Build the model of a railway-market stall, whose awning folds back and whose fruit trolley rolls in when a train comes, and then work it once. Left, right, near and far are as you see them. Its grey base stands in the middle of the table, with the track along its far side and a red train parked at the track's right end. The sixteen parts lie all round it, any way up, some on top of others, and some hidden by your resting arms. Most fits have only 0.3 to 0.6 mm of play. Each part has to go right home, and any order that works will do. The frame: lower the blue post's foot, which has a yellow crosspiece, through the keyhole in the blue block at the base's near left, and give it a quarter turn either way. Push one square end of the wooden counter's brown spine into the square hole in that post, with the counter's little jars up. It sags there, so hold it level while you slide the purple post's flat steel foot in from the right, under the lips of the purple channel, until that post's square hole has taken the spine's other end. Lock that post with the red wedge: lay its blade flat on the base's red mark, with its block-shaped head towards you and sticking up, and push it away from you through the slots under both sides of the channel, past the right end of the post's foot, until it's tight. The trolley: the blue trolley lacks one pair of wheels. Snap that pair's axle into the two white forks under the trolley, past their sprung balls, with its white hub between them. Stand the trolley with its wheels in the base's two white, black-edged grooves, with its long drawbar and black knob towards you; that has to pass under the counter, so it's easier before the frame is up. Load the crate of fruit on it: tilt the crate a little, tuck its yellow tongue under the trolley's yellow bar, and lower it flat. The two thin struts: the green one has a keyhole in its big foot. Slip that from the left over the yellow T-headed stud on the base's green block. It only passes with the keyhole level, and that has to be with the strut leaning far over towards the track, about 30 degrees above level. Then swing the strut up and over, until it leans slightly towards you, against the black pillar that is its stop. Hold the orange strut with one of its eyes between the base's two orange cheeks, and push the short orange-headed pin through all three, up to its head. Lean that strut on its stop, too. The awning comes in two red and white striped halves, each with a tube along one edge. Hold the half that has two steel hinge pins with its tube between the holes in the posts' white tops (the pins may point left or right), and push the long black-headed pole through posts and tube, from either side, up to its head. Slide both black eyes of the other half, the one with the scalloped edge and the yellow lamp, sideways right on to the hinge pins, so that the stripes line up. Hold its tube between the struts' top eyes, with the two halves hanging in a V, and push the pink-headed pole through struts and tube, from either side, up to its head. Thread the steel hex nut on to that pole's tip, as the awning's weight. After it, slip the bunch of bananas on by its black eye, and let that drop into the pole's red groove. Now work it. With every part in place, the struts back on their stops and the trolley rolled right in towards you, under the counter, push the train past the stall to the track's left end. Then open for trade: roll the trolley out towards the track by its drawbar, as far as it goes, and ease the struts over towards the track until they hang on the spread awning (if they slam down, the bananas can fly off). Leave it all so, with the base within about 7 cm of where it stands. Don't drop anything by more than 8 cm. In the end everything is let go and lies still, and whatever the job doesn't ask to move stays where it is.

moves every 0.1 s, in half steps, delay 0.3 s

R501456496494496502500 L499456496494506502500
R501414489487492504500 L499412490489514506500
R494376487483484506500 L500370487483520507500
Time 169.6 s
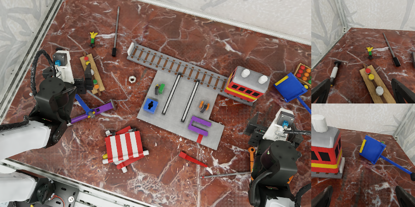C574 R589668287545538581590480460093 L435670334501534594600507496093

R491362486479480507500 L501360485478524511500
R476424470459472511500 L511426469460532519500
R465484457444468514500 L518492452445538524500
R458518448438464516500 L523532442439542526500
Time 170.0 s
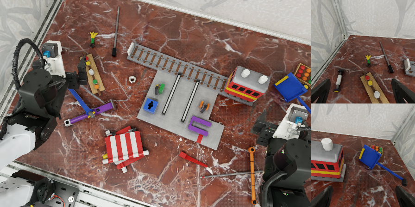C574 R590648288540538584592481465093 L436647335507531595599506490093

R454520448442464515500 L526532437443544525500
R454508448448464515500 L530516438452544522500
R453502452452464515500 L534506441456544520500
R455502451452462515500 L532506443458544520500
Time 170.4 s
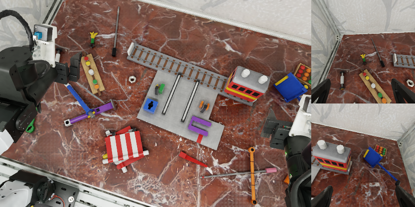C574 R586644284526559576597480483093 L439644330519553583595511471093

R455508451450462516500 L533508445458544520500
R454510450450462516500 L534510441458546520500
R452506448450462516500 L533506439457546518500
R454504448454464515500 L532504442461544517500
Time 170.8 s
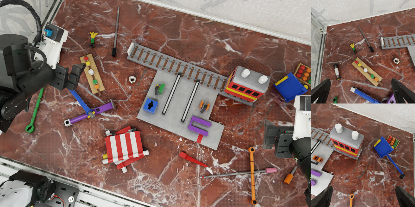C574 R581642279510575566599485503093 L443643324528569567587511452093

R456504449459468515500 L530504444465540515500
R461504452463472514500 L525506446468534512500
R471504461472480511500 L516506457476526510500
R478502471482488508500 L511502463479522507500
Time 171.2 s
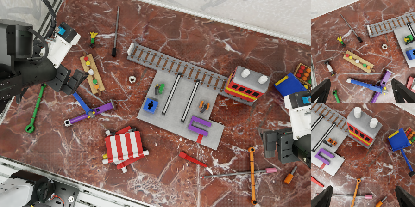C574 R576641275496587550597492521093 L448642319533582548575508435093

R484502476489492506500 L512500467483520506500
R488498483493494504500 L516496470483520506500
R490496489495496504500 L517496469483522506500
R491496490495496504500 L516496470481522506500
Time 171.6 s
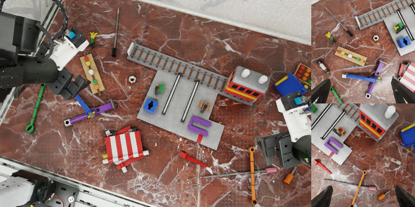C574 R574642272490591541596498528093 L449643315533587536569504427093

R494496494 L512498473485518505500
R497498497 L507498477489512504500
L506500479492508501500
L505498484494508500500
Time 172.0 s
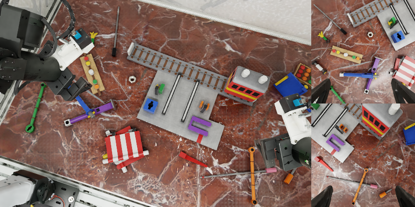C574 R573641271489591539596499529093 L452642313533590528563501422093

L505496488496506499500
L505496488496506499500
L505496490497506499500
L504498494
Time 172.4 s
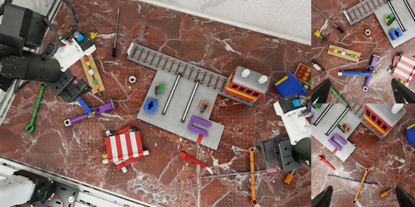C574 R573642270488592538595500530093 L452643312533591526562500421093

L503500497
hold
hold
hold
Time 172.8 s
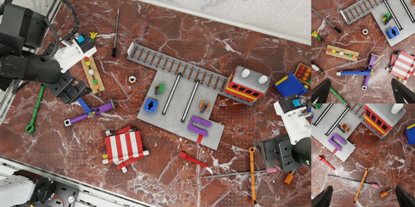C574 R573642270488592538595500530093 L452642310534591524560499420093

hold
hold
hold
hold
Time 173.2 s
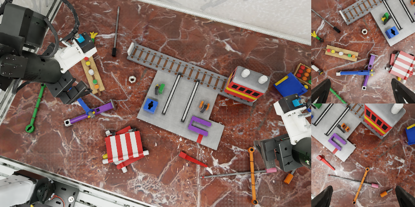C574 R573641270488592538595500530093 L452642310534591524559499420093

L481516519500486500460
L461534536502474499460
L457540541502470499461
L444554547502462499482
L439556553504460501490
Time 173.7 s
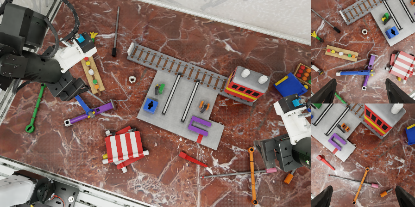C574 R573642270488592538595500530093 L452642312534591525561499421054

L444550549504462501500
L440552555504460501500
L439552558506458500500
L443550552507462502500
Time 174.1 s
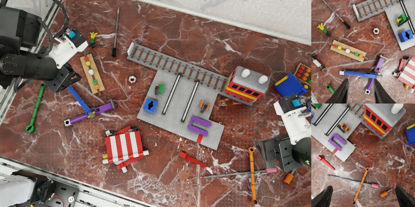C574 R573642270488592538595500530093 L444650317531590530573498431037

L439552551507460502500
L438552556507458502500
L439546551507460502500
L435550552507458502500
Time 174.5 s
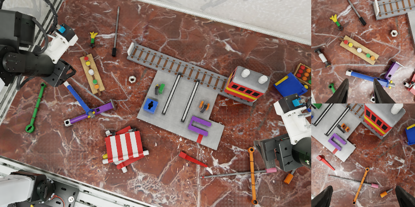C574 R573641271488592538595500530093 L438657324526590535582498443037

L433552553506456500500
L437546547506460500500
L436550548507458502500
L437548545507458502500
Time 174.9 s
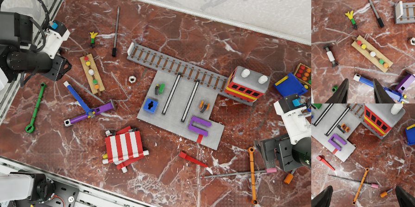C574 R573641271488592538595500530093 L431664331520589541591498458037

L439546545507460502500
L449534531505468503500
L454528525505472503500
L457524522505474503500
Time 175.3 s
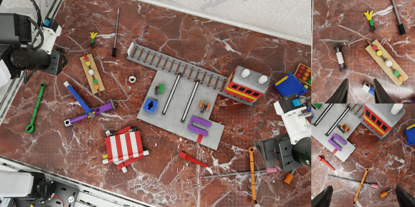C574 R573641271488592538595500530093 L424671338515588544596498473037

L456526520505474503500
L457528518503474503500
L461522515503478503500
L464520512503480503500
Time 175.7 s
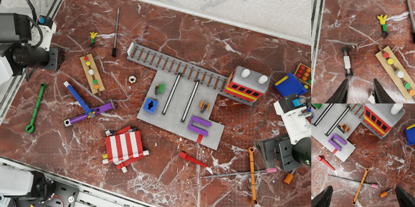C574 R573641271488592538595500530093 L420674342511588547598498482037

L463520510501480504500
L463518510503480503500
L463518510503480503500
L467512508503484503500
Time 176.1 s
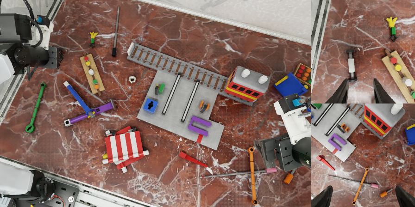C574 R573641271488592538595500530093 L418676344508587548599498487037

L470510505501486504500
L475510502501488504500
L475506502501488504500
L475504502501490504500
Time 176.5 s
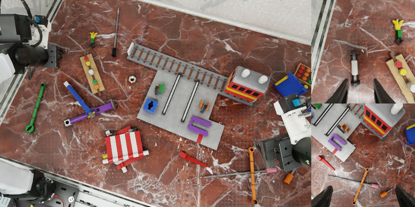C574 R573641271488592538595500530093 L417678345507587548600497491037

L475504502501490504500
L479506500501492504500
L487506500501494504500
L495506497
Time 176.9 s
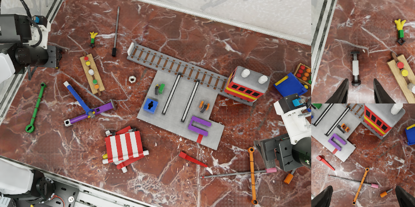C574 R573641271488592538595500530093 L415678345505587549600498493037

L499506496
L501506496
L501504497
L503502497
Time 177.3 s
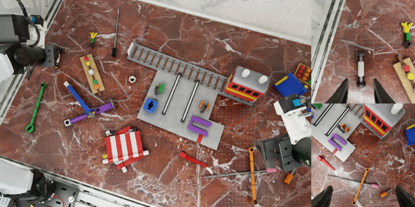C574 R573641271488592538595500530093 L413678346503587550600500496037

hold
hold
hold
L501520504
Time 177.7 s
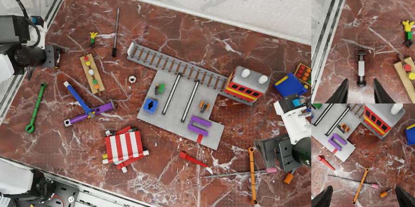C574 R573641271488592538595500530093 L413678345502587549600500496037

L501534508
L499540509
L500536513
L500524515
L502516518
L503514516
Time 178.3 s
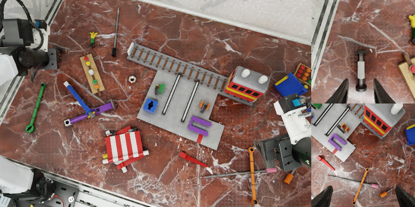C574 R573641271488592538595500530093 L413685345503588547600499496037

L504514513
L504514511
L506514511
L505514509
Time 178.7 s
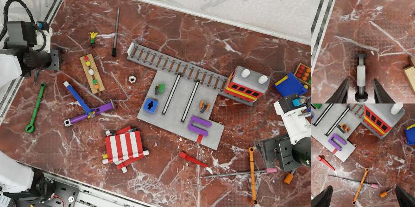C574 R573641271488592538595500530093 L413688347503588548600499496037

L504508507
L504504505
L503500503
L503498503
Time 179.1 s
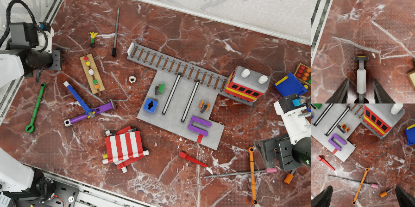C574 R573641271488592538595500530093 L413690348502587548600499496037

L503500503
L505500503
L503500503
hold
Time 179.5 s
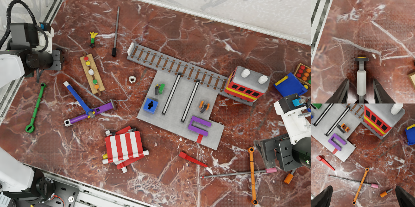C574 R573641271488592538595500530093 L413690348502587549600499496037

L501500502500502500464
L501498502500502500464
L501498502500502500485
L501496502502500499489
L501498502502500499489
L501498502502500499489
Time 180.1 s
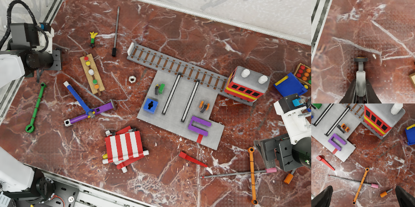C574 R573641271488592538595500530093 L413691348502587549600499496012

hold
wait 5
L501482497
L501464497
L502446499
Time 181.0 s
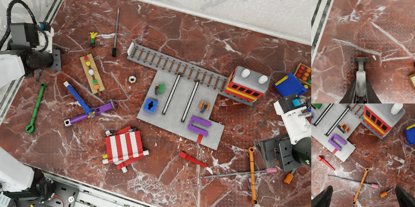C574 R573641271488592538595500530093 L413690349502587550600500496012

L501428502
L511418503504506501490
L522418497506512500490
L550410480504524501490
L575400465504538501490
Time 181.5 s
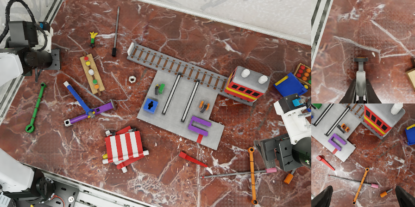C574 R573641271488592538595500530093 L413686348502588548600499496012

L596390459504544501490
L604386456505546503490
L597402456504542501490
L587420455503536501490
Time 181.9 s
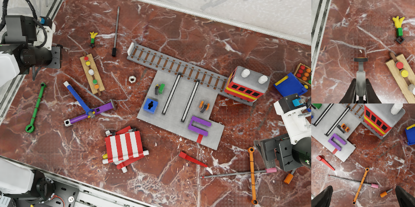C574 R573641271488592538595500530093 L422676344508587548599500483012

L573434458501530502490
L571438460501528502490
L574434464503528501490
L575432465504528501490
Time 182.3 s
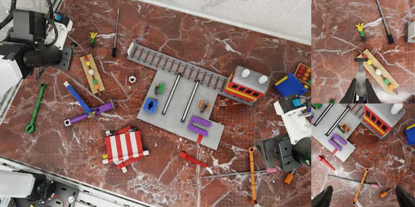C574 R573641271488592538595500530093 L437665338517587547594501465012

L575432465504528501490
L576434463506526500490
L574438464504526501490
L574440462504524501490
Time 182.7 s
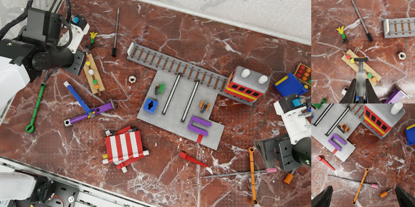C574 R573641271488592538595500530093 L449659333523587544588501452012

L573440466506524500490
L571444467506522500490
L573450464504522501490
L575452465504522501490
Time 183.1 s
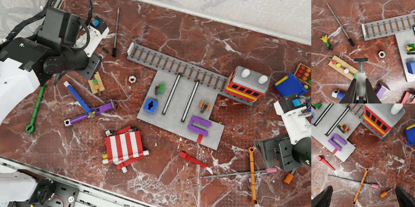C574 R573641271488592538595500530093 L463654328529587541580501440012

L574458468504522501490
L574468470503522501490
L575478472501522504490
L573482472501522504490
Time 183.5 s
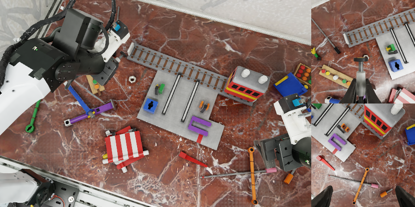C574 R573641271488592538595500530093 L476647322536585538570502429012

L577482471501524504490
L577482471503524503490
L577484473503526503490
L577490473503528503490
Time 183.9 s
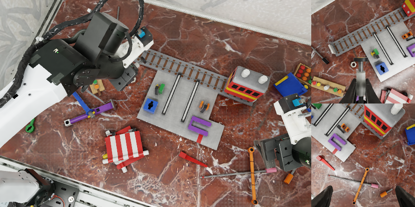C574 R573641271488592538595500530093 L490646317540585533561502421012

L578494475504530505490
L578496475503532503490
L579502472505536503490
L581508472505538503490
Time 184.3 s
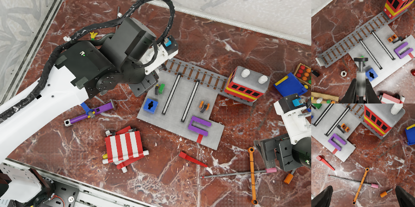C574 R573641271488592538595500530093 L503645313544585528549504413012

L574508474504536501490
L576518476504540501490
L575526478504546499490
L558516485504538499490
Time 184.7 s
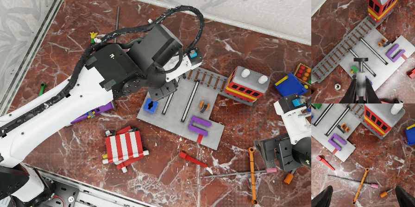C574 R573641271488592538595500530093 L516649309546586522534506406012

L553526489503542497490
L551532490505546496490
L546548498505554496490
L537562503505556496490
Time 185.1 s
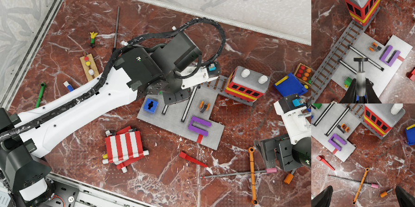C574 R573641271488592538595500530093 L524656307547587514517506402012

L518568509504558494490
L504558513504554492490
L493544519504544492490
L485542518503536495490
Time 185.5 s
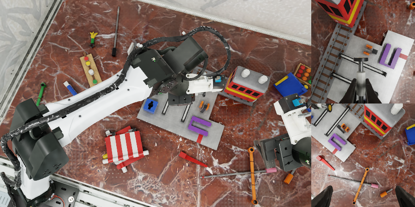C574 R573641271488592538595500530093 L529667305547588502492506400012

L483540507501532496490
L484536501499528498490
L485532500497524499490
L488526502497520497490
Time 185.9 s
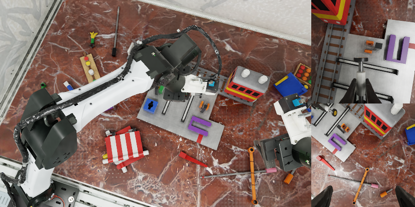C574 R573641271488592538595500530093 L527674309549587496476510403012

L488522502497516497490
L487522500495514497490
L487522500496514499490
L487524500496514499490
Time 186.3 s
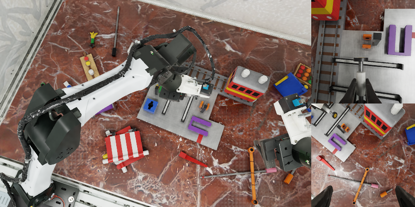C574 R573641271488592538595500530093 L526677310549587493468511406012

L489520497494512500490
L490514495494508500490
L492508494493506498490
L494506494493504498490
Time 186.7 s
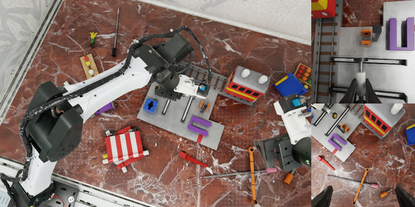C574 R573641271488592538595500530093 L525680311549587492463512408012

L494506494493504498490
L494506494494504500490
L494504494494502500490
L494506494494502502490
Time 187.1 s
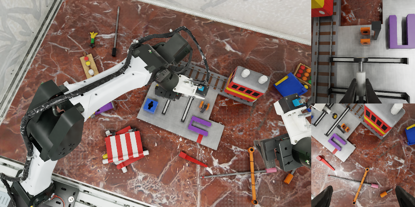C574 R573641271488592538595500530093 L524680311549587491462512408012

L494506494
L496504495
hold
hold
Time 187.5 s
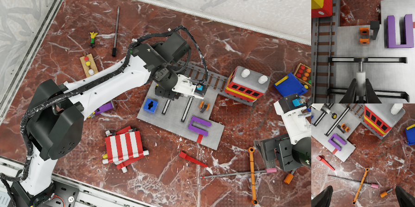C574 R573641271488592538595500530093 L524681311549586488461510409012

L501496502
L503496503
L503496503
L503496503
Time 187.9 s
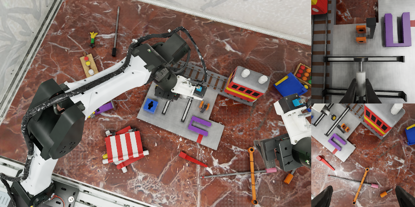C574 R573641271488592538595500530093 L523681310548587487461508408012

L503496503
L503496503
L503496503
L503496503
L503496501
L501498502
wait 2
L498506501
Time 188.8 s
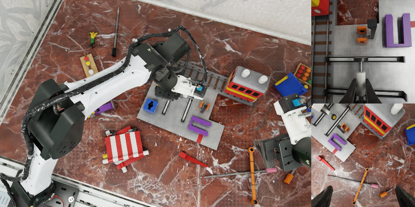C574 R573641271488592538595500530093 L524681311549587488461509409012

L499512503
L500516500
L501522497503500501490
L499526498
L497530499
L497530497
L496528495
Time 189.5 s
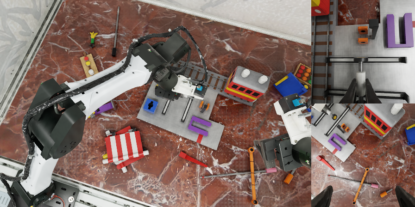C574 R573641271488592538595500530093 L524682311549586488461510409012

L494528496
L494526496
L496522495
L494520496
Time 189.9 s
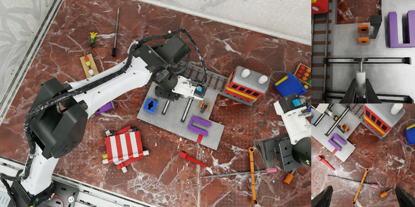C574 R573641271488592538595500530093 L524684311549586488461510409012

L494518494
L494518494
L494518494
L494514496
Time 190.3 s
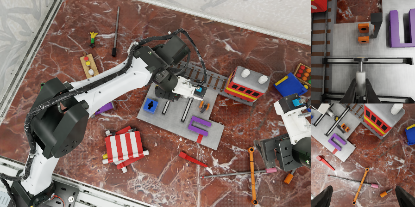C574 R573641271488592538595500530093 L524684311550586489461510409012

L499508498
L500504500
hold
hold
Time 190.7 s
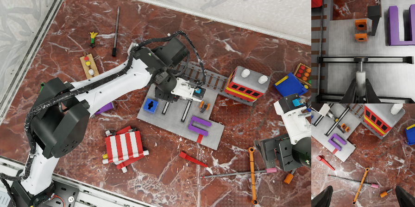C574 R573641271488592538595500530093 L523686311549587488461510409012

L499504498
L499506498
L497508499
L497508499501500502490
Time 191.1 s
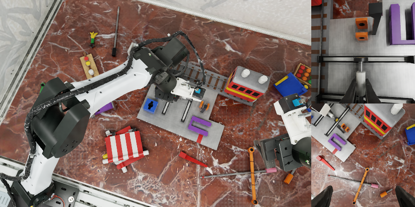C574 R573641271488592538595500530093 L523686311548587489461510408012

L499508498
L500508500
L500506500
L499506498
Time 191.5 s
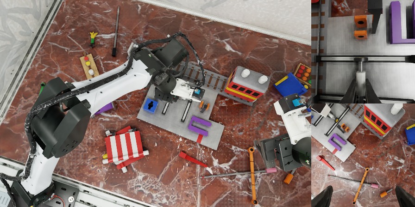C574 R573641271488592538595500530093 L523688311548587489461510408012

hold
L499504498
L499504498
L499504498
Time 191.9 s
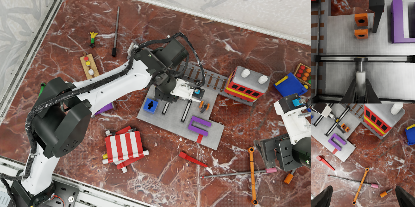C574 R573641271488592538595500530093 L523688311548587489461510408012

hold
L499504498
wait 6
L500500500
hold
hold
hold
hold
L500496500
hold
hold
L500498500500500500520
L500498500500500500520
L500498500500500500517
L494500496
L494500496
L494500496
R504476505502516499500 L483484499
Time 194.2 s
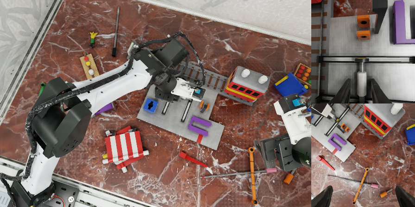C574 R573641271488592538595500530093 L524688312549587490461512409030

R510454511504534499500 L472468505
R523442526506548500500 L465448507
R532444536506554500500 L459432505
R551468547503558501500 L465428509
R559484553500558500500 L477424514504498494500
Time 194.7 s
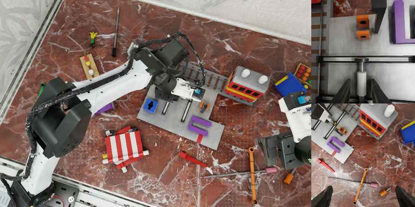C574 R574635273493590543598498520093 L523688311548587489460510409030

R549494541498546501500 L487428519508498491500
R550502545500544500500 L493432523510496491500
R556504551504544499500 L502432525511498488500
R559504553506542498500 L505430523513498487500
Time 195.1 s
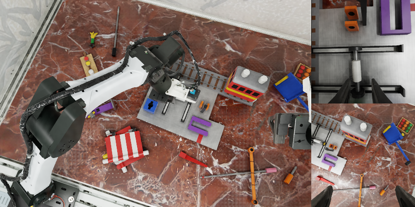C574 R581632281504590544600498495093 L517686309543589484460503409031

R564512561508542498500 L508426525513496483500
R565514565510542497500 L509424527514494479500
R567516571511542496500 L508422525513490475500
R568524573511542496500 L494418521509484470500
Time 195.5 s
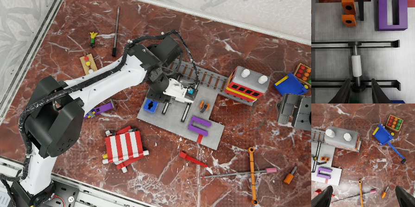C574 R588634288511590541597498477093 L516686309542589483460502408031

R567528571511544496500 L485414518505480465500
R566532569511544494500 L480406517504476461500
R550518551511534494500 L496410520507482462500
R549522547511534494500 L483406512505482463500
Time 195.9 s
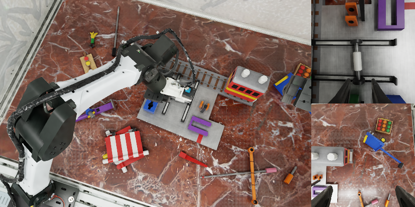C574 R596640298519590539592498460093 L512683309546588486464504407031

R551526549513536494500 L467404502502482461500
R556534556513540494500 L451402499500480462500
R553548554511542494500 L437398493499478463500
R548554550511544494500 L432404486495480466500
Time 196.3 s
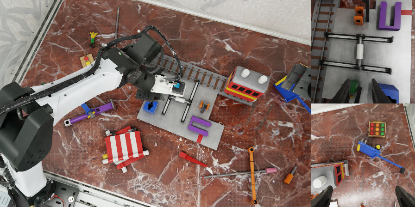C574 R602646305526589537585498447093 L508677310557582493474510404031

R543548543513542494500 L439414488498484467500
R537544536514544491500 L444410497504484465500
R533542529514544491500 L443410499505486465500
R527540525512544492500 L442412496507486464500
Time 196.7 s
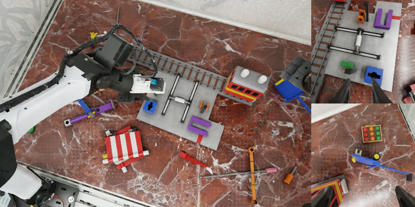C574 R607657311533589532574498432093 L495669307565576497487507401031

R517526520510532493500 L440412496507486464500
R511510515508522493500 L438416490505488465500
R510494511508514493500 L440420490505488465500
R512488511508508493500 L437426487505488465500
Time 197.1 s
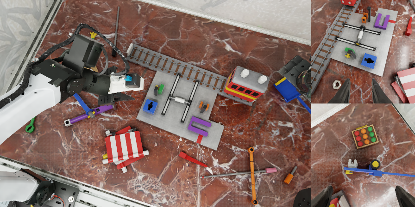C574 R610665314539588528560498420093 L483662306572569503497507400031

R509490510506506494500 L437430480505490465500
R509490508504504494500 L439434482506492467500
R506492506503504495500 L461442483508496472500
R504494505 L469448483508496472500
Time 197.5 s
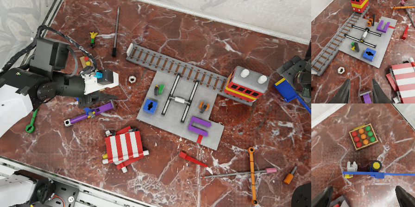C574 R611665315541587528557500418093 L470656305579560511510505401031

R501498504 L475456481506496473500
R500506500 L472456486509494474500
R499508498 L476456491509496476500
R499506498 L482458491512498477500
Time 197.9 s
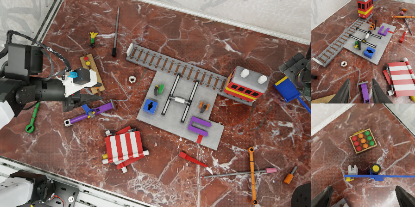C574 R612664316544585529555500417093 L463653303583553515517501401031

R497504499 L487460492510498480500
L493464490512500484500
L493464492512498479500
L492468494511492475500
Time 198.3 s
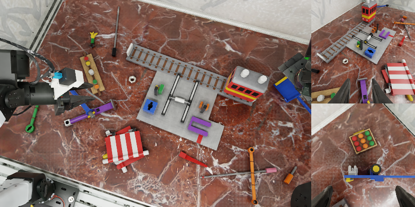C574 R612664316544585528555500417093 L458651303586548519522499403031

L488472495510488472500
L492466502511490475500
L498458507515496481500
L503456510516500484500
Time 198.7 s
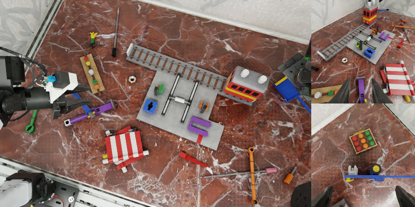C574 R612664316544585528555500417093 L456653301587544522527495404031

L504460505515502487500
L503464503515502489500
L501466502514502491500
L500472500512502492500
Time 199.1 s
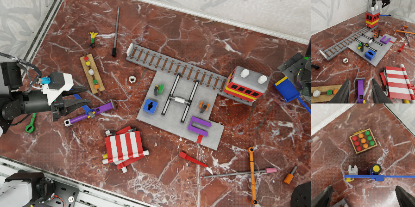C574 R612664316544585529555500417093 L456652302588540525529494405031

L500482500507502496500
L503492501
hold
hold
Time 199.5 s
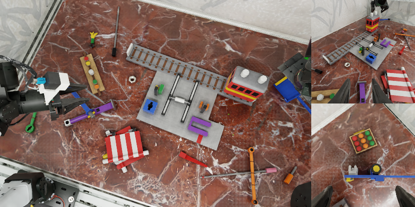C574 R612664316544585529555500417093 L456648302590535526529499404031

hold
hold
R507520502
R511536503500502500500
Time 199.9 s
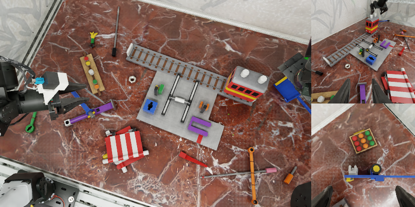C574 R612664316544585528555500417093 L456647302590534526528499404031

R514544506
R517542507
R518530511
R516518512506502498500
R518514509506502498500
R517514507
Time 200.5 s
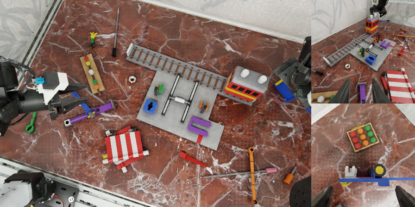C574 R612672316543586527555498417093 L456647302590534526528499404031

R518516505
R518518505
R518518503
R516512503
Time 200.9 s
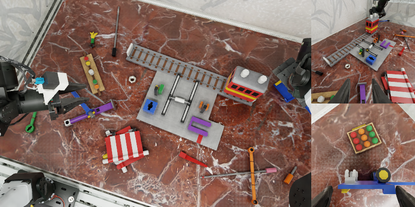C574 R613674317544586528555499416093 L456647302590534526528499404031

R513504502
R511500503
R511498501
R511498501
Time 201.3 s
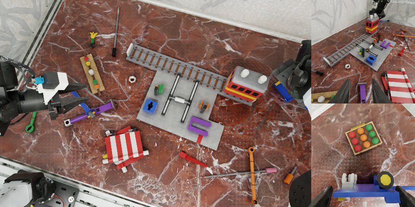C574 R613677317544585528554499416093 L456647302590534526528499404031

R511498501
R508498499
R506500500
hold
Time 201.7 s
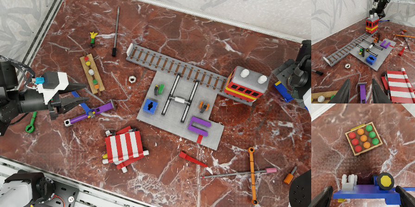C574 R614676318544585528554500416093 L456647302590535526529499404031

hold
hold
R498502501500498500460
R498502501500498500460
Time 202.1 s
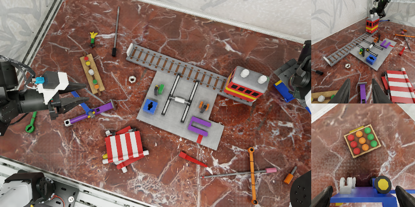C574 R615676318545585528554500416093 L456647302590535527529499404031

R497500499500500500460
R497500499500500500460
R497500499500500500460
hold
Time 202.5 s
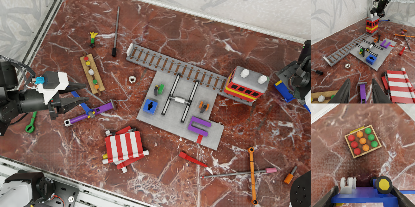C574 R615676318545585529555500416076 L456647302590535527529499404031

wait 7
R499484498
R499466498
R499448498
R498430501
R498430501503504503490
R496442495504508507490
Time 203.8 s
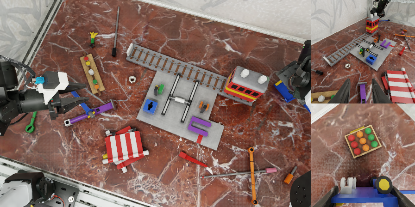C574 R615676317544586527555498416076 L456647302590535527529499404031

R486460471504518520490
R479466454503528528490
R471460442505534534490
R467450435508538537490
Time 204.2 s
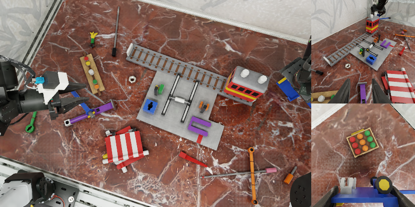C574 R614671316542587526553499416076 L456647302590535527529499404031

R458442429510540537490
R452440423510542539490
R448446422510542539490
R446456423508542539490
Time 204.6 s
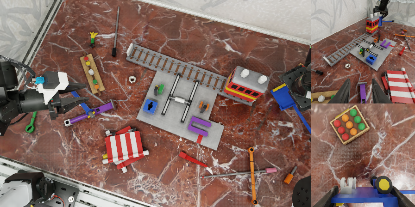C574 R610673307529594517539505408076 L456647302590535527529499404031

R444464423508542539490
R441470429508542539490
R441472433508542539490
R442474437508540539490
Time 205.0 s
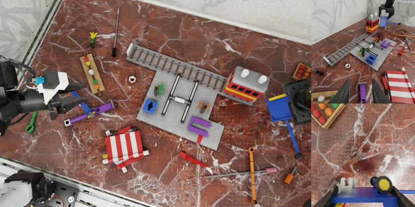C574 R603671295515598514519511402076 L456647302590535527529499404031

R444476444509540541490
R446480450509542541490
R449482464509542541490
R451484472509540541490
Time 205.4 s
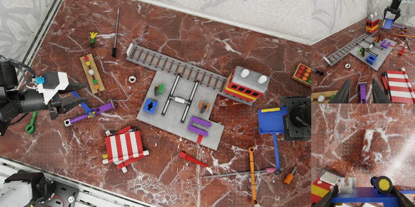C574 R594673284498599511498511401076 L456647302590535527529499404031

R454486481509540541490
R458486486509540541490
R463486497509540541490
R468484506507540542490
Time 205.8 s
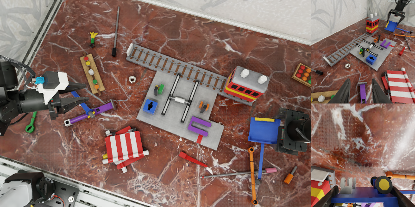C574 R588676277483597514477510403076 L456647302590535527529499404031

R476484516507540542490
R480484521507536540490
R483488518505528534490
R484494516502524531490
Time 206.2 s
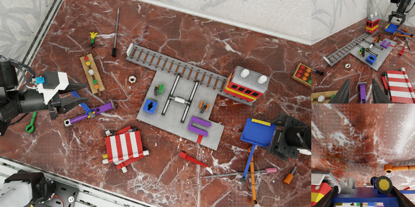C574 R585678276469593520458506410076 L456647302590535527529499404031

R484498516499520530490
R486498515498520528490
R488498516498518528490
R490492516500516525490
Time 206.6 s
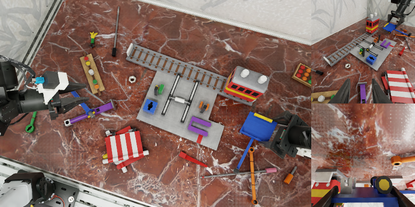C574 R585678279461588527446502416076 L456647302590535527529499404031

R491488511500512519490
R490484509500508515490
R490482509502504512490
R492482507501504510490
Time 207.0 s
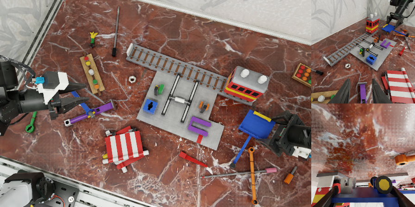C574 R584680280456585529441497420076 L456647302590535527529499404031

R492482507501504510490
R493484504501502508490
R497488503
R497494499
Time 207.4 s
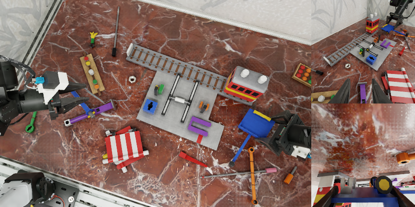C574 R584679281455584530439496421076 L456647302590535527529499404031

R497500497
R498502494
hold
hold
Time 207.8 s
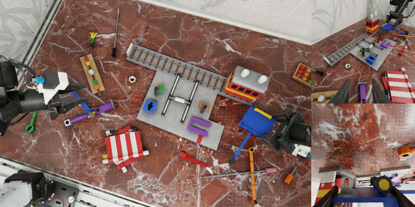C574 R583677282453583531439495421076 L456647302590535527529499404031

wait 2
R498506501
R496512499
R496516499
R496522499
R495526497
R495526497
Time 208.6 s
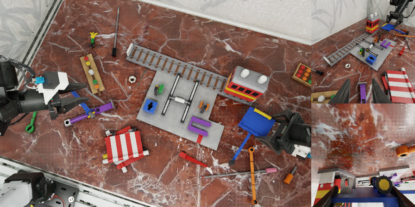C574 R583678282453583531439494421076 L456647302590535527529499404031

R495526497498500501490
R496526499
R496526499
R496526499
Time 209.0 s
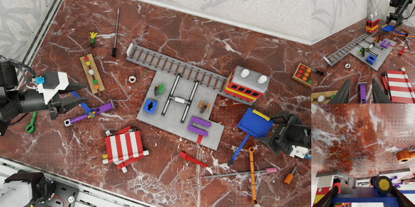C574 R583680281452583530439494421076 L456647302590535527529499404031

R497526499
R497524499
R497518499
R496514499
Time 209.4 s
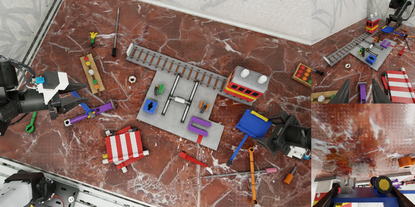C574 R583683281452583530439493421076 L456647302590535527529499404031

R496510499
R496510499
R497510497
R497510497
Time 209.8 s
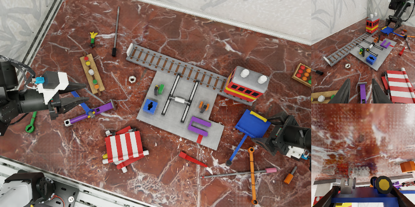C574 R583684281452583530439494421076 L456647302590535527529499404031

R497508497
R497506499
hold
hold
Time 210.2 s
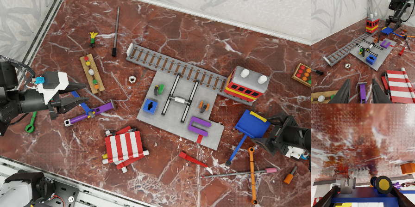C574 R583685281452582530439493421076 L456647302590535527529499404031

hold
hold
R502502499
R504502501
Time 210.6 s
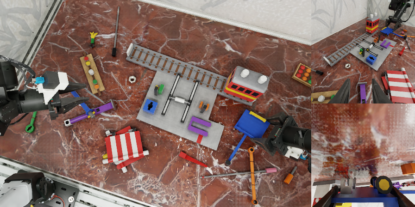C574 R583685281452582531439493421076 L456647302590535527529499404031

R504502501
R504502501
R504502501500500500516
R504502501500500500516
R504502501499500498515
R504498501
R505492503
R503492503
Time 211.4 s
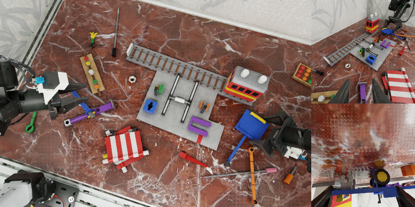C574 R583686281451582530439492421091 L456647302590535527529499404031

R508472499
R515452493
R520432491
R521420487
R517426486
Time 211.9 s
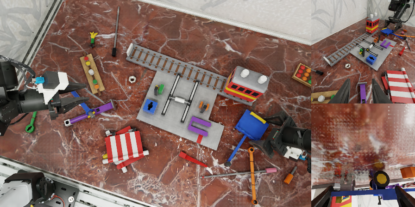C574 R583686281452583529439492421091 L456647302590535527529499404031

R508442485
R501460485
R498470488
R494460496
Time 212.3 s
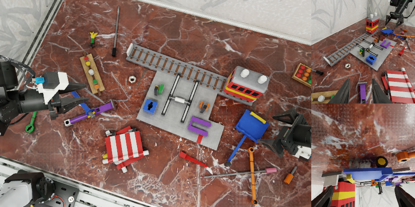C574 R587677281452583530438493422091 L456647302590535527529499404031

R489448506506496498500
R490450507507484489500
R489456506508470480500
R487468500508460472500
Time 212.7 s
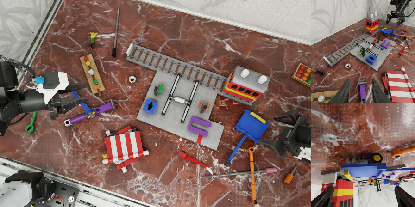C574 R586675280451583529439491422091 L456647302590535527529499404031

R489476497507456470500
R492482494507454468500
R494482496509452468500
R497484497508452466500
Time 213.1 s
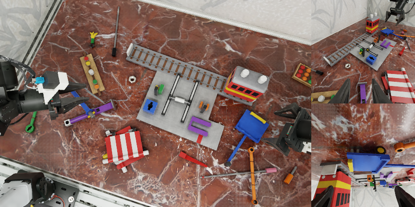C574 R585672282456586524451499413091 L456647302590535527529499404031

R497486499508452466500
R498486501508452466500
R499484503510452465500
R499486503510452465500
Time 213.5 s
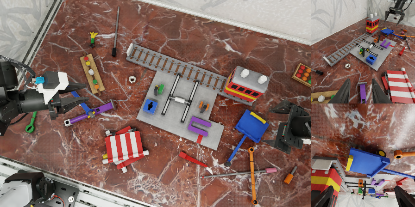C574 R584672282464592517472507404091 L456647302590535527529499404031

R501484504510452465500
R502482506512452465500
R505482509514452464500
R506480511516450463500
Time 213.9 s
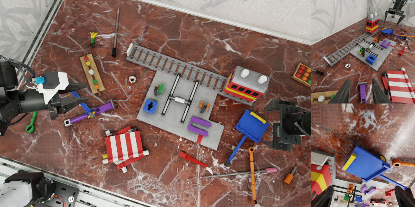C574 R582673282474596512496511401091 L456647302590535527529499404031

R505484509516450463500
R504488507514450464500
R504490507512452465500
R507490508514452464500
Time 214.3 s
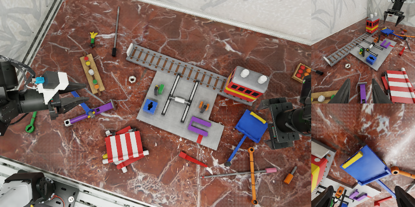C574 R581673284485598511521514403091 L456647302590535527529499404031

R507490510514452464500
R507488510514452464500
R509488514516452463500
R509488514516452463500
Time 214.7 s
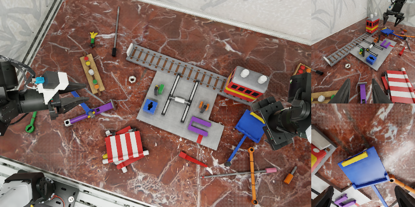C574 R580675283497599510544511411091 L456647302590535527529499404031

R509488514516452463500
R509488516516458465500
R510492518516464470500
R510494518515468474500
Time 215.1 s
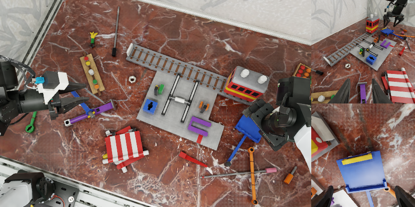C574 R580677283508599514565505424091 L456647302590535527529499404031

R511488520514476479500
R510482518514484485500
R507476517513492489500
R506476513512496492500
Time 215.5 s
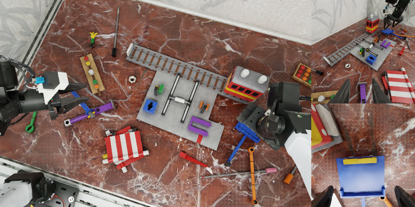C574 R580679283515597517577500436091 L456647302590535527529499404031

R506478511510498493500
R505478509510498493500
R504480507509498495500
R504488505505498496500
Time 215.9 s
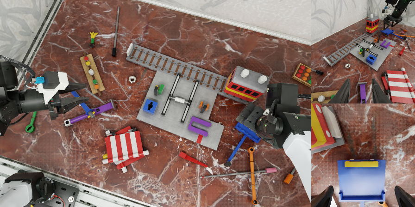C574 R580679285517597520579499438091 L456647302590535527529499404031

R503496503
hold
hold
R500504500
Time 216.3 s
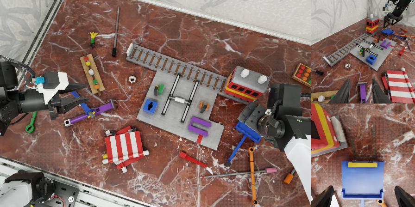C574 R581676286519595524579499439091 L456647302590535527529499404031

R500504500
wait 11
R499514503
R500520506502502499500
R501524508
R500526506
R501524504
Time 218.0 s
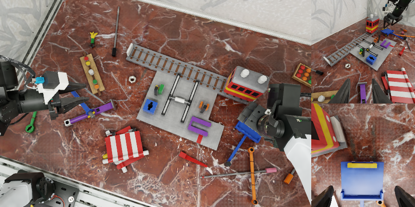C574 R581677286519595524579499439091 L456647302590535527529499404031

R501524502501500497500
R501522502
R501522502503502497500
R501516502
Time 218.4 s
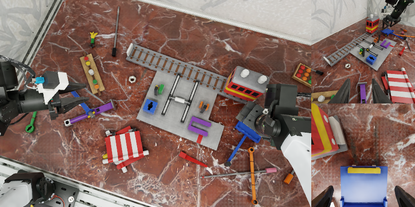C574 R581680287519595525579500439091 L456647302590535527529499404031

R500510500
R498506501
R497506499
R499506496
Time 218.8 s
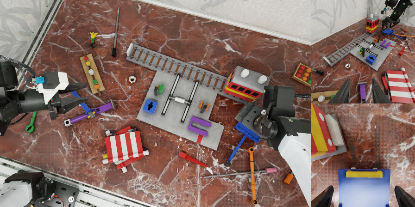C574 R581682288520595526579500439091 L456647302590535527529499404031

R499506496
R499506496
R499504498
hold
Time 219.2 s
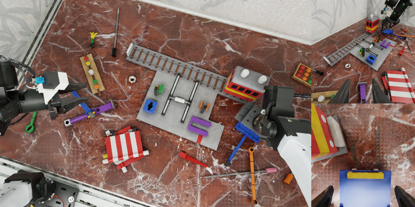C574 R581683288520594526579500439091 L456647302590535527529499404031

hold
R504506499
R506510498
R506512500
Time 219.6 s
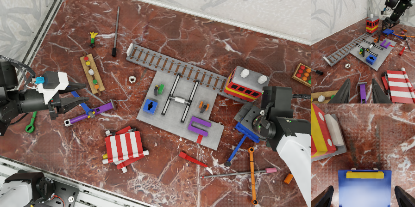C574 R581683288521594526579499439091 L456647302590535527529499404031

R506510500
R505508503
R505508503
R506510504
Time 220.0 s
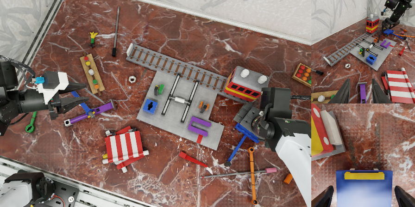C574 R581685287521594525579499439091 L456647302590535527529499404031

R506514504
R506514504
R506516504
R505510503
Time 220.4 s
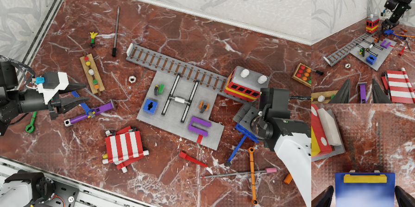C574 R581686288521594525579499439091 L456647302590535527529499404031

R507504502
R507500502
R507498502
R504498501
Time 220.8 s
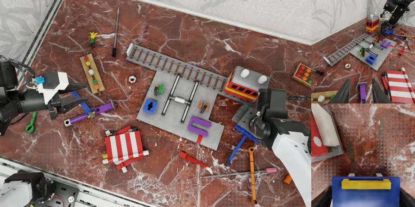C574 R581689288521594525579499439091 L456647302590535527529499404031

R506498500
R504498501
hold
hold
hold
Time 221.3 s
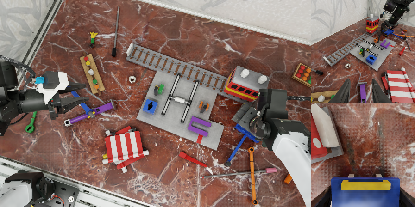C574 R582689288521594526579499438091 L456647302590535527529499404031

hold
R498498501501500502460
R498498501501500502460
R498498501501500502460
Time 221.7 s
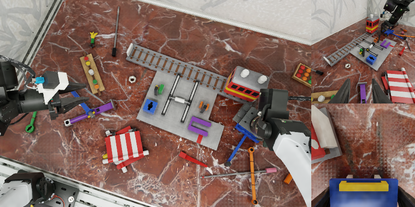C574 R582689288521594526579499439091 L456647302590535527529499404031

R498498501501500502460
R498498501501500502460
hold
hold
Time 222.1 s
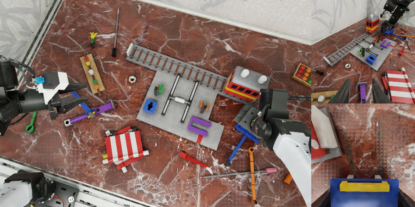C574 R582689288521594526579499439084 L456647302590535527529499404031

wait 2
R498480501
R500462500
R500446500
R501430504
R501422497
R501418489505498496490
R489400472505494496490
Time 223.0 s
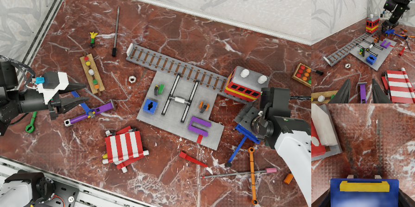C574 R581686287519595523579499439084 L456647302590535527529499404031

R477382461505490496490
R454370460507486496490
R434368464507486496490
R410388474503486497490
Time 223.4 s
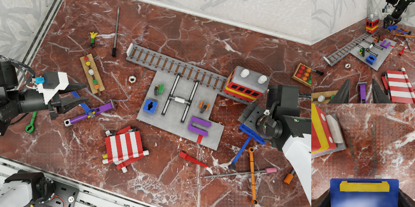C574 R581675284519595524580499439084 L456647302590535527529499404031

R403408479501490497490
R407434486499494496490
R417450491
R432462499502502493490
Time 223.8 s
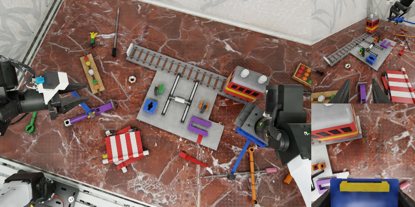C574 R567658282516594530586502449084 L456647302590535527529499404031

R434480511502504493490
R435496519500504494490
R435502525502504493490
R435508532504502492490
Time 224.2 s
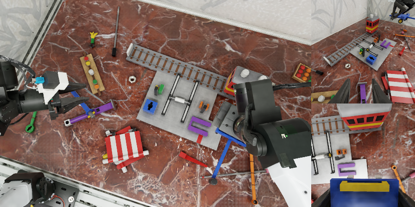C574 R552651282513594531589503454084 L456647302590535527529499404031

R436510537506502492490
R439514539506502494490
R443522544506502494490
R446530547506502494490
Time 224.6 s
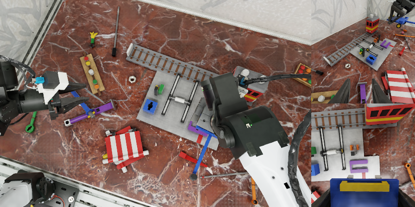C574 R540654286513595530590501457084 L456647302590535527529499404031

R448530553509500495490
R453538557511500496490
R458542558511498496490
R462540558513500496490
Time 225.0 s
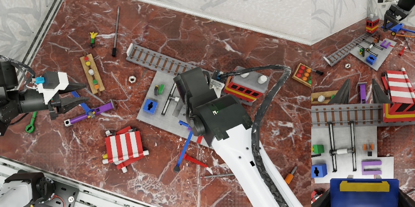C574 R530660291513595528591499459084 L456647302590535527529499404031

R471524547513500496490
R480520542513500496490
R487514538513500496490
R490516541511500496490
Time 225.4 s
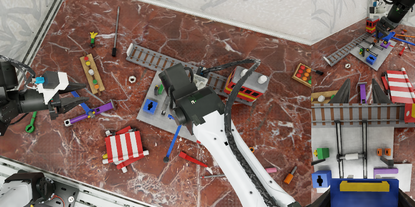C574 R524669297513595529592499461084 L456647302590535527529499404031

R493518536511500494490
R494514533509500495490
R497508528509500495490
R498504528509498495490
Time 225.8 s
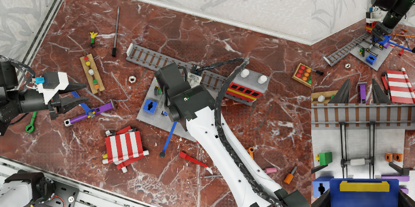C574 R522673301513595530592500461084 L456647302590535527529499404031

R498506528509498495490
R498506528509498495490
R498506526509498495490
R498500521509500495490
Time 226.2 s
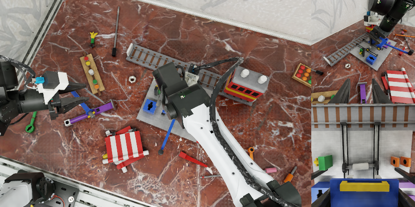C574 R521676302512594531593500462084 L456647302590535527529499404031

R500494519509500495490
R501494516509500495490
R503494516507500496490
R502494514507500496490
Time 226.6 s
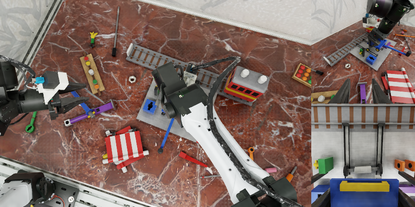C574 R521677304512594531593500463084 L456647302590535527529499404031

R502494512507502496490
R501496510505502496490
R502498508
R501498504
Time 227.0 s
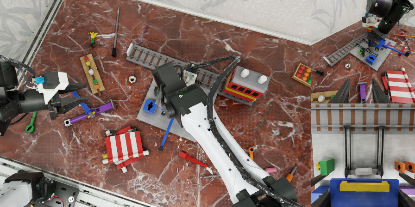C574 R521677305513593533593500463084 L456647302590535527529499404031

hold
hold
hold
R499504498
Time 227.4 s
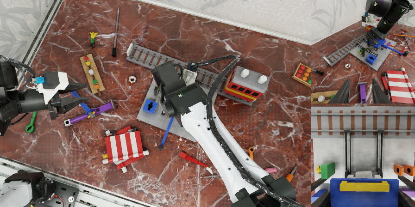C574 R521677306514593535593500463084 L456647302590535527529499404031

R499508498
R499514498
R499518498
R501522496496500499490
R500526494
R499528490
R495526491496498499490
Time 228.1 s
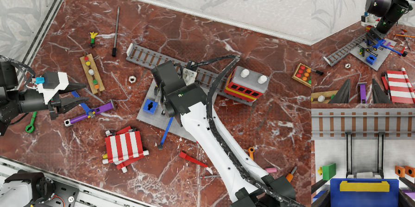C574 R521677307514592536593500463084 L456647302590535527529499404031

R495522491
R497526490
R498524488
R498524486
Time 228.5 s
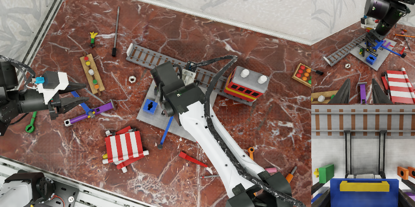C574 R521679307514593535593500463084 L456647302590535527529499404031

R498520486
R498518486
R500518485
R500518485
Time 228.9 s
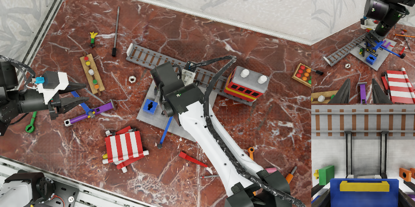C574 R521680307514592535593500463084 L456647302590535527529499404031

R498516486
R497508490
R496504495
hold
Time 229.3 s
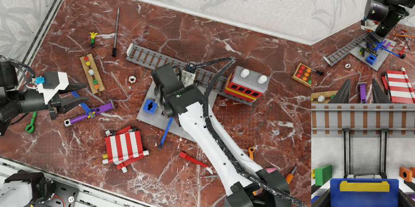C574 R521682306515593534593499463084 L456647302590535527529499404031

hold
R500502500
R500504500
R500506500
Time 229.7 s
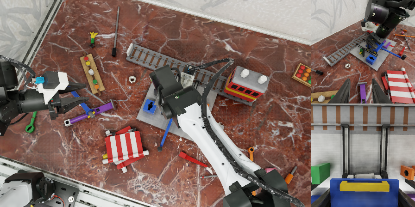C574 R521682305515593534593499463084 L456647302590535527529499404031

R500508500
R498508501
R500510500
R500508500
R498508501
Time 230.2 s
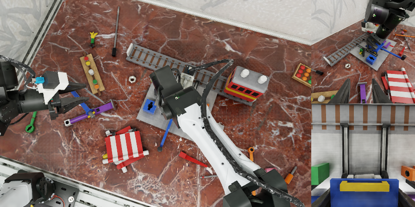C574 R521683305515593534593499463084 L456647302590535527529499404031

R498506501
R498506501
R498506501
R498506501
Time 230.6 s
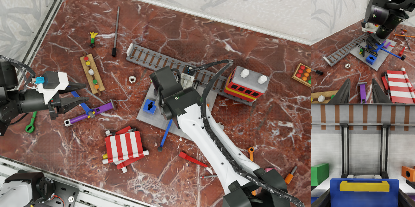C574 R521683305515593534593499463084 L456647302590535527529499404031

R498506501
R498506501
R498504501
R497504499
hold
R498492501
R498494501
R500494500
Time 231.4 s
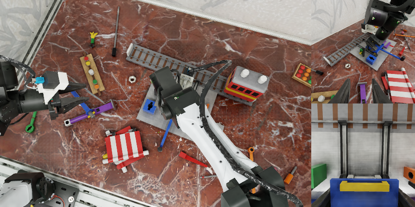C574 R521685305515593533593498463084 L456647302590535527529499404031

R500494500
R498494501
R498494501
R500494500
R500494500
R500494500
R500494500
R500494500
R500494500
R500494500
R501494502
R501492502
R501494502
R501498502
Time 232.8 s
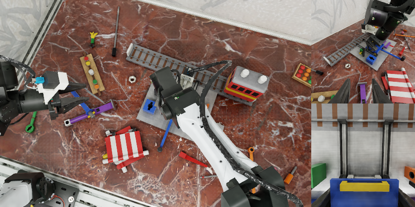C574 R521685305514593532593498463084 L456647302590535527529499404031

R501500502
R501502502
R499504503
R501506502
R501508502
R501510502
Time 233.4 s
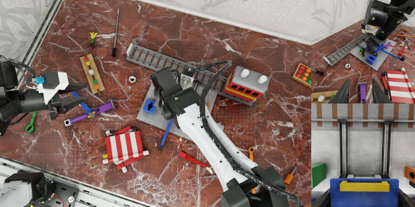C574 R521685305514593533593499463084 L456647302590535527529499404031

R499510503
R499506503
R499508503
R499508503
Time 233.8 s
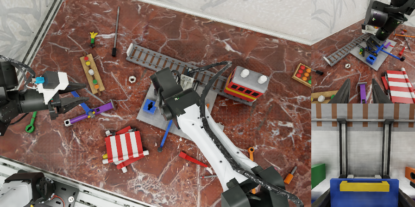C574 R521686305514593533593499463084 L456647302590535527529499404031

R499508503
R499506503
R499506503
R501506502
R499506503
R501506502
R501506502
R500506500
R500506500
R498506501
R498506501
R498506501
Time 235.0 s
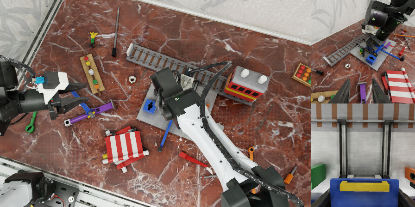C574 R521686305514593533593499463084 L456647302590535527529499404031

R497506499
R507506515
R515504529
R520504542
R520504548
R519504546
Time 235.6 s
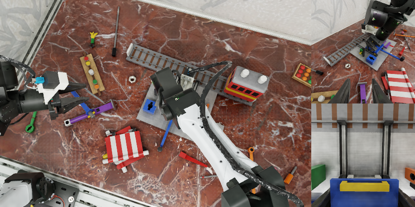C574 R521686306514593534593499463084 L456647302590535527529499404031

R519504540
R517504532494498500490
R514504525494498500490
R511506520494498500490
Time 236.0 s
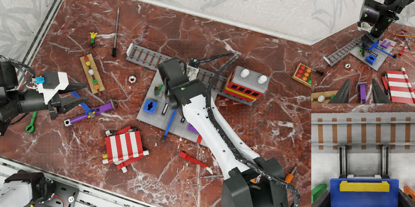C574 R525685315515592536592500462084 L456647302590535527529499404031

R507506510492498501490
R507506508492498501490
R507504508492498501490
R507504510494498500490
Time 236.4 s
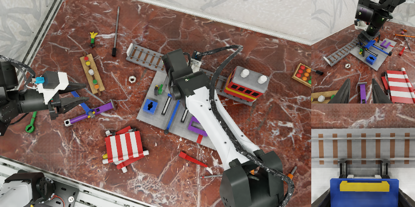C574 R527685320515592536592500462084 L456647302590535527529499404031

R508504512494498500490
R508504512494498502490
R506504506494498502490
R504504501494498502490
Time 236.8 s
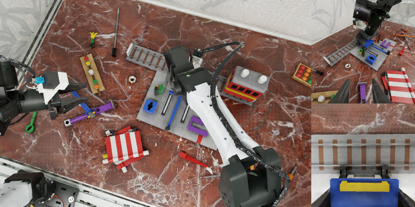C574 R528685322515592536592500462084 L456647302590535527529499404031

R503504497494498500490
R503504497494498500490
R503504497494498500490
R503504495
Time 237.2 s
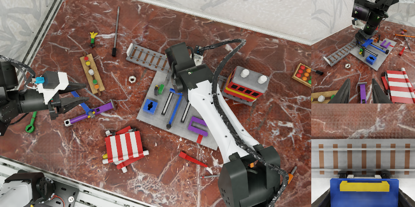C574 R528685323514592536593500462084 L456647302590535527529499404031

R503502495
R503502495
R503502497
hold
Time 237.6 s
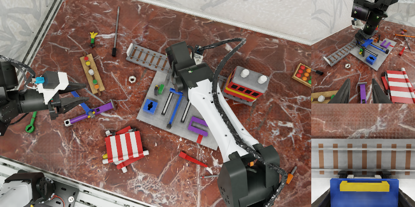C574 R528686323514593534593500463084 L456647302590535527529499404031

hold
hold
hold
hold
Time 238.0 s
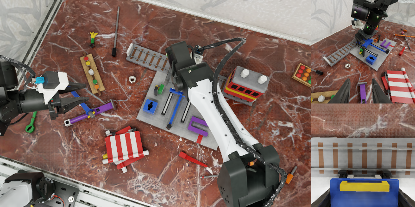C574 R528686323513593534593500463084 L456647302590535527529499404031

R501502497499500498514
R501502497499502498510
R502502499499502498510
hold
R503496501
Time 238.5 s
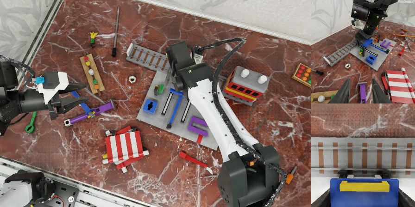C574 R528686323513593533593500463092 L456647302590535527529499404031

R503494501
R501472504503500501500
R499452504
R495434497
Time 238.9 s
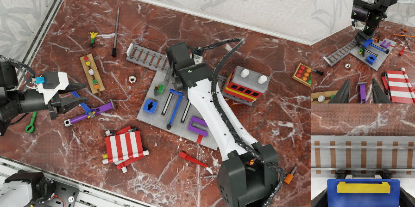C574 R528687322514594532593499463093 L456647302590535527529499404031

R490428489
R494444481
R494450481
R493456485
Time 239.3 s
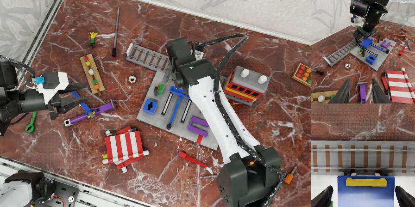C574 R528681323513593534593500463093 L456647302590535527529499404031

R495458491
R496442495507502502500
R497424499511502501500
R515386501515506500500
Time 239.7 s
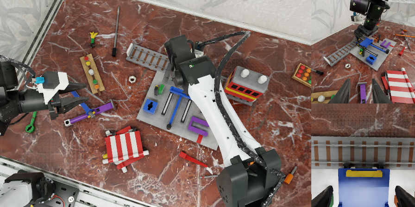C574 R528679321514594530593498464093 L456647302590535527529499404031

R534358502518510496500
R561344501519512494500
R581344497518514492500
R609362492516514491500
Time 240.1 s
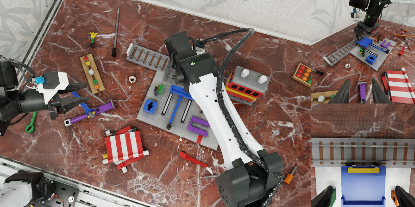C574 R528671322515593533593498463093 L456647302590535527529499404031

R623374490516514491500
R616394490513510489500
R603406494514506491500
R585418496514502491500
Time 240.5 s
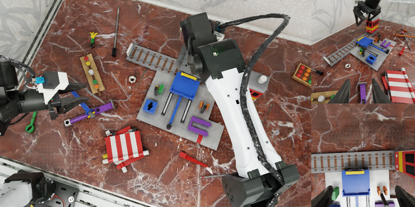C574 R541655324519590538590499456093 L456647302590535527529499404031

R583428496515502493500
R585430498517500493500
R586434500517502493500
R590440507519502494500
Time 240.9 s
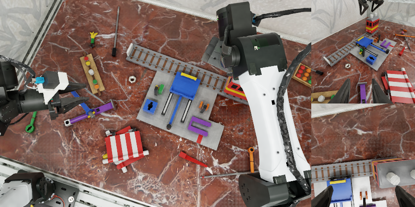C574 R556648324524589539587498451093 L456647302590535527529499404031

R587444510519502494500
R585450509519500494500
R583454511520500496500
R583456511522498495500
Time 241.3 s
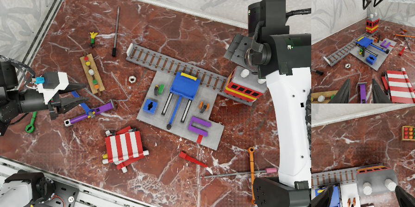C574 R571645324528587540585496448093 L456647302590535527529499404031

R580456514522498497500
R578460515522498497500
R577464517524498496500
R574470516522496495500
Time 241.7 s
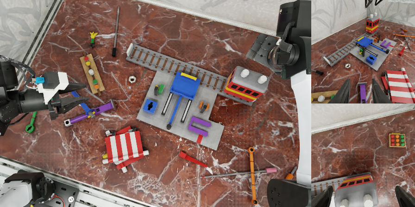C574 R586646324532586540583495445093 L456647302590535527529499404031

R574474516520494496500
R576472520520494496500
R572480521518492498500
R569500520514492498500
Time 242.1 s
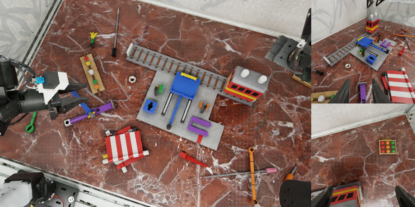C574 R600648325533584542582496443093 L456647302590535527529499404031

R568518522512492498500
R564534523508492499500
R562556524506492500500
R560566523504492501500
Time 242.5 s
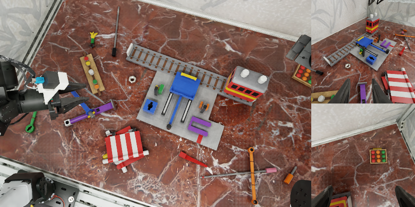C574 R613647325535581547582498443093 L456647302590535527529499404031

R558562523506492500500
R552562525508492499500
R548564525510492497500
R539564523510494497500
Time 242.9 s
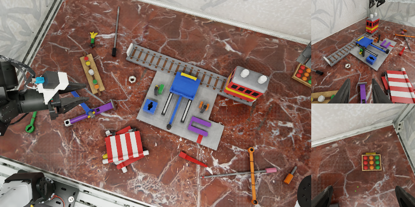C574 R623657326534582546582498443093 L456647302590535527529499404031

R526546523510494497500
R518538524510494499500
R513532521510494499500
R510532518510494499500
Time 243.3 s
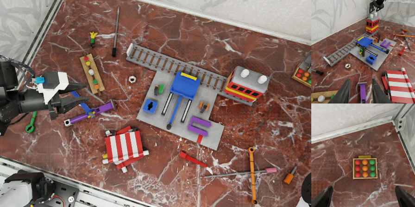C574 R630668326533583545582498443093 L456647302590535527529499404031

R509534516508496498500
R509530514508496498500
R509526514508496498500
R508522512508496498500
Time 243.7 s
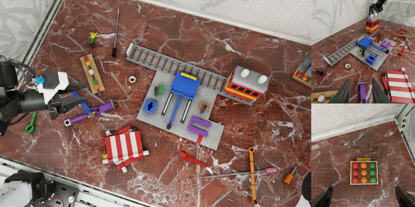C574 R631672327533582547583498444093 L456647302590535527529499404031

R508520512506496500500
R508520512506496500500
R506520511506496500500
R506514511506496500500
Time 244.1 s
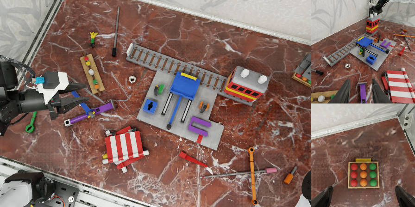C574 R632676328533581547583498444093 L456647302590535527529499404031

R503508510506496500500
R503506510506498498500
R503504510506498498500
R502504508506498498500
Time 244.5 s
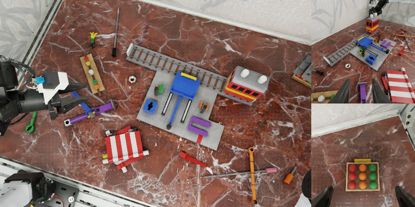C574 R633678328533582548583499445093 L456647302590535527529499404031

R501506508
R500506506
R500500506
R499496504
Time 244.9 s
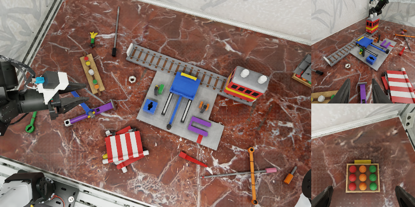C574 R633678328533581548583499445093 L456647302590535527529499404031

R501498502
hold
hold
hold
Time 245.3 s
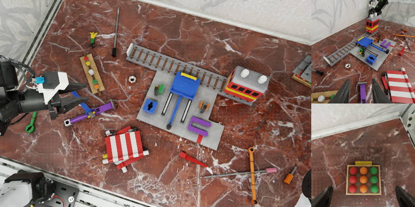C574 R633679329533580550584499445093 L456647302590535527529499404031

R504516505
R507532508
R508540512500498500500
R509540514
R509528514
R509514516
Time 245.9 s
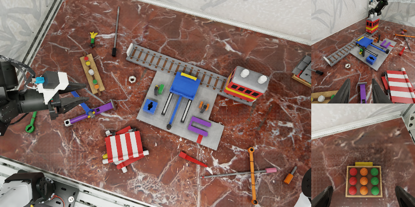C574 R633682330533580550584499446093 L456647302590535527529499404031

R508504518
R511498520506500498500
R511498520506500498500
R511500520506500498500
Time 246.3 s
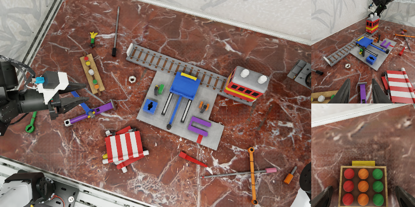C574 R634689330532582548584499446093 L456647302590535527529499404031

R509502516
R507498515
R506496511
R504496507
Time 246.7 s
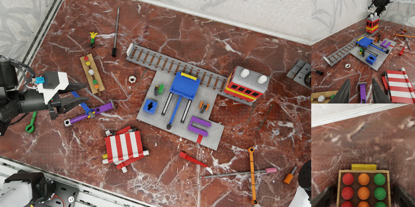C574 R635690332532581549584500446093 L456647302590535527529499404031

R504496507
R504496507
R504496507
R504496505
hold
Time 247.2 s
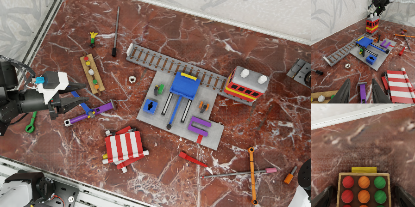C574 R635690332532580550584500446093 L456647302590535527529499404031

hold
hold
R497500499500500500460
R497500499500500500460
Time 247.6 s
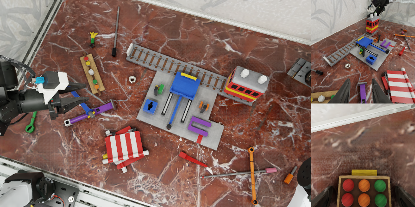C574 R635690333533580551584500446093 L456647302590535527529499404031

R497502497498500501460
R499502496498500501460
R497502497498500501460
R497502499498500501460
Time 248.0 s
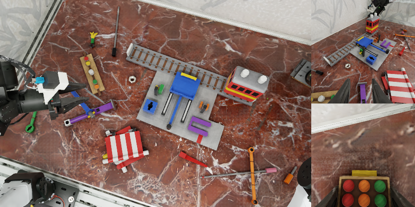C574 R636690333533580551584500446072 L456647302590535527529499404031

hold
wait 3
R499482498
R499464498
R500448500
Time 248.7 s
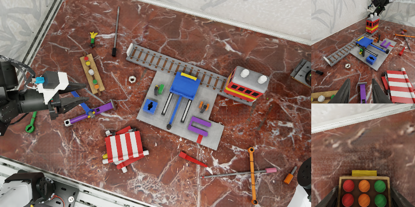C574 R635690333532580551584500446072 L456647302590535527529499404031

R504432505
R499420509
R494416508506498498490
R478392503504496499490
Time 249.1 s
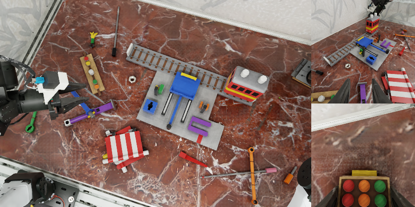C574 R635687332531582548584499446072 L456647302590535527529499404031

R466368498502494499490
R440346496502492499490
R447368498506494498490
R432372490504494499490
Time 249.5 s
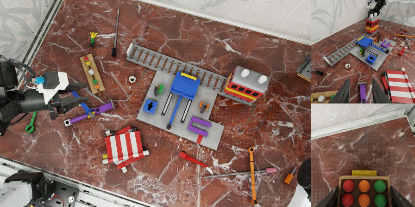C574 R634679332530583546585499447072 L456647302590535527529499404031

R419374484502496499490
R405364480
R428376485508500498490
R432382484510502497490
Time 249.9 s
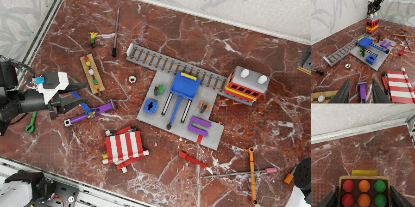C574 R625667332527585546587499451072 L456647302590535527529499404031

R440398484510502497490
R438410478508504498490
R429410476507504496490
R415412479508502498490
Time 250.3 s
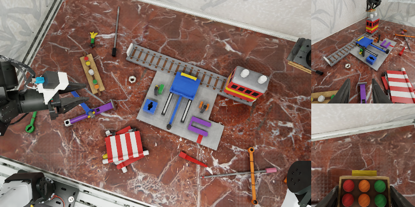C574 R611657331524586546589499454072 L456647302590535527529499404031

R413420478508502498490
R415432477506504498490
R420440473506506498490
R422442474506506498490
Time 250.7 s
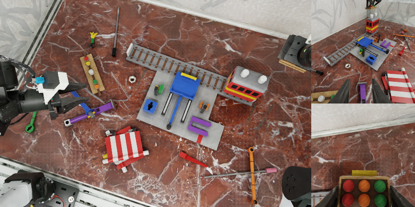C574 R598649330523586546590499456072 L456647302590535527529499404031

R420446473506506498490
R421446475508504498490
R421448475508504498490
R420456473508506498490
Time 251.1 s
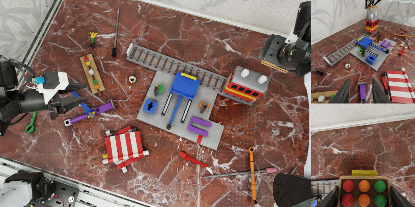C574 R584647328522587544590499457072 L456647302590535527529499404031

R422460474508506499490
R422464474508506499490
R425468476508506499490
R426474478508506499490
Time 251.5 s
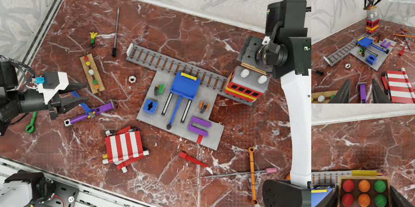C574 R569646325521588543591498459072 L456647302590535527529499404031

R428478477508506499490
R428484479508506499490
R431488480508506499490
R433490482510506499490
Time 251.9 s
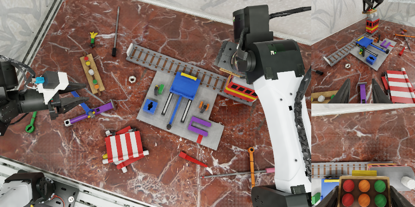C574 R555649323519589541592498461072 L456647302590535527529499404031

R436500485510506499490
R438510489511506501490
R441512494513506500490
R447522498513504502490
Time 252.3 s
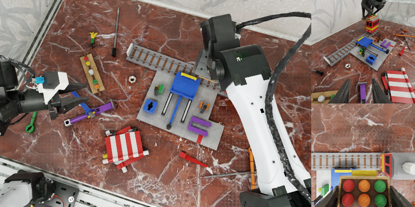C574 R542654319519590539593497462072 L456647302590535527529499404031

R453530503513504502490
R459532505511504501490
R471514509513506502490
R481516512513504500490
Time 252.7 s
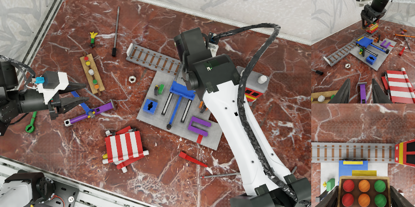C574 R531662317518591538593497464072 L456647302590535527529499404031

R490530507508504499490
R496534506506504498490
R496530506506504498490
R492524509508502498490
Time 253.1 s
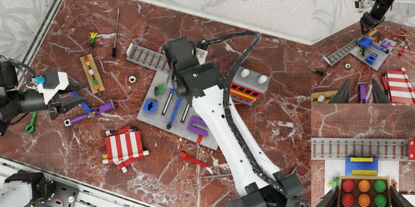C574 R527667317516590540593499464072 L456647302590535527529499404031

R494524506506502498490
R493524504
R495526504
R497526503
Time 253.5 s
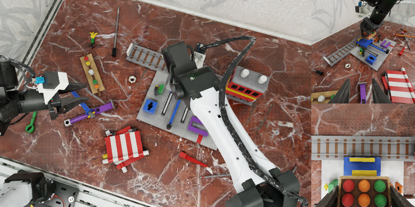C574 R526670317516590540593500464072 L456647302590535527529499404031

R497526503
R497520503
R499514503
R500510500
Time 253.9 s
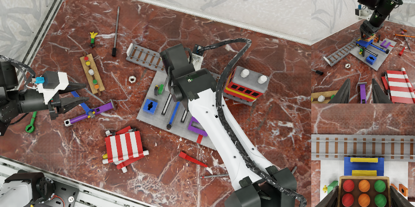C574 R526673317516590540593500464072 L456647302590535527529499404031

R500508500
R500508500
R500506500
R502506499
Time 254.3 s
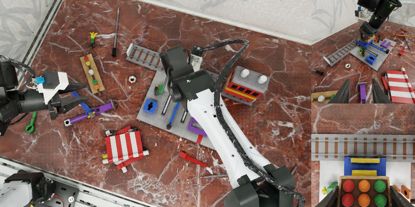C574 R526674317515590541593500464072 L456647302590535527529499404031

R503502501
R503498503
R503496503
hold
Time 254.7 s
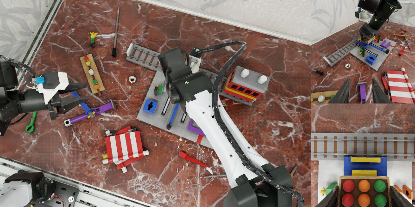C574 R525675317517590541593500463072 L456647302590535527529499404031

hold
hold
hold
R503504501
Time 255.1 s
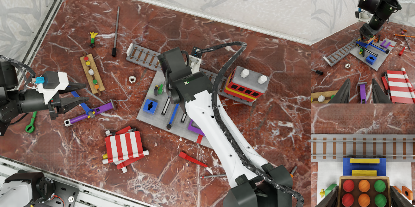C574 R526675317517589542593499463072 L456647302590535527529499404031

R507510502
R507510502
R507514502
R505514503
R505516503
R505516503500498500490
R508516504
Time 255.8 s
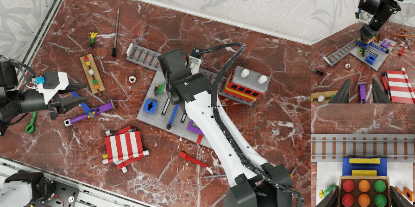C574 R525676318517589542593500463072 L456647302590535527529499404031

R508514504502500499490
R508512506
R508514506
R508508506
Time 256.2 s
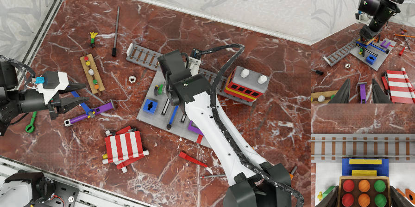C574 R525677318517589543593501463072 L456647302590535527529499404031

R508508504
R509510501
R509510501
R509510501
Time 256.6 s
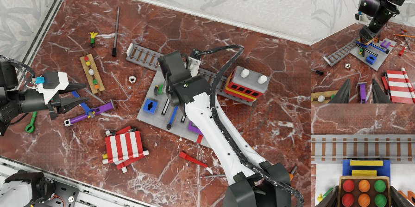C574 R525678318517588544593501462072 L456647302590535527529499404031

R509510501
R508508499
R506506500
hold
hold
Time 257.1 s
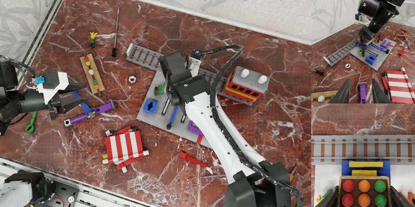C574 R526679318517588543592501462072 L456647302590535527529499404031

hold
hold
R500500500502498499490
hold
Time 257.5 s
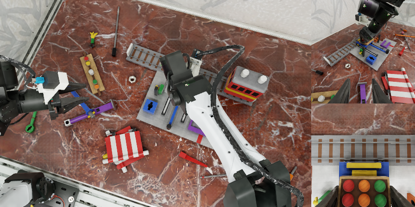C574 R526679318517588543593500462072 L456647302590535527529499404031

R501498502
hold
R500498500
hold
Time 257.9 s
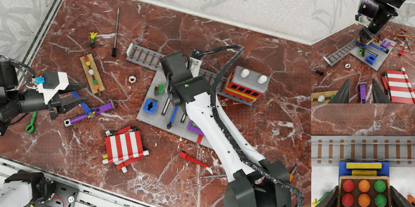C574 R527679319518588544593500463072 L456647302590535527529499404031

R498498501
R499498503
R499498504
R502498506
R502498508
R503498510
R501498510
R502498512
R497498509
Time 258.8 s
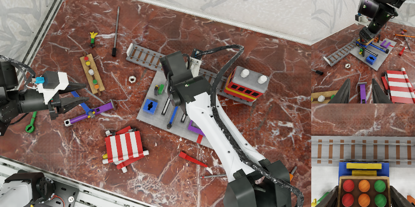C574 R527679319518588544593500463072 L456647302590535527529499404031

R496498508
R496498508
R496498508
R496498508
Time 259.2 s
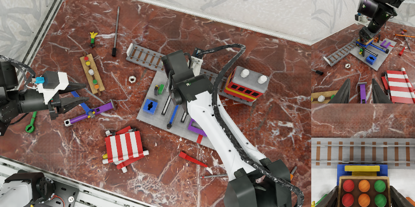C574 R528679320518588544593500463072 L456647302590535527529499404031

R496498506
R496498506
R496498506
R496498506
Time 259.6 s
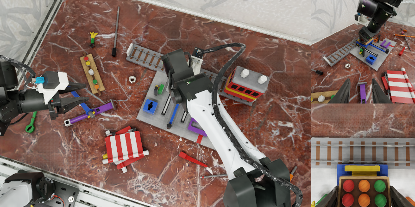C574 R528679320518588543593499463072 L456647302590535527529499404031

R496498508
R496498506
R500500500500500500490
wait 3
R496500499
R494500500
R492498501
R492498501
R492498501503500501490
R494498502
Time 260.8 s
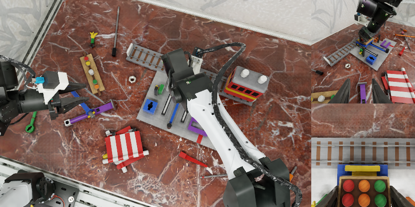C574 R527679320518589543593499463072 L456647302590535527529499404031

R492498502
R492498502
R492498502
R492498502
R494498502
R494498502
R496498501
hold
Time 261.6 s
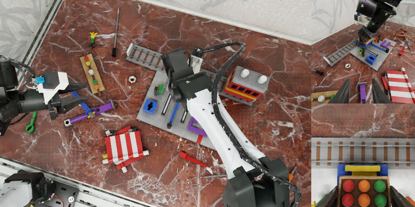C574 R527679320518589543593499463072 L456647302590535527529499404031

hold
R499500496
R499500496
R499500496
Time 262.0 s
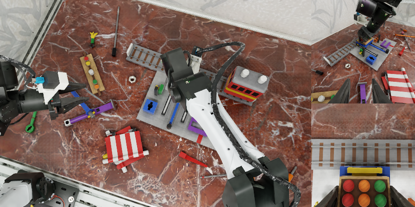C574 R527679321517588544593500463072 L456647302590535527529499404031

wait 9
R504500501502500499490
R508500504
R510500505
R509498510
R510496511504500499490
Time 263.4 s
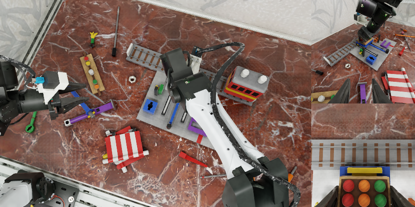C574 R527679321518588544593500462072 L456647302590535527529499404031

R513496513
R511496513
R511496513
R511496513
R511496513
R511496513
R511498513
R507498510
R504498507
R504498505
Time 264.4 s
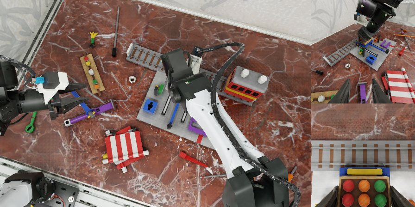C574 R527679322518587545593500463072 L456647302590535527529499404031

R503498503
R503498503
R503498503
R501498504
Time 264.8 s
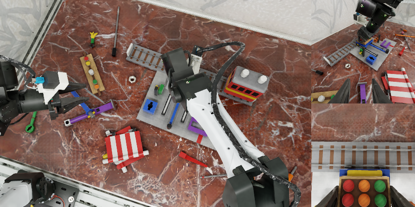C574 R527679322518587546593500463072 L456647302590535527529499404031

R503498503
R501498504
R501498504
R501498504
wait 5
R497500499506500498490
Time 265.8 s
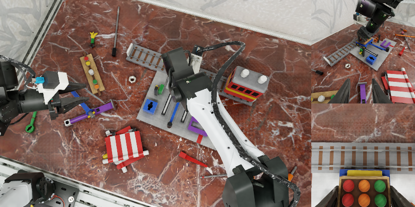C574 R528679322518587546593500463072 L456647302590535527529499404031

R495500497509500495490
R494502496515500493490
R496504495517500494490
R497504497519500494490
R496504495517500494490
R496504495513500496490
R496504495508498498490
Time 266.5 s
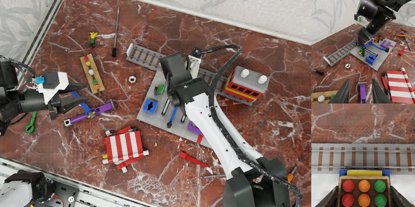C574 R527680322521583551593499463072 L456647302590535527529499404031

R497504497
R497502497
R497504497
R497504497
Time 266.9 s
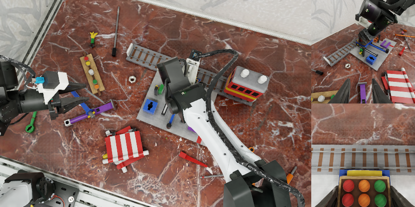C574 R527680322524580554593498463072 L456647302590535527529499404031

R497504497
R497504497
R499500496
R499498496500500500490
R499498496
R499498496
R499498496500500500516
R499498496500500500516
R499498496500500500514
R501500491
R503502489
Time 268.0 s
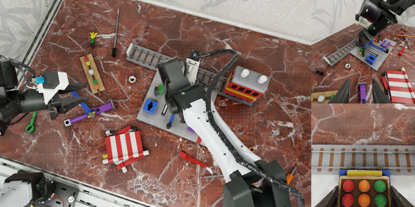C574 R527679323523580556593499463086 L456647302590535527529499404031

R503504489
R495488477 L519514486495504512500
R486474464497498499500 L539528471489508525500
R485458461 L513546462484496530500
R482442457 L472556465485480532500
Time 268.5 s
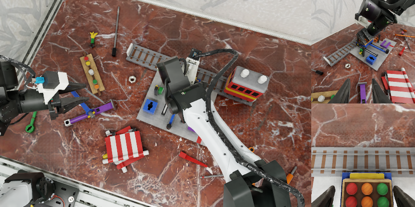C574 R527679322523580556593499463086 L456648302590535526528499404031

R486440464 L449552479490472526500
R495452470 L434560479487466525500
R502468472 L429562481486460521500
R501482477 L436552485487466519500
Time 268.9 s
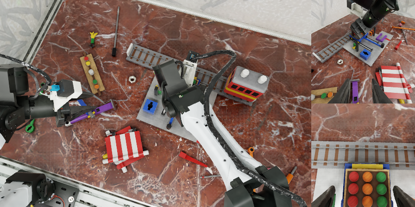C574 R524674319522580556593499464086 L458653295584547525530498404031

R499484477 L434550483488462516500
R498480480498502501500 L428548485488460516500
R498480482 L441544485490466514500
R501476485503498501500 L436540491489464512500
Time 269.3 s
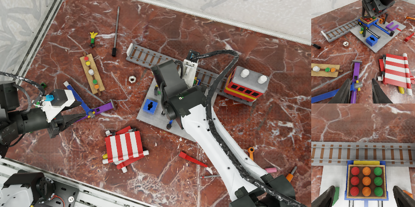C574 R524672317523580555593498463086 L449660293575555536545497411031

R505470488507492502500 L428542498487462513500
R513460481516480503500 L411548503485452513500
R517452476522470503500 L408548507485452513500
R508454485521472506500 L436536504489466510500
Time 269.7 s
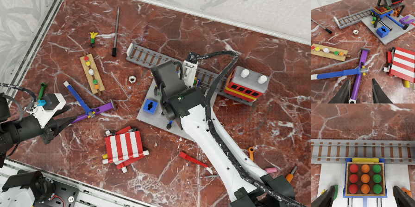C574 R525673316524581554593498463086 L439665292564560548562497422031

R512442486526468509500 L434534502490466509500
R518440477528462510500 L427534502490464509500
R516456472521468508500 L434530502490468509500
R518446471524466509500 L437526499490470509500
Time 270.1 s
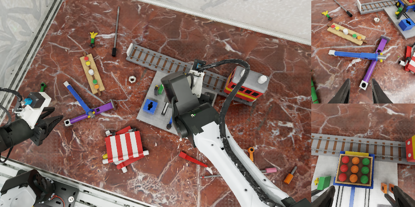C574 R529668311518576562596499473086 L428669293551565556577496436031

R516442472528464510500 L437526495490470509500
R524454457523464507500 L433526494491466511500
R529448453525464507500 L433528488489466510500
R526444456526464509500 L432530484489466510500
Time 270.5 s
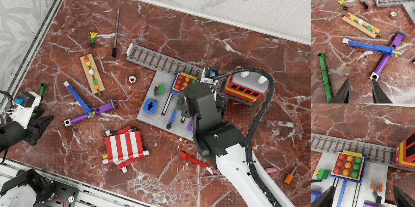C574 R536664304508571570599502486086 L418672293539569561587496450031

R523452453523462507500 L432528484489466510500
R523454448523462505500 L434526479485466511500
R525458446523460505500 L436524477480468511500
R522464445522462503500 L435520475480468511500
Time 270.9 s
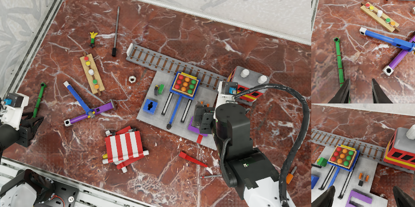C574 R545658295499565576600505498086 L408676292526573564594496466031

R522464443522460503500 L452514482484476509500
R520466439522456503500 L469504489490486507500
R512472446520458504500 L480498496496492506500
R510478440518456505500 L484496497497494505500
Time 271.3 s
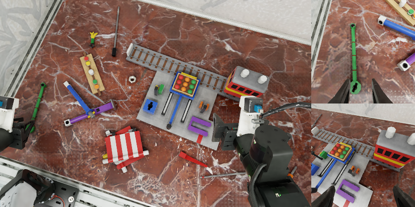C574 R555653286490559580600506508086 L401679289515578560598497480031

R505488436516452503500 L485496499497494505500
R494498447510458505500 L485496499497496505500
R490498449512458505500 L487494500499496504500
R482500451512456505500 L492496501
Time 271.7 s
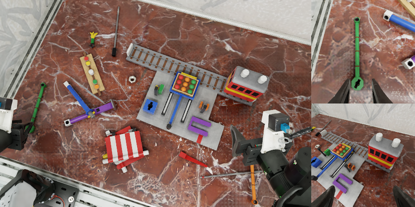C574 R564648278481550584598505519086 L400680288513580559598497481031

R489502451513460506500
R485500454514460506500
R478500459514458506500
R477502461513460506500
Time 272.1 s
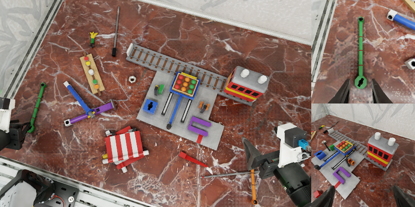C574 R569647272473546585596503529086 L398679288511580559599499483031

R474504466511462509500
R474504471509466510500
R475502474511464509500
R477500476516462510500
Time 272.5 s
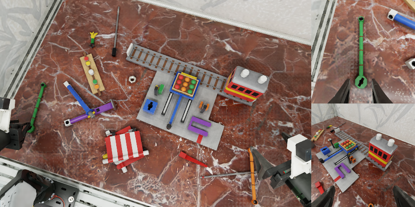C574 R571647268464541583592500540086 L398679288511580559599499483031

R480498477520460510500
R477492480520464510500
R472486484518472509500
R470482486513478508500
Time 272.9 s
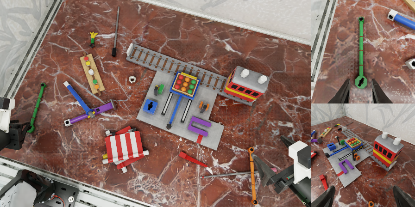C574 R572650266454539580587500549086 L398679288511580559599499483031

R474482490509484510500
R478484490507486510500
R479486492506488513500
R481488493504490511500
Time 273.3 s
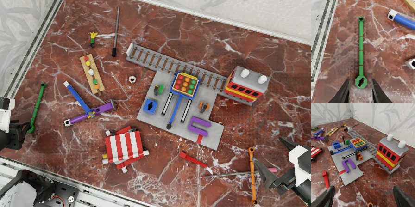C574 R572650265449536578583497556086 L398679288511580559599499483031

R487492494503494510500
R492494496502496508500
R496496499
hold
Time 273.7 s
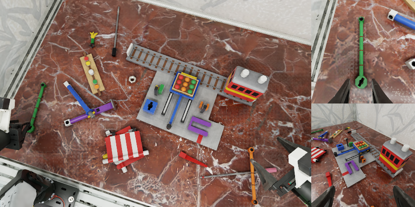C574 R570648264445532577581498559086 L398679288511580559599499483031

hold
hold
hold
hold
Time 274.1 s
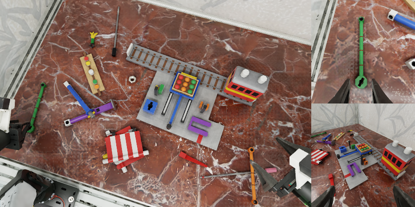C574 R569647264443530576580499560086 L398679288511580559599499483031

hold
R500504500
R500504500
R499504498
R499506498
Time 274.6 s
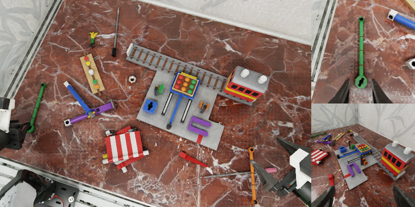C574 R569647264443530577580499560086 L398679288511580559599499483031

R499506498
R499506498
R499504498
hold
hold
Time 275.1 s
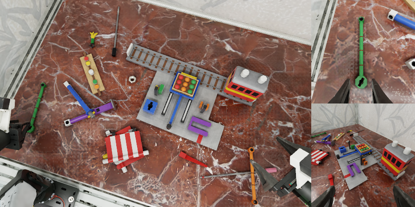C574 R569647264443530577580499560086 L398679288511580559599499483031

L501518504
L501534510498500501500
L502538512
L499534515
L492526515
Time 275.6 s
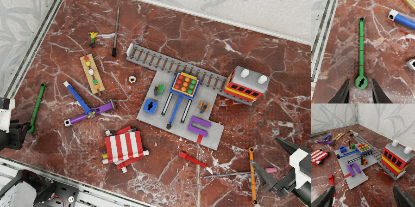C574 R569648264443530577580500560086 L398681288510580559599499484031

L492522515500498506500
L490518514500498506500
L492518513
L492518509
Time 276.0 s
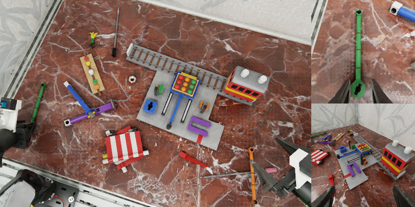C574 R569648264443530577580500560086 L399686289512580558599497483031

L494520508
L494516508
L494512506
L493506504
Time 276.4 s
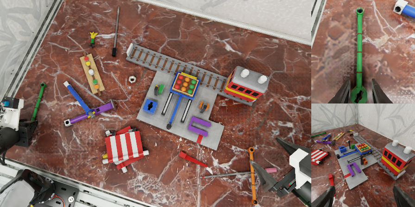C574 R569648264443530577580499560086 L399689291512580559599498484031

L494504502
L497504499
L497506499
L499506498
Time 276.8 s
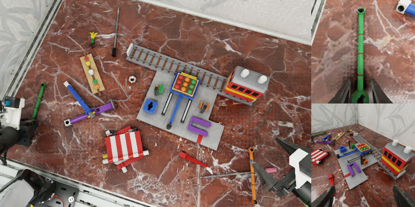C574 R569648264443530577580500560086 L399689292511580559599499484031

L499504498
hold
hold
hold
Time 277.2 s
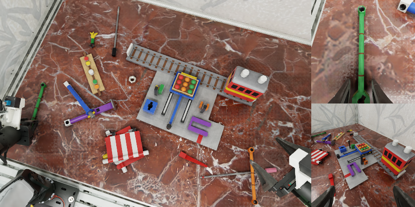C574 R569648264443530577580500560086 L398690292510581558599499484031

L500500500500500500468
L500500500502500499468
L501502497499500498487
L503504495497500499493
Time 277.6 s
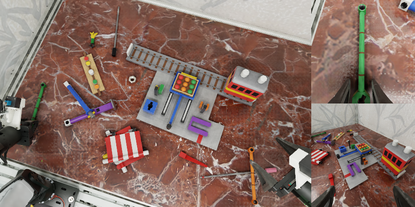C574 R569648264443530577580500560086 L398690292510580559599500484013

L503502495497500499493
L503502495497500499493
L503502495
L503502497
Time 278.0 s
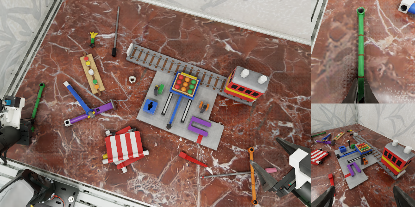C574 R569648264443530577580500560086 L398690292509580559599500484008

L503502495
L503502495
L503502495
L503502497
L501502497
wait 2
R498492501487510504460 L502484499
R494484502475520508460 L502464499
R491474505466528513462 L499448503
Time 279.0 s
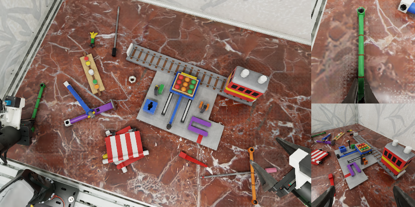C574 R569648264443530577580500560086 L398690292510580559599500484008

R492470507461534517483 L494434508
R494470513457540518491 L502440508508504504493
R494472514456544518500 L519452500508508506493
R490474514456544518500 L545456504508522504493
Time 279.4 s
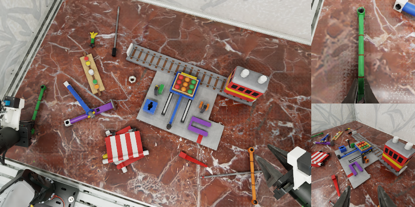C574 R566645263449538577585509552031 L399686290511582556599497484008

R490476514457544518500 L564452515508534504493
R498482513469538514500 L550456520507530502493
R494482514468540512500 L552452523509534503493
R488478514466542513500 L559450525512538505493
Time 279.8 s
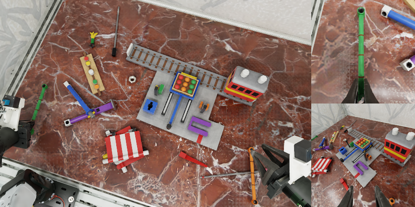C574 R561642264457551575590525536031 L406681288516583554597497475008

R490472516477534507500 L546454525513532506493
R492474520476538510500 L545458521513534513493
R486482521470542512500 L545462517512534517493
R469480522466544513500 L557460515511544522493
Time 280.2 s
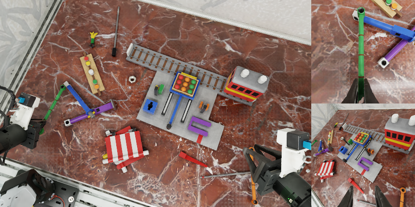C574 R556640264463560570592534519031 L417677289527583548590496456008

R466476526466546513500 L559460513514544523493
R468478525464550514500 L556460511516542522493
R470484524464552512500 L557464507516542522493
R466488524462552512500 L558462504517542520493
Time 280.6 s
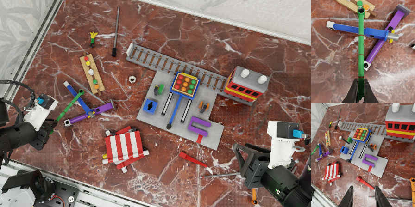C574 R549639266469571563591541500031 L427675287531586540578501438008

R465490522464552514500 L558462504518542517493
R465494522464552514500 L559462500522540516493
R462496520464550514500 L560460496523540514493
R460500519464550514500 L561460493525540511493
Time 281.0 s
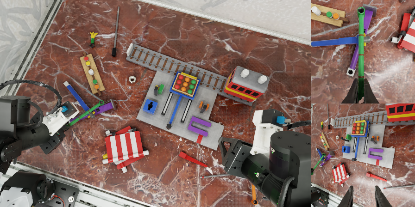C574 R541638268475582551586543474031 L437673283532589532557509419008

R459502517464548512500 L561458495524540509493
R461506515464548512500 L562458491526540509493
R463508514462546512500 L561458487527538506493
R466514511462546512500 L563456486529538505493
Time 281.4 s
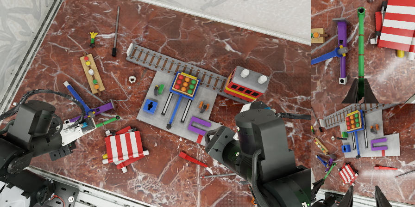C574 R533638270478590538576540449031 L446672277531591528532517407008

R467516508462544512500 L563456486528536503493
R468518504461542515500 L576452495532534502493
R470520503461542515500 L586452500534534500493
R473520502461540515500 L598452504537530499493
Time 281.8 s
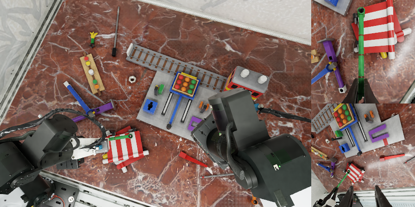C574 R527641272480595525561532428031 L455669269532591526504526403008

R479522500461538515500 L606448510540524493493
R485516499470530512500 L596446518536516486493
R489516499472528511500 L599444521537510484493
R492516501472528511500 L607440518540508481493
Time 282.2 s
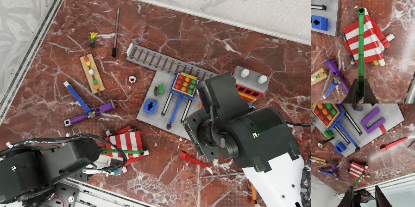C574 R522644273476597510545520413031 L465668264529592528478535409008

R492516502472526511500 L609442513538508481493
R495514504479518507500 L615442511541504478493
R496508501487512504500 L616438515545500475493
R498500501494506502500 L610440515542498474493
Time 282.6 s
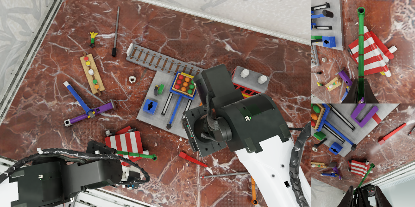C574 R521646273472596502532511406031 L476665263530588537466546418008

R499500503496504501500 L610438517547494470493
R499500504 L611436519548490468493
R501500504 L593440516540490468493
R501500504 L588440520541486466493
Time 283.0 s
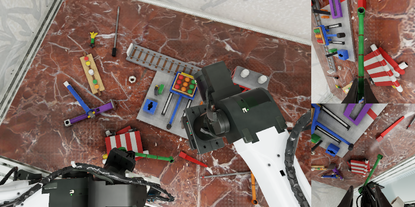C574 R521647272470595498529507404031 L488663263532580551462560430008

R501504504 L580440520543482465493
R501504502 L574444516538484467493
L569446518540480466493
L559444521541478464493
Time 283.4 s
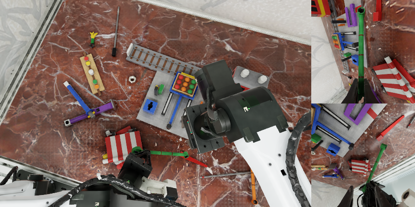C574 R521647273470595498528507404031 L498661263534568565464574442008

L554446518537480465493
L540452521531482467493
L529454524524482469493
L523456526520482470493
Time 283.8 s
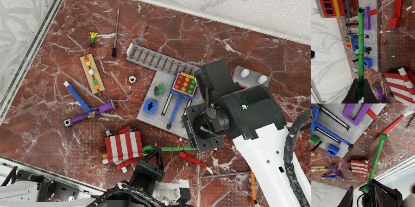C574 R521647273470595497528506404031 L505660265533554577470584455008

L519464527519482473493
L519468526519482473493
L517470526517484474493
L514470523514486477493
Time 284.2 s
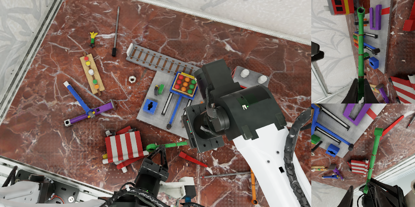C574 R521647273470595497528506404031 L506658267532546583475589461008

L511472520510488478493
L509476516509490482493
L509478514507490483493
L508480512507490483493
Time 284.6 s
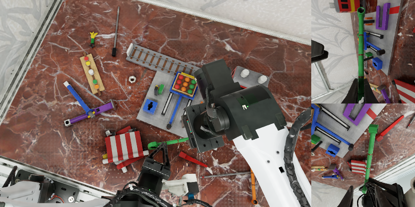C574 R521647273470595497528506404031 L507657268531541586479591464008

L508480512507492483493
L509480510506492486493
L508484506503496489493
L505490503502498493493
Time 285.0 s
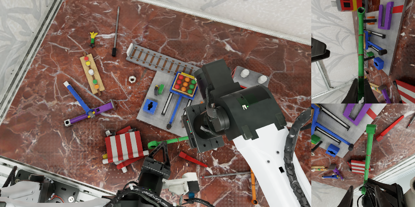C574 R521647273470595497528506404031 L507656269530539587482592465008

L506492500
L504494501
hold
hold
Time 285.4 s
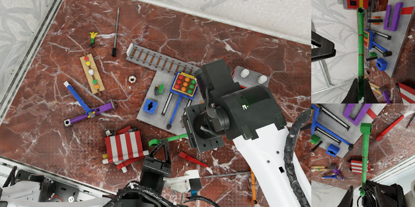C574 R521647273470595497528506404031 L508655270530535589487593467008

hold
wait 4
R493518498500502500500
R487534498
R484542497498502501500
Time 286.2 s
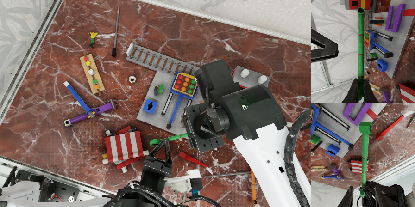C574 R521647273470595497528506404031 L508654270530535589488594467008

R484538497
R481530500
R483528499
R485524499
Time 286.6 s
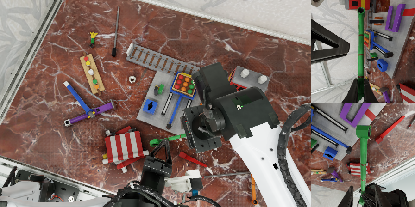C574 R520652273470595496526504404031 L508654270530535589488594467008

R487522498
R487522498
R488522495
R488520495
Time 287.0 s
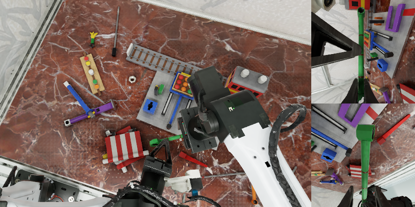C574 R519655273470595497526505404031 L508654270530535589488594467008

R490514495
R492510494
R493508492
R493508492
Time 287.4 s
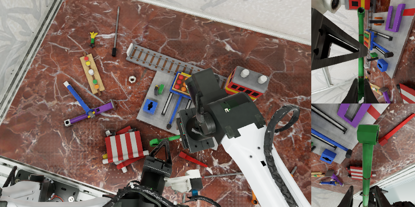C574 R518658274470595497526505404031 L508654270530535589488594467008

R496506493
R497500497
hold
R499496498
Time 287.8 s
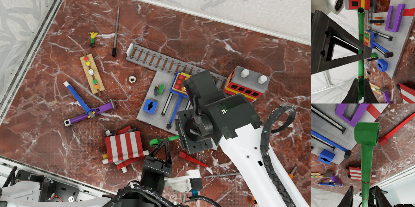C574 R517659273470595497526505404031 L508654270530535589487594467008

R499494498
R499494498500500500470
R500494500500500500470
R502494499500500500488
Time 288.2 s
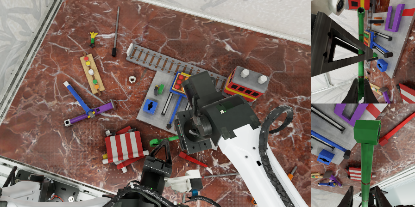C574 R517659273470595497526505404031 L508654270530536588487593467008

R500494500502500499493
R500496500500500500492
R500496500500500500492
R500496500
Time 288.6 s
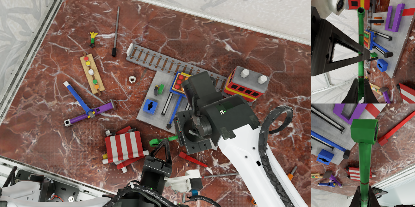C574 R517659273470595496526504403009 L508654270530535588487593467008

R500494500
R500496500
R500496500
R500496500
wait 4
L499504498500500500516
L499504498500500500516
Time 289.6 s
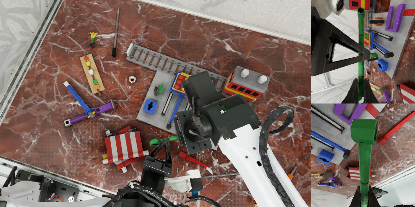C574 R517659273470595496526504403009 L508654270530535588488594467008

L499502498500500500513
L499502498
L498504501
L498502501
L493496479
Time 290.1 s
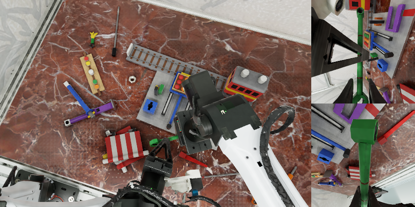C574 R517658272470595496526504403009 L508654270530535588488594467022

L487488460
L483480447
L479472442
L475476460505496503500
L472486479508494506500
L477494493509494508500
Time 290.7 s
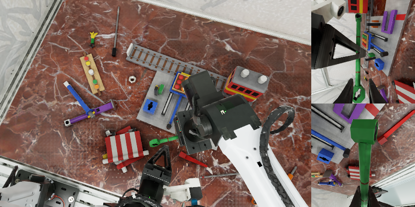C574 R517658272470595496526504403009 L508652262533538586489593464022

L485496499511496507500
R487500498508486499493 L487496498504498507500
R471496495516472497493 L487496498499502509500
R457494497522460497493 L477498495485506513500
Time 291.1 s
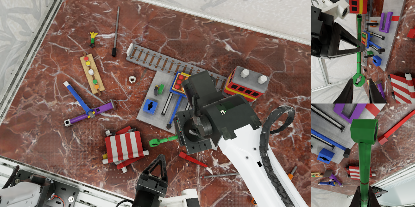C574 R517658273470595496526505403009 L505650259531539587489592462022

R451494503526454496493 L469498489471510514500
R452498522528454495493 L457496491459512517500
R452500539530454495493 L449502491454514521500
R445504564534454493493 L441512498451512524500
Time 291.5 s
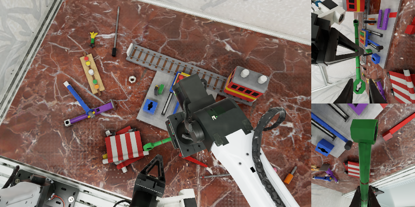C574 R511658271470595498540511409009 L503650259531545584486589457022

R441520578533454492493 L434520502450512527500
R459532562522468491493 L449524499463510522500
R466536565520472489493 L449524499466510519500
R469532575522472489492 L448528500466508519500
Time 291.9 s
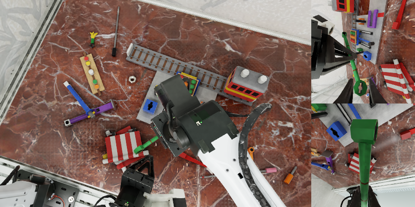C574 R502655277469595507558524423009 L496647259533564569482576438022

R464528583524472490493 L445526505468506517500
R467536588524472490493 L446518509466502513500
R474540588524474488493 L446520507466502511500
R478540595524476488493 L446522509466500511500
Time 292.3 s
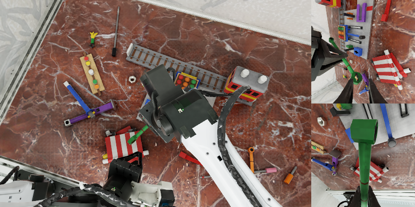C574 R497658286471595513568530433009 L489648260531576557480564426022

R484542602525478488493 L444522510465498507500
R489544604525478488493 L446518509465496503500
R495544602525480488493 L450518508467496502500
R505546606525482486493 L454518508468494500500
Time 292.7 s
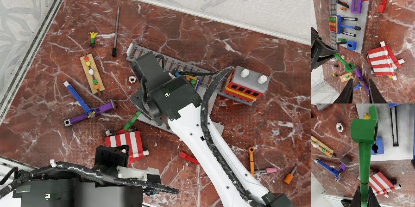C574 R492661298472594519576534445009 L481648264529584546484551416022

R508548604527482485493 L457518510468494498500
R512548601526482483493 L459518509469494495500
R523552598526482481493 L463514508472492490500
R529552598527482479493 L466514507473492488500
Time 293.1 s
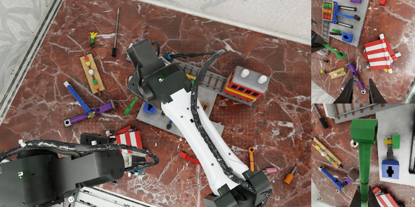C574 R491665312473592528582537456009 L474648269528589536495539408022

R536554591526484477493 L469514508475492487500
R549552587529482474493 L469512514476488485500
R560552582531480471492 L468510519475486481500
R551542566528484476493 L478510511480492483500
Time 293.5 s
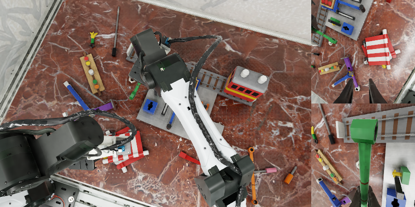C574 R493670326476589538587537467009 L466648273531590529508528404022

R532510553525490486493 L481508514482492476500
R508470546526494496492 L483508518483490472500
R505466536522496497492 L477504533484484463500
R505470528516498499492 L483500539488486457500
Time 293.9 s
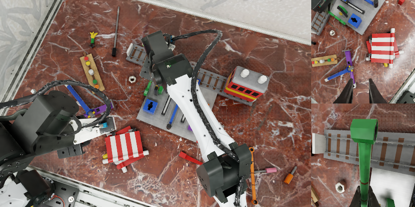C574 R501681332483590540593529476009 L460649278536590526523518404022

R503474522514498498492 L492496540495492453500
R505472522512500498492 L497494543501496449500
R504474518513500500492 L505490547508502445500
R501476516511500501492 L511486549515506443500
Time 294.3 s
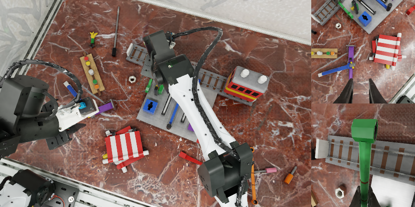C574 R501680334483588544594528479009 L452650285545585527543506410022

R501480510507500502492 L522484535515514455500
R502488506 L527482533519520456500
R501496502 L530482534521524455500
L524488528519522462500
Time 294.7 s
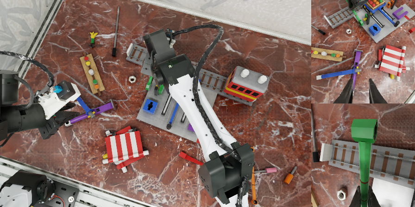C574 R501678336483586548594529481009 L449650292560573533551497414022

L527486525522524464500
L528480521524526465500
L525484519524524465500
R499504498 L521486514520522470500
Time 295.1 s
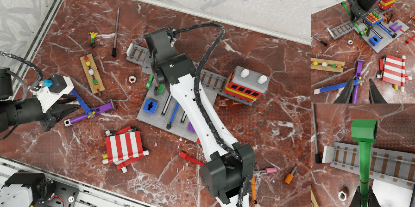C574 R501677337483586549594529481009 L450650297572561534546494412022

R499504496 L525486511520524470500
R501506496 L525484511520526470500
R501508496 L526486509522526470500
R501508496 L523488505519524473500
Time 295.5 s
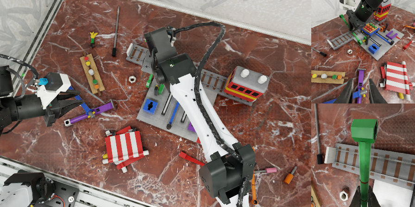C574 R501676337483585549594530481009 L452649300580549533540495409022

R501508496 L517486501517520480500
R501508496 L512486498514514485500
R499506496 L509488495511512488500
R499506498 L506490494507510489500
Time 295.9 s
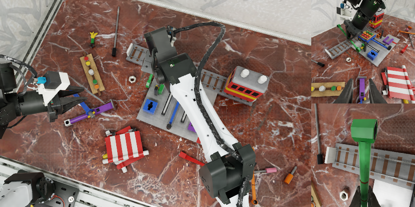C574 R501676337483585549594530481009 L455649302587540529533497406022

R499506498 L506494492505508490500
R499506498 L504496494504508492500
R498504501 L504500494502506493500
R498504501
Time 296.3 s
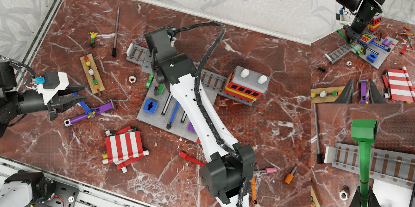C574 R501677337483586549594529481009 L455647302589537528531500405022

R500504500
R500504500
R500504500
R500504500
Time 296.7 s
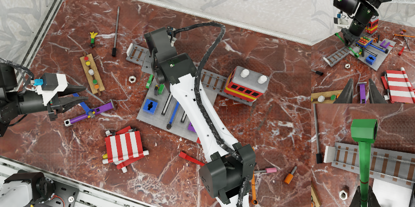C574 R501677337483586549594529481009 L456647301591533526528500404022

R500504500
hold
R500504500
hold
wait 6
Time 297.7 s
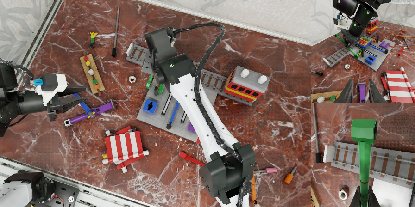C574 R501677336483586548594529481009 L456647301591533526528500404022

R504504501
R510506497502502499492
R511504496
R515490500506502500492
R516492499506502498492
R518494498505502496492
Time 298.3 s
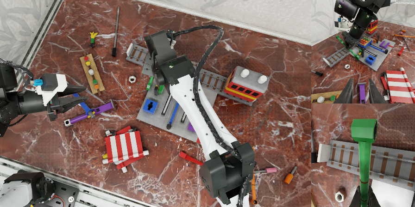C574 R502680336483586548594529480009 L456647301591533526528500404022

R517494501
R515496501
R515496501
R515496501
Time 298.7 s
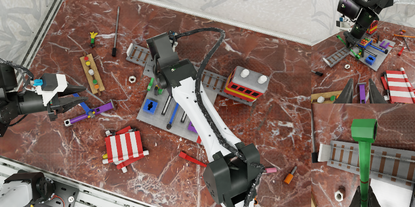C574 R502680335482585550593531481009 L456647301591533526528500404022

R515496501
R515496500
R513496500
R513496500
R510496499
R508496498
R503498497
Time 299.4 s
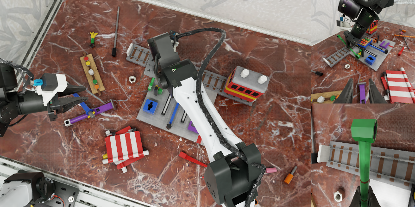C574 R503679336483585550593530480009 L456647301591533526528500404022

hold
R497498497
R497498497
R497498497
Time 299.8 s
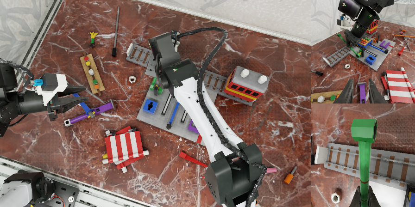C574 R505679336485585551594528480009 L456647301590533526528500404022

R497498497
R496498499
R496498499
R496498499
R496498499
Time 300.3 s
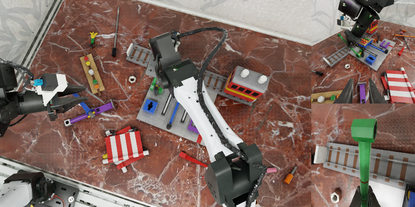C574 R505679335485585550594528480009 L456647301590533526528500404022

R496498499
R496498501
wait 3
R500498500
R502498499
R504498499503500503492
R505498496
R506496498
R507496502
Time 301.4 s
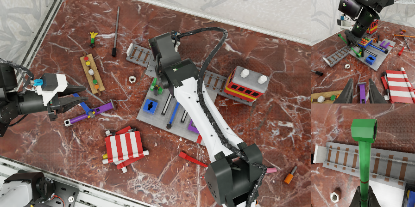C574 R505679335486586550594528480009 L456647301590533526528500404022

R508498504
R509498503
R508498504
R508498504
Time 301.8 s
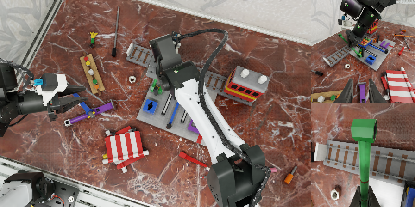C574 R505679334484585550594529480009 L456647301590534526528500404022

R508498504
R509498503
R508498504
R508498504
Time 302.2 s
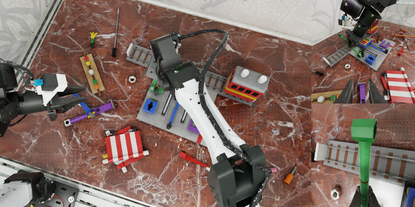C574 R505679334484585550594529481009 L456647301590534526528500404022

R508498504
R508500504
R508498504
R508498504
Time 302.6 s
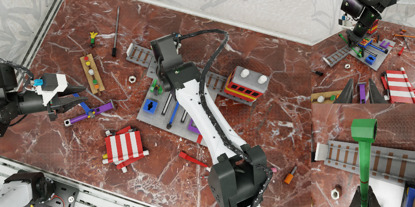C574 R505679334483585550593530481009 L456647301590534526528500404022

R507500502
R505500503
R504500501
R508500499
R512500498
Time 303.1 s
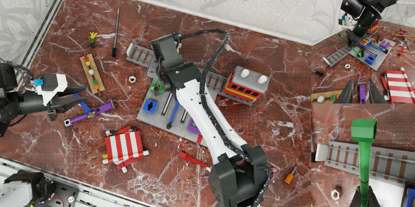C574 R505679334483584551593530481009 L456647301590534526528500404022

R515502495
R517502494
R521502493
R525502492
R526504490
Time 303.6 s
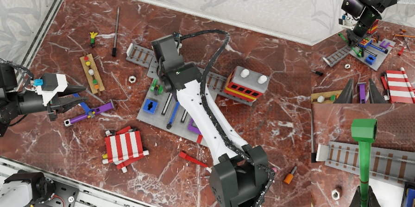C574 R505679334482584552593531481009 L456647301590534526528500404022

R530504488496502495492
R530504488496502493492
R500500500500500500492
hold
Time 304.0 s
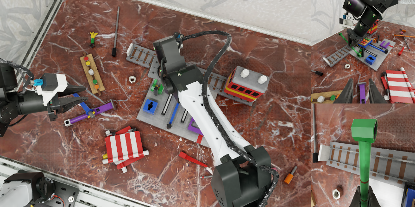C574 R506678334481582553593533482009 L456647301590534526528500404022

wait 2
R498500501
R492500501499500496492
R490502503
R491502505496500495492
R489514504494500494492
R483528499492500494492
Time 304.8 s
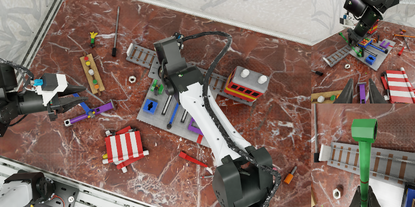C574 R506677335481582554593533482009 L456647301590534526528500404022

R478548497489500493492
R472566492486498494492
R477570493486498496492
R480564492489498497492
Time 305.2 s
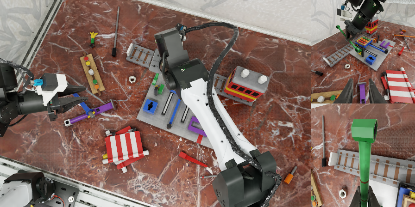C574 R507670337484581557593531481009 L456647301590534526528500404022

R480556492491498499492
R479552492492498501492
R478552490492496501492
R478552490492496502492
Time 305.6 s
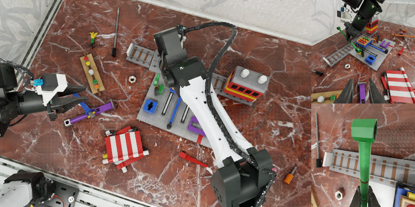C574 R508672337487583555594528480009 L456647301590534526528500404022

R478552490492496502492
R476550491492498502492
R473540496495498504492
R472538497495496504492
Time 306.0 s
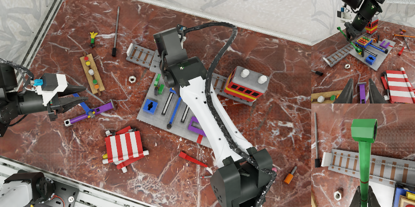C574 R509673336488583554594527480009 L456647301590534526528500404022

R476538497495498504492
R478534497
R480530496
R482530491494498502492
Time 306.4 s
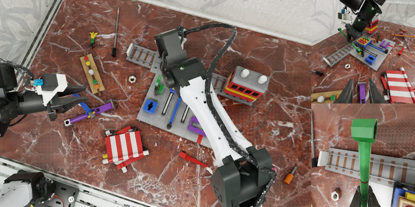C574 R509674336488583554594527479009 L456647301590534526528500404022

R486530488494498500492
R489526487494498500492
R501508489
R509494495
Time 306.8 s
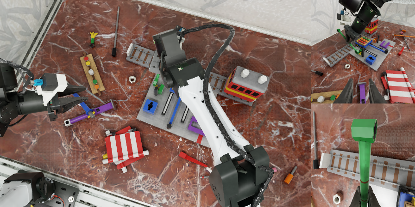C574 R506677337486583554594529480009 L456647301590534526528500404022

R511494496
R510494497
R505492496
R501490496
R498490494
R496488495
R494488496
R491486497
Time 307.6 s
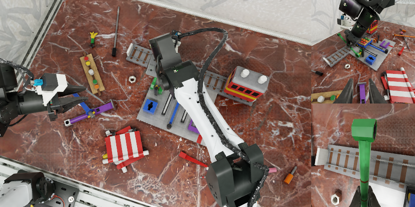C574 R505679336485584552594529480009 L456647301590534526528500404022

R491488497
R491490499
R497492505
R500494506
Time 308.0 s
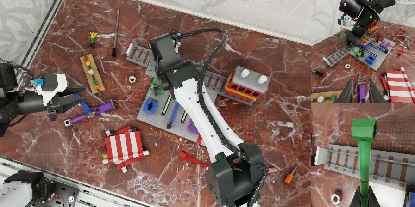C574 R504679335485585551594528479009 L456647301590534526528500404022

R504494507503502497492
R509494508
R511492507
R511492507
R513494506
R514494506
R514494506
R514494506
R513494506
R513494506
R512494505
R513492506
R510494505
R510494505
R510494505
R509494503
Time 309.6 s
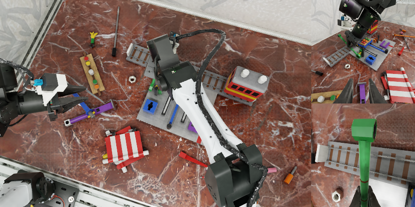C574 R504679335485585551594529480009 L456647301590534526528500404022

R503488503
R497484503
R495478504
R498474507
R495468510
R492464513506502500493
R492470513506502500492
R491478511506500500493
R493484511506500500492
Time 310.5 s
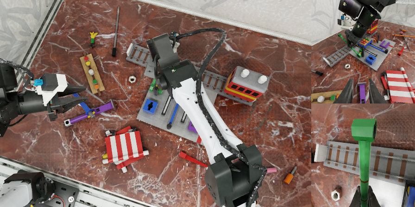C574 R504678335487586550594527479009 L456647301590534526528500404022

R492488509506500500492
R492490509506500500492
R492492509506500500492
R491492511506500500492
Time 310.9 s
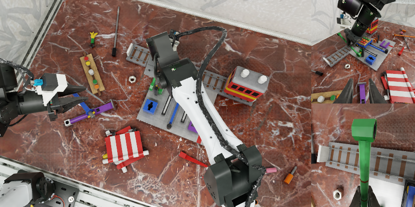C574 R504678335487586550594527479009 L456647301590534526528500404022

R492490513508502499493
R492488513509502501493
R492488513509500501492
R492488513509500501492
R490482514509500501492
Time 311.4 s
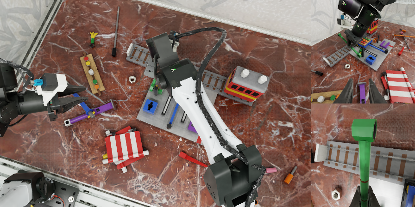C574 R504678334488586550594526479009 L456647301590534526528500404022

R490478516509500501492
R492480513509500501492
R494480513507500502492
R495486510
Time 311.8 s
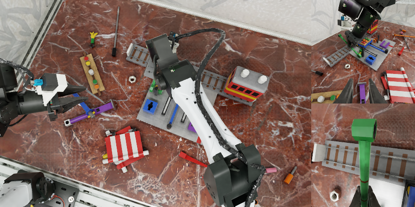C574 R504679334488586550594526479009 L456647301590534526528500404022

R498488507
R499496503
R501506497
R501508497
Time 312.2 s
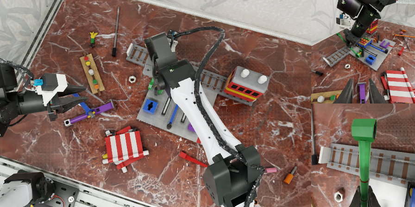C574 R503676336487584553594528480009 L456647301590534526528500404022

R501506497
R501506497
hold
hold
hold
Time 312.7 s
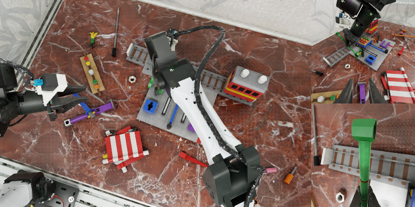C574 R503677336487584553594527480009 L456647301590534526528500404022

hold
R504500499
R508502499
R510504499
R510506499500502500492
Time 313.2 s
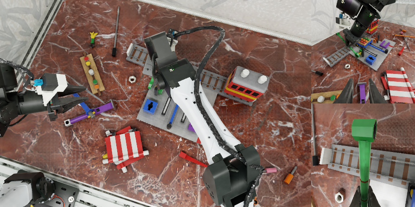C574 R503677336487584552594527480009 L456647301590534526528500404022

R510508499
R510504499
R511498501
R509492501
R510494499
R512494498
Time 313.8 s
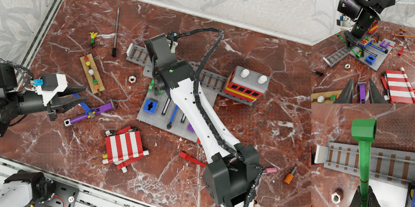C574 R503679335488585552594526479009 L456647301590534526528500404022

R512494498
R514494498
R513494496
R513494496
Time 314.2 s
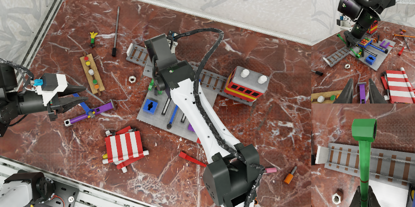C574 R503679336487584552594527479009 L456647301590534526528500404022

R514494498
R514496498
R511496496
R511496496
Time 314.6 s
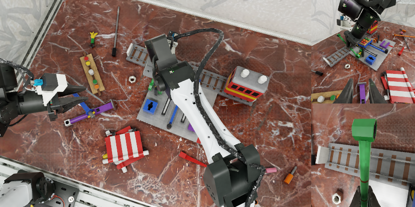C574 R503679335487584553594527480009 L456647301590534526528500404022

R512496498
R508496498
R503496497
R501496496
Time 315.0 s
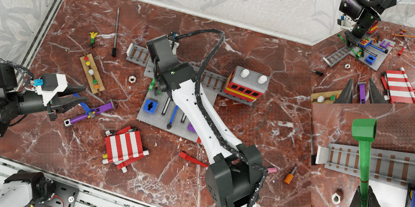C574 R505679335487584553594528479009 L456647301590534526528500404022

R501496496
R499496496
R499496496
R497496499
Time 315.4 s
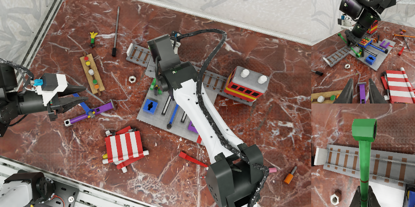C574 R505679336487584553594528479009 L456647301590534526528500404022

R497496499
R498494501
R496496501
R496496501
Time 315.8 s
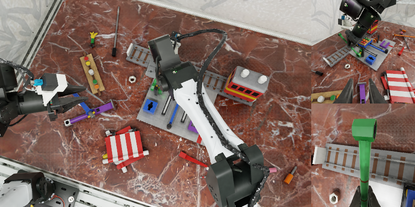C574 R506679335488584552594527479009 L456647301590534526528500404022

R496496501
R499496503
R499496503
R499496503
R499496503
R499496503
R499496503
R499496503
R501496504
R499494504
R499494504
R499494503
R499494504
R499494504
R499492504
R501494504
R501492504
R501494502
R503494501
R503494501
R504494501
R504494501
R504494501
R504498501
hold
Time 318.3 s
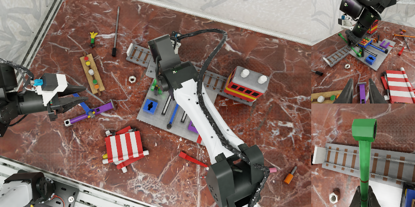C574 R506679335488584552594527479009 L456647301590534526528500404022

hold
hold
hold
hold
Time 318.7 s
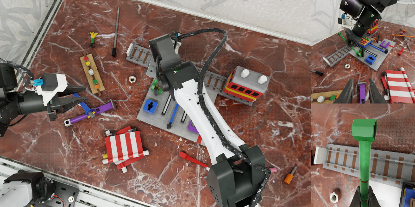C574 R506679335488584552594527479009 L456647301590534526528500404022

R496498499
R496498499
hold
R497498499
R493498498
R491500497502498499492
R497500499
R506500500
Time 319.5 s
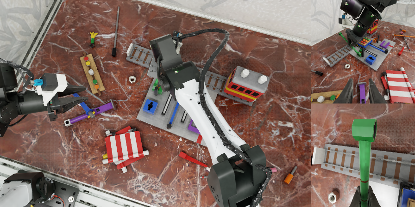C574 R507679335488584552594526479009 L456647301590534526528500404022

R506500500
R504500499
R504500499
R504500499
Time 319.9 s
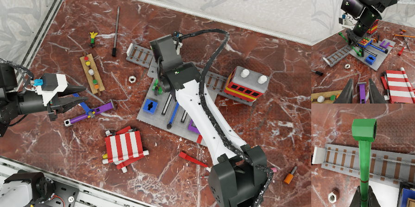C574 R507679335488584553594527480009 L456647301590534526528500404022

R504500499
hold
hold
hold
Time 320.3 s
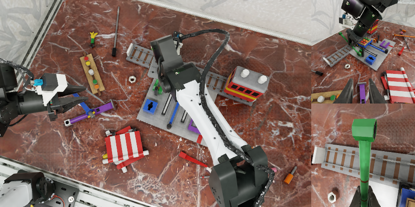C574 R507678335488584553594526480009 L456647301590534526528500404022

R503500497
R507500496
R509500495
R509500495
R508500498
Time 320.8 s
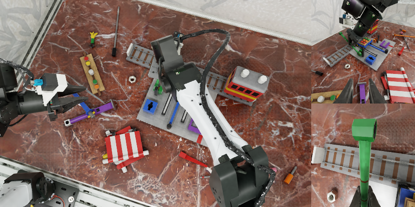C574 R508679334488584553594526480009 L456647301590534526528500404022

R506500498
R504500499
hold
hold
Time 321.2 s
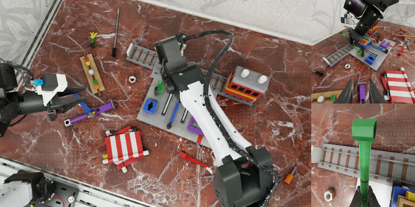C574 R510679334488584553594526479009 L456647301590534526528500404022

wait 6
R498492494513502496492
R493484490527502491492
R491478486537502486492
R494474487539504479492
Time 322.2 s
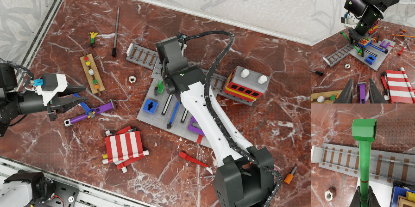C574 R510678334487583554594528480009 L456647301590534526528500404022

R493474485541502476492
R492476488541502476492
R489476487543502478492
R489476487543504476492
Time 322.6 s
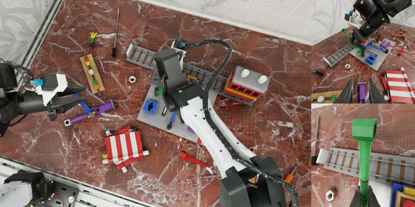C574 R509675331492571570595526485009 L456647301590534526528500404022

R489478485543504478492
R489478485543504478492
R488480483545504477492
R488480481546506479492
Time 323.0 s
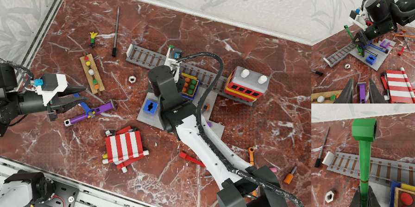C574 R508672329497555583598520490009 L456647301590534526528500404022

R489482478548506478492
R489484478548506480492
R489486480548508480492
R490486482551508482492
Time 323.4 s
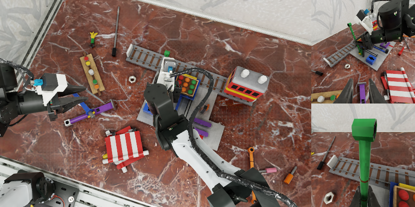C574 R506669325500537593599512495009 L456647301590534526528500404022

R491488484552510485492
R493490485549508489492
R494490489544508492492
R492492488541504495492
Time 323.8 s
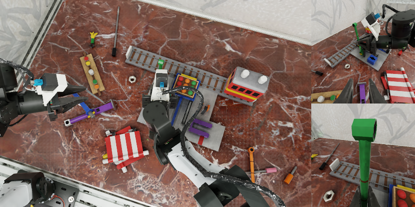C574 R504668321503518598600501497009 L456647301590534526528500404022

R492494488541502497492
R494494487541502497492
R495494491534500502492
R498496494525500505492
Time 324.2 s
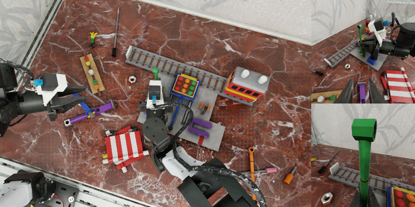C574 R503667319505502600600493495009 L456647301590534526528500404022

R500496500517500507492
R501496502513500508492
R501496502513500508492
R501496502513500508492
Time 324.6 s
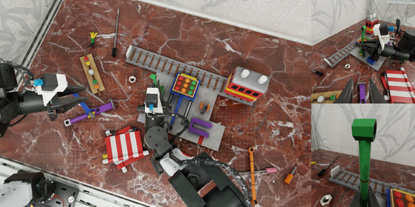C574 R502667317505493600599490494009 L456647301590534526528500404022

R501496504511500509492
R499496504509500508492
R499496504506500506492
R499496504506500506492
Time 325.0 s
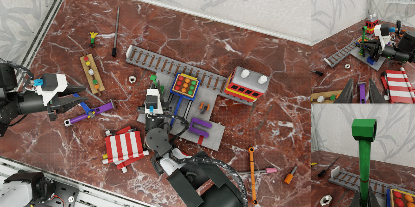C574 R502667317505490599599491494009 L456647301590534526528500404022

R497496499503500503492
R494496494500498500492
R496496493
R496496493
R496496493500498500514
R496496493500498500513
R496496493500498500511
R496500493
R496500495
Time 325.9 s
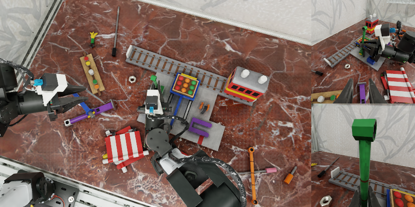C574 R503667317505489599599491494021 L456647301590534526528500404022

R496500495
R496496487
R497494478499500503500
R496482468
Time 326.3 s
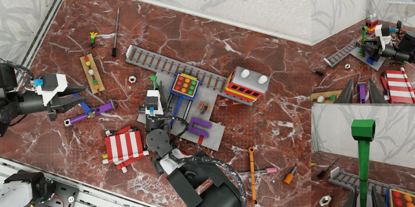C574 R503667316505489599599490494021 L456647301590534526528500404022

R492470463
R494460462
R499458463504502505500
R502468472
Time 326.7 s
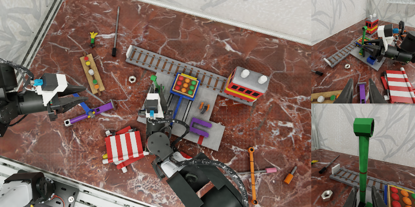C574 R502667312503491600599489496021 L456647301590534526528500404022

R502480479
R500490487
R501496491
R512500484492504501500
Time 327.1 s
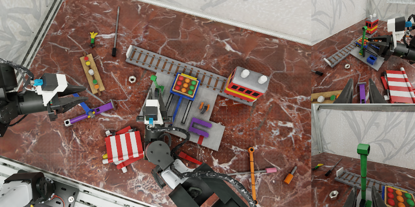C574 R502661308503489599600491496021 L456647301590534526528500404022

R522504476486504502500
R540510460474504504500
R552518452466504505500
R543524463468504504500
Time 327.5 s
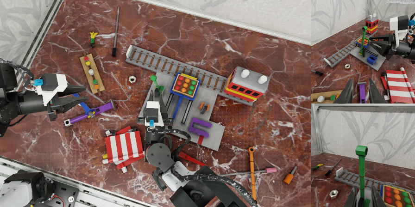C574 R504660305504491600599491495021 L456647301590534526528500404022

R543534465466504505511
R547548462461504502511
R556556451454504500506
R557550450454504502500
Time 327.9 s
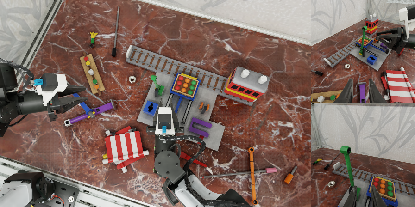C574 R510657299504502600600494496026 L456647301590534526528500404022

R555548449454504502500
R554560447451504499500
R558566444447502498500
R559566441447502498500
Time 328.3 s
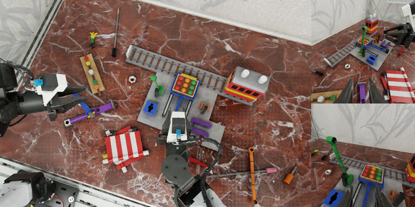C574 R518658291505519598600496495031 L456647301590534526528500404022

R561566436445502499500
R560568432444502497500
R563570427442502497500
R567572422440502496500
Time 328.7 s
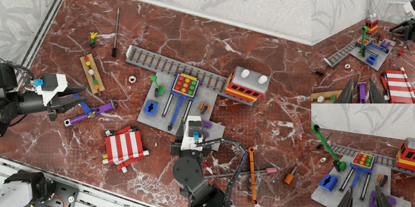C574 R527660284505536593600498495031 L456647301590534526528500404022

R570572417438502497500
R571572412436500497500
R550566427446500496500
R550562425446498496500
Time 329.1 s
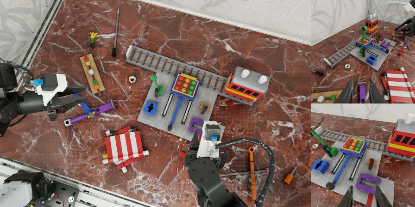C574 R537663276505554584600499494031 L456647301590534526528500404022

R553556422445498499500
R551544429451500499500
R550536427450498501500
R550534425448496500500
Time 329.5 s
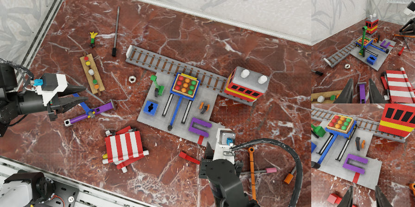C574 R546669267506571570600499493031 L456647301590534526528500404022

R546528433452496501500
R548526426450494501500
R546528420448492502500
R543524425451492503500
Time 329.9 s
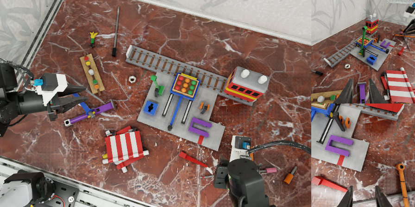C574 R555672259506583556599499490031 L456647301590534526528500404022

R542524421451492503500
R538522423451490505500
R537522425451492505500
R520520439459490505500
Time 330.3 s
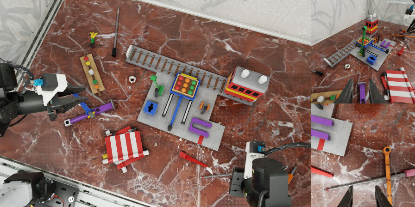C574 R564674251505591540599499489031 L456647301590534526528500404022

R512518446462490506500
R511514448466490505500
R516512451466494507500
R513512454468494506500
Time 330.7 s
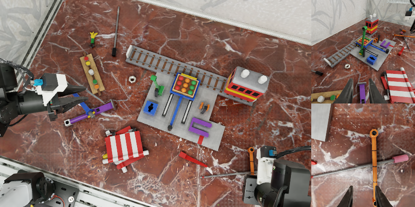C574 R570676244505596527599498489031 L456647301590534526528500404022

R507512458470494505500
R504510461473494507500
R505508463475496506500
R505508463475496506500
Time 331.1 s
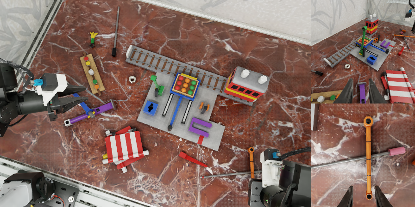C574 R574677240504598519599498490031 L456647301590534526528500404022

R505508463475496506500
R500508466477496505500
R497506472479496507500
R492504475481496506500
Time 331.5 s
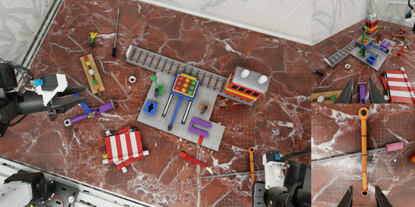C574 R576677238504599515600498490031 L456647301590534526528500404022

R492504475483498506500
R492504475483498506500
R492504475483498506500
R493504479485498505500
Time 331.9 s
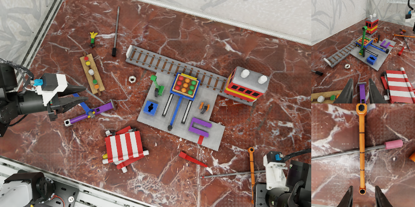C574 R576677238504599513600498491031 L456647301590534526528500404022

R494502483489500504500
R496502487492500502500
R498500492
hold
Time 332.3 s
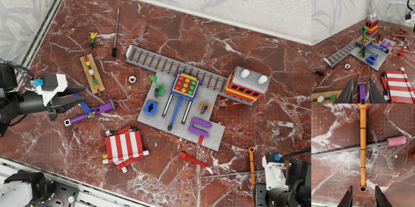C574 R576678236502600508600499492031 L456647301590534526528500404022

hold
hold
hold
R499520503498500501500
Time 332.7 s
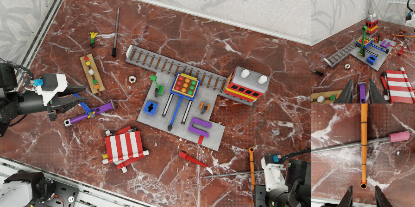C574 R575678235501600506600499492031 L456647301590534526528500404022

R497534505
R497540503496498501500
R498542501
R498538501
R498536501
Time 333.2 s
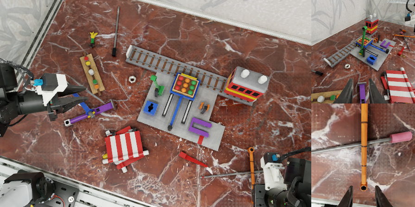C574 R575680235501600504600500492031 L456647301590534526528500404022

R497532499
R497530499
R497530497
R497530497
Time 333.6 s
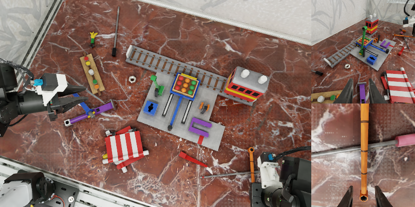C574 R575685235500600503600500492031 L456647301590534526528500404022

R496526495
R497518497
R496514495
R496512493
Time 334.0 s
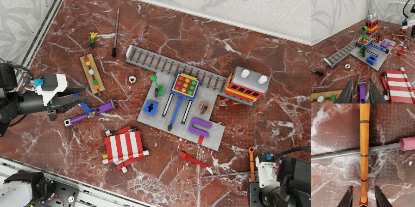C574 R576688236501600503600500492031 L456647301590534526528500404022

R495512491
R495512491
R496510493
R497504497
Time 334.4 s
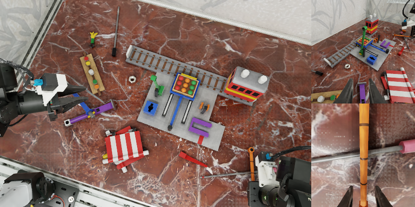C574 R576688236501600504600500492031 L456647301590534526528500404022

hold
hold
hold
R500500500500502500469
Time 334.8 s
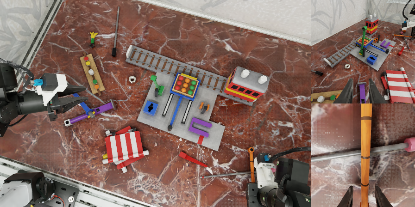C574 R575689235501600504600500493031 L456647301590534526528500404022

R500500500500502500469
R500500500500502500488
R500500500500500500493
R500500500500500500493
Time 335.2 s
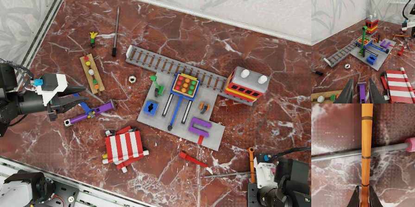C574 R575689235501600504600500493008 L456647301590534526528500404022

R500500500500500500493
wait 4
R500484500 L527494485489508497507
R500466500 L553490470479518494507
R501464502 L553490470479518494500
R502450506 L559484468477520493500
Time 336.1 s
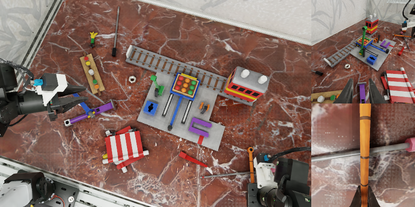C574 R575689235501600504600500493008 L456647301590534526528499404025

R502442506 L563482467472520490500
R501452502 L552482473477516493500
R489462506505498503493 L560478470474518491500
R479474507505494509493 L565474468473520488500
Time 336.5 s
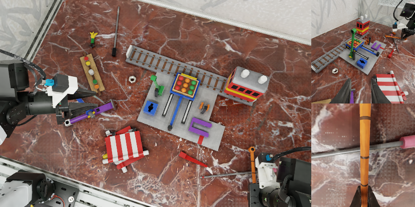C574 R575685235501600504600500493008 L465647295593533512517487402029

R482480508505494509493 L553474477479518488500
R467472521513488515493 L560474472477520486500
R448464534519482521493 L566470470475522487500
R453466532519482519493 L557470475481518487500
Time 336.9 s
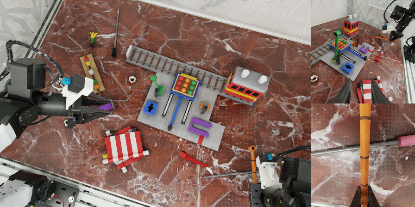C574 R573682236498600504600502495008 L475646289595532497506472404029

R446462536523480524493 L562468472479520486500
R441460538524476528493 L566464470476522485500
R450464535522480522493 L553472477481518487500
R444458541524478524493 L557474473481520487500
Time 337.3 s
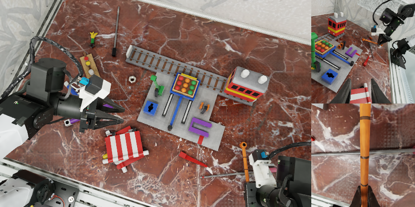C574 R567679238488599510599512502008 L482644285595527486498460408029

R436456544528476527493 L557470473481520487500
R424450552531470532493 L544476482486516488500
R420446557536468535493 L529480486493512490500
R416444560537468536493 L511482496499504492500
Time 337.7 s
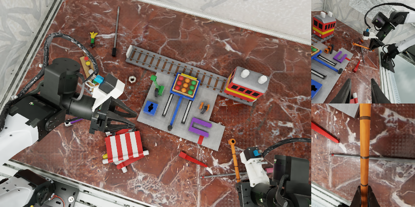C574 R558677241475596513596523513008 L491642281595520475488450414029

R415444561538468538493 L506488498503504495500
R415444561536468541493 L505492496
R415444561536468541493 L503494495
R413442562538468540493 L503494497
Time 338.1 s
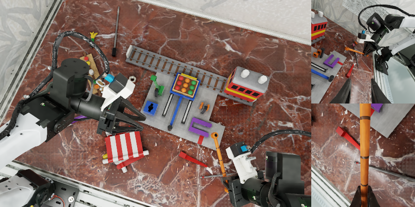C574 R547672246458589520589535530008 L494641279594517470483446417029

R413438562541468542493 L502496499
R413434562541468542493 L503496501
R413432564541468542493 L503496501
R411430562541466542493
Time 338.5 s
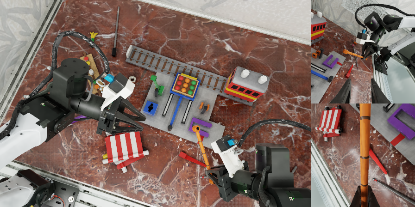C574 R535669252440577521576546546008 L494640279594516469482446418029

R411430562541468543493 L503496501
R418430558541470542493
R427432553538474538493
R437432547534476535493
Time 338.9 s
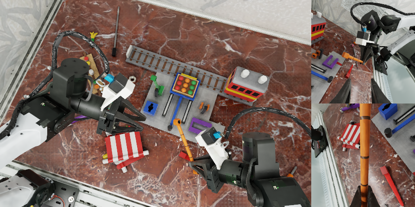C574 R522665258425563520560551562008 L494640279594516469482447417029

R456440539528484527493
R462446533524486524493
R467450529522488522493
R467454527521488520493
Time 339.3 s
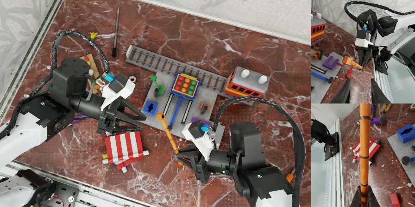C574 R513661263415550517545551573008 L495640279594516469481447417029

R471454526519488519493
R473454526518488517493
R474456525518490517493
R476458523518490517493
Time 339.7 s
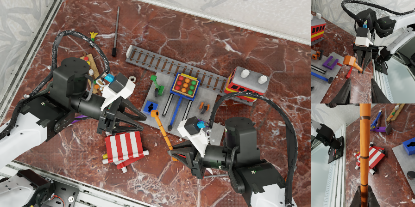C574 R510659265412544516539551577008 L495640279594516469481447417029

R477460520518490515493
R482464516514492512493
R486466515514494510493
R490466514513496508493
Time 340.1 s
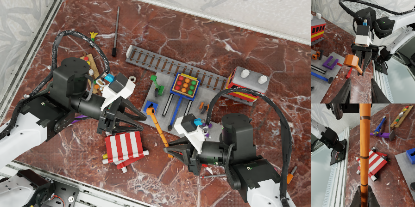C574 R507658267409540514534550580008 L495640279594516469481447417029

R492468515511496509493
R494470513511496509493
R494470513511496507493
R495474512511496507493
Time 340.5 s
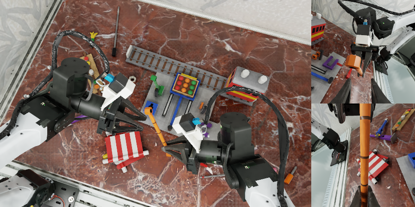C574 R506657267409539514533549580008 L495640279594516469481447417029

R497482509506498504493
R499492503
hold
hold
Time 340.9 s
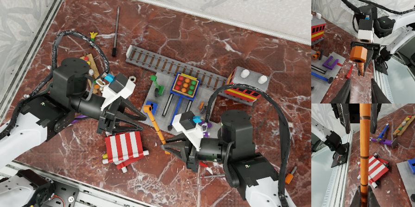C574 R505653268407535514530547583008 L495640279594516469481447417029

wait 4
L511498496496494506500
L525494492493488511500
L523494495493488511500
L513492502496488508500
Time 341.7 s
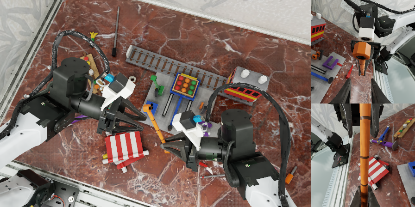C574 R505653268407534514529547583008 L495640278594516469481447417029

L505492509499490503500
L504492507503492501500
L504492505502494499500
L507492502
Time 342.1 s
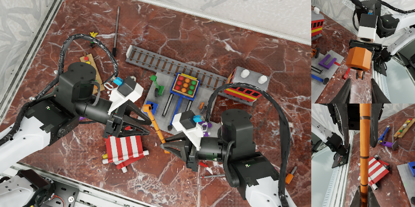C574 R505653268407534514529547583008 L498641277593520470486443419029

L509492501
L511496501
L511498501
L513500502
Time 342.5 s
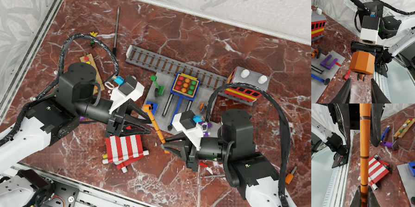C574 R505653268407534514529547583008 L499640277594520471487444419029

L515504501
L518506503
L512508505
L512506505501494502500
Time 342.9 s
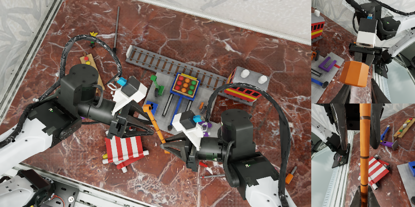C574 R505653268407534513529547583008 L501639276594519471486444418029

L514506504501494502500
L515506501
L509506503
L504504507
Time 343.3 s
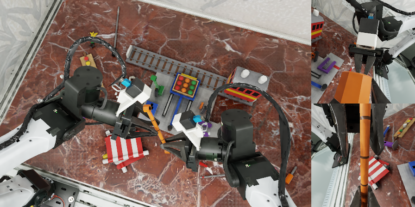C574 R505653268407534513529547583008 L504640275594520471486445418029

L501502508
L500502506
L500502506
L500502506
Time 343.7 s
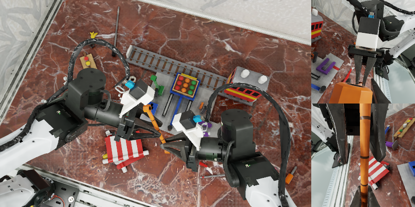C574 R505653268407534513529547583008 L505640275594520471487445418029

L499502504
L499502504
L499504503
hold
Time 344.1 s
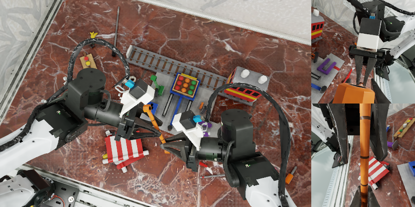C574 R505653268407534513529547583008 L505640276594520472488445418029

hold
L499504498
L499504498
L499504498
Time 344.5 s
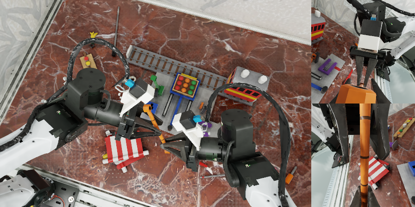C574 R505653268407535514530547583008 L505640276594520473488445417029

L497504499
L497504499
L499504498
hold
L499500498500500500471
L500500500500500500471
L500500500500500500488
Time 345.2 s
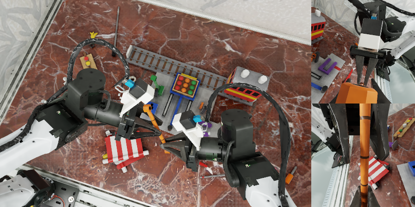C574 R505653268407535514530547583008 L505641276594520473488444418029

L500500500500500500492
L500500500500500500492
L500500500500500500492
hold
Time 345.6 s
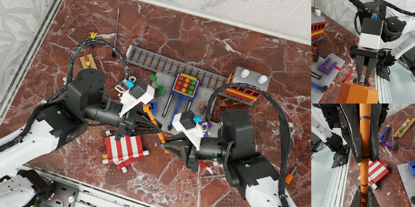C574 R505653268407535514530547583008 L505641276594520473488444418009

hold
hold
hold
R500500500500500500516
R500500500500500500516
R500500500500500500513
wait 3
R520494498
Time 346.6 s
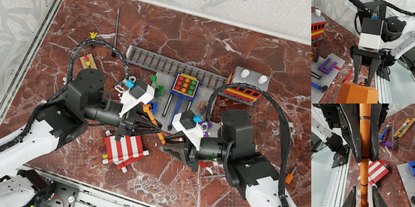C574 R505653268407535514530547583023 L505641276594520473488444418009

R543486497
R556478492
R559464487
R542460487508494504500
R526464483506492504500
R511472482504492505500
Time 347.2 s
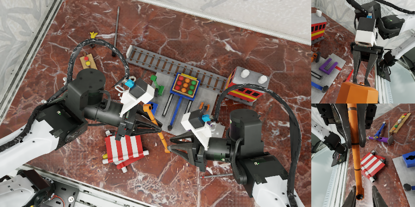C574 R513654269409537516534549580023 L505641276594520474489445417009

R504474486504492505500
R511476488503498503500
R520478489503504501500
R539486485499516496500 L520480508503504501492
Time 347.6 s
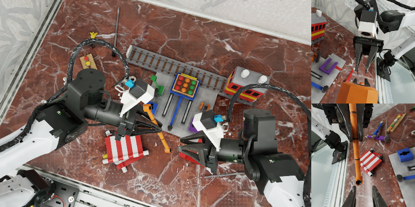C574 R517653267409538515534549580023 L505641276594520474489445417009

R555498480493526492500 L538460519506504506492
R546508479491524490500 L540456521506504506492
R546516481486526488514 L548452526513504506492
R547520483483526487514 L553466533512502511492
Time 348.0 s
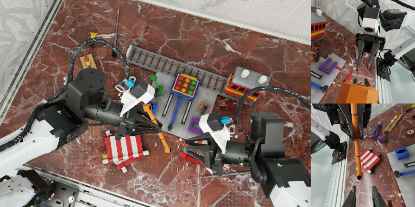C574 R522651266411539522540548578023 L507640277594522473489444418009

R549522482483528487508 L559474540511502513492
R553522483483530487500 L565478544513502515492
R553524481481530487500 L565484544513502515492
R553524481481530487500 L565488544513502515492
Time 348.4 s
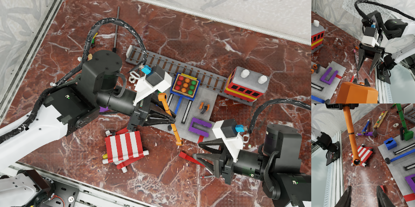C574 R530653264417546531553549569036 L516631282592524470487448416009

R555524480481530487500 L566498548513502515492
R554526478481530485500 L566504548514502517492
R552524479481530487500 L563508547514502517492
R554526478481530485500 L563518547516502516492
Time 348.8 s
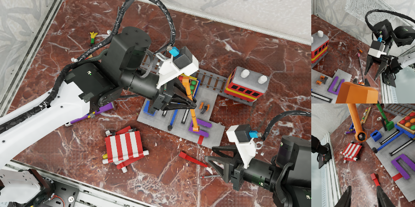C574 R538656262426554540566549556036 L527628289590530469487451414009

R556526478481532485500 L561526546516502516492
R554526478483530487500 L556530545516502516492
R555528476481530487500 L554542544516504518492
R558528477481532485500 L549552543517506520492
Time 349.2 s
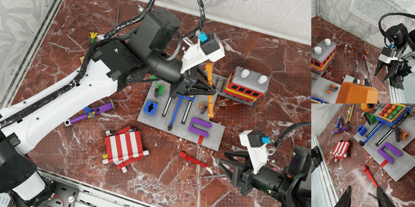C574 R547659259437562547578548541036 L538629298588537470488456411009

R552526479481530487500 L544554538517506520492
R553524477483530487500 L528572529516506522492
R555526476483530487500 L515586520517506526492
R553524477483530487500 L507588517517508526492
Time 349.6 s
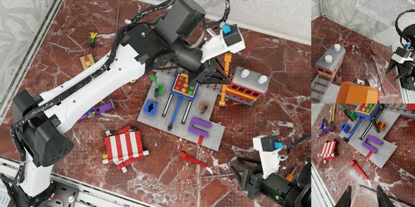C574 R556662257450569552586544525036 L549635306585544470488462408009

R554526478481530487500 L492590507519508526492
R556526478481532485500 L473594494519510526492
R556524478483532487500 L462588485518510524492
R565526475482536483500 L471548488517508513492
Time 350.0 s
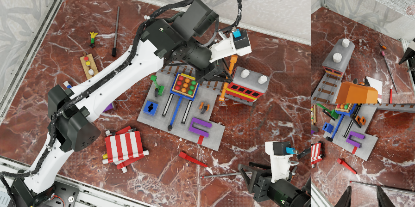C574 R564665254463576553592539508036 L552647310579554471489466407009

R573528472479540481500 L486494496518506503492
R583530469477544480500 L494472500518504498492
R584532469477546480500 L496474501515502500492
R586534468476548478500 L494474502513502500492
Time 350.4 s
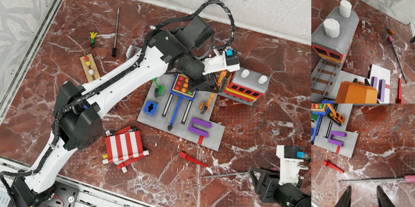C574 R573668251478582552594532489036 L547662308572562469488466407008

R587536470476548478500 L494474502513502500492
R565526479484534482500 L494474502510500499493
R564520484486532483500 L496476501506500500493
R560516485488530483500 L499478498
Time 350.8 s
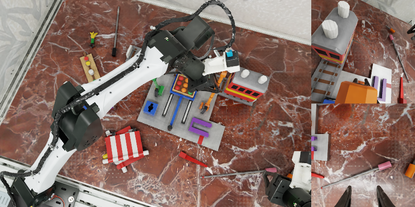C574 R584672246497589545591521465036 L547662308571563470487469406008

R563518486488530483500 L501486496
R548512491491522486500 L503494495
R542510493492520488500 L503494497
R537508492494518489500 L504494499
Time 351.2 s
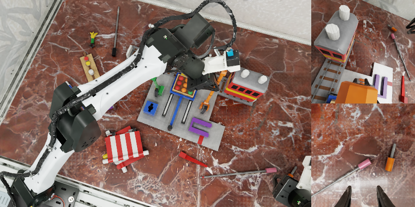C574 R592675244509592538586511451036 L546659308571565472488473405008

R537510492494518489500 L502494499
R535508493495516491500
R532508494495516491500
R530508495496514493500
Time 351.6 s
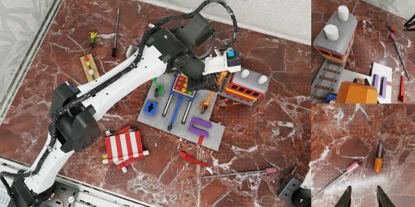C574 R597676242516593534583506444036 L547659308571565472487473405009

R528506495495514491500
R528506495496512493500
R522504497496510493500
R516502499498508494500
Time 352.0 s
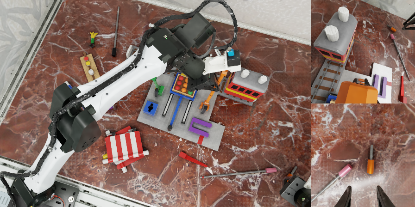C574 R600678241520593531579503439036 L547659308571565472487473405009

R513498502501506496500
R513498502
R511498503
R511500503
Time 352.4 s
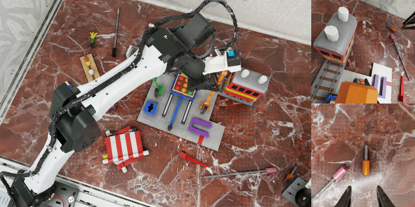C574 R601678241522593529578501437036 L547659308571564472487473405009

R509500503
R507500502
R504498501
hold
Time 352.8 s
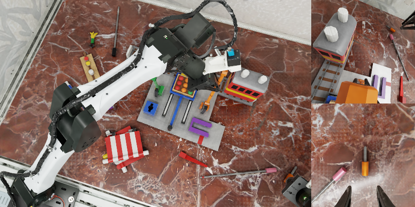C574 R602678241523593529577501436036 L547658308571564472487472405009

hold
hold
R504518505499498498500
R507534510
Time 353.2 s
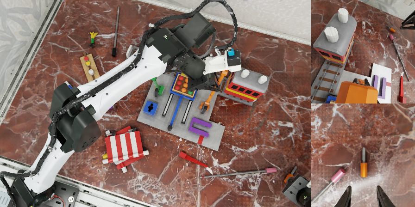C574 R602678241524593528577500436036 L547659308571564472487472405009

R507540510
R505540509
R506530511
R506526511
R504524507
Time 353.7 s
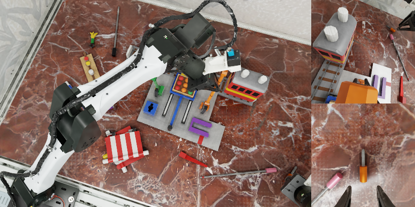C574 R603683242523593527576500436036 L547659308571564472487472405009

R502522506
R501520504
R501522504
R501520502
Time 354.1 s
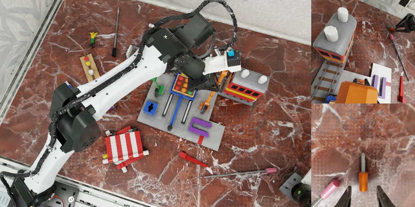C574 R604687243524593528576500436036 L547659308571564472487472405009

R498516501
R497510499
R497506499
R495506497
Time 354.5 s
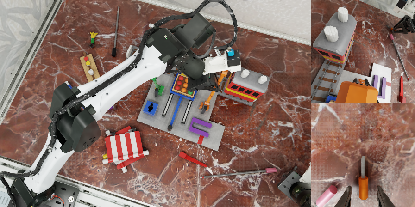C574 R605689244524593528576500436036 L547659308571564472487472405009

R494508496
R494508496
R494506496
R497504497
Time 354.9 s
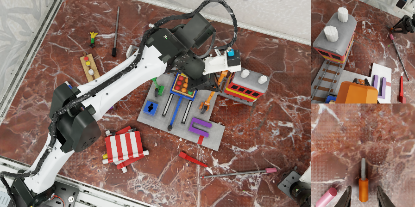C574 R605689244525592529576500436036 L547659308571564472487472405009

hold
hold
R498500501500498500464
R498500501500498500464
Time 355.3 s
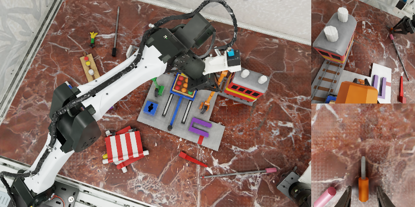C574 R605690244524593528576500436036 L547659308571564472487472405009

R498500501500498500484
R500500500500498500488
R500500500500500500488
R500500500501500502488
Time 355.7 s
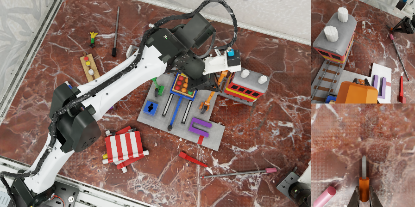C574 R605690243524593528577499436013 L547659308571564472487472405009

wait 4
R500482500
R500464500
R500446500
R501430504
R502442506503494495490
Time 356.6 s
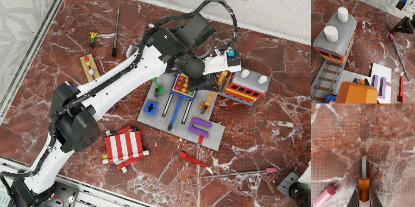C574 R604690243523593527577499436014 L547659308571564472487472405009

R499462503502488493490
R490478503502474487490
R487478511505462482490
R481478521507454477490
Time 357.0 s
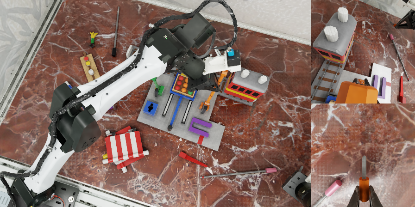C574 R605683244525593529578499437013 L547659308571564472487472405009

R479478532509450474490
R472478545510448474490
R470478552510448474490
R466478557512448473490
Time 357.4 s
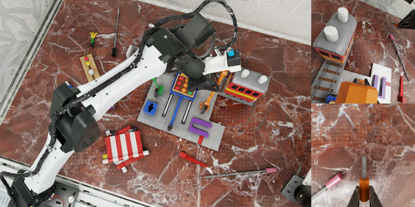C574 R603681244526590534588492452014 L547659308571564472487472405009

R463478562514450470490
R459478568516450470490
R458476572516452470490
R459476576516454470490
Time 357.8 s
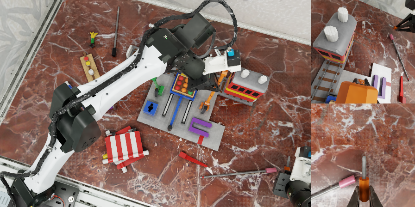C574 R596681251525587543596484477014 L547659308571564472487472405009

R458480579516456470490
R456488579514456470490
R452488580516456470490
R453486582518456471490
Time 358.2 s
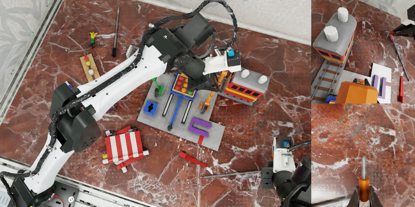C574 R588680261522582553596473503014 L547659308571564472487472405009

R452484585520456470490
R452482587520456470490
R451480589520456470490
R453474591522456472490
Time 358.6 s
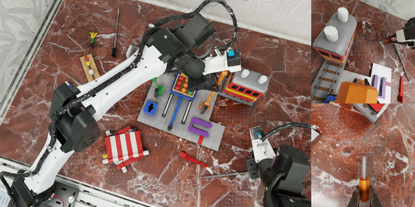C574 R579682270516579559589462525014 L547659308571564472487472405009

R457468594524454471490
R458468591527454472490
R460470584526456475490
R467468567524464482490
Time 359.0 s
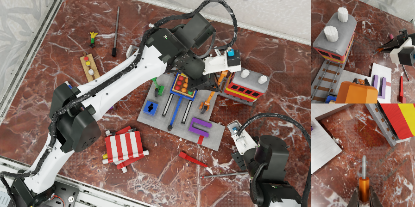C574 R571685279511576564575452545014 L547659308571564472487472405009

R469468560522466483490
R470468556520466485490
R469472554519466486490
R474472544518474490490
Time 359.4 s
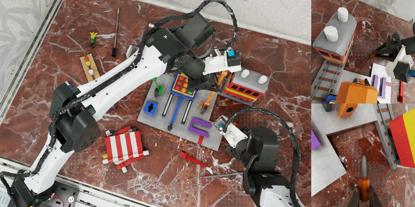C574 R567686286506572569561443555014 L547659308571564472487472405009

R477474541518474490490
R479476540517472488490
R477480541517468486490
R483476537516476491490
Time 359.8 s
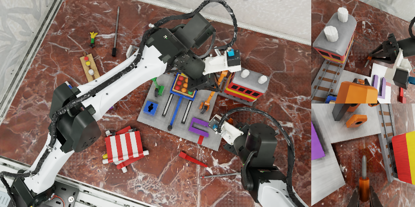C574 R564686289502570571549438561014 L547659308571564472487472405008

R483476537517468488490
R484478535518462484490
R488478533517468488490
R488476529515478493490
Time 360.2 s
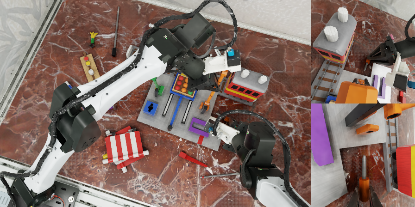C574 R562688291496569572537434566014 L547659308571564472487472405009

R490472526514488498490
R491470526513492500490
R493472525513496500490
R495474525511496501490
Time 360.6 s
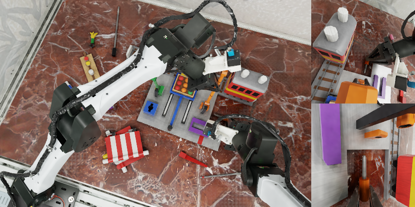C574 R561689292491568572525431568014 L547659308571564472487472405009

R496476520511498501490
R496486514507498502490
R497494505
hold
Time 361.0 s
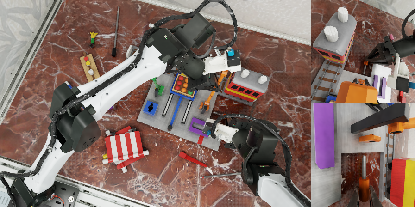C574 R561686294490566575524429566014 L547659308571564472487472405009

hold
hold
hold
R496500501 L501502497502500499492
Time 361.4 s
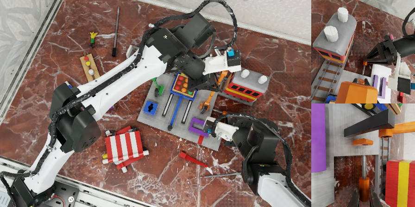C574 R560685295489564576524428565014 L547659308571564472487472405009

R492500501 L501504497
R492502501 L501506497503502497492
R494502500 L502504499505502496492
R494502500 L504502499507502496492
R494502502 L504500499507502496492
R494502502 L504500501509502495492
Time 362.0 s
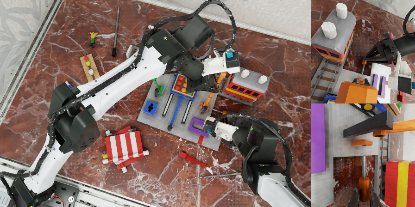C574 R560685295488564576524428565014 L546660307571564471487471405008

R494502502 L504500501509502495492
R496504501 L507502502509502495492
R498504501500504500490 L507502502507502496492
R499504503 L508502504507502496492
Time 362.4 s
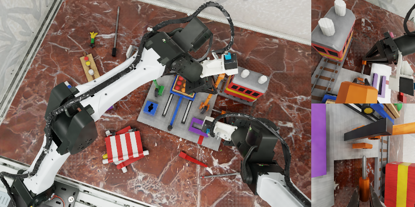C574 R559685296488564576523428565014 L545661306571564471487472405008

R499502503 L507504502508502498492
R496504501 L507506502506502498492
R496502501 L504506501506502498492
L504508501
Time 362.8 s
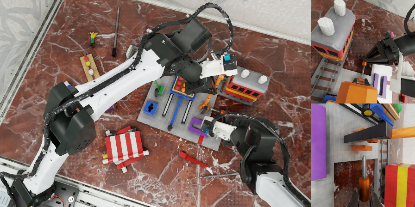C574 R558685296487564576523427565014 L546661307572564472487473405008

L504510501
L504512501
L504512501
L503514501
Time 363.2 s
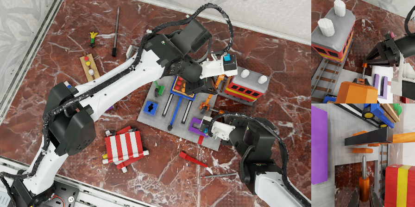C574 R557685296487564576523427565014 L546662307572563472486474404008

L503516501
L503518501
L503518501
L503518501
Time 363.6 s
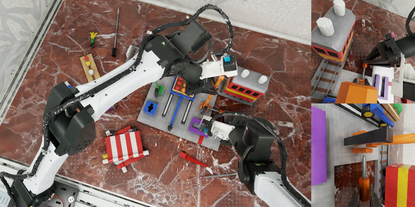C574 R558685296489564576524427564014 L546663307572563472486474404008

L503518501
L503516501
L503512501
L503510501
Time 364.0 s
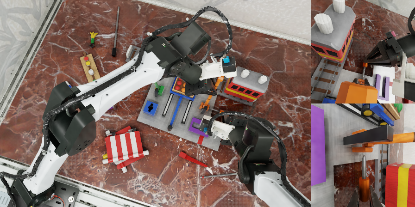C574 R558685296489564576524427564014 L546664307572563472486474404008

L503510501
L503510501
L501508502
L501506502
L501506502
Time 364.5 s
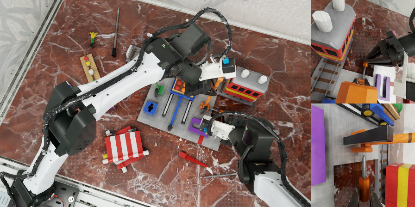C574 R558685296489564576524427564014 L546665306572563472485475404008

L501504502
L501504502
L501504502
L500504500
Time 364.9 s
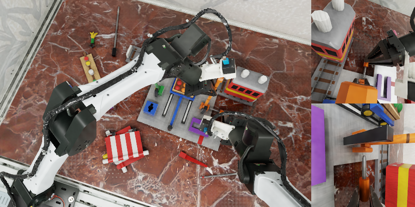C574 R558685296489564576524427564014 L546665307572564473485476404008

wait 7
R498500501
R496500501502500499490 L500504500
R494500502 L500504500
R494500502 L500504500
L500506500
R501500502 L498506501
R501500502 L498506501
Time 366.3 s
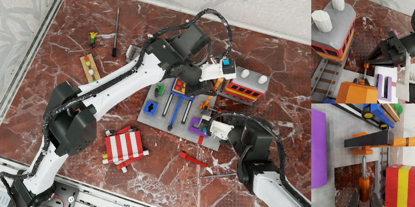C574 R557685296488564576524427564014 L546665307572564473485476404008

R498500501 L500504500
R498500501
R496500501
R496500501
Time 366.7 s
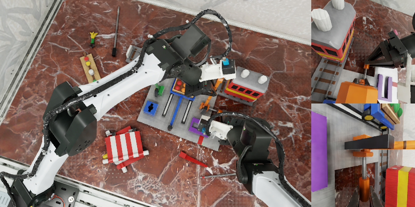C574 R556685296488563577523427564014 L546666307572564473485476404008

R496500501
hold
hold
hold
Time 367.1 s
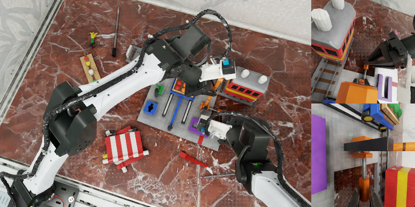C574 R556685297489563577523427564014 L546666307572564473485476404008

hold
R496500501
R494500502
R492500502
R494500502
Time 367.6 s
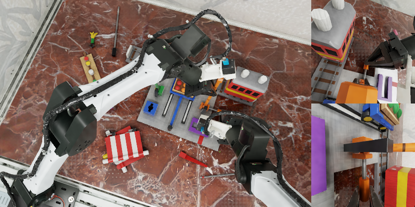C574 R556685297489563577524427564014 L546666307572564473485476404008

R494500502
R494500502
R494500502
R492498502
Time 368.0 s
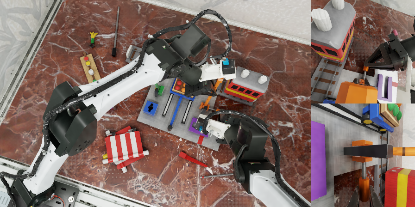C574 R555685297489563577524427564014 L546666307572564473485476404008

R492498502
R500500500
hold
hold
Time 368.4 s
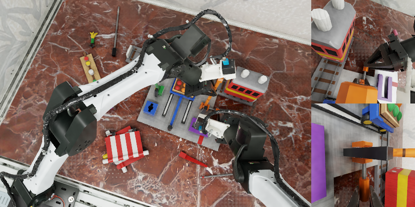C574 R555685297490563577524427564014 L546666307572564473485476404008

hold
R497500499
R496498499 L499500498
R496498499 L500498500
R495498497
R493498498
R494498500
R492498501
R492498501
R492498501
R492498501
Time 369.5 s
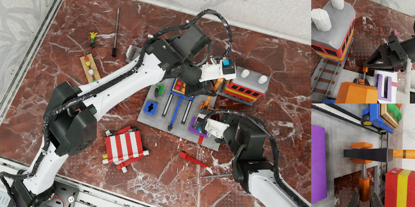C574 R554685297490563577524427564014 L546666306572564473485476404008

R490498501
R490498501
R490498501
R492498501
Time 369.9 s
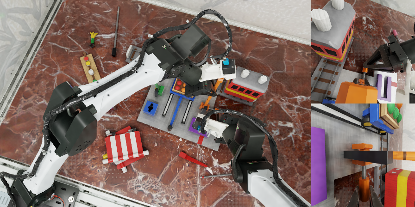C574 R554685298490563577524427563014 L546665306572564473485476404008

R494498500
R494498500
R494498500
R496500499
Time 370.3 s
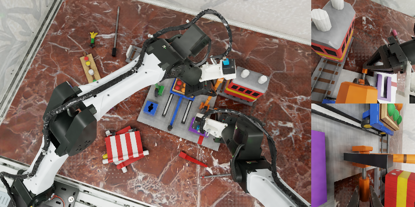C574 R553685298490563577524427563014 L546665306572564473485476404008

R496498499
R500500500
L500500500
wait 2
R498500501
R496500501
R494500502
R492500502
R491500505
R491500505
R490500503
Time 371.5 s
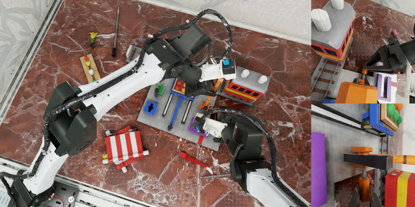C574 R553685298490563577524427564014 L546665306572564473485476404008

R492500502
R495500504
R493500504
R492500502
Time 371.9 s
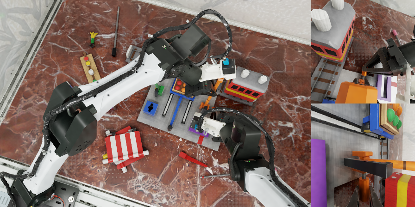C574 R551685299489563577524427564014 L546665306572564473485476404008

R493498504
R492500502
R491498505
R489498506
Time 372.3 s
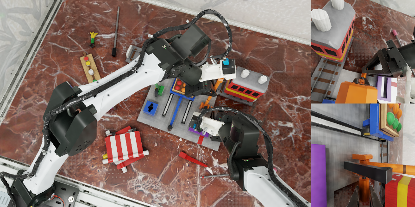C574 R550685299489563577524427564014 L546665306572564473485476404008

R487500506
R489500506
R491500505
R495498504
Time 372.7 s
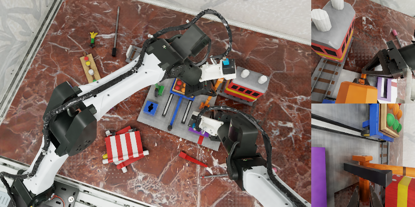C574 R550685299489564576525427564014 L546665306572564473485476404008

R495500504
R495498504
R495500504
R500500500
hold
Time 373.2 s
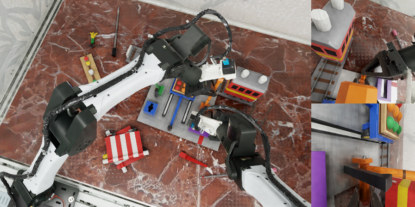C574 R549685299490564576525427564014 L546665306572564473485476404008

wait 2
R500500500500500500514
R500500500500500500513
R500500500500500500511
R509500501
R515502500
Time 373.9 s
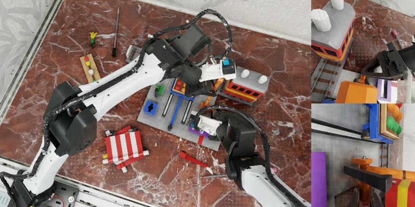C574 R548685299488564576524427564025 L546665306572564473485476404008

R513502500
R516490484
R519476469
R521464453
R516454440
R511466448
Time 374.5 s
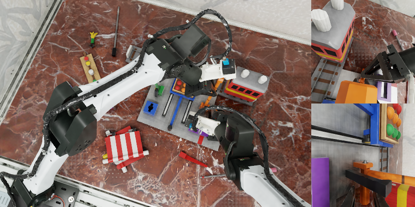C574 R548684299488563577524427564025 L546665306572563473485476404008

R508486453493502498500
R507506462491500499500
R506512467491500497500
R507508462491502505500 L496498493511500496493
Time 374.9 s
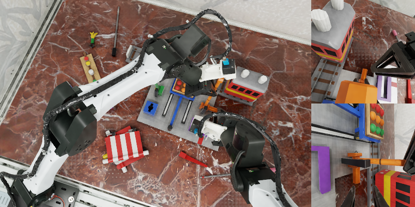C574 R550676294489560579525425561025 L546665306572563473485476404008

R506502458493502511500 L493496483522500491493
R510494434493504525500 L491496478532500488493
R512488414491504538500 L492496475537498490492
R508492426492504534500 L494498483526498496493
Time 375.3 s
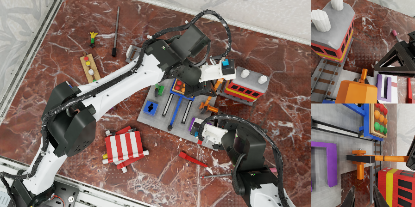C574 R550677291488562577526427563025 L546665306574562475484479403008

R503486425493502536500 L494498483524498496492
R504486421489500539500 L494500483523498495493
R505490418487500538500 L494500481523498495493
R509482417488500540500 L494500481526498496493
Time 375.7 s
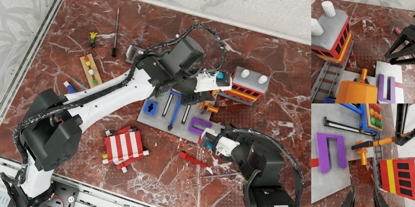C574 R553672283482559578538431561025 L544665303578560484484495401008

R506482414486498542500 L494502481526498496492
R502492415483496539500 L494502483523498495492
R502488415482496543500 L496502489516498497493
R500484414480492548500 L498500494509498501493
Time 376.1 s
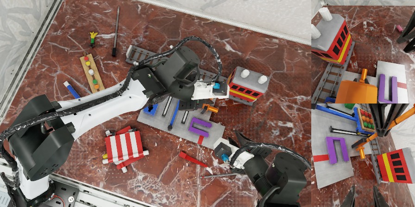C574 R559666274475555580552438559025 L543665300581558492484510402008

R494492430482492542500
R492474437486490542500 L501502496
R492460442490488547500 L501500496
R493466452491492538500 L501500496
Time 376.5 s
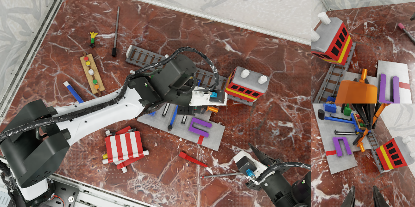C574 R565661264470553579565450558025 L543665299583556495484516402008

R490462461493490542500 L499500496
R481466466493488549500 L499500496
R487472473493492542500 L499500496
R484472484495492544500 L499500496
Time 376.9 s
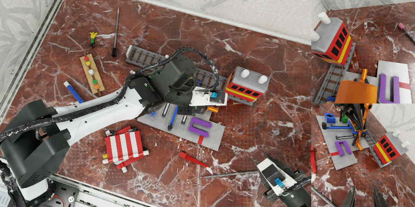C574 R568655260461549578571462559025 L543665299582556496484516403008

R479474492496492545500 L499500496
R483474499496494545500 L499500496
R484478503496496541500
R480480504495496537500 L499500496
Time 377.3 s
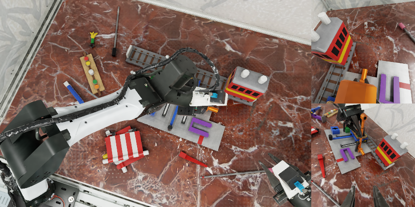C574 R570651259453543577577476559025 L543665299582557497485516403008

R481484506496498533500
R483484507497498530500
R484484509498498528500
R482490508496496527500
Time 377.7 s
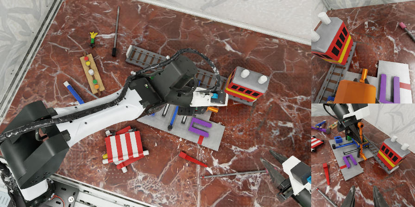C574 R571650261449537577580488559025 L543665299582557497485517403008

R482492504497496522500 L499500496
R482494497497496518500 L497500497
R483494493498496513500
R482498491498496513500
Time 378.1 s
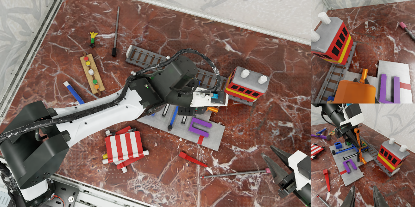C574 R571648264447534578581494558025 L543665299582557498485517403008

R482500489497496511500
R482500489497494511500
R482502489497496509500
R486504490496496508500
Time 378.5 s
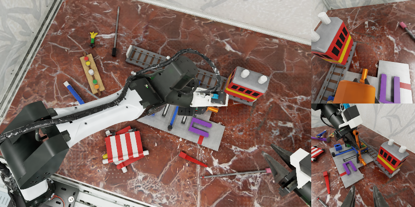C574 R571648264446532578581495558025 L543665299582557498485517403008

R489506491496498506500
R494504494
R496504495
hold
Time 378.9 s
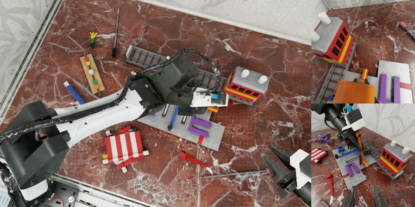C574 R569647263444531577580498560025 L543665299582557498485517403008

hold
hold
hold
L500500500
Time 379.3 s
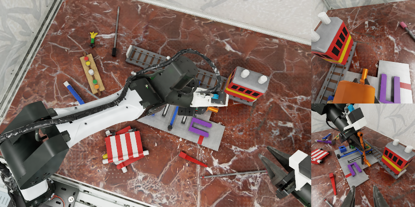C574 R569648263443531576580500560025 L543665299582558498485518403008

L501500502500500500493
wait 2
L501498502500500500514
L501500502500500500513
L501500502497500499510
L505488509498498492500
L507486508498498492500
L507488508498498492500
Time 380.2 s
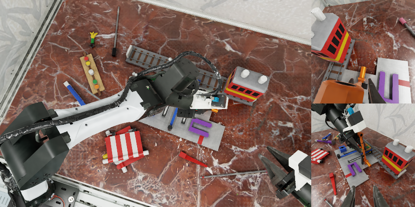C574 R569648263443531576580500560025 L542666298580560498484518403020

L488476508496498493500
L469466508496498493500
L454454506498500492500
L442444504500500494500
L454450502
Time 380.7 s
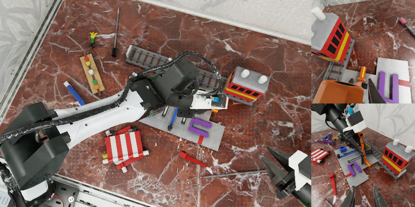C574 R569648263443531576580500560025 L542666298580560498484518403020

L466466500
L479488498
L480502498
L483492493495500504500
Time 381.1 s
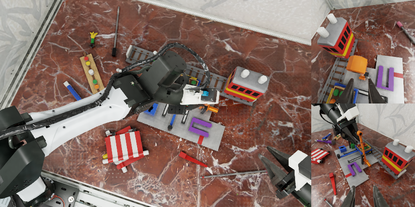C574 R569648263443531576580500560025 L535657299582557499486518403020

L484474488493498504500
L474440485486492509500
L470410484478486511500
L461388489473478513517
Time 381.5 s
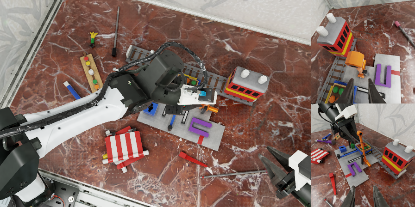C574 R569648263443531576580500560025 L533659297580560497485515402020

L448388489469474516517
L431408487464470524509
L418424486461466529500
L407436490458462532500
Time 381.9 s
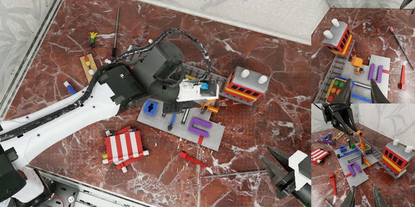C574 R569648263443531576580499560025 L530643295578562496490506401036

L398440489458460532500
L391444489460458532500
L389450487461456529500
L387460488463456529500
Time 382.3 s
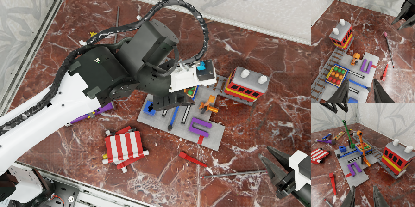C574 R569648263443531576580499560025 L521629294572569495505488401036

L388468490463454529500
L416482493472466524500
L418488495473466521500
L413492497473462521500
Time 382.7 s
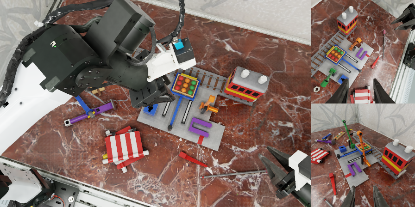C574 R569648263443531576580499560025 L506620293565576497526473407036

L401490500471456522500
L396486502473452521500
L395490500474452519500
L395500500474450519500
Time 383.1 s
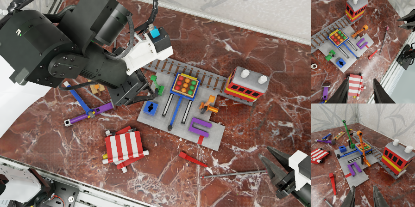C574 R569648263443531576580499560025 L495619294558581497545465418036

L398510501476448516500
L400522503475448514500
L404534503473448515500
L408536508473448515500
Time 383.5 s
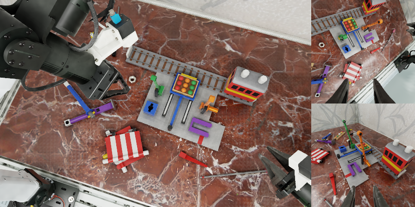C574 R569648263443531576580499560025 L480616295554584502564460435036

L415542510473448515500
L417546510473448515500
L421550509471450514500
L425550509471450514500
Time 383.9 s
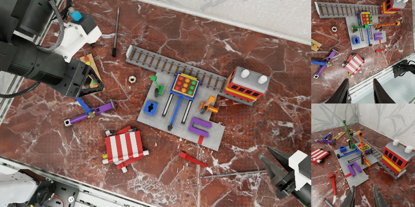C574 R569648263443531576580499560025 L467619297549587506580457458036

L430554510469452514500
L433558509467452515500
L435562508464454514500
L438568509461456515500
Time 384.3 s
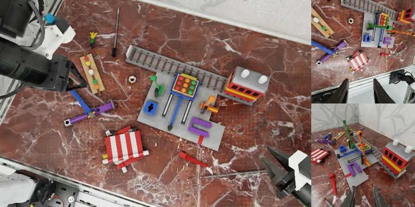C574 R569648263443531576580499560025 L456626299544590506589457485036

L441576513459456515500
L445584513455458517500
L447592513454456515500
L447596513456456514500
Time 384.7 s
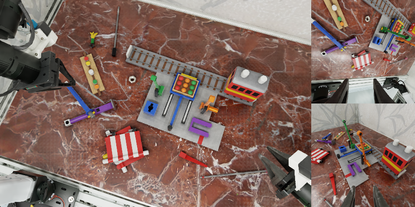C574 R569648263443531576580499560025 L447633301540592503591460510036

L460572507466468513500
L466574507468470512500
L469580508468470512500
L468582504466472513500
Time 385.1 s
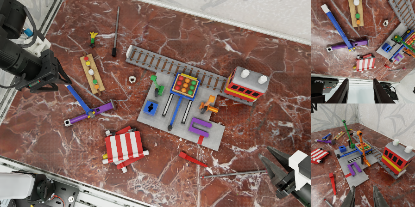C574 R569648263443531576580499560025 L441645305536593494588468534036

L470592505464472514500
L475594506465474515500
L478594503465474515500
L480574498471478514500
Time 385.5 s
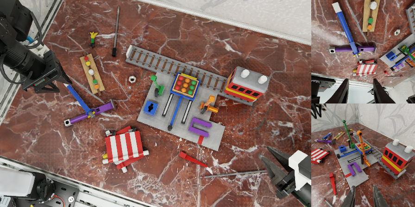C574 R569648263443531576580499560025 L438654308534593489585475547036

L483564493473482513500
L486556490475486512500
L489556487473488513500
L491556484472488511500
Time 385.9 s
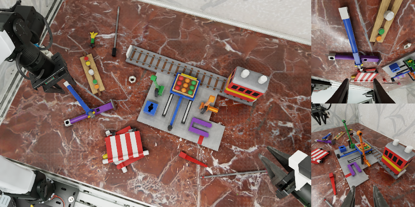C574 R569648263443531576580499560025 L437665311532593483581483557036

L492548482474490510500
L491542480476492510500
L493538477476494510500
L492536475476494510500
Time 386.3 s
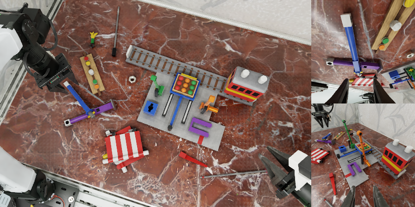C574 R569648263443531576580499560025 L437670313531593480578487562036

L492536475478494509500
L494534475478496509500
L494528475480498509500
L493526471480498509500
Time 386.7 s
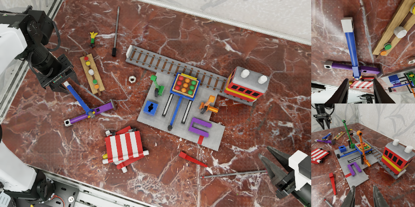C574 R569648263443531576580499560025 L437674313530593478576490564036

L493520471480498509500
L492518469480498509500
L492518469479500507500
L492518469479500507500
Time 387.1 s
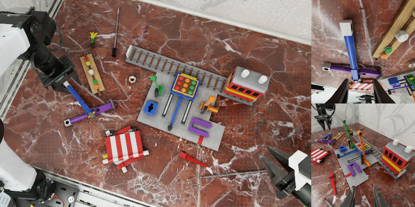C574 R569648263443531576580499560025 L437675314530593478576491565036

L493514471481500506500
L494506475487500504500
L496500482492500502500
L498500488
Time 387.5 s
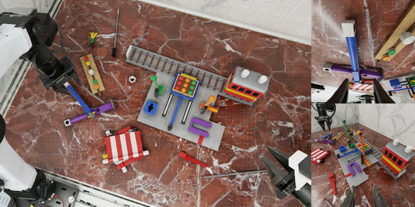C574 R569648263443531576580499560025 L437677312528592473576496565036

L500498494
hold
hold
hold
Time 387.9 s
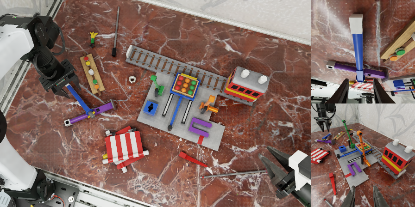C574 R569648263443531576580499560025 L436677310527591470576499565036

hold
L501518496501500502500
L503534489
L503538491501500502500
L505536503
L504530513509498501500
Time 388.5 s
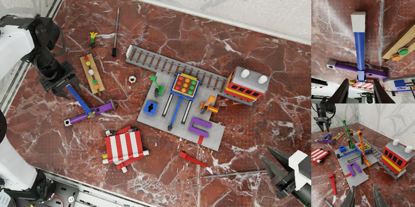C574 R569648263443531576580499560025 L436679308527591467576501565036

L504532513506498500500
L504528511506498500500
L504528511
L505528509
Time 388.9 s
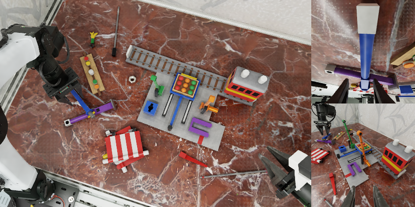C574 R569648263443531576580499560025 L437684306526591467576502565036

L505528509
L506526511
L504520511
L502516512
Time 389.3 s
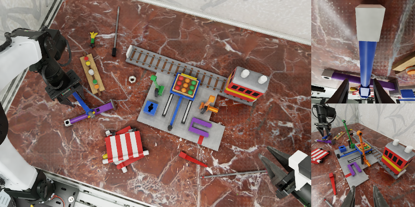C574 R569648263443531576580499560025 L437687305526591468575502566036

L501512510
L501510508
L501510508
L501510508
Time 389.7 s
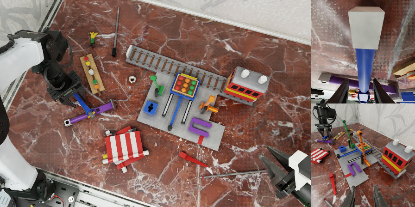C574 R569648263443531576580499560025 L438688306526591469575501566036

L500508506
L499504504
hold
hold
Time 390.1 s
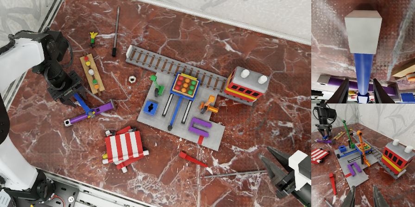C574 R569648263443531576580499560025 L438689306526591469575501566036

hold
L500500500500500500464
L500500500500500500464
L500500500500500500485
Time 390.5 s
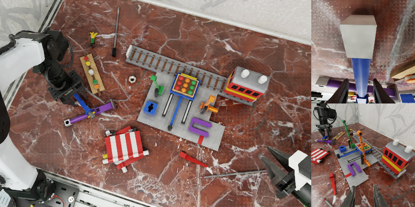C574 R569648263443531576580499560025 L438689307526592470575501566036

L500500500500500500487
L500500500500500500487
L500500500500500500487
hold
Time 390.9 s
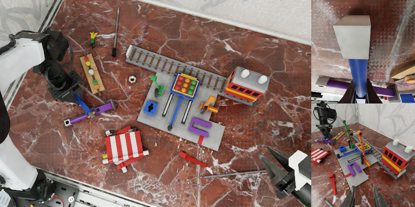C574 R569648263443531576580499560025 L438689307526592470575500566014

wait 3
L500482500
L500464500
L498446501
L497430503
L499436504507502496490
L500446500513508494490
L505454496521518487490
L508460498529528480490
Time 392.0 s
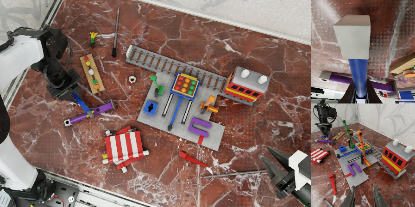C574 R569648263443531576580499560025 L438685307525591469575502566014

L516464497536536476490
L525464507541538470490
L531464513545540469490
L537462516547540468490
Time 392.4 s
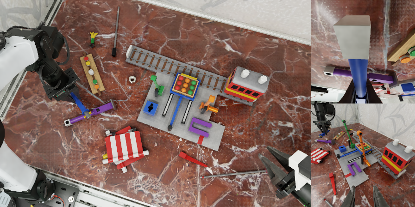C574 R569648263443531576580499560025 L438682305527593473581493558014

L542462514548542468490
L547460514548542466490
L554458516550542465490
L560456516550544465490
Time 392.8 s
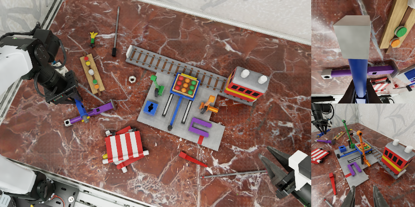C574 R569648263443531576580499560025 L441679304534593483588475541014

L566454515550544465490
L568452516552542465490
L572450515552542465490
L574448514552542465490
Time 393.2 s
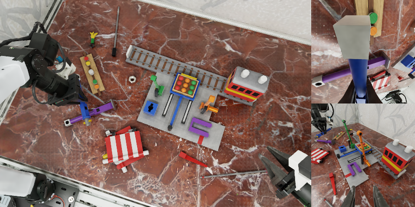C574 R569648263443531576580499560025 L447677304543590492589459519014

L576446515554542464490
L579446517553542462490
L580444514553542462490
L581442516555544461490
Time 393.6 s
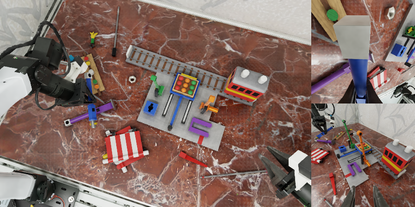C574 R569648263443531576580499560025 L455674302552585497585448496014

L583440515557544461490
L585438515556544459490
L585436515558544458490
L585434515558544458490
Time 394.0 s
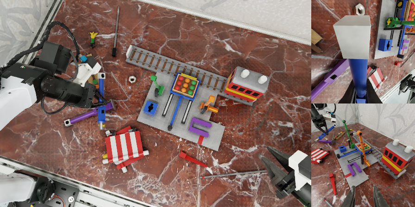C574 R569648263443531576580499560025 L464671301562578500575440472014

L584434513558544458490
L584432513559544456490
L581432512559544456490
L579434510559544456490
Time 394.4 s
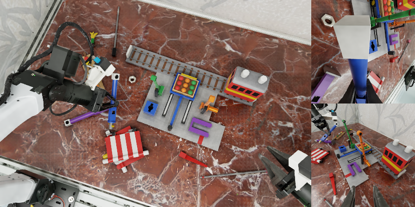C574 R569648263443531576580499560025 L474669300571570500561439450014

L577436511559544456490
L575440510559546456490
L569446507557546456490
L565448506557546456490
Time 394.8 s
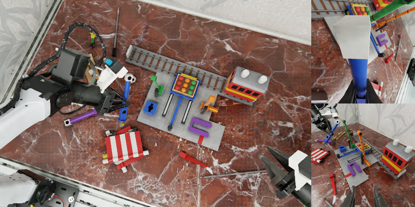C574 R569648263443531576580499560025 L483666300580560499542443429014

L550448505547536464490
L545448504549538463490
L545448502547538462490
L541452504543534465490
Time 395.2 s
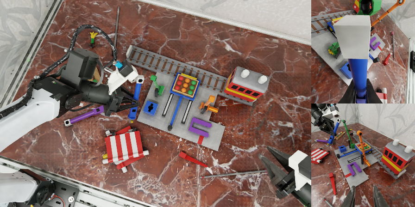C574 R569648263443531576580499560025 L490665300586551494523452416014

L541448504545534464490
L540442506548536461490
L538440507548536461490
L537442509552540458490
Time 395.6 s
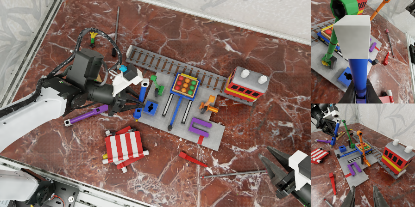C574 R569648263443531576580499560025 L493666299588545489510459409014

L535442510556542457490
L530444509559546454490
L525448507560546451490
L520448504548538459490
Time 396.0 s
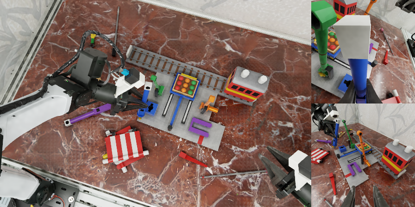C574 R569648263443531576580499560025 L496665299590539482494471405014

L516448505540526466490
L514450512536516474490
L514450517532512475490
L514450519528510476490
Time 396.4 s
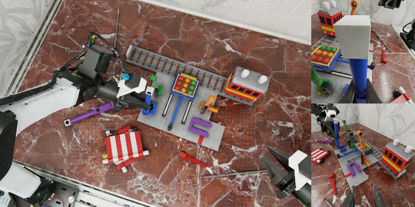C574 R569648263443531576580499560025 L498665297591532472476484404014

L514450519528508476490
L513456521525506479490
L511464522524504484490
L507474515516502491490
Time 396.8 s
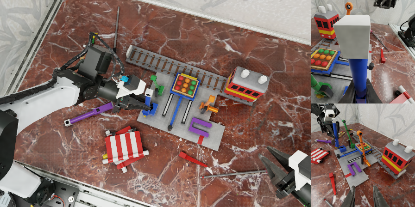C574 R569648263443531576580499560025 L498664297591529470472487405014

L497494499
L493504492492500502490
L493504490490498503490
L494504489490498503490
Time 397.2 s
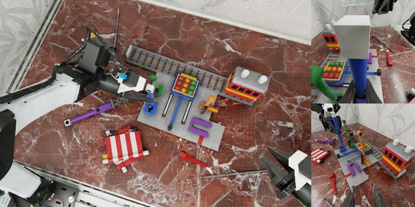C574 R569648263443531576580499560025 L501658301592526472470504405014

L494506489490500503490
L496502493494500502490
L498498494
hold
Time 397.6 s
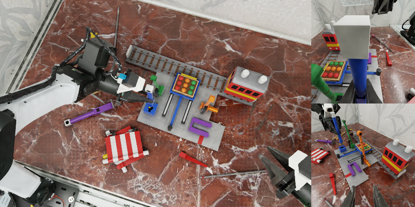C574 R569648263443531576580499560025 L500659300592526472470502405014

hold
hold
hold
hold
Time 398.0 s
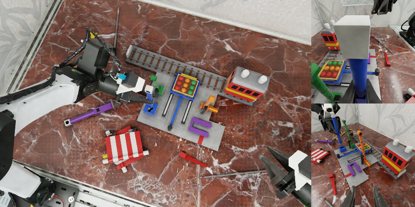C574 R569648263443531576580499560025 L500659299592525471470501405014

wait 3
L501504502
L501506502
L501510502
L501512502500502500490
L503514501
L503516501
L503518503502504499490
L503520503
L503524503
L504524505500504500490
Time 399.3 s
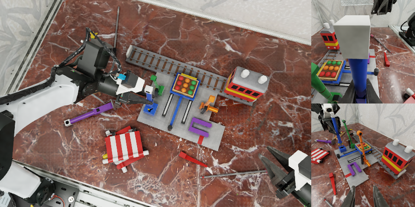C574 R569648263443531576580499560025 L500659299592525471470500405014

L504522505
L504518505
L504514507
L504512507
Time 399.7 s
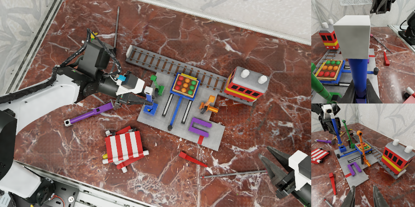C574 R569648263443531576580499560025 L500660299592525470469500405014

L505512509
L504508507
L502502508
L501498504
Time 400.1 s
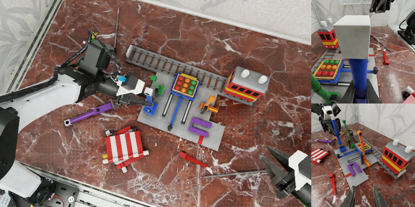C574 R569648263443531576580499560025 L500662299592525469468500405014

hold
hold
hold
hold
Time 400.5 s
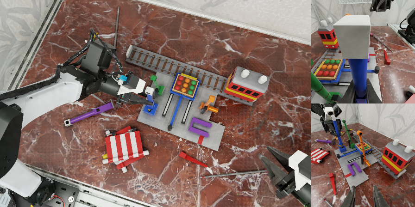C574 R569648263443531576580499560025 L500662299592525469468501405014

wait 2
L500502500
L500504500
L500506500
L500506500
L500506500
L500506500
L500506500
L500506500
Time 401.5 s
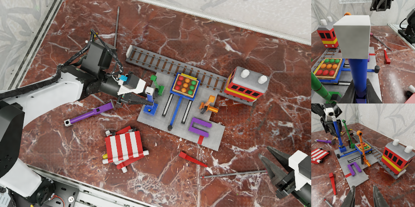C574 R569648263443531576580499560025 L500663299592525469468500405014

L498506501503500501490
L497508499
L497510499
L500512500
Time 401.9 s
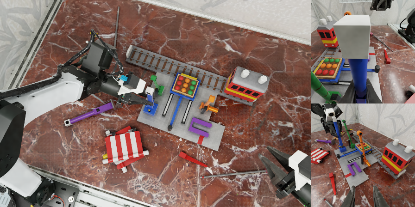C574 R569648263443531576580499560025 L500663300591525469468500405014

L499514498
L500516500
L499518498
L499518498
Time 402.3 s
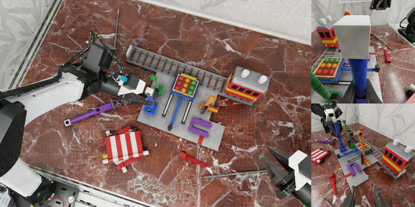C574 R569648263443531576580499560025 L500664300591525468467501406014

L499518498
L499518498
L497520497
L497520497
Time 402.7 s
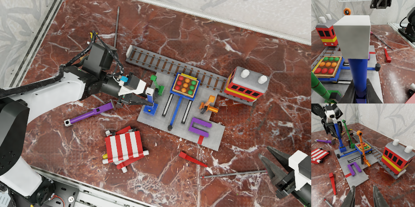C574 R569648263443531576580499560025 L500665300591525468467500406014

L499520496
L499520496
L497518497
L499516496
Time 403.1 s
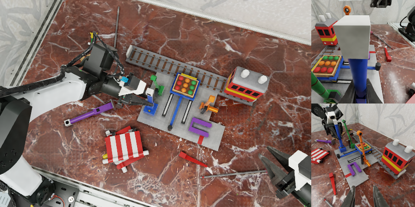C574 R569648263443531576580499560025 L500666300591525468467500406014

L499514496
L499512496
L499512496
L499512496
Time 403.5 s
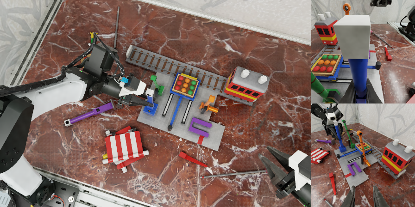C574 R569648263443531576580499560025 L500667300591525468467500406014

L499510498
L499508498
L500506500
L500506500
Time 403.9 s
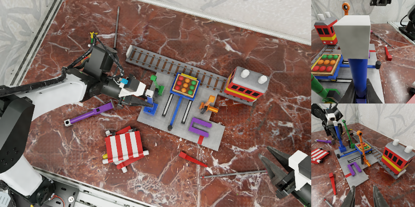C574 R569648263443531576580499560025 L500668299592525468467501406014

L500504500
L500504500
L500504500
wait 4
L501500504500486500490
L505498509502474499490
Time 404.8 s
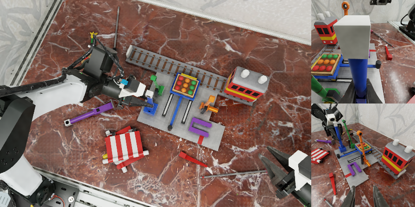C574 R569648263443531576580499560025 L500668299591525469467501406014

L504494513504460499490
L505492523500452500490
L504492526498448501490
L503492528497446499490
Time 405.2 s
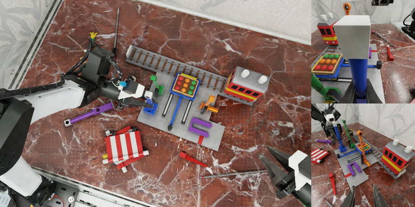C574 R569648263443531576580499560025 L500668299594524476475504403014

L500492527500446500490
L498494526500446500490
L497494524499448498490
L495494525497448499490
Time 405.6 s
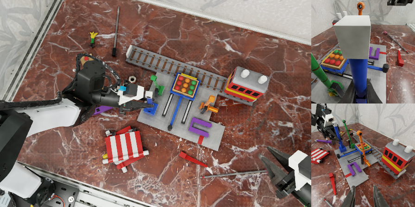C574 R569648263443531576580499560025 L500668300597524497496502400014

L493494525497448499490
L493496523497446499490
L490496522499446498490
L488496523499446498490
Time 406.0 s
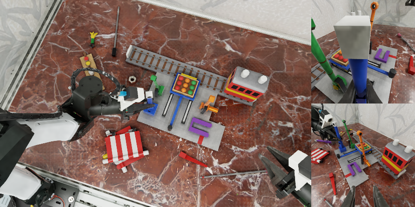C574 R569648263443531576580499560025 L500668301595525517517502401014

L488498523497448499490
L486498521497448499490
L486500521497448499490
L483500520498448501490
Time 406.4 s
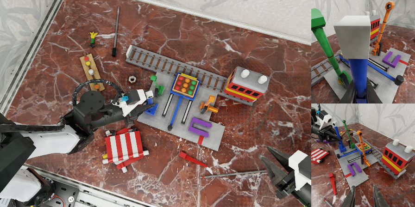C574 R569648263443531576580499560025 L500668302590525537538502407014

L483502518498448501490
L480502517498448501490
L480504517497448499490
L478504516497448499490
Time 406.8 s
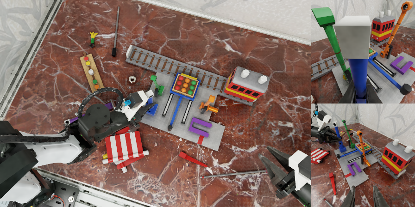C574 R569648263443531576580499560025 L500668302580525555556502417014

L480504515497450499490
L481506512496452499490
L482506510496452501490
L483506507498454501490
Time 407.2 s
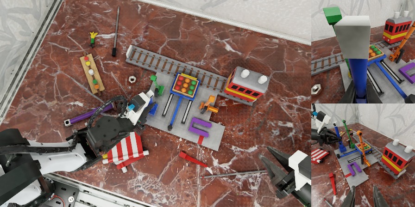C574 R569648263443531576580499560025 L499668303567525570572502431014

L485504507498456501490
L489504504497456499490
L491502505497458499490
L492502502497458499490
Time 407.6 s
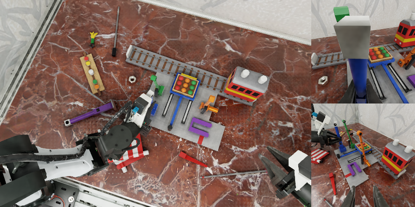C574 R569648263443531576580499560025 L499668303551525582584502446014

L494502502497470499490
L494502502499480498490
L496502501499490498490
L496502501499494498490
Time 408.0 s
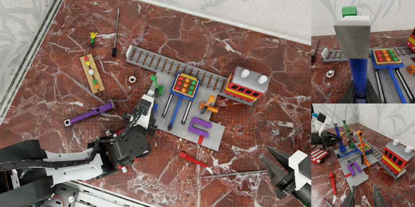C574 R569648263443531576580499560025 L498668303535525590593503463014

hold
hold
L498502501500496500514
L500502500500496500513
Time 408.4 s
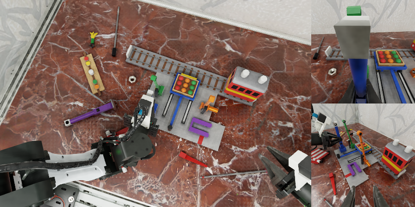C574 R569648263443531576580499560025 L498668303533525591594501465014

L500500500500498500511
L503490501
L505480503504500492500
L507480502504500492500
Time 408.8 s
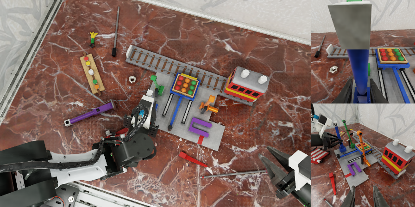C574 R569648263443531576580499560025 L497671303531528591594504467025

L499476484504500492500
L493470465502502493500
L485468448502504493500
L471474442
L469490455
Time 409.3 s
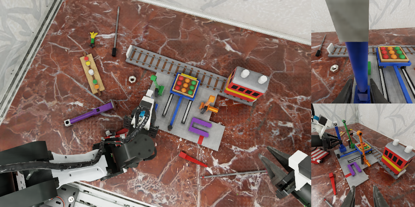C574 R569648263443531576580499560025 L498670301532526591594503466025

L471500469
L474506485497496505500
L476508491498498507500
L480506496496500508500
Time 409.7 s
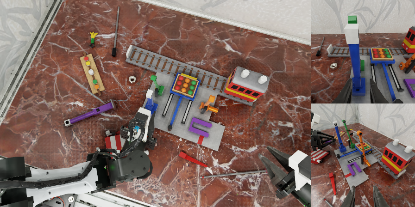C574 R569648263443531576580499560025 L497664293535524591593499464025

L481502500495502510500
L481496500488508514500
L483492499483512520500
L485490500476518524514
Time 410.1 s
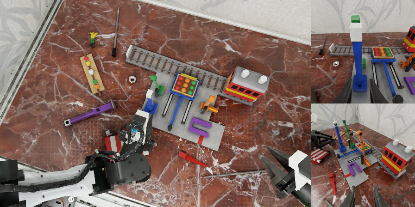C574 R569648263443531576580499560025 L495664292534525591594500465025

L484492503473520528514
L476500504469526533508
L466510500464528539500
L456516500462532544500
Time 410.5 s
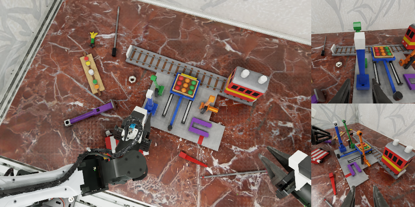C574 R569648263443531576580499560025 L493659293536533587592503460038

L451520499460536544500
L442526497458538545500
L439532494458540545500
L438536490457542543500
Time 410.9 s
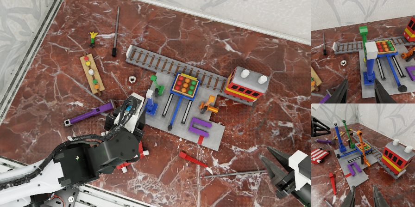C574 R569648263443531576580499560025 L487656296538550578587509452038

L435538487457544541500
L435540487456544539500
L437540487455546537500
L443546485455546536500
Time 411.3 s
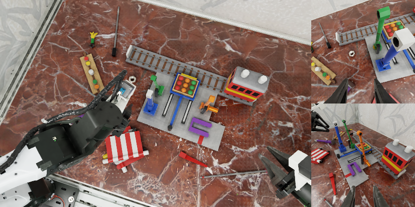C574 R569648263443531576580499560025 L477659300534571562579515440038

L444554482455546536500
L447558479454544534500
L453552479457542531500
L470538478467534521500
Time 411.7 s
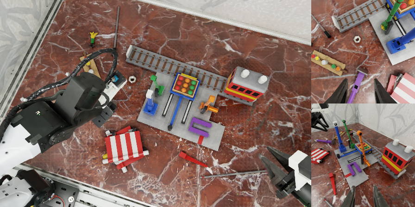C574 R569648263443531576580499560025 L466664303527586543567515427038

L476532476470530518500
L480528477471526515500
L480528483471522515500
L482526483475518512500
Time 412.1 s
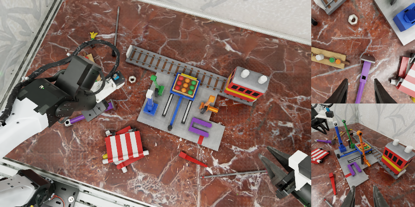C574 R569648263443531576580499560025 L460671303519595526553512416038

L485524480476516510500
L487520479476516510500
L488520481476514510500
L488522481475514512500
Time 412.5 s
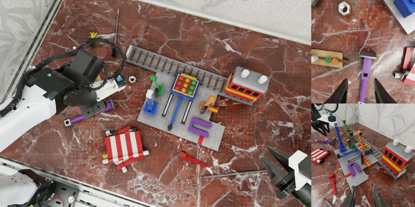C574 R569648263443531576580499560025 L458674303513598516546509411038

L484522478475512512500
L487516479480510509500
L487510479483506506500
L487506479486504502500
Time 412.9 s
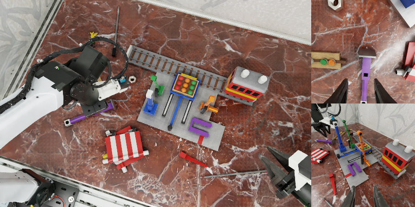C574 R569648263443531576580499560025 L458677303508599509540505408038

L489504480488502502500
L489506480488502502500
L489506480488502502500
L491504484490500501500
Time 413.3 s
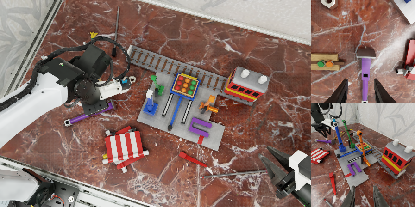C574 R569648263443531576580499560025 L458677303507600507538504407038

L494504487492500501500
L499502492
L503502495
hold
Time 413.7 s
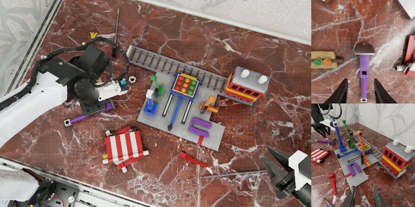C574 R569648263443531576580499560025 L456678302505600503537501407038

hold
hold
hold
hold
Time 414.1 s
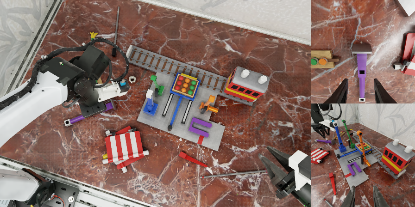C574 R569648263443531576580499560025 L456678301505600501537499407039

L501518502
L498534501
L497542499501500497500
L496548495
L497542497
L500536500
L500532500
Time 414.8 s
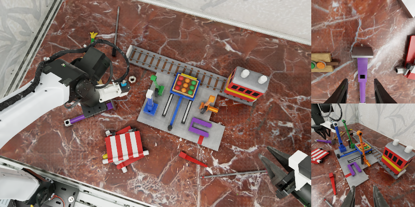C574 R569648263443531576580499560025 L456682301506600501537499407039

L499530496
L498530494
L498530492
L498528492
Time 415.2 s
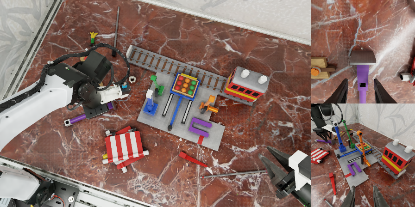C574 R569648263443531576580499560025 L457686302507600502537500407039

L498522492
L498516492
L498512492
L497512490
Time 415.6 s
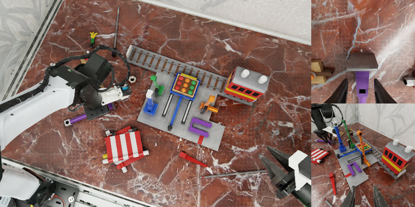C574 R569648263443531576580499560025 L457689301507600502537499407039

L494512489
L497510490
L498506494
hold
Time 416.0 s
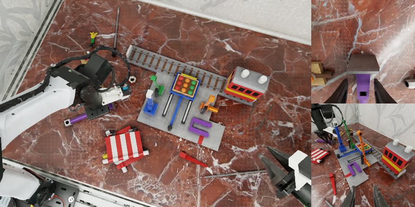C574 R569648263443531576580499560025 L457689301507600503537500407039

hold
L499500498500500500461
L499500498500500500461
L500500500500500500483
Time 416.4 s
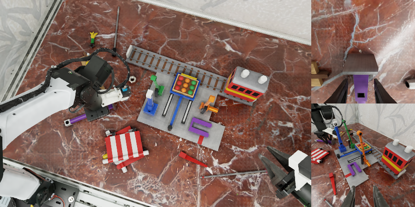C574 R569648263443531576580499560025 L457690301507600502537499407039

L500500500500500500483
L500500500500500500483
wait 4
R500500500500500500510 L500482500
R500500500500500500510 L500464500
R500500500500500500505 L498446501
L499430503
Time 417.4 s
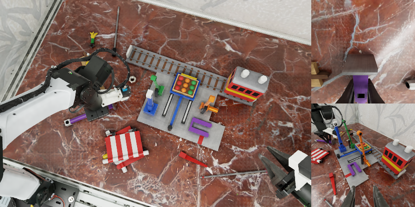C574 R569648263443531576580499560029 L457690301507600502537499407018

L503432510504492494490
L505442509505488490490
L506452504501474485490
L506452504498462482490
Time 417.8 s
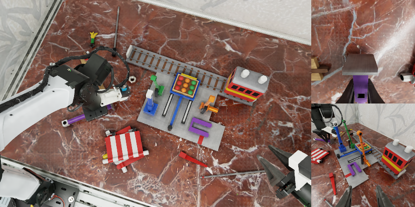C574 R569648263443531576580499560035 L456686300506600500537498407018

L513444508496454476490
L520438508496450474490
L528430510495450470490
L534424508494448468490
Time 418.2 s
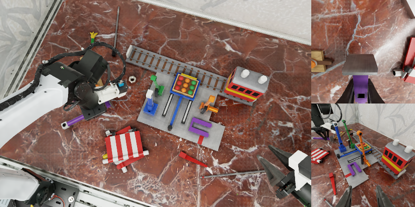C574 R569648263443531576580499560035 L456682299511599499549493413018

L539416504492450469490
L547410502490452468490
L552404500487452466490
L558400496485452465490
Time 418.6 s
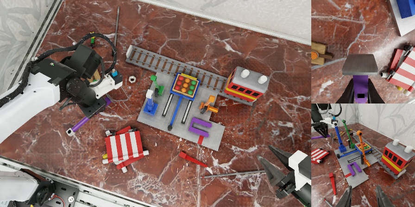C574 R569648263443531576580499560035 L460676299522597498567483427018

L563396492481456466490
L567392491479458467490
L554412491485470471490
R489490506504500501500 L556414486481474473490
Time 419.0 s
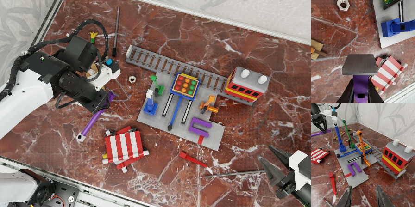C574 R569648263443531576580499560035 L466666299535594496578469446018

R476480510509498501500 L558414484477474474490
R471478509511498501500 L557414488481478474490
R472476511513500502500 L564414490479478475490
R473474515513502502500 L565420486473478475490
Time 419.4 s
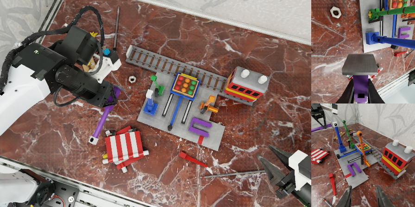C574 R567647263443530576580498561035 L473656298545589494582456462018

R478478516511502503500 L559426487474480479490
R477470520513504500500 L563420486472480478490
R476466523515506501500 L566418483467480477490
R477472520513506500500 L560424485470482478490
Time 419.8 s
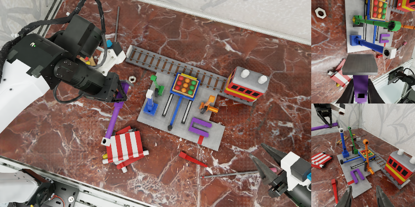C574 R561643264440524576578494563035 L482646297554583491580445476018

R470462524517506501500 L566422483465482477490
R463452529523506501500 L569418480461480477490
R449444531528506502500 L572416481459480477490
R448434534532508502500 L569420480457482478490
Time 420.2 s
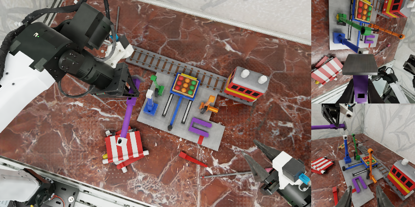C574 R556639266439519577577491563035 L490637296561578485578437492018

R462434533530510503500 L557432482462486481490
R463432535533512504500 L551438482463488483490
R461432536535512504500 L548440480463488483490
R455432536533510506500 L546438481465490482490
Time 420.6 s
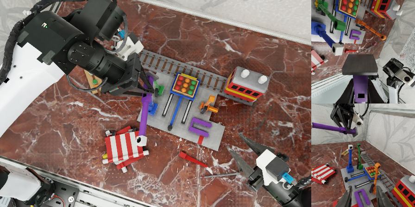C574 R544633268435511575574484566035 L500629295568570478573432511018

R455430537535512505500 L547440483465490482490
R456420539538512507500 L545442483463490483490
R457414537540512506500 L544446486465492484490
R464406537542514507500 L538450488467492483490
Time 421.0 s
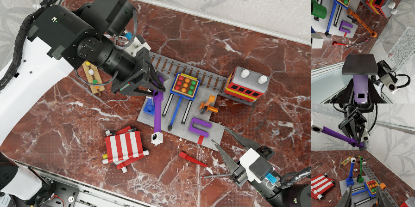C574 R534627272433501574572477566035 L505625294572563472569433527018

R471406533540514508500 L534452489472494484490
R478414528538514507500 L528456489476496485490
R485420524533512506500 L526458490480498483490
R490428520531512505500 L525460492484500484490
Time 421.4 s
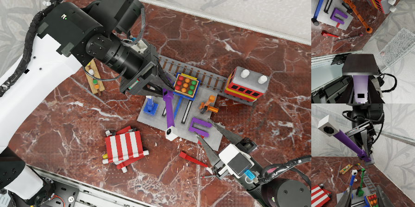C574 R524622275432493573571471564035 L510623293575557467566438543018

R493434517527510506500 L521460493489500485490
R498444513525510505500 L518464492491502486490
R504452511521510506500 L520466491482500485490
R507456510518510505500 L524468490472498484490
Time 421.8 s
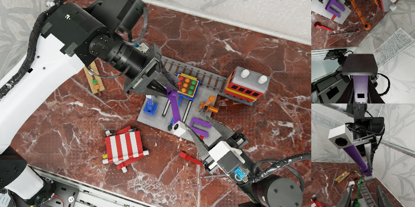C574 R520616278432486572572466561035 L512622292577553464563441550018

R509458508516510505500 L524470490472498484490
R508460506516508505500 L520482491464496486490
R508460506514508506500 L517486494458494486490
R506464506514506504500 L513482496464496486490
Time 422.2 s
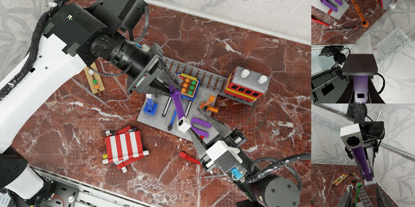C574 R519615278433485573572465559035 L514621292579547462560445557018

R505476503509504503500 L511470494477498486490
R503490501 L508458493491502484490
L506462494495504485490
R500506500 L502466493498504486490
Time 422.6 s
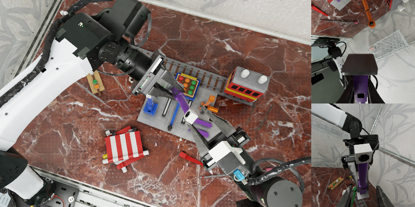C574 R520610279436478573575462555035 L516624291581541458558456568018

R498508501 L501468491498504488490
R498508501 L500472494499504490490
R500506500 L498478494499502492490
R500506500 L499482496
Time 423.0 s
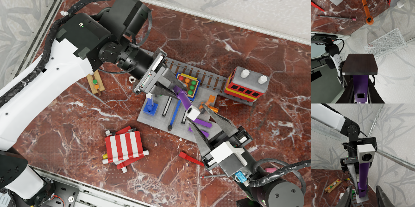C574 R521610279436477573575462554035 L516622291582537457557455569018

R500504500 L497486499
R500504500 L497490499
R500506500 L495492497
R500504500 L496494499
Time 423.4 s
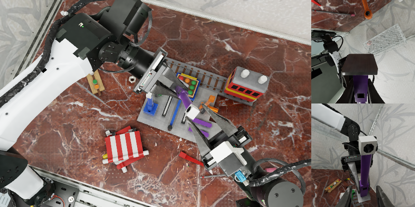C574 R520610279436477573575462554035 L517620291583534456556455569018

R500504500
R500504500
R500504500 L499506503
R500504500 L499506503
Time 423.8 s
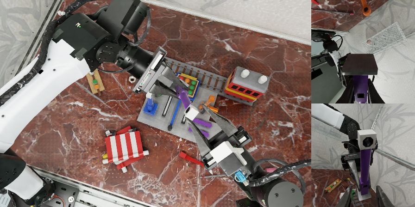C574 R520610279436477573575462554035 L516619290583534456555453569018

R500504500 L501506502
R500504500 L501504502
hold
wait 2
R489496510
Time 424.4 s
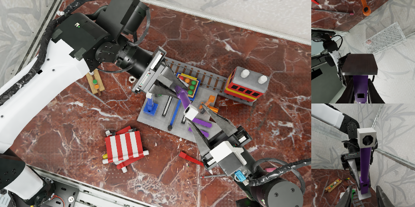C574 R520610279436478573575462554035 L516619290583534456555453569018

R480492521498500501500
R477488526
R479478528
R486474523505506503500
R488476523505506503500
R490478522505506503500
R492476521505506503500
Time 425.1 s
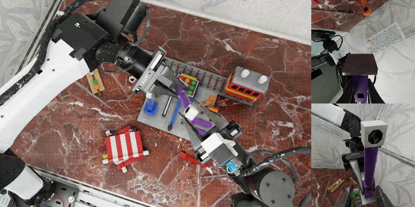C574 R516611282434480573574464557035 L516619290583534456555453569018

R492474520507506502500
R491474518507504502500
R494476514506504500500
R499478511506504500500
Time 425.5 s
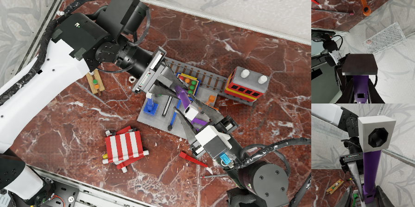C574 R514611285435480573575465556035 L516619290583534456555453569018

R500478506506504500500
R500480506504504501500
R499482504504504501500
R499480504507504502500
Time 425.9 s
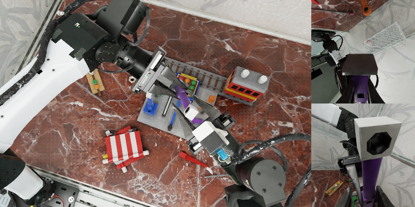C574 R514610286435480573575464556035 L516619290583534456555453569018

R501482504505504503500
R501488504
R503492501
R500496500
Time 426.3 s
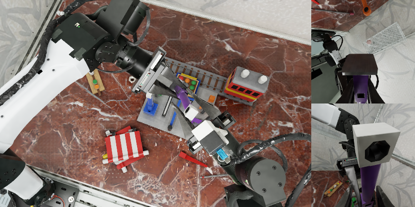C574 R513609287436479574575464555035 L516619290583534456555453569018

hold
hold
R499498498502500499466
R499498498502500499466
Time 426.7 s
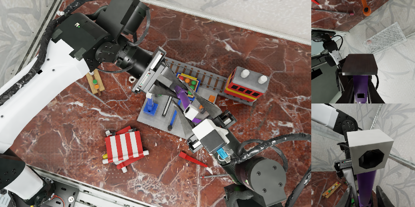C574 R514608287437479575576464554035 L516619290583534456555453569018

R499498498502498499486
R499500498500498500487
R499500498500498500487
hold
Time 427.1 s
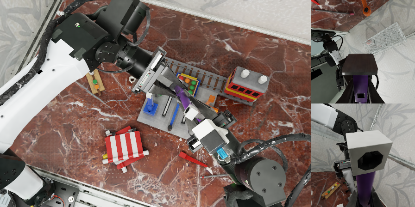C574 R514608287437478575576464554015 L516619290583534456556453569018

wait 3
L500500500500500500516
L500500500500500500516
L500500500500500500514
hold
L500504500
L500504500
L482498508
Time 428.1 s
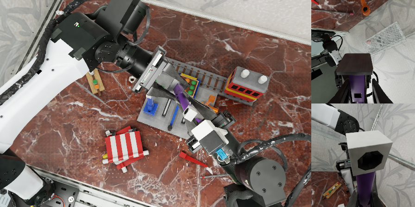C574 R513608287436479574575463555015 L516618290583534456555453569032

L466490517
L449484525
L442480523
L451482510
L463488497496506499500
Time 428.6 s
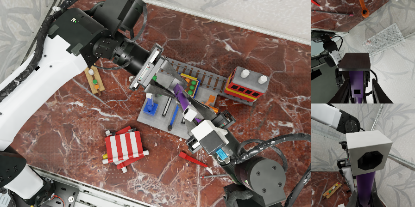C574 R513608287436478574576463554015 L513618294584535458555453569032

L477494486494506500500
L485494486493506498500
R514502479491498499490 L483502493499504498500
R528504455482496495490 L481508500508504498500
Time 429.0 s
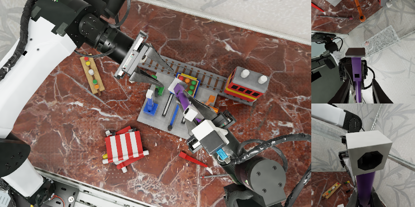C574 R513608287436478574576463554015 L507615297583537459555453569032

R543518438475492495490 L471522507517502501500
R552532433473490496490 L463534514527502504500
R543554444471488495490 L461540515530500507500
R539584458465486495490 L456540514535502510506
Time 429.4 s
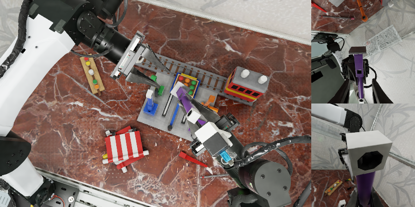C574 R517607282436482575575464556015 L505616298583537459555450567032

R538592461465486495490 L455536510539504511506
R538586462469486495490 L455526510541506510500
R536582463474484498490 L453526511544508511500
R535580466476484497490 L451530511544508511500
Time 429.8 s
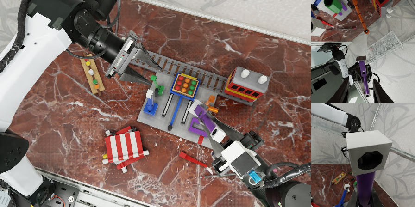C574 R527613276435491575574469560015 L500624302582545464557445561037

R532580469477484499490 L452532509540508512500
R529580474479484498490 L451534510540510514500
R528582476480482498490 L452532513542512514500
R527584481480484498490 L452530513540514514500
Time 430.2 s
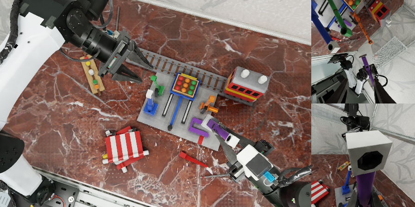C574 R536625273434501575572475564015 L495629306578555471561439550037

R527588487480484496490 L450532514541516516500
R526586490482482495490 L450532516539518517500
R525582492482482497490 L452534513537518517500
R520586498480482498490 L450534514535518518500
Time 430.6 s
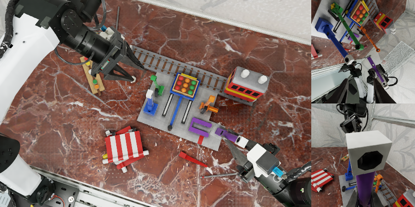C574 R543636272432508573571482568015 L489635309573564477567436537037

R518582505480482498490 L447540513536520520500
R516574510480482498490 L450536514534520521500
R506566525478482497490 L449538517534522521500
R495564535474480498490 L449536518535524523500
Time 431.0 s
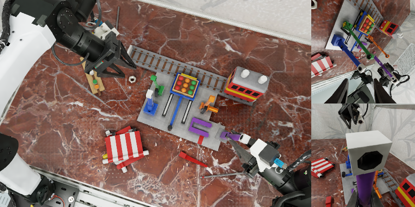C574 R549650274429517569568488573015 L483641313567572482574437523037

R488558533472480498490 L450536516530524522500
R485544513477484501490 L445544518531528526500
R485528492484488503490 L440554521532532528500
R486518481489492504490 L433564526531536532500
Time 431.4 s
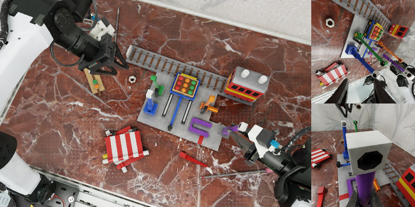C574 R552659282427526563564493577015 L477645316559580487581441507037

R486514483489492506490 L432568530530538534500
R487512485491494505490 L433572532529540537500
R487510487491494505490 L432574530527542538500
R490508489492494507490 L429572529523544539500
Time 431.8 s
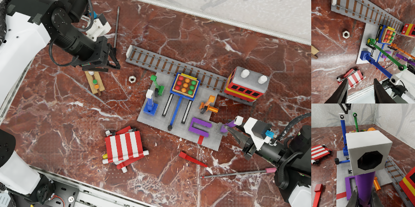C574 R551661283426528561562494578015 L470651321549587493586451488037

R493506490494496506490 L428568530523546539500
R494500494497496505490 L428568530519546540500
R494496496 L427566528517548539500
R497494497 L445550518510536530500
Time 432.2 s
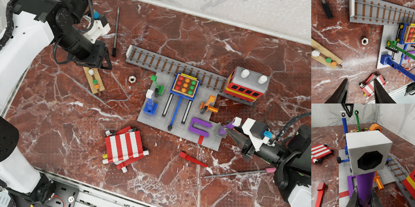C574 R551663282425530559561498579015 L462660326534594496588467467037

R497496499 L446546515507534529500
L449542512507532527500
L451542511507532527500
L460534507503524522500
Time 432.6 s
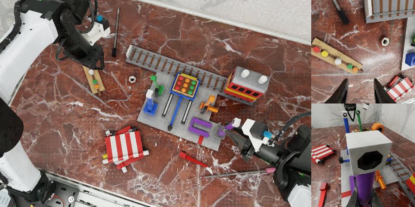C574 R550662281423529558560499580015 L455667331521598498584481450037

L463532503500520521500
L465528503500518519500
L465528503500518519500
L467526502499516517500
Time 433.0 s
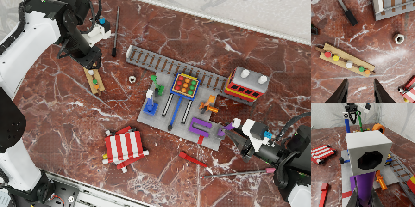C574 R550662281423528557560499580015 L451671333513599501579490440037

L467524502499516517500
L468522500499516517500
L468522500499516517500
L472520498499512515500
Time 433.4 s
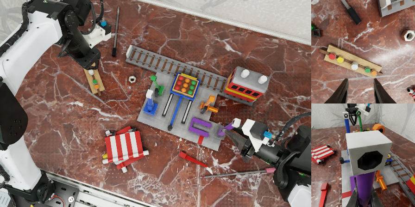C574 R550662281423528557560499580015 L449674335509600501576494435037

L475518495497508511500
L479516492495506510500
L480514490495504510500
L482512489495504510500
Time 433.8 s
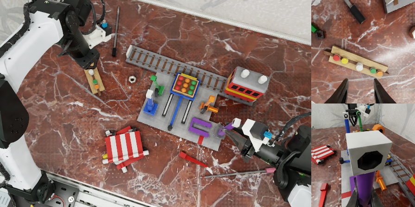C574 R550662281423528558560499580015 L448675336505600502573498431037

L482510489496504508500
L486510490496504508500
L488508489496502506500
L494502494
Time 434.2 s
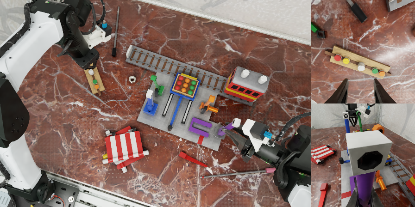C574 R550662281423528558560498580015 L447676336504600502572499430037

L496502495
L499502496
hold
hold
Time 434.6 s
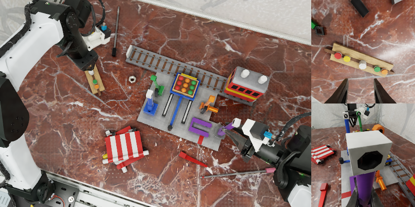C574 R550662281423528558560498580015 L445677335501600501571500430037

hold
L499520496
L498536494
L499540496
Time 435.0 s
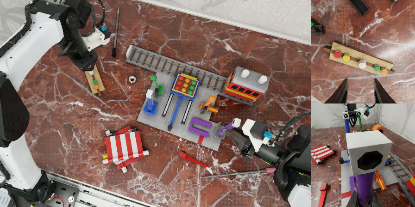C574 R550662281423528558560498580015 L445677335501600500571499430037

L502534508
L506526517508500498500
L506524517508500498500
L505522515506500498500
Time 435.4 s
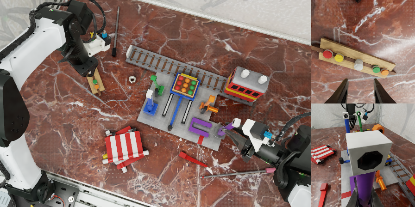C574 R550662281423528558560498580015 L444683332500600497571498430037

L504520513
L504518513
L504518511
L504516511
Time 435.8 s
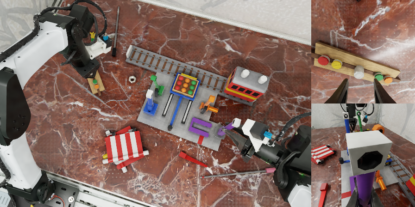C574 R550662281423528558560498580015 L444686333500600497571498430037

L504510511
L504504511
L503500510
L502500508
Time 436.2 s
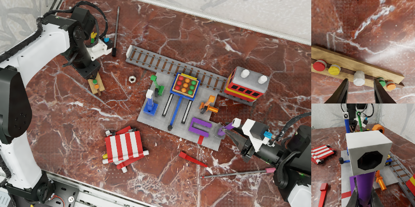C574 R550662281423528558560498580015 L444689333500600497571498430037

L502500506
L501498504
hold
hold
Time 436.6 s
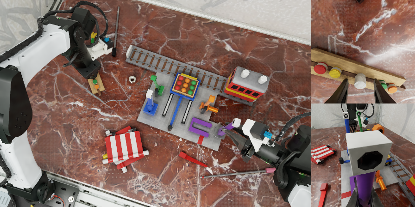C574 R550662281423528558560498580015 L445689334501600499571499430037

L501498502500500500462
L501498502500500500462
L501498502500500500484
L500498500500500500486
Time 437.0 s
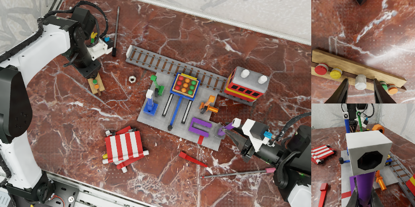C574 R550662281423528558560498580015 L445689334501600499571499430016

L500498500500500500486
L503498501500500500486
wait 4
L500480500
L500464500
L500448500
L499440498
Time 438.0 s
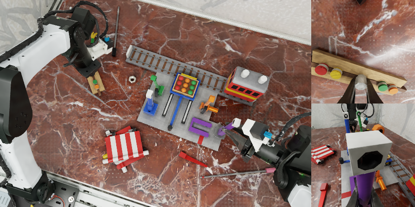C574 R550662281423528558560498580015 L445689334501600499571499430015

L508434491502502499490
L514430485502504499490
L529400474504510499490
L541370466506514498490
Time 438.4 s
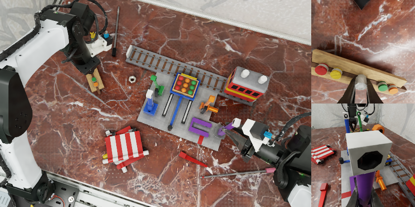C574 R550662281423528558560498580015 L445684334500600498571498430015

L559350454506520498490
L564348444506522498490
L565360433502524499490
L562374425500526500490
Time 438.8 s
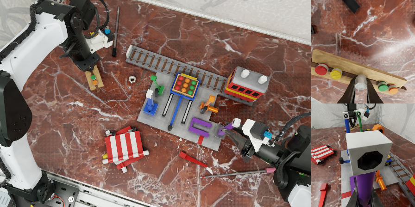C574 R550662281423528558560498580015 L450671332500600499567499426015

L564382417505520496490
L564388410512516492490
L562394398517500486490
L561396396519486481490
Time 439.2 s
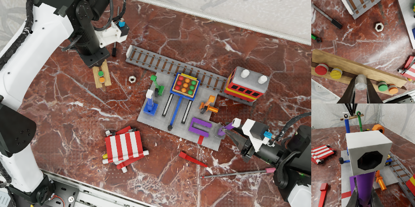C574 R550662281423528558560498580015 L462653325502600501556500417015

L555416404515476481490
L549442411507472483490
L544462423501472485490
L550476427498470486490
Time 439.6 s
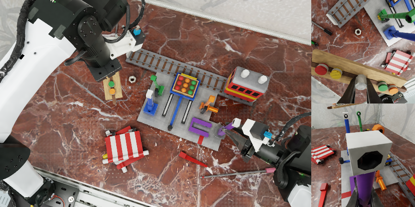C574 R550662281423528558560498580015 L473638310509599510554504416015

L555478428498468486490
L555478428498466486490
L565476448498466482490
L574472470502466479490
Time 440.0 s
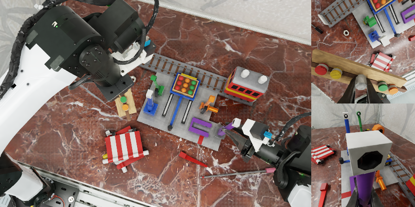C574 R550662281423528558560498580015 L481635299511599510563500422015

L582470488503468478490
L592478504503472478490
L597488513502476479490
L594486518503478478490
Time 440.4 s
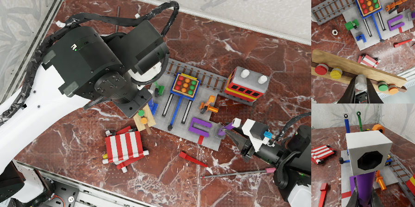C574 R550662281423528558560498580015 L492631292517598512572495431015

L595490516503478478490
L597496509501478477490
L596504505500478479490
L583524490491468486490
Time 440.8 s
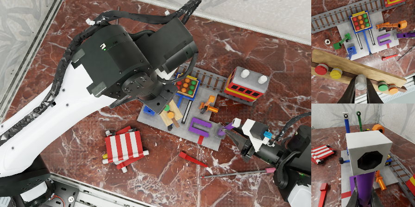C574 R550662281423528558560498580015 L506630295524596514578490439015

L572540475484460490490
L554556466480454498490
L547562468479450500490
L539572479480448504490
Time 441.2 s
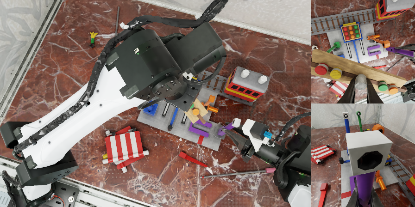C574 R550662281423528558560498580015 L518635294526595514585484449015

L534582487479446507490
L518584490481448512490
L504582486482450516490
L489582487483458520490
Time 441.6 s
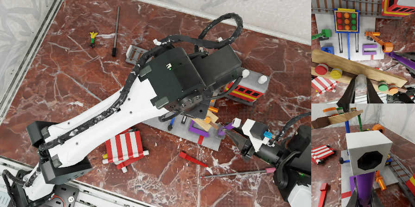C574 R550662281423528558560498580015 L523645290520598509594484472015

L482580489486464521490
L485570492489474518490
L494562502493482511490
L502554506496488506490
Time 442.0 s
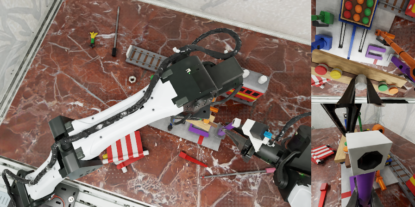C574 R550662281423528558560498580015 L521658289508600503599492493015

L507548508499492503490
L507542510499492503490
L506538511499494503490
L501534510499494503490
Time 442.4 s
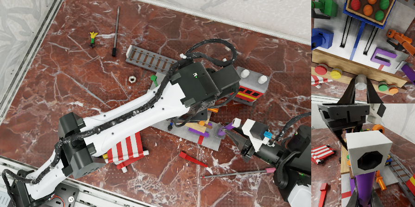C574 R550662281423528558560498580015 L521666289503600501600497499015

L499528511499494503490
L499526509499494503490
L500528506499494503490
L500528506
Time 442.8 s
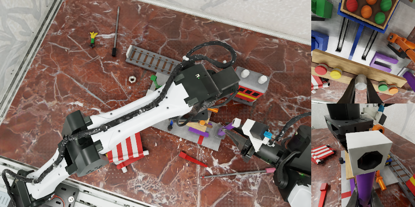C574 R550662281423528558560498580015 L522670290502600500600498500015

L497524503
L497520503
L494516502
L494512502
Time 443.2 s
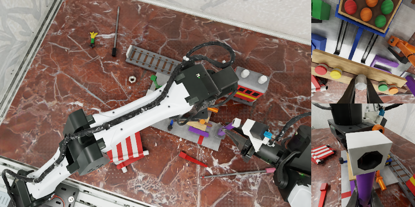C574 R550662281423528558560498580015 L522672291502600500600498501015

L494512502
L494512500
L494508500
L498506501
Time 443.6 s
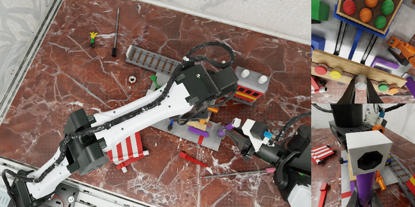C574 R550662281423528558560498580015 L522673291502600500600498501015

hold
hold
hold
R497504499 L500500500
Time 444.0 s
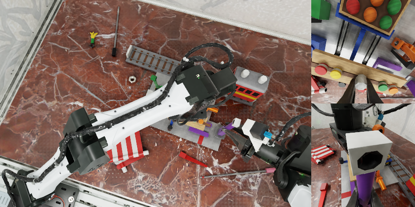C574 R550662281423528558560498580015 L521674291501600500600499503015

R497508499 L498498501
R496512499
R496514501501498502490 L497498499
R497512503 L495498497
R497510503 L495498497
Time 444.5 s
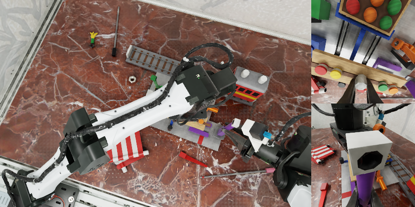C574 R550663281423529557560499580015 L522674291501600500600499503015

R496508501 L495494497
R496508501 L498488501
R496506501 L498486501
R496504501 L497484499503502495490
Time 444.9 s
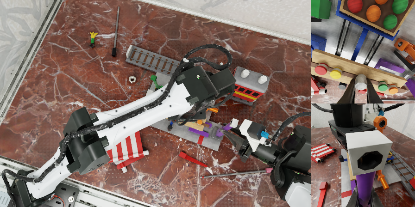C574 R549665281423529557559500581015 L521676291500600499600500503015

R496502501 L497484499
R497502503 L497480499503502495490
R497504503 L503468501506502492490
R497504503 L503468503506502492490
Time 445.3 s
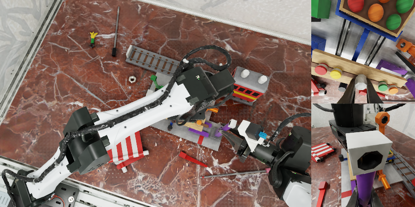C574 R549667281423528557559500581015 L520678291498600498600502503015

R496502501 L501478502503502495490
R498500501 L500486500
L500490500
L500490500
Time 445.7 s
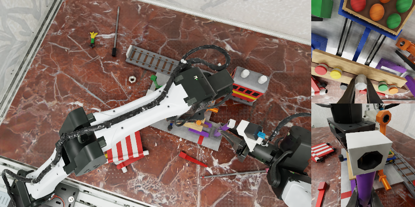C574 R548667282422528556559500581015 L520675291501600500600499503015

L500492500
L500492500
L500492500
L500492500
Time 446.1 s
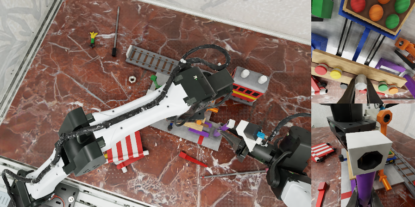C574 R548667282422528557559500581015 L520675291501600500600499503015

L500494500
hold
hold
hold
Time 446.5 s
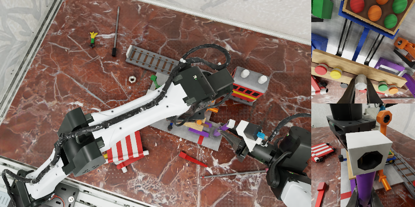C574 R548667282423528557559499581015 L520674291502600500600498502015

L498498501
hold
L496498501
L496498501
L494500502
L494502500
L494506500
L494508500501500502490
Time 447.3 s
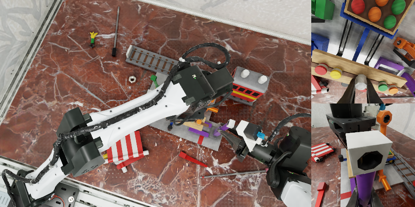C574 R548667282423528557559499581015 L520673291502600500600498503015

L494510500
L492510501
L492508502
L492508502
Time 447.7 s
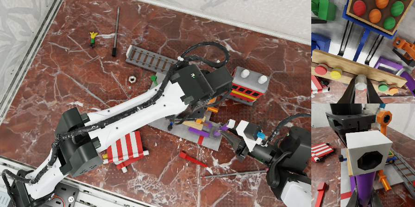C574 R548667282423528557559499581015 L519673291502600500600498503015

L490510503
L487510504
L485510505
L483510506
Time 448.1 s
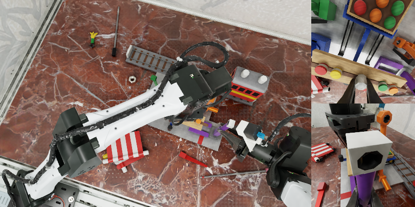C574 R548667282423528557559499581015 L519673291503600501600497502015

L479510507
L477512507
L473512509
L471514509500498506490
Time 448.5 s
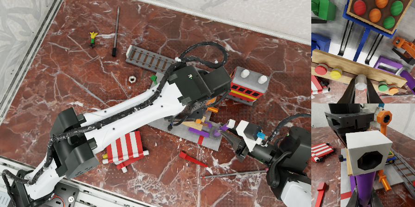C574 R548667282423528557559499581015 L519672291504600501600496502015

L471514509501498508490
L474514510499498509490
L472516511499498511490
L474516510499498511490
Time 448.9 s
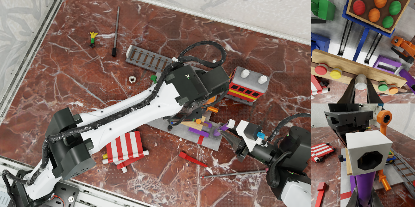C574 R548667282423528557559499581015 L519672291507600501600493501015

L474516510499498511490
L500500500500500500490
hold
hold
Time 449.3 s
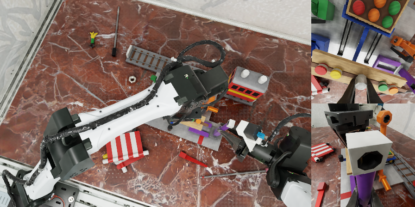C574 R548667282423528557559499581015 L519672291508600500600492501015

hold
L505502496501500502490
L510506493499500504490
L514508491500500506490
L518512490501500508490
L521526487497498511490
L524536482497498511490
L520536483497498509490
L513530487498498507490
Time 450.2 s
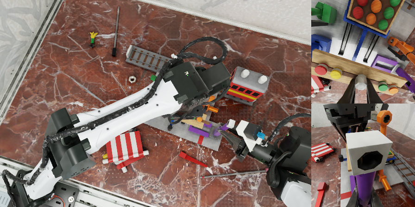C574 R548667282423528557559499581015 L520669292506600502600494501015

L511526488
L510526486
L510526484
L508526485
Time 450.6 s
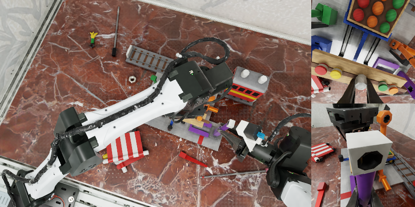C574 R548667282423528557559499581015 L520670293504600502600496502015

L506526486
L504526486
L504524486
L504520486
L504518486
L504518486
L504518486
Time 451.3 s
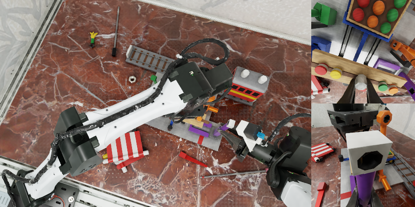C574 R548667282423528557559499581015 L520672293504600502600496502015

L504516486
L505516488
L503514491
L502514493
L501512496
L501510496
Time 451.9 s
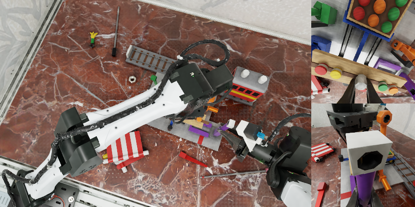C574 R548667282423528557559499581015 L520672293503600502600497503015

L501504497
hold
L509496501
L509496501
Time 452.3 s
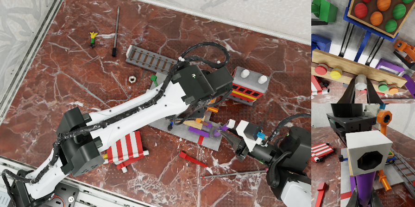C574 R548667282423528557559499581015 L519674292500600501600500504015

L509496501
L509496501
L509496501
L509496501
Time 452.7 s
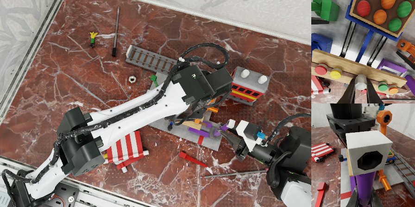C574 R548667282423528557559499581015 L519674292500600501600500504015

L509496501
L507496502
L506496500
L504496501
L504496499
L502496499
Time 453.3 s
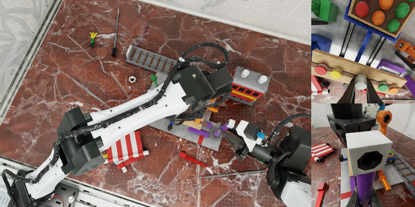C574 R548667282423528557559499581015 L519674292501600501600499504015

L502496499
L502496499
L500496500
L496496501
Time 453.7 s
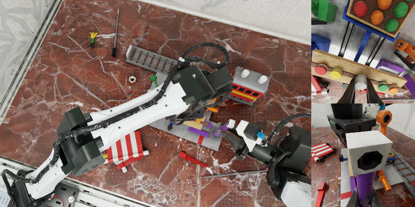C574 R548667282423528557559499581015 L520674292501600501600499504015

L496498499499502498490
L493498498
L492498496
L492494496
L495488497
L495488497
L493488498
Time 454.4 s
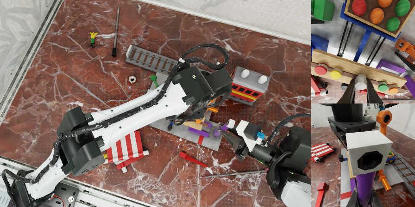C574 R548667282423528557559499581015 L520675292501600500600499503015

L495486497
L497486499
L498486501
L496492501
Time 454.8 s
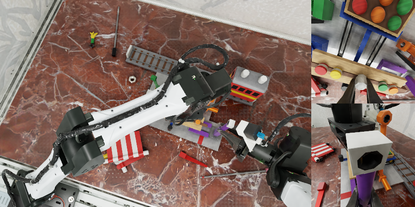C574 R548667282423528557559499581015 L519676291501600500600499502015

hold
L497502499
L497504499
L497504499
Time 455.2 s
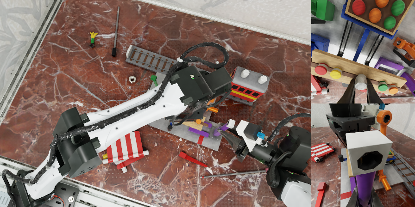C574 R548667282423528557559499581015 L520673291503600501600497502015

L497504499
L498504501
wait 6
L499504503
L499504503
L499504503
L497504503
L495504504
L493504504
L494500506
L500500500
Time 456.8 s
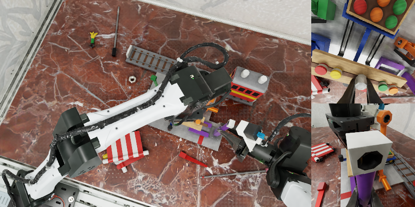C574 R548667282423528557559499581015 L519674291502600500600498502015

hold
hold
hold
L501500502
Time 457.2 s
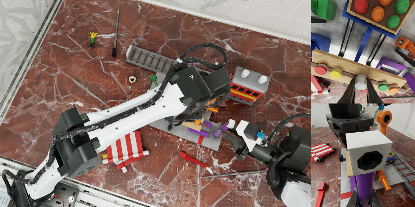C574 R548667282423528557559499581015 L519674291502600501600498502015

L501498502
L501498504
L501496504
L499496504
L497496505
L497496505
L496496506
L494496508
L492496509
L492496507
L492496507
L492496507
L492496507
L492496507
L494498506
L494498506
L495498504
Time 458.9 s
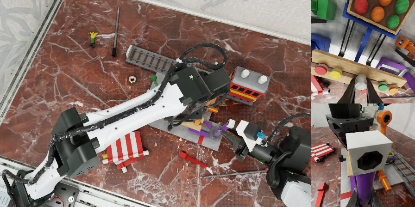C574 R548667282423528557559499581015 L519674291502600501600498502015

hold
hold
L503498497
L505498496
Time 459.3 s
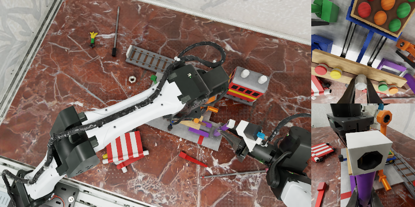C574 R548667282423528557559499581015 L517674292502600500600498503015

L505498496
L505498496
L506498498
L506498498
L506498498
L504498499
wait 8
L499498503
L497500503
L494500502
L494500502
L492500501
L490500501
L489500504
L490500503
L491500505
L491500505
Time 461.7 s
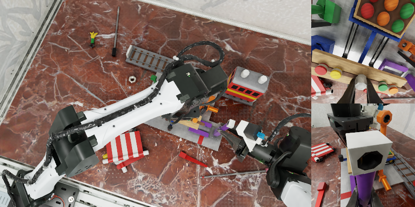C574 R548667282423528557559499581015 L517674292502600500600498502016

L491500505
L493500504
L493500504
L493500504
L495500504
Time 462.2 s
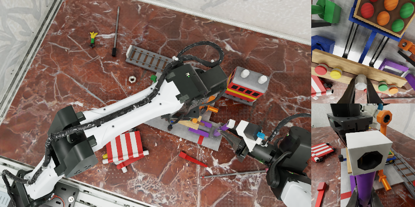C574 R548667282423528557559499581015 L517674292502600500600498501016

hold
hold
hold
hold
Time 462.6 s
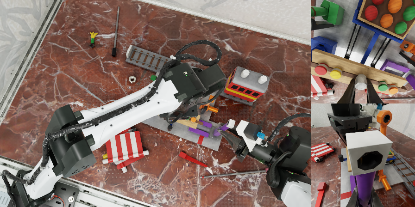C574 R548667282423528557559499581015 L516674293502600500600498502016

R498502501
hold
R496502501
R495502504
R495502504
R495502504
R495502504
R495502504
R496502506
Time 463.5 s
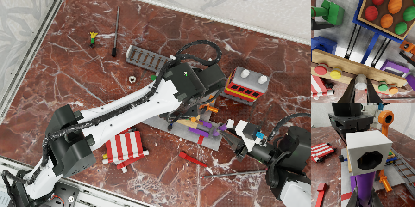C574 R547667282422528557559499581015 L516674293502600500600498502016

R496502506
R495500504
R497500503
hold
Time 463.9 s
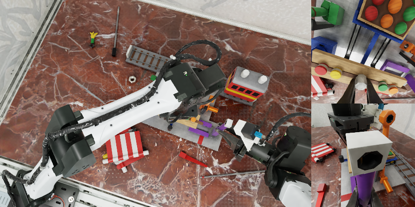C574 R547667282423528557559499581015 L516674293502600500600498502016

hold
hold
hold
hold
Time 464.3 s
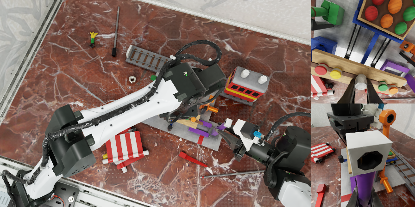C574 R546667282423528557559499581015 L516674293502600500600498502016

hold
hold
hold
hold
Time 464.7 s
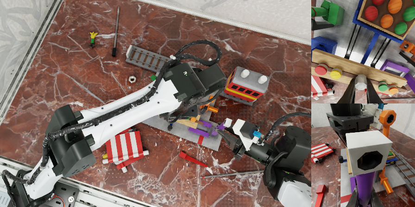C574 R546667282423528557559499581015 L516674293502600500600498502016

R498500501
R496500501
R494500502
R492500502
R492500502
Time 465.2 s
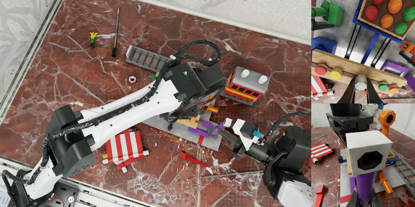C574 R546667283423528557559499581015 L516674293502600500600498502016

R492500502
R493500504
R493500504
R493502504
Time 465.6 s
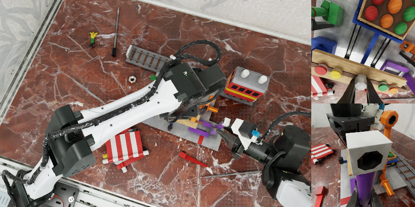C574 R545667283422528557559499581015 L516674293502600500600498502016

R493502504
R495500504
hold
hold
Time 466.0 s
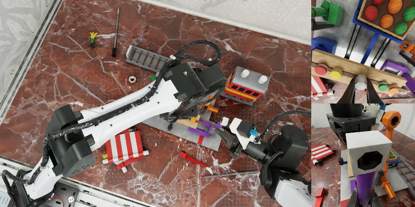C574 R544667283422527556558499581015 L516674293502600500600498502016

hold
R496502501500500500490 L501500496
R494500502 L502500493
R492500502 L502500493
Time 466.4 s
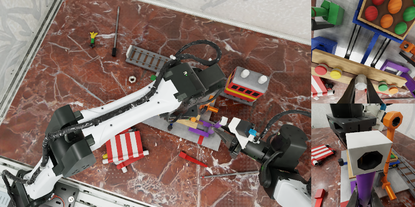C574 R543667284422527556558499581015 L516674293502600500600498502016

R492500502
R493500504
R493500504
R490500503
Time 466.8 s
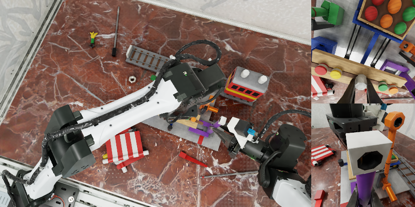C574 R542667284422527556558499581015 L516674293502600501600498502016

R492500502
R492500502
R492500502
R490500503
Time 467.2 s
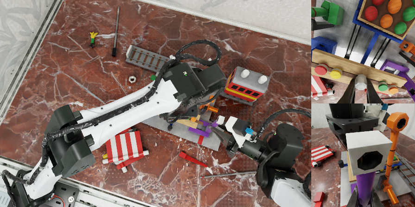C574 R541667284422527556558499581015 L516674293502600501600498502016

R490500503
R490500503
R490500503
R490500503
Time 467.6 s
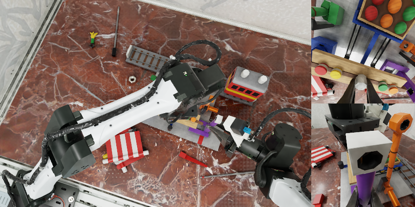C574 R540667285422528556558499581015 L516674293502600501600498502016

R490500503
R492500502
R492500502
R494500502
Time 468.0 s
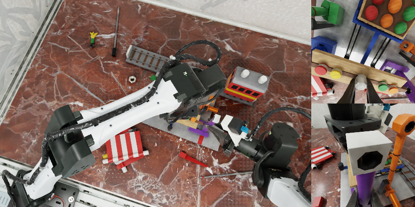C574 R539667285422528556558499581015 L516674293502600501600498503016

R496500501
hold
hold
hold
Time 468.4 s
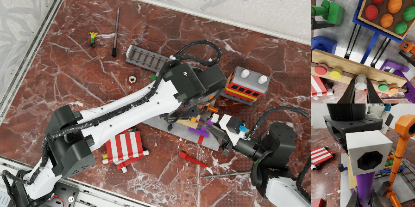C574 R538667286422528556559499581015 L516674293502600501600498503016

R496500501
R496500501
R494500502
R496500501
R494500502
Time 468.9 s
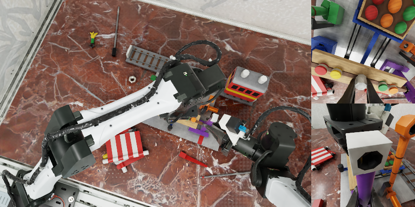C574 R538667286422527556558499581015 L516674293502600501600498503016

R496500501
R494500502
R494500502
R494500502
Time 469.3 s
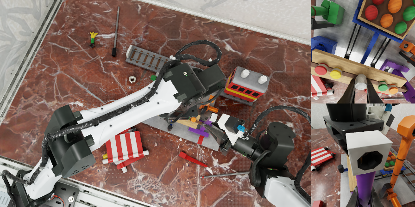C574 R537667286422527557559499581015 L516674293502600501600498503016

R494500502
R494500502
R492500502
R490500503
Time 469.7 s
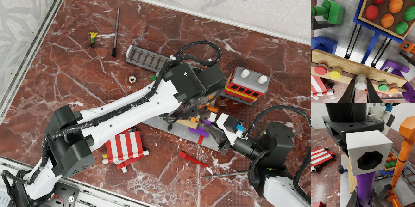C574 R536667286422527557559499581015 L516674293502600501600498503016

R489500504
R489500504
R489500504
R491500505
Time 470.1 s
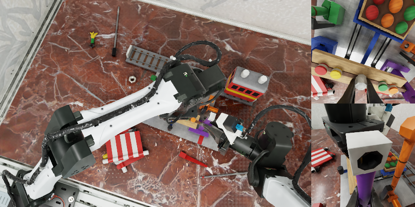C574 R536667286422527557559499581015 L516674293502600501600498502016

R491500505
R491500505
R491500505
R493500504
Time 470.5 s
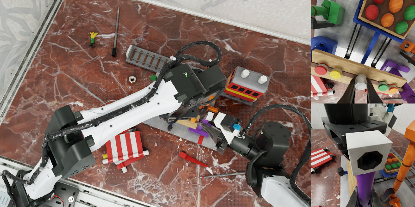C574 R535667287422527557559499581015 L516674293502600501600498502015

R495500504
R497500503
R497500503
R497500503
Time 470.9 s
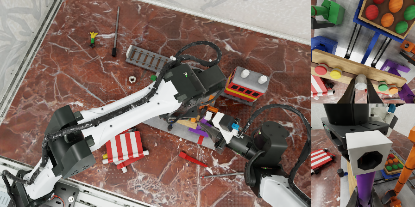C574 R534667287422527557559498581015 L516674293502600501600498502015

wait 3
R498500501498500501514 L500500500500500500514
R498500501500500500513 L500500500500500500513
R498500501500500500511 L500500500500500500511
R507502502
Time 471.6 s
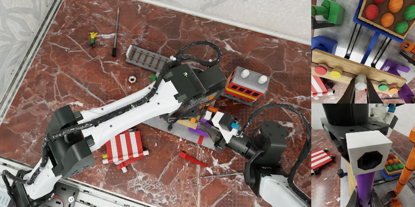C574 R534667287422527557559499581015 L516674292502600501600498502016

R509502501
R509502501
R522496491 L499478503
R540492481 L499458503
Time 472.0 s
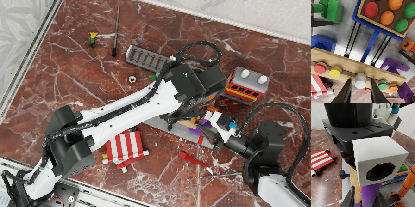C574 R532667287421527555558500582027 L516674292502600500600498502027

R550488467 L499440503
R547480456 L495438497
R531480459 L487462494499500509500
R517488463 L483486493495500512500
R503500470 L483510493494500514500
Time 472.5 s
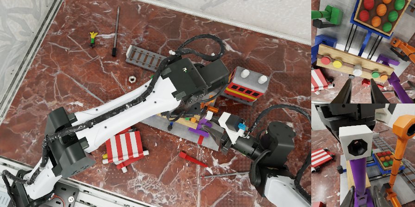C574 R540666286423527558560500580027 L518664293507600502600493502027

R500504473 L488524495494500514500
R499502471495502497500 L491516499499504511500
R498500467495508497500 L494506500504508507500
R502500460488518495500 L490480503511516501500
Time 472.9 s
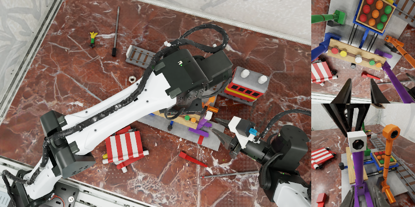C574 R542665283423527557559500581027 L516656292507600503600493503027

R506506458484526495500 L487452504519524494500
R509508463482530495500 L485436505522526491500
R507514462477532495516 L480420511527528487500
R506520460475534495516 L478420516529528486500
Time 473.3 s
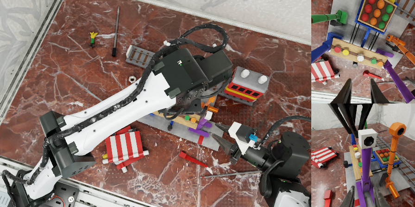C574 R543663278426529560563501577027 L515655292507600504600493499027

R507522462475534495509 L476440516527528491500
R506526460473536496500 L473444519528528489500
R504528459471540495500 L469444522530530488500
R504530461473536496500 L470450524528528489500
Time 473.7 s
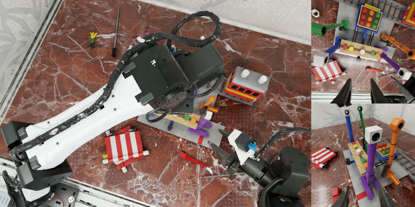C574 R542663273435535567573504568042 L510640291517598514598485487027

R504532461473540496500 L466442532531528486500
R506538460471542495500 L459444534533528485500
R507536462473540494500 L464458532529526486500
R510534465473542494500 L460458534531528486500
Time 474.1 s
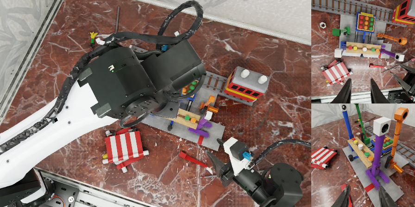C574 R540664267445542572581509558042 L504629291526594521594480472027

R510540467473546494500 L459458534534532483500
R511540469475540493500 L470470531529528485500
R512540471477542493500 L466470532532532481500
R514536472476546491500 L465470534535536478500
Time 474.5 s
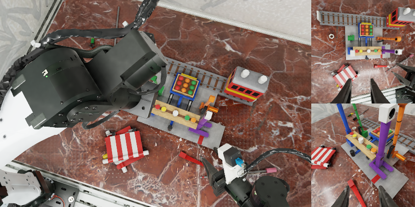C574 R536665262455550574588513546042 L493622292534589529589479460027

R514528479483540493500 L477484533528530483500
R512520484483544493500 L472482532531534479500
R510510491485552492500 L471486533537538478500
R505502496489542493500 L478496530530532482500
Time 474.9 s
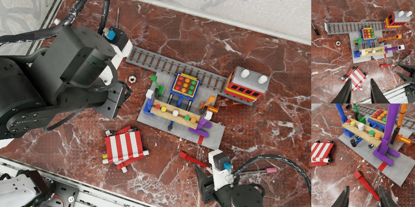C574 R532671255464561570593516534042 L481619294543583535583478449027

R506500500489548493500 L476496529536536480500
R509504503487554492500 L479498532538542475500
R507502502491544492500 L485506532532536481500
R506500504491546492500 L484510528536538480500
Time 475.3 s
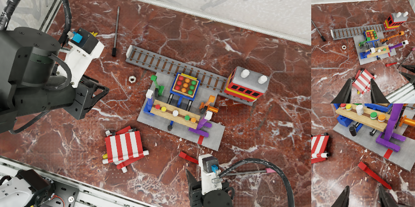C574 R530674253477569568597515517042 L472618295554575538575477438027

R506502504491550492500 L486514528543544476500
R504498507493540492500 L487516525535538478500
R505500509491540490500 L487520525539540479500
R510500511490544489500 L495524525545546475500
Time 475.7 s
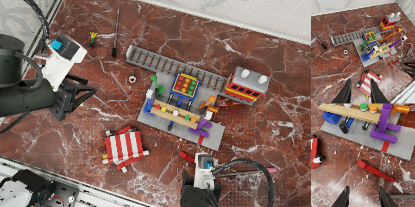C574 R526676252490577564599513499042 L464624297564567538566478428027

R507500510492538488500 L494526521539540479500
R508500512490538489500 L496534520541538478500
R518498511489536487500 L504528518545540477500
R518498515489536485500 L497538518541536478500
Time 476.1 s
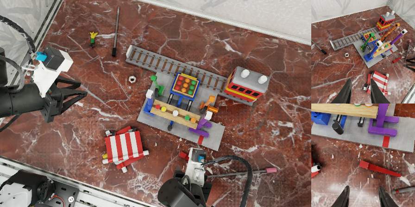C574 R521677254501582557598511482042 L457633298573558536556480420027

R521498512491532486500 L501530516538534481500
R526498509493526485500 L507520517536530482500
R529498505495522485500 L509518516533526485500
R529496505495518485500 L506518513527522487500
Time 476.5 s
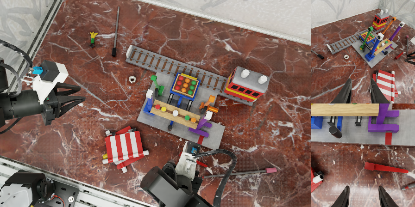C574 R518677257510586550594508468042 L455640298581548533544486411027

R527496504495514485500 L505512515524518488500
R527496504498512486500 L504512513520516489500
R526496502498512486500 L504514511517516488500
R524498503496510487500 L503516510517514488500
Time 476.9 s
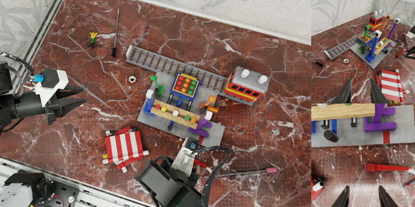C574 R518677258515588546591506459042 L456644299586542530536492407027

R524496503496510487500 L501518508515514489500
R523496501498508486500 L502512508514512491500
R524498496498506488500 L502504508512510492500
R524498496498504488500 L504500507510508493500
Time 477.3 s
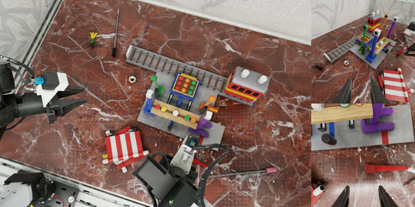C574 R518677259518588544589504456042 L456647299588539528533495406027

R524498496498502488500 L504500505508506493500
R524496496500502487500 L502502506506506492500
R520496498501502489500 L504502505506506492500
R517496501501502491500 L502502506504506494500
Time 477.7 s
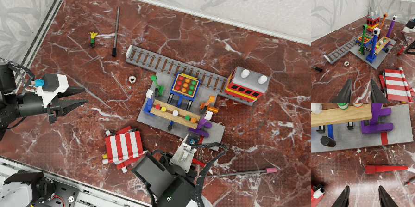C574 R518677259519589542589503454042 L456647300588538528531498405027

R511496503503502495500 L501500504503504497500
R508496504
R501498504
hold
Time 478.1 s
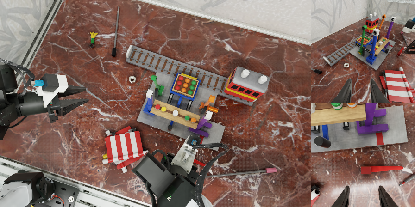C574 R520677259522588542588500453042 L456647300590535526529498404027

hold
hold
hold
R502518506
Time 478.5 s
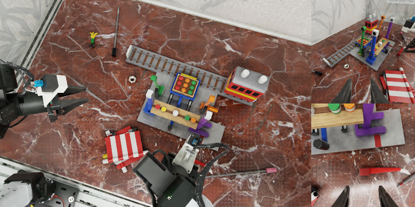C574 R521677259523588542588499453042 L456647300590534526528499404027

R506534511
R507540510
R510546505
R506540504
R504536505
R501532504498494501500
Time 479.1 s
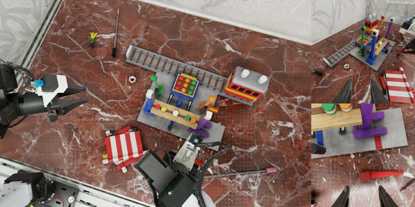C574 R522681261524587542587500451042 L456647300590534526528499404027

R503530501498494501500
R503530501498494501500
R504530499497494499500
R503530497496494499500
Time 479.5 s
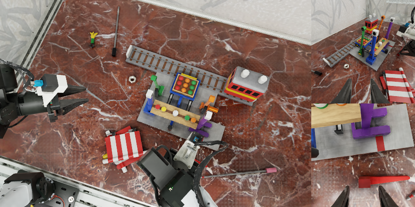C574 R522684262524587543587500451042 L456647300590534526528499404027

R501522496496494499500
R503518495496496499500
R500514494496496499500
R502514493496496499500
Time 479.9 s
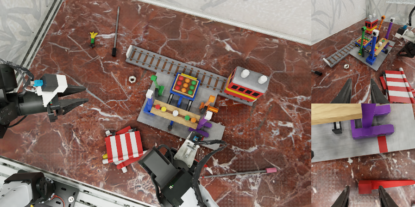C574 R523687263524587543587500451042 L456647300590534526528499404027

R502512493496496499500
R502512493
R501512491
R501510491
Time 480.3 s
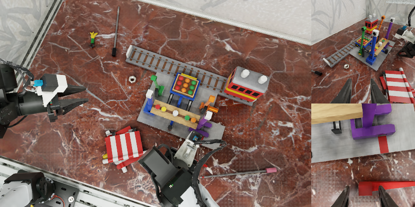C574 R523687263524587543588500452042 L456647300590534526528499404027

R498506494
R497504497
R497502499
hold
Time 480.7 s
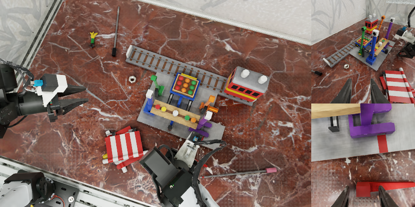C574 R523688263524587543588499453042 L456647300590534526528499404027

R499500498500500500460
R499500498500500500460
R500500500500500500480
R500500500500500500482
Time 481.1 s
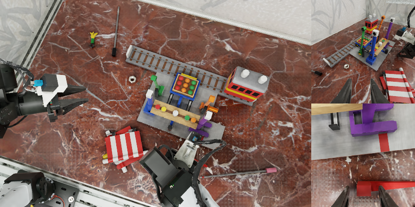C574 R523689262523588542588499453021 L456647300590534526528499404027

R500500500500500500482
R500500500500500500482
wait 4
R500482500
R500464500
R500446500
R495428504
R494434506504494505490
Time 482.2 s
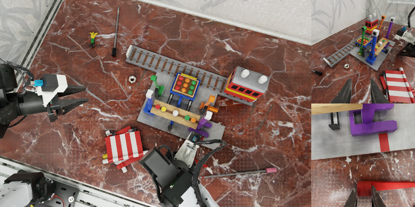C574 R523689262523588542588499453019 L456647300590534526528499404027

R495450504506488504490
R501468497503472503490
R507480496503460501490
R507484496503452501490
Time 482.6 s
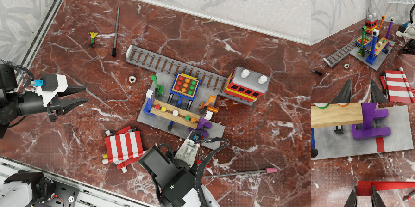C574 R523682262522588542589499455019 L456647300590534526528499404027

R499480504506448504490
R490478509508444506490
R489478510509442508490
R487478511509440508490
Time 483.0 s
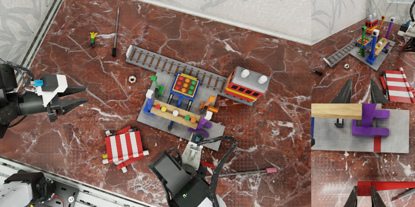C574 R526683259516589543596496473019 L456647300590534526528499404027

R487476511509440508490
R484476509509438508490
R482476510509438508490
R483476507511438507490
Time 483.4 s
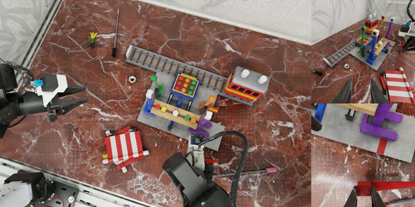C574 R528683258504590544600497498020 L456647300590534526528499404027

R483476507511438507490
R483476507511438509490
R483476507511436509490
R483476506511436509490
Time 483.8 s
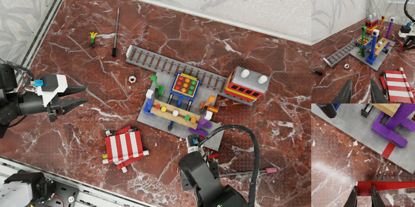C574 R530683258491590542597498525020 L456647300590534526528499404027

R482476504511436509490
R482476502511436509490
R485476499511436509490
R486478496511434507490
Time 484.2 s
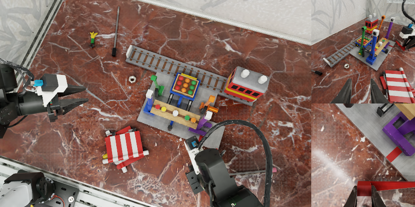C574 R531684257480590538587499549020 L456647300590534526528499404027

R487480494509434508490
R487480492507434508490
R486478496507434508490
R485476499507434508490
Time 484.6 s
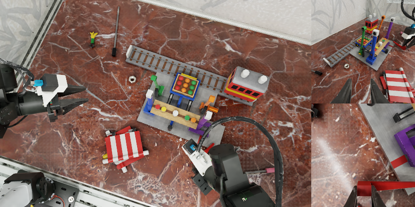C574 R532683257469590532571499570019 L456647300590534526528499404027

R486476496507436508490
R484478497507452508490
R484480495505468509490
R482480497505480509490
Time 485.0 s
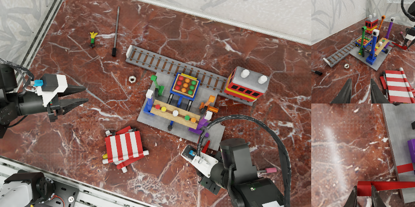C574 R533683256461589522549500587020 L456647300590534526528499404027

R484480503503488510490
R485480507503492510490
R486480509503496510490
R488482508502498508490
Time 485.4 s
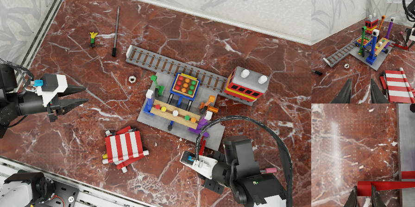C574 R533683254458589518538499593020 L456647300590534526528499404027

R493488504
R496494501
hold
hold
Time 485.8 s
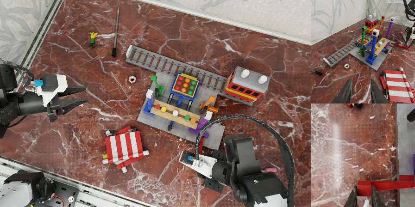C574 R531681255455588518536500593020 L456647300590534526528499404027

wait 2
R503506503
R504512505
R504514505
R502518508
R502522506
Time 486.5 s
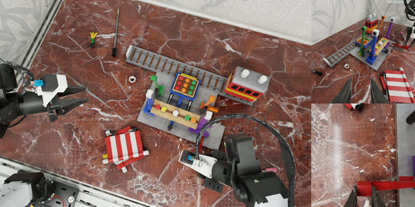C574 R531681256454587518536500593020 L456647300590534526528499404027

R502522506
R501520504
R501520502
R502520499
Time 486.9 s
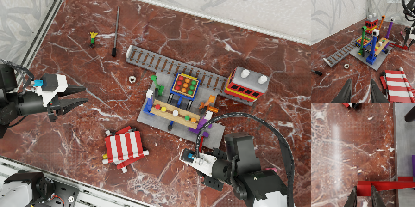C574 R531683257455587518537500593020 L456647300590534526528499404027

R502520499
R503520497
R503520497
R503518495
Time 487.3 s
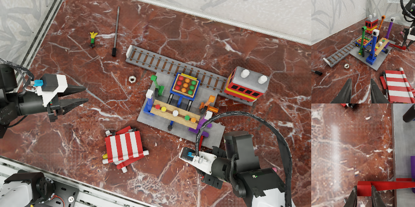C574 R532683258454587519537499593020 L456647300590534526528499404027

R502516493
R502516493
R502516493
R502516493
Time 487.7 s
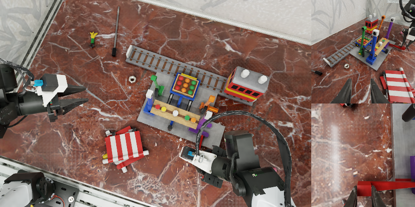C574 R532684258454587519537499593020 L456647300590534526528499404027

R503516495
R501510497
hold
hold
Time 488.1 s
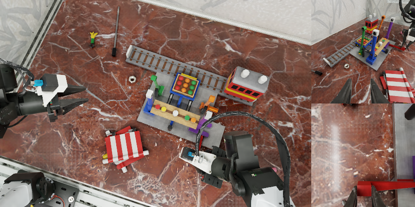C574 R532686258454587518536500593020 L456647300590534526528499404027

hold
hold
hold
hold
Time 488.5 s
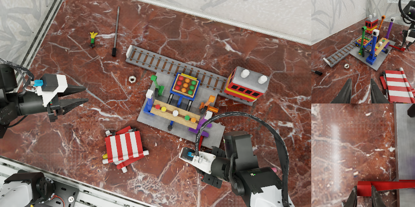C574 R532686258454587518536500593019 L456647300590534526528499404027

R502502499
hold
R503502501
R503502503
R504502505
R504500507
R505500509
R506500511
R506500513
R506500513
R506500513
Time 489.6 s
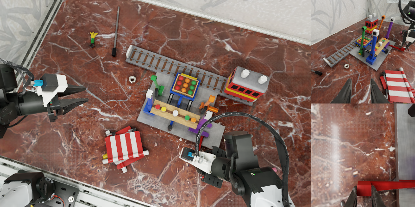C574 R532686258454587518535500594019 L456647300590534526528499404027

R507500515
R507500517
R508500518
R507500517
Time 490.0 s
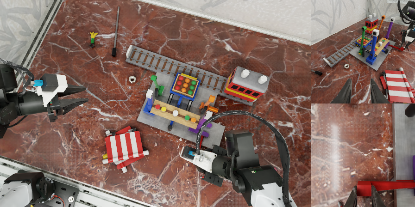C574 R532686259454587518535499594019 L456647300590534526528499404027

R507500517
R509498516
R500500500500500500490
hold
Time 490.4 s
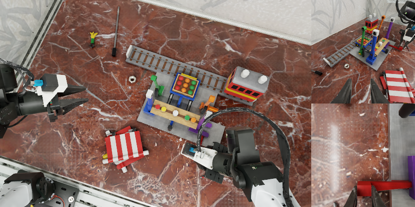C574 R533686261453587518535500594019 L456647300590534526528499404027

hold
hold
R504500499
R504498501497502499490
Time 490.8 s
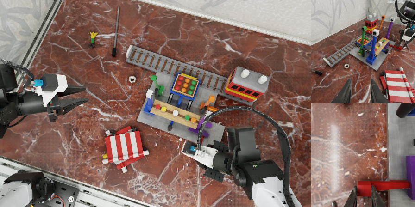C574 R533686262453587518535500594019 L456647300590534526528499404027

R504498501
R503496501496502499490
R506496504
R506496506
R507496510
R506498513
R505498515
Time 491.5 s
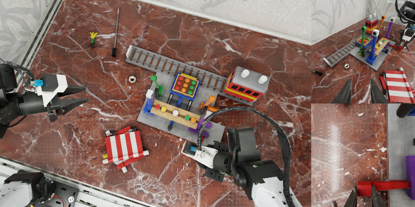C574 R533686262453587518536500593019 L456647300590534526528499404027

R505498515
R505498515
R507498515
R506498513
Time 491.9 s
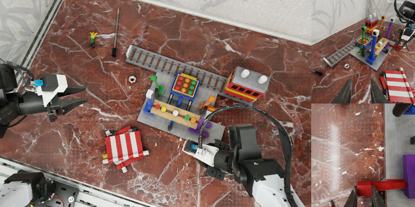C574 R534686263454587518536500593019 L456647300590534526528499404027

R506498513
R504498513
R504498513
R504498511
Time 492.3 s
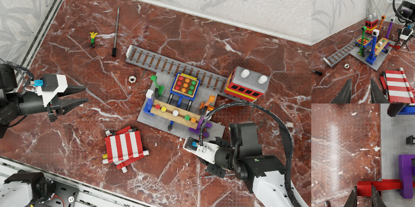C574 R535686265454587518536500593019 L456647300590534526528499404027

R502498508
R502498506
R502498506
R502498506
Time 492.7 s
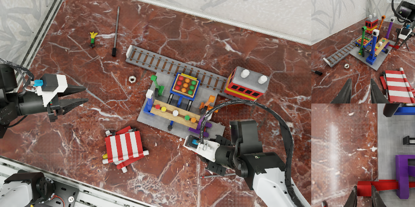C574 R535686266454587518536500593019 L456647300590534526528499404027

R501498504
hold
hold
hold
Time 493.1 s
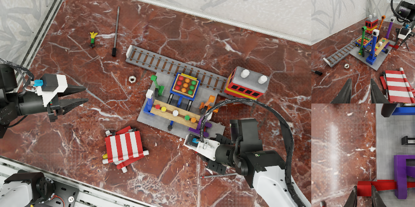C574 R535686267454587517536500593019 L456647300590534526528499404027

hold
R501498502
R502498506
R502498508
R502500508
R501500510
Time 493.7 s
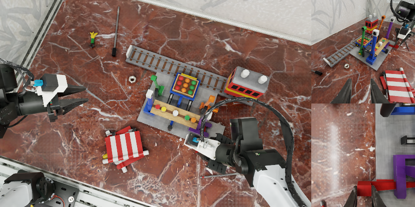C574 R535686267454587517536501593019 L456647300590534526528499404027

R502500512
R503500516
R500500500500500500490
hold
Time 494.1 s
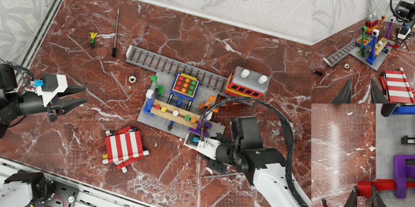C574 R535686267454587516535502594019 L456647300590534526528499404027

hold
hold
R499500504502500499490
R496498508506498498490
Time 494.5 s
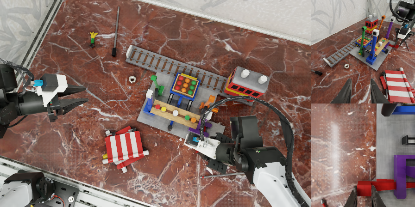C574 R536686267454588515534502594019 L456647300590534526528499404027

R497498511508498499490
R496496514510496499490
R501496516510498499490
R502496518510498499490
R502496520510498499490
R503496522510498499490
R504496524510498499490
R504496526508500499490
R504496524508500498490
R502496520506500498490
R501496516506498498490
R503496516506498498490
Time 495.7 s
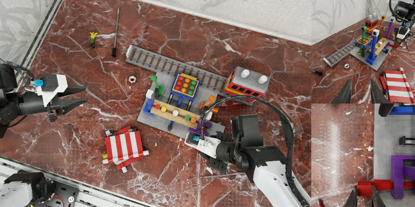C574 R536686268454587516534501594019 L456647300590534526528499404027

R502496512506498498490
R500494513506498498490
R499496511506498498490
R501496510506498498490
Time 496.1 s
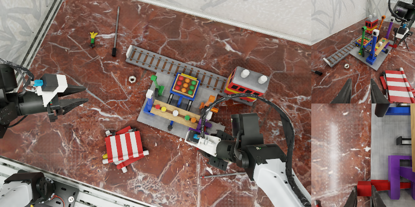C574 R536686269454587516534501594019 L456647300590534526528499404027

R499496511506498498490
R501496510506500498490
R501496510506500498490
R501496510
R501496510
R501496510
R501496510
R503496510
R504494511506500500490
R505490515508502499490
R501488516509502501490
R502484518509502501490
R502484520509502501490
R503484522509502501490
R504484524509502501490
R504484524509502501490
R504484526509502501490
R505484528511502501490
R505486528511502501490
R505486528511502501490
R505486528511502501490
R505486528511502501490
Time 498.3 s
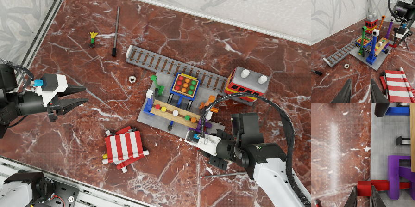C574 R536686269454588516534501594019 L456647300590534526528499404027

R505486528511502501490
R505486528511502501490
R505486528511502501490
R505486528511502501490
R505486530511502501490
R506486532513502500490
R507486534513504500490
R507486535513504500490
R507486535513504500490
R507486535513504500490
R507486535513504500490
R507486535513504500490
R505486536513504500490
R505486536513504500490
R505486536513504500490
R505486536513504500490
R503488528511502501490
R501492523509502501490
R499494517506502500490
R499494515506500500490
R499498509504500501514
R499500504502500499507
R499500503500500500505
R498506486492500502500
R496508482492500502500
R496506482492500502500
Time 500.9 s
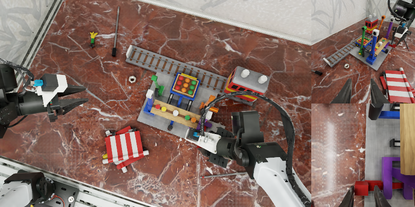C574 R537685272455587519534497594026 L456647300590534526528499404027

R496506482492502502500
R497508484490502503500
R497508484492502502500
R497506484492502502500
R497506484492502502500
R497506484492502502500
R498506486492502502500
R498506486492502502500
R500506485492500502500
R498506486494500502500
R498506486494500502500
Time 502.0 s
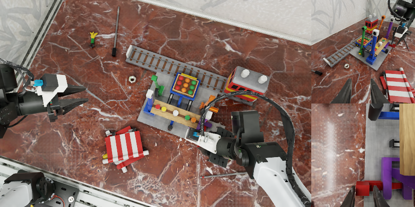C574 R536685272455587519534497594026 L456647300590534526528499404027

R497504490
R498500494
R497498497
hold
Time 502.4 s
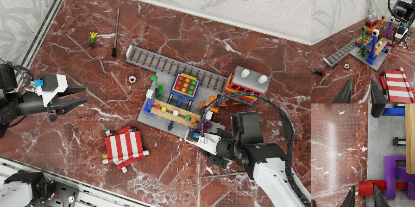C574 R537686270455588517534499594026 L456647300590534526528499404027

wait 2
R503498503
R506498506501502502500
R507498508
R505498509
R506500511
R507500515
R507498517
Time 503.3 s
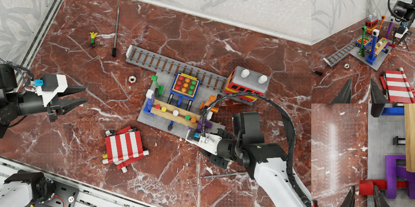C574 R537686270454587517535500594026 L456647300590534526528499404027

R507498517
R507498517
R510498518
R511498520
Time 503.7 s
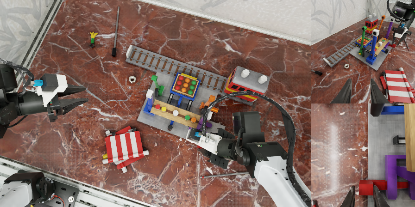C574 R537686270453587516535502594026 L456647300590534526528499404027

R511498522504498494500
R511498522504498494500
R511498522504498494500
R511498520507498496500
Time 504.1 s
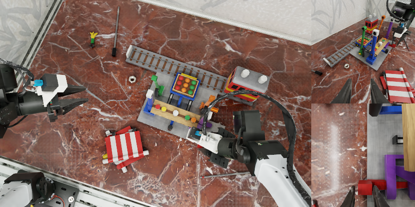C574 R537686271453587515536503593026 L456647300590534526528499404027

R511498520507498496500
R511498520507498496500
R511498520507498496500
R511498520506498494500
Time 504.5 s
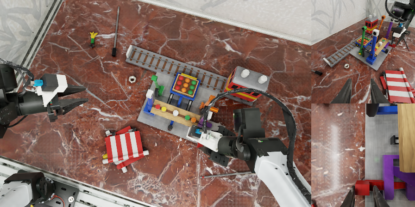C574 R537686271453587514536504593026 L456647300590534526528499404027

R511498520508498493500
R511498520508498493500
R511498520508500493500
R510498518508500493500
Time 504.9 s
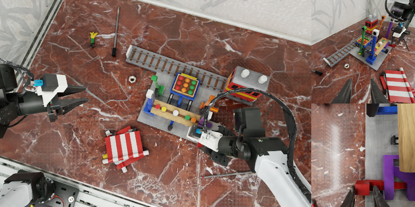C574 R537686271452587514535505593026 L456647300590534526528499404027

R510498518509500495500
R510498518509502495500
R510498518507502496500
R510498518507502496500
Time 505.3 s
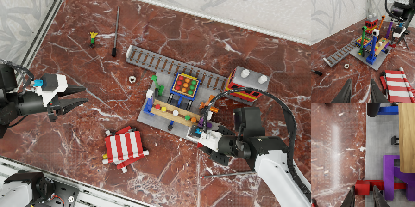C574 R537686271452587513534504594026 L456647300590534526528499404027

R507498517507502496500
R500500500500500500500
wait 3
R497500499
R494500496
R494500496
R494500496
R494500496500500500507
R494500496500500500507
R494500496
R495500491
R495500491
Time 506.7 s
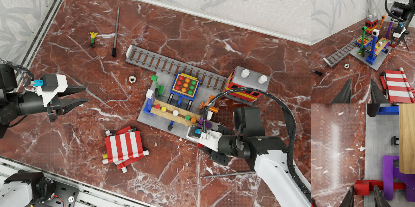C574 R537686272453587514534503594032 L456647300590534526528499404027

R495500491
R506484487
R518468484
R526452481
R529440478
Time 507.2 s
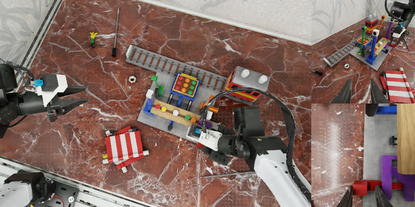C574 R537686272454588515534502594032 L456647300590534526528499404027

R521446481495498504500
R510458478493496504500
R502476472489494506500
R499484471489494506500
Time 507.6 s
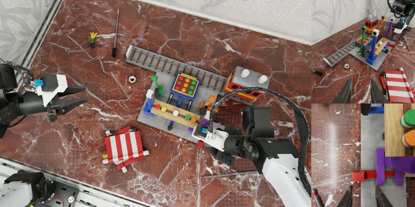C574 R542680273455588519537499593032 L456647300590534526528499404027

R500470468492494507500
R501454464494494506500
R492416450494494506500
R484388438494494506500
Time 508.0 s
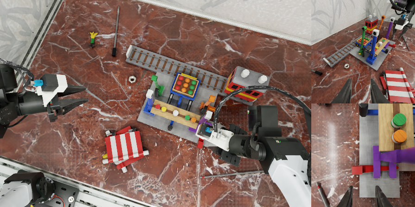C574 R543678272456588517536500593032 L456647300590534526528499404027

R458378429490490503540
R437386422487488500540
R419418425481482493540
R421444431477482486522
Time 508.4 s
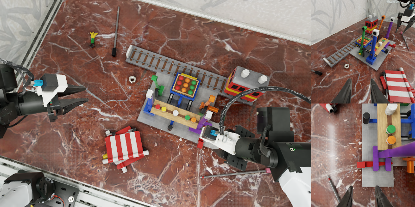C574 R543663268456587521535495593051 L456647300590534526528499404027

R434462444477484480513
R435478454478484478500
R433492463477486476500
R431502468479486475500
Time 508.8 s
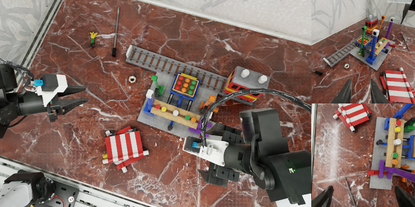C574 R528650262459590516522493597093 L456647300590534526528499404027

R429510475481486474500
R428514479483486474500
R432518484483486474500
R435526487483486474500
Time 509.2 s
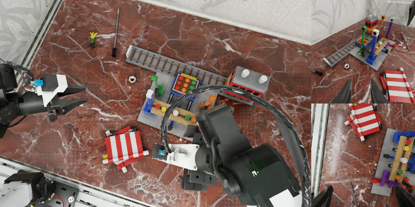C574 R515648260468594510511493599093 L456647300590534526528499404027

R436532491485486473500
R441536492485486473500
R442544496487484473500
R446550496486482471500
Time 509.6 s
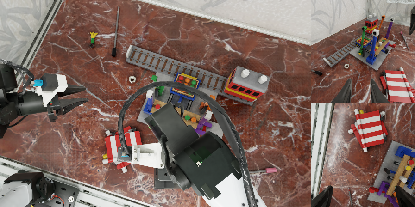C574 R500650262477597506500494600093 L456647300590534526528499404027

R451552497486482471500
R456558500486482471500
R464564499484480469500
R474564498484480469500
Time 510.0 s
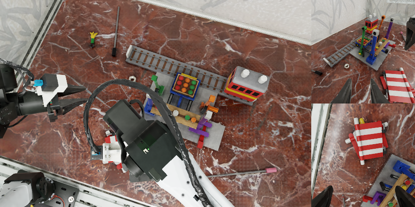C574 R487656265487599505491493599093 L456647300590534526528499404027

R491550490485482473500
R503546484485486480500
R509538482484490484500
R505536488486494488500
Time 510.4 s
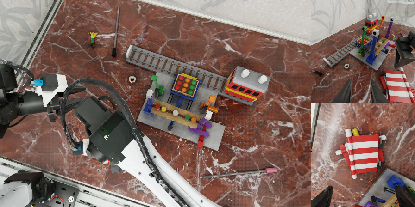C574 R477665270496600505484495598093 L456647300590534526528499404027

R503540489486494488500
R506540486484494488500
R507536483484494490500
R507530483487494492500
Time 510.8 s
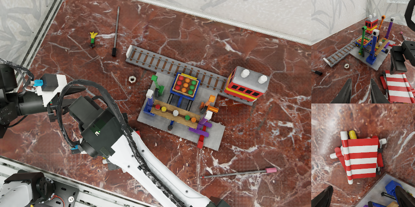C574 R476669272498600505482495598093 L456647300590534526528499404027

R505528484487494492500
R504530486487494492500
R504532486487494492500
R508528480484494490500
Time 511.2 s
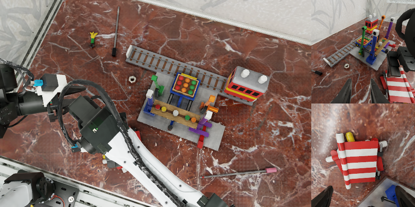C574 R475671272499600504482496598093 L456647300590534526528499404027

R510520480487494492500
R510516478487494492500
R514516477487494492500
R513516475487494492500
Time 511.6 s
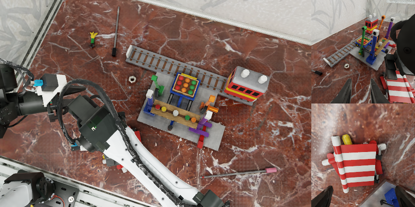C574 R474674273499600504482496598093 L456647300590534526528499404027

R513516475485494492500
R514514477487494492500
R510512478487496494500
R505506484491498497500
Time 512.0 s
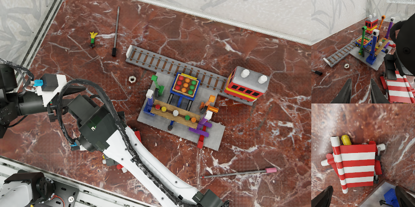C574 R474674273500600504481496598093 L456647300590534526528499404027

R501498491
R499496496
hold
hold
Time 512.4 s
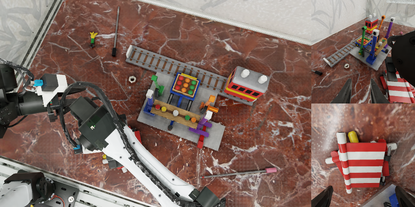C574 R476676271503600498479502598093 L456647300590534526528499404027

hold
hold
R501520502
R503536501498502501500
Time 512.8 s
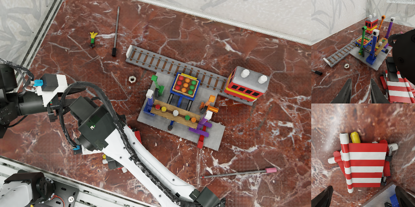C574 R476676270503600498479503598093 L456647300590534526528499404027

R503548501
R501536504
R497520509
R495506512504502505500
R497500511504502505500
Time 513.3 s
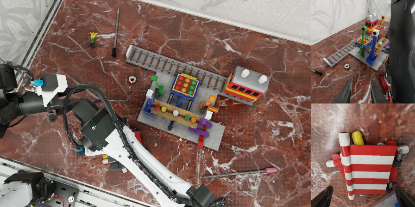C574 R477682269505600495479506598093 L456647300590534526528499404027

R499498509
R501502508
R500504506
R502506506
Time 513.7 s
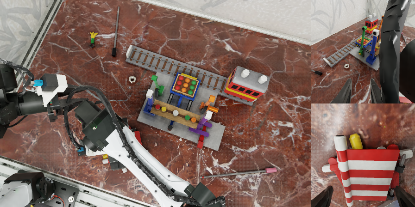C574 R476683269504600495479505598093 L456647300590534526528499404027

R501508504
R504510505
R504510505
R504512505
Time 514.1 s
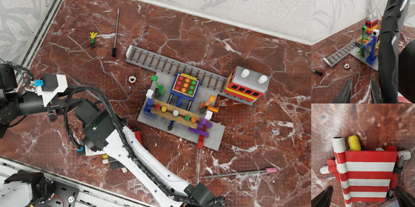C574 R476684270503600496479505598093 L456647300590534526528499404027

R503514503
R501514504
R497514503
R497508505
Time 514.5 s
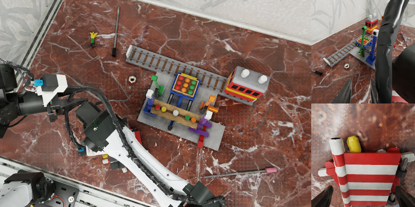C574 R476686269504600495479505598093 L456647300590534526528499404027

R499506504
R501502504
hold
hold
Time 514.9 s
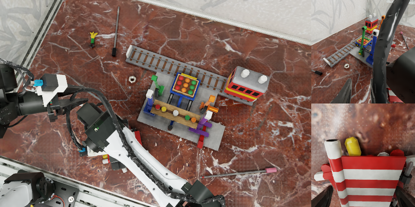C574 R476688269503600496479505598093 L456647300590534526528499404027

hold
hold
R501496502
R501496502
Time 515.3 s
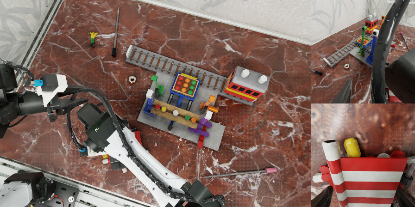C574 R476688269503600496479505598093 L456647300590534526528499404027

R499496503
R499496503
R498496501
R498496501
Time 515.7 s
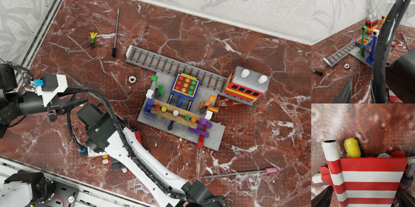C574 R476688269503600496479505598093 L456647300590534526528499404027

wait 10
R500498500500498500460
R501498502500498500460
R502498499500498500460
R500498500500498500460
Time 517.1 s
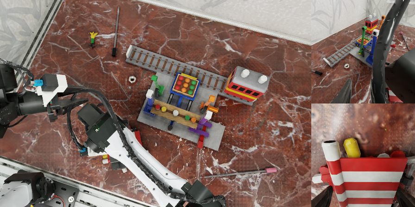C574 R476688269503600496479504598080 L456647300590534526528499404027

R500498500500498500460
hold
hold
hold
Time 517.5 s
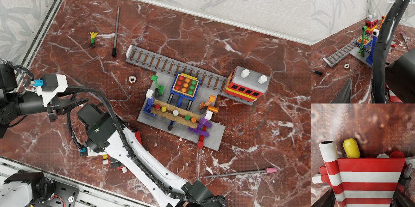C574 R476688269503600496479504598080 L456647300590534526528499404027

hold
L506512519492488507509
L510524537483478512509
L511534555476466518505
L511542566473460521500
R500480500 L505544574472454524500
R500462500 L500540580473452526500
R500448500 L498530587477450526500
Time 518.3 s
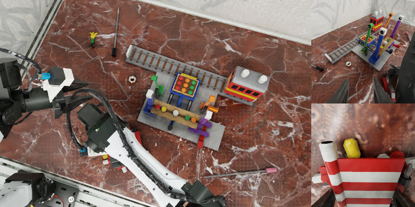C574 R476688269503600496479504598080 L458650305585543531538492408035

R504444499 L499524589479450528500
R509462495504506499490 L498524587479450528500
R515478495506512498490 L498526585479450526500
R520488498515524500490 L497528581477450526500
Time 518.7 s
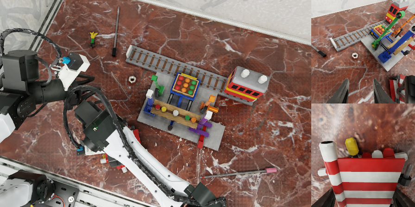C574 R475682271501600498479503598080 L460658314572559537556482419035

R520488510527536504490 L495532575477450526500
R517484520536542507490 L495534571475450527500
R509480529542546514490 L495534569476452529500
R502480533545548517490 L494534567474452529500
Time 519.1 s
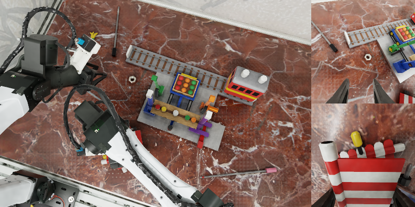C574 R479679268503600500485501599080 L462663326556572542573481435035

R500484534544550519490 L493534563474452529500
R501486535545550521490 L492536559474452529500
R500484538543550524490 L491538556472452530500
R501480537542550526490 L491538551472452530500
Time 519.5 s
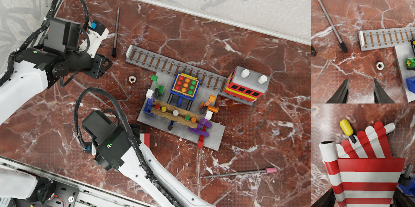C574 R483676269500599515505485599080 L463668337538583540587483454035

R500476538543552528490 L490538547470452531500
R499476536543552530490 L488540542468454531500
R499476536542550533490 L488540540468454531500
R499476536543550535490 L482532516475466527500
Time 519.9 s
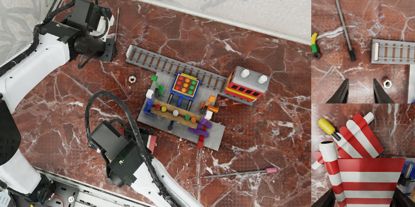C574 R486675270498595530527471592080 L465674348521591534596487475035

R500474538541550537490 L478522490482478523500
R500470540543550541490 L476512472487488519500
R500468538543550541490 L484502482494494514500
R500466538541550543490 L491498492499496511500
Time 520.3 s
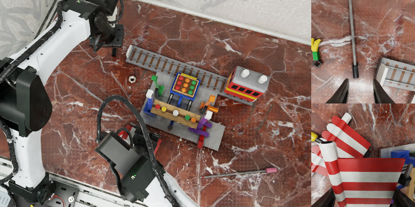C574 R489674271496590544548463580080 L465679355508596526599493493035

R498464539542550545490 L492496496501498510500
R500462538541550548490 L496496499501498508500
R501462537541548548490 L496498501
R503460535541548550490
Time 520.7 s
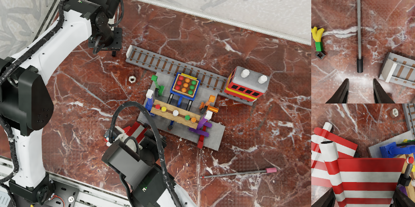C574 R492672273494582557568462563080 L464679353504597523600497495035

R503458535542548552490 L497508499
R503456535541546554490 L497510497
R503454535541546554490 L499508498
R505452534541546556490 L499508498
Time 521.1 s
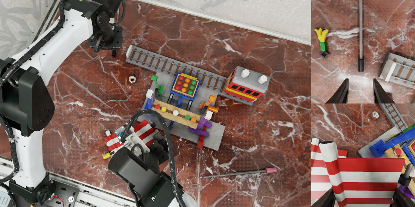C574 R495671274493573568584467544080 L463677353502597524600499496035

R506452532539546557490 L499506498
R507452529540544559490
R509450529540544561490
R511450528540544561490
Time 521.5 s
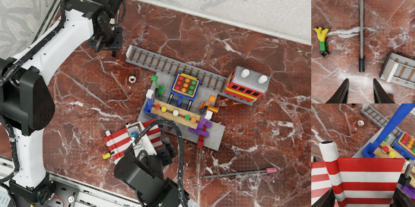C574 R497669276493564577595479525080 L463678353501597523600500496035

R510448526539542563490
R510448526539542563490
R512448524539542563490
R514448523539540563490
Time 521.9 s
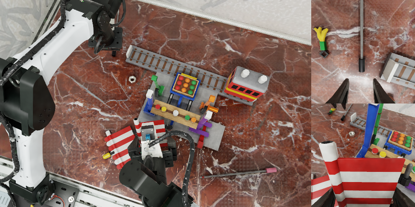C574 R499668277495553584600497508080 L463678353501597523600500496035

R517452520537540564490
R518458517537538564490
R520460517535538564490
R520464517535538564490
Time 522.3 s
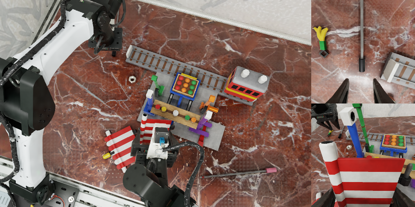C574 R501664279498542591598520493080 L463679353501597523600500496035

R521470514535538562490
R523478514532538561490
R529482512532536561490
R529480512532536561490
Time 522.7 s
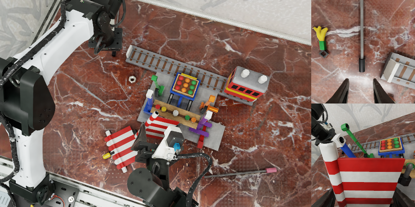C574 R503660281502531595588545484080 L463679353501597523600500496035

R530480509532534561490
R530480509532534561490
R532484507532534561490
R532486507532532561490
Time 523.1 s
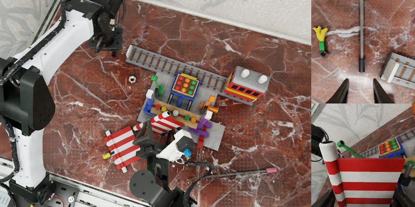C574 R505658283508521597572566480080 L463679353501597523600500496035

R531486505532532561490
R528490502525526546490
R528490502525524546490
R530490503526524548490
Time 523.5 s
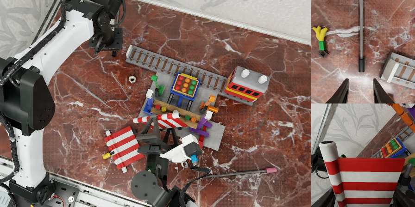C574 R507656284515513598552583481080 L463679353502597523600499496035

R526496502522522541490
R528496503522524543490
R528494503524524547490
R524494503522522541490
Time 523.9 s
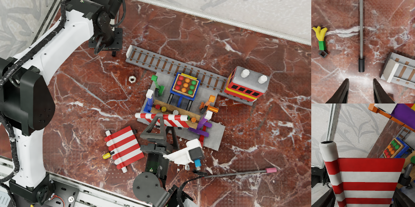C574 R509654284521508598535593485080 L463679353502597523600499496035

R518496503518516530490
R513498502513512521490
R511502501509510516490
R509504501508508512490
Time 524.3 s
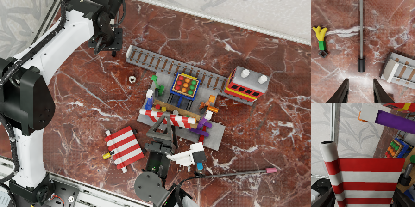C574 R511653285526505596520597490080 L463679353502597523600499496035

R509504501507508510490
R507504502505506509490
R504498501504504507490
R503494501504502505490
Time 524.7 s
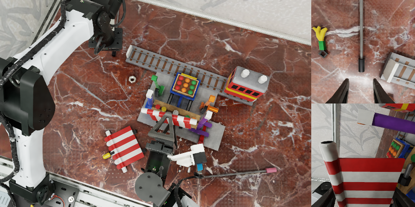C574 R512653285528504596517598491080 L463679353502597523600499496035

hold
hold
hold
R503500501506504511490
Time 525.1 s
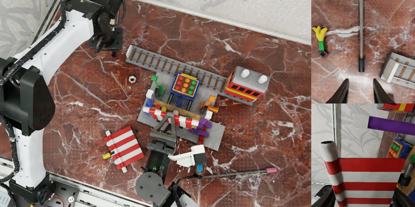C574 R512653285530502595513599494080 L463679353502597523600499496035

R509496503512510524490
R509496503512510524490
R507496502507506517490
R504496499505504509490
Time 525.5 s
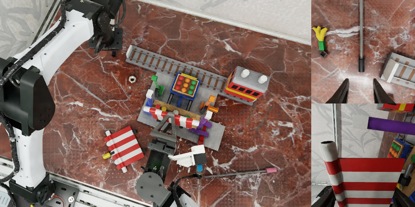C574 R513653285532502595509599495080 L463679353502597523600499496035

hold
hold
hold
hold
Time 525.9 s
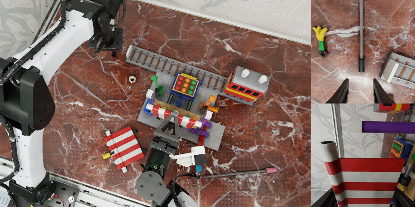C574 R514652285535501594502600499080 L463679353502597523600499496035

hold
L499518503
L496534508
L496540508
L499542511
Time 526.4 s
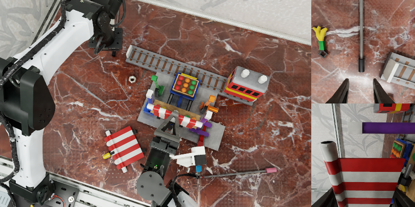C574 R514652285535500594501600499080 L463679353502597523600499496035

L502542512
L501542510
L499538509
L498534507
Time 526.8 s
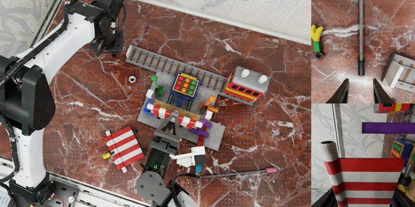C574 R514652285535500594501600499080 L463683353502597523600499496035

L498532507
L498532507
L498534507
L497528505
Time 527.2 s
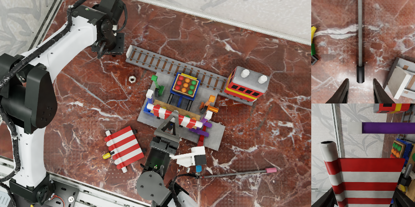C574 R514652285535500594501600499080 L464687354502597524600499496035

L497522503
L495516504
L495514504
L494516502
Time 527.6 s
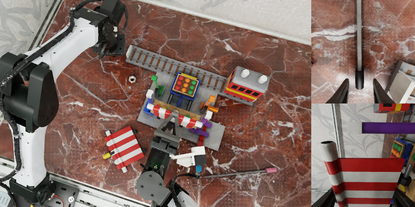C574 R514652285535500594501600499080 L464689354502597524600499496035

L496514501
L496508501
L496502501
L496500501
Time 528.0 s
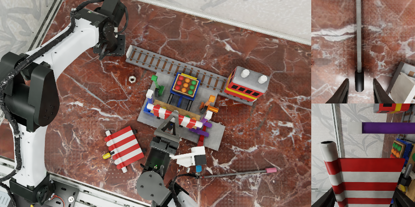C574 R514652285535500594501600499080 L464691354502597523600499495035

hold
hold
hold
L500500500500498500465
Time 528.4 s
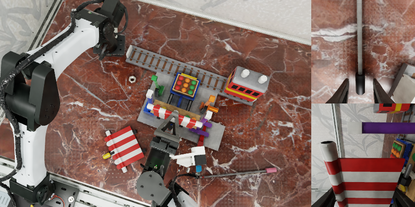C574 R514652285535500594501600499080 L463691355502597523600499495035

L500500500500498500465
L500500500500498500485
L500500500500498500488
L500500500500498500488
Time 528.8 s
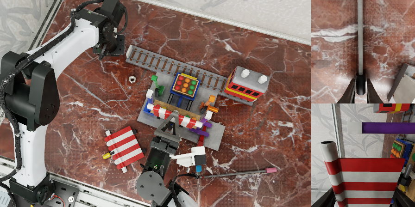C574 R514652285535500594501600499080 L463691355502597523600499495013

L500500500500498500488
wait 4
L500482500
L500464500
L500446500
L501430502
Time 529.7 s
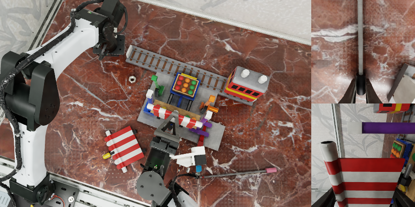C574 R514652285535500594501600499080 L463691355502597523600499496013

L500434500504506501490
L498444494506514500490
L493446483509530501490
L488436476513544502490
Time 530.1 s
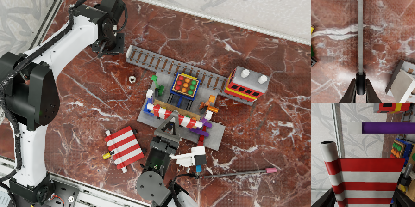C574 R514652285535500594501600499080 L463687355501598522600500496013

L487420479519554500490
L490410489525558498490
L494412494527562498490
L495420491525562498490
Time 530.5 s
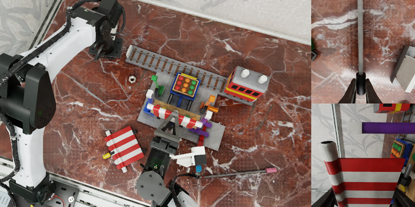C574 R514652285535500594501600499080 L460687348501598518598503482014

L494426489523564499490
L494428487523564501490
L493426485523564501490
L495426485525566498490
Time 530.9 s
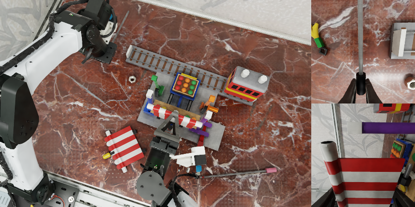C574 R514652285535500594501600499080 L458680344506597523590504457014

L495426485525566498490
L495428485525566498490
L496428482523566499490
L498430480523566499490
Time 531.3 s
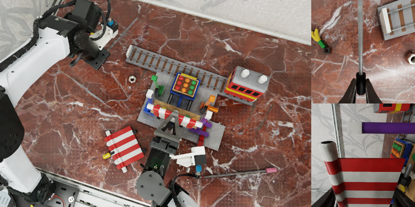C574 R514652285535500594501600499080 L455674340511596525574508434014

L496432476523566499490
L495434470521566500490
L496436468519566500490
L496436468519566500490
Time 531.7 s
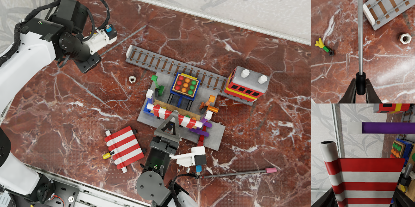C574 R514652285535500594501600499080 L452669336517595526553514416014

L497438463517566501490
L496440461517568501490
L495442459516568499490
L495442458516568499490
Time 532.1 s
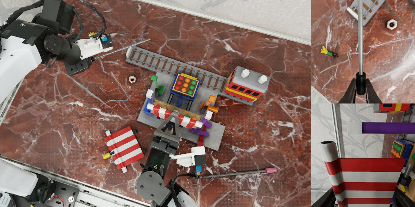C574 R514652285535500594501600499080 L450663332522594526528519406014

L496442455516568499490
L498442454516568499490
L498442454516568497490
L498440454516568497490
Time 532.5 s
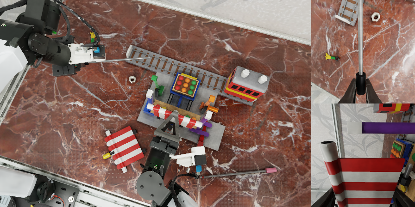C574 R514652285535500594501600499080 L447658327527594523500523403014

L504444467515550495490
L510448480515534493490
L515454489512522492490
L515458493510514491490
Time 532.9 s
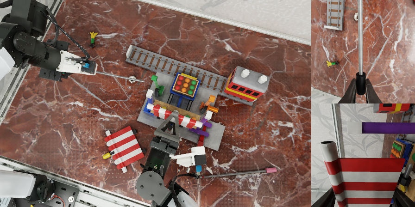C574 R514652285535500594501600499080 L444655322530594517473525407014

L516460497510510491490
L516462497510508491490
L512466498510506491490
L510476497506504494490
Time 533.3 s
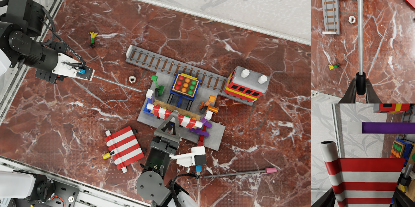C574 R514652285535500594501600499080 L445654321531594516467526409013

L506488498
hold
L501504502
L499504503
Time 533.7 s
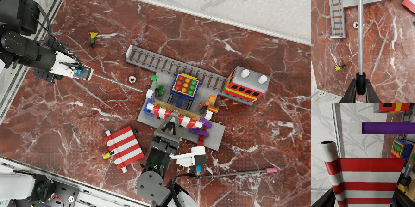C574 R514652285535500594501600499080 L446649320535592519466531412013

L499504503
L499504503
L499504503
L499504503
L499504503
L499504503
L498504501
L498504501
L498504501
L498504501
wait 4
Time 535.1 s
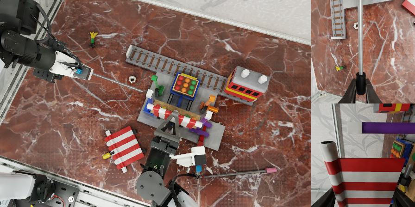C574 R514652285535500594501600499080 L446649320535592518466531411014

L500480500
L500460500
L500442500
L500438494
L513450489
L527462487492502501490
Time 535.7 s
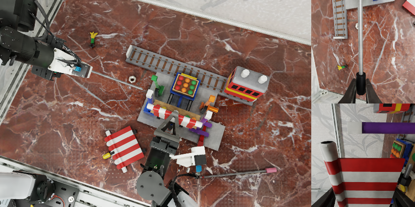C574 R514652285535500594501600499080 L447644322536591521466533412014

L543472488492502501490
L552474492492500501490
L554474493492498502490
L552472498494496502490
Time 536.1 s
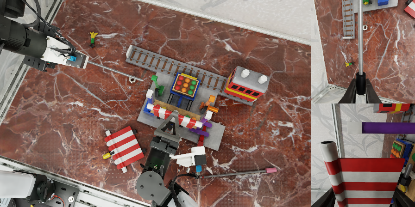C574 R514652285535500594501600499080 L449635323536591521465534413014

L532484496495496504490
L515496493495494504490
L501504491495494504490
L500504494497496503490
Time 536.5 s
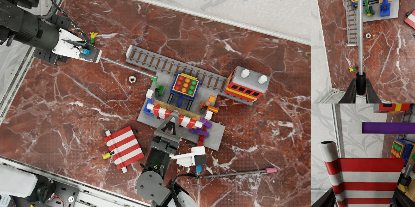C574 R514652285535500594501600499080 L458630324538591520464534413014

L501502496
L503502495
L503502497
L503502497
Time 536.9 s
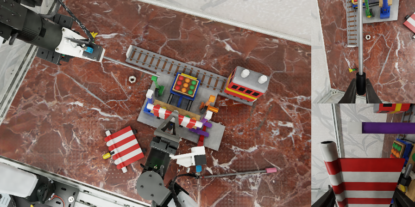C574 R514652285535500594501600499080 L458630323537591519466532412014

hold
hold
hold
hold
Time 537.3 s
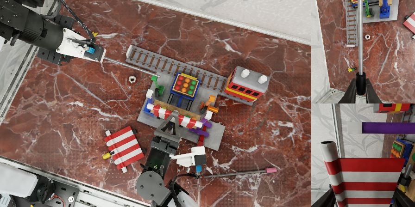C574 R514652285535500594501600499080 L458630323536592519466531411014

R503504503 L485512499
R504506507 L466524498
R505510509 L455532498
R506512511 L448524500508502498490
R506510513 L451514503513504496490
R504506513 L456512501515506495490
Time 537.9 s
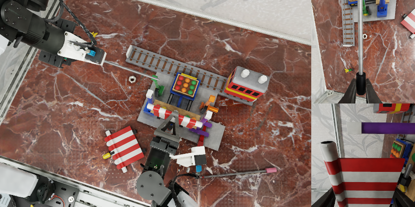C574 R514653286536501593502600499080 L455636322533593514466526410014

R504504513504500505490 L473516500515508493490
R502504512506500506490 L487520500512508492490
R501500510506498506490 L499512503510508493490
R501496508506498506490 L504508505510506493490
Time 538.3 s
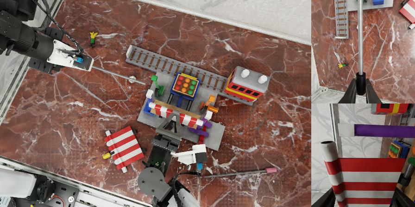C574 R515655287536501593504600497080 L446642321532593517467527410014

R500492506504500507490 L502506506510504493490
R500494506504500505490 L500508500508504493490
R499494504 L500504500508504493490
R502498506 L504500501508504493490
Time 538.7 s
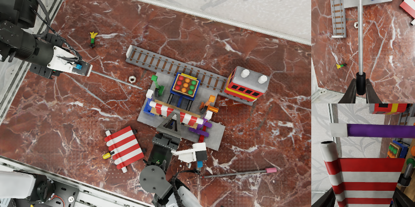C574 R515656288536501593503600498080 L446646321532593517466528411014

R502498508 L506498500508504493490
R502500508 L506498500506504494490
R501500508 L508500499506504494490
R501500508 L508496499506504494490
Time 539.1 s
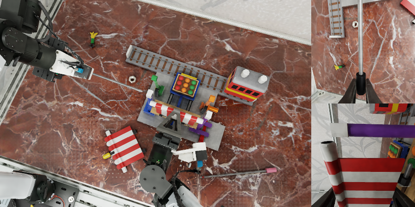C574 R516656289536501593502600498080 L446649320533593518465529411014

R500496506504500505490 L506494498506504494490
R499496504504500505490 L506488498506502494490
R499494504504500505490 L506486498506502494490
R499494504504500505490 L506486498504504494490
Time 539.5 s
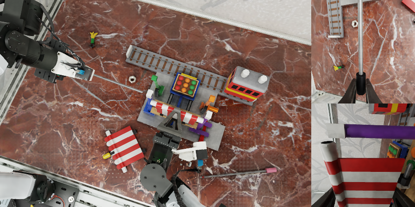C574 R516657289536501593503600498080 L446651320533593518465529411014

R499496503504500505490 L503488497504502494490
L505490496503504495490
L505492496503504495490
L504496499
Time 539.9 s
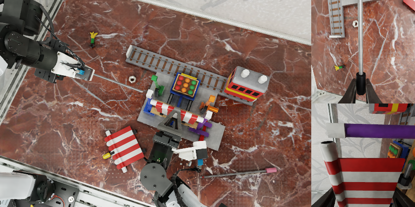C574 R516656290536501593502600498080 L446650321533592519465531411014

hold
hold
hold
hold
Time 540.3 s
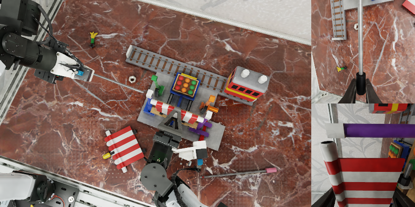C574 R516656290536500593501600499080 L447649320536591520464533412014

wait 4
R501500502 L500500500
R499500503 L502500499
R499502503 L504502501
R499502504500498500490 L504500501
R501504504 L504500501
R502504506 L506502500
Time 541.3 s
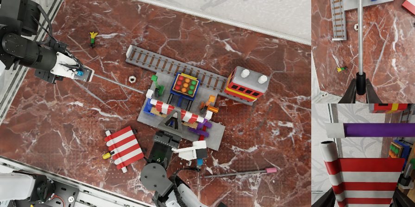C574 R516656290536500593500600500080 L447649320536591520464533413014

R502504506 L506502500
R502502506 L508502499
R502500506 L506502500
R502500506 L506502500
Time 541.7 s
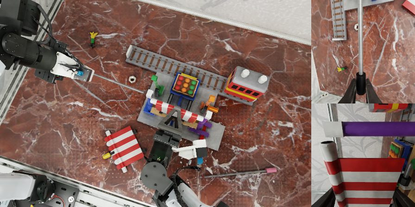C574 R516657290535500593501600499080 L447649320536591520464533413014

R502502506 L506502498
R502502506 L506502498
R504502507 L504502499
R505500509 L504502499
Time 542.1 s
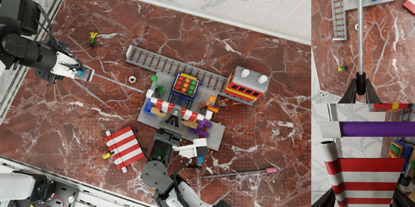C574 R516657291535500594500600500080 L448649320536591520465533413014

R504500511
R504502511
R503502510
R503504510
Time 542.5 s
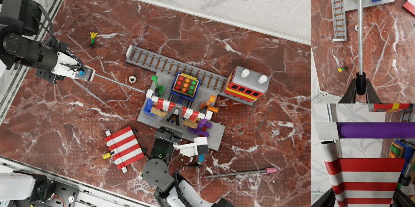C574 R517657293536500593500600500080 L448649320536591520465533412014

R502504508
R499504504
hold
hold
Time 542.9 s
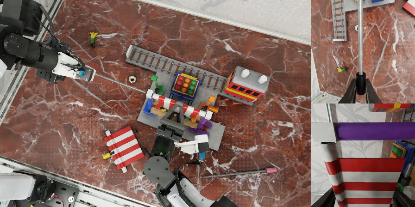C574 R517657294536500593500600500080 L448649320536591520465533412014

hold
hold
R500504500 L502502499
R500506500
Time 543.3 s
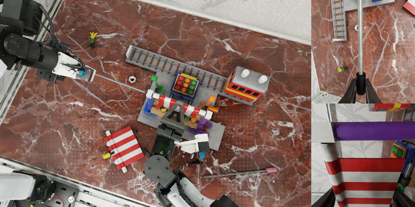C574 R517657294535500594500600500080 L448649320536591520465533412014

R500506500 L504502499
R500506500 L504502499
L504502499
L504502499
L504502499
L506502498
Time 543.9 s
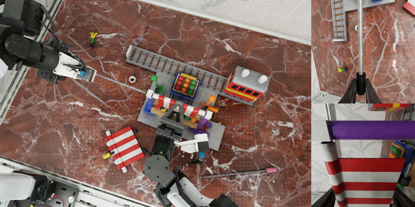C574 R517658294535500594500600499080 L449649320536591520465533412014

L505502496
L505500496
L505500496
L506498498
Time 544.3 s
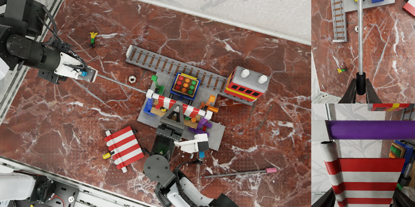C574 R517658294535500594500600499080 L450649320536591520464533412014

L506498498
L505498496
L505498496
L503498497
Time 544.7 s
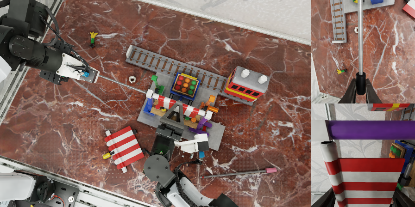C574 R517658294535500594500600499080 L451650319536591519464532412014

hold
hold
L499496498
hold
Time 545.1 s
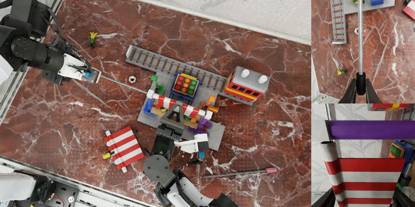C574 R517658294535500594500600499080 L451650319536591519465532412014

L499496498
hold
hold
hold
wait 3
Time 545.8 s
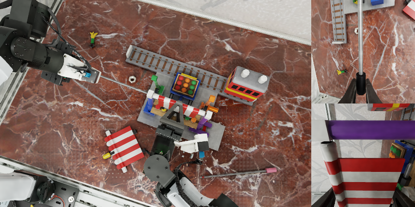C574 R517658294535500594500600499080 L451650319536591520465532412014

hold
R499498498
R497498497 L502498499
R497496497 L502496499
R497496499 L502496499
R499496498 L503496497
R499496498 L507496496
R499496498 L509496495
R499496498 L510498497
R499496498 L510498497
R499496498 L508498498
L508498498
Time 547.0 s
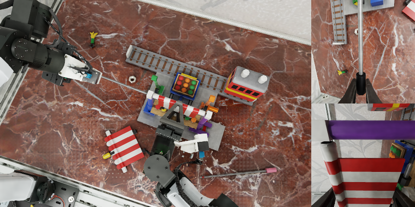C574 R517658294535500594500600499080 L452649319535591520464533413014

L508498498
L510498497
L511500496
R498496501 L511500496
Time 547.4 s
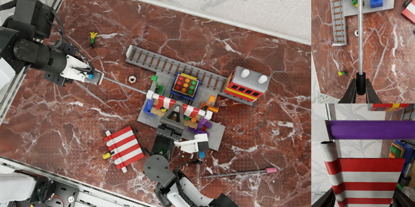C574 R517658294535500594500600499080 L453649318535592520464532412014

R498496501 L513500496
R496496501 L512500498
R496496501 L510500499
R494496502 L510502499
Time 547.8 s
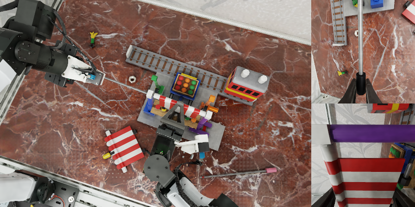C574 R518658294537501593501600499080 L454649318534592520465533412014

R496496501 L512502498
R496496501 L510502499
R496496501 L510502499
L506502498
hold
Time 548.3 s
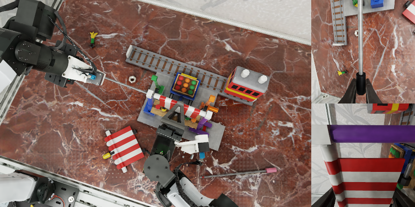C574 R517657294536500593500600499080 L454649318534592521465533412014

R504502499
R504500499
R504502499 L502500499
L506502498
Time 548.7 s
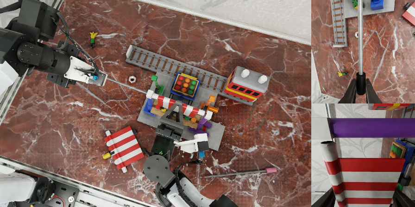C574 R517657294535500594500600499080 L455649317535592520465533412014

L508500498
L508500498
L510500497
L510500497
L515500495
L517498494
L517498494
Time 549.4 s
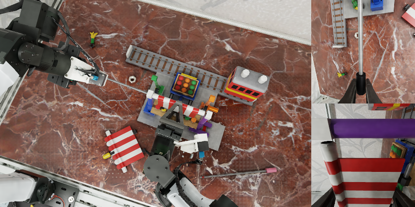C574 R517657294535500594500600499080 L456649317535592520465532412014

L517496494
L517496494
L517496494
L517496494
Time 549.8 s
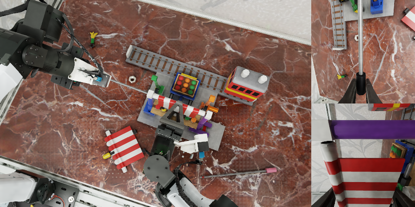C574 R517657294535500594500600500080 L458650316536591519465532412014

L518496492
L517496494
L517494493
L515494493
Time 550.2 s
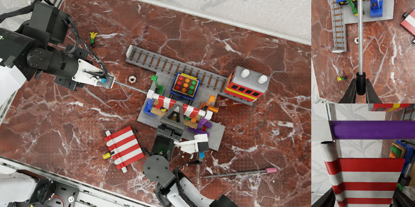C574 R517657294535500594500600500080 L461650315536591519465532412014

L515494495
L515494495
L515494495
L513494496
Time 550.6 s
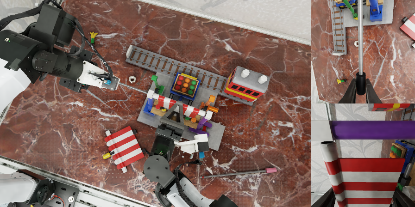C574 R517657294535500594500600500080 L464650314536591518465531412014

L513494496
L515494495
L515494495
L515494495
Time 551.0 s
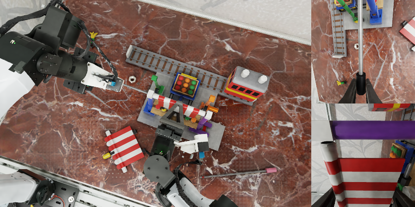C574 R517657294536500593500600500080 L466650313536591518465531412014

L515494495
L515494495
L517494494
L517494494
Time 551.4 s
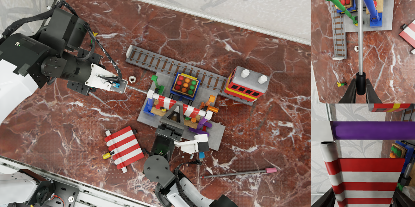C574 R517657294536500593501600500080 L468650312536591518465532412014

L515494495
L515496495
L517496494
L517496494
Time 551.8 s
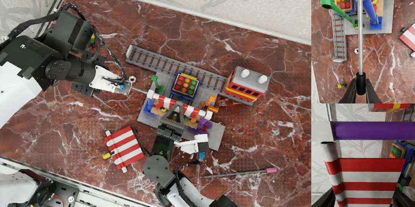C574 R517657294536500593501600500080 L471650311536591519466532412014

L517496494
L517496494
L517496494
L519496494
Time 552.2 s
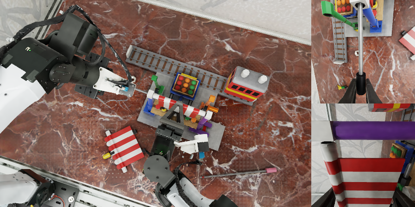C574 R517657294536500593501600500080 L473649310536591519466532412014

L519496494
L519496494
L519498494
L521498493
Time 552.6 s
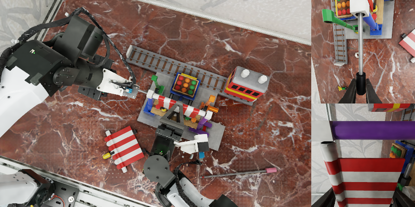C574 R517657294536500593500600500080 L475649309536591520466533412014

L521498493
L523498493
L523498493
L523498493
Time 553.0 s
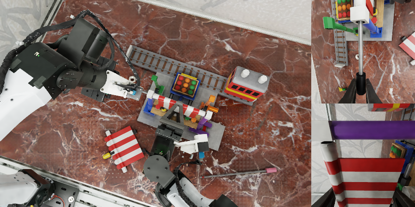C574 R517657294536500593500600500080 L477649308536591521466533412014

L523496493
L523496493
L521496493
L521496493
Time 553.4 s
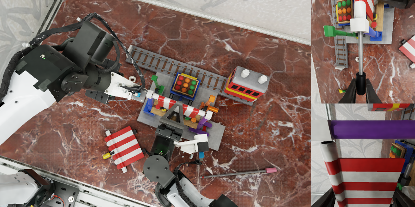C574 R517657294536500593500600500080 L480649307536591521466533412014

L523496493
L523496493
L523498493
L523496493
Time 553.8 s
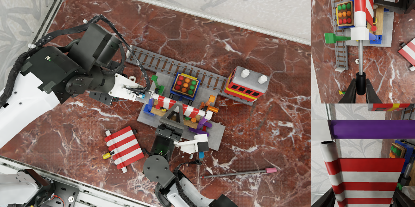C574 R517657294535500594500600500080 L482649307536591520466533412014

L521496493
L518496496
L510498499
L508498499
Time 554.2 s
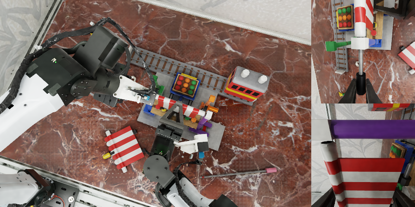C574 R517657294535500594500600499080 L485649305536591520466533412014

L506496500
L506496500
L504498501
hold
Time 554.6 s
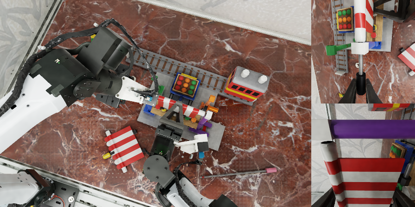C574 R517657294535500594500600500080 L486649305536591520466533412014

hold
L499498503
L499498503
hold
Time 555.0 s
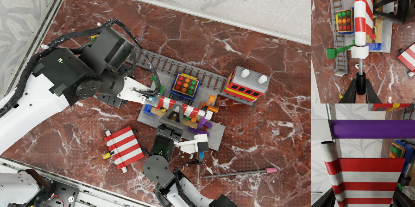C574 R517657294535500594500600500080 L487649305536591519465532412013

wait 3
L501500502
L504500501
L506500498
L508500498
L510500497
L511500496
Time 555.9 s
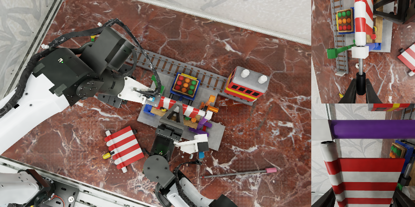C574 R517657294536500593500600500080 L487649305535591520465533412013

L513500496
L515500495
L515500495
L515500495
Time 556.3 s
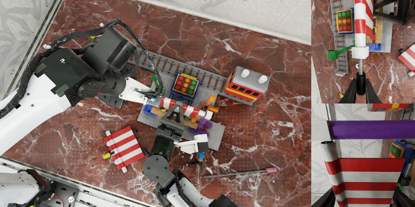C574 R517657294536500593499600500080 L487649305535592520465532412013

L515500495
L517500494
L519500494
L522500491
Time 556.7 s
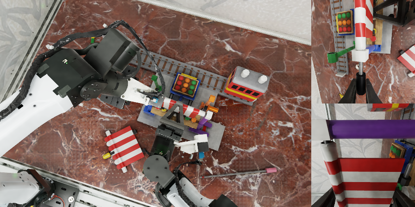C574 R517658294536500593499600500080 L488649304534592520465532412013

L500500500500500500490
L500500500
hold
hold
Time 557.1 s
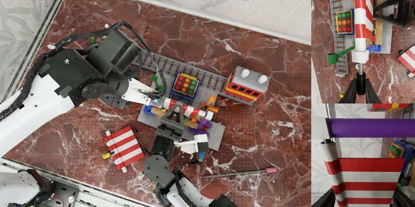C574 R517658294536500593499600500080 L488649304533592520465532412013

L501500502
L499500503498500494490
L499500504498500492490
L499502504497502490490
L504500501499504492490
L511500496499504492490
L511500496500504494490
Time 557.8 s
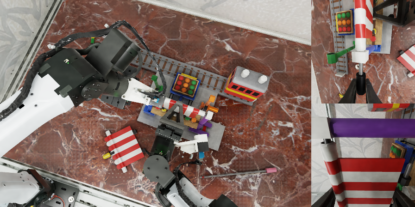C574 R517657294536500593500600500080 L488649304534592520465532412013

L512500498500502494490
L511500496500502494490
L513500496500502494490
L515498495500502494490
L517500494500502494490
L519500494500502494490
L521498493500502494490
L521498493500502494490
L521498493
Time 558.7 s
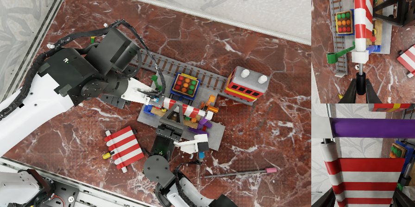C574 R517657294536500593501600500080 L489649304534592519465532412013

L523498493500502494490
L525498492500502494490
L525498492500502494490
L523498493
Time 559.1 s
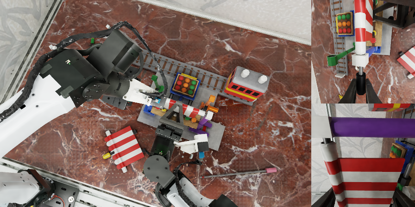C574 R517657294535500594501600499080 L490649304534592520465532412013

L521498493
L521498493
L517498494
L515496495
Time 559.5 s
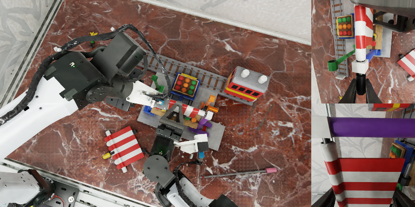C574 R517657294535500594501600499080 L492649303535592520465533412013

L513498496
L513498496
L511498496
L511498496
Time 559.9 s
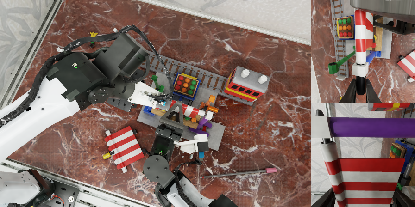C574 R517657294536500593501600499080 L493649303535591520465533412013

L511496496
L510498497
L510496497
L508498498
L508498498
L508498498
L508498498
L508498498
L508498498
L506498498
L506498498
L506498498
L506498498
L506498498
L506498498
L506498498
L504498499
L504498499
L504498499
R500498500500498500514 L504498499499500498514
R500498500500498500513 L504498499499500498513
R500498500500498500512 L503498501499500498511
L490502509504498505500
L490502509504498505500
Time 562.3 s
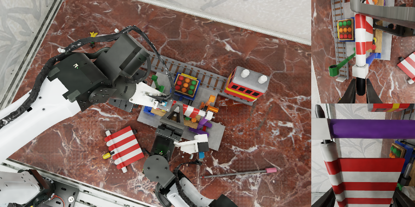C574 R517657294535500594500600500092 L495649301539590518465532412025

L490502509504498505500
R495498478 L480482509504496507500
R487498460 L470464505504496507500
R480498445 L463448501504496507500
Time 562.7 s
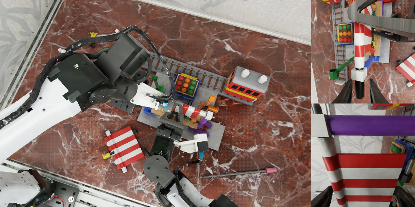C574 R517658294534500594500600499092 L495649301539590517465532412025

R478496438501504502500 L449444499506494511500
R489492451501508502500 L430464499507490521500
R499492465501510504500 L425478503508488525500
R506494479501510502500 L428492506508488525500
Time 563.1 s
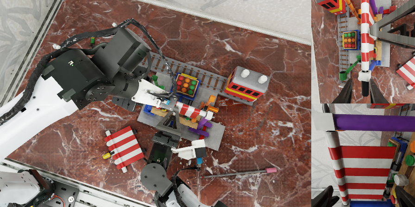C574 R513659287531501595502600498092 L498641300546587515465534413025

R508500485500508500500 L432500511509488527500
R502504487496502495500 L431506514507486521500
R498506486495496491500 L426508518505484515500
R488510483488486483500 L411512518501478502500
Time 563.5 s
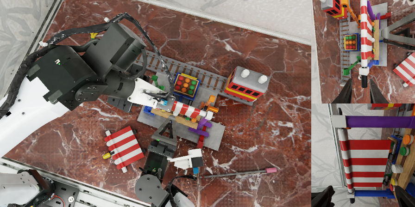C574 R512657284533501594500600499092 L497638298547587513465533412025

R479512480483476474500 L399522520496472493500
R470516478479468467460 L397528520493470485500
R465520477475464462460 L408526521492470482500
R464524478475462460462 L416528519491470478500
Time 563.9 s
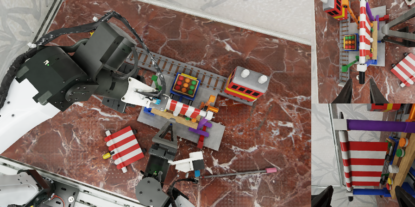C574 R512658281529503596505600495092 L491637297552584512470531410025

R462528479474462458483 L421528517488470476500
R462528479473462456490 L423530514486470475500
R463532476473462456500 L423530514486470475500
R464532474473460456500 L425532514485470473500
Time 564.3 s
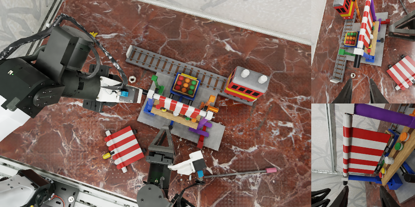C574 R508659278513510599521597488037 L482639298566574512485528405025

R464532474473460456500 L426534511483470474500
R464532474473460456500 L427534509483470474500
R464532472475460455500 L429534508481470474500
R464532472475460455500 L428534506479472473500
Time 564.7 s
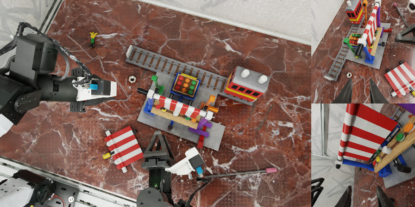C574 R504661274497521598540590482036 L473641299580559514501522402025

R464530472475460455500 L430536506478472471500
R465526476476460457500 L430538504476472472500
R464518478477460461500 L433540501476472472500
R464514478477460461500 L450532501482478485500
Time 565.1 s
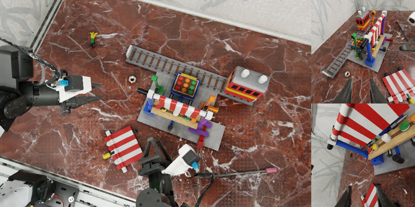C574 R500665270485535592560577480036 L465642300589542519515512402025

R464514478477460461500 L466528500486484496500
R465514477477460461500 L480526502489486506500
R467516475478460463500 L480534502489486510500
R469516474478460463500 L478538503487484513500
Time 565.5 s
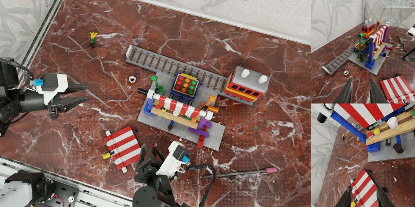C574 R496668267475550583576563485036 L459642300594527522522503402025

R469514474480460462500 L476542504486482515500
R467514475480460462500 L478540503486484515500
R466518473480460462500 L483536506488486514500
R468526472476460459500 L485530507492488513500
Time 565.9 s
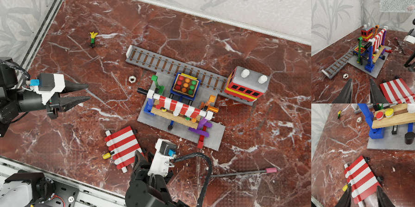C574 R491670263470564571588548494036 L458642300594525522522503402025

R471534469476460457500 L490524507495490512500
R473536469474458458500 L492514507497494509500
R474534466474458458500 L496506506500496506500
R474534466474458458500 L499500504
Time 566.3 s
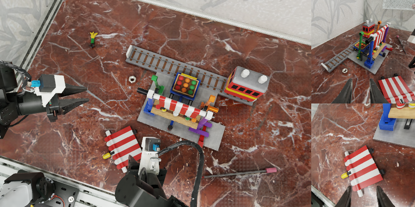C574 R487670260470575558594533506036 L457646300592530525526499404025

R476534466475458460500 L499496504
R485530473481468468500 L501494504
R490530474482472470500 L501494504
R490526476485474471500 L501494504
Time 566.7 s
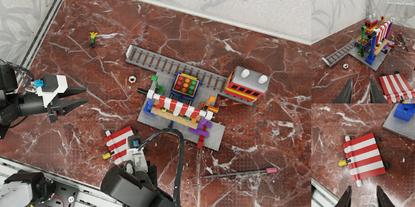C574 R482672256474586543596519521036 L456647300590534526528498404025

R484524478485474473500 L501494504
R488520483489480480500 L501494504
R491522484489480480500 L501494502
R491522486487480479500 L503494501
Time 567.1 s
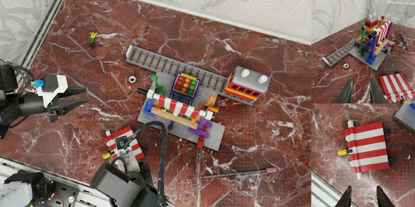C574 R480674253479592534594510532036 L456647300590534526528498404025

R485522486486478477500 L503494501
R486522483486478477500 L503494501
R493522485490484482500 L502496499
R498520488493488485500
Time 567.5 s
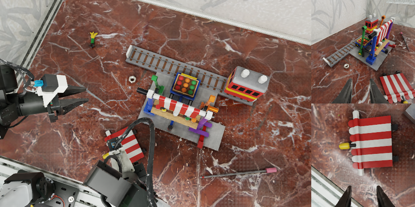C574 R479675252484595528592505539036 L456647300590534527528499404025

R502518493494494489500
R497516497498494492500
R495514497498496494500
R493514498498496494500
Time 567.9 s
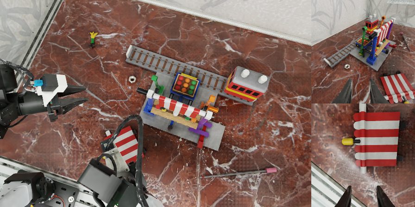C574 R479676250487596523590501544036 L456647301590533527528500404025

R496512499
R497508499
hold
hold
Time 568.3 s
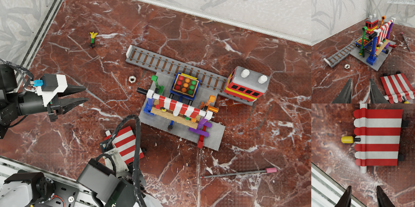C574 R478677250489597522589500545036 L456647301590533527528500404025

hold
R500518506
R499534511
R500542513
R502548512
R502544508
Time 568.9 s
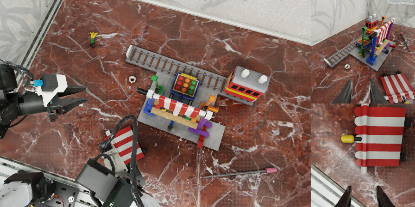C574 R478679250489597522589499546036 L456647301590533527528500404025

R502538508
R503532510
R505530509
R507530508
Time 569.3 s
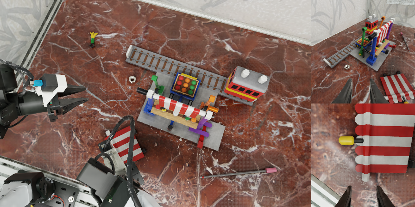C574 R477684251490597522588499547036 L456647300591533527528500404025

R507532508
R509530508
R508524506
R510518505
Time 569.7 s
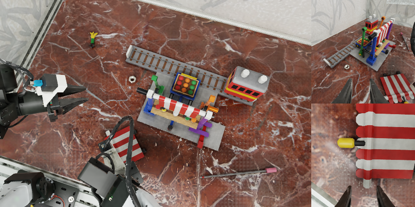C574 R476687251489597522588499547036 L456647300591533527528500404025

R509514503
R511514503
R511514503
R511514503
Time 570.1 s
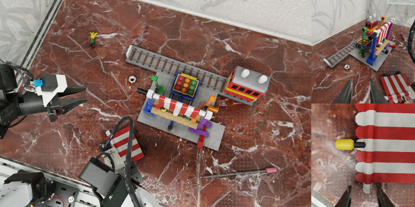C574 R476688251489597522588500547036 L456647300591533527528500404025

R509510503
R505506503
R503504501
hold
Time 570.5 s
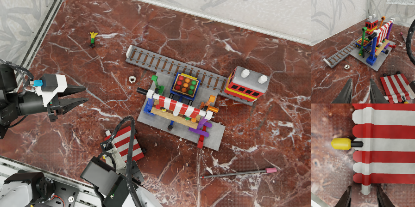C574 R477690252489597522589499546036 L456647300591533527528500404025

hold
hold
R499500498500502500465
R500500500500502500465
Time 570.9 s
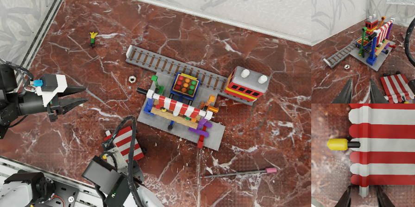C574 R477690252489597522589499546036 L456647300591533527528500404025

R500500500500502500486
R500500500500502500489
R500500500500502500489
R500500500500502500489
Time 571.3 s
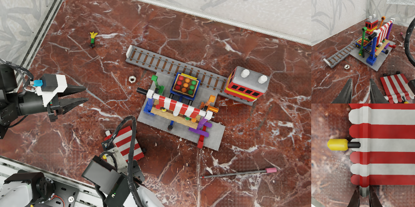C574 R477690252489597522589499546013 L456647300591533527528500404025

hold
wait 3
R502482499 L527478504500504494509
R502464499 L552456506500508485509
R502446499 L573436512502508480505
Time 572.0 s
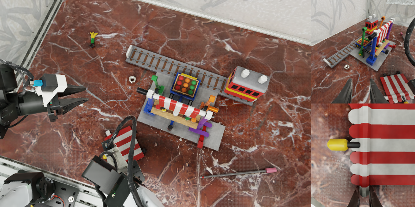C574 R477690252489597522589499545013 L456647300591533527528500404025

R500430500 L578426519503506478500
R503426495501500508490 L573424525503502476500
R509426489500502515490 L569426530503500478500
R512432484501502516490 L553440533503496482500
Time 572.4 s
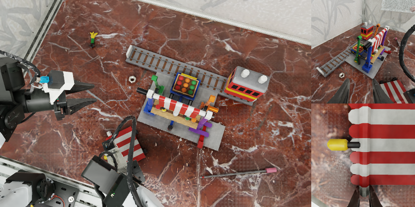C574 R478688251492598521589498545013 L466640300594526519521496402033

R532416469498506526490 L563432541504496480500
R551402456494508533490 L577416544505496475500
R566382456492510540490 L594396545507498470500
R564366463491510545490 L599384548510496467500
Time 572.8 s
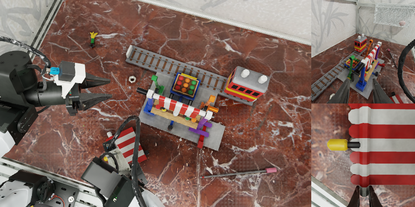C574 R480682249488597520590502544013 L476632300598517513515491402033

R561366474491510545490 L597378549510496465500
R565376475488508542490 L597376549509494463500
R561394480486504534490 L563404541509492470500
R555404482487500531490 L531434532510488478500
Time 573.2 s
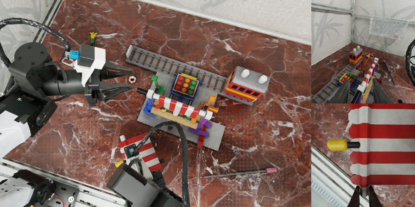C574 R492665244471594518591521536013 L493620303600506506507488401033

R545414483490496526490 L507460527508486485500
R537404492495494529490 L500470525509486489500
R532392500498492532490 L500476525508486491500
R531390505500492534490 L500478525508488493500
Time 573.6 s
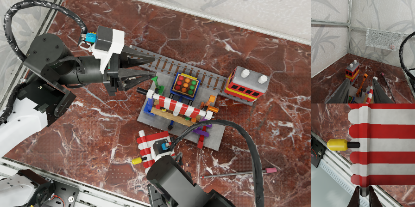C574 R504653244461591514590535525013 L501612304600497503503488401033

R530394507500492534490 L500482521506490494500
R530396507500492532490 L500486515505492496500
R528398508500490532490 L501492508503494497500
R524402515498490534490 L499496504
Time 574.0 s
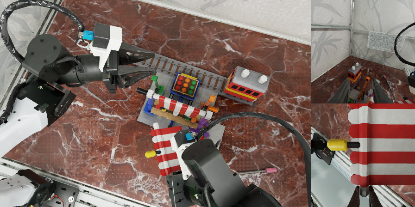C574 R511642248451586512587546519013 L501610306600494507506490401033

R519410521496490533490
R516418522496490533490
R511416528496490535490
R507416534498492539490
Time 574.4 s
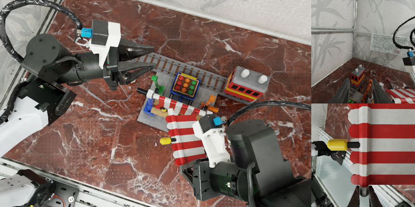C574 R518629254442580513581557514013 L501608308599492510509491401033

R503418537498492539490
R497426543498494540490
R490430547497494543490
R486434549497496543490
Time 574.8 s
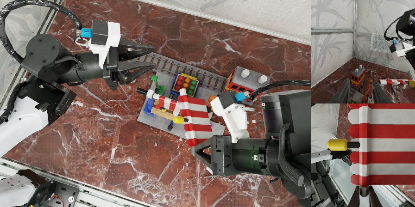C574 R523621264432573512574567508013 L501608308599492510509491401033

R476442556498498545490
R471450560498500545490
R468454557500502544490
R465460555501502542490
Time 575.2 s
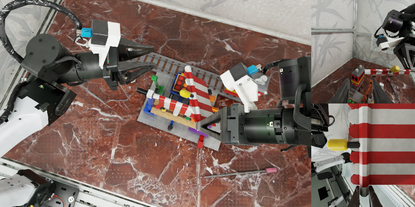C574 R523616275423562510563578502013 L501608308599492510509491401033

R465462547503502537490
R464464539507500534490
R468466531507498529490
R471472522507498527490
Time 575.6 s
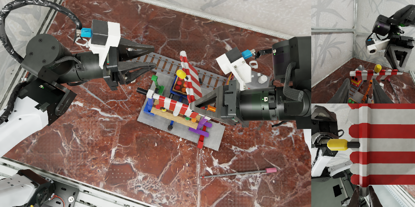C574 R520617285415552510551586494013 L501608308599492510509491401033

R471476515505496523490
R472478511507494521490
R473474509509494520490
R475476508509494520490
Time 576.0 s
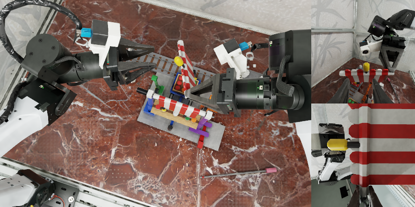C574 R518617290412545513544589491013 L501608308599492510509491401033

R475480508508494518490
R478474505510494518490
R481470500511492515490
R484470495511492513490
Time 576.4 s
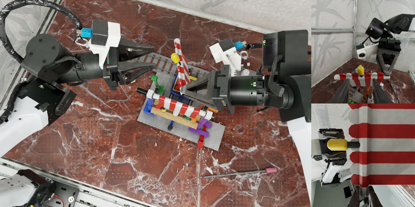C574 R516619292410542514541591489013 L501608307599492510509491401033

R485468492511492513490
R487470492510492511490
R486470490510490511490
R488472489509492510490
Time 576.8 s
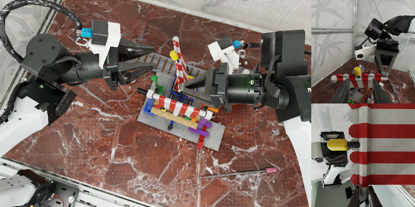C574 R515618294410540515539591490013 L501608307599492510509491401033

R493476492509494508490
R496482495508496504490
R499486496507498502490
R501490496
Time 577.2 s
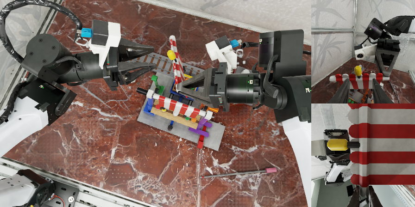C574 R514617293408536512535593492013 L501608307599493510509491401033

R501492497
R501492497
R501494497
R501494497
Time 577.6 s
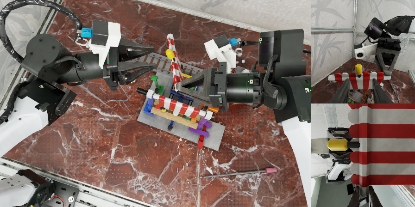C574 R513616293407535512534594494013 L501608307599493510509491401033

R501494497 L516504503
R501494497 L530506509498500501500
L527506512
L521498512
L509492510
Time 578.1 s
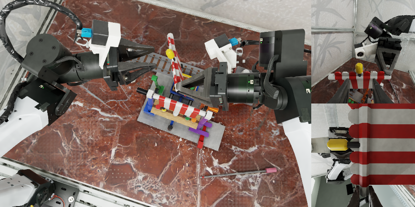C574 R513615293407535512534594495013 L502609307599493509508490401033

L507488508
L509490508
L511492509
L513492508
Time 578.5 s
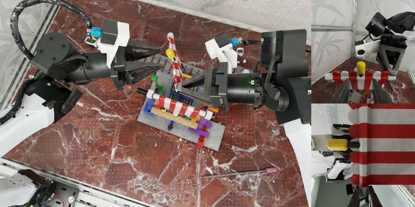C574 R513615292407534512534594495013 L504610308599494509508489401033

L516494510
L516494510
L516492510
L518492509
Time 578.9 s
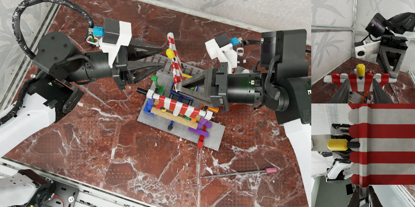C574 R513615292407534512534594495013 L506610308599493508508489401033

L520492508
L520492510
L516494512
L516494512
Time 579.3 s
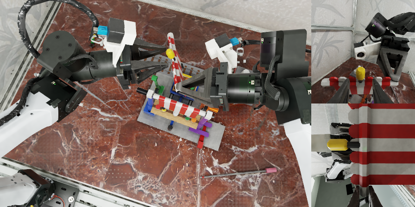C574 R513615292407534512534594495013 L508610308599493508507489401033

L518494511
L522492510
L517492507
R494500496 L513490506506496498500
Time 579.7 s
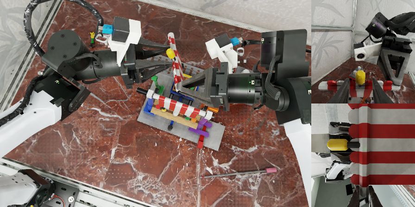C574 R514615293407535513535594495013 L510610309599494509508488401033

R492498494 L510490505506498498500
R492498494 L509490503506498498500
R492498496 L509490503506498498500
R492498496 L509490503506498498500
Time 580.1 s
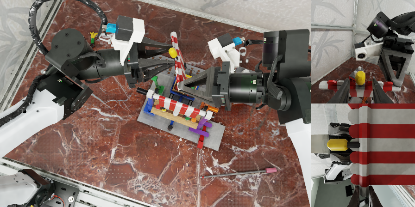C574 R515615293408536514535593495013 L511610309599494509508487401033

R494498494 L509490503506498498500
R494498494 L509492501
R491498492 L506492500
R491498492 L506492500
R491498492 L506492500505498496466
R491500492 L506492500503498497466
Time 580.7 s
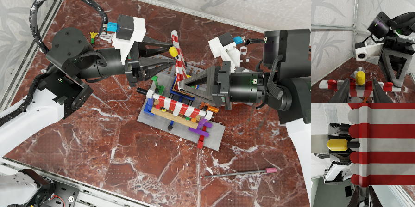C574 R515615294408536515535593496013 L511610310599494510509488401033

R491498492 L506492494504502499486
R491498492 L506492498503500497488
R491498492 L506492498503500497488
R493498492 L506492498503500497488
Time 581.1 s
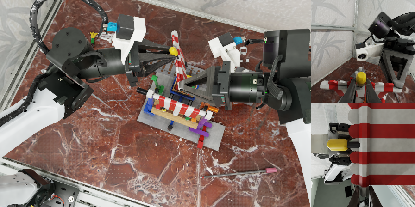C574 R515615294408536515536593495013 L511610310599494510509488401013

R491498492 L506492498
R491498492 L506492498
R491498492 L506492498
R491498492 L506492498
R491498492 L506492498
R491498492 L506492498
R493498492 L506492498
R491498492 L506492498
R491498492 L501496502502500499514
R491498492 L495498504500500500513
R493498492 L495500504500500500510
L499500503502502499500
R513498506 L504500499502504499500
R513498506 L506496500503504497500
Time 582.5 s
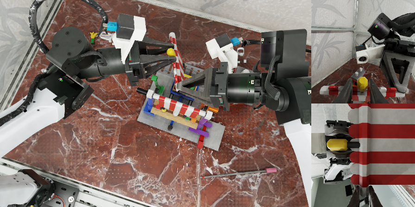C574 R512615292407536512535593494013 L511608310599493510509489401025

R510498505 L508494499505506496500
R508500506 L504496499505504496500
R506502504
R503502503
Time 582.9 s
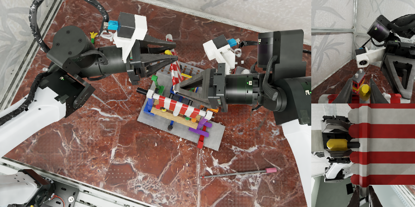C574 R513615292407535512534594494013 L513607310599492509508491401025

R501502504 L496502499
R501502504 L496502499
R501502504 L496502499
R501504504 L496504499
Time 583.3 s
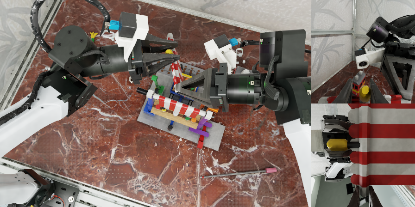C574 R513615292407534512534594495013 L513607310599491508508492401025

R501502504 L497504499
hold
R501504502 L498504501
R501504502 L498506501
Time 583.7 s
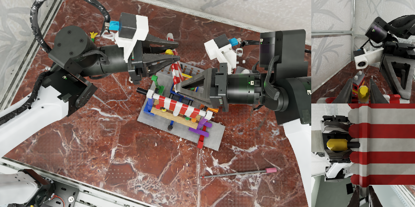C574 R513615292407534512534594495013 L513607310599490507506493400025

R501504502 L500504500
R501504502 L498504501
L498506501
R503504501 L498506501
L500506500
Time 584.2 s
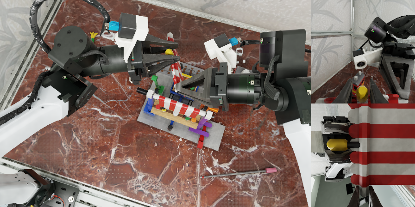C574 R513614292407534512534594496013 L513607309599490506506493400025

L501504502
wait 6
L496502501
L492500501
L487500500
L485500499
L487498498
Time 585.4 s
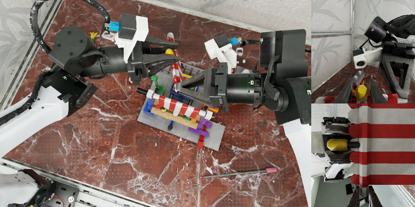C574 R513615292407535512535594496013 L513607309599490506506493400025

L488494495
R497496499 L492490494
R497496499 L492490494
R497496499 L492490494
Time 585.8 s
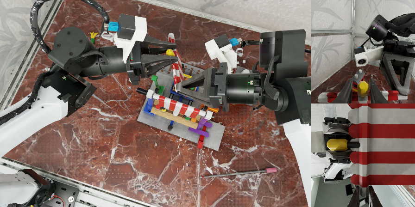C574 R513615292407536513535593495013 L512608310599491507506492401025

R497496499 L492490494
L492490494
L494488496
L497488497
L497490499
L497492499
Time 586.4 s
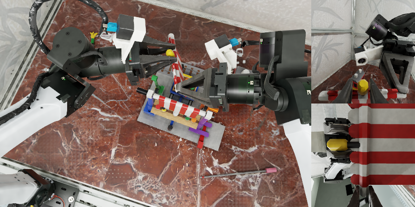C574 R513615292407535513535594495013 L512608310599491507506491401025

L498494501
L500494500
L500496500
hold
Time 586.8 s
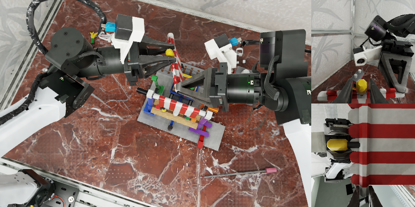C574 R513615292407535512534594495013 L511608309599491506506492400025

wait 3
L501498502502500499475
L500498500502500499475
L501496502501500497488
L501498502501500497487
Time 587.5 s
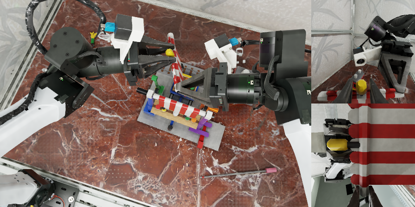C574 R513615292407535512534594495013 L511608309599491506506492400013

L501496502502500499487
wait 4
R502500499500500500514
R502500499500500500514
R500500500500500500512
hold
hold
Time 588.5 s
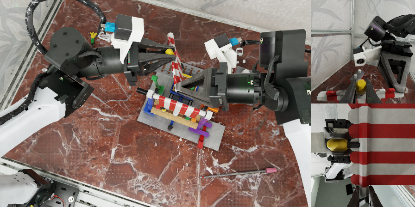C574 R513615292407535512534594495025 L511608309599491506506492400013

hold
R522494497
R543486497
R559480494
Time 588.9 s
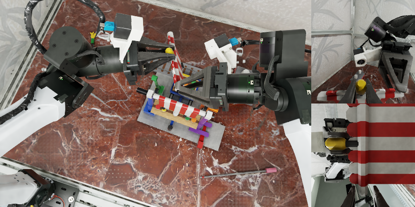C574 R513615292407535512534594495025 L511607309599491507506493400013

R563482492
R545502490489498499500
R528516489485496500500
R513520489485496500500
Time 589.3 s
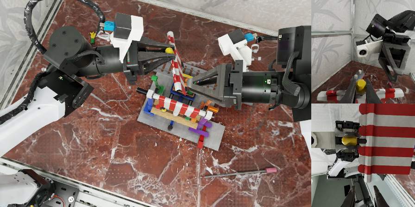C574 R521608292407534516534594500025 L511607309599490506506493400013

R508518493487498500500
R510514480490500501500
R517510467490504501500
R523514442492508501500
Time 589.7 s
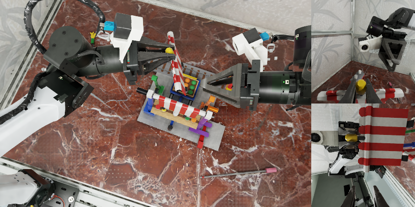C574 R525609291407535514535594498025 L511607309599490506506493400013

R527506422496510501500
R528498411503512501500
R528506417510512497475
R526524424510512493475
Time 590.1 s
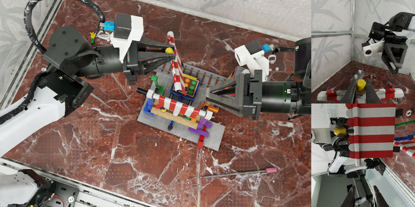C574 R528613284408535515534593491025 L511607309599490506506493400013

R518526450508508493491
R512528471517502482500
R510528484526498471500
R510536486532496462500
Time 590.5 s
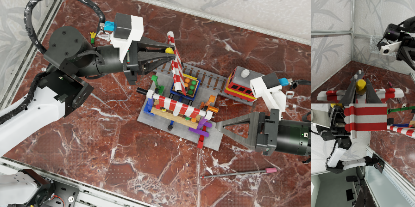C574 R532613269409535522535594493000 L511607309599491506506493400013

R513538483535494457500
R512538484536494455500
R512542486535492453500
R513546487535492451500
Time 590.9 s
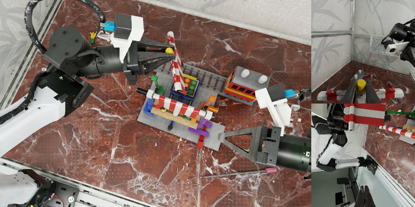C574 R533615266413542527545589508000 L511607309599491506506493400013

R514546491535492451500
R515546493535490451500
R515544495537490450500
R516544497537490452500 L509504495497486505490
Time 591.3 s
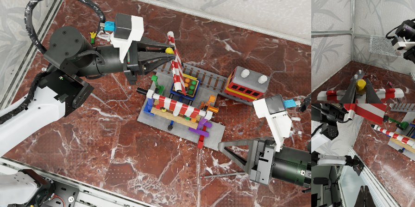C574 R533618262421552532561575527000 L511607309599491506506493400013

R516544499537490452500 L518508490493474511490
R515542501537490452500 L522510491490460514490
R516540505537488452500 L517506488489452518490
R515540508537488452500 L508508499488446521490
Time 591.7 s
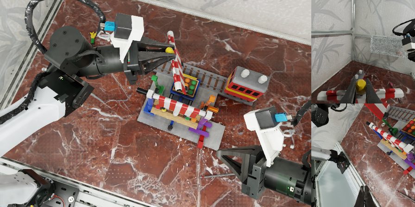C574 R533623259430561537571555544000 L513608310599492510509492401013

R516540510537488452500 L503518510486442521490
R514540510540488454500 L502522514485440524490
R515538514540490454500 L500518515486440523490
R516536516540490454500 L495510512488440523490
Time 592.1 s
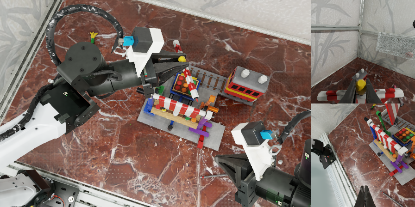C574 R533627257438566543575532559000 L518608305596501528528489404013

R512532519542490455500 L492504513490440520490
R513532521542490455500 L489506512490438520490
R512532524543490457500 L492512513488438521490
R511528528545490456500 L494526514486438523490
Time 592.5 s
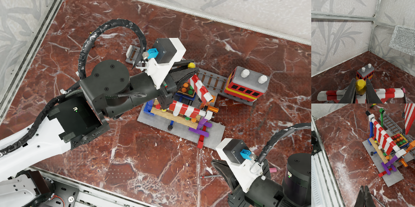C574 R532632256446569549572506570000 L523611304586513549550489414014

R509526529545490458500 L492536515483438524490
R508524531545492458500 L489542512483438526490
R507520534548494459500 L486536509483438524490
R508520537548496459500 L483532506485440524490
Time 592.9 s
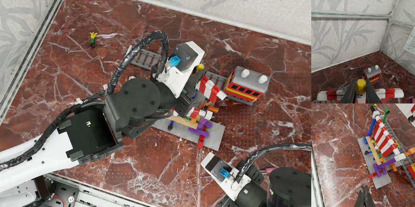C574 R531638255453568556562480576000 L526610302571521567569492428014

R509518541550496459500 L478534505487440525490
R513514546550500461500 L470534505490454522490
R513510548553502462500 L463532508493468517490
R514508550555504461500 L458528507496478514490
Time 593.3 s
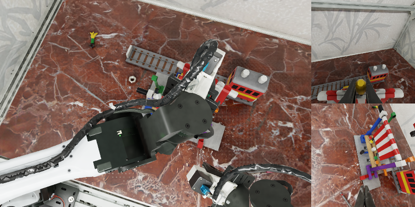C574 R530644256459564565549456575000 L531611302552531579585494447014

R515504552555506461500 L466518507499484509490
R514500556555510463500 L472512505500488506490
R515496558558512465500 L477510505500488506490
R510496558556514465500 L480510504500492506490
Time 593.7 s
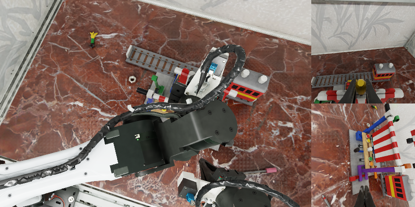C574 R530651258466558574533433567000 L529614302543536583589497455014

R510492556555516468500 L486506502499494504490
R506484553552518473500 L492504501
R504476551551520475500 L496502499
R503472549548520480500
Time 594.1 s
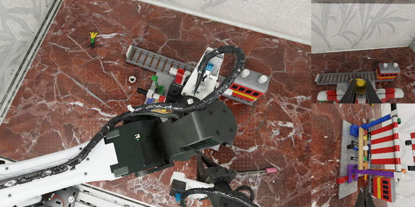C574 R529657263474548584517417553000 L527615303538537585591499459014

R505470547547522483500
R506470544544524486500
R505470541542524487500
R505468541537522492500
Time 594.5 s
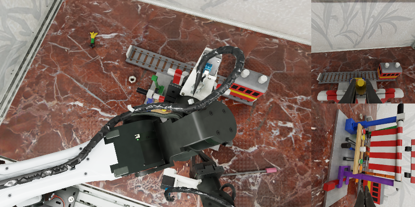C574 R527661268481537591504408538000 L526615303537537585592499460014

R508468537531522498500
R508468533526520502500
R507468529520518504500
R504470526519516507500
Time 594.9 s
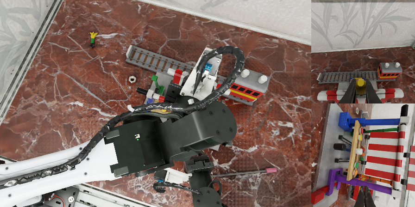C574 R525662273487527595495404527000 L526615303537537585592499460014

R502472527517516507500
R502476527516516505500
R504478524514514506500
R504476520513514506500
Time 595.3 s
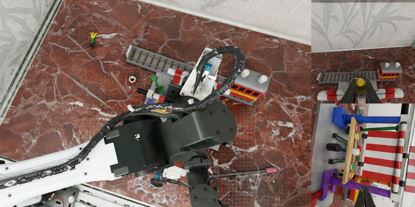C574 R524662275490523597495403523000 L526615303537537585592499460014

R507476515511512507500
R508476512511512507500
R509480510509512508500
R509482510508512506500
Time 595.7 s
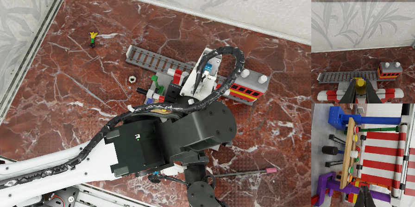C574 R523662277491521597494402521000 L526615303537537585592500460014

R509482510508512506500
R507484508508512506500
R506490506506508504500
R505494503503506503500
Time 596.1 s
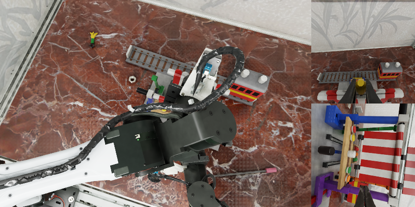C574 R524661278493520598495402519000 L526616303537537585592500460014

R504498501
hold
hold
hold
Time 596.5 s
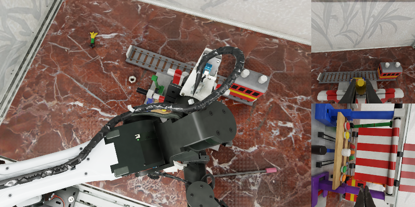C574 R525659279496517599497401517000 L526616303537537585592500460014

hold
hold
hold
hold
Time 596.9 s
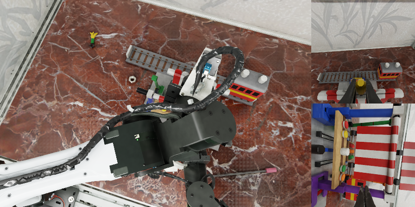C574 R525659279497517599498401517000 L526615303537537585592499460014

hold
R495504510
R493506519
R491506524500500500500
R493502523
R497498518501502502500
R502496512
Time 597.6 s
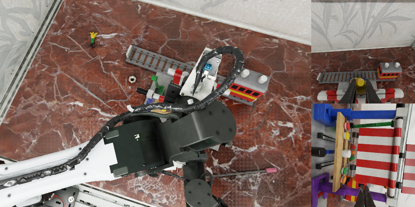C574 R523661280497518598497402518000 L526615303538537585592499460014

R502496508
R506500506
R507500508
R508500512
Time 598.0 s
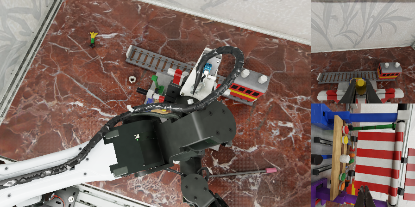C574 R522660282497517598498401517000 L526615303538537585592499460014

R507500517
R507502515
R505502509
R502504506
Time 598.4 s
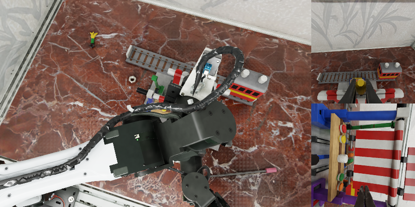C574 R523660284498517599499401517000 L526615303538537585592499460014

R501504504
R503504503
R503504503
R503502501
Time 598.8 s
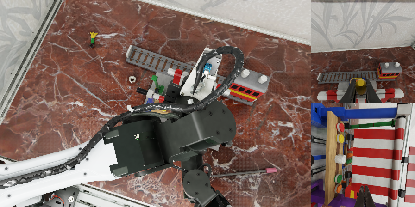C574 R523660285498517599499401517000 L526615303538537585592499460014

hold
hold
hold
hold
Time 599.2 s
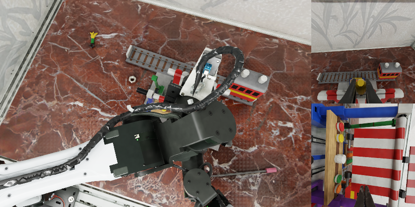C574 R524660285497517598499401517000 L526615303538537585592499460014

hold
hold
hold
hold
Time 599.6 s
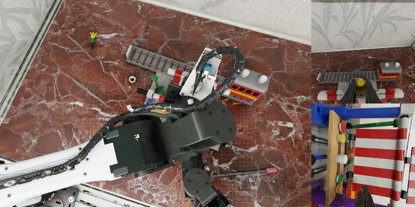C574 R524661285497518598498402518000 L526615303538537585592499460014

R501496504
R504496507
R506496511
R504498511
R501500510
R501502510
R501504510
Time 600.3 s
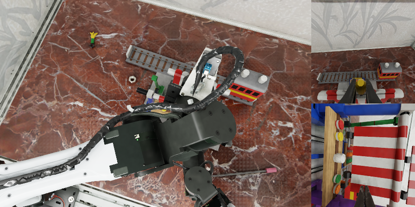C574 R525660286498517598499401517000 L526615303538537585592499460014

R502506512
R501508510
R501510510
R500510506
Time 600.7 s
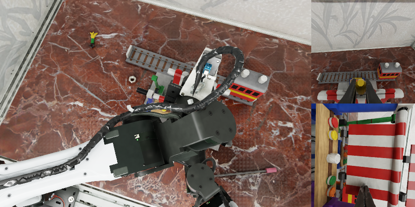C574 R525658288498516599499401516000 L526615303538537585592499460014

R497510505
R496510501
R498510501
R498510501
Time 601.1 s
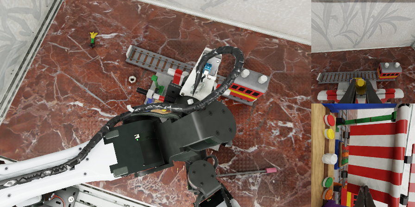C574 R526658290498516599499401516000 L526615303538537585592499460014

R498510501
R498510501
R500506500
hold
hold
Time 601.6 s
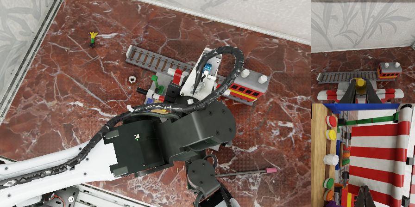C574 R525659290497518598498402518000 L526615303538537585592499460014

hold
L500506500
L501512497
L501514497
L499514498
L502512499
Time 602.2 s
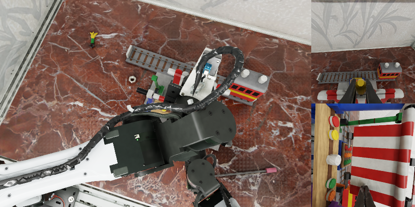C574 R525660290497518598498402518000 L526616303537537585592499460014

L502510499
L501508497
L501510497503498497490
L501508497
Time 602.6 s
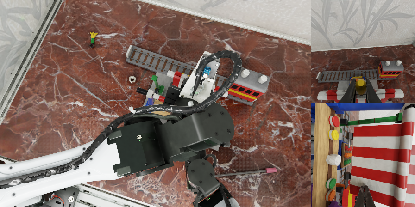C574 R525660290497518598498402518000 L526619303537538585592500460014

L501508497
L501506497
L499506498
L499508498
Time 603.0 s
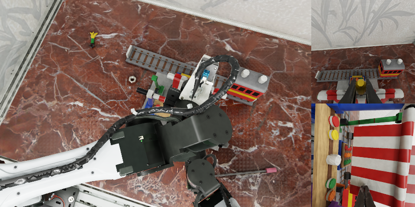C574 R525660290497518598498402518000 L526622303537538585592500460014

L499508498
L499506498
L497510499
L499510498
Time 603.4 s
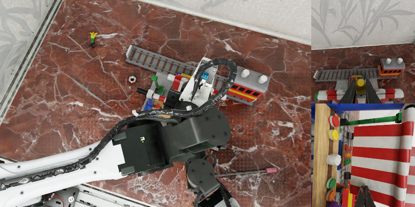C574 R525660290497518598498402518000 L527624302538538585592499460014

L499510498
L499508498
L499508498504496499490
L499510498
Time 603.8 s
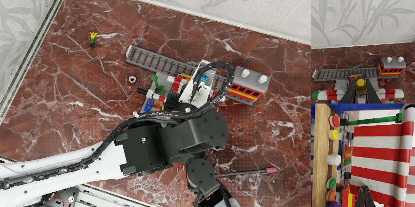C574 R525660290497518598498402518000 L527626302538538585591500460014

L499512498504496499490
L497514499504496499490
L497514499504496501490
L498514501504496501490
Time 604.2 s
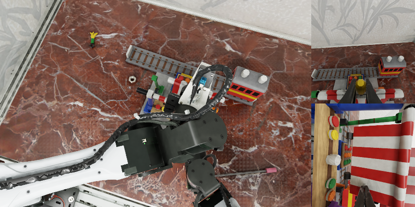C574 R525660290497518598498402518000 L527628302538537585591499459014

L498512501504496499490
L498512501
L498514501
L498514501
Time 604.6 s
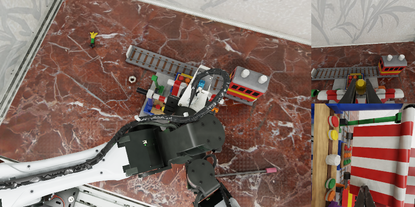C574 R525660290497518598498402518000 L527630302538537585591498460014

L498514501
L498518501
L500518500
L500518500
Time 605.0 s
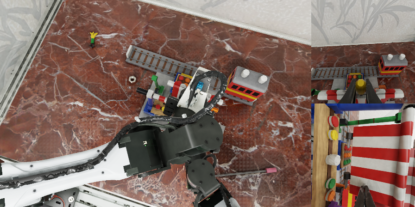C574 R525660290497518598498402518000 L527632302538536585591498460014

L501520502501496504490
L501522502501496504490
L501524502501496504490
L501530502501496504490
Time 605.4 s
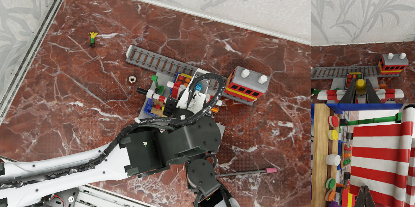C574 R525660290497518598498402518000 L527633302538536585591498460014

L501534502501496504490
L501532502501496504490
L499530504500494506490
L498530507498494507490
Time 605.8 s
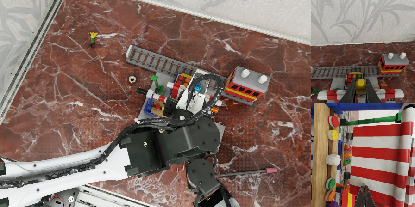C574 R525660290497518598498402518000 L526635302539536585591497460014

L498532507498494507490
L498534507496494508490
L500538506495496510490
L500540506495496510490
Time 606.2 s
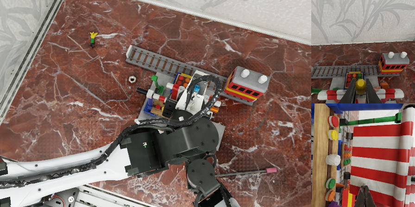C574 R525660290497518598498402518000 L526635302539536585592497460014

L500538506493498511490
L502536506491498511490
L502534508491498511490
L503530510489498512490
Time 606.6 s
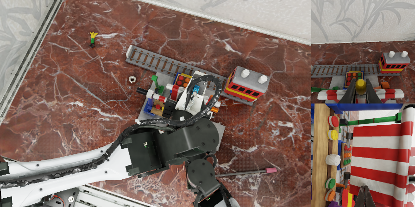C574 R525660290497518598498402518000 L526637302538537585592497460014

L503530510489498512490
L501532510487500513490
L501532508487500513490
L501534508487500513490
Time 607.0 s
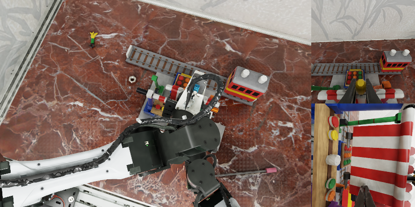C574 R525660290497518598498402518000 L526637302537540584592497461014

L500532506489500512490
L501532504491500511490
L501532504493500511490
L501532504493500511490
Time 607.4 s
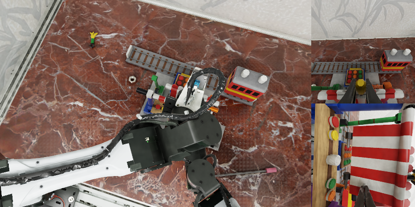C574 R525660290497518598498402518000 L526638303537543583592496461014

L501530502495500510490
L500522500496500508490
L498508501
L501494502
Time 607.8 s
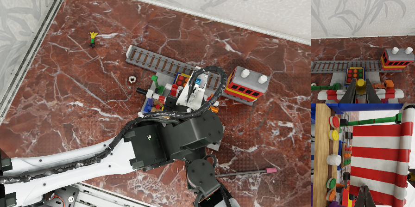C574 R525660290497518598498402518000 L526641303535546582592498461014

L501494502
L501494502
L501494502
L501494502
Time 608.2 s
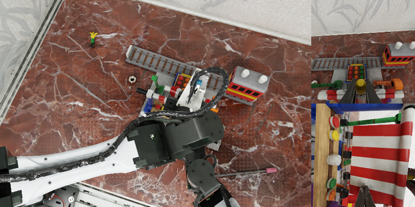C574 R525660290497518598498402518000 L526642303534548581592500461014

L501494502
L501494502
L501494502
L501494502
L501494502
L501494502
L501496502
L501496502
L501496502
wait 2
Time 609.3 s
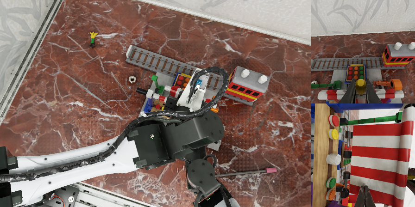C574 R526660290498518598498402518000 L526642303535547581592499461014

L498498501
L496498501
L496498501
L494498502500498500490
L492498502
L490498503
L489500504
L487500504
L486500502
L486500502
L484500501
L484500501
L481500500
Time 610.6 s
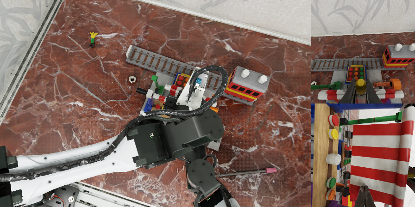C574 R526660290498518598498402518000 L526642304534547581592499462014

L481500500
L482498497
L484496497
L484494497
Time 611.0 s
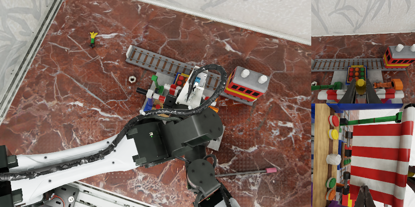C574 R526660290497518598498402518000 L525643304534547581593499462014

L484494497
L486494496
L489494497
L494498500
L496504499
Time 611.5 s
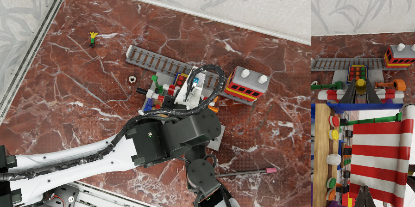C574 R525660290497518598498402518000 L524642304534547582593499462014

L499506498
hold
hold
hold
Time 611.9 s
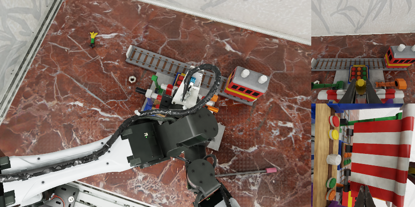C574 R525660290497518598498402518000 L523642304534547582593499463014

L499502498
L497502499
L496502501
L496500501
L494500502
L495500504
L495500504
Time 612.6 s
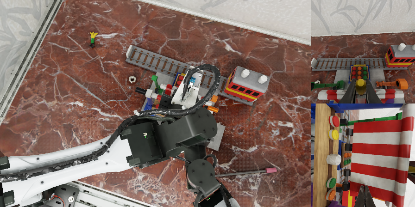C574 R525660290497518598498402518000 L523642304534547581592499462014

L495498504
L495500504
L495500504
L495500504
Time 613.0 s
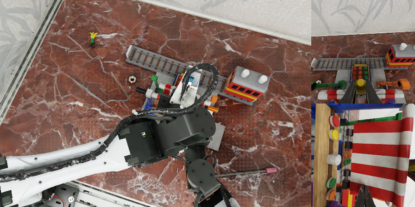C574 R525660290497518598498402518000 L522642305534548581593500462014

L495498504
L497498503
L497498503500500500490
L497498503
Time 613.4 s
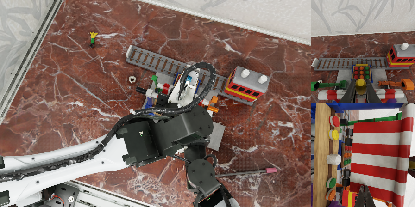C574 R525660290497518598498402518000 L520642305533548581593500462014

L497498503
L495500504
L495498504
L497498503
hold
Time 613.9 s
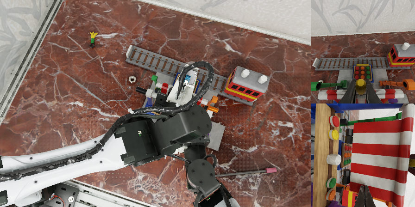C574 R525660290497518598498402518000 L520642305533548581593500462014

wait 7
R494502481
R488504462
R491506459
R494504462
R503500478
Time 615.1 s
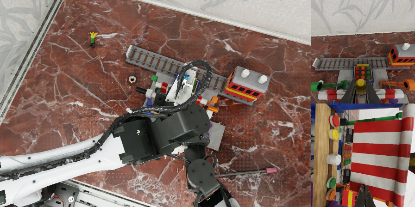C574 R525660288497518598498402518000 L520642305534548581592500462014

R505498484
R503498484499502503500
R503500482496500501500
R506504473487502500500 L501498502
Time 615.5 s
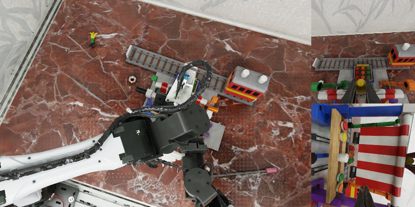C574 R524661285497518598497402518000 L520642305534548581592500462014

R510514465479502494500 L501498504
R516524457472502492534 L502498506
R521534453467504490534 L504496507502500499490
R526544450462504487523 L505496509
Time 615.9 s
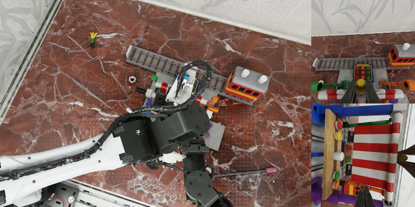C574 R524657283497519598499402519000 L519642306534548581592500462014

R530548448460504486500 L505494509
R540548447460506486500 L507494510
R546546445460506486500 L507494510504498499490
R553544443460506486500 L508494512
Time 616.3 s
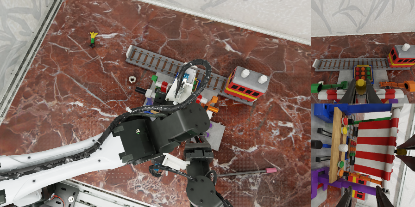C574 R527657277499530595497405530034 L520642306534547581592499462014

R556542440458504486500 L508492512
R564546437456504487500 L509492514
R568548432453502486500 L511492515
R572552431451502486500 L511492515
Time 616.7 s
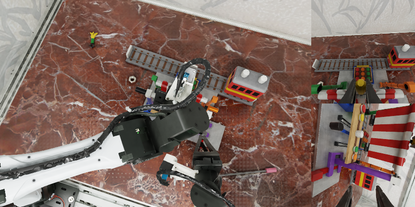C574 R534660270503543590495410543034 L520641306534547581592499462014

R574552430451500484500 L509492514
R563550436453498486500 L511492513
R562548438453496486500 L509492514
R564548437453494486500 L508492512
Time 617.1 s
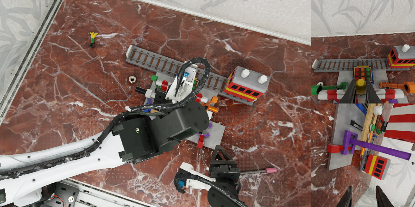C574 R546662262510557582495418557034 L520641307535547581592499461014

R566544439454492487500 L506496504
R567544441452490488500 L504498501
R566542443450488489500
R559540448451488491500
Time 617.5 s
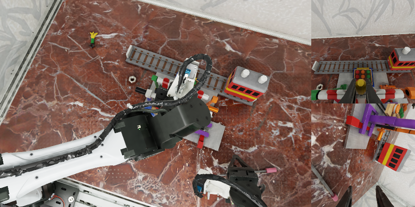C574 R559667256516569571494429570034 L521641308534547582592500462014

R556542451449486491500
R557544454445484492500
R543538463452484494500
R541536470452484494500
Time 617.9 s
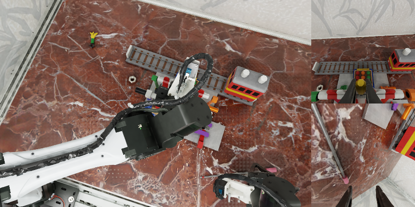C574 R573670251523579557495443582034 L521640309533546582593500462014

R534534474453486496500
R533526479459488496500
R528524483457492497500
R520524483457492497500
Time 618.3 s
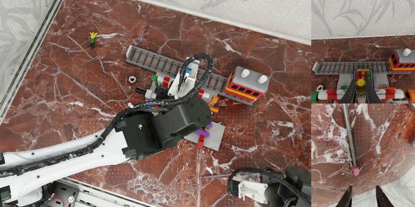C574 R582674248526588540492461592034 L521640309533546582593500463014

R518524484456494495500
R514522479463496495500
R507518477465498496500
R502516479463498497500
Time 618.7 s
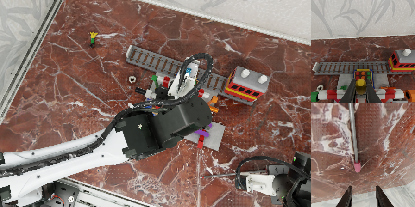C574 R587675251527592528490474596034 L521640309533546582593500463014

R500516481463498497500
R498518482461498498500
R495518478461500498500
R493516473466500498500
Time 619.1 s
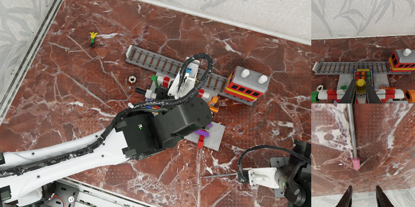C574 R590676254530593519490483598034 L521640309533546582593500463014

R492514467472500498500
R492514461475500500500
R492514461477500501500
R490514463478500503500
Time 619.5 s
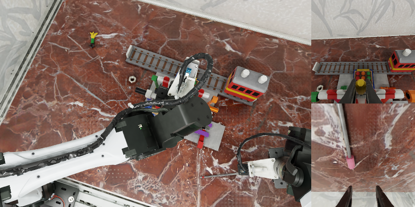C574 R590676256532594513490489599034 L521640309533546583593500463014

R491514465478498503500
R492512469482498502500
R494508475486498502500
R496504482492498501500
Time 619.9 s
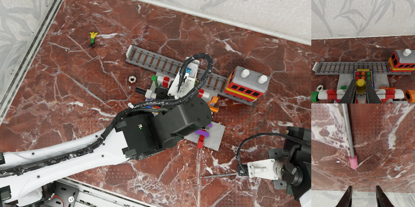C574 R590677255532594509491493599034 L521640309533546583593500463014

R497502490
R498502494
hold
hold
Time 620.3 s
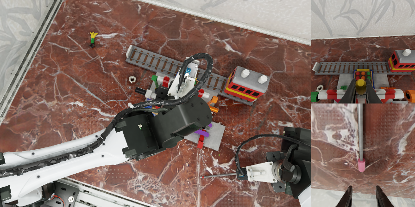C574 R590678252531595504490499600034 L521640309533546583593499463014

hold
R504520499
R505536496
R507544496
R508544499
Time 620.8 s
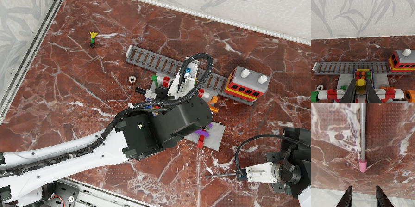C574 R589678252531595504490499599034 L521640309533546583593499463014

R511534507
R511530509
R511526507
R509526503
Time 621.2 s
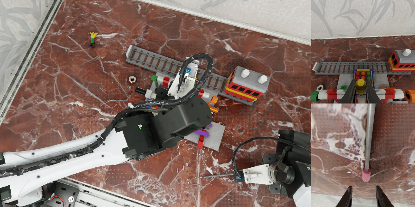C574 R590684250531595503490501599034 L521640309533546583593499463014

R508524504
R507524502
R507522502
R506516500
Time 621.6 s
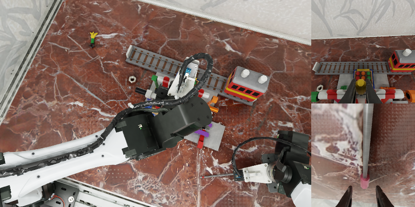C574 R590687251531595503490500599034 L521640309533546583593499463014

R504512501
R504508501
R504508499
R503508497
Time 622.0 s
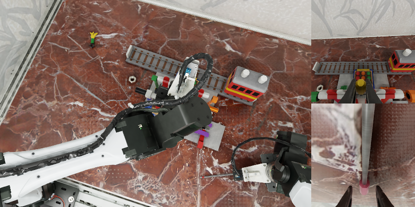C574 R591689251532595504489499599034 L521640309533546583593500463014

R503508497
R501506497
R500504500
hold
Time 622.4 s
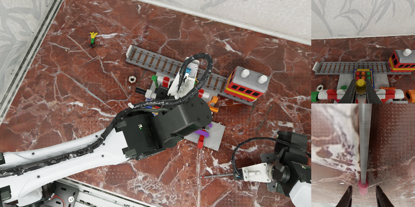C574 R591690251532595504489499599034 L521640309533546583593500463014

hold
R497502499501502502466
R497502499499502503466
R497500499499502503486
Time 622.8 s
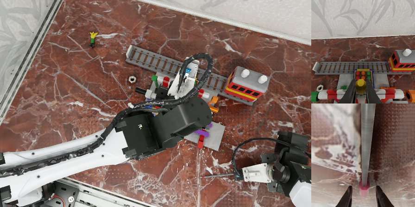C574 R592690251532595504489499599034 L521640309533546583593500463014

R497500499501502502488
R497500499501502502488
R497500499501502502488
hold
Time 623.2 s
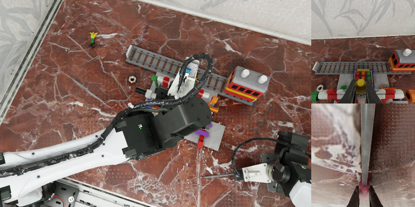C574 R592690251532595504489499599014 L521640309533546583593500463014

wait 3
R488478495500504500490
R475456493500508500490
R453458484500520500490
R436460483504528499490
R430472478506536498490
R430480472503542497490
R436482470504546494490
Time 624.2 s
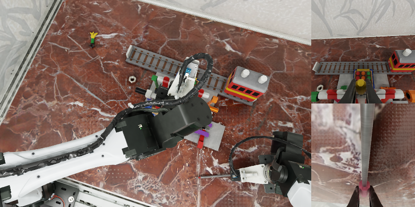C574 R585687249530595501495501600014 L521640309533546583593500463014

R441482473504544494490
R457482478506538494490
R467488483507532496490
R474494490505526496490
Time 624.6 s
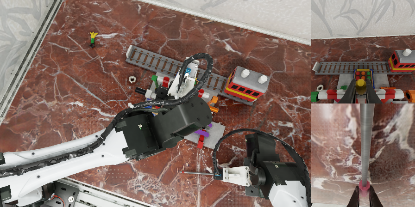C574 R573687245529595495511502599014 L521640309533546583593500463014

R474500491505522496490
R477504493504518499490
R479506492502514499490
R484504490500510500490
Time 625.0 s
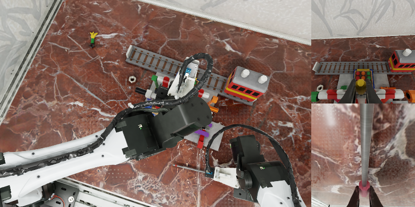C574 R568687243530595493524500597014 L521640309533546583593500463014

R489506493499506498490
R494508494
R496510493
R497510497
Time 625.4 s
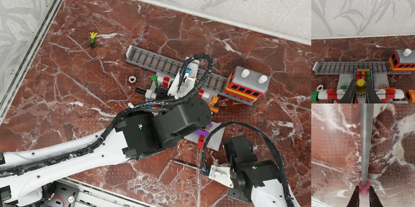C574 R566688243530595492530499595014 L521640309533546583593500463014

R498508501
R497508503
R497504503
R497502503
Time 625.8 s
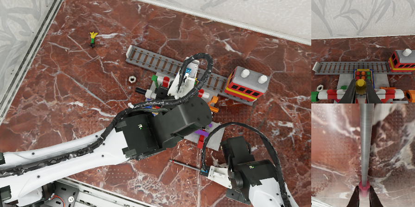C574 R566689242530595490531500595014 L521640309533546583593500463014

hold
hold
hold
hold
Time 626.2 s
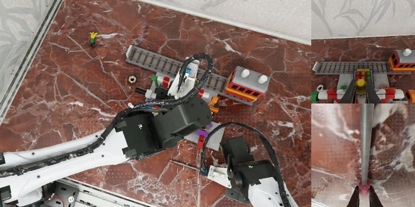C574 R566690242530595491531500595014 L521640309533546583593500463014

hold
hold
hold
hold
R502500499502500499522
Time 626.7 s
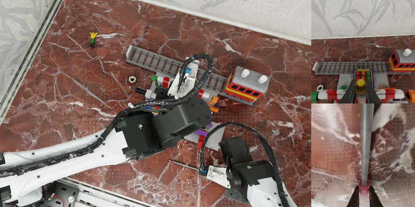C574 R565690242530595491530499595014 L521640309533546583593500463014

R502500499500500500522
R502498499500500500518
hold
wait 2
R503480501
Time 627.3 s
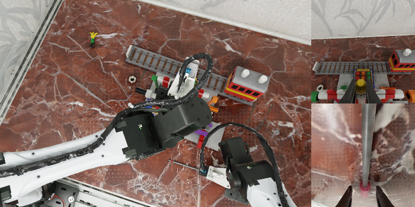C574 R565690241530595491530500595034 L521640309533546583593500463014

R504462501500502500500
R504458501
R503460503
R503474497
R504482494
R503486497500502506500
R504484501504502511500
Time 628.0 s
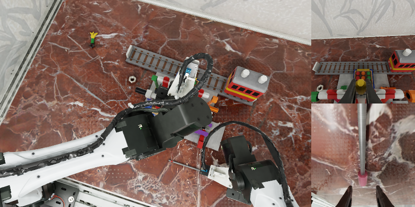C574 R565685242530595492531499595034 L521640309533546583593500463014

R503482503510500526500
R501482502513498540500
R497486499515494548500
R491490499515490552500
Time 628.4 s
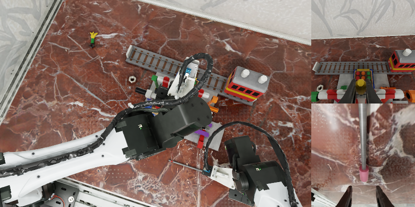C574 R567684242527596492533499594034 L521640309533546583593500463014

R485492500516488556500
R482490504518486557500
R481488506521486558500
R477486507523484558500
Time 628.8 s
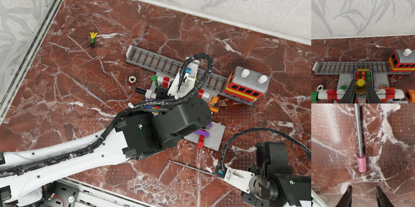C574 R570681241506600499537499593034 L521640309533546583593500463014

R477484505525486557500
R476482504525486559500
R473486502518486544500
R470492503512486532500
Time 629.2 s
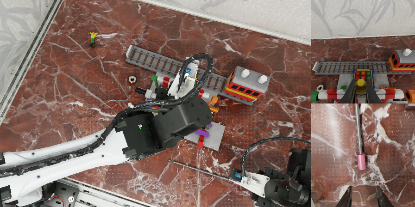C574 R572680241482598508537499593034 L521640309533546583593500463014

R470492505509486520500
R477494505505492515500
R480496504502494514500
R484496503502496512500
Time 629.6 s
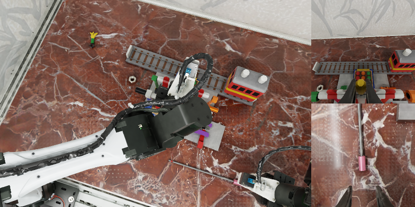C574 R571678240468594513534498594034 L521640309533546583593500463014

R489496504503498510500
R493494504
R497496503
hold
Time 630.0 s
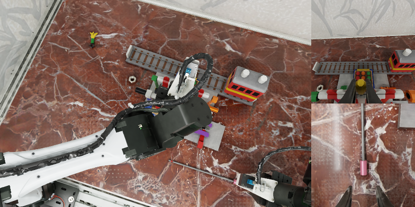C574 R569678241464592513532499595034 L521640309533546583593500463014

hold
hold
hold
R495518504499500498500
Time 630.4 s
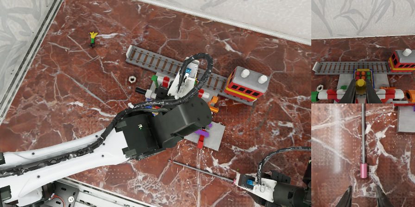C574 R569678241462591514532499595034 L521640309533546583593500463014

R490534503499498498500
R489542504
R488546502
R494540506
R496536508
R498534507
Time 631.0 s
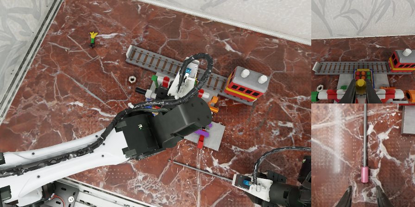C574 R567682241461591512530500595034 L521640309533546583593500463014

R497530505
R497530503
R497528503
R496528501
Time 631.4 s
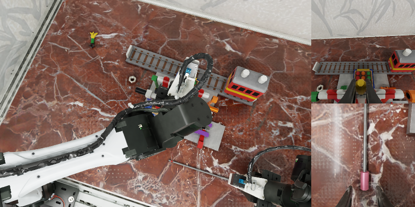C574 R566686241462591513530499595034 L521640309533546583593500463014

R496522501
R498516501
R498512501
R497512499
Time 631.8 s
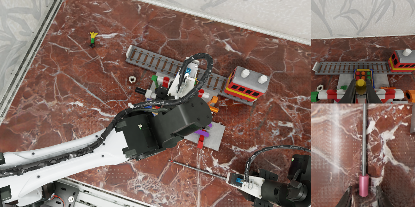C574 R566689242462591513530499595034 L521640309533546583593500463014

R497510497
R499510496
R499510496
R499506498
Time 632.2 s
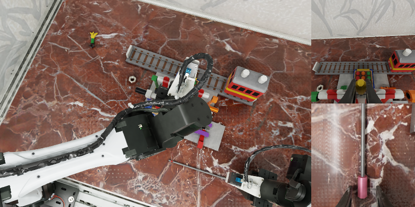C574 R566689242462592514530498595034 L521640309533546583593500463014

hold
hold
hold
R502500499498500501466
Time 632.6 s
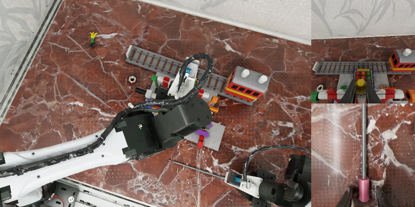C574 R565690242462592514531499595034 L521640309533546583593500463014

R501500497498500501466
R501500497498500501486
R502500499500500500488
R502500499500500500488
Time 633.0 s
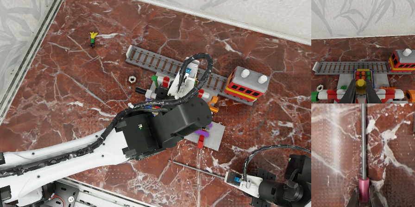C574 R565690242462592513531499595014 L521640309533546583593500463014

R502500499500498500488
hold
hold
hold
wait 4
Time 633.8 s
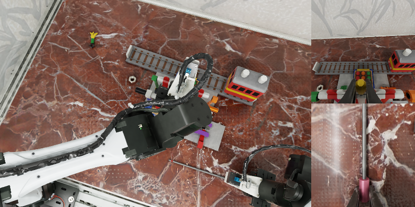C574 R565690242462591513531499595014 L521640309533546583593500463014

R502482499500502500490
R502464499
R503446501
R504434505
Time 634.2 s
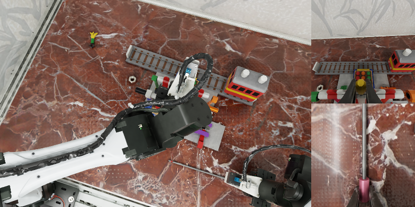C574 R565690242462591513530499595014 L521640309533546583593500463014

R504438505510504497490
R502448499513504496490
R506436504527504491490
R511416513538504488490
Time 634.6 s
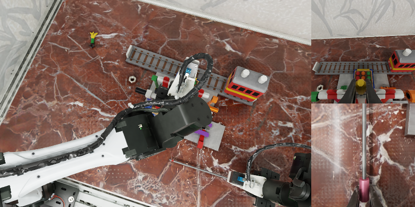C574 R566683243462592514531498595014 L521640309533546583593500463014

R519398526548502485490
R527386538552502485490
R533380550555500487490
R537376557555500487490
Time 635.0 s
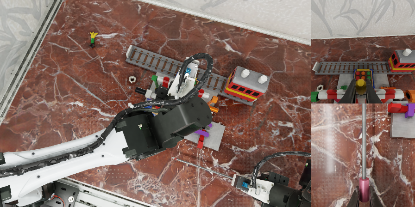C574 R568673243469591527532483593014 L521640309533546583593500463014

R540374565556498486490
R543374570560496485490
R549378575562496484490
R553380582565496481490
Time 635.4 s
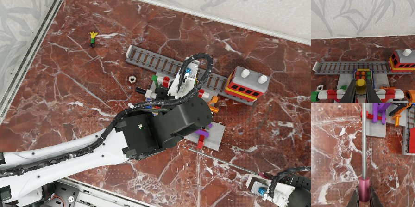C574 R575657249477585547532460586014 L521640309533546583593500463014

R560384590562496482490
R565386597555494482490
R569414598544494486490
R568440594534494489490
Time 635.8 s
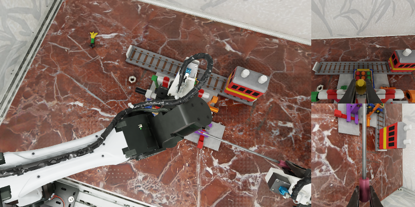C574 R583644257483574565530441575014 L521640309533546583593500463014

R559458580529496491490
R540478561524496490490
R527484544524496490490
R514478531524496490490
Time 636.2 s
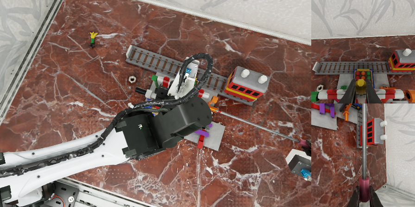C574 R593641269483568571528434570014 L521640309533546583593500463014

R508480525521496493490
R504478520519498494490
R504478520517498494490
R504482518517498494490
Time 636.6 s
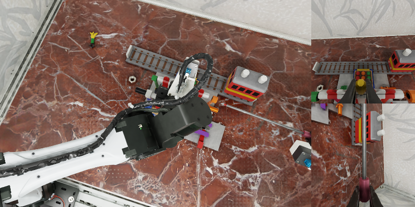C574 R595643272484567573526432568014 L521640309533546583593500463014

R502488518517496494490
R500496519515496495490
R500496521516496497490
R500488521516496497490
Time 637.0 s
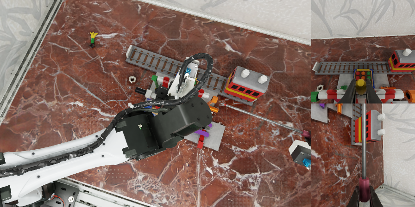C574 R596644272485566573526431567014 L521640309533546583593500463014

R502486520517498494490
R502486520517498494490
R502490520517498494490
R502488520517498494490
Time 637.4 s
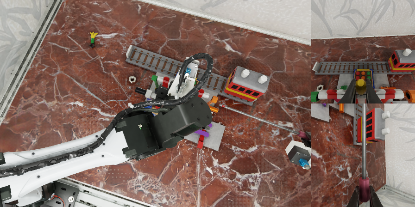C574 R596647272484566573526431568014 L521640309533546583593500463014

R502486520517498494490
R502482520516498497490
R502478520516498497490
R502474518516498497490
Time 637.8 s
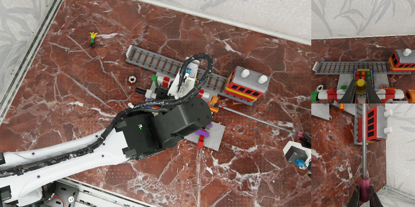C574 R596650272485566574526431567014 L521640309533546583593500463014

R500474519516498497490
R499474517516498497490
R499474517516498497490
R499476515514498498490
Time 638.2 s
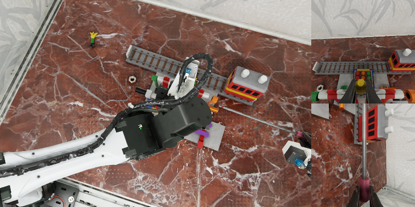C574 R596651273485566574526431567014 L521640309533546583593500463014

R499478511510498499490
R498482507508498498490
R499486503
R499490503
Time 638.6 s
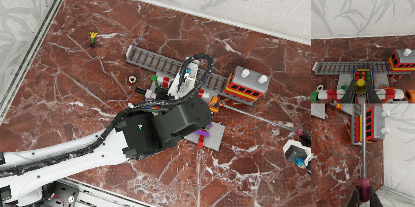C574 R596649274485562577525427564014 L521640309533546583593500463014

R500492500
hold
hold
hold
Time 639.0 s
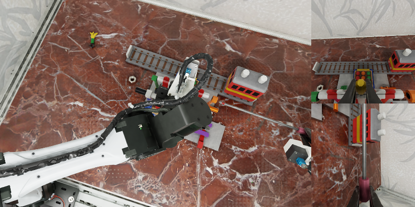C574 R596648275484561578524426563014 L521640309533546583593500463014

hold
R500500500 L501500497
R498498501 L501500496
R498498501500502500490 L501502496
R499498503 L501502496
R499500503 L501502496
R499502503 L501502496
R499502503502502499490 L501500496
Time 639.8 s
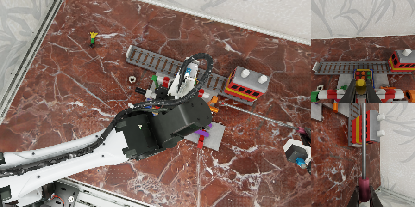C574 R596647275484560578524426562014 L521640309533546582593500463014

hold
R499504503
R496508501
R494510502
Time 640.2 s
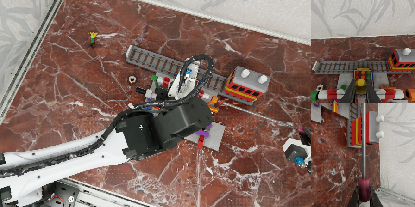C574 R595646275484560579524425562014 L521641308533546582593500463014

R496508501
R498508501
R498510501
R498510501
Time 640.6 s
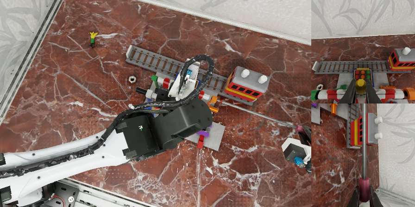C574 R594646276484559579524425561014 L521641308533546582593500462014

R498512501
R501510502
R503512501
R503512501497506497490
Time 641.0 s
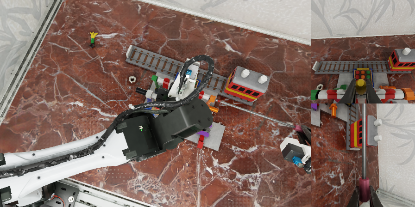C574 R593646276483559579524425561014 L521640308533546582593500463014

R504512499497506497490
R506512498497506497490
R508512498497504497490
R508514499497504497490
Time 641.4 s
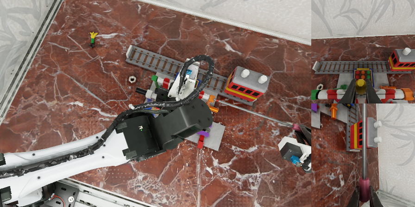C574 R591646277483559579524425561014 L521640308533546583593500463014

R508514499497504497490
R508512499497504497490
R508512498
R508510498
R505510496
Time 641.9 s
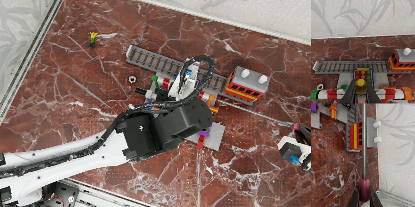C574 R592646277483558580525424561014 L521640308533546583593500463014

R505510496
R503510497
R503508497
R503508497
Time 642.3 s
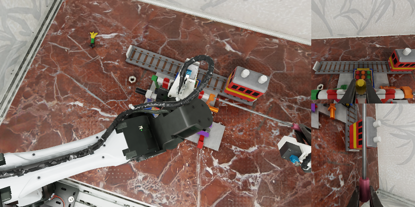C574 R592646277484558580525424560014 L521640308533546583593500463014

R503508497
R503508497
R500500500500500500490
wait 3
R504500499
R510500497
R511498496
R513498494
R510500493500502500490
R505498490
R494492494504500507490
R490482495509500508490
R488476495511500507490
R488470495513502508490
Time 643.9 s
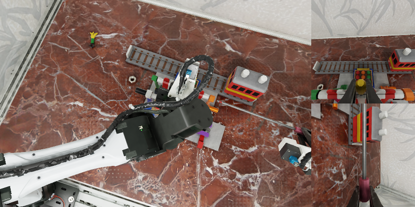C574 R595650275489563577523426563014 L521640308533546583593500463014

R489466499515502508490
R491468499513502508490
R492468501516502510490
R492466501516504510490
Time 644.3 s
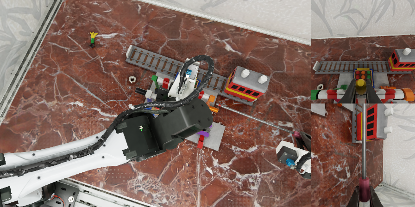C574 R594651272492564576523427564014 L521640308533546583593500463014

R490468501516504510490
R490466503516504510490
R493464504516502510490
R492466502516502510490
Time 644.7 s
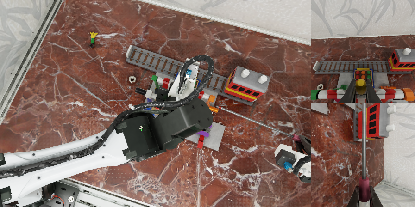C574 R594652270495564576524426563014 L521640308533546583593500463014

R490466503516502510490
R490468501516504510490
R492466507516502512490
R491466511516500512490
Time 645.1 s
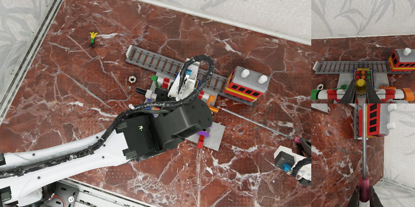C574 R594652268498564577524426563014 L521640308533546583593500463014

R492466515516498512490
R492466515516498512490
R492466515516498512490
R492466513516498512490
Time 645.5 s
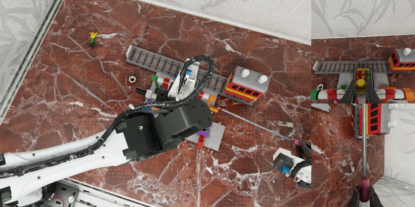C574 R594652267499564577525426562014 L521640308533546583593500463014

R490468514516496510490
R487472513513494508490
R487478511511492507490
R490484507508494504490
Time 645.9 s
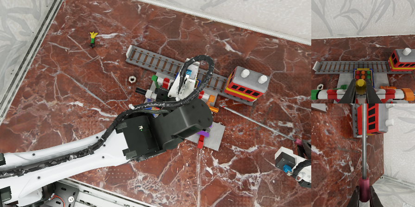C574 R595650268500562578528425560014 L521640308533546583593500463014

R493488504504496501490
R497490503
R499494503
R501496502
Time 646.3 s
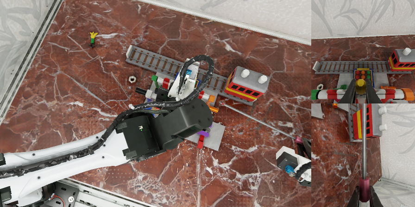C574 R594648269496559581529424557014 L521640308533546583593500463014

hold
hold
hold
hold
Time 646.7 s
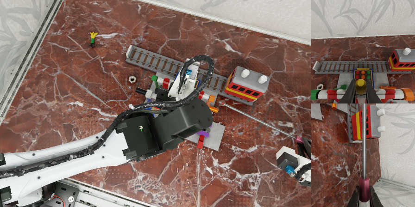C574 R593648269496558581529423557014 L521640308533546583593500463014

hold
R499502503
R495502504498498501490
R496500506
R496502508498496501490
R494506508
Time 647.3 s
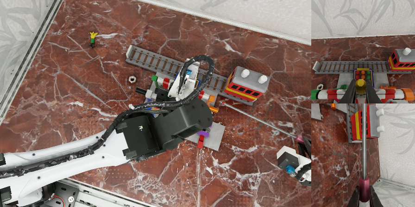C574 R593647269496558581529423557014 L521640308533546583593500463014

R492510507496496501490
R492514507495496504490
R494512508494496502490
R494512508494496502490
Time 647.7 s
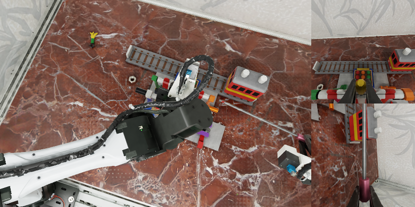C574 R593646270495557582527422556014 L521640308533546583593500463014

R492514509494496502490
R495516504495498504490
R496516501495498504490
R498516501
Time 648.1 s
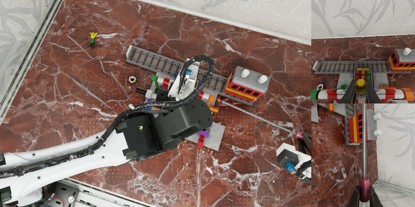C574 R592645272494557582526422557014 L521640308533546583593500463014

R498514501
R498514501
R498512501
R497508499
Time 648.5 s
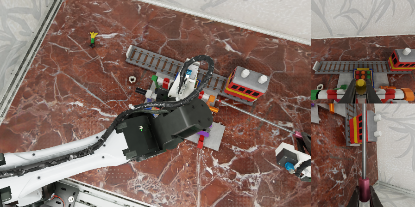C574 R592646272493558582526422557014 L521640308533546583593500463014

R497504499
R497502499
R497502499
hold
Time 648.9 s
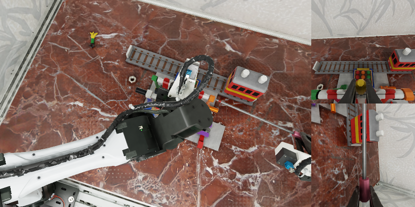C574 R592647272493559581527423558014 L521640308533546583593500463014

hold
R496502501
R495502504
R496502506500498500490
R497502505
R498500507500498500490
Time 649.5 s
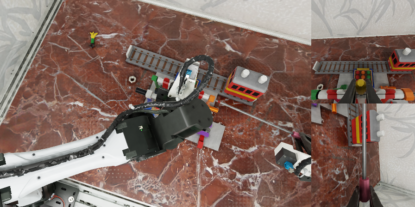C574 R591647272492559580527424559014 L521640308533546583593500463014

R497500509
R493500511500496500490
R493502511
R493504511498496501490
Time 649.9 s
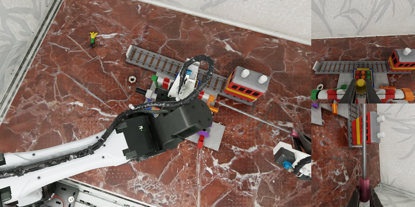C574 R591647273491559580527424559014 L521640308533546583593500463014

R493504511
R493504511498496501490
R494504508
R496504508498496501490
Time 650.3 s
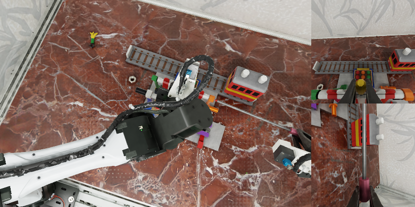C574 R590647275489559580526424560014 L521640308533546583593500463014

R494504508
R494504508
R494502508497496499490
R494502508
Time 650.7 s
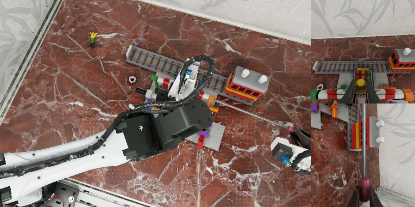C574 R589647276487559579525424561014 L521640308533546583593500463014

R493504511
R492504509498496501490
R492504509
R492506509
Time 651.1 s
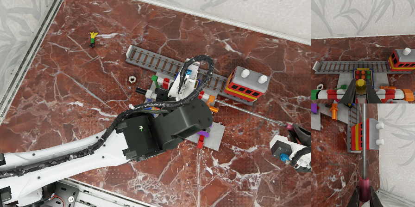C574 R588647277486560579524425561014 L521640308533546583593500463014

R490506507498496501490
R492506507
R495504504
R496504501
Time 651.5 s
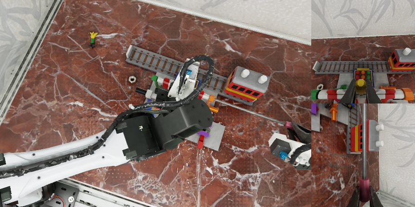C574 R588647279485560579523425562014 L521640308533546583593500463014

R497504499
R497504499
R497504499
R497504499
R497504499
R497504499
R497504499
R497504499
R497504499
R497504499
R497504499
R497504499
R497504499
R499504498
R499504498
R499504498
R499504498
R499504498
R499504498
R499504498
R499504498
R499504498
R497504499
R498502501498502501490
R496502501498504501490
R496502501500506500490
R496502499500506500490
R494502500500506500490
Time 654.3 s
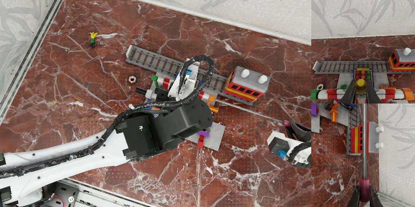C574 R587647280484560578523425562014 L521640308533546583593500463014

R492502501
R490502501
R489502504
R485502505
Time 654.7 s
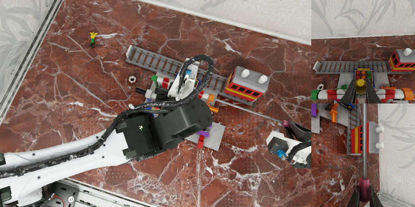C574 R587647279485560579523425562014 L520640308532546583593500464014

R482502508 L501500497500500500514
R500500500500500500490 L500500500500500500505
hold
hold
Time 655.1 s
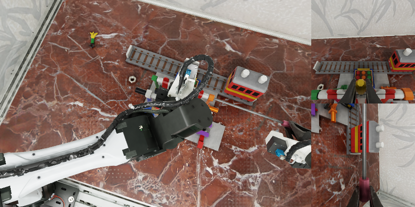C574 R587647279487561578524425562014 L520640309532546583593500464014

L496502501
L496502501
R501502497 L496502501
R504502494 L496502501
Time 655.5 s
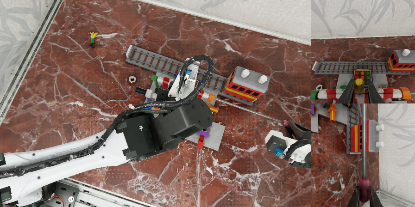C574 R587647279488561578524425562014 L521640308533545583593499463019

R504502492501496504490 L496502501
R506504492500496506490 L496502501
R504502492500498506490 L496502501
R501500496 L496502501
R499496496
R501496496
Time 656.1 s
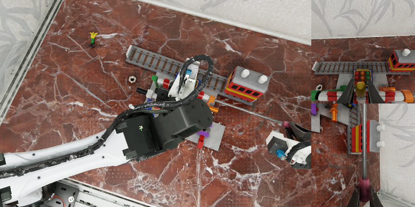C574 R587648279486561578524426562014 L521640308533545583593499463019

R501496496
R499496496
R497496499
R496496499
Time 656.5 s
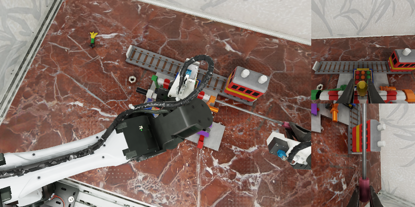C574 R587648279485561578525426563014 L521640308533546583593500463019

R496494499
R494496500
R494496500
R496496501
R496496501
R496496501
R496496501
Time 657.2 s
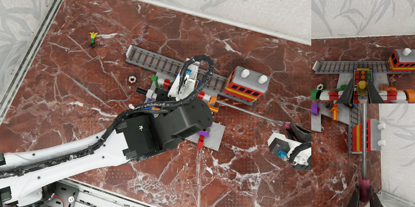C574 R588648278485561578525426563014 L521640308533546583593500463019

R496496501
R496496501
R496496501
R496496501
R496496501
R498496501
R498496501
R498496501
R498496501
R498496501
R494496502
R490496503
R489498504
R487498504
R485498505
R483498506
R481498506
R481498506
R480500504
R480500504
R478502505
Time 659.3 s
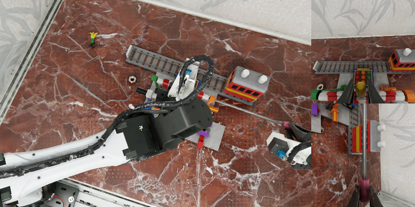C574 R587648279485561578524426562014 L521640308533546583593500464019

R478504505
R477504505
R500500500500500500490
hold
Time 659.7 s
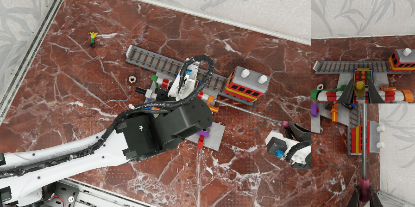C574 R586647279486561578523425562014 L521640308533546583593500464019

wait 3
R502500499 L503500497
R506500498500502500490 L505500496
R508500498 L508500498
R510500497 L510502497
R511500496498504501490 L509506495
R512500498 L510510493
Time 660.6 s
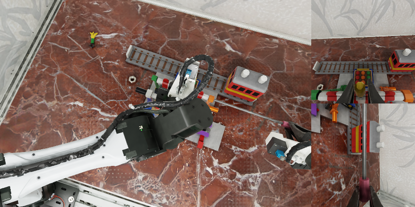C574 R587647279486561578523425562014 L521640308533545583593499464019

R510498499 L506514494
R510498499 L506514494
R511498501 L504514494
R511498501 L504514494
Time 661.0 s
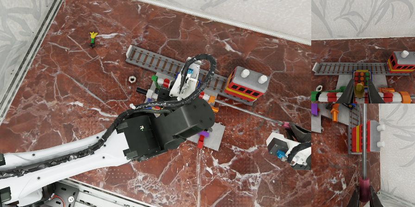C574 R587648278486561578524426562014 L522639308533545583593499464019

R511498501 L504514494
R509498501 L504514494
R507498502 L505512496
R508498504 L503508497
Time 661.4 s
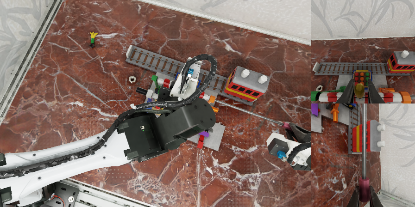C574 R587648278486561578525426563014 L522639308533545583593499464019

R507498502 L503504497
R507498502 L503500497
R505498503
R505498503
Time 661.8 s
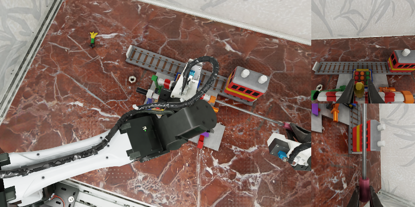C574 R587648278486561578524426563014 L522640308532545583593500464019

R505498503
R505500503
R505500503
R505500503
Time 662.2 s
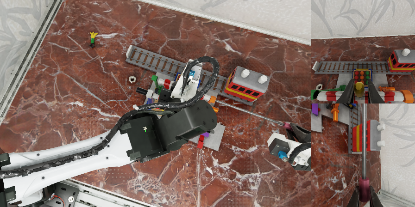C574 R587647278486561578524426563014 L522640308532546583593500464019

R505498503
R505500503
R505500503
R505500503
R505500503
R504500501
R504498501
R504498501
R504498501
R501500502
R497500503
R495500504
R493500504
R492500502
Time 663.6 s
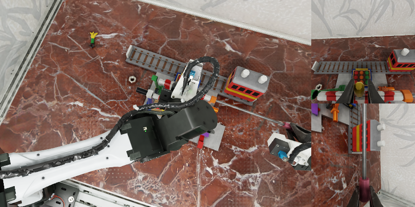C574 R587647278486561578524426563014 L522640308532546583593500464019

R494502502
R494502500
R494502500
R494502500
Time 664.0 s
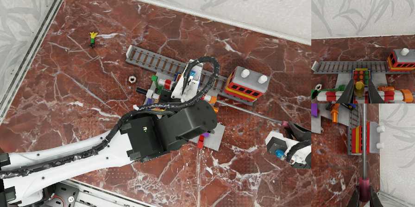C574 R586647279485561578523426563014 L522640308533546583593500463019

R493502498
R493502498
R493502498
R493502498
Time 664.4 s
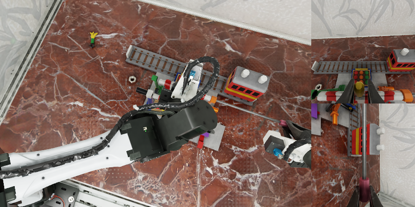C574 R585647280485561578523426563014 L522640308533546583593500463019

R493502498
R492502496
R492502496
R492502496
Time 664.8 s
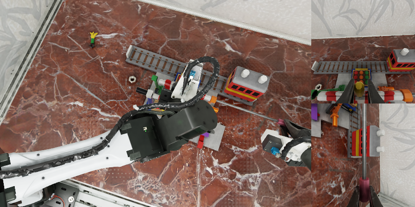C574 R583647280485561577523426563014 L522640308533546583593500463019

R492502496
R496502495
R498502492
R499502492
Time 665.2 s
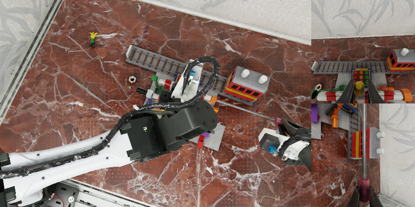C574 R582647281485562577523426563014 L522640308533546583593500463019

R499502492
R499502492
R502502493
R502502493
R503502497
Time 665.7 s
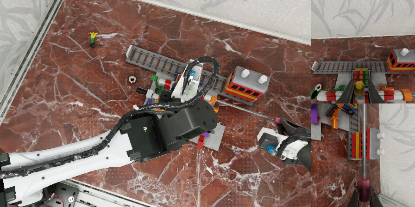C574 R582647281485561577523426563014 L522640308533546583593500463019

hold
R500500500
R496500501
R494502502500498500490
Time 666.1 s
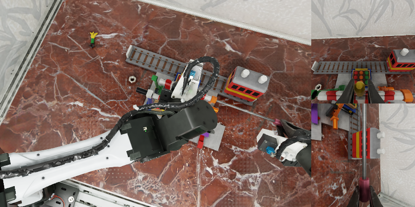C574 R582647280486561578524426563014 L522640308533546583593500463019

R492502502
R492502502
R490502503
R487502504
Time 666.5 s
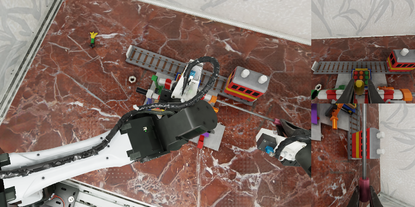C574 R581647281487561578524426562014 L522640308533546583593500463019

R483502506
R483504506
R483502506
R482504504
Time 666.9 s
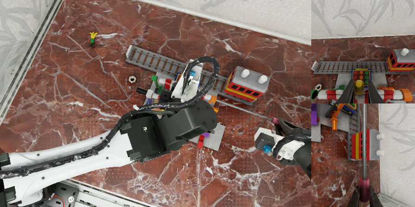C574 R580647281486561578524426562014 L522640308533546583593500464019

R486502502
R486504502
R485502505
R485504505
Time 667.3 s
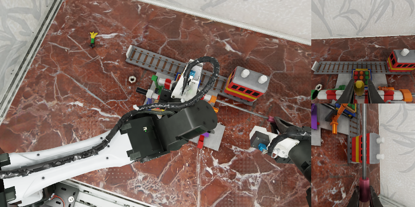C574 R577647282486561578524425562014 L522640308532546583593500464019

R485504505
R485504505
R485504505
R485504505
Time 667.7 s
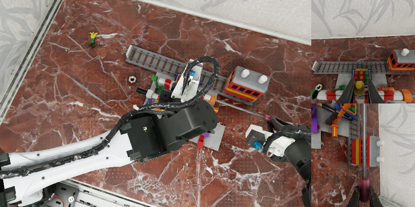C574 R575647283486561578524426562014 L522640308532546583593500464019

R485504505
R487504504
R485504505
R483504506
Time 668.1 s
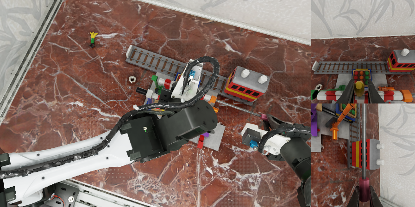C574 R573647284486561578524426562014 L522640308532546583593500464019

R485504505
R485504505
R485504505501500502490
R485504507
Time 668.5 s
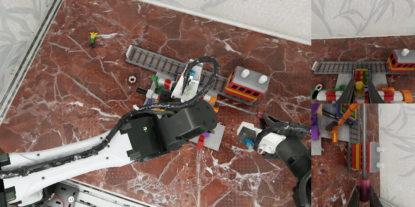C574 R570647285486561578524426562014 L522640308532546583593500464019

R485504507
R483504507
R485504507
R485504507
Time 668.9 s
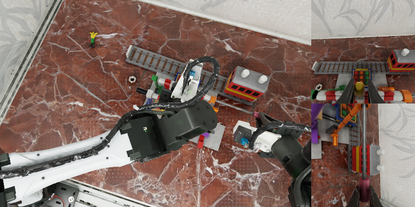C574 R568647285486561578525426562014 L522640308532546583593500464019

R483504507
R483504507
R482504510
R480504511
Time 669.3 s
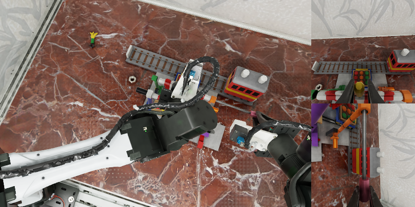C574 R566647286487561578525425562014 L522640308532546583593500464019

R482504510
R480506511
R478506511
R478506511
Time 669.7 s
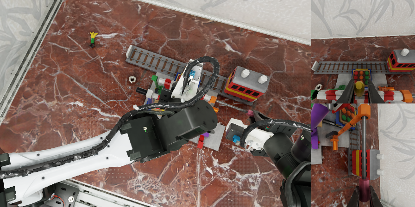C574 R564647286488561579525425562014 L522640308532546583593500464019

R479506513
R477506514
R477506514
R482506510
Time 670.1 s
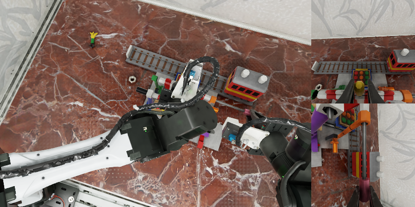C574 R562647287488560579525425561014 L522640308532546583593500464019

R488506508
R492506507
R492506507
R492506507
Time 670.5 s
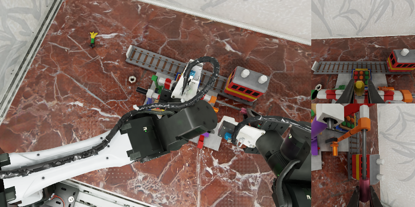C574 R561647288488560579525425561014 L522640308532546583593500464019

R492506507
R494504506
R495504504
R496504501
R497504499
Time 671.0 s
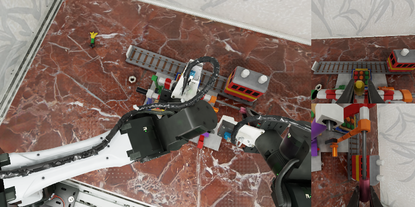C574 R560647288487560579525425561014 L522640308532546583593500464019

hold
hold
hold
R499504498
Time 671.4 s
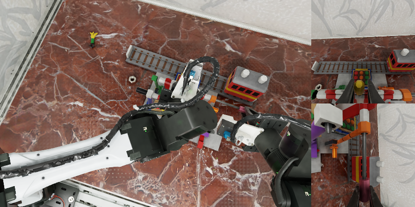C574 R559647289486560579525425561014 L522640308532546583593500464019

R499504498
R499502498
R501502496
R501502496
R501502497
R501502497
R501502497
R501504497
R501504497
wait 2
L500502500500500500518
L500500500500500500518
L498500501500500500510
R501502497
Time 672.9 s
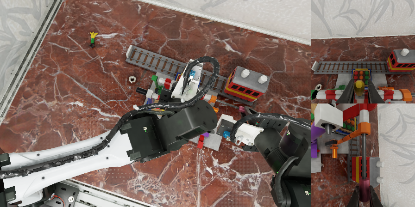C574 R559647289486560579524425562014 L522640308533546583593500464026

R501504497
R501504497
L497488505
L499474509501498502500
R501502497 L501464508497508503500
L502454508495518504500
L500466506491530505500
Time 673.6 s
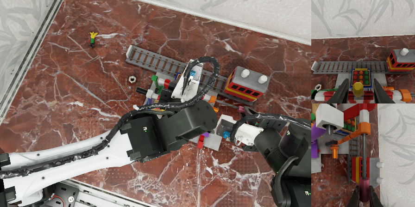C574 R559647289485560579524425562014 L523640308533546583593500463036

L493472504490536507500
L494466500490542503500
L496464493490546501500
L496472489490548501500
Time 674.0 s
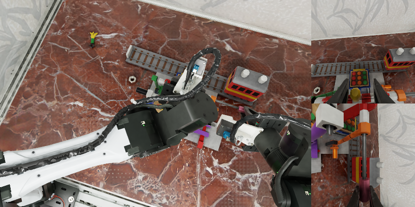C574 R559647289485560579524425562014 L524638309539551577589500455036

L495484485489550504500
L496492482489550506500
L496490480489550504500
L498486480489550504500
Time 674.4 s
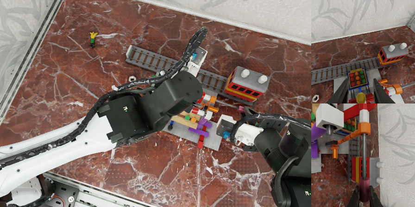C574 R559647289486560579524425562014 L524635310554555564579496438036

L498480480490550501500
L497482478491550499500
L502482479494546496500
L502482480496536495500
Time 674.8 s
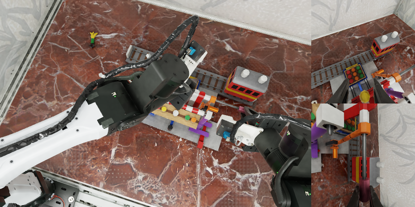C574 R559647289486560579524425562014 L523639309563562547564492424036

L504482480500526494500
L507486481503518495500
L504490486503510497500
L499498490503508497500
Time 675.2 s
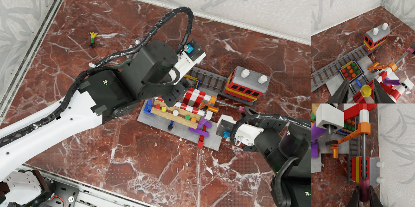C574 R559647289486560579524425562014 L523639308570563533551488415036

L499496492503506497500
L499498492503506497500
L502494493504504494500
L502492493504504494500
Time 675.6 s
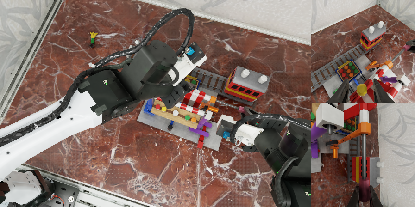C574 R559647289486560579524425562014 L523641306570564531549488414036

L501488496504504494500
L501484496504504494500
L501484496504504494500
L500482494504504494500
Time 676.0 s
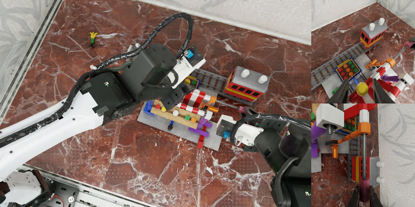C574 R559647289486560579524425562014 L523643306570564531549488414036

L498484494504504494500
L498484494503504497500
L498484494
L499486498
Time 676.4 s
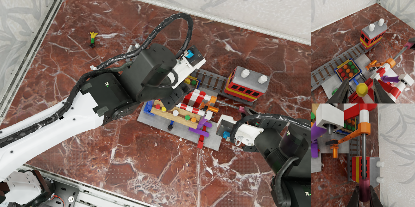C574 R559647289486560579524425562014 L523642306571563531549488414036

L499488498
L500492500
L500494500
hold
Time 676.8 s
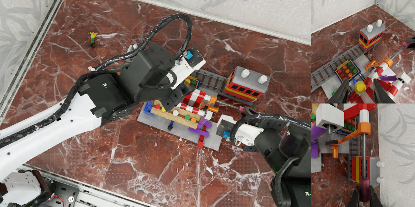C574 R559647289486560579524425562014 L523641306572562530547488413036

hold
L501496502
L501494502
L503494501
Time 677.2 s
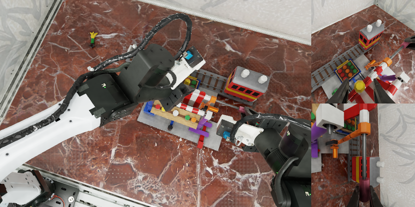C574 R559647289486560579524425562014 L523641305572563530547488413036

L503494501
L503494503
hold
hold
hold
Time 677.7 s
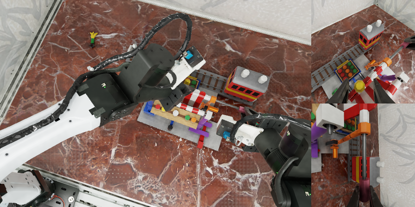C574 R559647289486560579524425562014 L523641305572562530547488413036

hold
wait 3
L500504500500500500482
R496500501 L500504500500500500482
R496500501 L498504501500500500489
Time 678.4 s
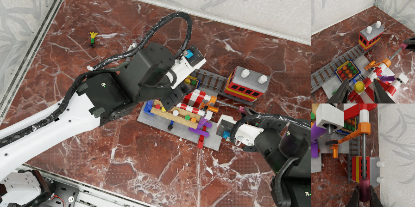C574 R559647289486560579524425562014 L523640306572562530547488413036

R494500502499498498490
R492500502
R490500503
R487500504
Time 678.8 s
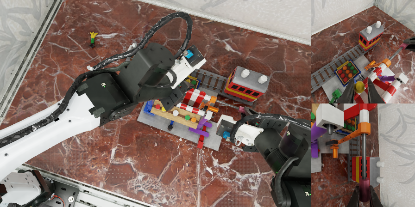C574 R559647289486560579524425562014 L523640306572562530547488413018

R485500505
R485500507
R483500507
R483500507
R482502508
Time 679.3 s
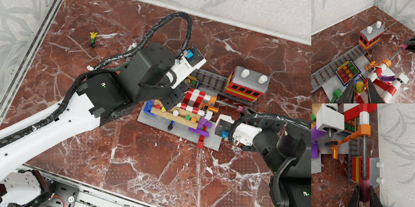C574 R558647289487560579524425561014 L523640306572562531547488413018

R482502508
R480502509
R480502509
R480502509
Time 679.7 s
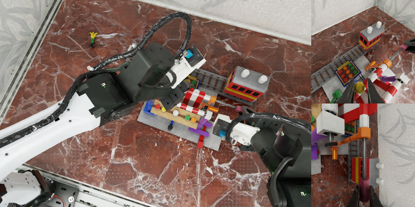C574 R557647289487560579524424561014 L523640306572562531547488413018

R480502509
R478502509
R478502509
R478502509
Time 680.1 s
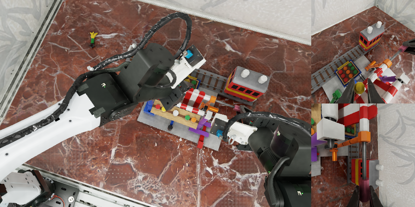C574 R556647290488560579524424561014 L523640306572562531547488413018

R480502509
R480502509
R478502509
R478502509
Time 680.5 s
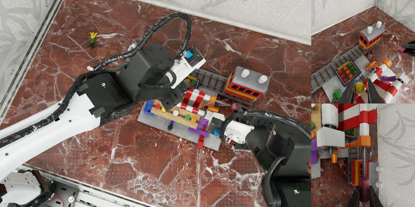C574 R555647290488560579523424561014 L523640306572562531547488413018

R478502509
R480502509
R478502509
R478502509
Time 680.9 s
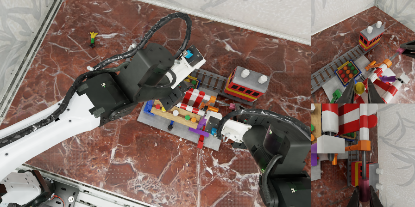C574 R553647291488560579523424561014 L523640306572562531547488413018

R478502509
R476502510
R476502510
R478502509
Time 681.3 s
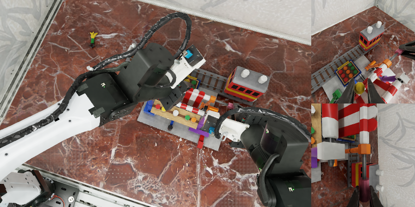C574 R552647291488560579524424561014 L523640306572562531547488413018

R482502508
R483502507
R485502507
R485502507
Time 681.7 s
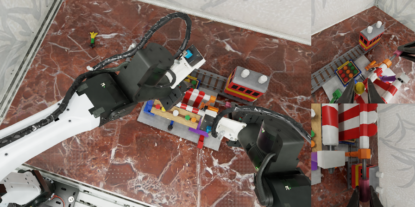C574 R551647292488560579524424561014 L523640306572562531547488413018

R485502505
R489502504
R490502503
R490502503
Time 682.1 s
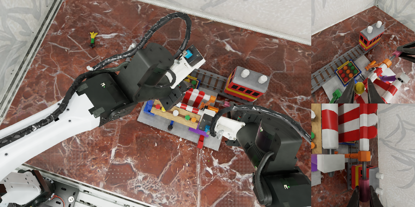C574 R550647292487560579524425561014 L523640306572562531547488413018

R496502501
R502502499499498503490
R504504499
R508504498
R508504498
R505504496
R503504497
R503504497
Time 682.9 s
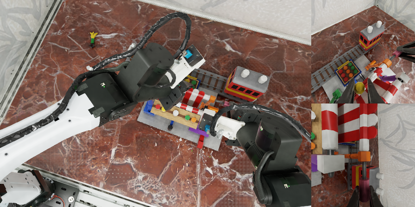C574 R550647292487560579524425561014 L523641306572562531547488413018

R503504497
R503504497
R501504497
R499504496
R499504496 L501496504
R499504496 L501496504
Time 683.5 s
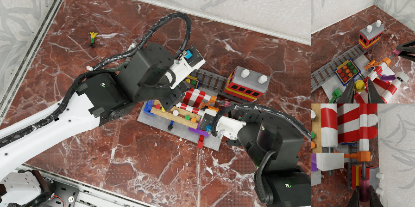C574 R551647292486560579524425562014 L523641305572562530547488412018

R497504497 L501496504
R497504497 L501496504
R499504496 L501496504
R499504496 L501498504
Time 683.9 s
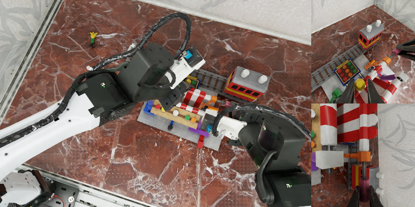C574 R551647292486560579524425561014 L523641305572562530547488412018

R499504496 L501496504
R499504496 L501498504
R499504496 L501498504
R499504496 L501498504
R499504496 L501498504
R499502496 L503496501
R499504496
R499504496 L503496501
R499504496
R499504496
R495502497499500503490
R491502499
R489504499
R487504500
R485504500
R484502501
R484504501
R482504502
R482504504
R480504504
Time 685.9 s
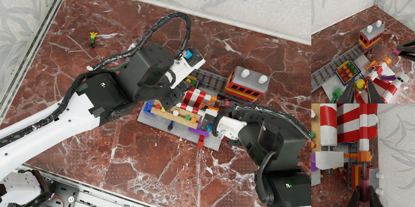C574 R551647292486560579524425561014 L523641306572562530547488413018

R480504504
R478504505
R480504504
R480504504
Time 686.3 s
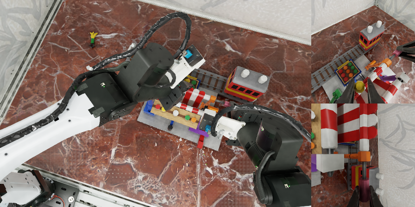C574 R550647292487560579524424561014 L523640306572562531547488413018

R483504506
R483504506
R483504506
R483504506
R483504506
R483504506
R483502506
R482502504
R483500506
R482500504498498501490
R482500504
R482500504
R485500505
R485500505
R485500505
R485500505
R485500505
R485500505
R485494507501498502490
R484490509
R485484511505498503490
R483480514507498502490
R485480513507498502490
R485480513505498503490
R485480513505498503490
R485480513507498502490
R485480513507498502490
R485480513505498503490
R485480513505498503490
R489480510507498502490
R494480508507498502490
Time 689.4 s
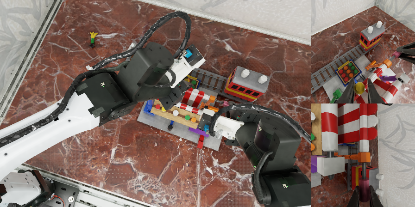C574 R549647293487560579524425561014 L523640306572562531547488413018

R496482508507498502490
R496482508507498502490
R496482508507498502490
R496482508507498502490
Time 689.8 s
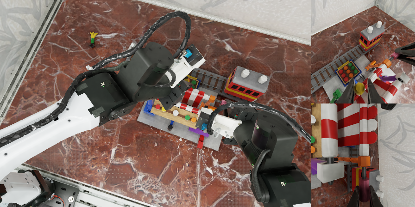C574 R548647293486560579524425562014 L523640306572562531547488413018

R496482508507498502490
R496482508507498502490
R496482508507498502490
R496484508507498502490
R496484508507498502490
R496484508507500502490
R496484508507500502490
R498484507507500502490
R498484507507500502490
R496484506507500502490
R497486505507500502490
R497486505
R496488506504500501490
R496490506
R493492504503500501490
R493494504
R491496505500500500490
R490498503
R490498503
R492498502
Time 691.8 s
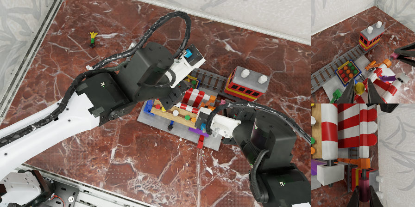C574 R547647293486560579524425561014 L523640306572562531547488413018

R492498502
R490500503
R490498503
R490498503
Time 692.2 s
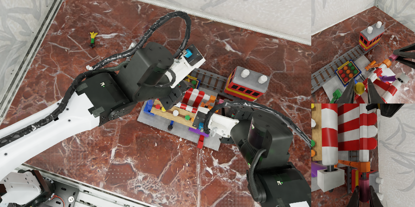C574 R546647294486560579524425561014 L523640306572562531547488413018

R490500503
R490500503
R490500503
R492500502
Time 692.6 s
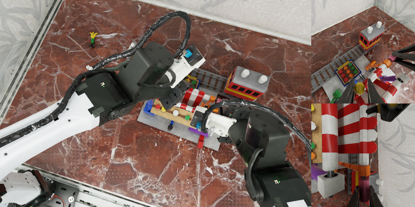C574 R545647294486560579524425561014 L523640306572562531547488413018

R492500502
R492500502
R492500502
R494500502
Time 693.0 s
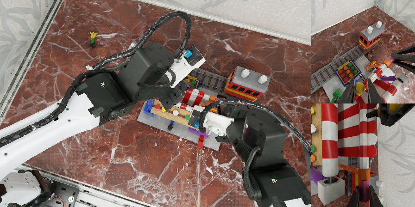C574 R544647295486560579524424561014 L523640306572562531547488413018

R496500501
R496500501
hold
hold
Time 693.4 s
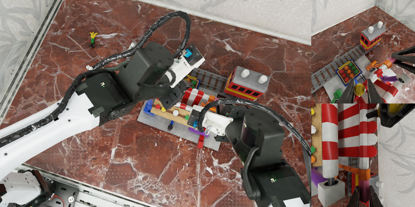C574 R543647295486560579524424561014 L523640307572562532548489413018

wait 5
R502502499 L501500497500500500512
R508504498 L501502497500500500512
R510504497 L500502500500500500507
R511506494 L497502503
R511506494 L497502505
R511506494 L497502505
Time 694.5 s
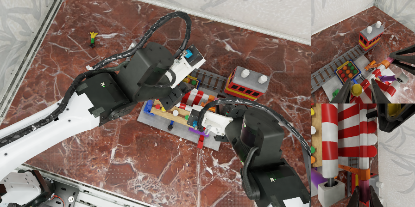C574 R543647295486560579524424561014 L523640306573562530546488412029

R511506494 L497502505
R511506494 L497502505
R509506495 L497502505
R509506495 L497502503
R507506496 L497502503
R506506494 L497502503
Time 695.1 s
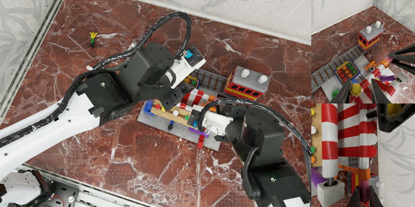C574 R544647295486560579524425561014 L523640305573562530546488412029

R506506494
R506506494
R504506494
R504506494
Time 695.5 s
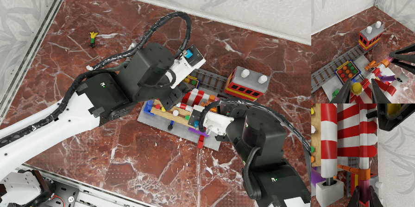C574 R544647295485559580523424561014 L523640306573562530547488412029

R503506495
R503506495
R503506495
R503506495
R503506495
R503506497
R503506497
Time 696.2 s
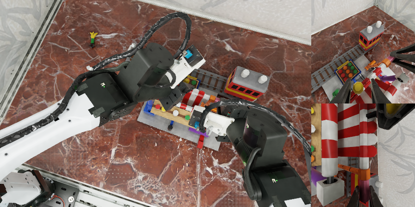C574 R544647295486559579524424561014 L523641306572562530547488413029

R501504497
R501504497
R501504497
R501504497
R501504497
R502504499
R502504499 L496456501500500500516
R502504499 L493414504500500500516
R502504499 L487374506500500500509
R502504499 L480356509
R502504499 L456378512
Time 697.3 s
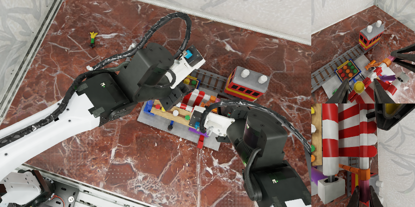C574 R544647295486559579524424561014 L523638306572563530547488413044

R502504499 L437406514493500511500
R502504499 L424448518490502514500
R502504499 L418478518490504516500
R502504499 L423500514490506516500
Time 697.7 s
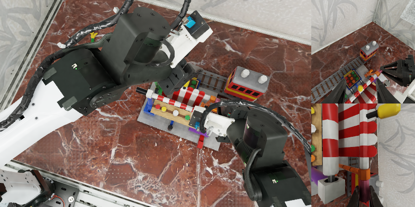C574 R544647295486559579524424561014 L520610309575555535548489413044

R502504499 L425520514490510516500
L426524513494512514500
L428528512498514513500
L433544507498514513500
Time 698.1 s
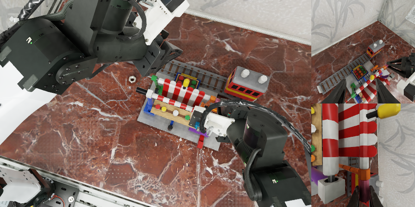C574 R544647295486559579524424561014 L508607315571561535551489415044

L437554501498514513500
L443552499499514511500
L450550501502514508500
L455552504506514506500
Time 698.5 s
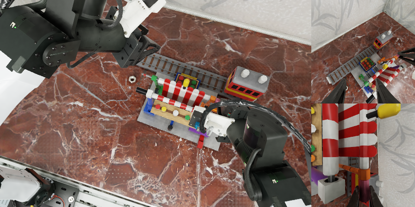C574 R544647295486559579524424561014 L497616320567567532550490414044

L462548506508512504500
L467550508507512502500
L470550512509512501500
L472550511509512501500
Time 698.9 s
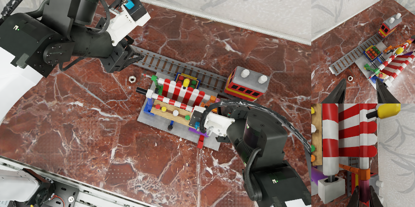C574 R544647295486559579524424561014 L489629321562573528549492413044

L476552510509510501500
L480554509508510499500
L482554508508510499500
L482556510506510500500
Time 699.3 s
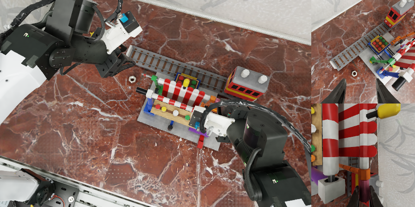C574 R544647295486559579524424561014 L484641324560575527548494412044

L485558511508510499500
L487562511506510500500
L490576509503508503500
L493580511501508504500
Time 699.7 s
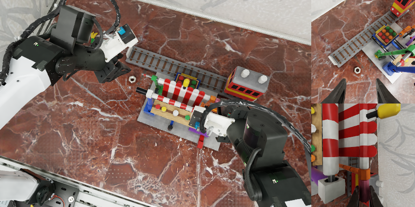C574 R544647295486559579524424561014 L480652325558576527546496411044

L493582511501508504500
L492560509501506504500
L494550508501506502500
L498540507
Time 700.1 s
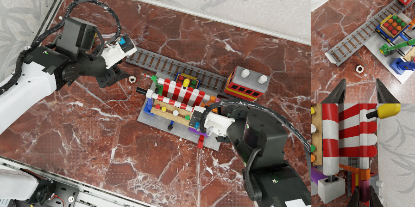C574 R544647295486559579524424561014 L478665325557578526544498410044

L497544503501504502500
L496546499497504505500
L496540499
L496534501
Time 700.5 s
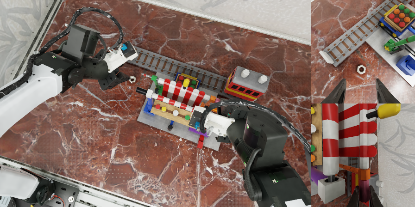C574 R544647295486559579524424561014 L478671326557578527543500410044

L495532497
L496532495497504505500
L496532495497504505500
L496532495497504505500
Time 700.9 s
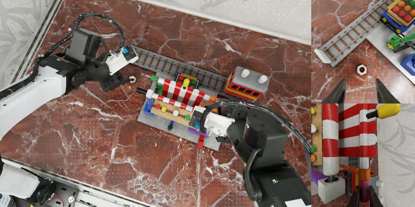C574 R544647295486559579524424561014 L478675326557578527542500409044

L496528495495504504500
L496522493495504504500
L498518492495504504500
L498514492
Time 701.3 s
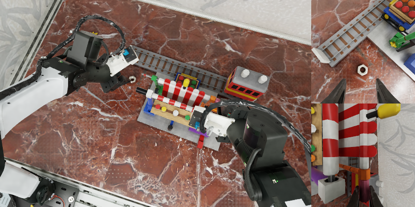C574 R544647295486559579524424561014 L478677327556578527542501409044

L498514492495502504500
L498514492
L498514492
L498510492
L498506494
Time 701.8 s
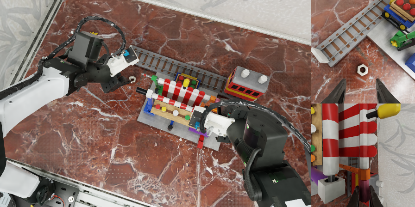C574 R544647295486559579524424561014 L478678327556578527542501409044

L498502494
L499500498
hold
hold
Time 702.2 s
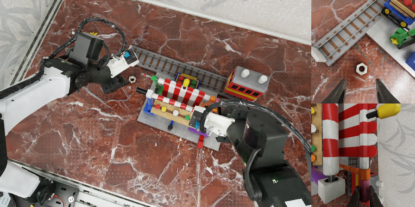C574 R544647295486559579524424561014 L477679326555579525541500409044

hold
hold
L508516506500508500500
L513530508501514502500
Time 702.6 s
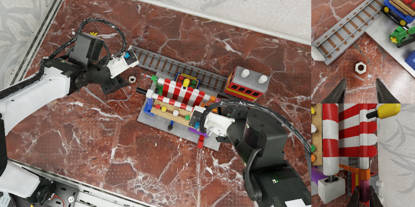C574 R544647295486559579524424561014 L477680326555580525541500409044

L516534512501516502500
L518526511502512499500
L521512512505508496500
L521506512506506494500
L521504514506504494500
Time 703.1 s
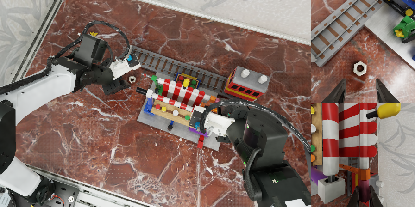C574 R544647295486559579524424561014 L477687326553583520537499407044

L521504512506504494500
L522504510506504494500
L520504510504502494500
L520504508504502494500
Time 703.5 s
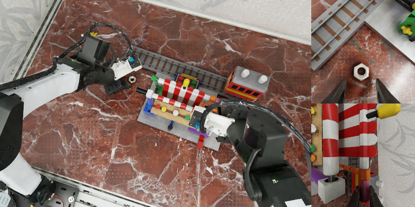C574 R544647295486559579524424561014 L478690327553583520536499407044

L515502508504502494500
L512500505
L511502501
L508502499
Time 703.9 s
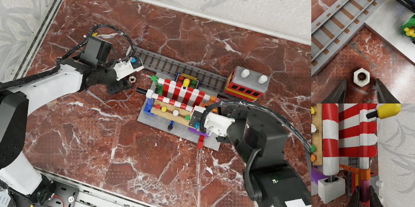C574 R544647295486559579524424561014 L480691328554582521535501406044

L508502499
L508502499
L506502498
L503502497
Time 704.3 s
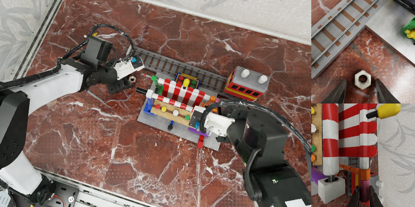C574 R544647295486559579524424561014 L480691328554581521535501406044

L501502496
L501502496
L501502496
L501502496
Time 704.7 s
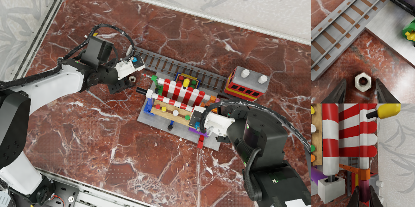C574 R544647295486559579524424561014 L481690329555580522534502406044

L501502496
L499502496
L499502496
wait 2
L499502498498500501460
L499502498498500501460
L497502499498500501476
L497500499499500503478
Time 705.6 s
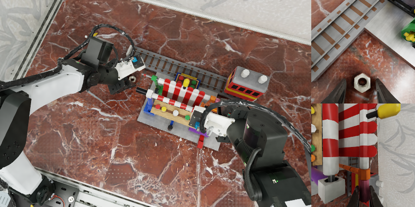C574 R544647295486559579524424561014 L481691328556580521534501406024

L497502499499500503478
L497500499498500501478
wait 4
L497482499
L500464500
L500448500502500499490
L504430505506500498490
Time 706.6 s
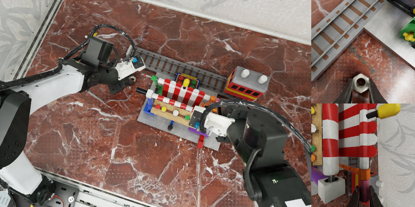C574 R544647295486559579524424561014 L481691328556581520534500406023

L506428511505496496490
L511428520506490492490
L510428524497480490490
L507430521486470490490
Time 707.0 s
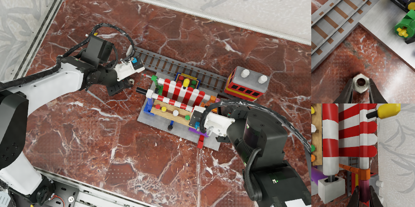C574 R544647295486559579524424561014 L480689325553583515534495406023

L506422519480464490490
L509420516475462487490
L509422508471460488490
L509424503469460487490
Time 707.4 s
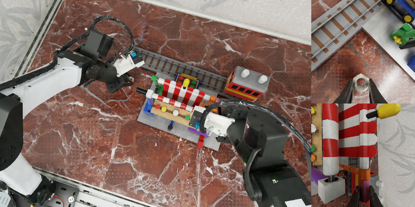C574 R544647295486559579524424561014 L480684326552584513544486411023

L509424501467460488490
L508426498465460488490
L506426498465458488490
L505432496463458489490
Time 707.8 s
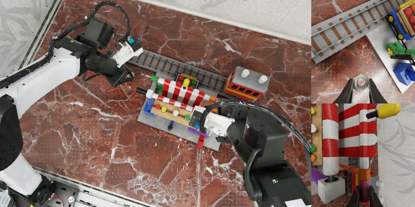C574 R544647295486559579524424561014 L481677326552585508559471425023

L504436494461458489490
L504436494461458489490
L504440494461458489490
L504446492459458490490
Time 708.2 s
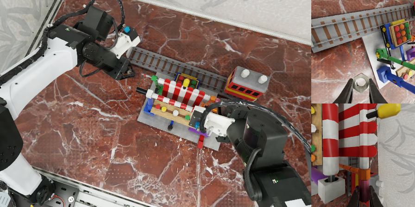C574 R544647295486559579524424561014 L483668325554584502571456444023

L503448491457458491490
L504448492457458491490
L504448492459458490490
L506450492460458492490
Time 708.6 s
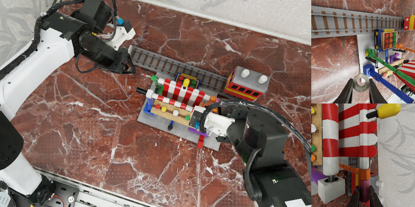C574 R544647295486559579524424561014 L484660323556583496578446469023

L506452492459458490490
L506454494459458490490
L506456494459458490490
L506458494459458490490
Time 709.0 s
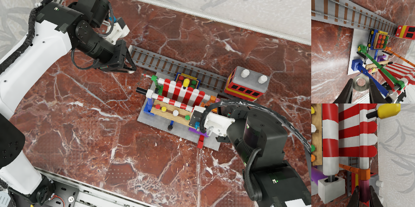C574 R544647295486559579524424561014 L484654321559580491580441496023

L507462496459458490490
L507464496459458490490
L508466498459458490490
L506468500461458489490
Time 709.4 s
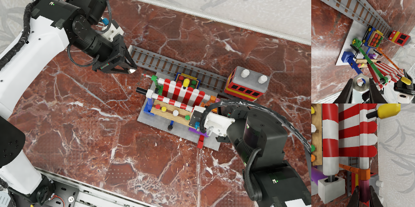C574 R544647295486559579524424561014 L485650318563577486577441524023

L506470500460458488490
L506474500460458488490
L506480498460458488490
L506482498462458487490
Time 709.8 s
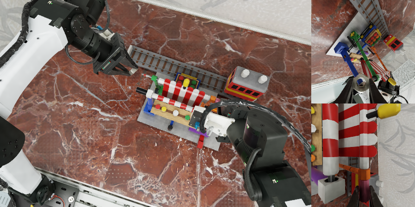C574 R544647295486559579524424561014 L486648317567572483569448550023

L504480501464458486490
L503474503466458486490
L504470507470460486490
L504472507472460486490
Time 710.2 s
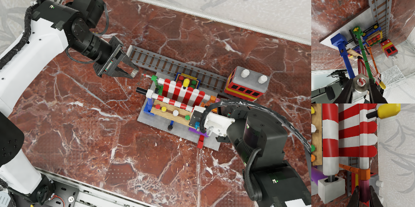C574 R544647295486559579524424561014 L487652316571568481557462573023

L504472507481468485490
L502468506489478487490
L503462510500488487490
L501460508505494490490
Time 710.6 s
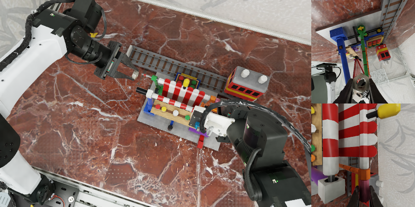C574 R544647295486559579524424561014 L487654315575564482541476588023

L499462504507496489490
L499464504508496491490
L499468503508498491490
L500480500504500494490
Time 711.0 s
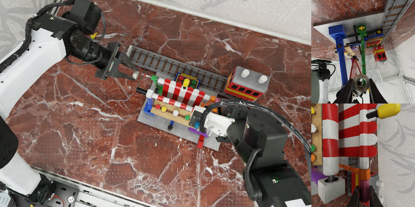C574 R544647295486559579524424561014 L487653316577562484537478590023

L500496500
L500506500
L500508500
L500508500
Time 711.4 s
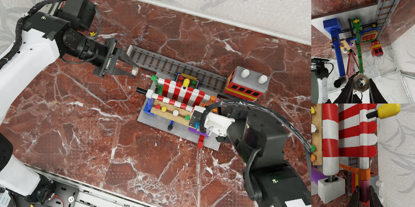C574 R544647295486559579524424561014 L487648316579559487535473590023

L500508500
L498508501
L500508500
L498508501
L500508500
L500506500
L500506500
L500506500
L500504500
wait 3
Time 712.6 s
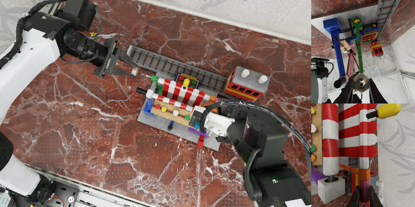C574 R544647295486559579524424561014 L487649316579559486535474590023

hold
L506498498
L509496495
L513496494
L516494491
L517492493502496499490
L517492493
L513488494
L508482498506498498490
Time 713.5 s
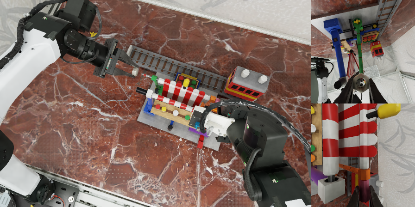C574 R544647295486559579524424561014 L488649316579559486535475590023

L506480500506498500490
L506480498506498500490
L506480498506498500490
L506482498506500500490
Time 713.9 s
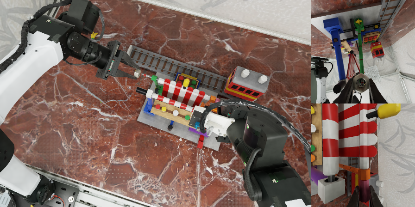C574 R544647295486559579524424561014 L489650316579559486534476591023

L503484497506500500490
L500492500
hold
hold
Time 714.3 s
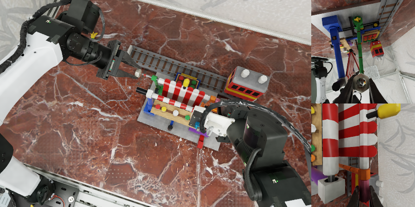C574 R544647295486559579524424561014 L490648315579559487534474590023

hold
hold
L506500500
L511502496
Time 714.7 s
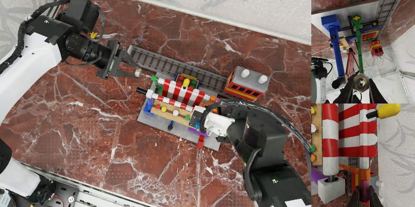C574 R544647295486559579524424561014 L489648315579560488534474590023

L513500496
L515502495
L515502493
L511502494
L513504494
L515502493
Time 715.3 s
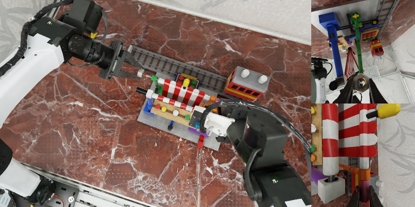C574 R544647295486559579524424561014 L492648315579560488534473590023

L513502494
L513500494
L513500494
L511500494
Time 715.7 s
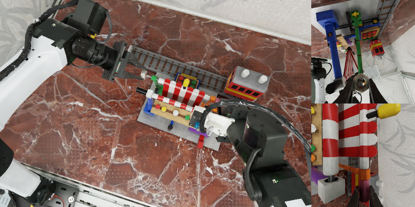C574 R544647295486559579524424561014 L494648314579560487534474590023

L513502494
L515502493
L513502494
L507500496
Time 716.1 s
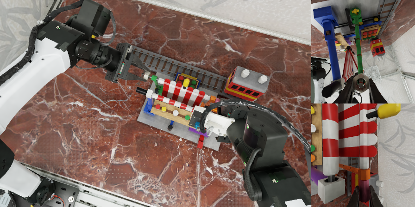C574 R544647295486559579524424561014 L496649313579560487534474590023

hold
hold
hold
hold
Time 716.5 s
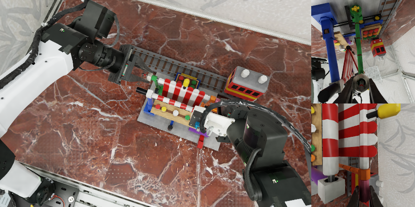C574 R544647295486559579524424561014 L497649312579560487534474590023

L499500498500500500514
L502500499500500500513
L502500499500500500512
hold
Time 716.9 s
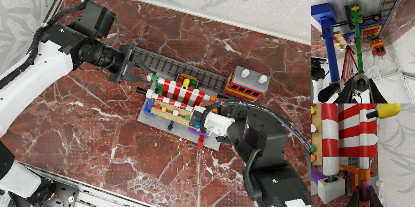C574 R544647295486559579524424561014 L497649312579560488534474590023

hold
hold
L483492506
L468482510
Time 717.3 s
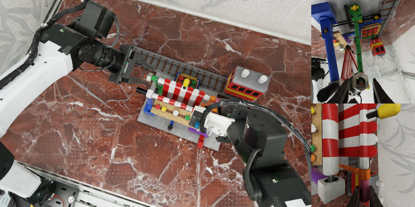C574 R544647295486559579524424561014 L498649312579560488534474590034

L454480513
L445478520
L455480517
L470482510
L484484503501504496500
L490484503500504494500
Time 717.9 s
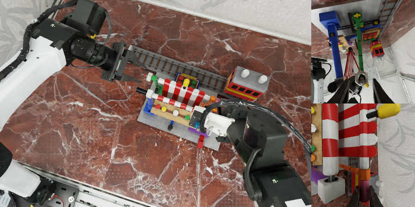C574 R544647295486559579524424561014 L491648315578562489533475591034

L486490509504506499500
L482494516507508502500
L471506533516514512500
L460526544521520520500
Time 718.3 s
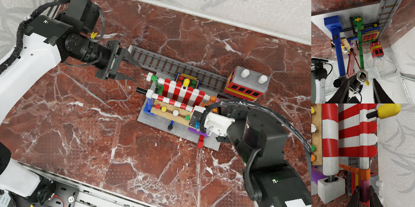C574 R544647295486559579524424561014 L489648314577562488534474590034

L449550552524522530500
L441564551524524536500
L437564547525526538500
L436558550527526538500
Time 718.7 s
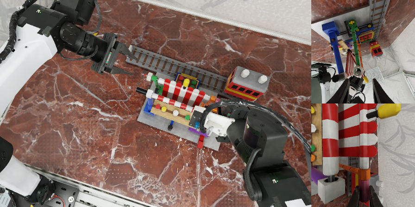C574 R544647295486559579524424561014 L486646320574567491542465584034

L437556552529528539500
L434558551529528539500
L435560552527528540500
L433560553527528540500
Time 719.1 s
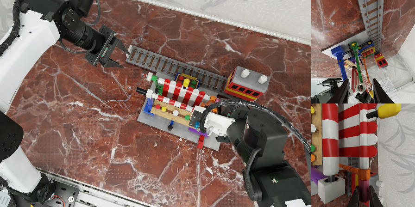C574 R544647295486559579524424561014 L479652328561579495556461572034

L432560557529526539500
L430560558530526541500
L432558562532526540500
L433558566532528540500
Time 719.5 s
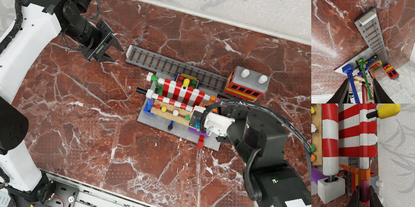C574 R544647295486559579524424561014 L471657334547588501571461559034

L433560568532528540500
L432564568530528541500
L431566566530526541500
L431568566530526541500
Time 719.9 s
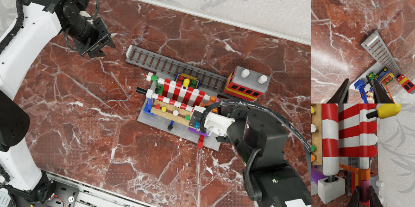C574 R544647295486559579524424561014 L464661342533593512583465543034

L429568567531526543500
L430562571532528542500
L445550558523520533500
L448544554522518531500
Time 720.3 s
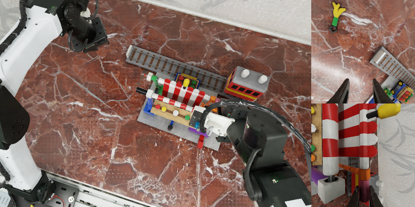C574 R544647295486559579524424561014 L457668349520595523592474527034

L450542554522516529500
L451546549520516529500
L457536541516512524500
L460532540515510520500
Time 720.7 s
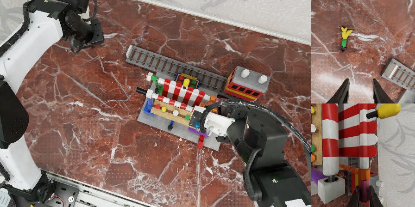C574 R544647295486559579524424561014 L452672355512594533597482515034

L464532537512508519500
L463532535512508519500
L464530532511506520500
L464532531510506518500
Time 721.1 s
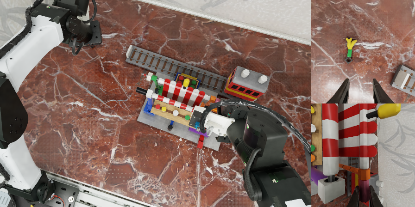C574 R544647295486559579524424561014 L449674358507592539599488508034

L464530531510506518500
L464532531510506518500
L468528525507504515500
L473524521504502513500
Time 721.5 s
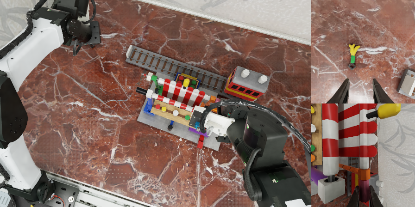C574 R544647295486559579524424561014 L447675361505590544600493504034

L474522519501500510500
L476524516501500510500
L475524514501498508500
L477524514501498508500
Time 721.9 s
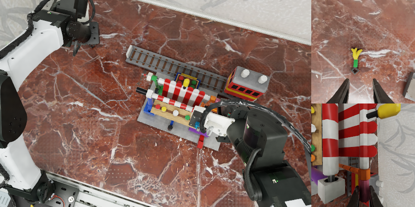C574 R544647295486559579524424561014 L446676362503589546600495502034

L478522511498498507500
L487516506
L495506504
L501494504
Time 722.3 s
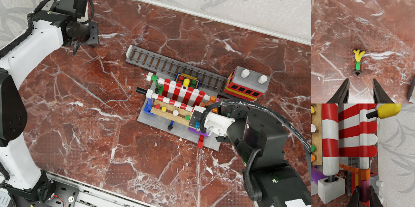C574 R544647295486559579524424561014 L444678363501589546600498502034

L504490505
L504490505
L504490505
L503492503
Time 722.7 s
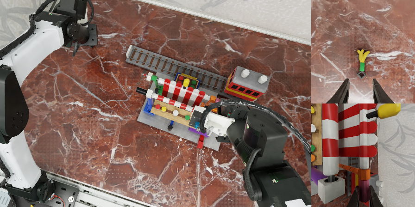C574 R544647295486559579524424561014 L443680363499589545600499502034

L503494501
hold
hold
hold
hold
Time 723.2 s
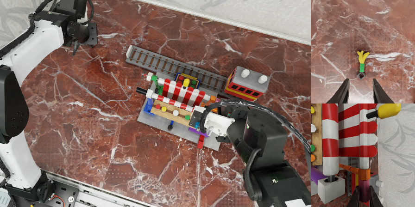C574 R544647295486559579524424561014 L443679364500589546600499502034

hold
L501518502499502503500
L501534504497504505500
L501544504496506506500
L500550506497504505500
L501548508
L499538509
L500536506
L497538505
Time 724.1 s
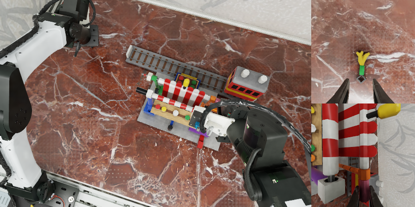C574 R544647295486559579524424561014 L443684365499589545600501501034

L496540501
L496542501
L496538499
L495532497
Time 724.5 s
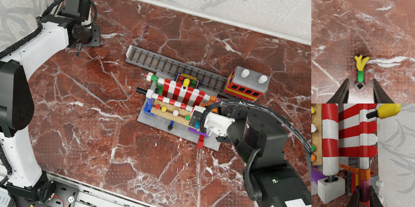C574 R544647295486559579524424561014 L443686366499589546600500501034

L494528496
L494524496
L494524494
L494524494
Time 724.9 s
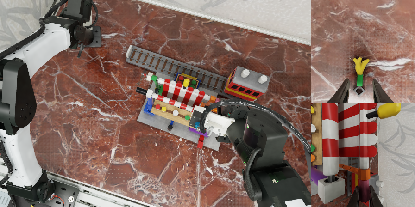C574 R544647295486559579524424561014 L443688367499589546600500500034

L493524492
L495524491
L495518491
L496510495
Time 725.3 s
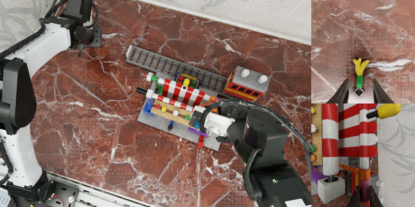C574 R544647295486559579524424561014 L443689367499589547600501500034

hold
hold
L497502497
L497502497
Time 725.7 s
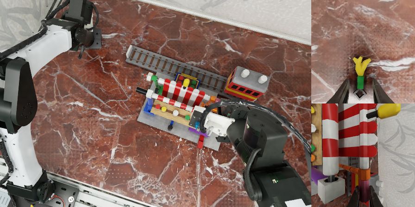C574 R544647295486559579524424561014 L443691367499589546600501500034

L499502496
L499502496
L499502496
L497502497
L499502496
hold
L499502496
L499502496
L499502496497500499466
L499502496498500501466
L497502497498500501485
L497502497498500501492
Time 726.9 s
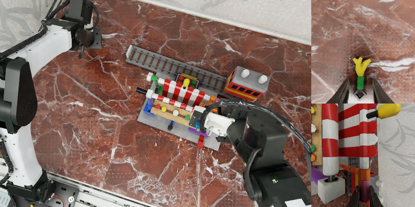C574 R544647295486559579524424561014 L443691367499589546600501500015

L497502497498500501492
L497502497498500501492
L499502496
L499502496
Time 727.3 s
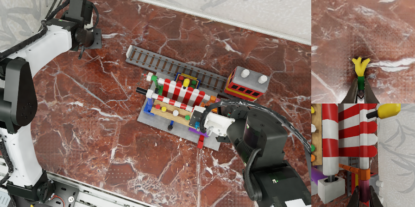C574 R544647295486559579524424561014 L443691367499589546600501500009

L497502497
L499502496
L499502496
L499502496
hold
L499502496
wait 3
L501484497
L506464498
L506446500
L508428504504502499492
L514430504503498495492
L521428506503494491492
L536422501498486482492
L553418494493480473492
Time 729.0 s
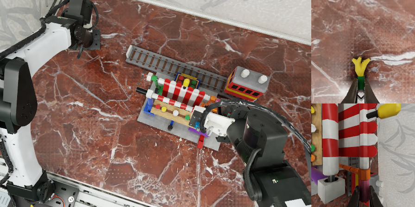C574 R544647295486559579524424561014 L442690363497592538600504500009

L565416486487474466492
L572424477480472464492
L574436468476470464492
L579452458471470463492
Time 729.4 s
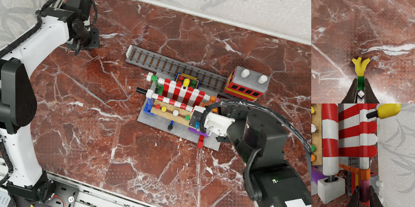C574 R544647295486559579524424561014 L443684359498596529600499509009

L578468450465472463492
L578470448463472464492
L579464452465470463492
L579460452465470463492
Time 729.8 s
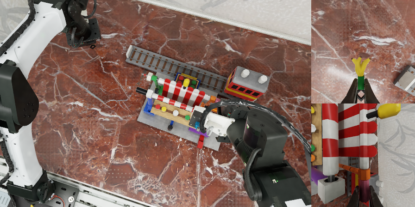C574 R544647295486559579524424561014 L449676354508598516596488525009

L580458449465470463492
L580458449465470463492
L580458449463470464492
L581458451463470464492
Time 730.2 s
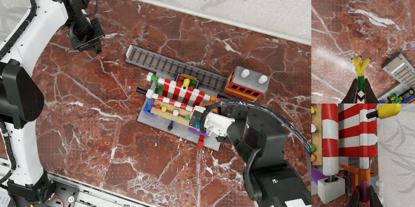C574 R544647295486559579524424561014 L455673347520598501589482542009

L581456451465470463492
L580456449463470464492
L582454448462470462492
L582452447462470462492
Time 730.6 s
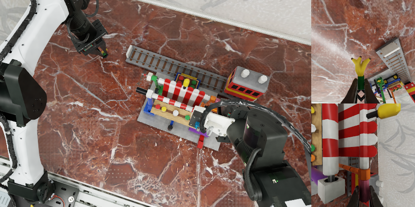C574 R544647295486559579524424561014 L462669339533594487579480558009

L581450445462468462492
L581440445462468462492
L582424448468468460492
L584412454471468457492
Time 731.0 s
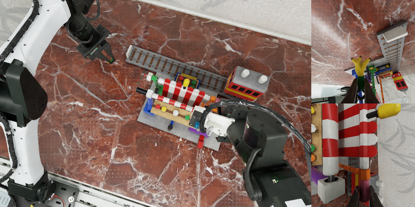C574 R544647295486559579524424561014 L468669332546585474567486573009

L581412459476470457492
L576420467479472461492
L570428475482476464492
L557436488490484470492
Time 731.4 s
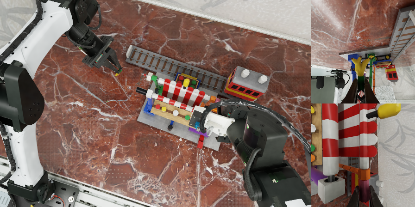C574 R544647295486559579524424561014 L475665323560573467553494585009

L552438492493486471492
L549438490495488472492
L548438485494490475492
L548436487496490474492
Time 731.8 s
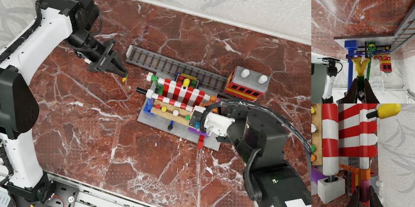C574 R544647295486559579524424561014 L479662320569565467544499590009

L546436487498490473492
L544438486496490474492
L543440488498492475492
L541442495501496477492
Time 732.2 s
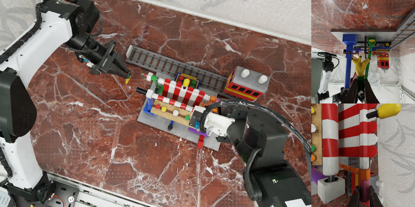C574 R544647295486559579524424561014 L482661317573560468539502592009

L537446497504498480492
L533448498505500482492
L530448497505500482492
L530448495505500482492
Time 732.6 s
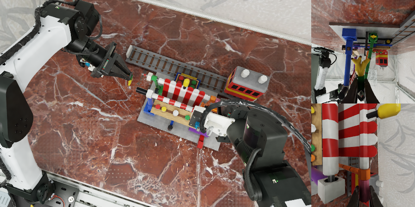C574 R544647295486559579524424561014 L483659317576557469535504593009

L530448495505502482492
L526454496505502484492
L518466498503500489492
L510480505502500493492
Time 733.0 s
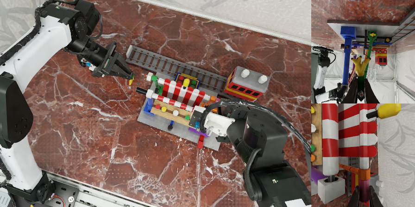C574 R544647295486559579524424561014 L485657316578555469535502594009

L504490507
L502496506
hold
L498506501
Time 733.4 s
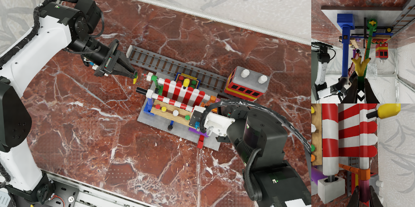C574 R544647295486559579524424561014 L487653316580551470536499593009

L498506501
L498506501
L498506501
L497506499
L497506499
L497506499
L497506499
L500506500
L500506500
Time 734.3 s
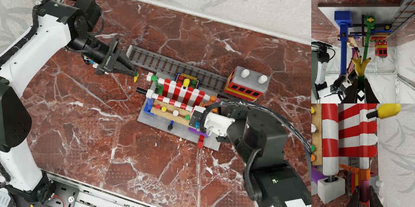C574 R544647295486559579524424561014 L487652316580551470536499593009

L500506500
L500506500
L500506500
L502506499
L506506498
L510506497
L511506494
L513506494
L511506494
L511506494
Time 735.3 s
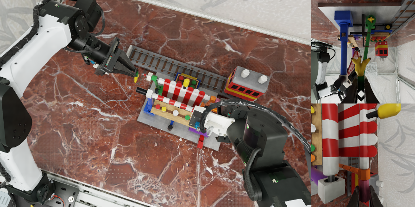C574 R544647295486559579524424561014 L488652316580551469537498593009

L511504494
L506502494
L503500495
L501500496
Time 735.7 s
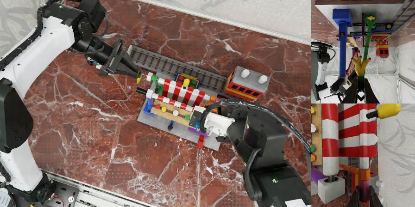C574 R544647295486559579524424561014 L490653315580551469537499593009

hold
hold
L499498496
L499496498
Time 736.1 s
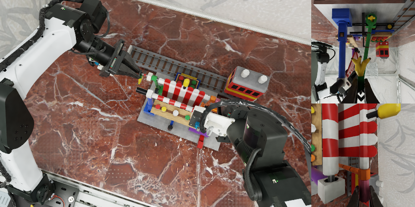C574 R544647295486559579524424561014 L490653315580551469537499593009

L499492498
L501490497
L501490497
L500492500
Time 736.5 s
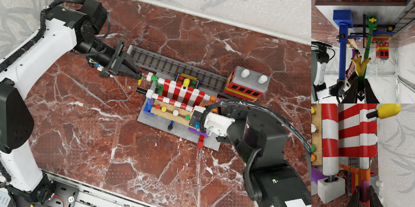C574 R544647295486559579524424561014 L490654315580551469536501593009

hold
hold
hold
L501500502
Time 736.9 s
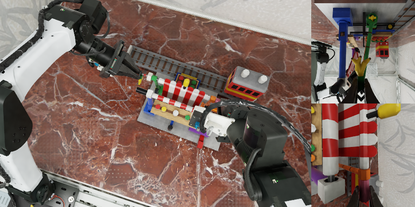C574 R544647295486559579524424561014 L491653315580552469536499593009

L503500501501500497492
L504500501
L504500501
L506500498499502498492
L507500496
L509500495499504498492
L509500495
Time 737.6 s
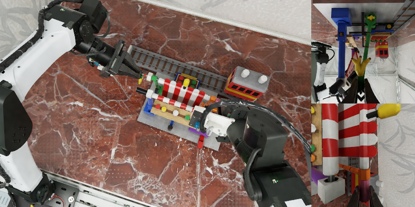C574 R544647295486559579524424561014 L491653315580552470536498593009

L510500497
L510500497
L510500499499504498492
L510500499
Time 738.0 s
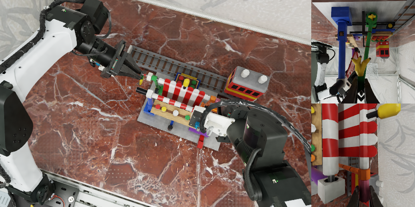C574 R544647295486559579524424561014 L492653314580552469537498593009

L510500499
L510502499
L509502501
L507502502
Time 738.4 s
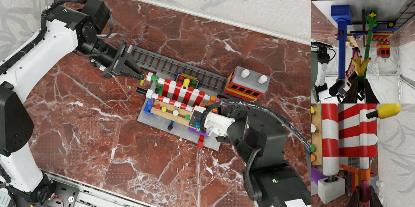C574 R544647295486559579524424561014 L492653314580552469538498593009

L507502502
L508502504
L508502504
L505502503
L505504503
L504504501
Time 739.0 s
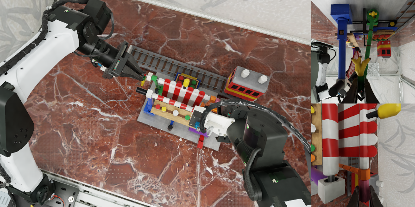C574 R544647295486559579524424561014 L493652314580552468538498592009

L503504501
L500504500
hold
hold
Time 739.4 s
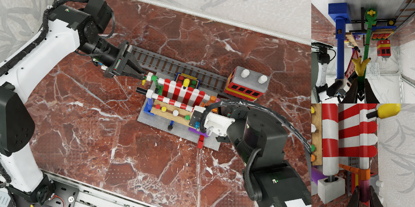C574 R544647295486559579524424561014 L494652314579552468539497592009

hold
hold
hold
hold
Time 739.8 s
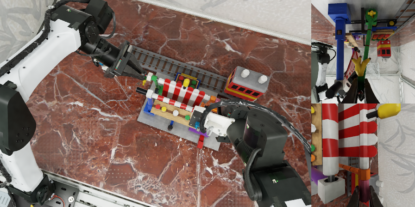C574 R544647295486559579524424561014 L494653314580551468539498592009

L500502500500502500514
L500502500501502502513
L500502500503502501511
hold
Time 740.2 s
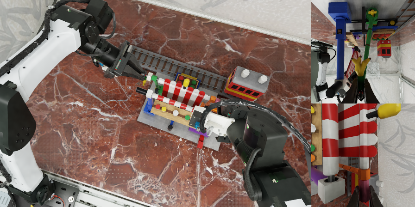C574 R544647295486559579524424561014 L494653314580551467539498592010

hold
hold
L485492507
L475486512503498501500
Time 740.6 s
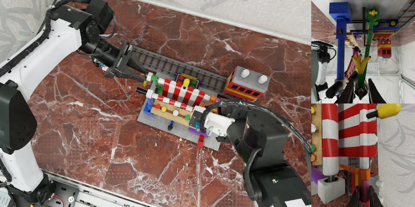C574 R544647295486559579524424561014 L494653314580551467539499592020

L471484514
L469492514
L473494513
L476498510
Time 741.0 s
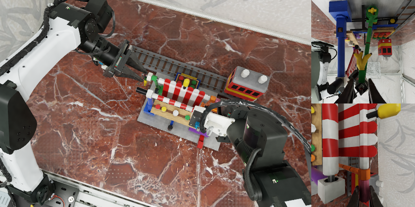C574 R544647295486559579524424561014 L492651314580551467540497592020

L477498507
L477498507
L475496508
L477496507
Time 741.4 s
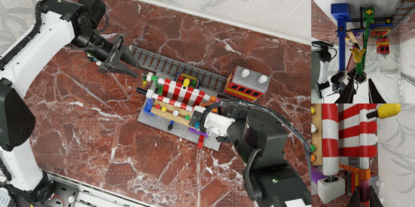C574 R544647295486559579524424561014 L490649316580551468539496592020

L479498507
L484502503
L488506502
L490508503
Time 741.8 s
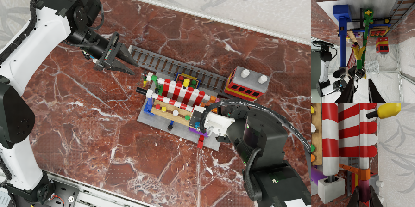C574 R544647295486559579524424561014 L487647317580551468539496592020

L492508502
L492508502
L493506504
L494504502
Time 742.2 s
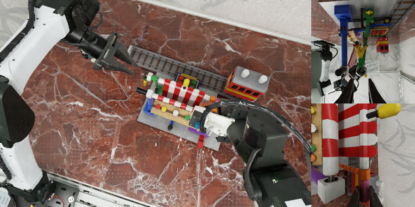C574 R544647295486559579524424561014 L487647317580551467540497592020

L496504501
hold
hold
hold
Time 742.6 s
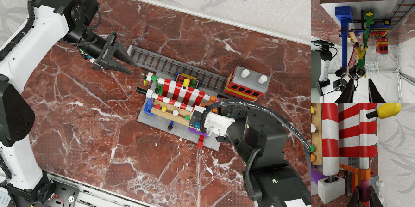C574 R544647295486559579524424561014 L486648317580551468539498592020

hold
hold
hold
R501500497
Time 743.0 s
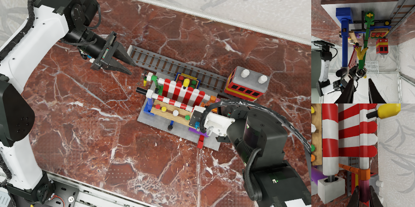C574 R544647295486559579524424561014 L486648317579551468539498592020

R503500497
R503500497
R501500497
R501500496500500500514
R501500496500500500510
R501500496500500500508
R501490502
R501492502
R500492500
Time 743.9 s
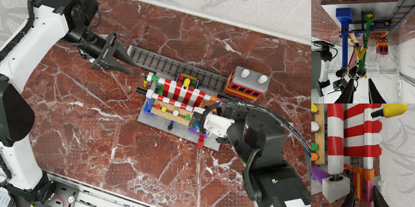C574 R544648294486560578523425562024 L486648317579552468539498592020

R502482487 L493490492514504506516
R504472473 L488478481529510512516
R506462460 L483468472541516516509
R507458451 L480456462552520517500
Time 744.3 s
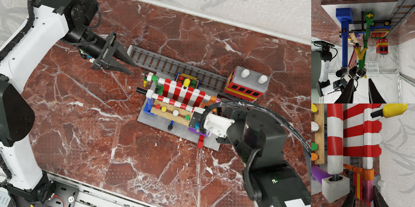C574 R545648294486560579523425562024 L486648317579552468539498592028

R506462460 L480456456554520518500
R502460480508500504500 L484466450553522521500
R500458500512500505500 L490478455553522521500
R498460507514500504500 L491486459555522522500
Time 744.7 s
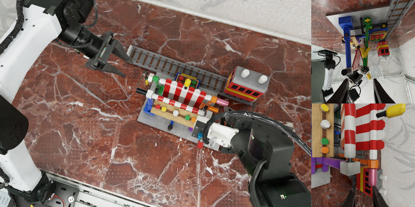C574 R546647285486564576523427565024 L482644314572564474545484588036

R513460513511502509500 L493492460557520522500
R526458517511504513500 L494494462559520521500
R552460525507506521500 L498494469556518518500
R567460531504506526500 L502496479553516515500
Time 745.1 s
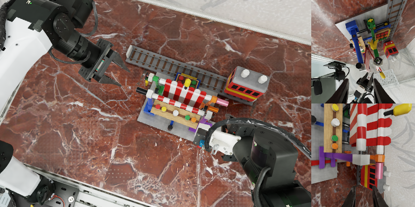C574 R546647282486566574523430567024 L481641306562576482557472578036

R570460536505504528500 L504500486548512512500
R565464546504502526477 L506504487545512511500
R561470547504498526477 L510502486545512511500
R561474552504498524492 L513500487547512510500
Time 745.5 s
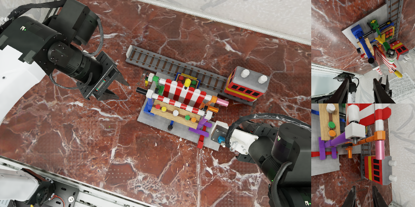C574 R559649283486570570536438570024 L480641298553584493566464566036

R564476555505498523500 L515500487547512510500
R565480557505498522500 L515500489547510508500
R565482559505498522500 L516502491547510508500
R566488563505498522500 L519504494546508506500
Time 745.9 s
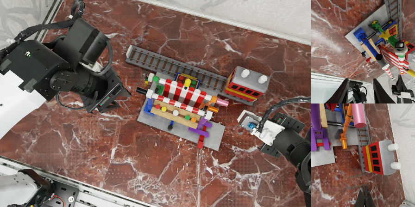C574 R572652286480573565547449572000 L482643293546589502574460554036

R564490563503498522500 L522504495548508506500
R564494563503500522500 L522504497548506506500
R559500567500502525500 L524504496550506505500
R556506570497504528500 L527506498552506504500
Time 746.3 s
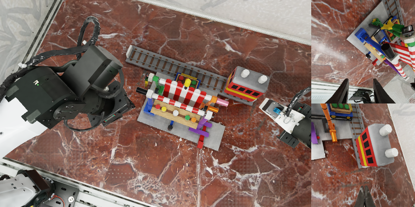C574 R584656293473574561555460573000 L484647287540591512581458540036

R546504565496504527500 L526502502547504502500
R525506564491506532500 L532506502551506502500
R508508563487508538500 L536510501556506503500
R477502558482512543500 L542518495560510504500
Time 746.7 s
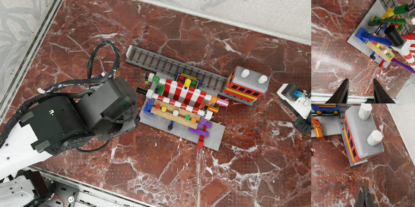C574 R594661301466575557562472573000 L486651282535591524588460526036

R452502547479514547500 L544518499563510505500
R450492529486510536500 L546518506564508503500
R464482524495506523500 L549522509564508505500
R486478521502504512500 L550528511565510506500
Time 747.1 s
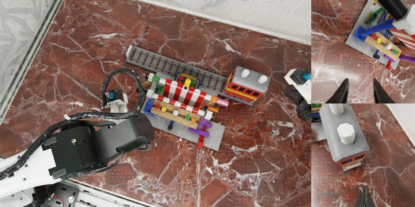C574 R594665308456574551569492572000 L491657276531587539593463509036

R499478523507504508500 L550526513565512506500
R502480525508504506500 L550522518564512505500
R504480524510502505500 L550518518564512505500
R503484522509502503500 L548516520564514505500
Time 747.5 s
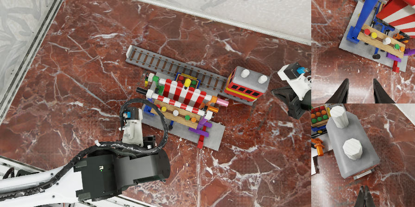C574 R589666308451574547571502571000 L497666274528578556596472492036

R504490518509500501500 L547512521562514503500
R501496510 L534498521550510499500
R502498506 L532488521547508495500
L529484518542506495500
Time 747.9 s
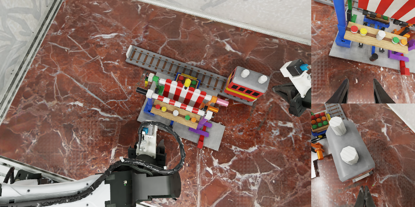C574 R589663310450571550572501570000 L503675274528566570596485476036

L526488515541506497500
L519492513535504499500
L514488512533504498500
L514484512530504497500
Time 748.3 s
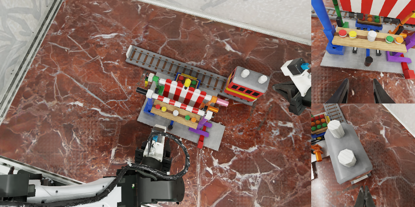C574 R589663311450570551572500570000 L507678276531555578595492469036

L512486511530504497500
L513488508529504499500
L509486508526502496500
L506480504522500495500
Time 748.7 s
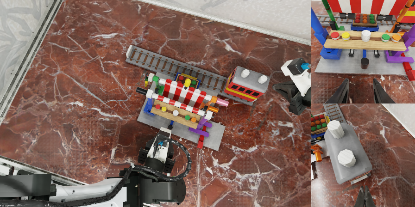C574 R589663311450570551572500570000 L509680277532549581593498464036

L501476504517498493500
L501476502514496491500
L499480503512496492500
L496480501512496492500
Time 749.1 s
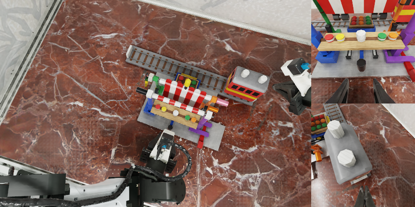C574 R589663311450570551572500570000 L510681278534544583592502462036

L496484501509496495500
L499488503507496496500
L501490502
L501494502
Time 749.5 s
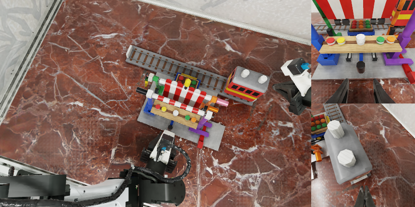C574 R589663311450570551572500570000 L510679278534541585593502462036

hold
hold
hold
hold
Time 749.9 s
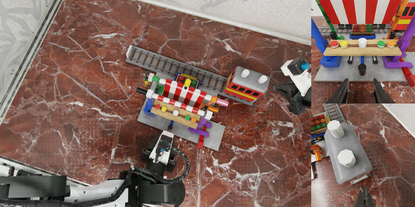C574 R589663311450570551572500570000 L510678278533538586593501464036

L504506513
L510508524
L512510532497500499500
L513512534
L517510528
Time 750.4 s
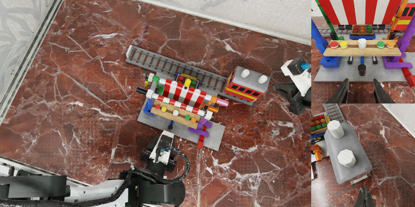C574 R589663311450570551572500570000 L510678278534537586593501463036

L519508521497504497500
L523508518496506495500
L523506520496504495500
L522506522496504495500
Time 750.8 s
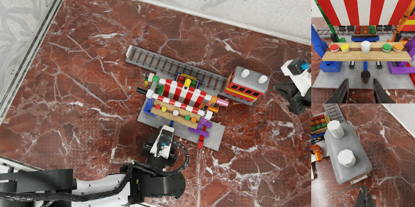C574 R589663311450570551572500570000 L510680283532537587594503465036

L521504519494504496500
L521500512494504496500
L521498508496504493500
L520498504496504493500
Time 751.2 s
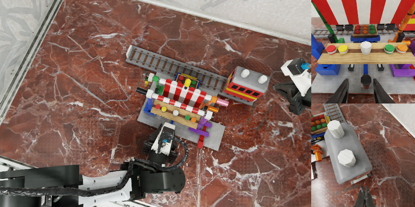C574 R589663311450570551572500570000 L511681285531537587594503465036

L516500505496504495500
L516500505496504495500
L514498504496502495500
L509498503
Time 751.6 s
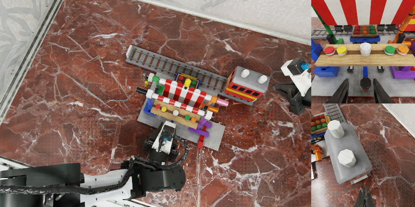C574 R589663311450570551572500570000 L511681285532537587593502464036

L504498501
hold
L498500501
L498500501500500500464
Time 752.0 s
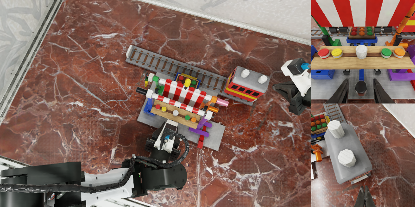C574 R589663311450570551572500570000 L513681286534538586593500463036

L498500501500500500464
L498500501500500500484
L498500501500500500486
L498500501500500500486
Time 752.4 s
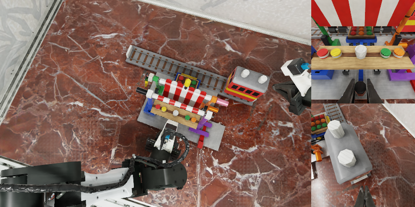C574 R589663311450570551572500570000 L513681286534538586593500463015

L498500501500500500486
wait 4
L494500483
L489502466
L483502453
L476502445
L473502442
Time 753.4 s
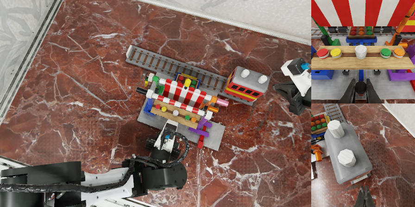C574 R589663311450570551572500570000 L513681286534538586593499463015

L473500443
L475500447
L475500454
L478500459
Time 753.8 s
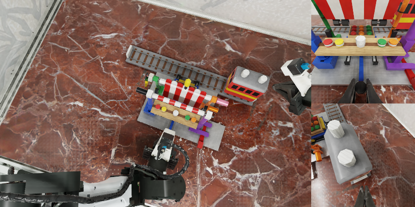C574 R590663311450570551572500570000 L511681278534537586593500463015

L482500470
L483500474
L483500474
L483500472
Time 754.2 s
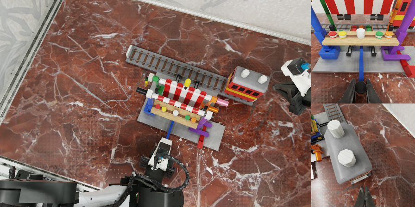C574 R590663311450570551572500570000 L509681273534537587593500464015

L483500472
L483500472
L484500478
L486500483
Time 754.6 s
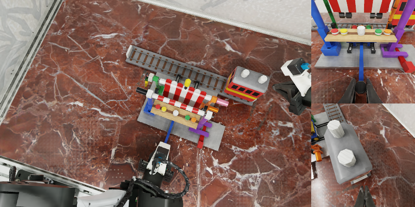C574 R590663311450570551572500570000 L508681271534537587593499464015

L489500487
L490500489
L491500490498502507490
L491500492500502506490
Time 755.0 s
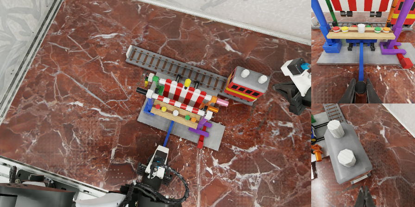C574 R590663311450570551572500570000 L507681269534537587593498464015

L492502496
L496502499
hold
hold
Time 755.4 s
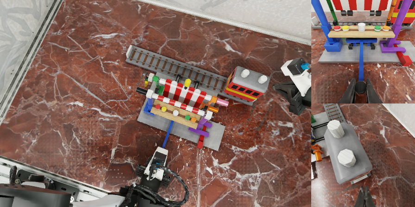C574 R590663311450570551572500570000 L506681268534538586593500463015

L499502504
L501500508500498500490
L501500508
L502500506
L501502504500500500520
L501502504500500500520
L501500504500500500517
L501498504
L502498506
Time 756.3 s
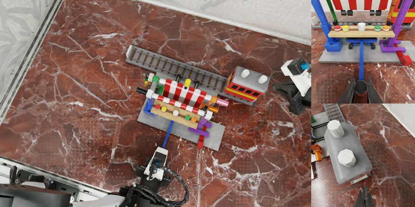C574 R590663311450570551572500570000 L506681268534538586593500463033

L502498506
R511472496500500500527 L502496499
R520444491500500500527 L500496494
R524434490500500500519 L499496490
R496440480496498493500 L499496492
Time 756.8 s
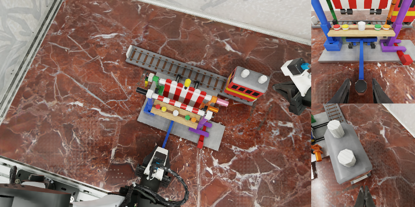C574 R589663311450570550571501570008 L506681268534538586593500463033

R461454469489494487500 L501494496
R445464467488492483500 L503494495
R431450468492490475500 L503492495
R428446466494490468500 L504492494
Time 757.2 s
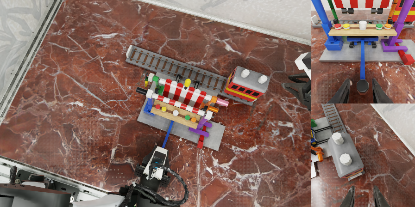C574 R592653310453572551572498570027 L506682268533539586593500464033

R434456464494494468500 L504492494
R430468464492494469500 L505492496
R431478463490498470500 L504492499
R430482466490500468500 L503492501
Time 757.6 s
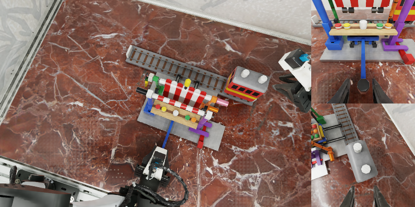C574 R580644307460579547565489576027 L505682267533539586593500464033

R428484466490500470500 L503494501
R429484468492500469500 L501496502
R433486467493502471500
R433490467492504469500
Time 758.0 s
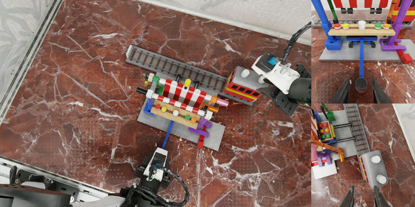C574 R566640303469586542557481580027 L506681267534539586593500464033

R433492469493504471500
R432490471495504470500
R433488475497504470500
R434482479498506469500
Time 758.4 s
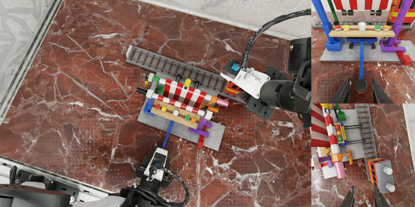C574 R551638299480591537549476584027 L506681267533538586593500464033

R434484483500506468500
R463496491499508477500
R462516493494508475500
R458528493490506470500
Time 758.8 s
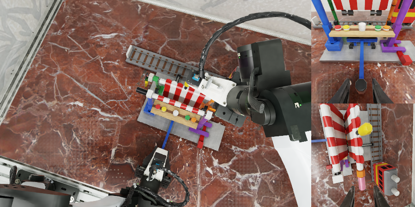C574 R537634294491593537541470586027 L506681267533538586593500464033

R446526494493504466500
R453522492494502475500
R470522493496506480500
R482520497498510486500
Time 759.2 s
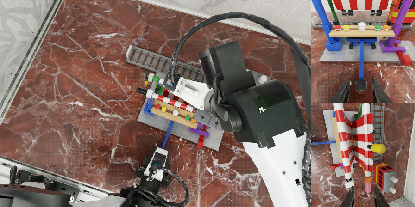C574 R527635292501594534535467588027 L506681267533538586593500464033

R480522502500510487500
R473524502499508490500
R475522502499506492500
R483520506499506492500
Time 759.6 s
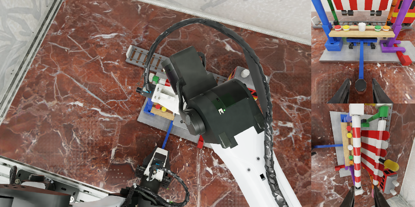C574 R521637290507594533533467588027 L506681267533538586593499464033

R487518504502506493500
R485516507502506493500
R485518505500506494500
R485520507500506494500
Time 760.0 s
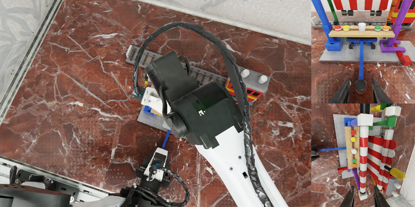C574 R517638290509594532532466589027 L506681267533538586593499464033

R492518507500506494500
R496516506500504494500
R500512506501504496500
R501512508501504496500
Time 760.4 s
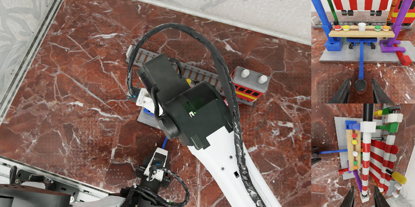C574 R515639289510594532532466589027 L506681267533538586593499464033

R501512508501504496500
R501512508501504496500
R498510507
R497508505
R499502503
hold
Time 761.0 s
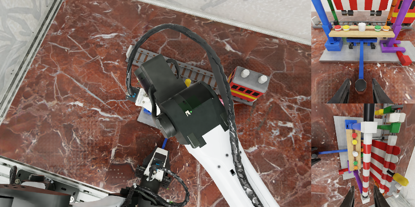C574 R515640290512594532532466588027 L506681267533538586593499464033

hold
hold
R502506506
R505514509502502499500
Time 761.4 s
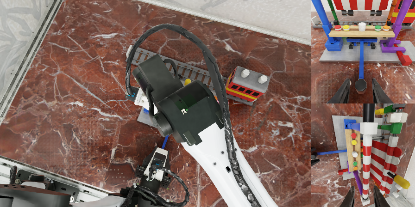C574 R515641290513594532532465588027 L506681267533538586593499464033

R505514509
R506516506
R506510504
R506510504
R508510504
R508512504
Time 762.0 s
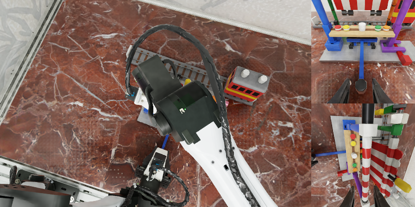C574 R515642291513594533533465588027 L506681267533538586593499464033

R508514504
R508514504
R508514506
R509514508
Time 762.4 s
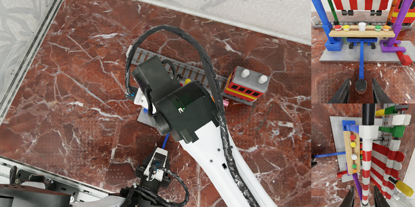C574 R514644291513594533532465588027 L506681267533538586593499464033

R511514507
R511516507
R510512505
R509510508
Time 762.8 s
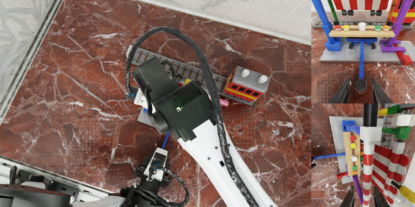C574 R514646292514594533533465588027 L506681267533538586593499464033

R509512508
R511512507
R509508503
R507502502
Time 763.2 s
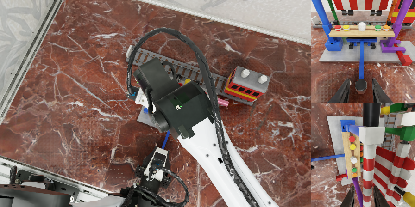C574 R515648293514594532533465587027 L506681267533538586593499464033

R507498502
R508498499
R508498499
R508498498
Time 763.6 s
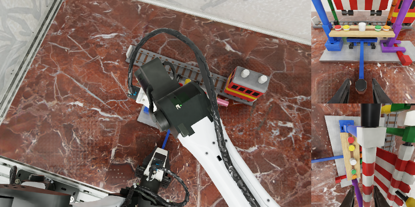C574 R515650294514594533534465587027 L506681267533538586593499464033

R504494499
R501490497
R499488498
R499488498
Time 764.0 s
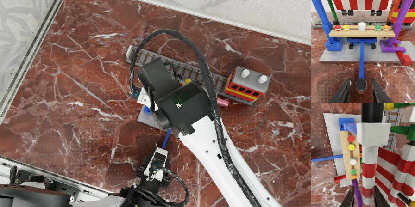C574 R516651294515594532533465588027 L506681267533538586593499464033

R499492498
hold
hold
R499502498499500503473
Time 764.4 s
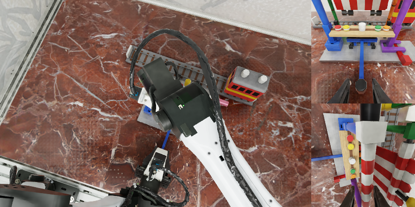C574 R516650294514593533533464587027 L506681267533538586593499464033

R499502498498500501473
R499502498498500501489
R499504498498500501489
R499504498498500501489
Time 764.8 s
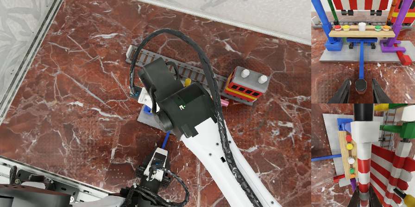C574 R516649294513593533533464587013 L506681267533538586593499464033

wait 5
R501502497
R503502497
R504502499
R505502496
R505502496
R505502496
R506502498497502499490
R506502498
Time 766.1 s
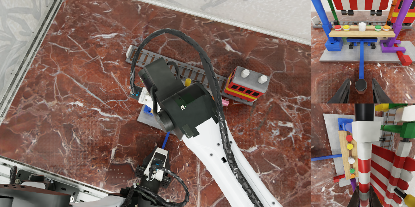C574 R516649294513593534532464587013 L506681267533538586593499464033

R506502498
R506502498
R504502499
R500500500500500500490
R500500500
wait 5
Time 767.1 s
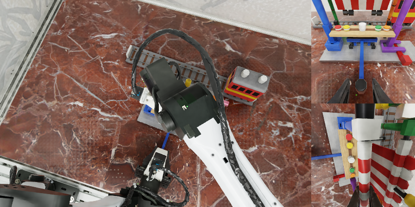C574 R517649294513593533533464587013 L506681267533538586593499464033

R501500497
hold
R501498497
hold
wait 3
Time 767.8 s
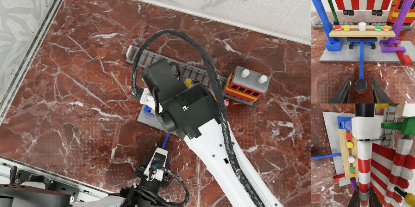C574 R517649293513593534533464587013 L506681267533538586593499464033

R502500499500500500514
R502498499500500500514
R500498500500500500512
R499494504
R498492507
R498492507
R494476500
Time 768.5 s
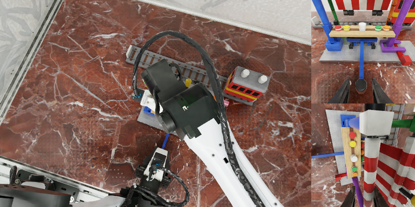C574 R517650292513594531532466588025 L506681267533538586593499464033

R489462493
R488446489
R489442485
R490458482
R494476483
R498494488496500495500
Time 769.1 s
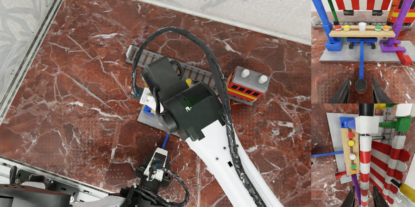C574 R516643292512593534533464587025 L506681267533538586593499464033

R498498494
R513494502499502503500
R530488507501506508500
R554484512503506516500
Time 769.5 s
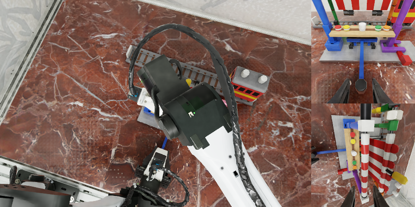C574 R516639290512594533533465588025 L506681267533538586593499464033

R574478516505506522500
R575474518507504523500
R567478525510500524475
R561490527508498525475
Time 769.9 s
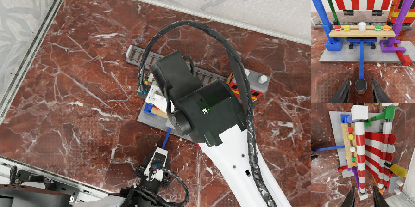C574 R525638290509595531539468586025 L506681267533538586593499464033

R557502528507496523491
R560504531507496521500
R561504533509494520500
R559502534509494520500
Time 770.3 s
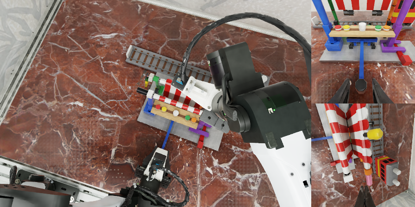C574 R540635292501594534548470583000 L506681267533538586593499464033

R561506533509494522500
R561508533511494522500
R559510534511492520500
R557514534511492520500
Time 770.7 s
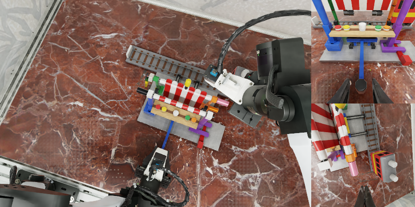C574 R553636296494593535553474580000 L506681267533538586593499464033

R558516538511492522500
R557526540507494521500
R560540544505494522500
R560550548505494522500
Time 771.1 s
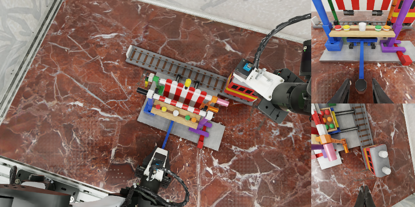C574 R567636298487591539558475578000 L506681267533538586593499464033

R560546548507494523500
R558544551510494524500
R557546553510496526500
R553550552511496528500
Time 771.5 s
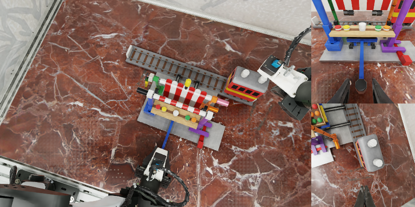C574 R579642301480589540562481576000 L506681267533538586593499464033

R543560549510498532500
R531562545511498534500
R520558542510498532500
R508548537511498528500
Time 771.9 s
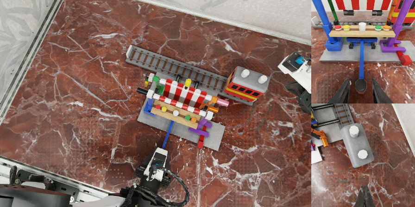C574 R591649306471585543567486573000 L506681267533538586593499464033

R489544531510498524500
R476540524508498525500
R470542518505498523500
R474536517505500522500
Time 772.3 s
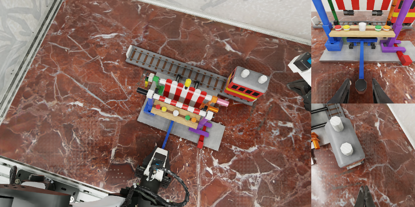C574 R595655310463580547569490571000 L506681267533538586593499464033

R476532518504500520500
R478526516504500520500
R478524516504502520500
R477528514502502520500
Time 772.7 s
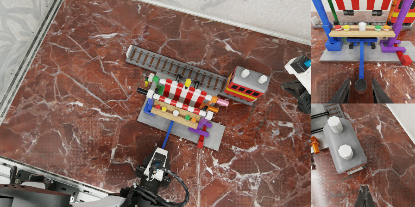C574 R593659310458577548570494571000 L506681267533538586593499464033

R478524511502500518500
R483514512502500514500
R485512511504498511500
R485514507501498510500
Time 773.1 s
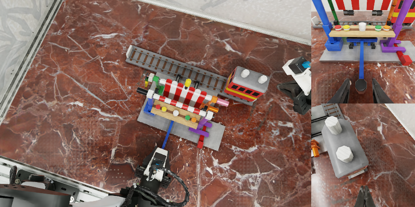C574 R592662311455574550572497570000 L506681267533538586593499464033

R485514507501498510500
R485512507501498510500
R487512504499498509500
R490512503498498507500
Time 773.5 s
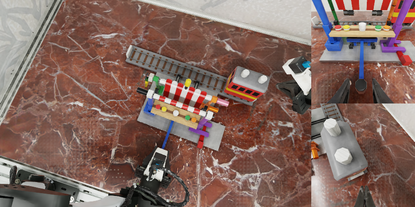C574 R591662311454573551572497569000 L506681267533538586593499464033

R492514502
R496512501
R498508501
hold
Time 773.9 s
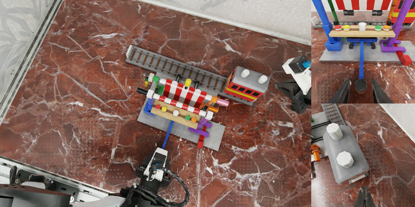C574 R590662312451571551572499570000 L506681267533538586593499464033

hold
hold
R498498501
R494500502
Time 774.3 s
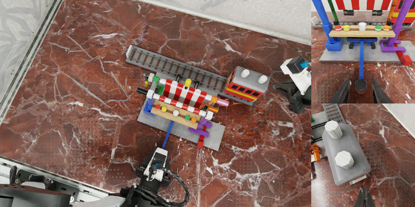C574 R590663312451571550572500570000 L506681267533538586593499464033

R490498503
R489500504
R487500504
R487500504
R483498506
R482496508
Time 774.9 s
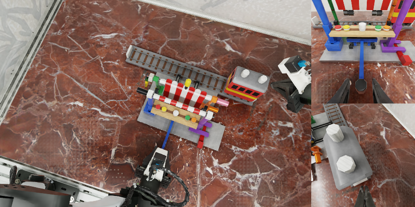C574 R588663313450571550571500570000 L506681267533538586593499464033

R474496510
R464494514
R453492517503502495500
R445490520502502493500
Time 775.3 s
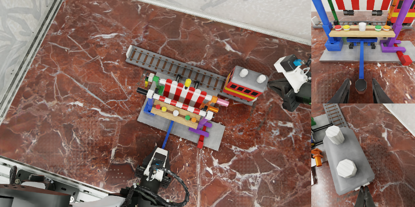C574 R585664314449570550571502570000 L506681267533538586593499464033

R435484525504502492500
R428474531506504492500
R452472526506506492500
R452468526506506494500
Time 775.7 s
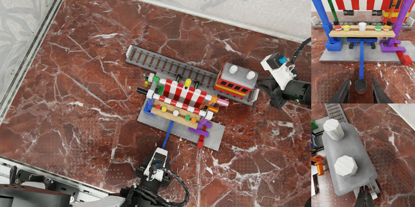C574 R575667317448571547570504571000 L506681267533538586593499464033

R448466529508508493500
R462466525508506493500
R449466531510506493500
R440466534510506493500
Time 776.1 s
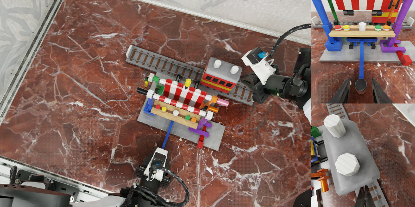C574 R565667320448572546570505571000 L506681267533538586593499464033

R455466531510506493500
R446466536511504494500
R442466542511504494500
R458468541511506494500
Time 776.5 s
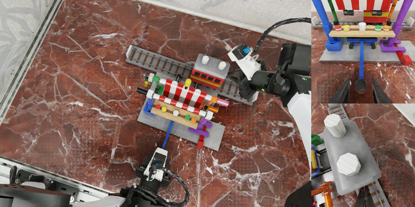C574 R555667323449573546570504571000 L506681267533538586593499464033

R448474546511506496500
R440480549511506496500
R455484544509506495500
R446482547511506494500
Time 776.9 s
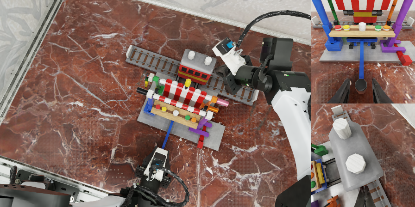C574 R545665326449573546570504572000 L506681267533538586593499464033

R442482548511506494500
R457482543511508494500
R448482546511506496500
R444480547510506497500
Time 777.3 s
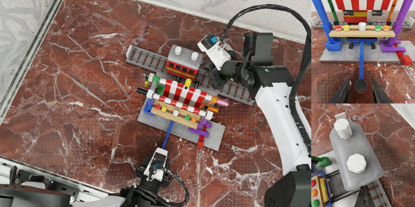C574 R535665330449573546570504572000 L506681267533538586593499464033

R460480544510506497500
R452482541510506497500
R451482537509508495500
R448482540509508495500
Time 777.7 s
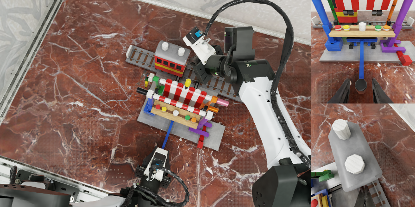C574 R525665335449572546569503572000 L506681267533538586593499464033

R446482541509506495500
R464482532508506498500
R474482529508506498500
R479482526508508498500
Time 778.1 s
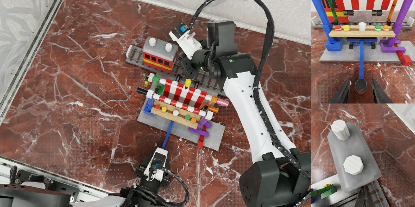C574 R516665338449572547570502572000 L506681267533538586593499464033

R483482526507506496500
R481484525509506495500
R482484523509506495500
R486484521510506497500
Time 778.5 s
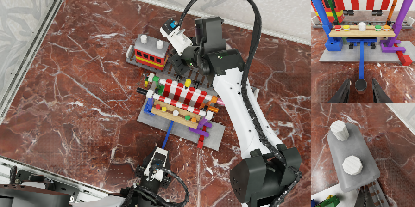C574 R511665340449572547570503571000 L506681267533538586593499464033

R492484520508506498500
R490484520508504498500
R488484521510504497500
R490484520510504497500
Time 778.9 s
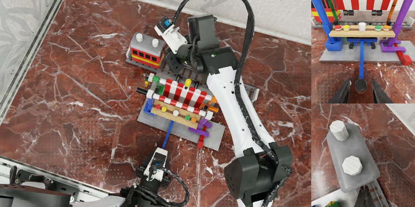C574 R508665341450572547570503571000 L506681267533538586593499464033

R490482520510504497500
R490482520510504497500
R493484519510504497500
R497484516510504497500
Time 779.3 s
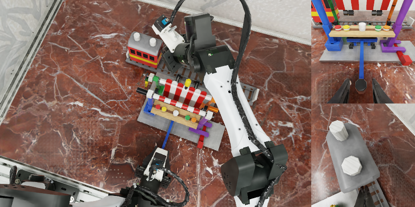C574 R507665342450573547570503571000 L506681267533538586593499464033

R500484515510504497500
R500482515510504497500
R500484515510504497500
R500484515510504497500
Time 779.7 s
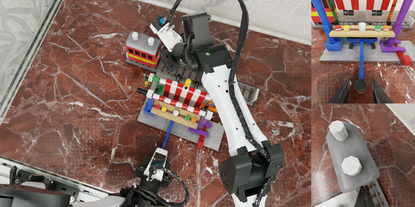C574 R506665343449572547570503571000 L506681267533538586593499464033

R500482515510504497500
R500482515508502498500
R500484513508502499500
R501490508
hold
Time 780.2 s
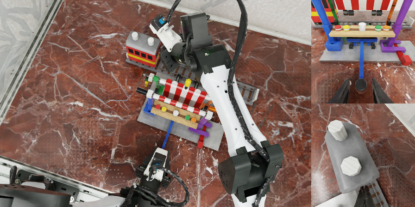C574 R506664343451573549571501570000 L506681267533538586593499464033

hold
hold
R501498496
R501496496
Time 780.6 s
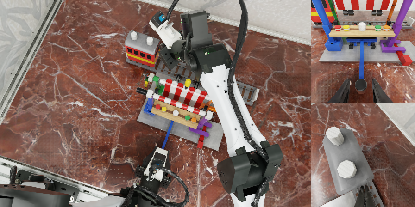C574 R505663345452571551572499570000 L506681267533538586593499464033

R501490497
R502486499
R502486499
R502486499
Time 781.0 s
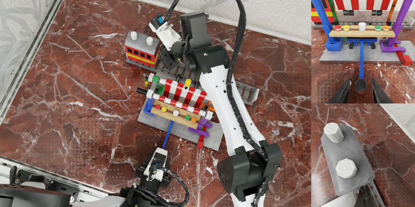C574 R505665345452572550572499570000 L506681267533538586593499464033

R502488499
R502488499
R502488499
R502488499
R502488499
R502488499
R502488499
R500488500
R501492502
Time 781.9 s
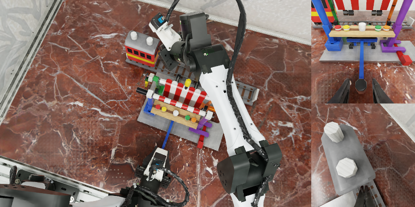C574 R505665344452572550572499570000 L506681267533538586593499464033

hold
hold
hold
R500506500
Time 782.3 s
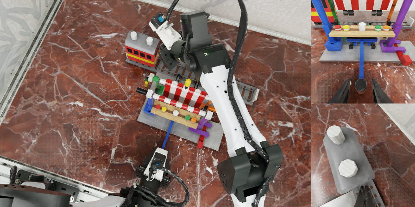C574 R505663345452571551572499570000 L506681267533538586593499464033

R500504500
R497504499
R498504501
R496502501
R494502502
R494506502
R494514502
R494522500
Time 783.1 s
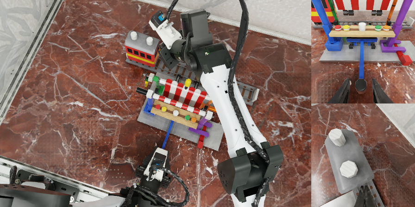C574 R505661345451571551572498570000 L506681267533538586593499464033

R494528500493500498500
R493536498493500498500
R493542498491500499500
R493554498491500497500
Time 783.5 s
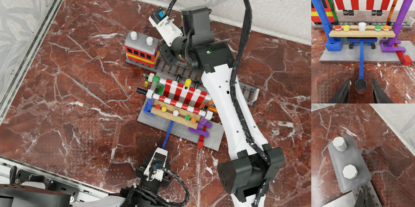C574 R505657345451569553572497570000 L506681267533538586593499464033

R495552497491500497500
R497540499493500498500
R500500500500500500500
hold
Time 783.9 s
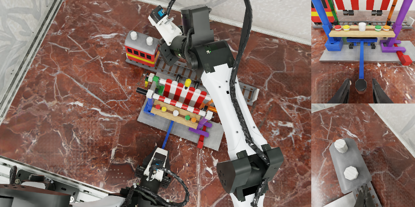C574 R504659345451570552571498570000 L506681267533538586593499464033

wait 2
L499498496
L498496492
L497498499
L502498506
L504498511
L504500511
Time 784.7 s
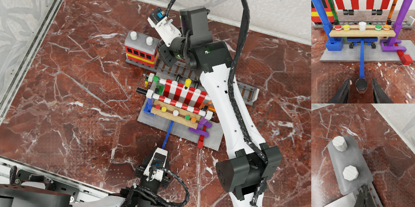C574 R504659345451570552571498570000 L506681267533538586593501464033

L503500510
L501500508
L502502506
L501502504
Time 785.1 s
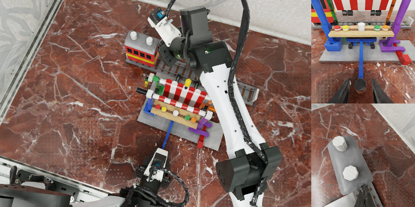C574 R504659345451570552571498570000 L506681268534538586593500463033

L499502504
L499502504
hold
hold
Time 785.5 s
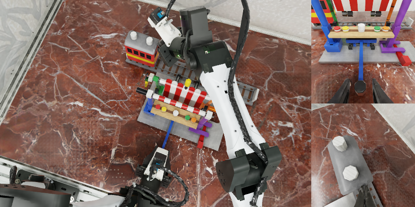C574 R504659345451570552571498570000 L506681268534537586593500463033

hold
L500500500500500500467
L500500500500500500467
L500500500500500500486
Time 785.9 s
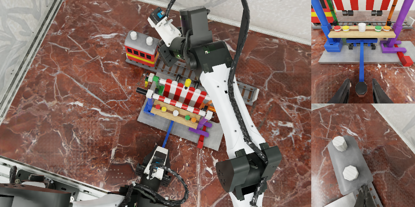C574 R504659345451570552571498570000 L506681268534538586593500463033

L500500500500500500486
L500500500500500500486
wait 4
R511486494 L504500513
R523472486 L510500526
R529460480 L514500536
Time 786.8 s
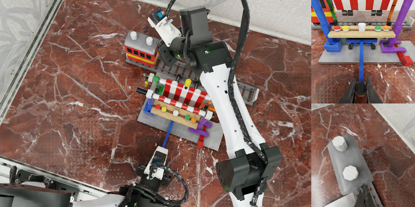C574 R504659345451570552571498570000 L506681268534538586593500463015

R535444472 L517500539
R539428483509500503500 L516502537
R544406494520498508500 L517502539
R568398508532494515500 L516504537
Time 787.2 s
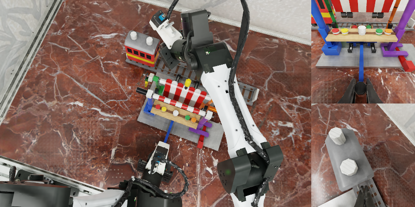C574 R506665343452574548572502570000 L508681273534539586593499464015

R586402519542492518500 L515504535
R585410521543490518500 L514504529
R584410519546488519531 L515504527
R576406513550486520531 L515504527
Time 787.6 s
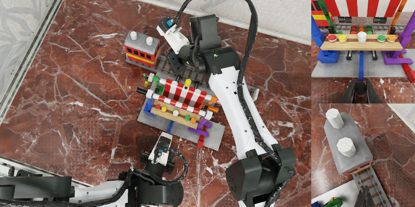C574 R514664340449572547572505570000 L510680278535539585593498463015

R577406503550484520521 L516502531
R575402497552482519500 L517502532
R580402493554484518500 L517502532
R582406486554484518500 L516502531
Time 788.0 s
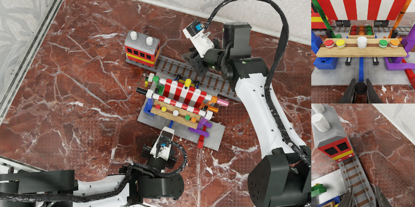C574 R529666340443563552570505571031 L511681282535539585593499462015

R578410475552482519500 L514502523
R574412470554482516500 L511502515
R573414464554482516500 L509504510
R566416456554482516500 L509502508
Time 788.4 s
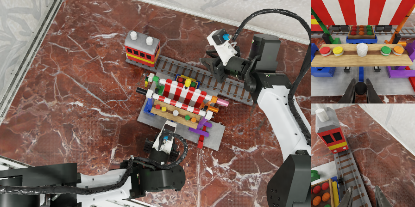C574 R543666337435550558568503573031 L513681286535539585593499462015

R563418448554482516500 L506502506
R549418455550484511500 L506502504
R542420453549484509500 L505502503
R539422450549484509500 L503502503
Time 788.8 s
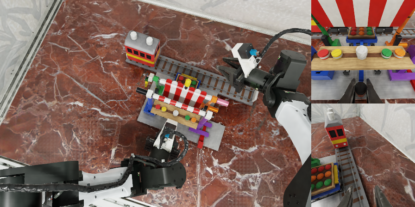C574 R555666330429534561565501576031 L513681286535539585593500463015

R533428445545486511500 L503500503
R529432447541486510500 L503500503
R521436434535490505500 L503500503
R513440422530492501500 L503500503
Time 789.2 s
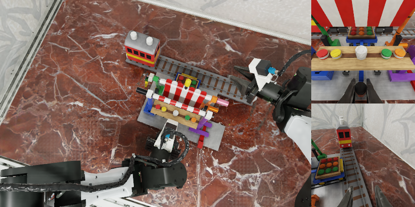C574 R561666322424520562562495578031 L513681286534538586593500463015

R507448412522494497500 L503500503
R488446418522496495500 L503500503
R469450424521496493500 L503500503
R459460431519496494500 L503500503
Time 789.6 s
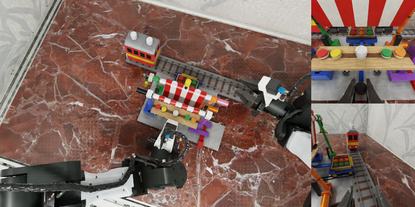C574 R563666311421512561560493580031 L513681286534538586593500463015

R466464454517496494500 L503500503
R466464471515498495500 L503500503
R469462481513500496500 L503500503
R467464483511502496500 L503500503
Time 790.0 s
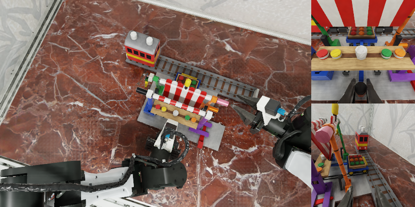C574 R558664299420511560559490580031 L513681286534538586593500463015

R475464489511504496500 L503500503
R484466495511506494500 L503500503
R488468495511508494500 L503500503
R491470497511506494500 L503500503
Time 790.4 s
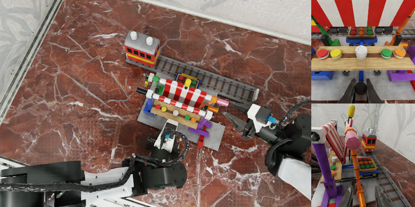C574 R552664295419510557557489582031 L513681286534538586593500463015

R491470497510506497500 L503500503
R491472499510506497500 L503500503
R493472498510506497500 L503500503
R498470501510506497500 L503500503
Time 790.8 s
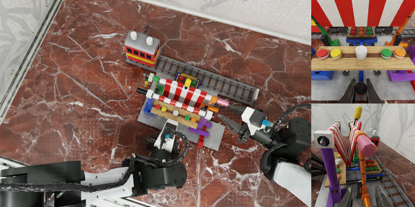C574 R549664294419510558557488582031 L513681286534538586593500463015

R503468503511506496500 L503500503
R506468504510506497500 L503500503
R506470504510506497500 L503500503
R505470503510506497500 L503500503
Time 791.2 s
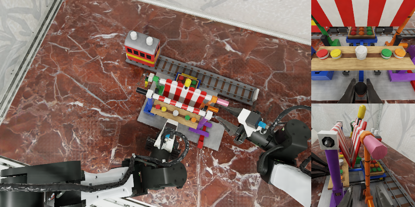C574 R547664293419510558557489581031 L513681286534538586593500463015

R505472503510506497500 L503500503
R505474503508504498500 L503500503
R503484503506502498500 L503500503
R503496501 L503500503
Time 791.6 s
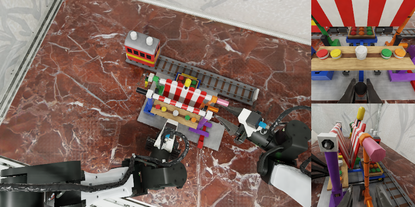C574 R547662293420509559558487580031 L513681286534538586593500463015

L503500503
L503500503
L503500503
L503500497
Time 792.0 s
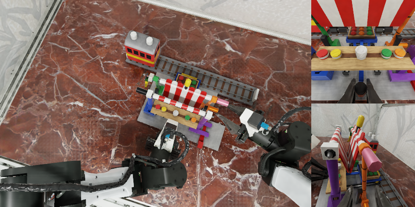C574 R547660293421508560559484579031 L513681286534538586593500463015

L501500491500502500490
L502500493
L502500493
L502500493500502500520
L502500493500502500520
L502500493500502500517
L502500493
L501500496
hold
R500502500500500500495 L495494485
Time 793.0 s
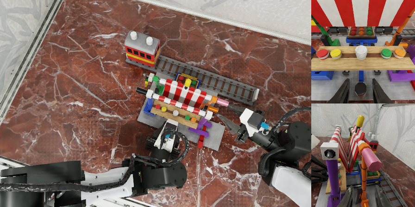C574 R547660293421508560559484579031 L513681286534538586593500463033

R500502500500500500495 L490488474
L483484461
L475476455
L474470466501494497500
L476472478501492497500
L479480492501492497500
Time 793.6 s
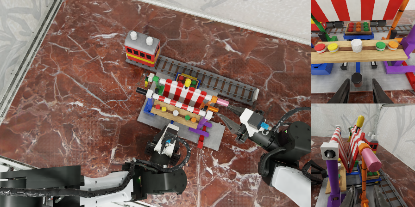C574 R547660294421508560559484579027 L513681281536540584592502460033

L480484498501492497500
R495504504 L484474501501500497500
R488504508 L483464506503506495500
R487504513 L470440512503518495500
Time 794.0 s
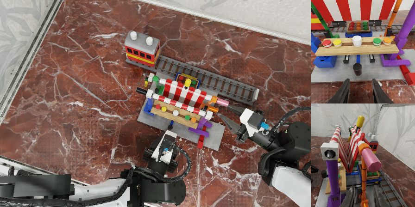C574 R547660294421508560559484579027 L511680278535540585592502461033

R483504514 L465424515502530493500
R488500514 L470424518500532494500
R490498516 L471424520502534493500
R491496518 L468434517501536496500
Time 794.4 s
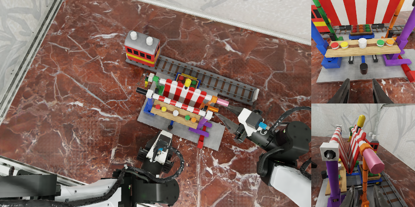C574 R546660294420509560558484580027 L506675279540539583590503456033

R489498518 L457444516500536500500
R487498519 L453442517501536497500
R487498519 L452446515500536500500
R489496518 L453462511501536504500
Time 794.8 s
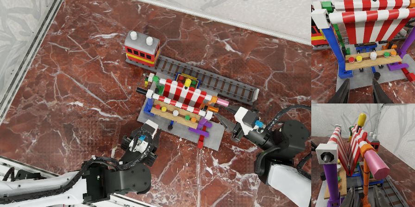C574 R544661295420509560558484580027 L498663284551537578584499445033

R490496520 L450468508500536506500
R488496521 L447474506499538509500
R489498518 L462486500498534507500
R487498519 L465488495498536507500
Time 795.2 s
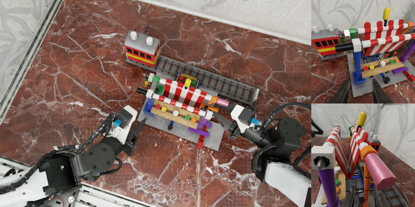C574 R542661296420509560558484580027 L488653289560534573577498437033

R487498519 L464492493498538507500
R489496518 L452488501497536505500
R494496514 L453478498498538501500
R497494511 L464476493500544500500
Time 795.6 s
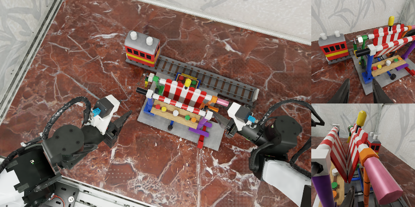C574 R540661298420509560558485580027 L479649294566536567571500430033

R499496511 L470470491501546497500
R499494509 L474460491504548494500
R499494509 L476456491506550492500
R498496507 L494462483506544492500
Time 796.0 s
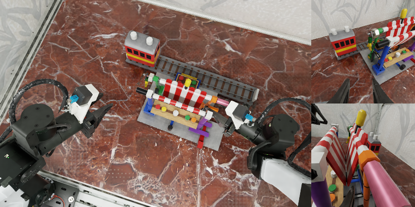C574 R540661299421509560558485580027 L466649299569540561566499425033

R499498504 L498468480508544491500
L496474480508544493500
L486470490510538493500
L493470490510534493500
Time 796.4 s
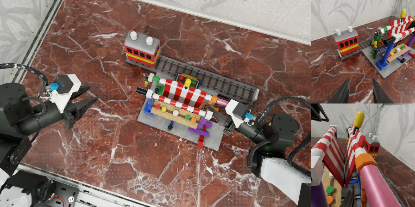C574 R539661300421509560559484579027 L461648300577540550556498417033

L503476482510534491500
L505482482508534491500
L501486485507532489500
L501486485507530489500
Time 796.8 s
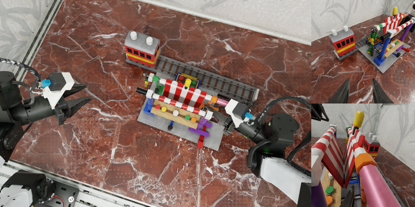C574 R540661300421509561559484579027 L457647302582539542547498411033

L501486485507528489500
L501484485507528489500
L504480486507522489500
L506476486506518487500
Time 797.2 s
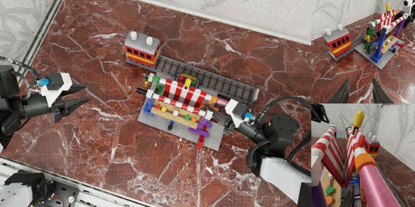C574 R540661300421509561559484579027 L455650302585539534538498407033

L510474484505514488500
L508472487505510488500
L507472489503508489500
L507472489502508487500
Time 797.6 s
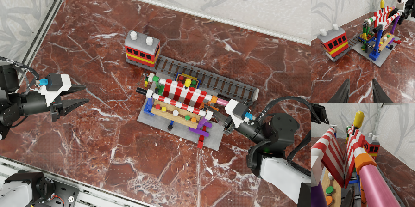C574 R540661300421509561559484579027 L455651302587539529531500405033

L506474492503506489500
L504480494501504491500
L504488494
L501492497
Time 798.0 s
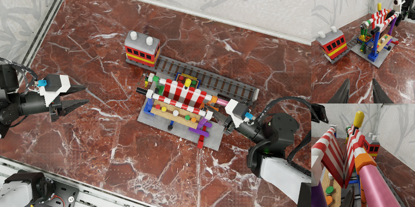C574 R540661300421509561559484579027 L455649301589536527529500404033

L499496498
hold
hold
hold
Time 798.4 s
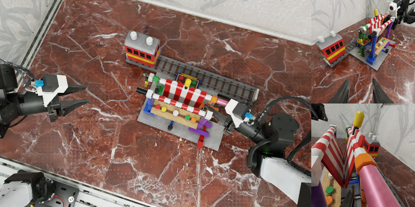C574 R540661300421509561559484579027 L456647300590534526528500404033

R500500500500500500485
R500500500500500500485
R500500500500500500492
hold
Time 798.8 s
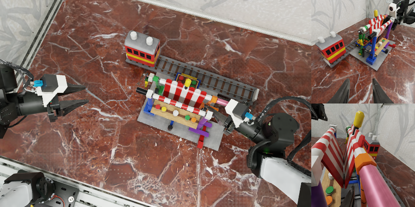C574 R540661300421509561559484579020 L456647300590534526528500404033

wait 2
R501500502496500501500
R501502504494500502500
R504504507489500504500
R506508506483500506500
R507510508477500507500
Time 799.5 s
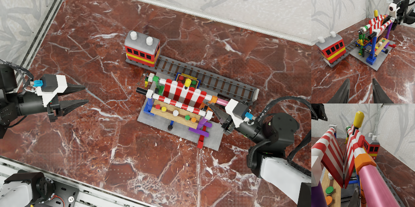C574 R540660300421508561559484579012 L456647300590534526528500404033

R507510508473500509500
R507510510471500509500
R508510512470500510500
R510508511470500510500
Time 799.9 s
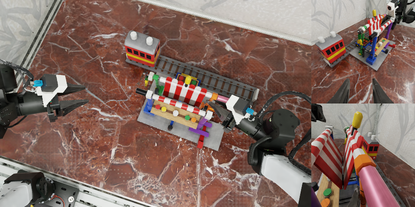C574 R540660302420510560559490580012 L456647300590534526528500404033

R510508511470500510500
R509510510470500510500
R509510508470498512500
R508512506468498512500
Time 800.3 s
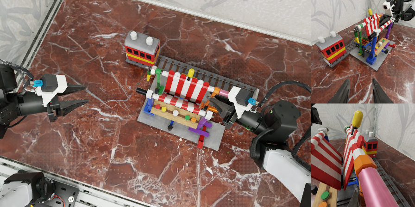C574 R541660305420514559560501580012 L456647300590534526528500404033

R508514506468498512500
R506516504468496512500
R506518504468496512500
R504518505468496512500
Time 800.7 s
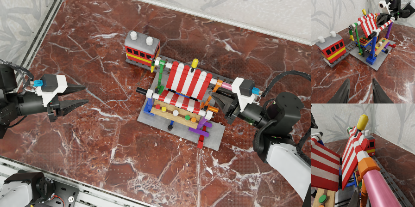C574 R542660308420517558560512579012 L456647300590534526528500404033

R503516503468496512500
R503516501469494514500
R502516499469494514500
R502516499469494514500
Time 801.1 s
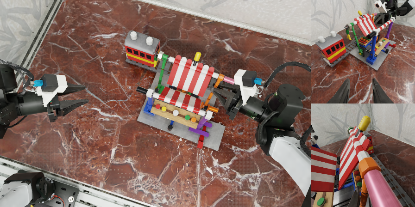C574 R544661311420521557560523576012 L456647300590534527528500404033

R502514499471494514500
R501514497471494514500
R501512497473494513500
R501510496477494514500
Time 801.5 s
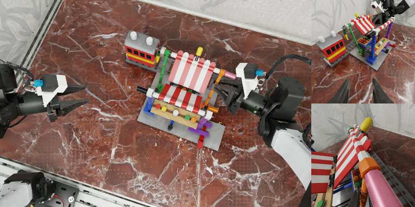C574 R545663314419524554559534573012 L456647300590534527528500404033

R499510496479494513500
R499508496481494512500
R499506496483494512500
R498504492485492511500
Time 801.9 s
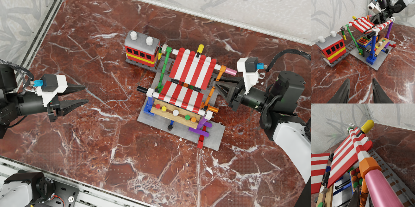C574 R546664316419526552558543569012 L456647300590534527528500404033

R499502490487492511500
R498502488490494507500
R498500488492494507500
R498500488494494506500
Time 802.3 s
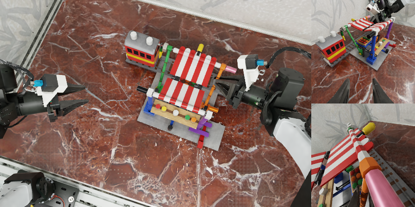C574 R546665318418527551557548566012 L456647300590534527528500404033

R498500488496494506500
R496500489496494506500
R497500490497496505500
R498500492
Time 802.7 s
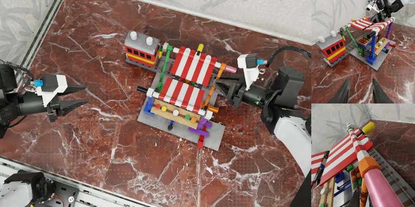C574 R546665317418527550556550566012 L456647300590534527528500404033

R496500495
R498502494
R499502496
R499502496
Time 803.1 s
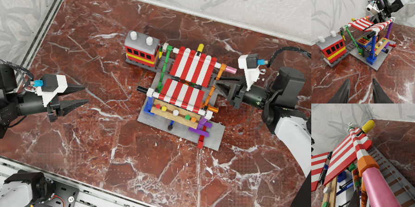C574 R546665317416526548554552566012 L456647300590534527528500404033

R499504498
R499504498
R499504498
R499504498
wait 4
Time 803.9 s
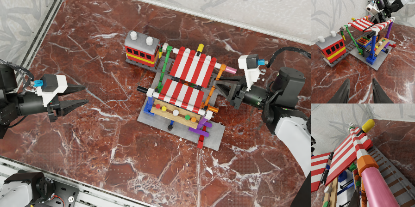C574 R546665316416526548554552566012 L456647300590534527528500404033

hold
R499500503498500501500
R499502503496500501500
R501504504494500502500
R502504506492500502500
R502502508490500503500
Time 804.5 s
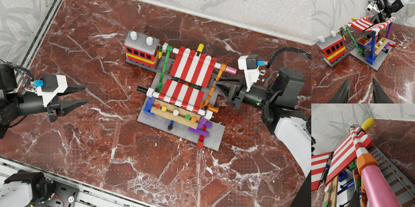C574 R546665316416526548554553566012 L456647300590534527528499404033

R503496510492500502500
R503492510494500502500
R503492510494500502500
R504494511
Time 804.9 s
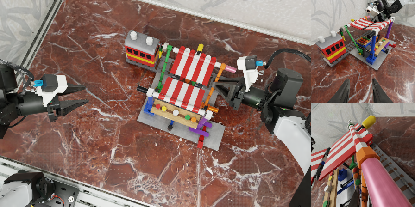C574 R546667316416527546553556564012 L456647300590534527528499404033

R506494511494500502500
R505494509
R504492507
R504490507
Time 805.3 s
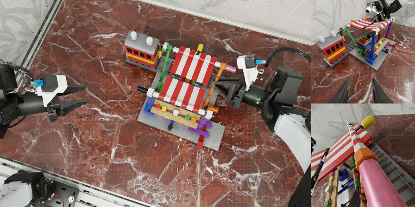C574 R546668317415527545552559562012 L456647300590534527528499404033

R505490509
R505490509
R504490507
R503496503
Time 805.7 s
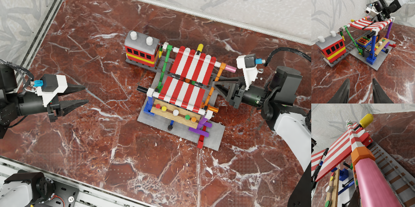C574 R546668317415527545551560561012 L456647300590534527528499404033

hold
hold
hold
R501498502502500499512
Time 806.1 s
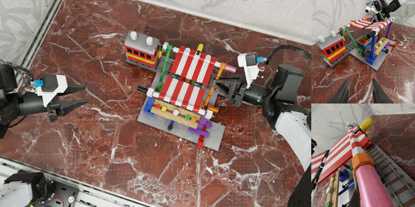C574 R546667317415527545552560561012 L456647300590534527528499404033

R501498502502500499512
R501500502502500499507
hold
hold
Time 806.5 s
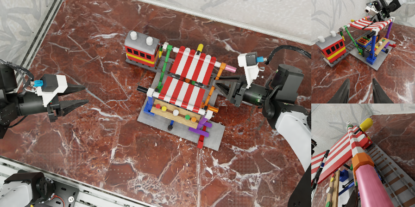C574 R546667317415527545552560561023 L456647300590534527528499404033

hold
R515496493
R529492485
R539488477
R541482472
R527478474
R514474479504494499500
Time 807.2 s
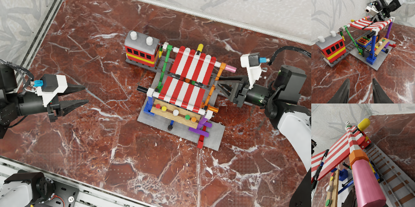C574 R550667316416527546552561560024 L456647300590534527528499404033

R503474482504494499500
R498472486504494501500
R508468479504496501500
R521460474506496500500
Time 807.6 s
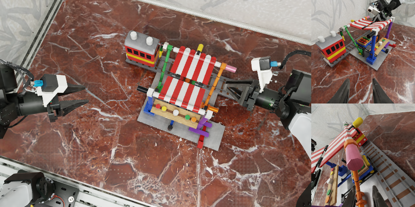C574 R555667315416528546553561559024 L456647300590534527528499404033

R520458479506496500500
R520452479508496499500
R512452477508496499500
R510454474506496500500
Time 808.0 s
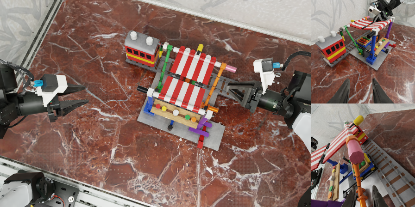C574 R559667313416529546553562558024 L456647300590534527528499404033

R505456477506496500500
R507452481508496499500
R505452482508496499500
R505450482508494499500
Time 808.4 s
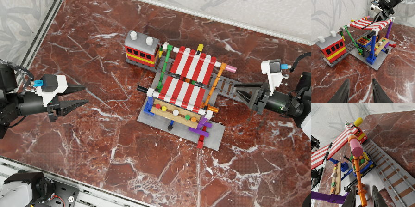C574 R562666311416529546553563558024 L456647300590534527528499404033

R507450481508496499500
R507452481508496499500
R502460479506496500500
R498462482506496500500
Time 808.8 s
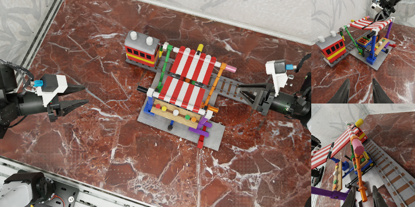C574 R564663310416529545553561559024 L456647300590534527528499404033

R493462485507496502500
R492464488507496502500
R493464490507496502500
R493464490507498502500
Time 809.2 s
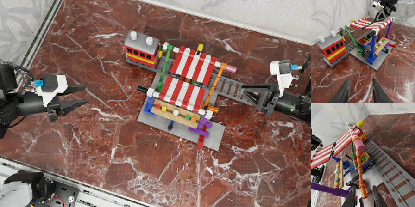C574 R565663309416529545553561559024 L456647300590534527528499404033

R493466492506498500500
R496474495
R496492495
R497508497
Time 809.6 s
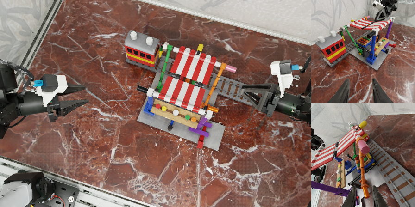C574 R565659308415528545552560561024 L456647300590534527528499404033

R499512498
R499512498
R500510500
R500510500
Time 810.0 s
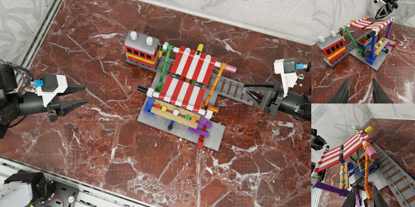C574 R564657308415527545552559562024 L456647300590534527528499404033

R500510500
R500510500
R500510500
R500510500
R500510500
R500510500
R500510500
R500508500
R500508500
R500506500
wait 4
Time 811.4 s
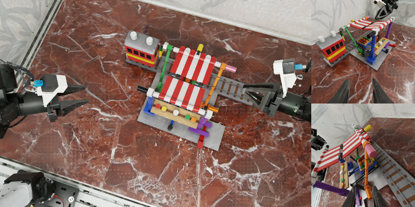C574 R564658308415527545551560561024 L456647300590534527528499404033

hold
hold
hold
hold
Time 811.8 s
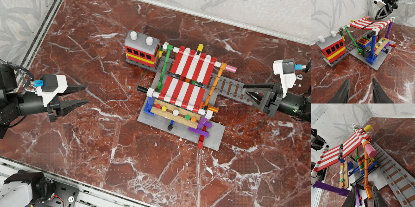C574 R564658308415527545551560561024 L456647300590534527528499404033

hold
hold
hold
hold
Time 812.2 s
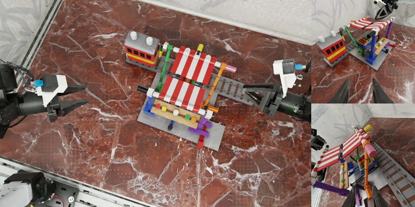C574 R564658308415527545551560561024 L456647300590534527528499404033

hold
hold
hold
hold
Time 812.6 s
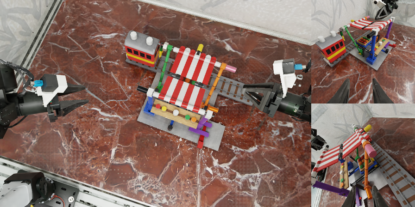C574 R564658308415527545551560561024 L456647300590534527528499404033

done
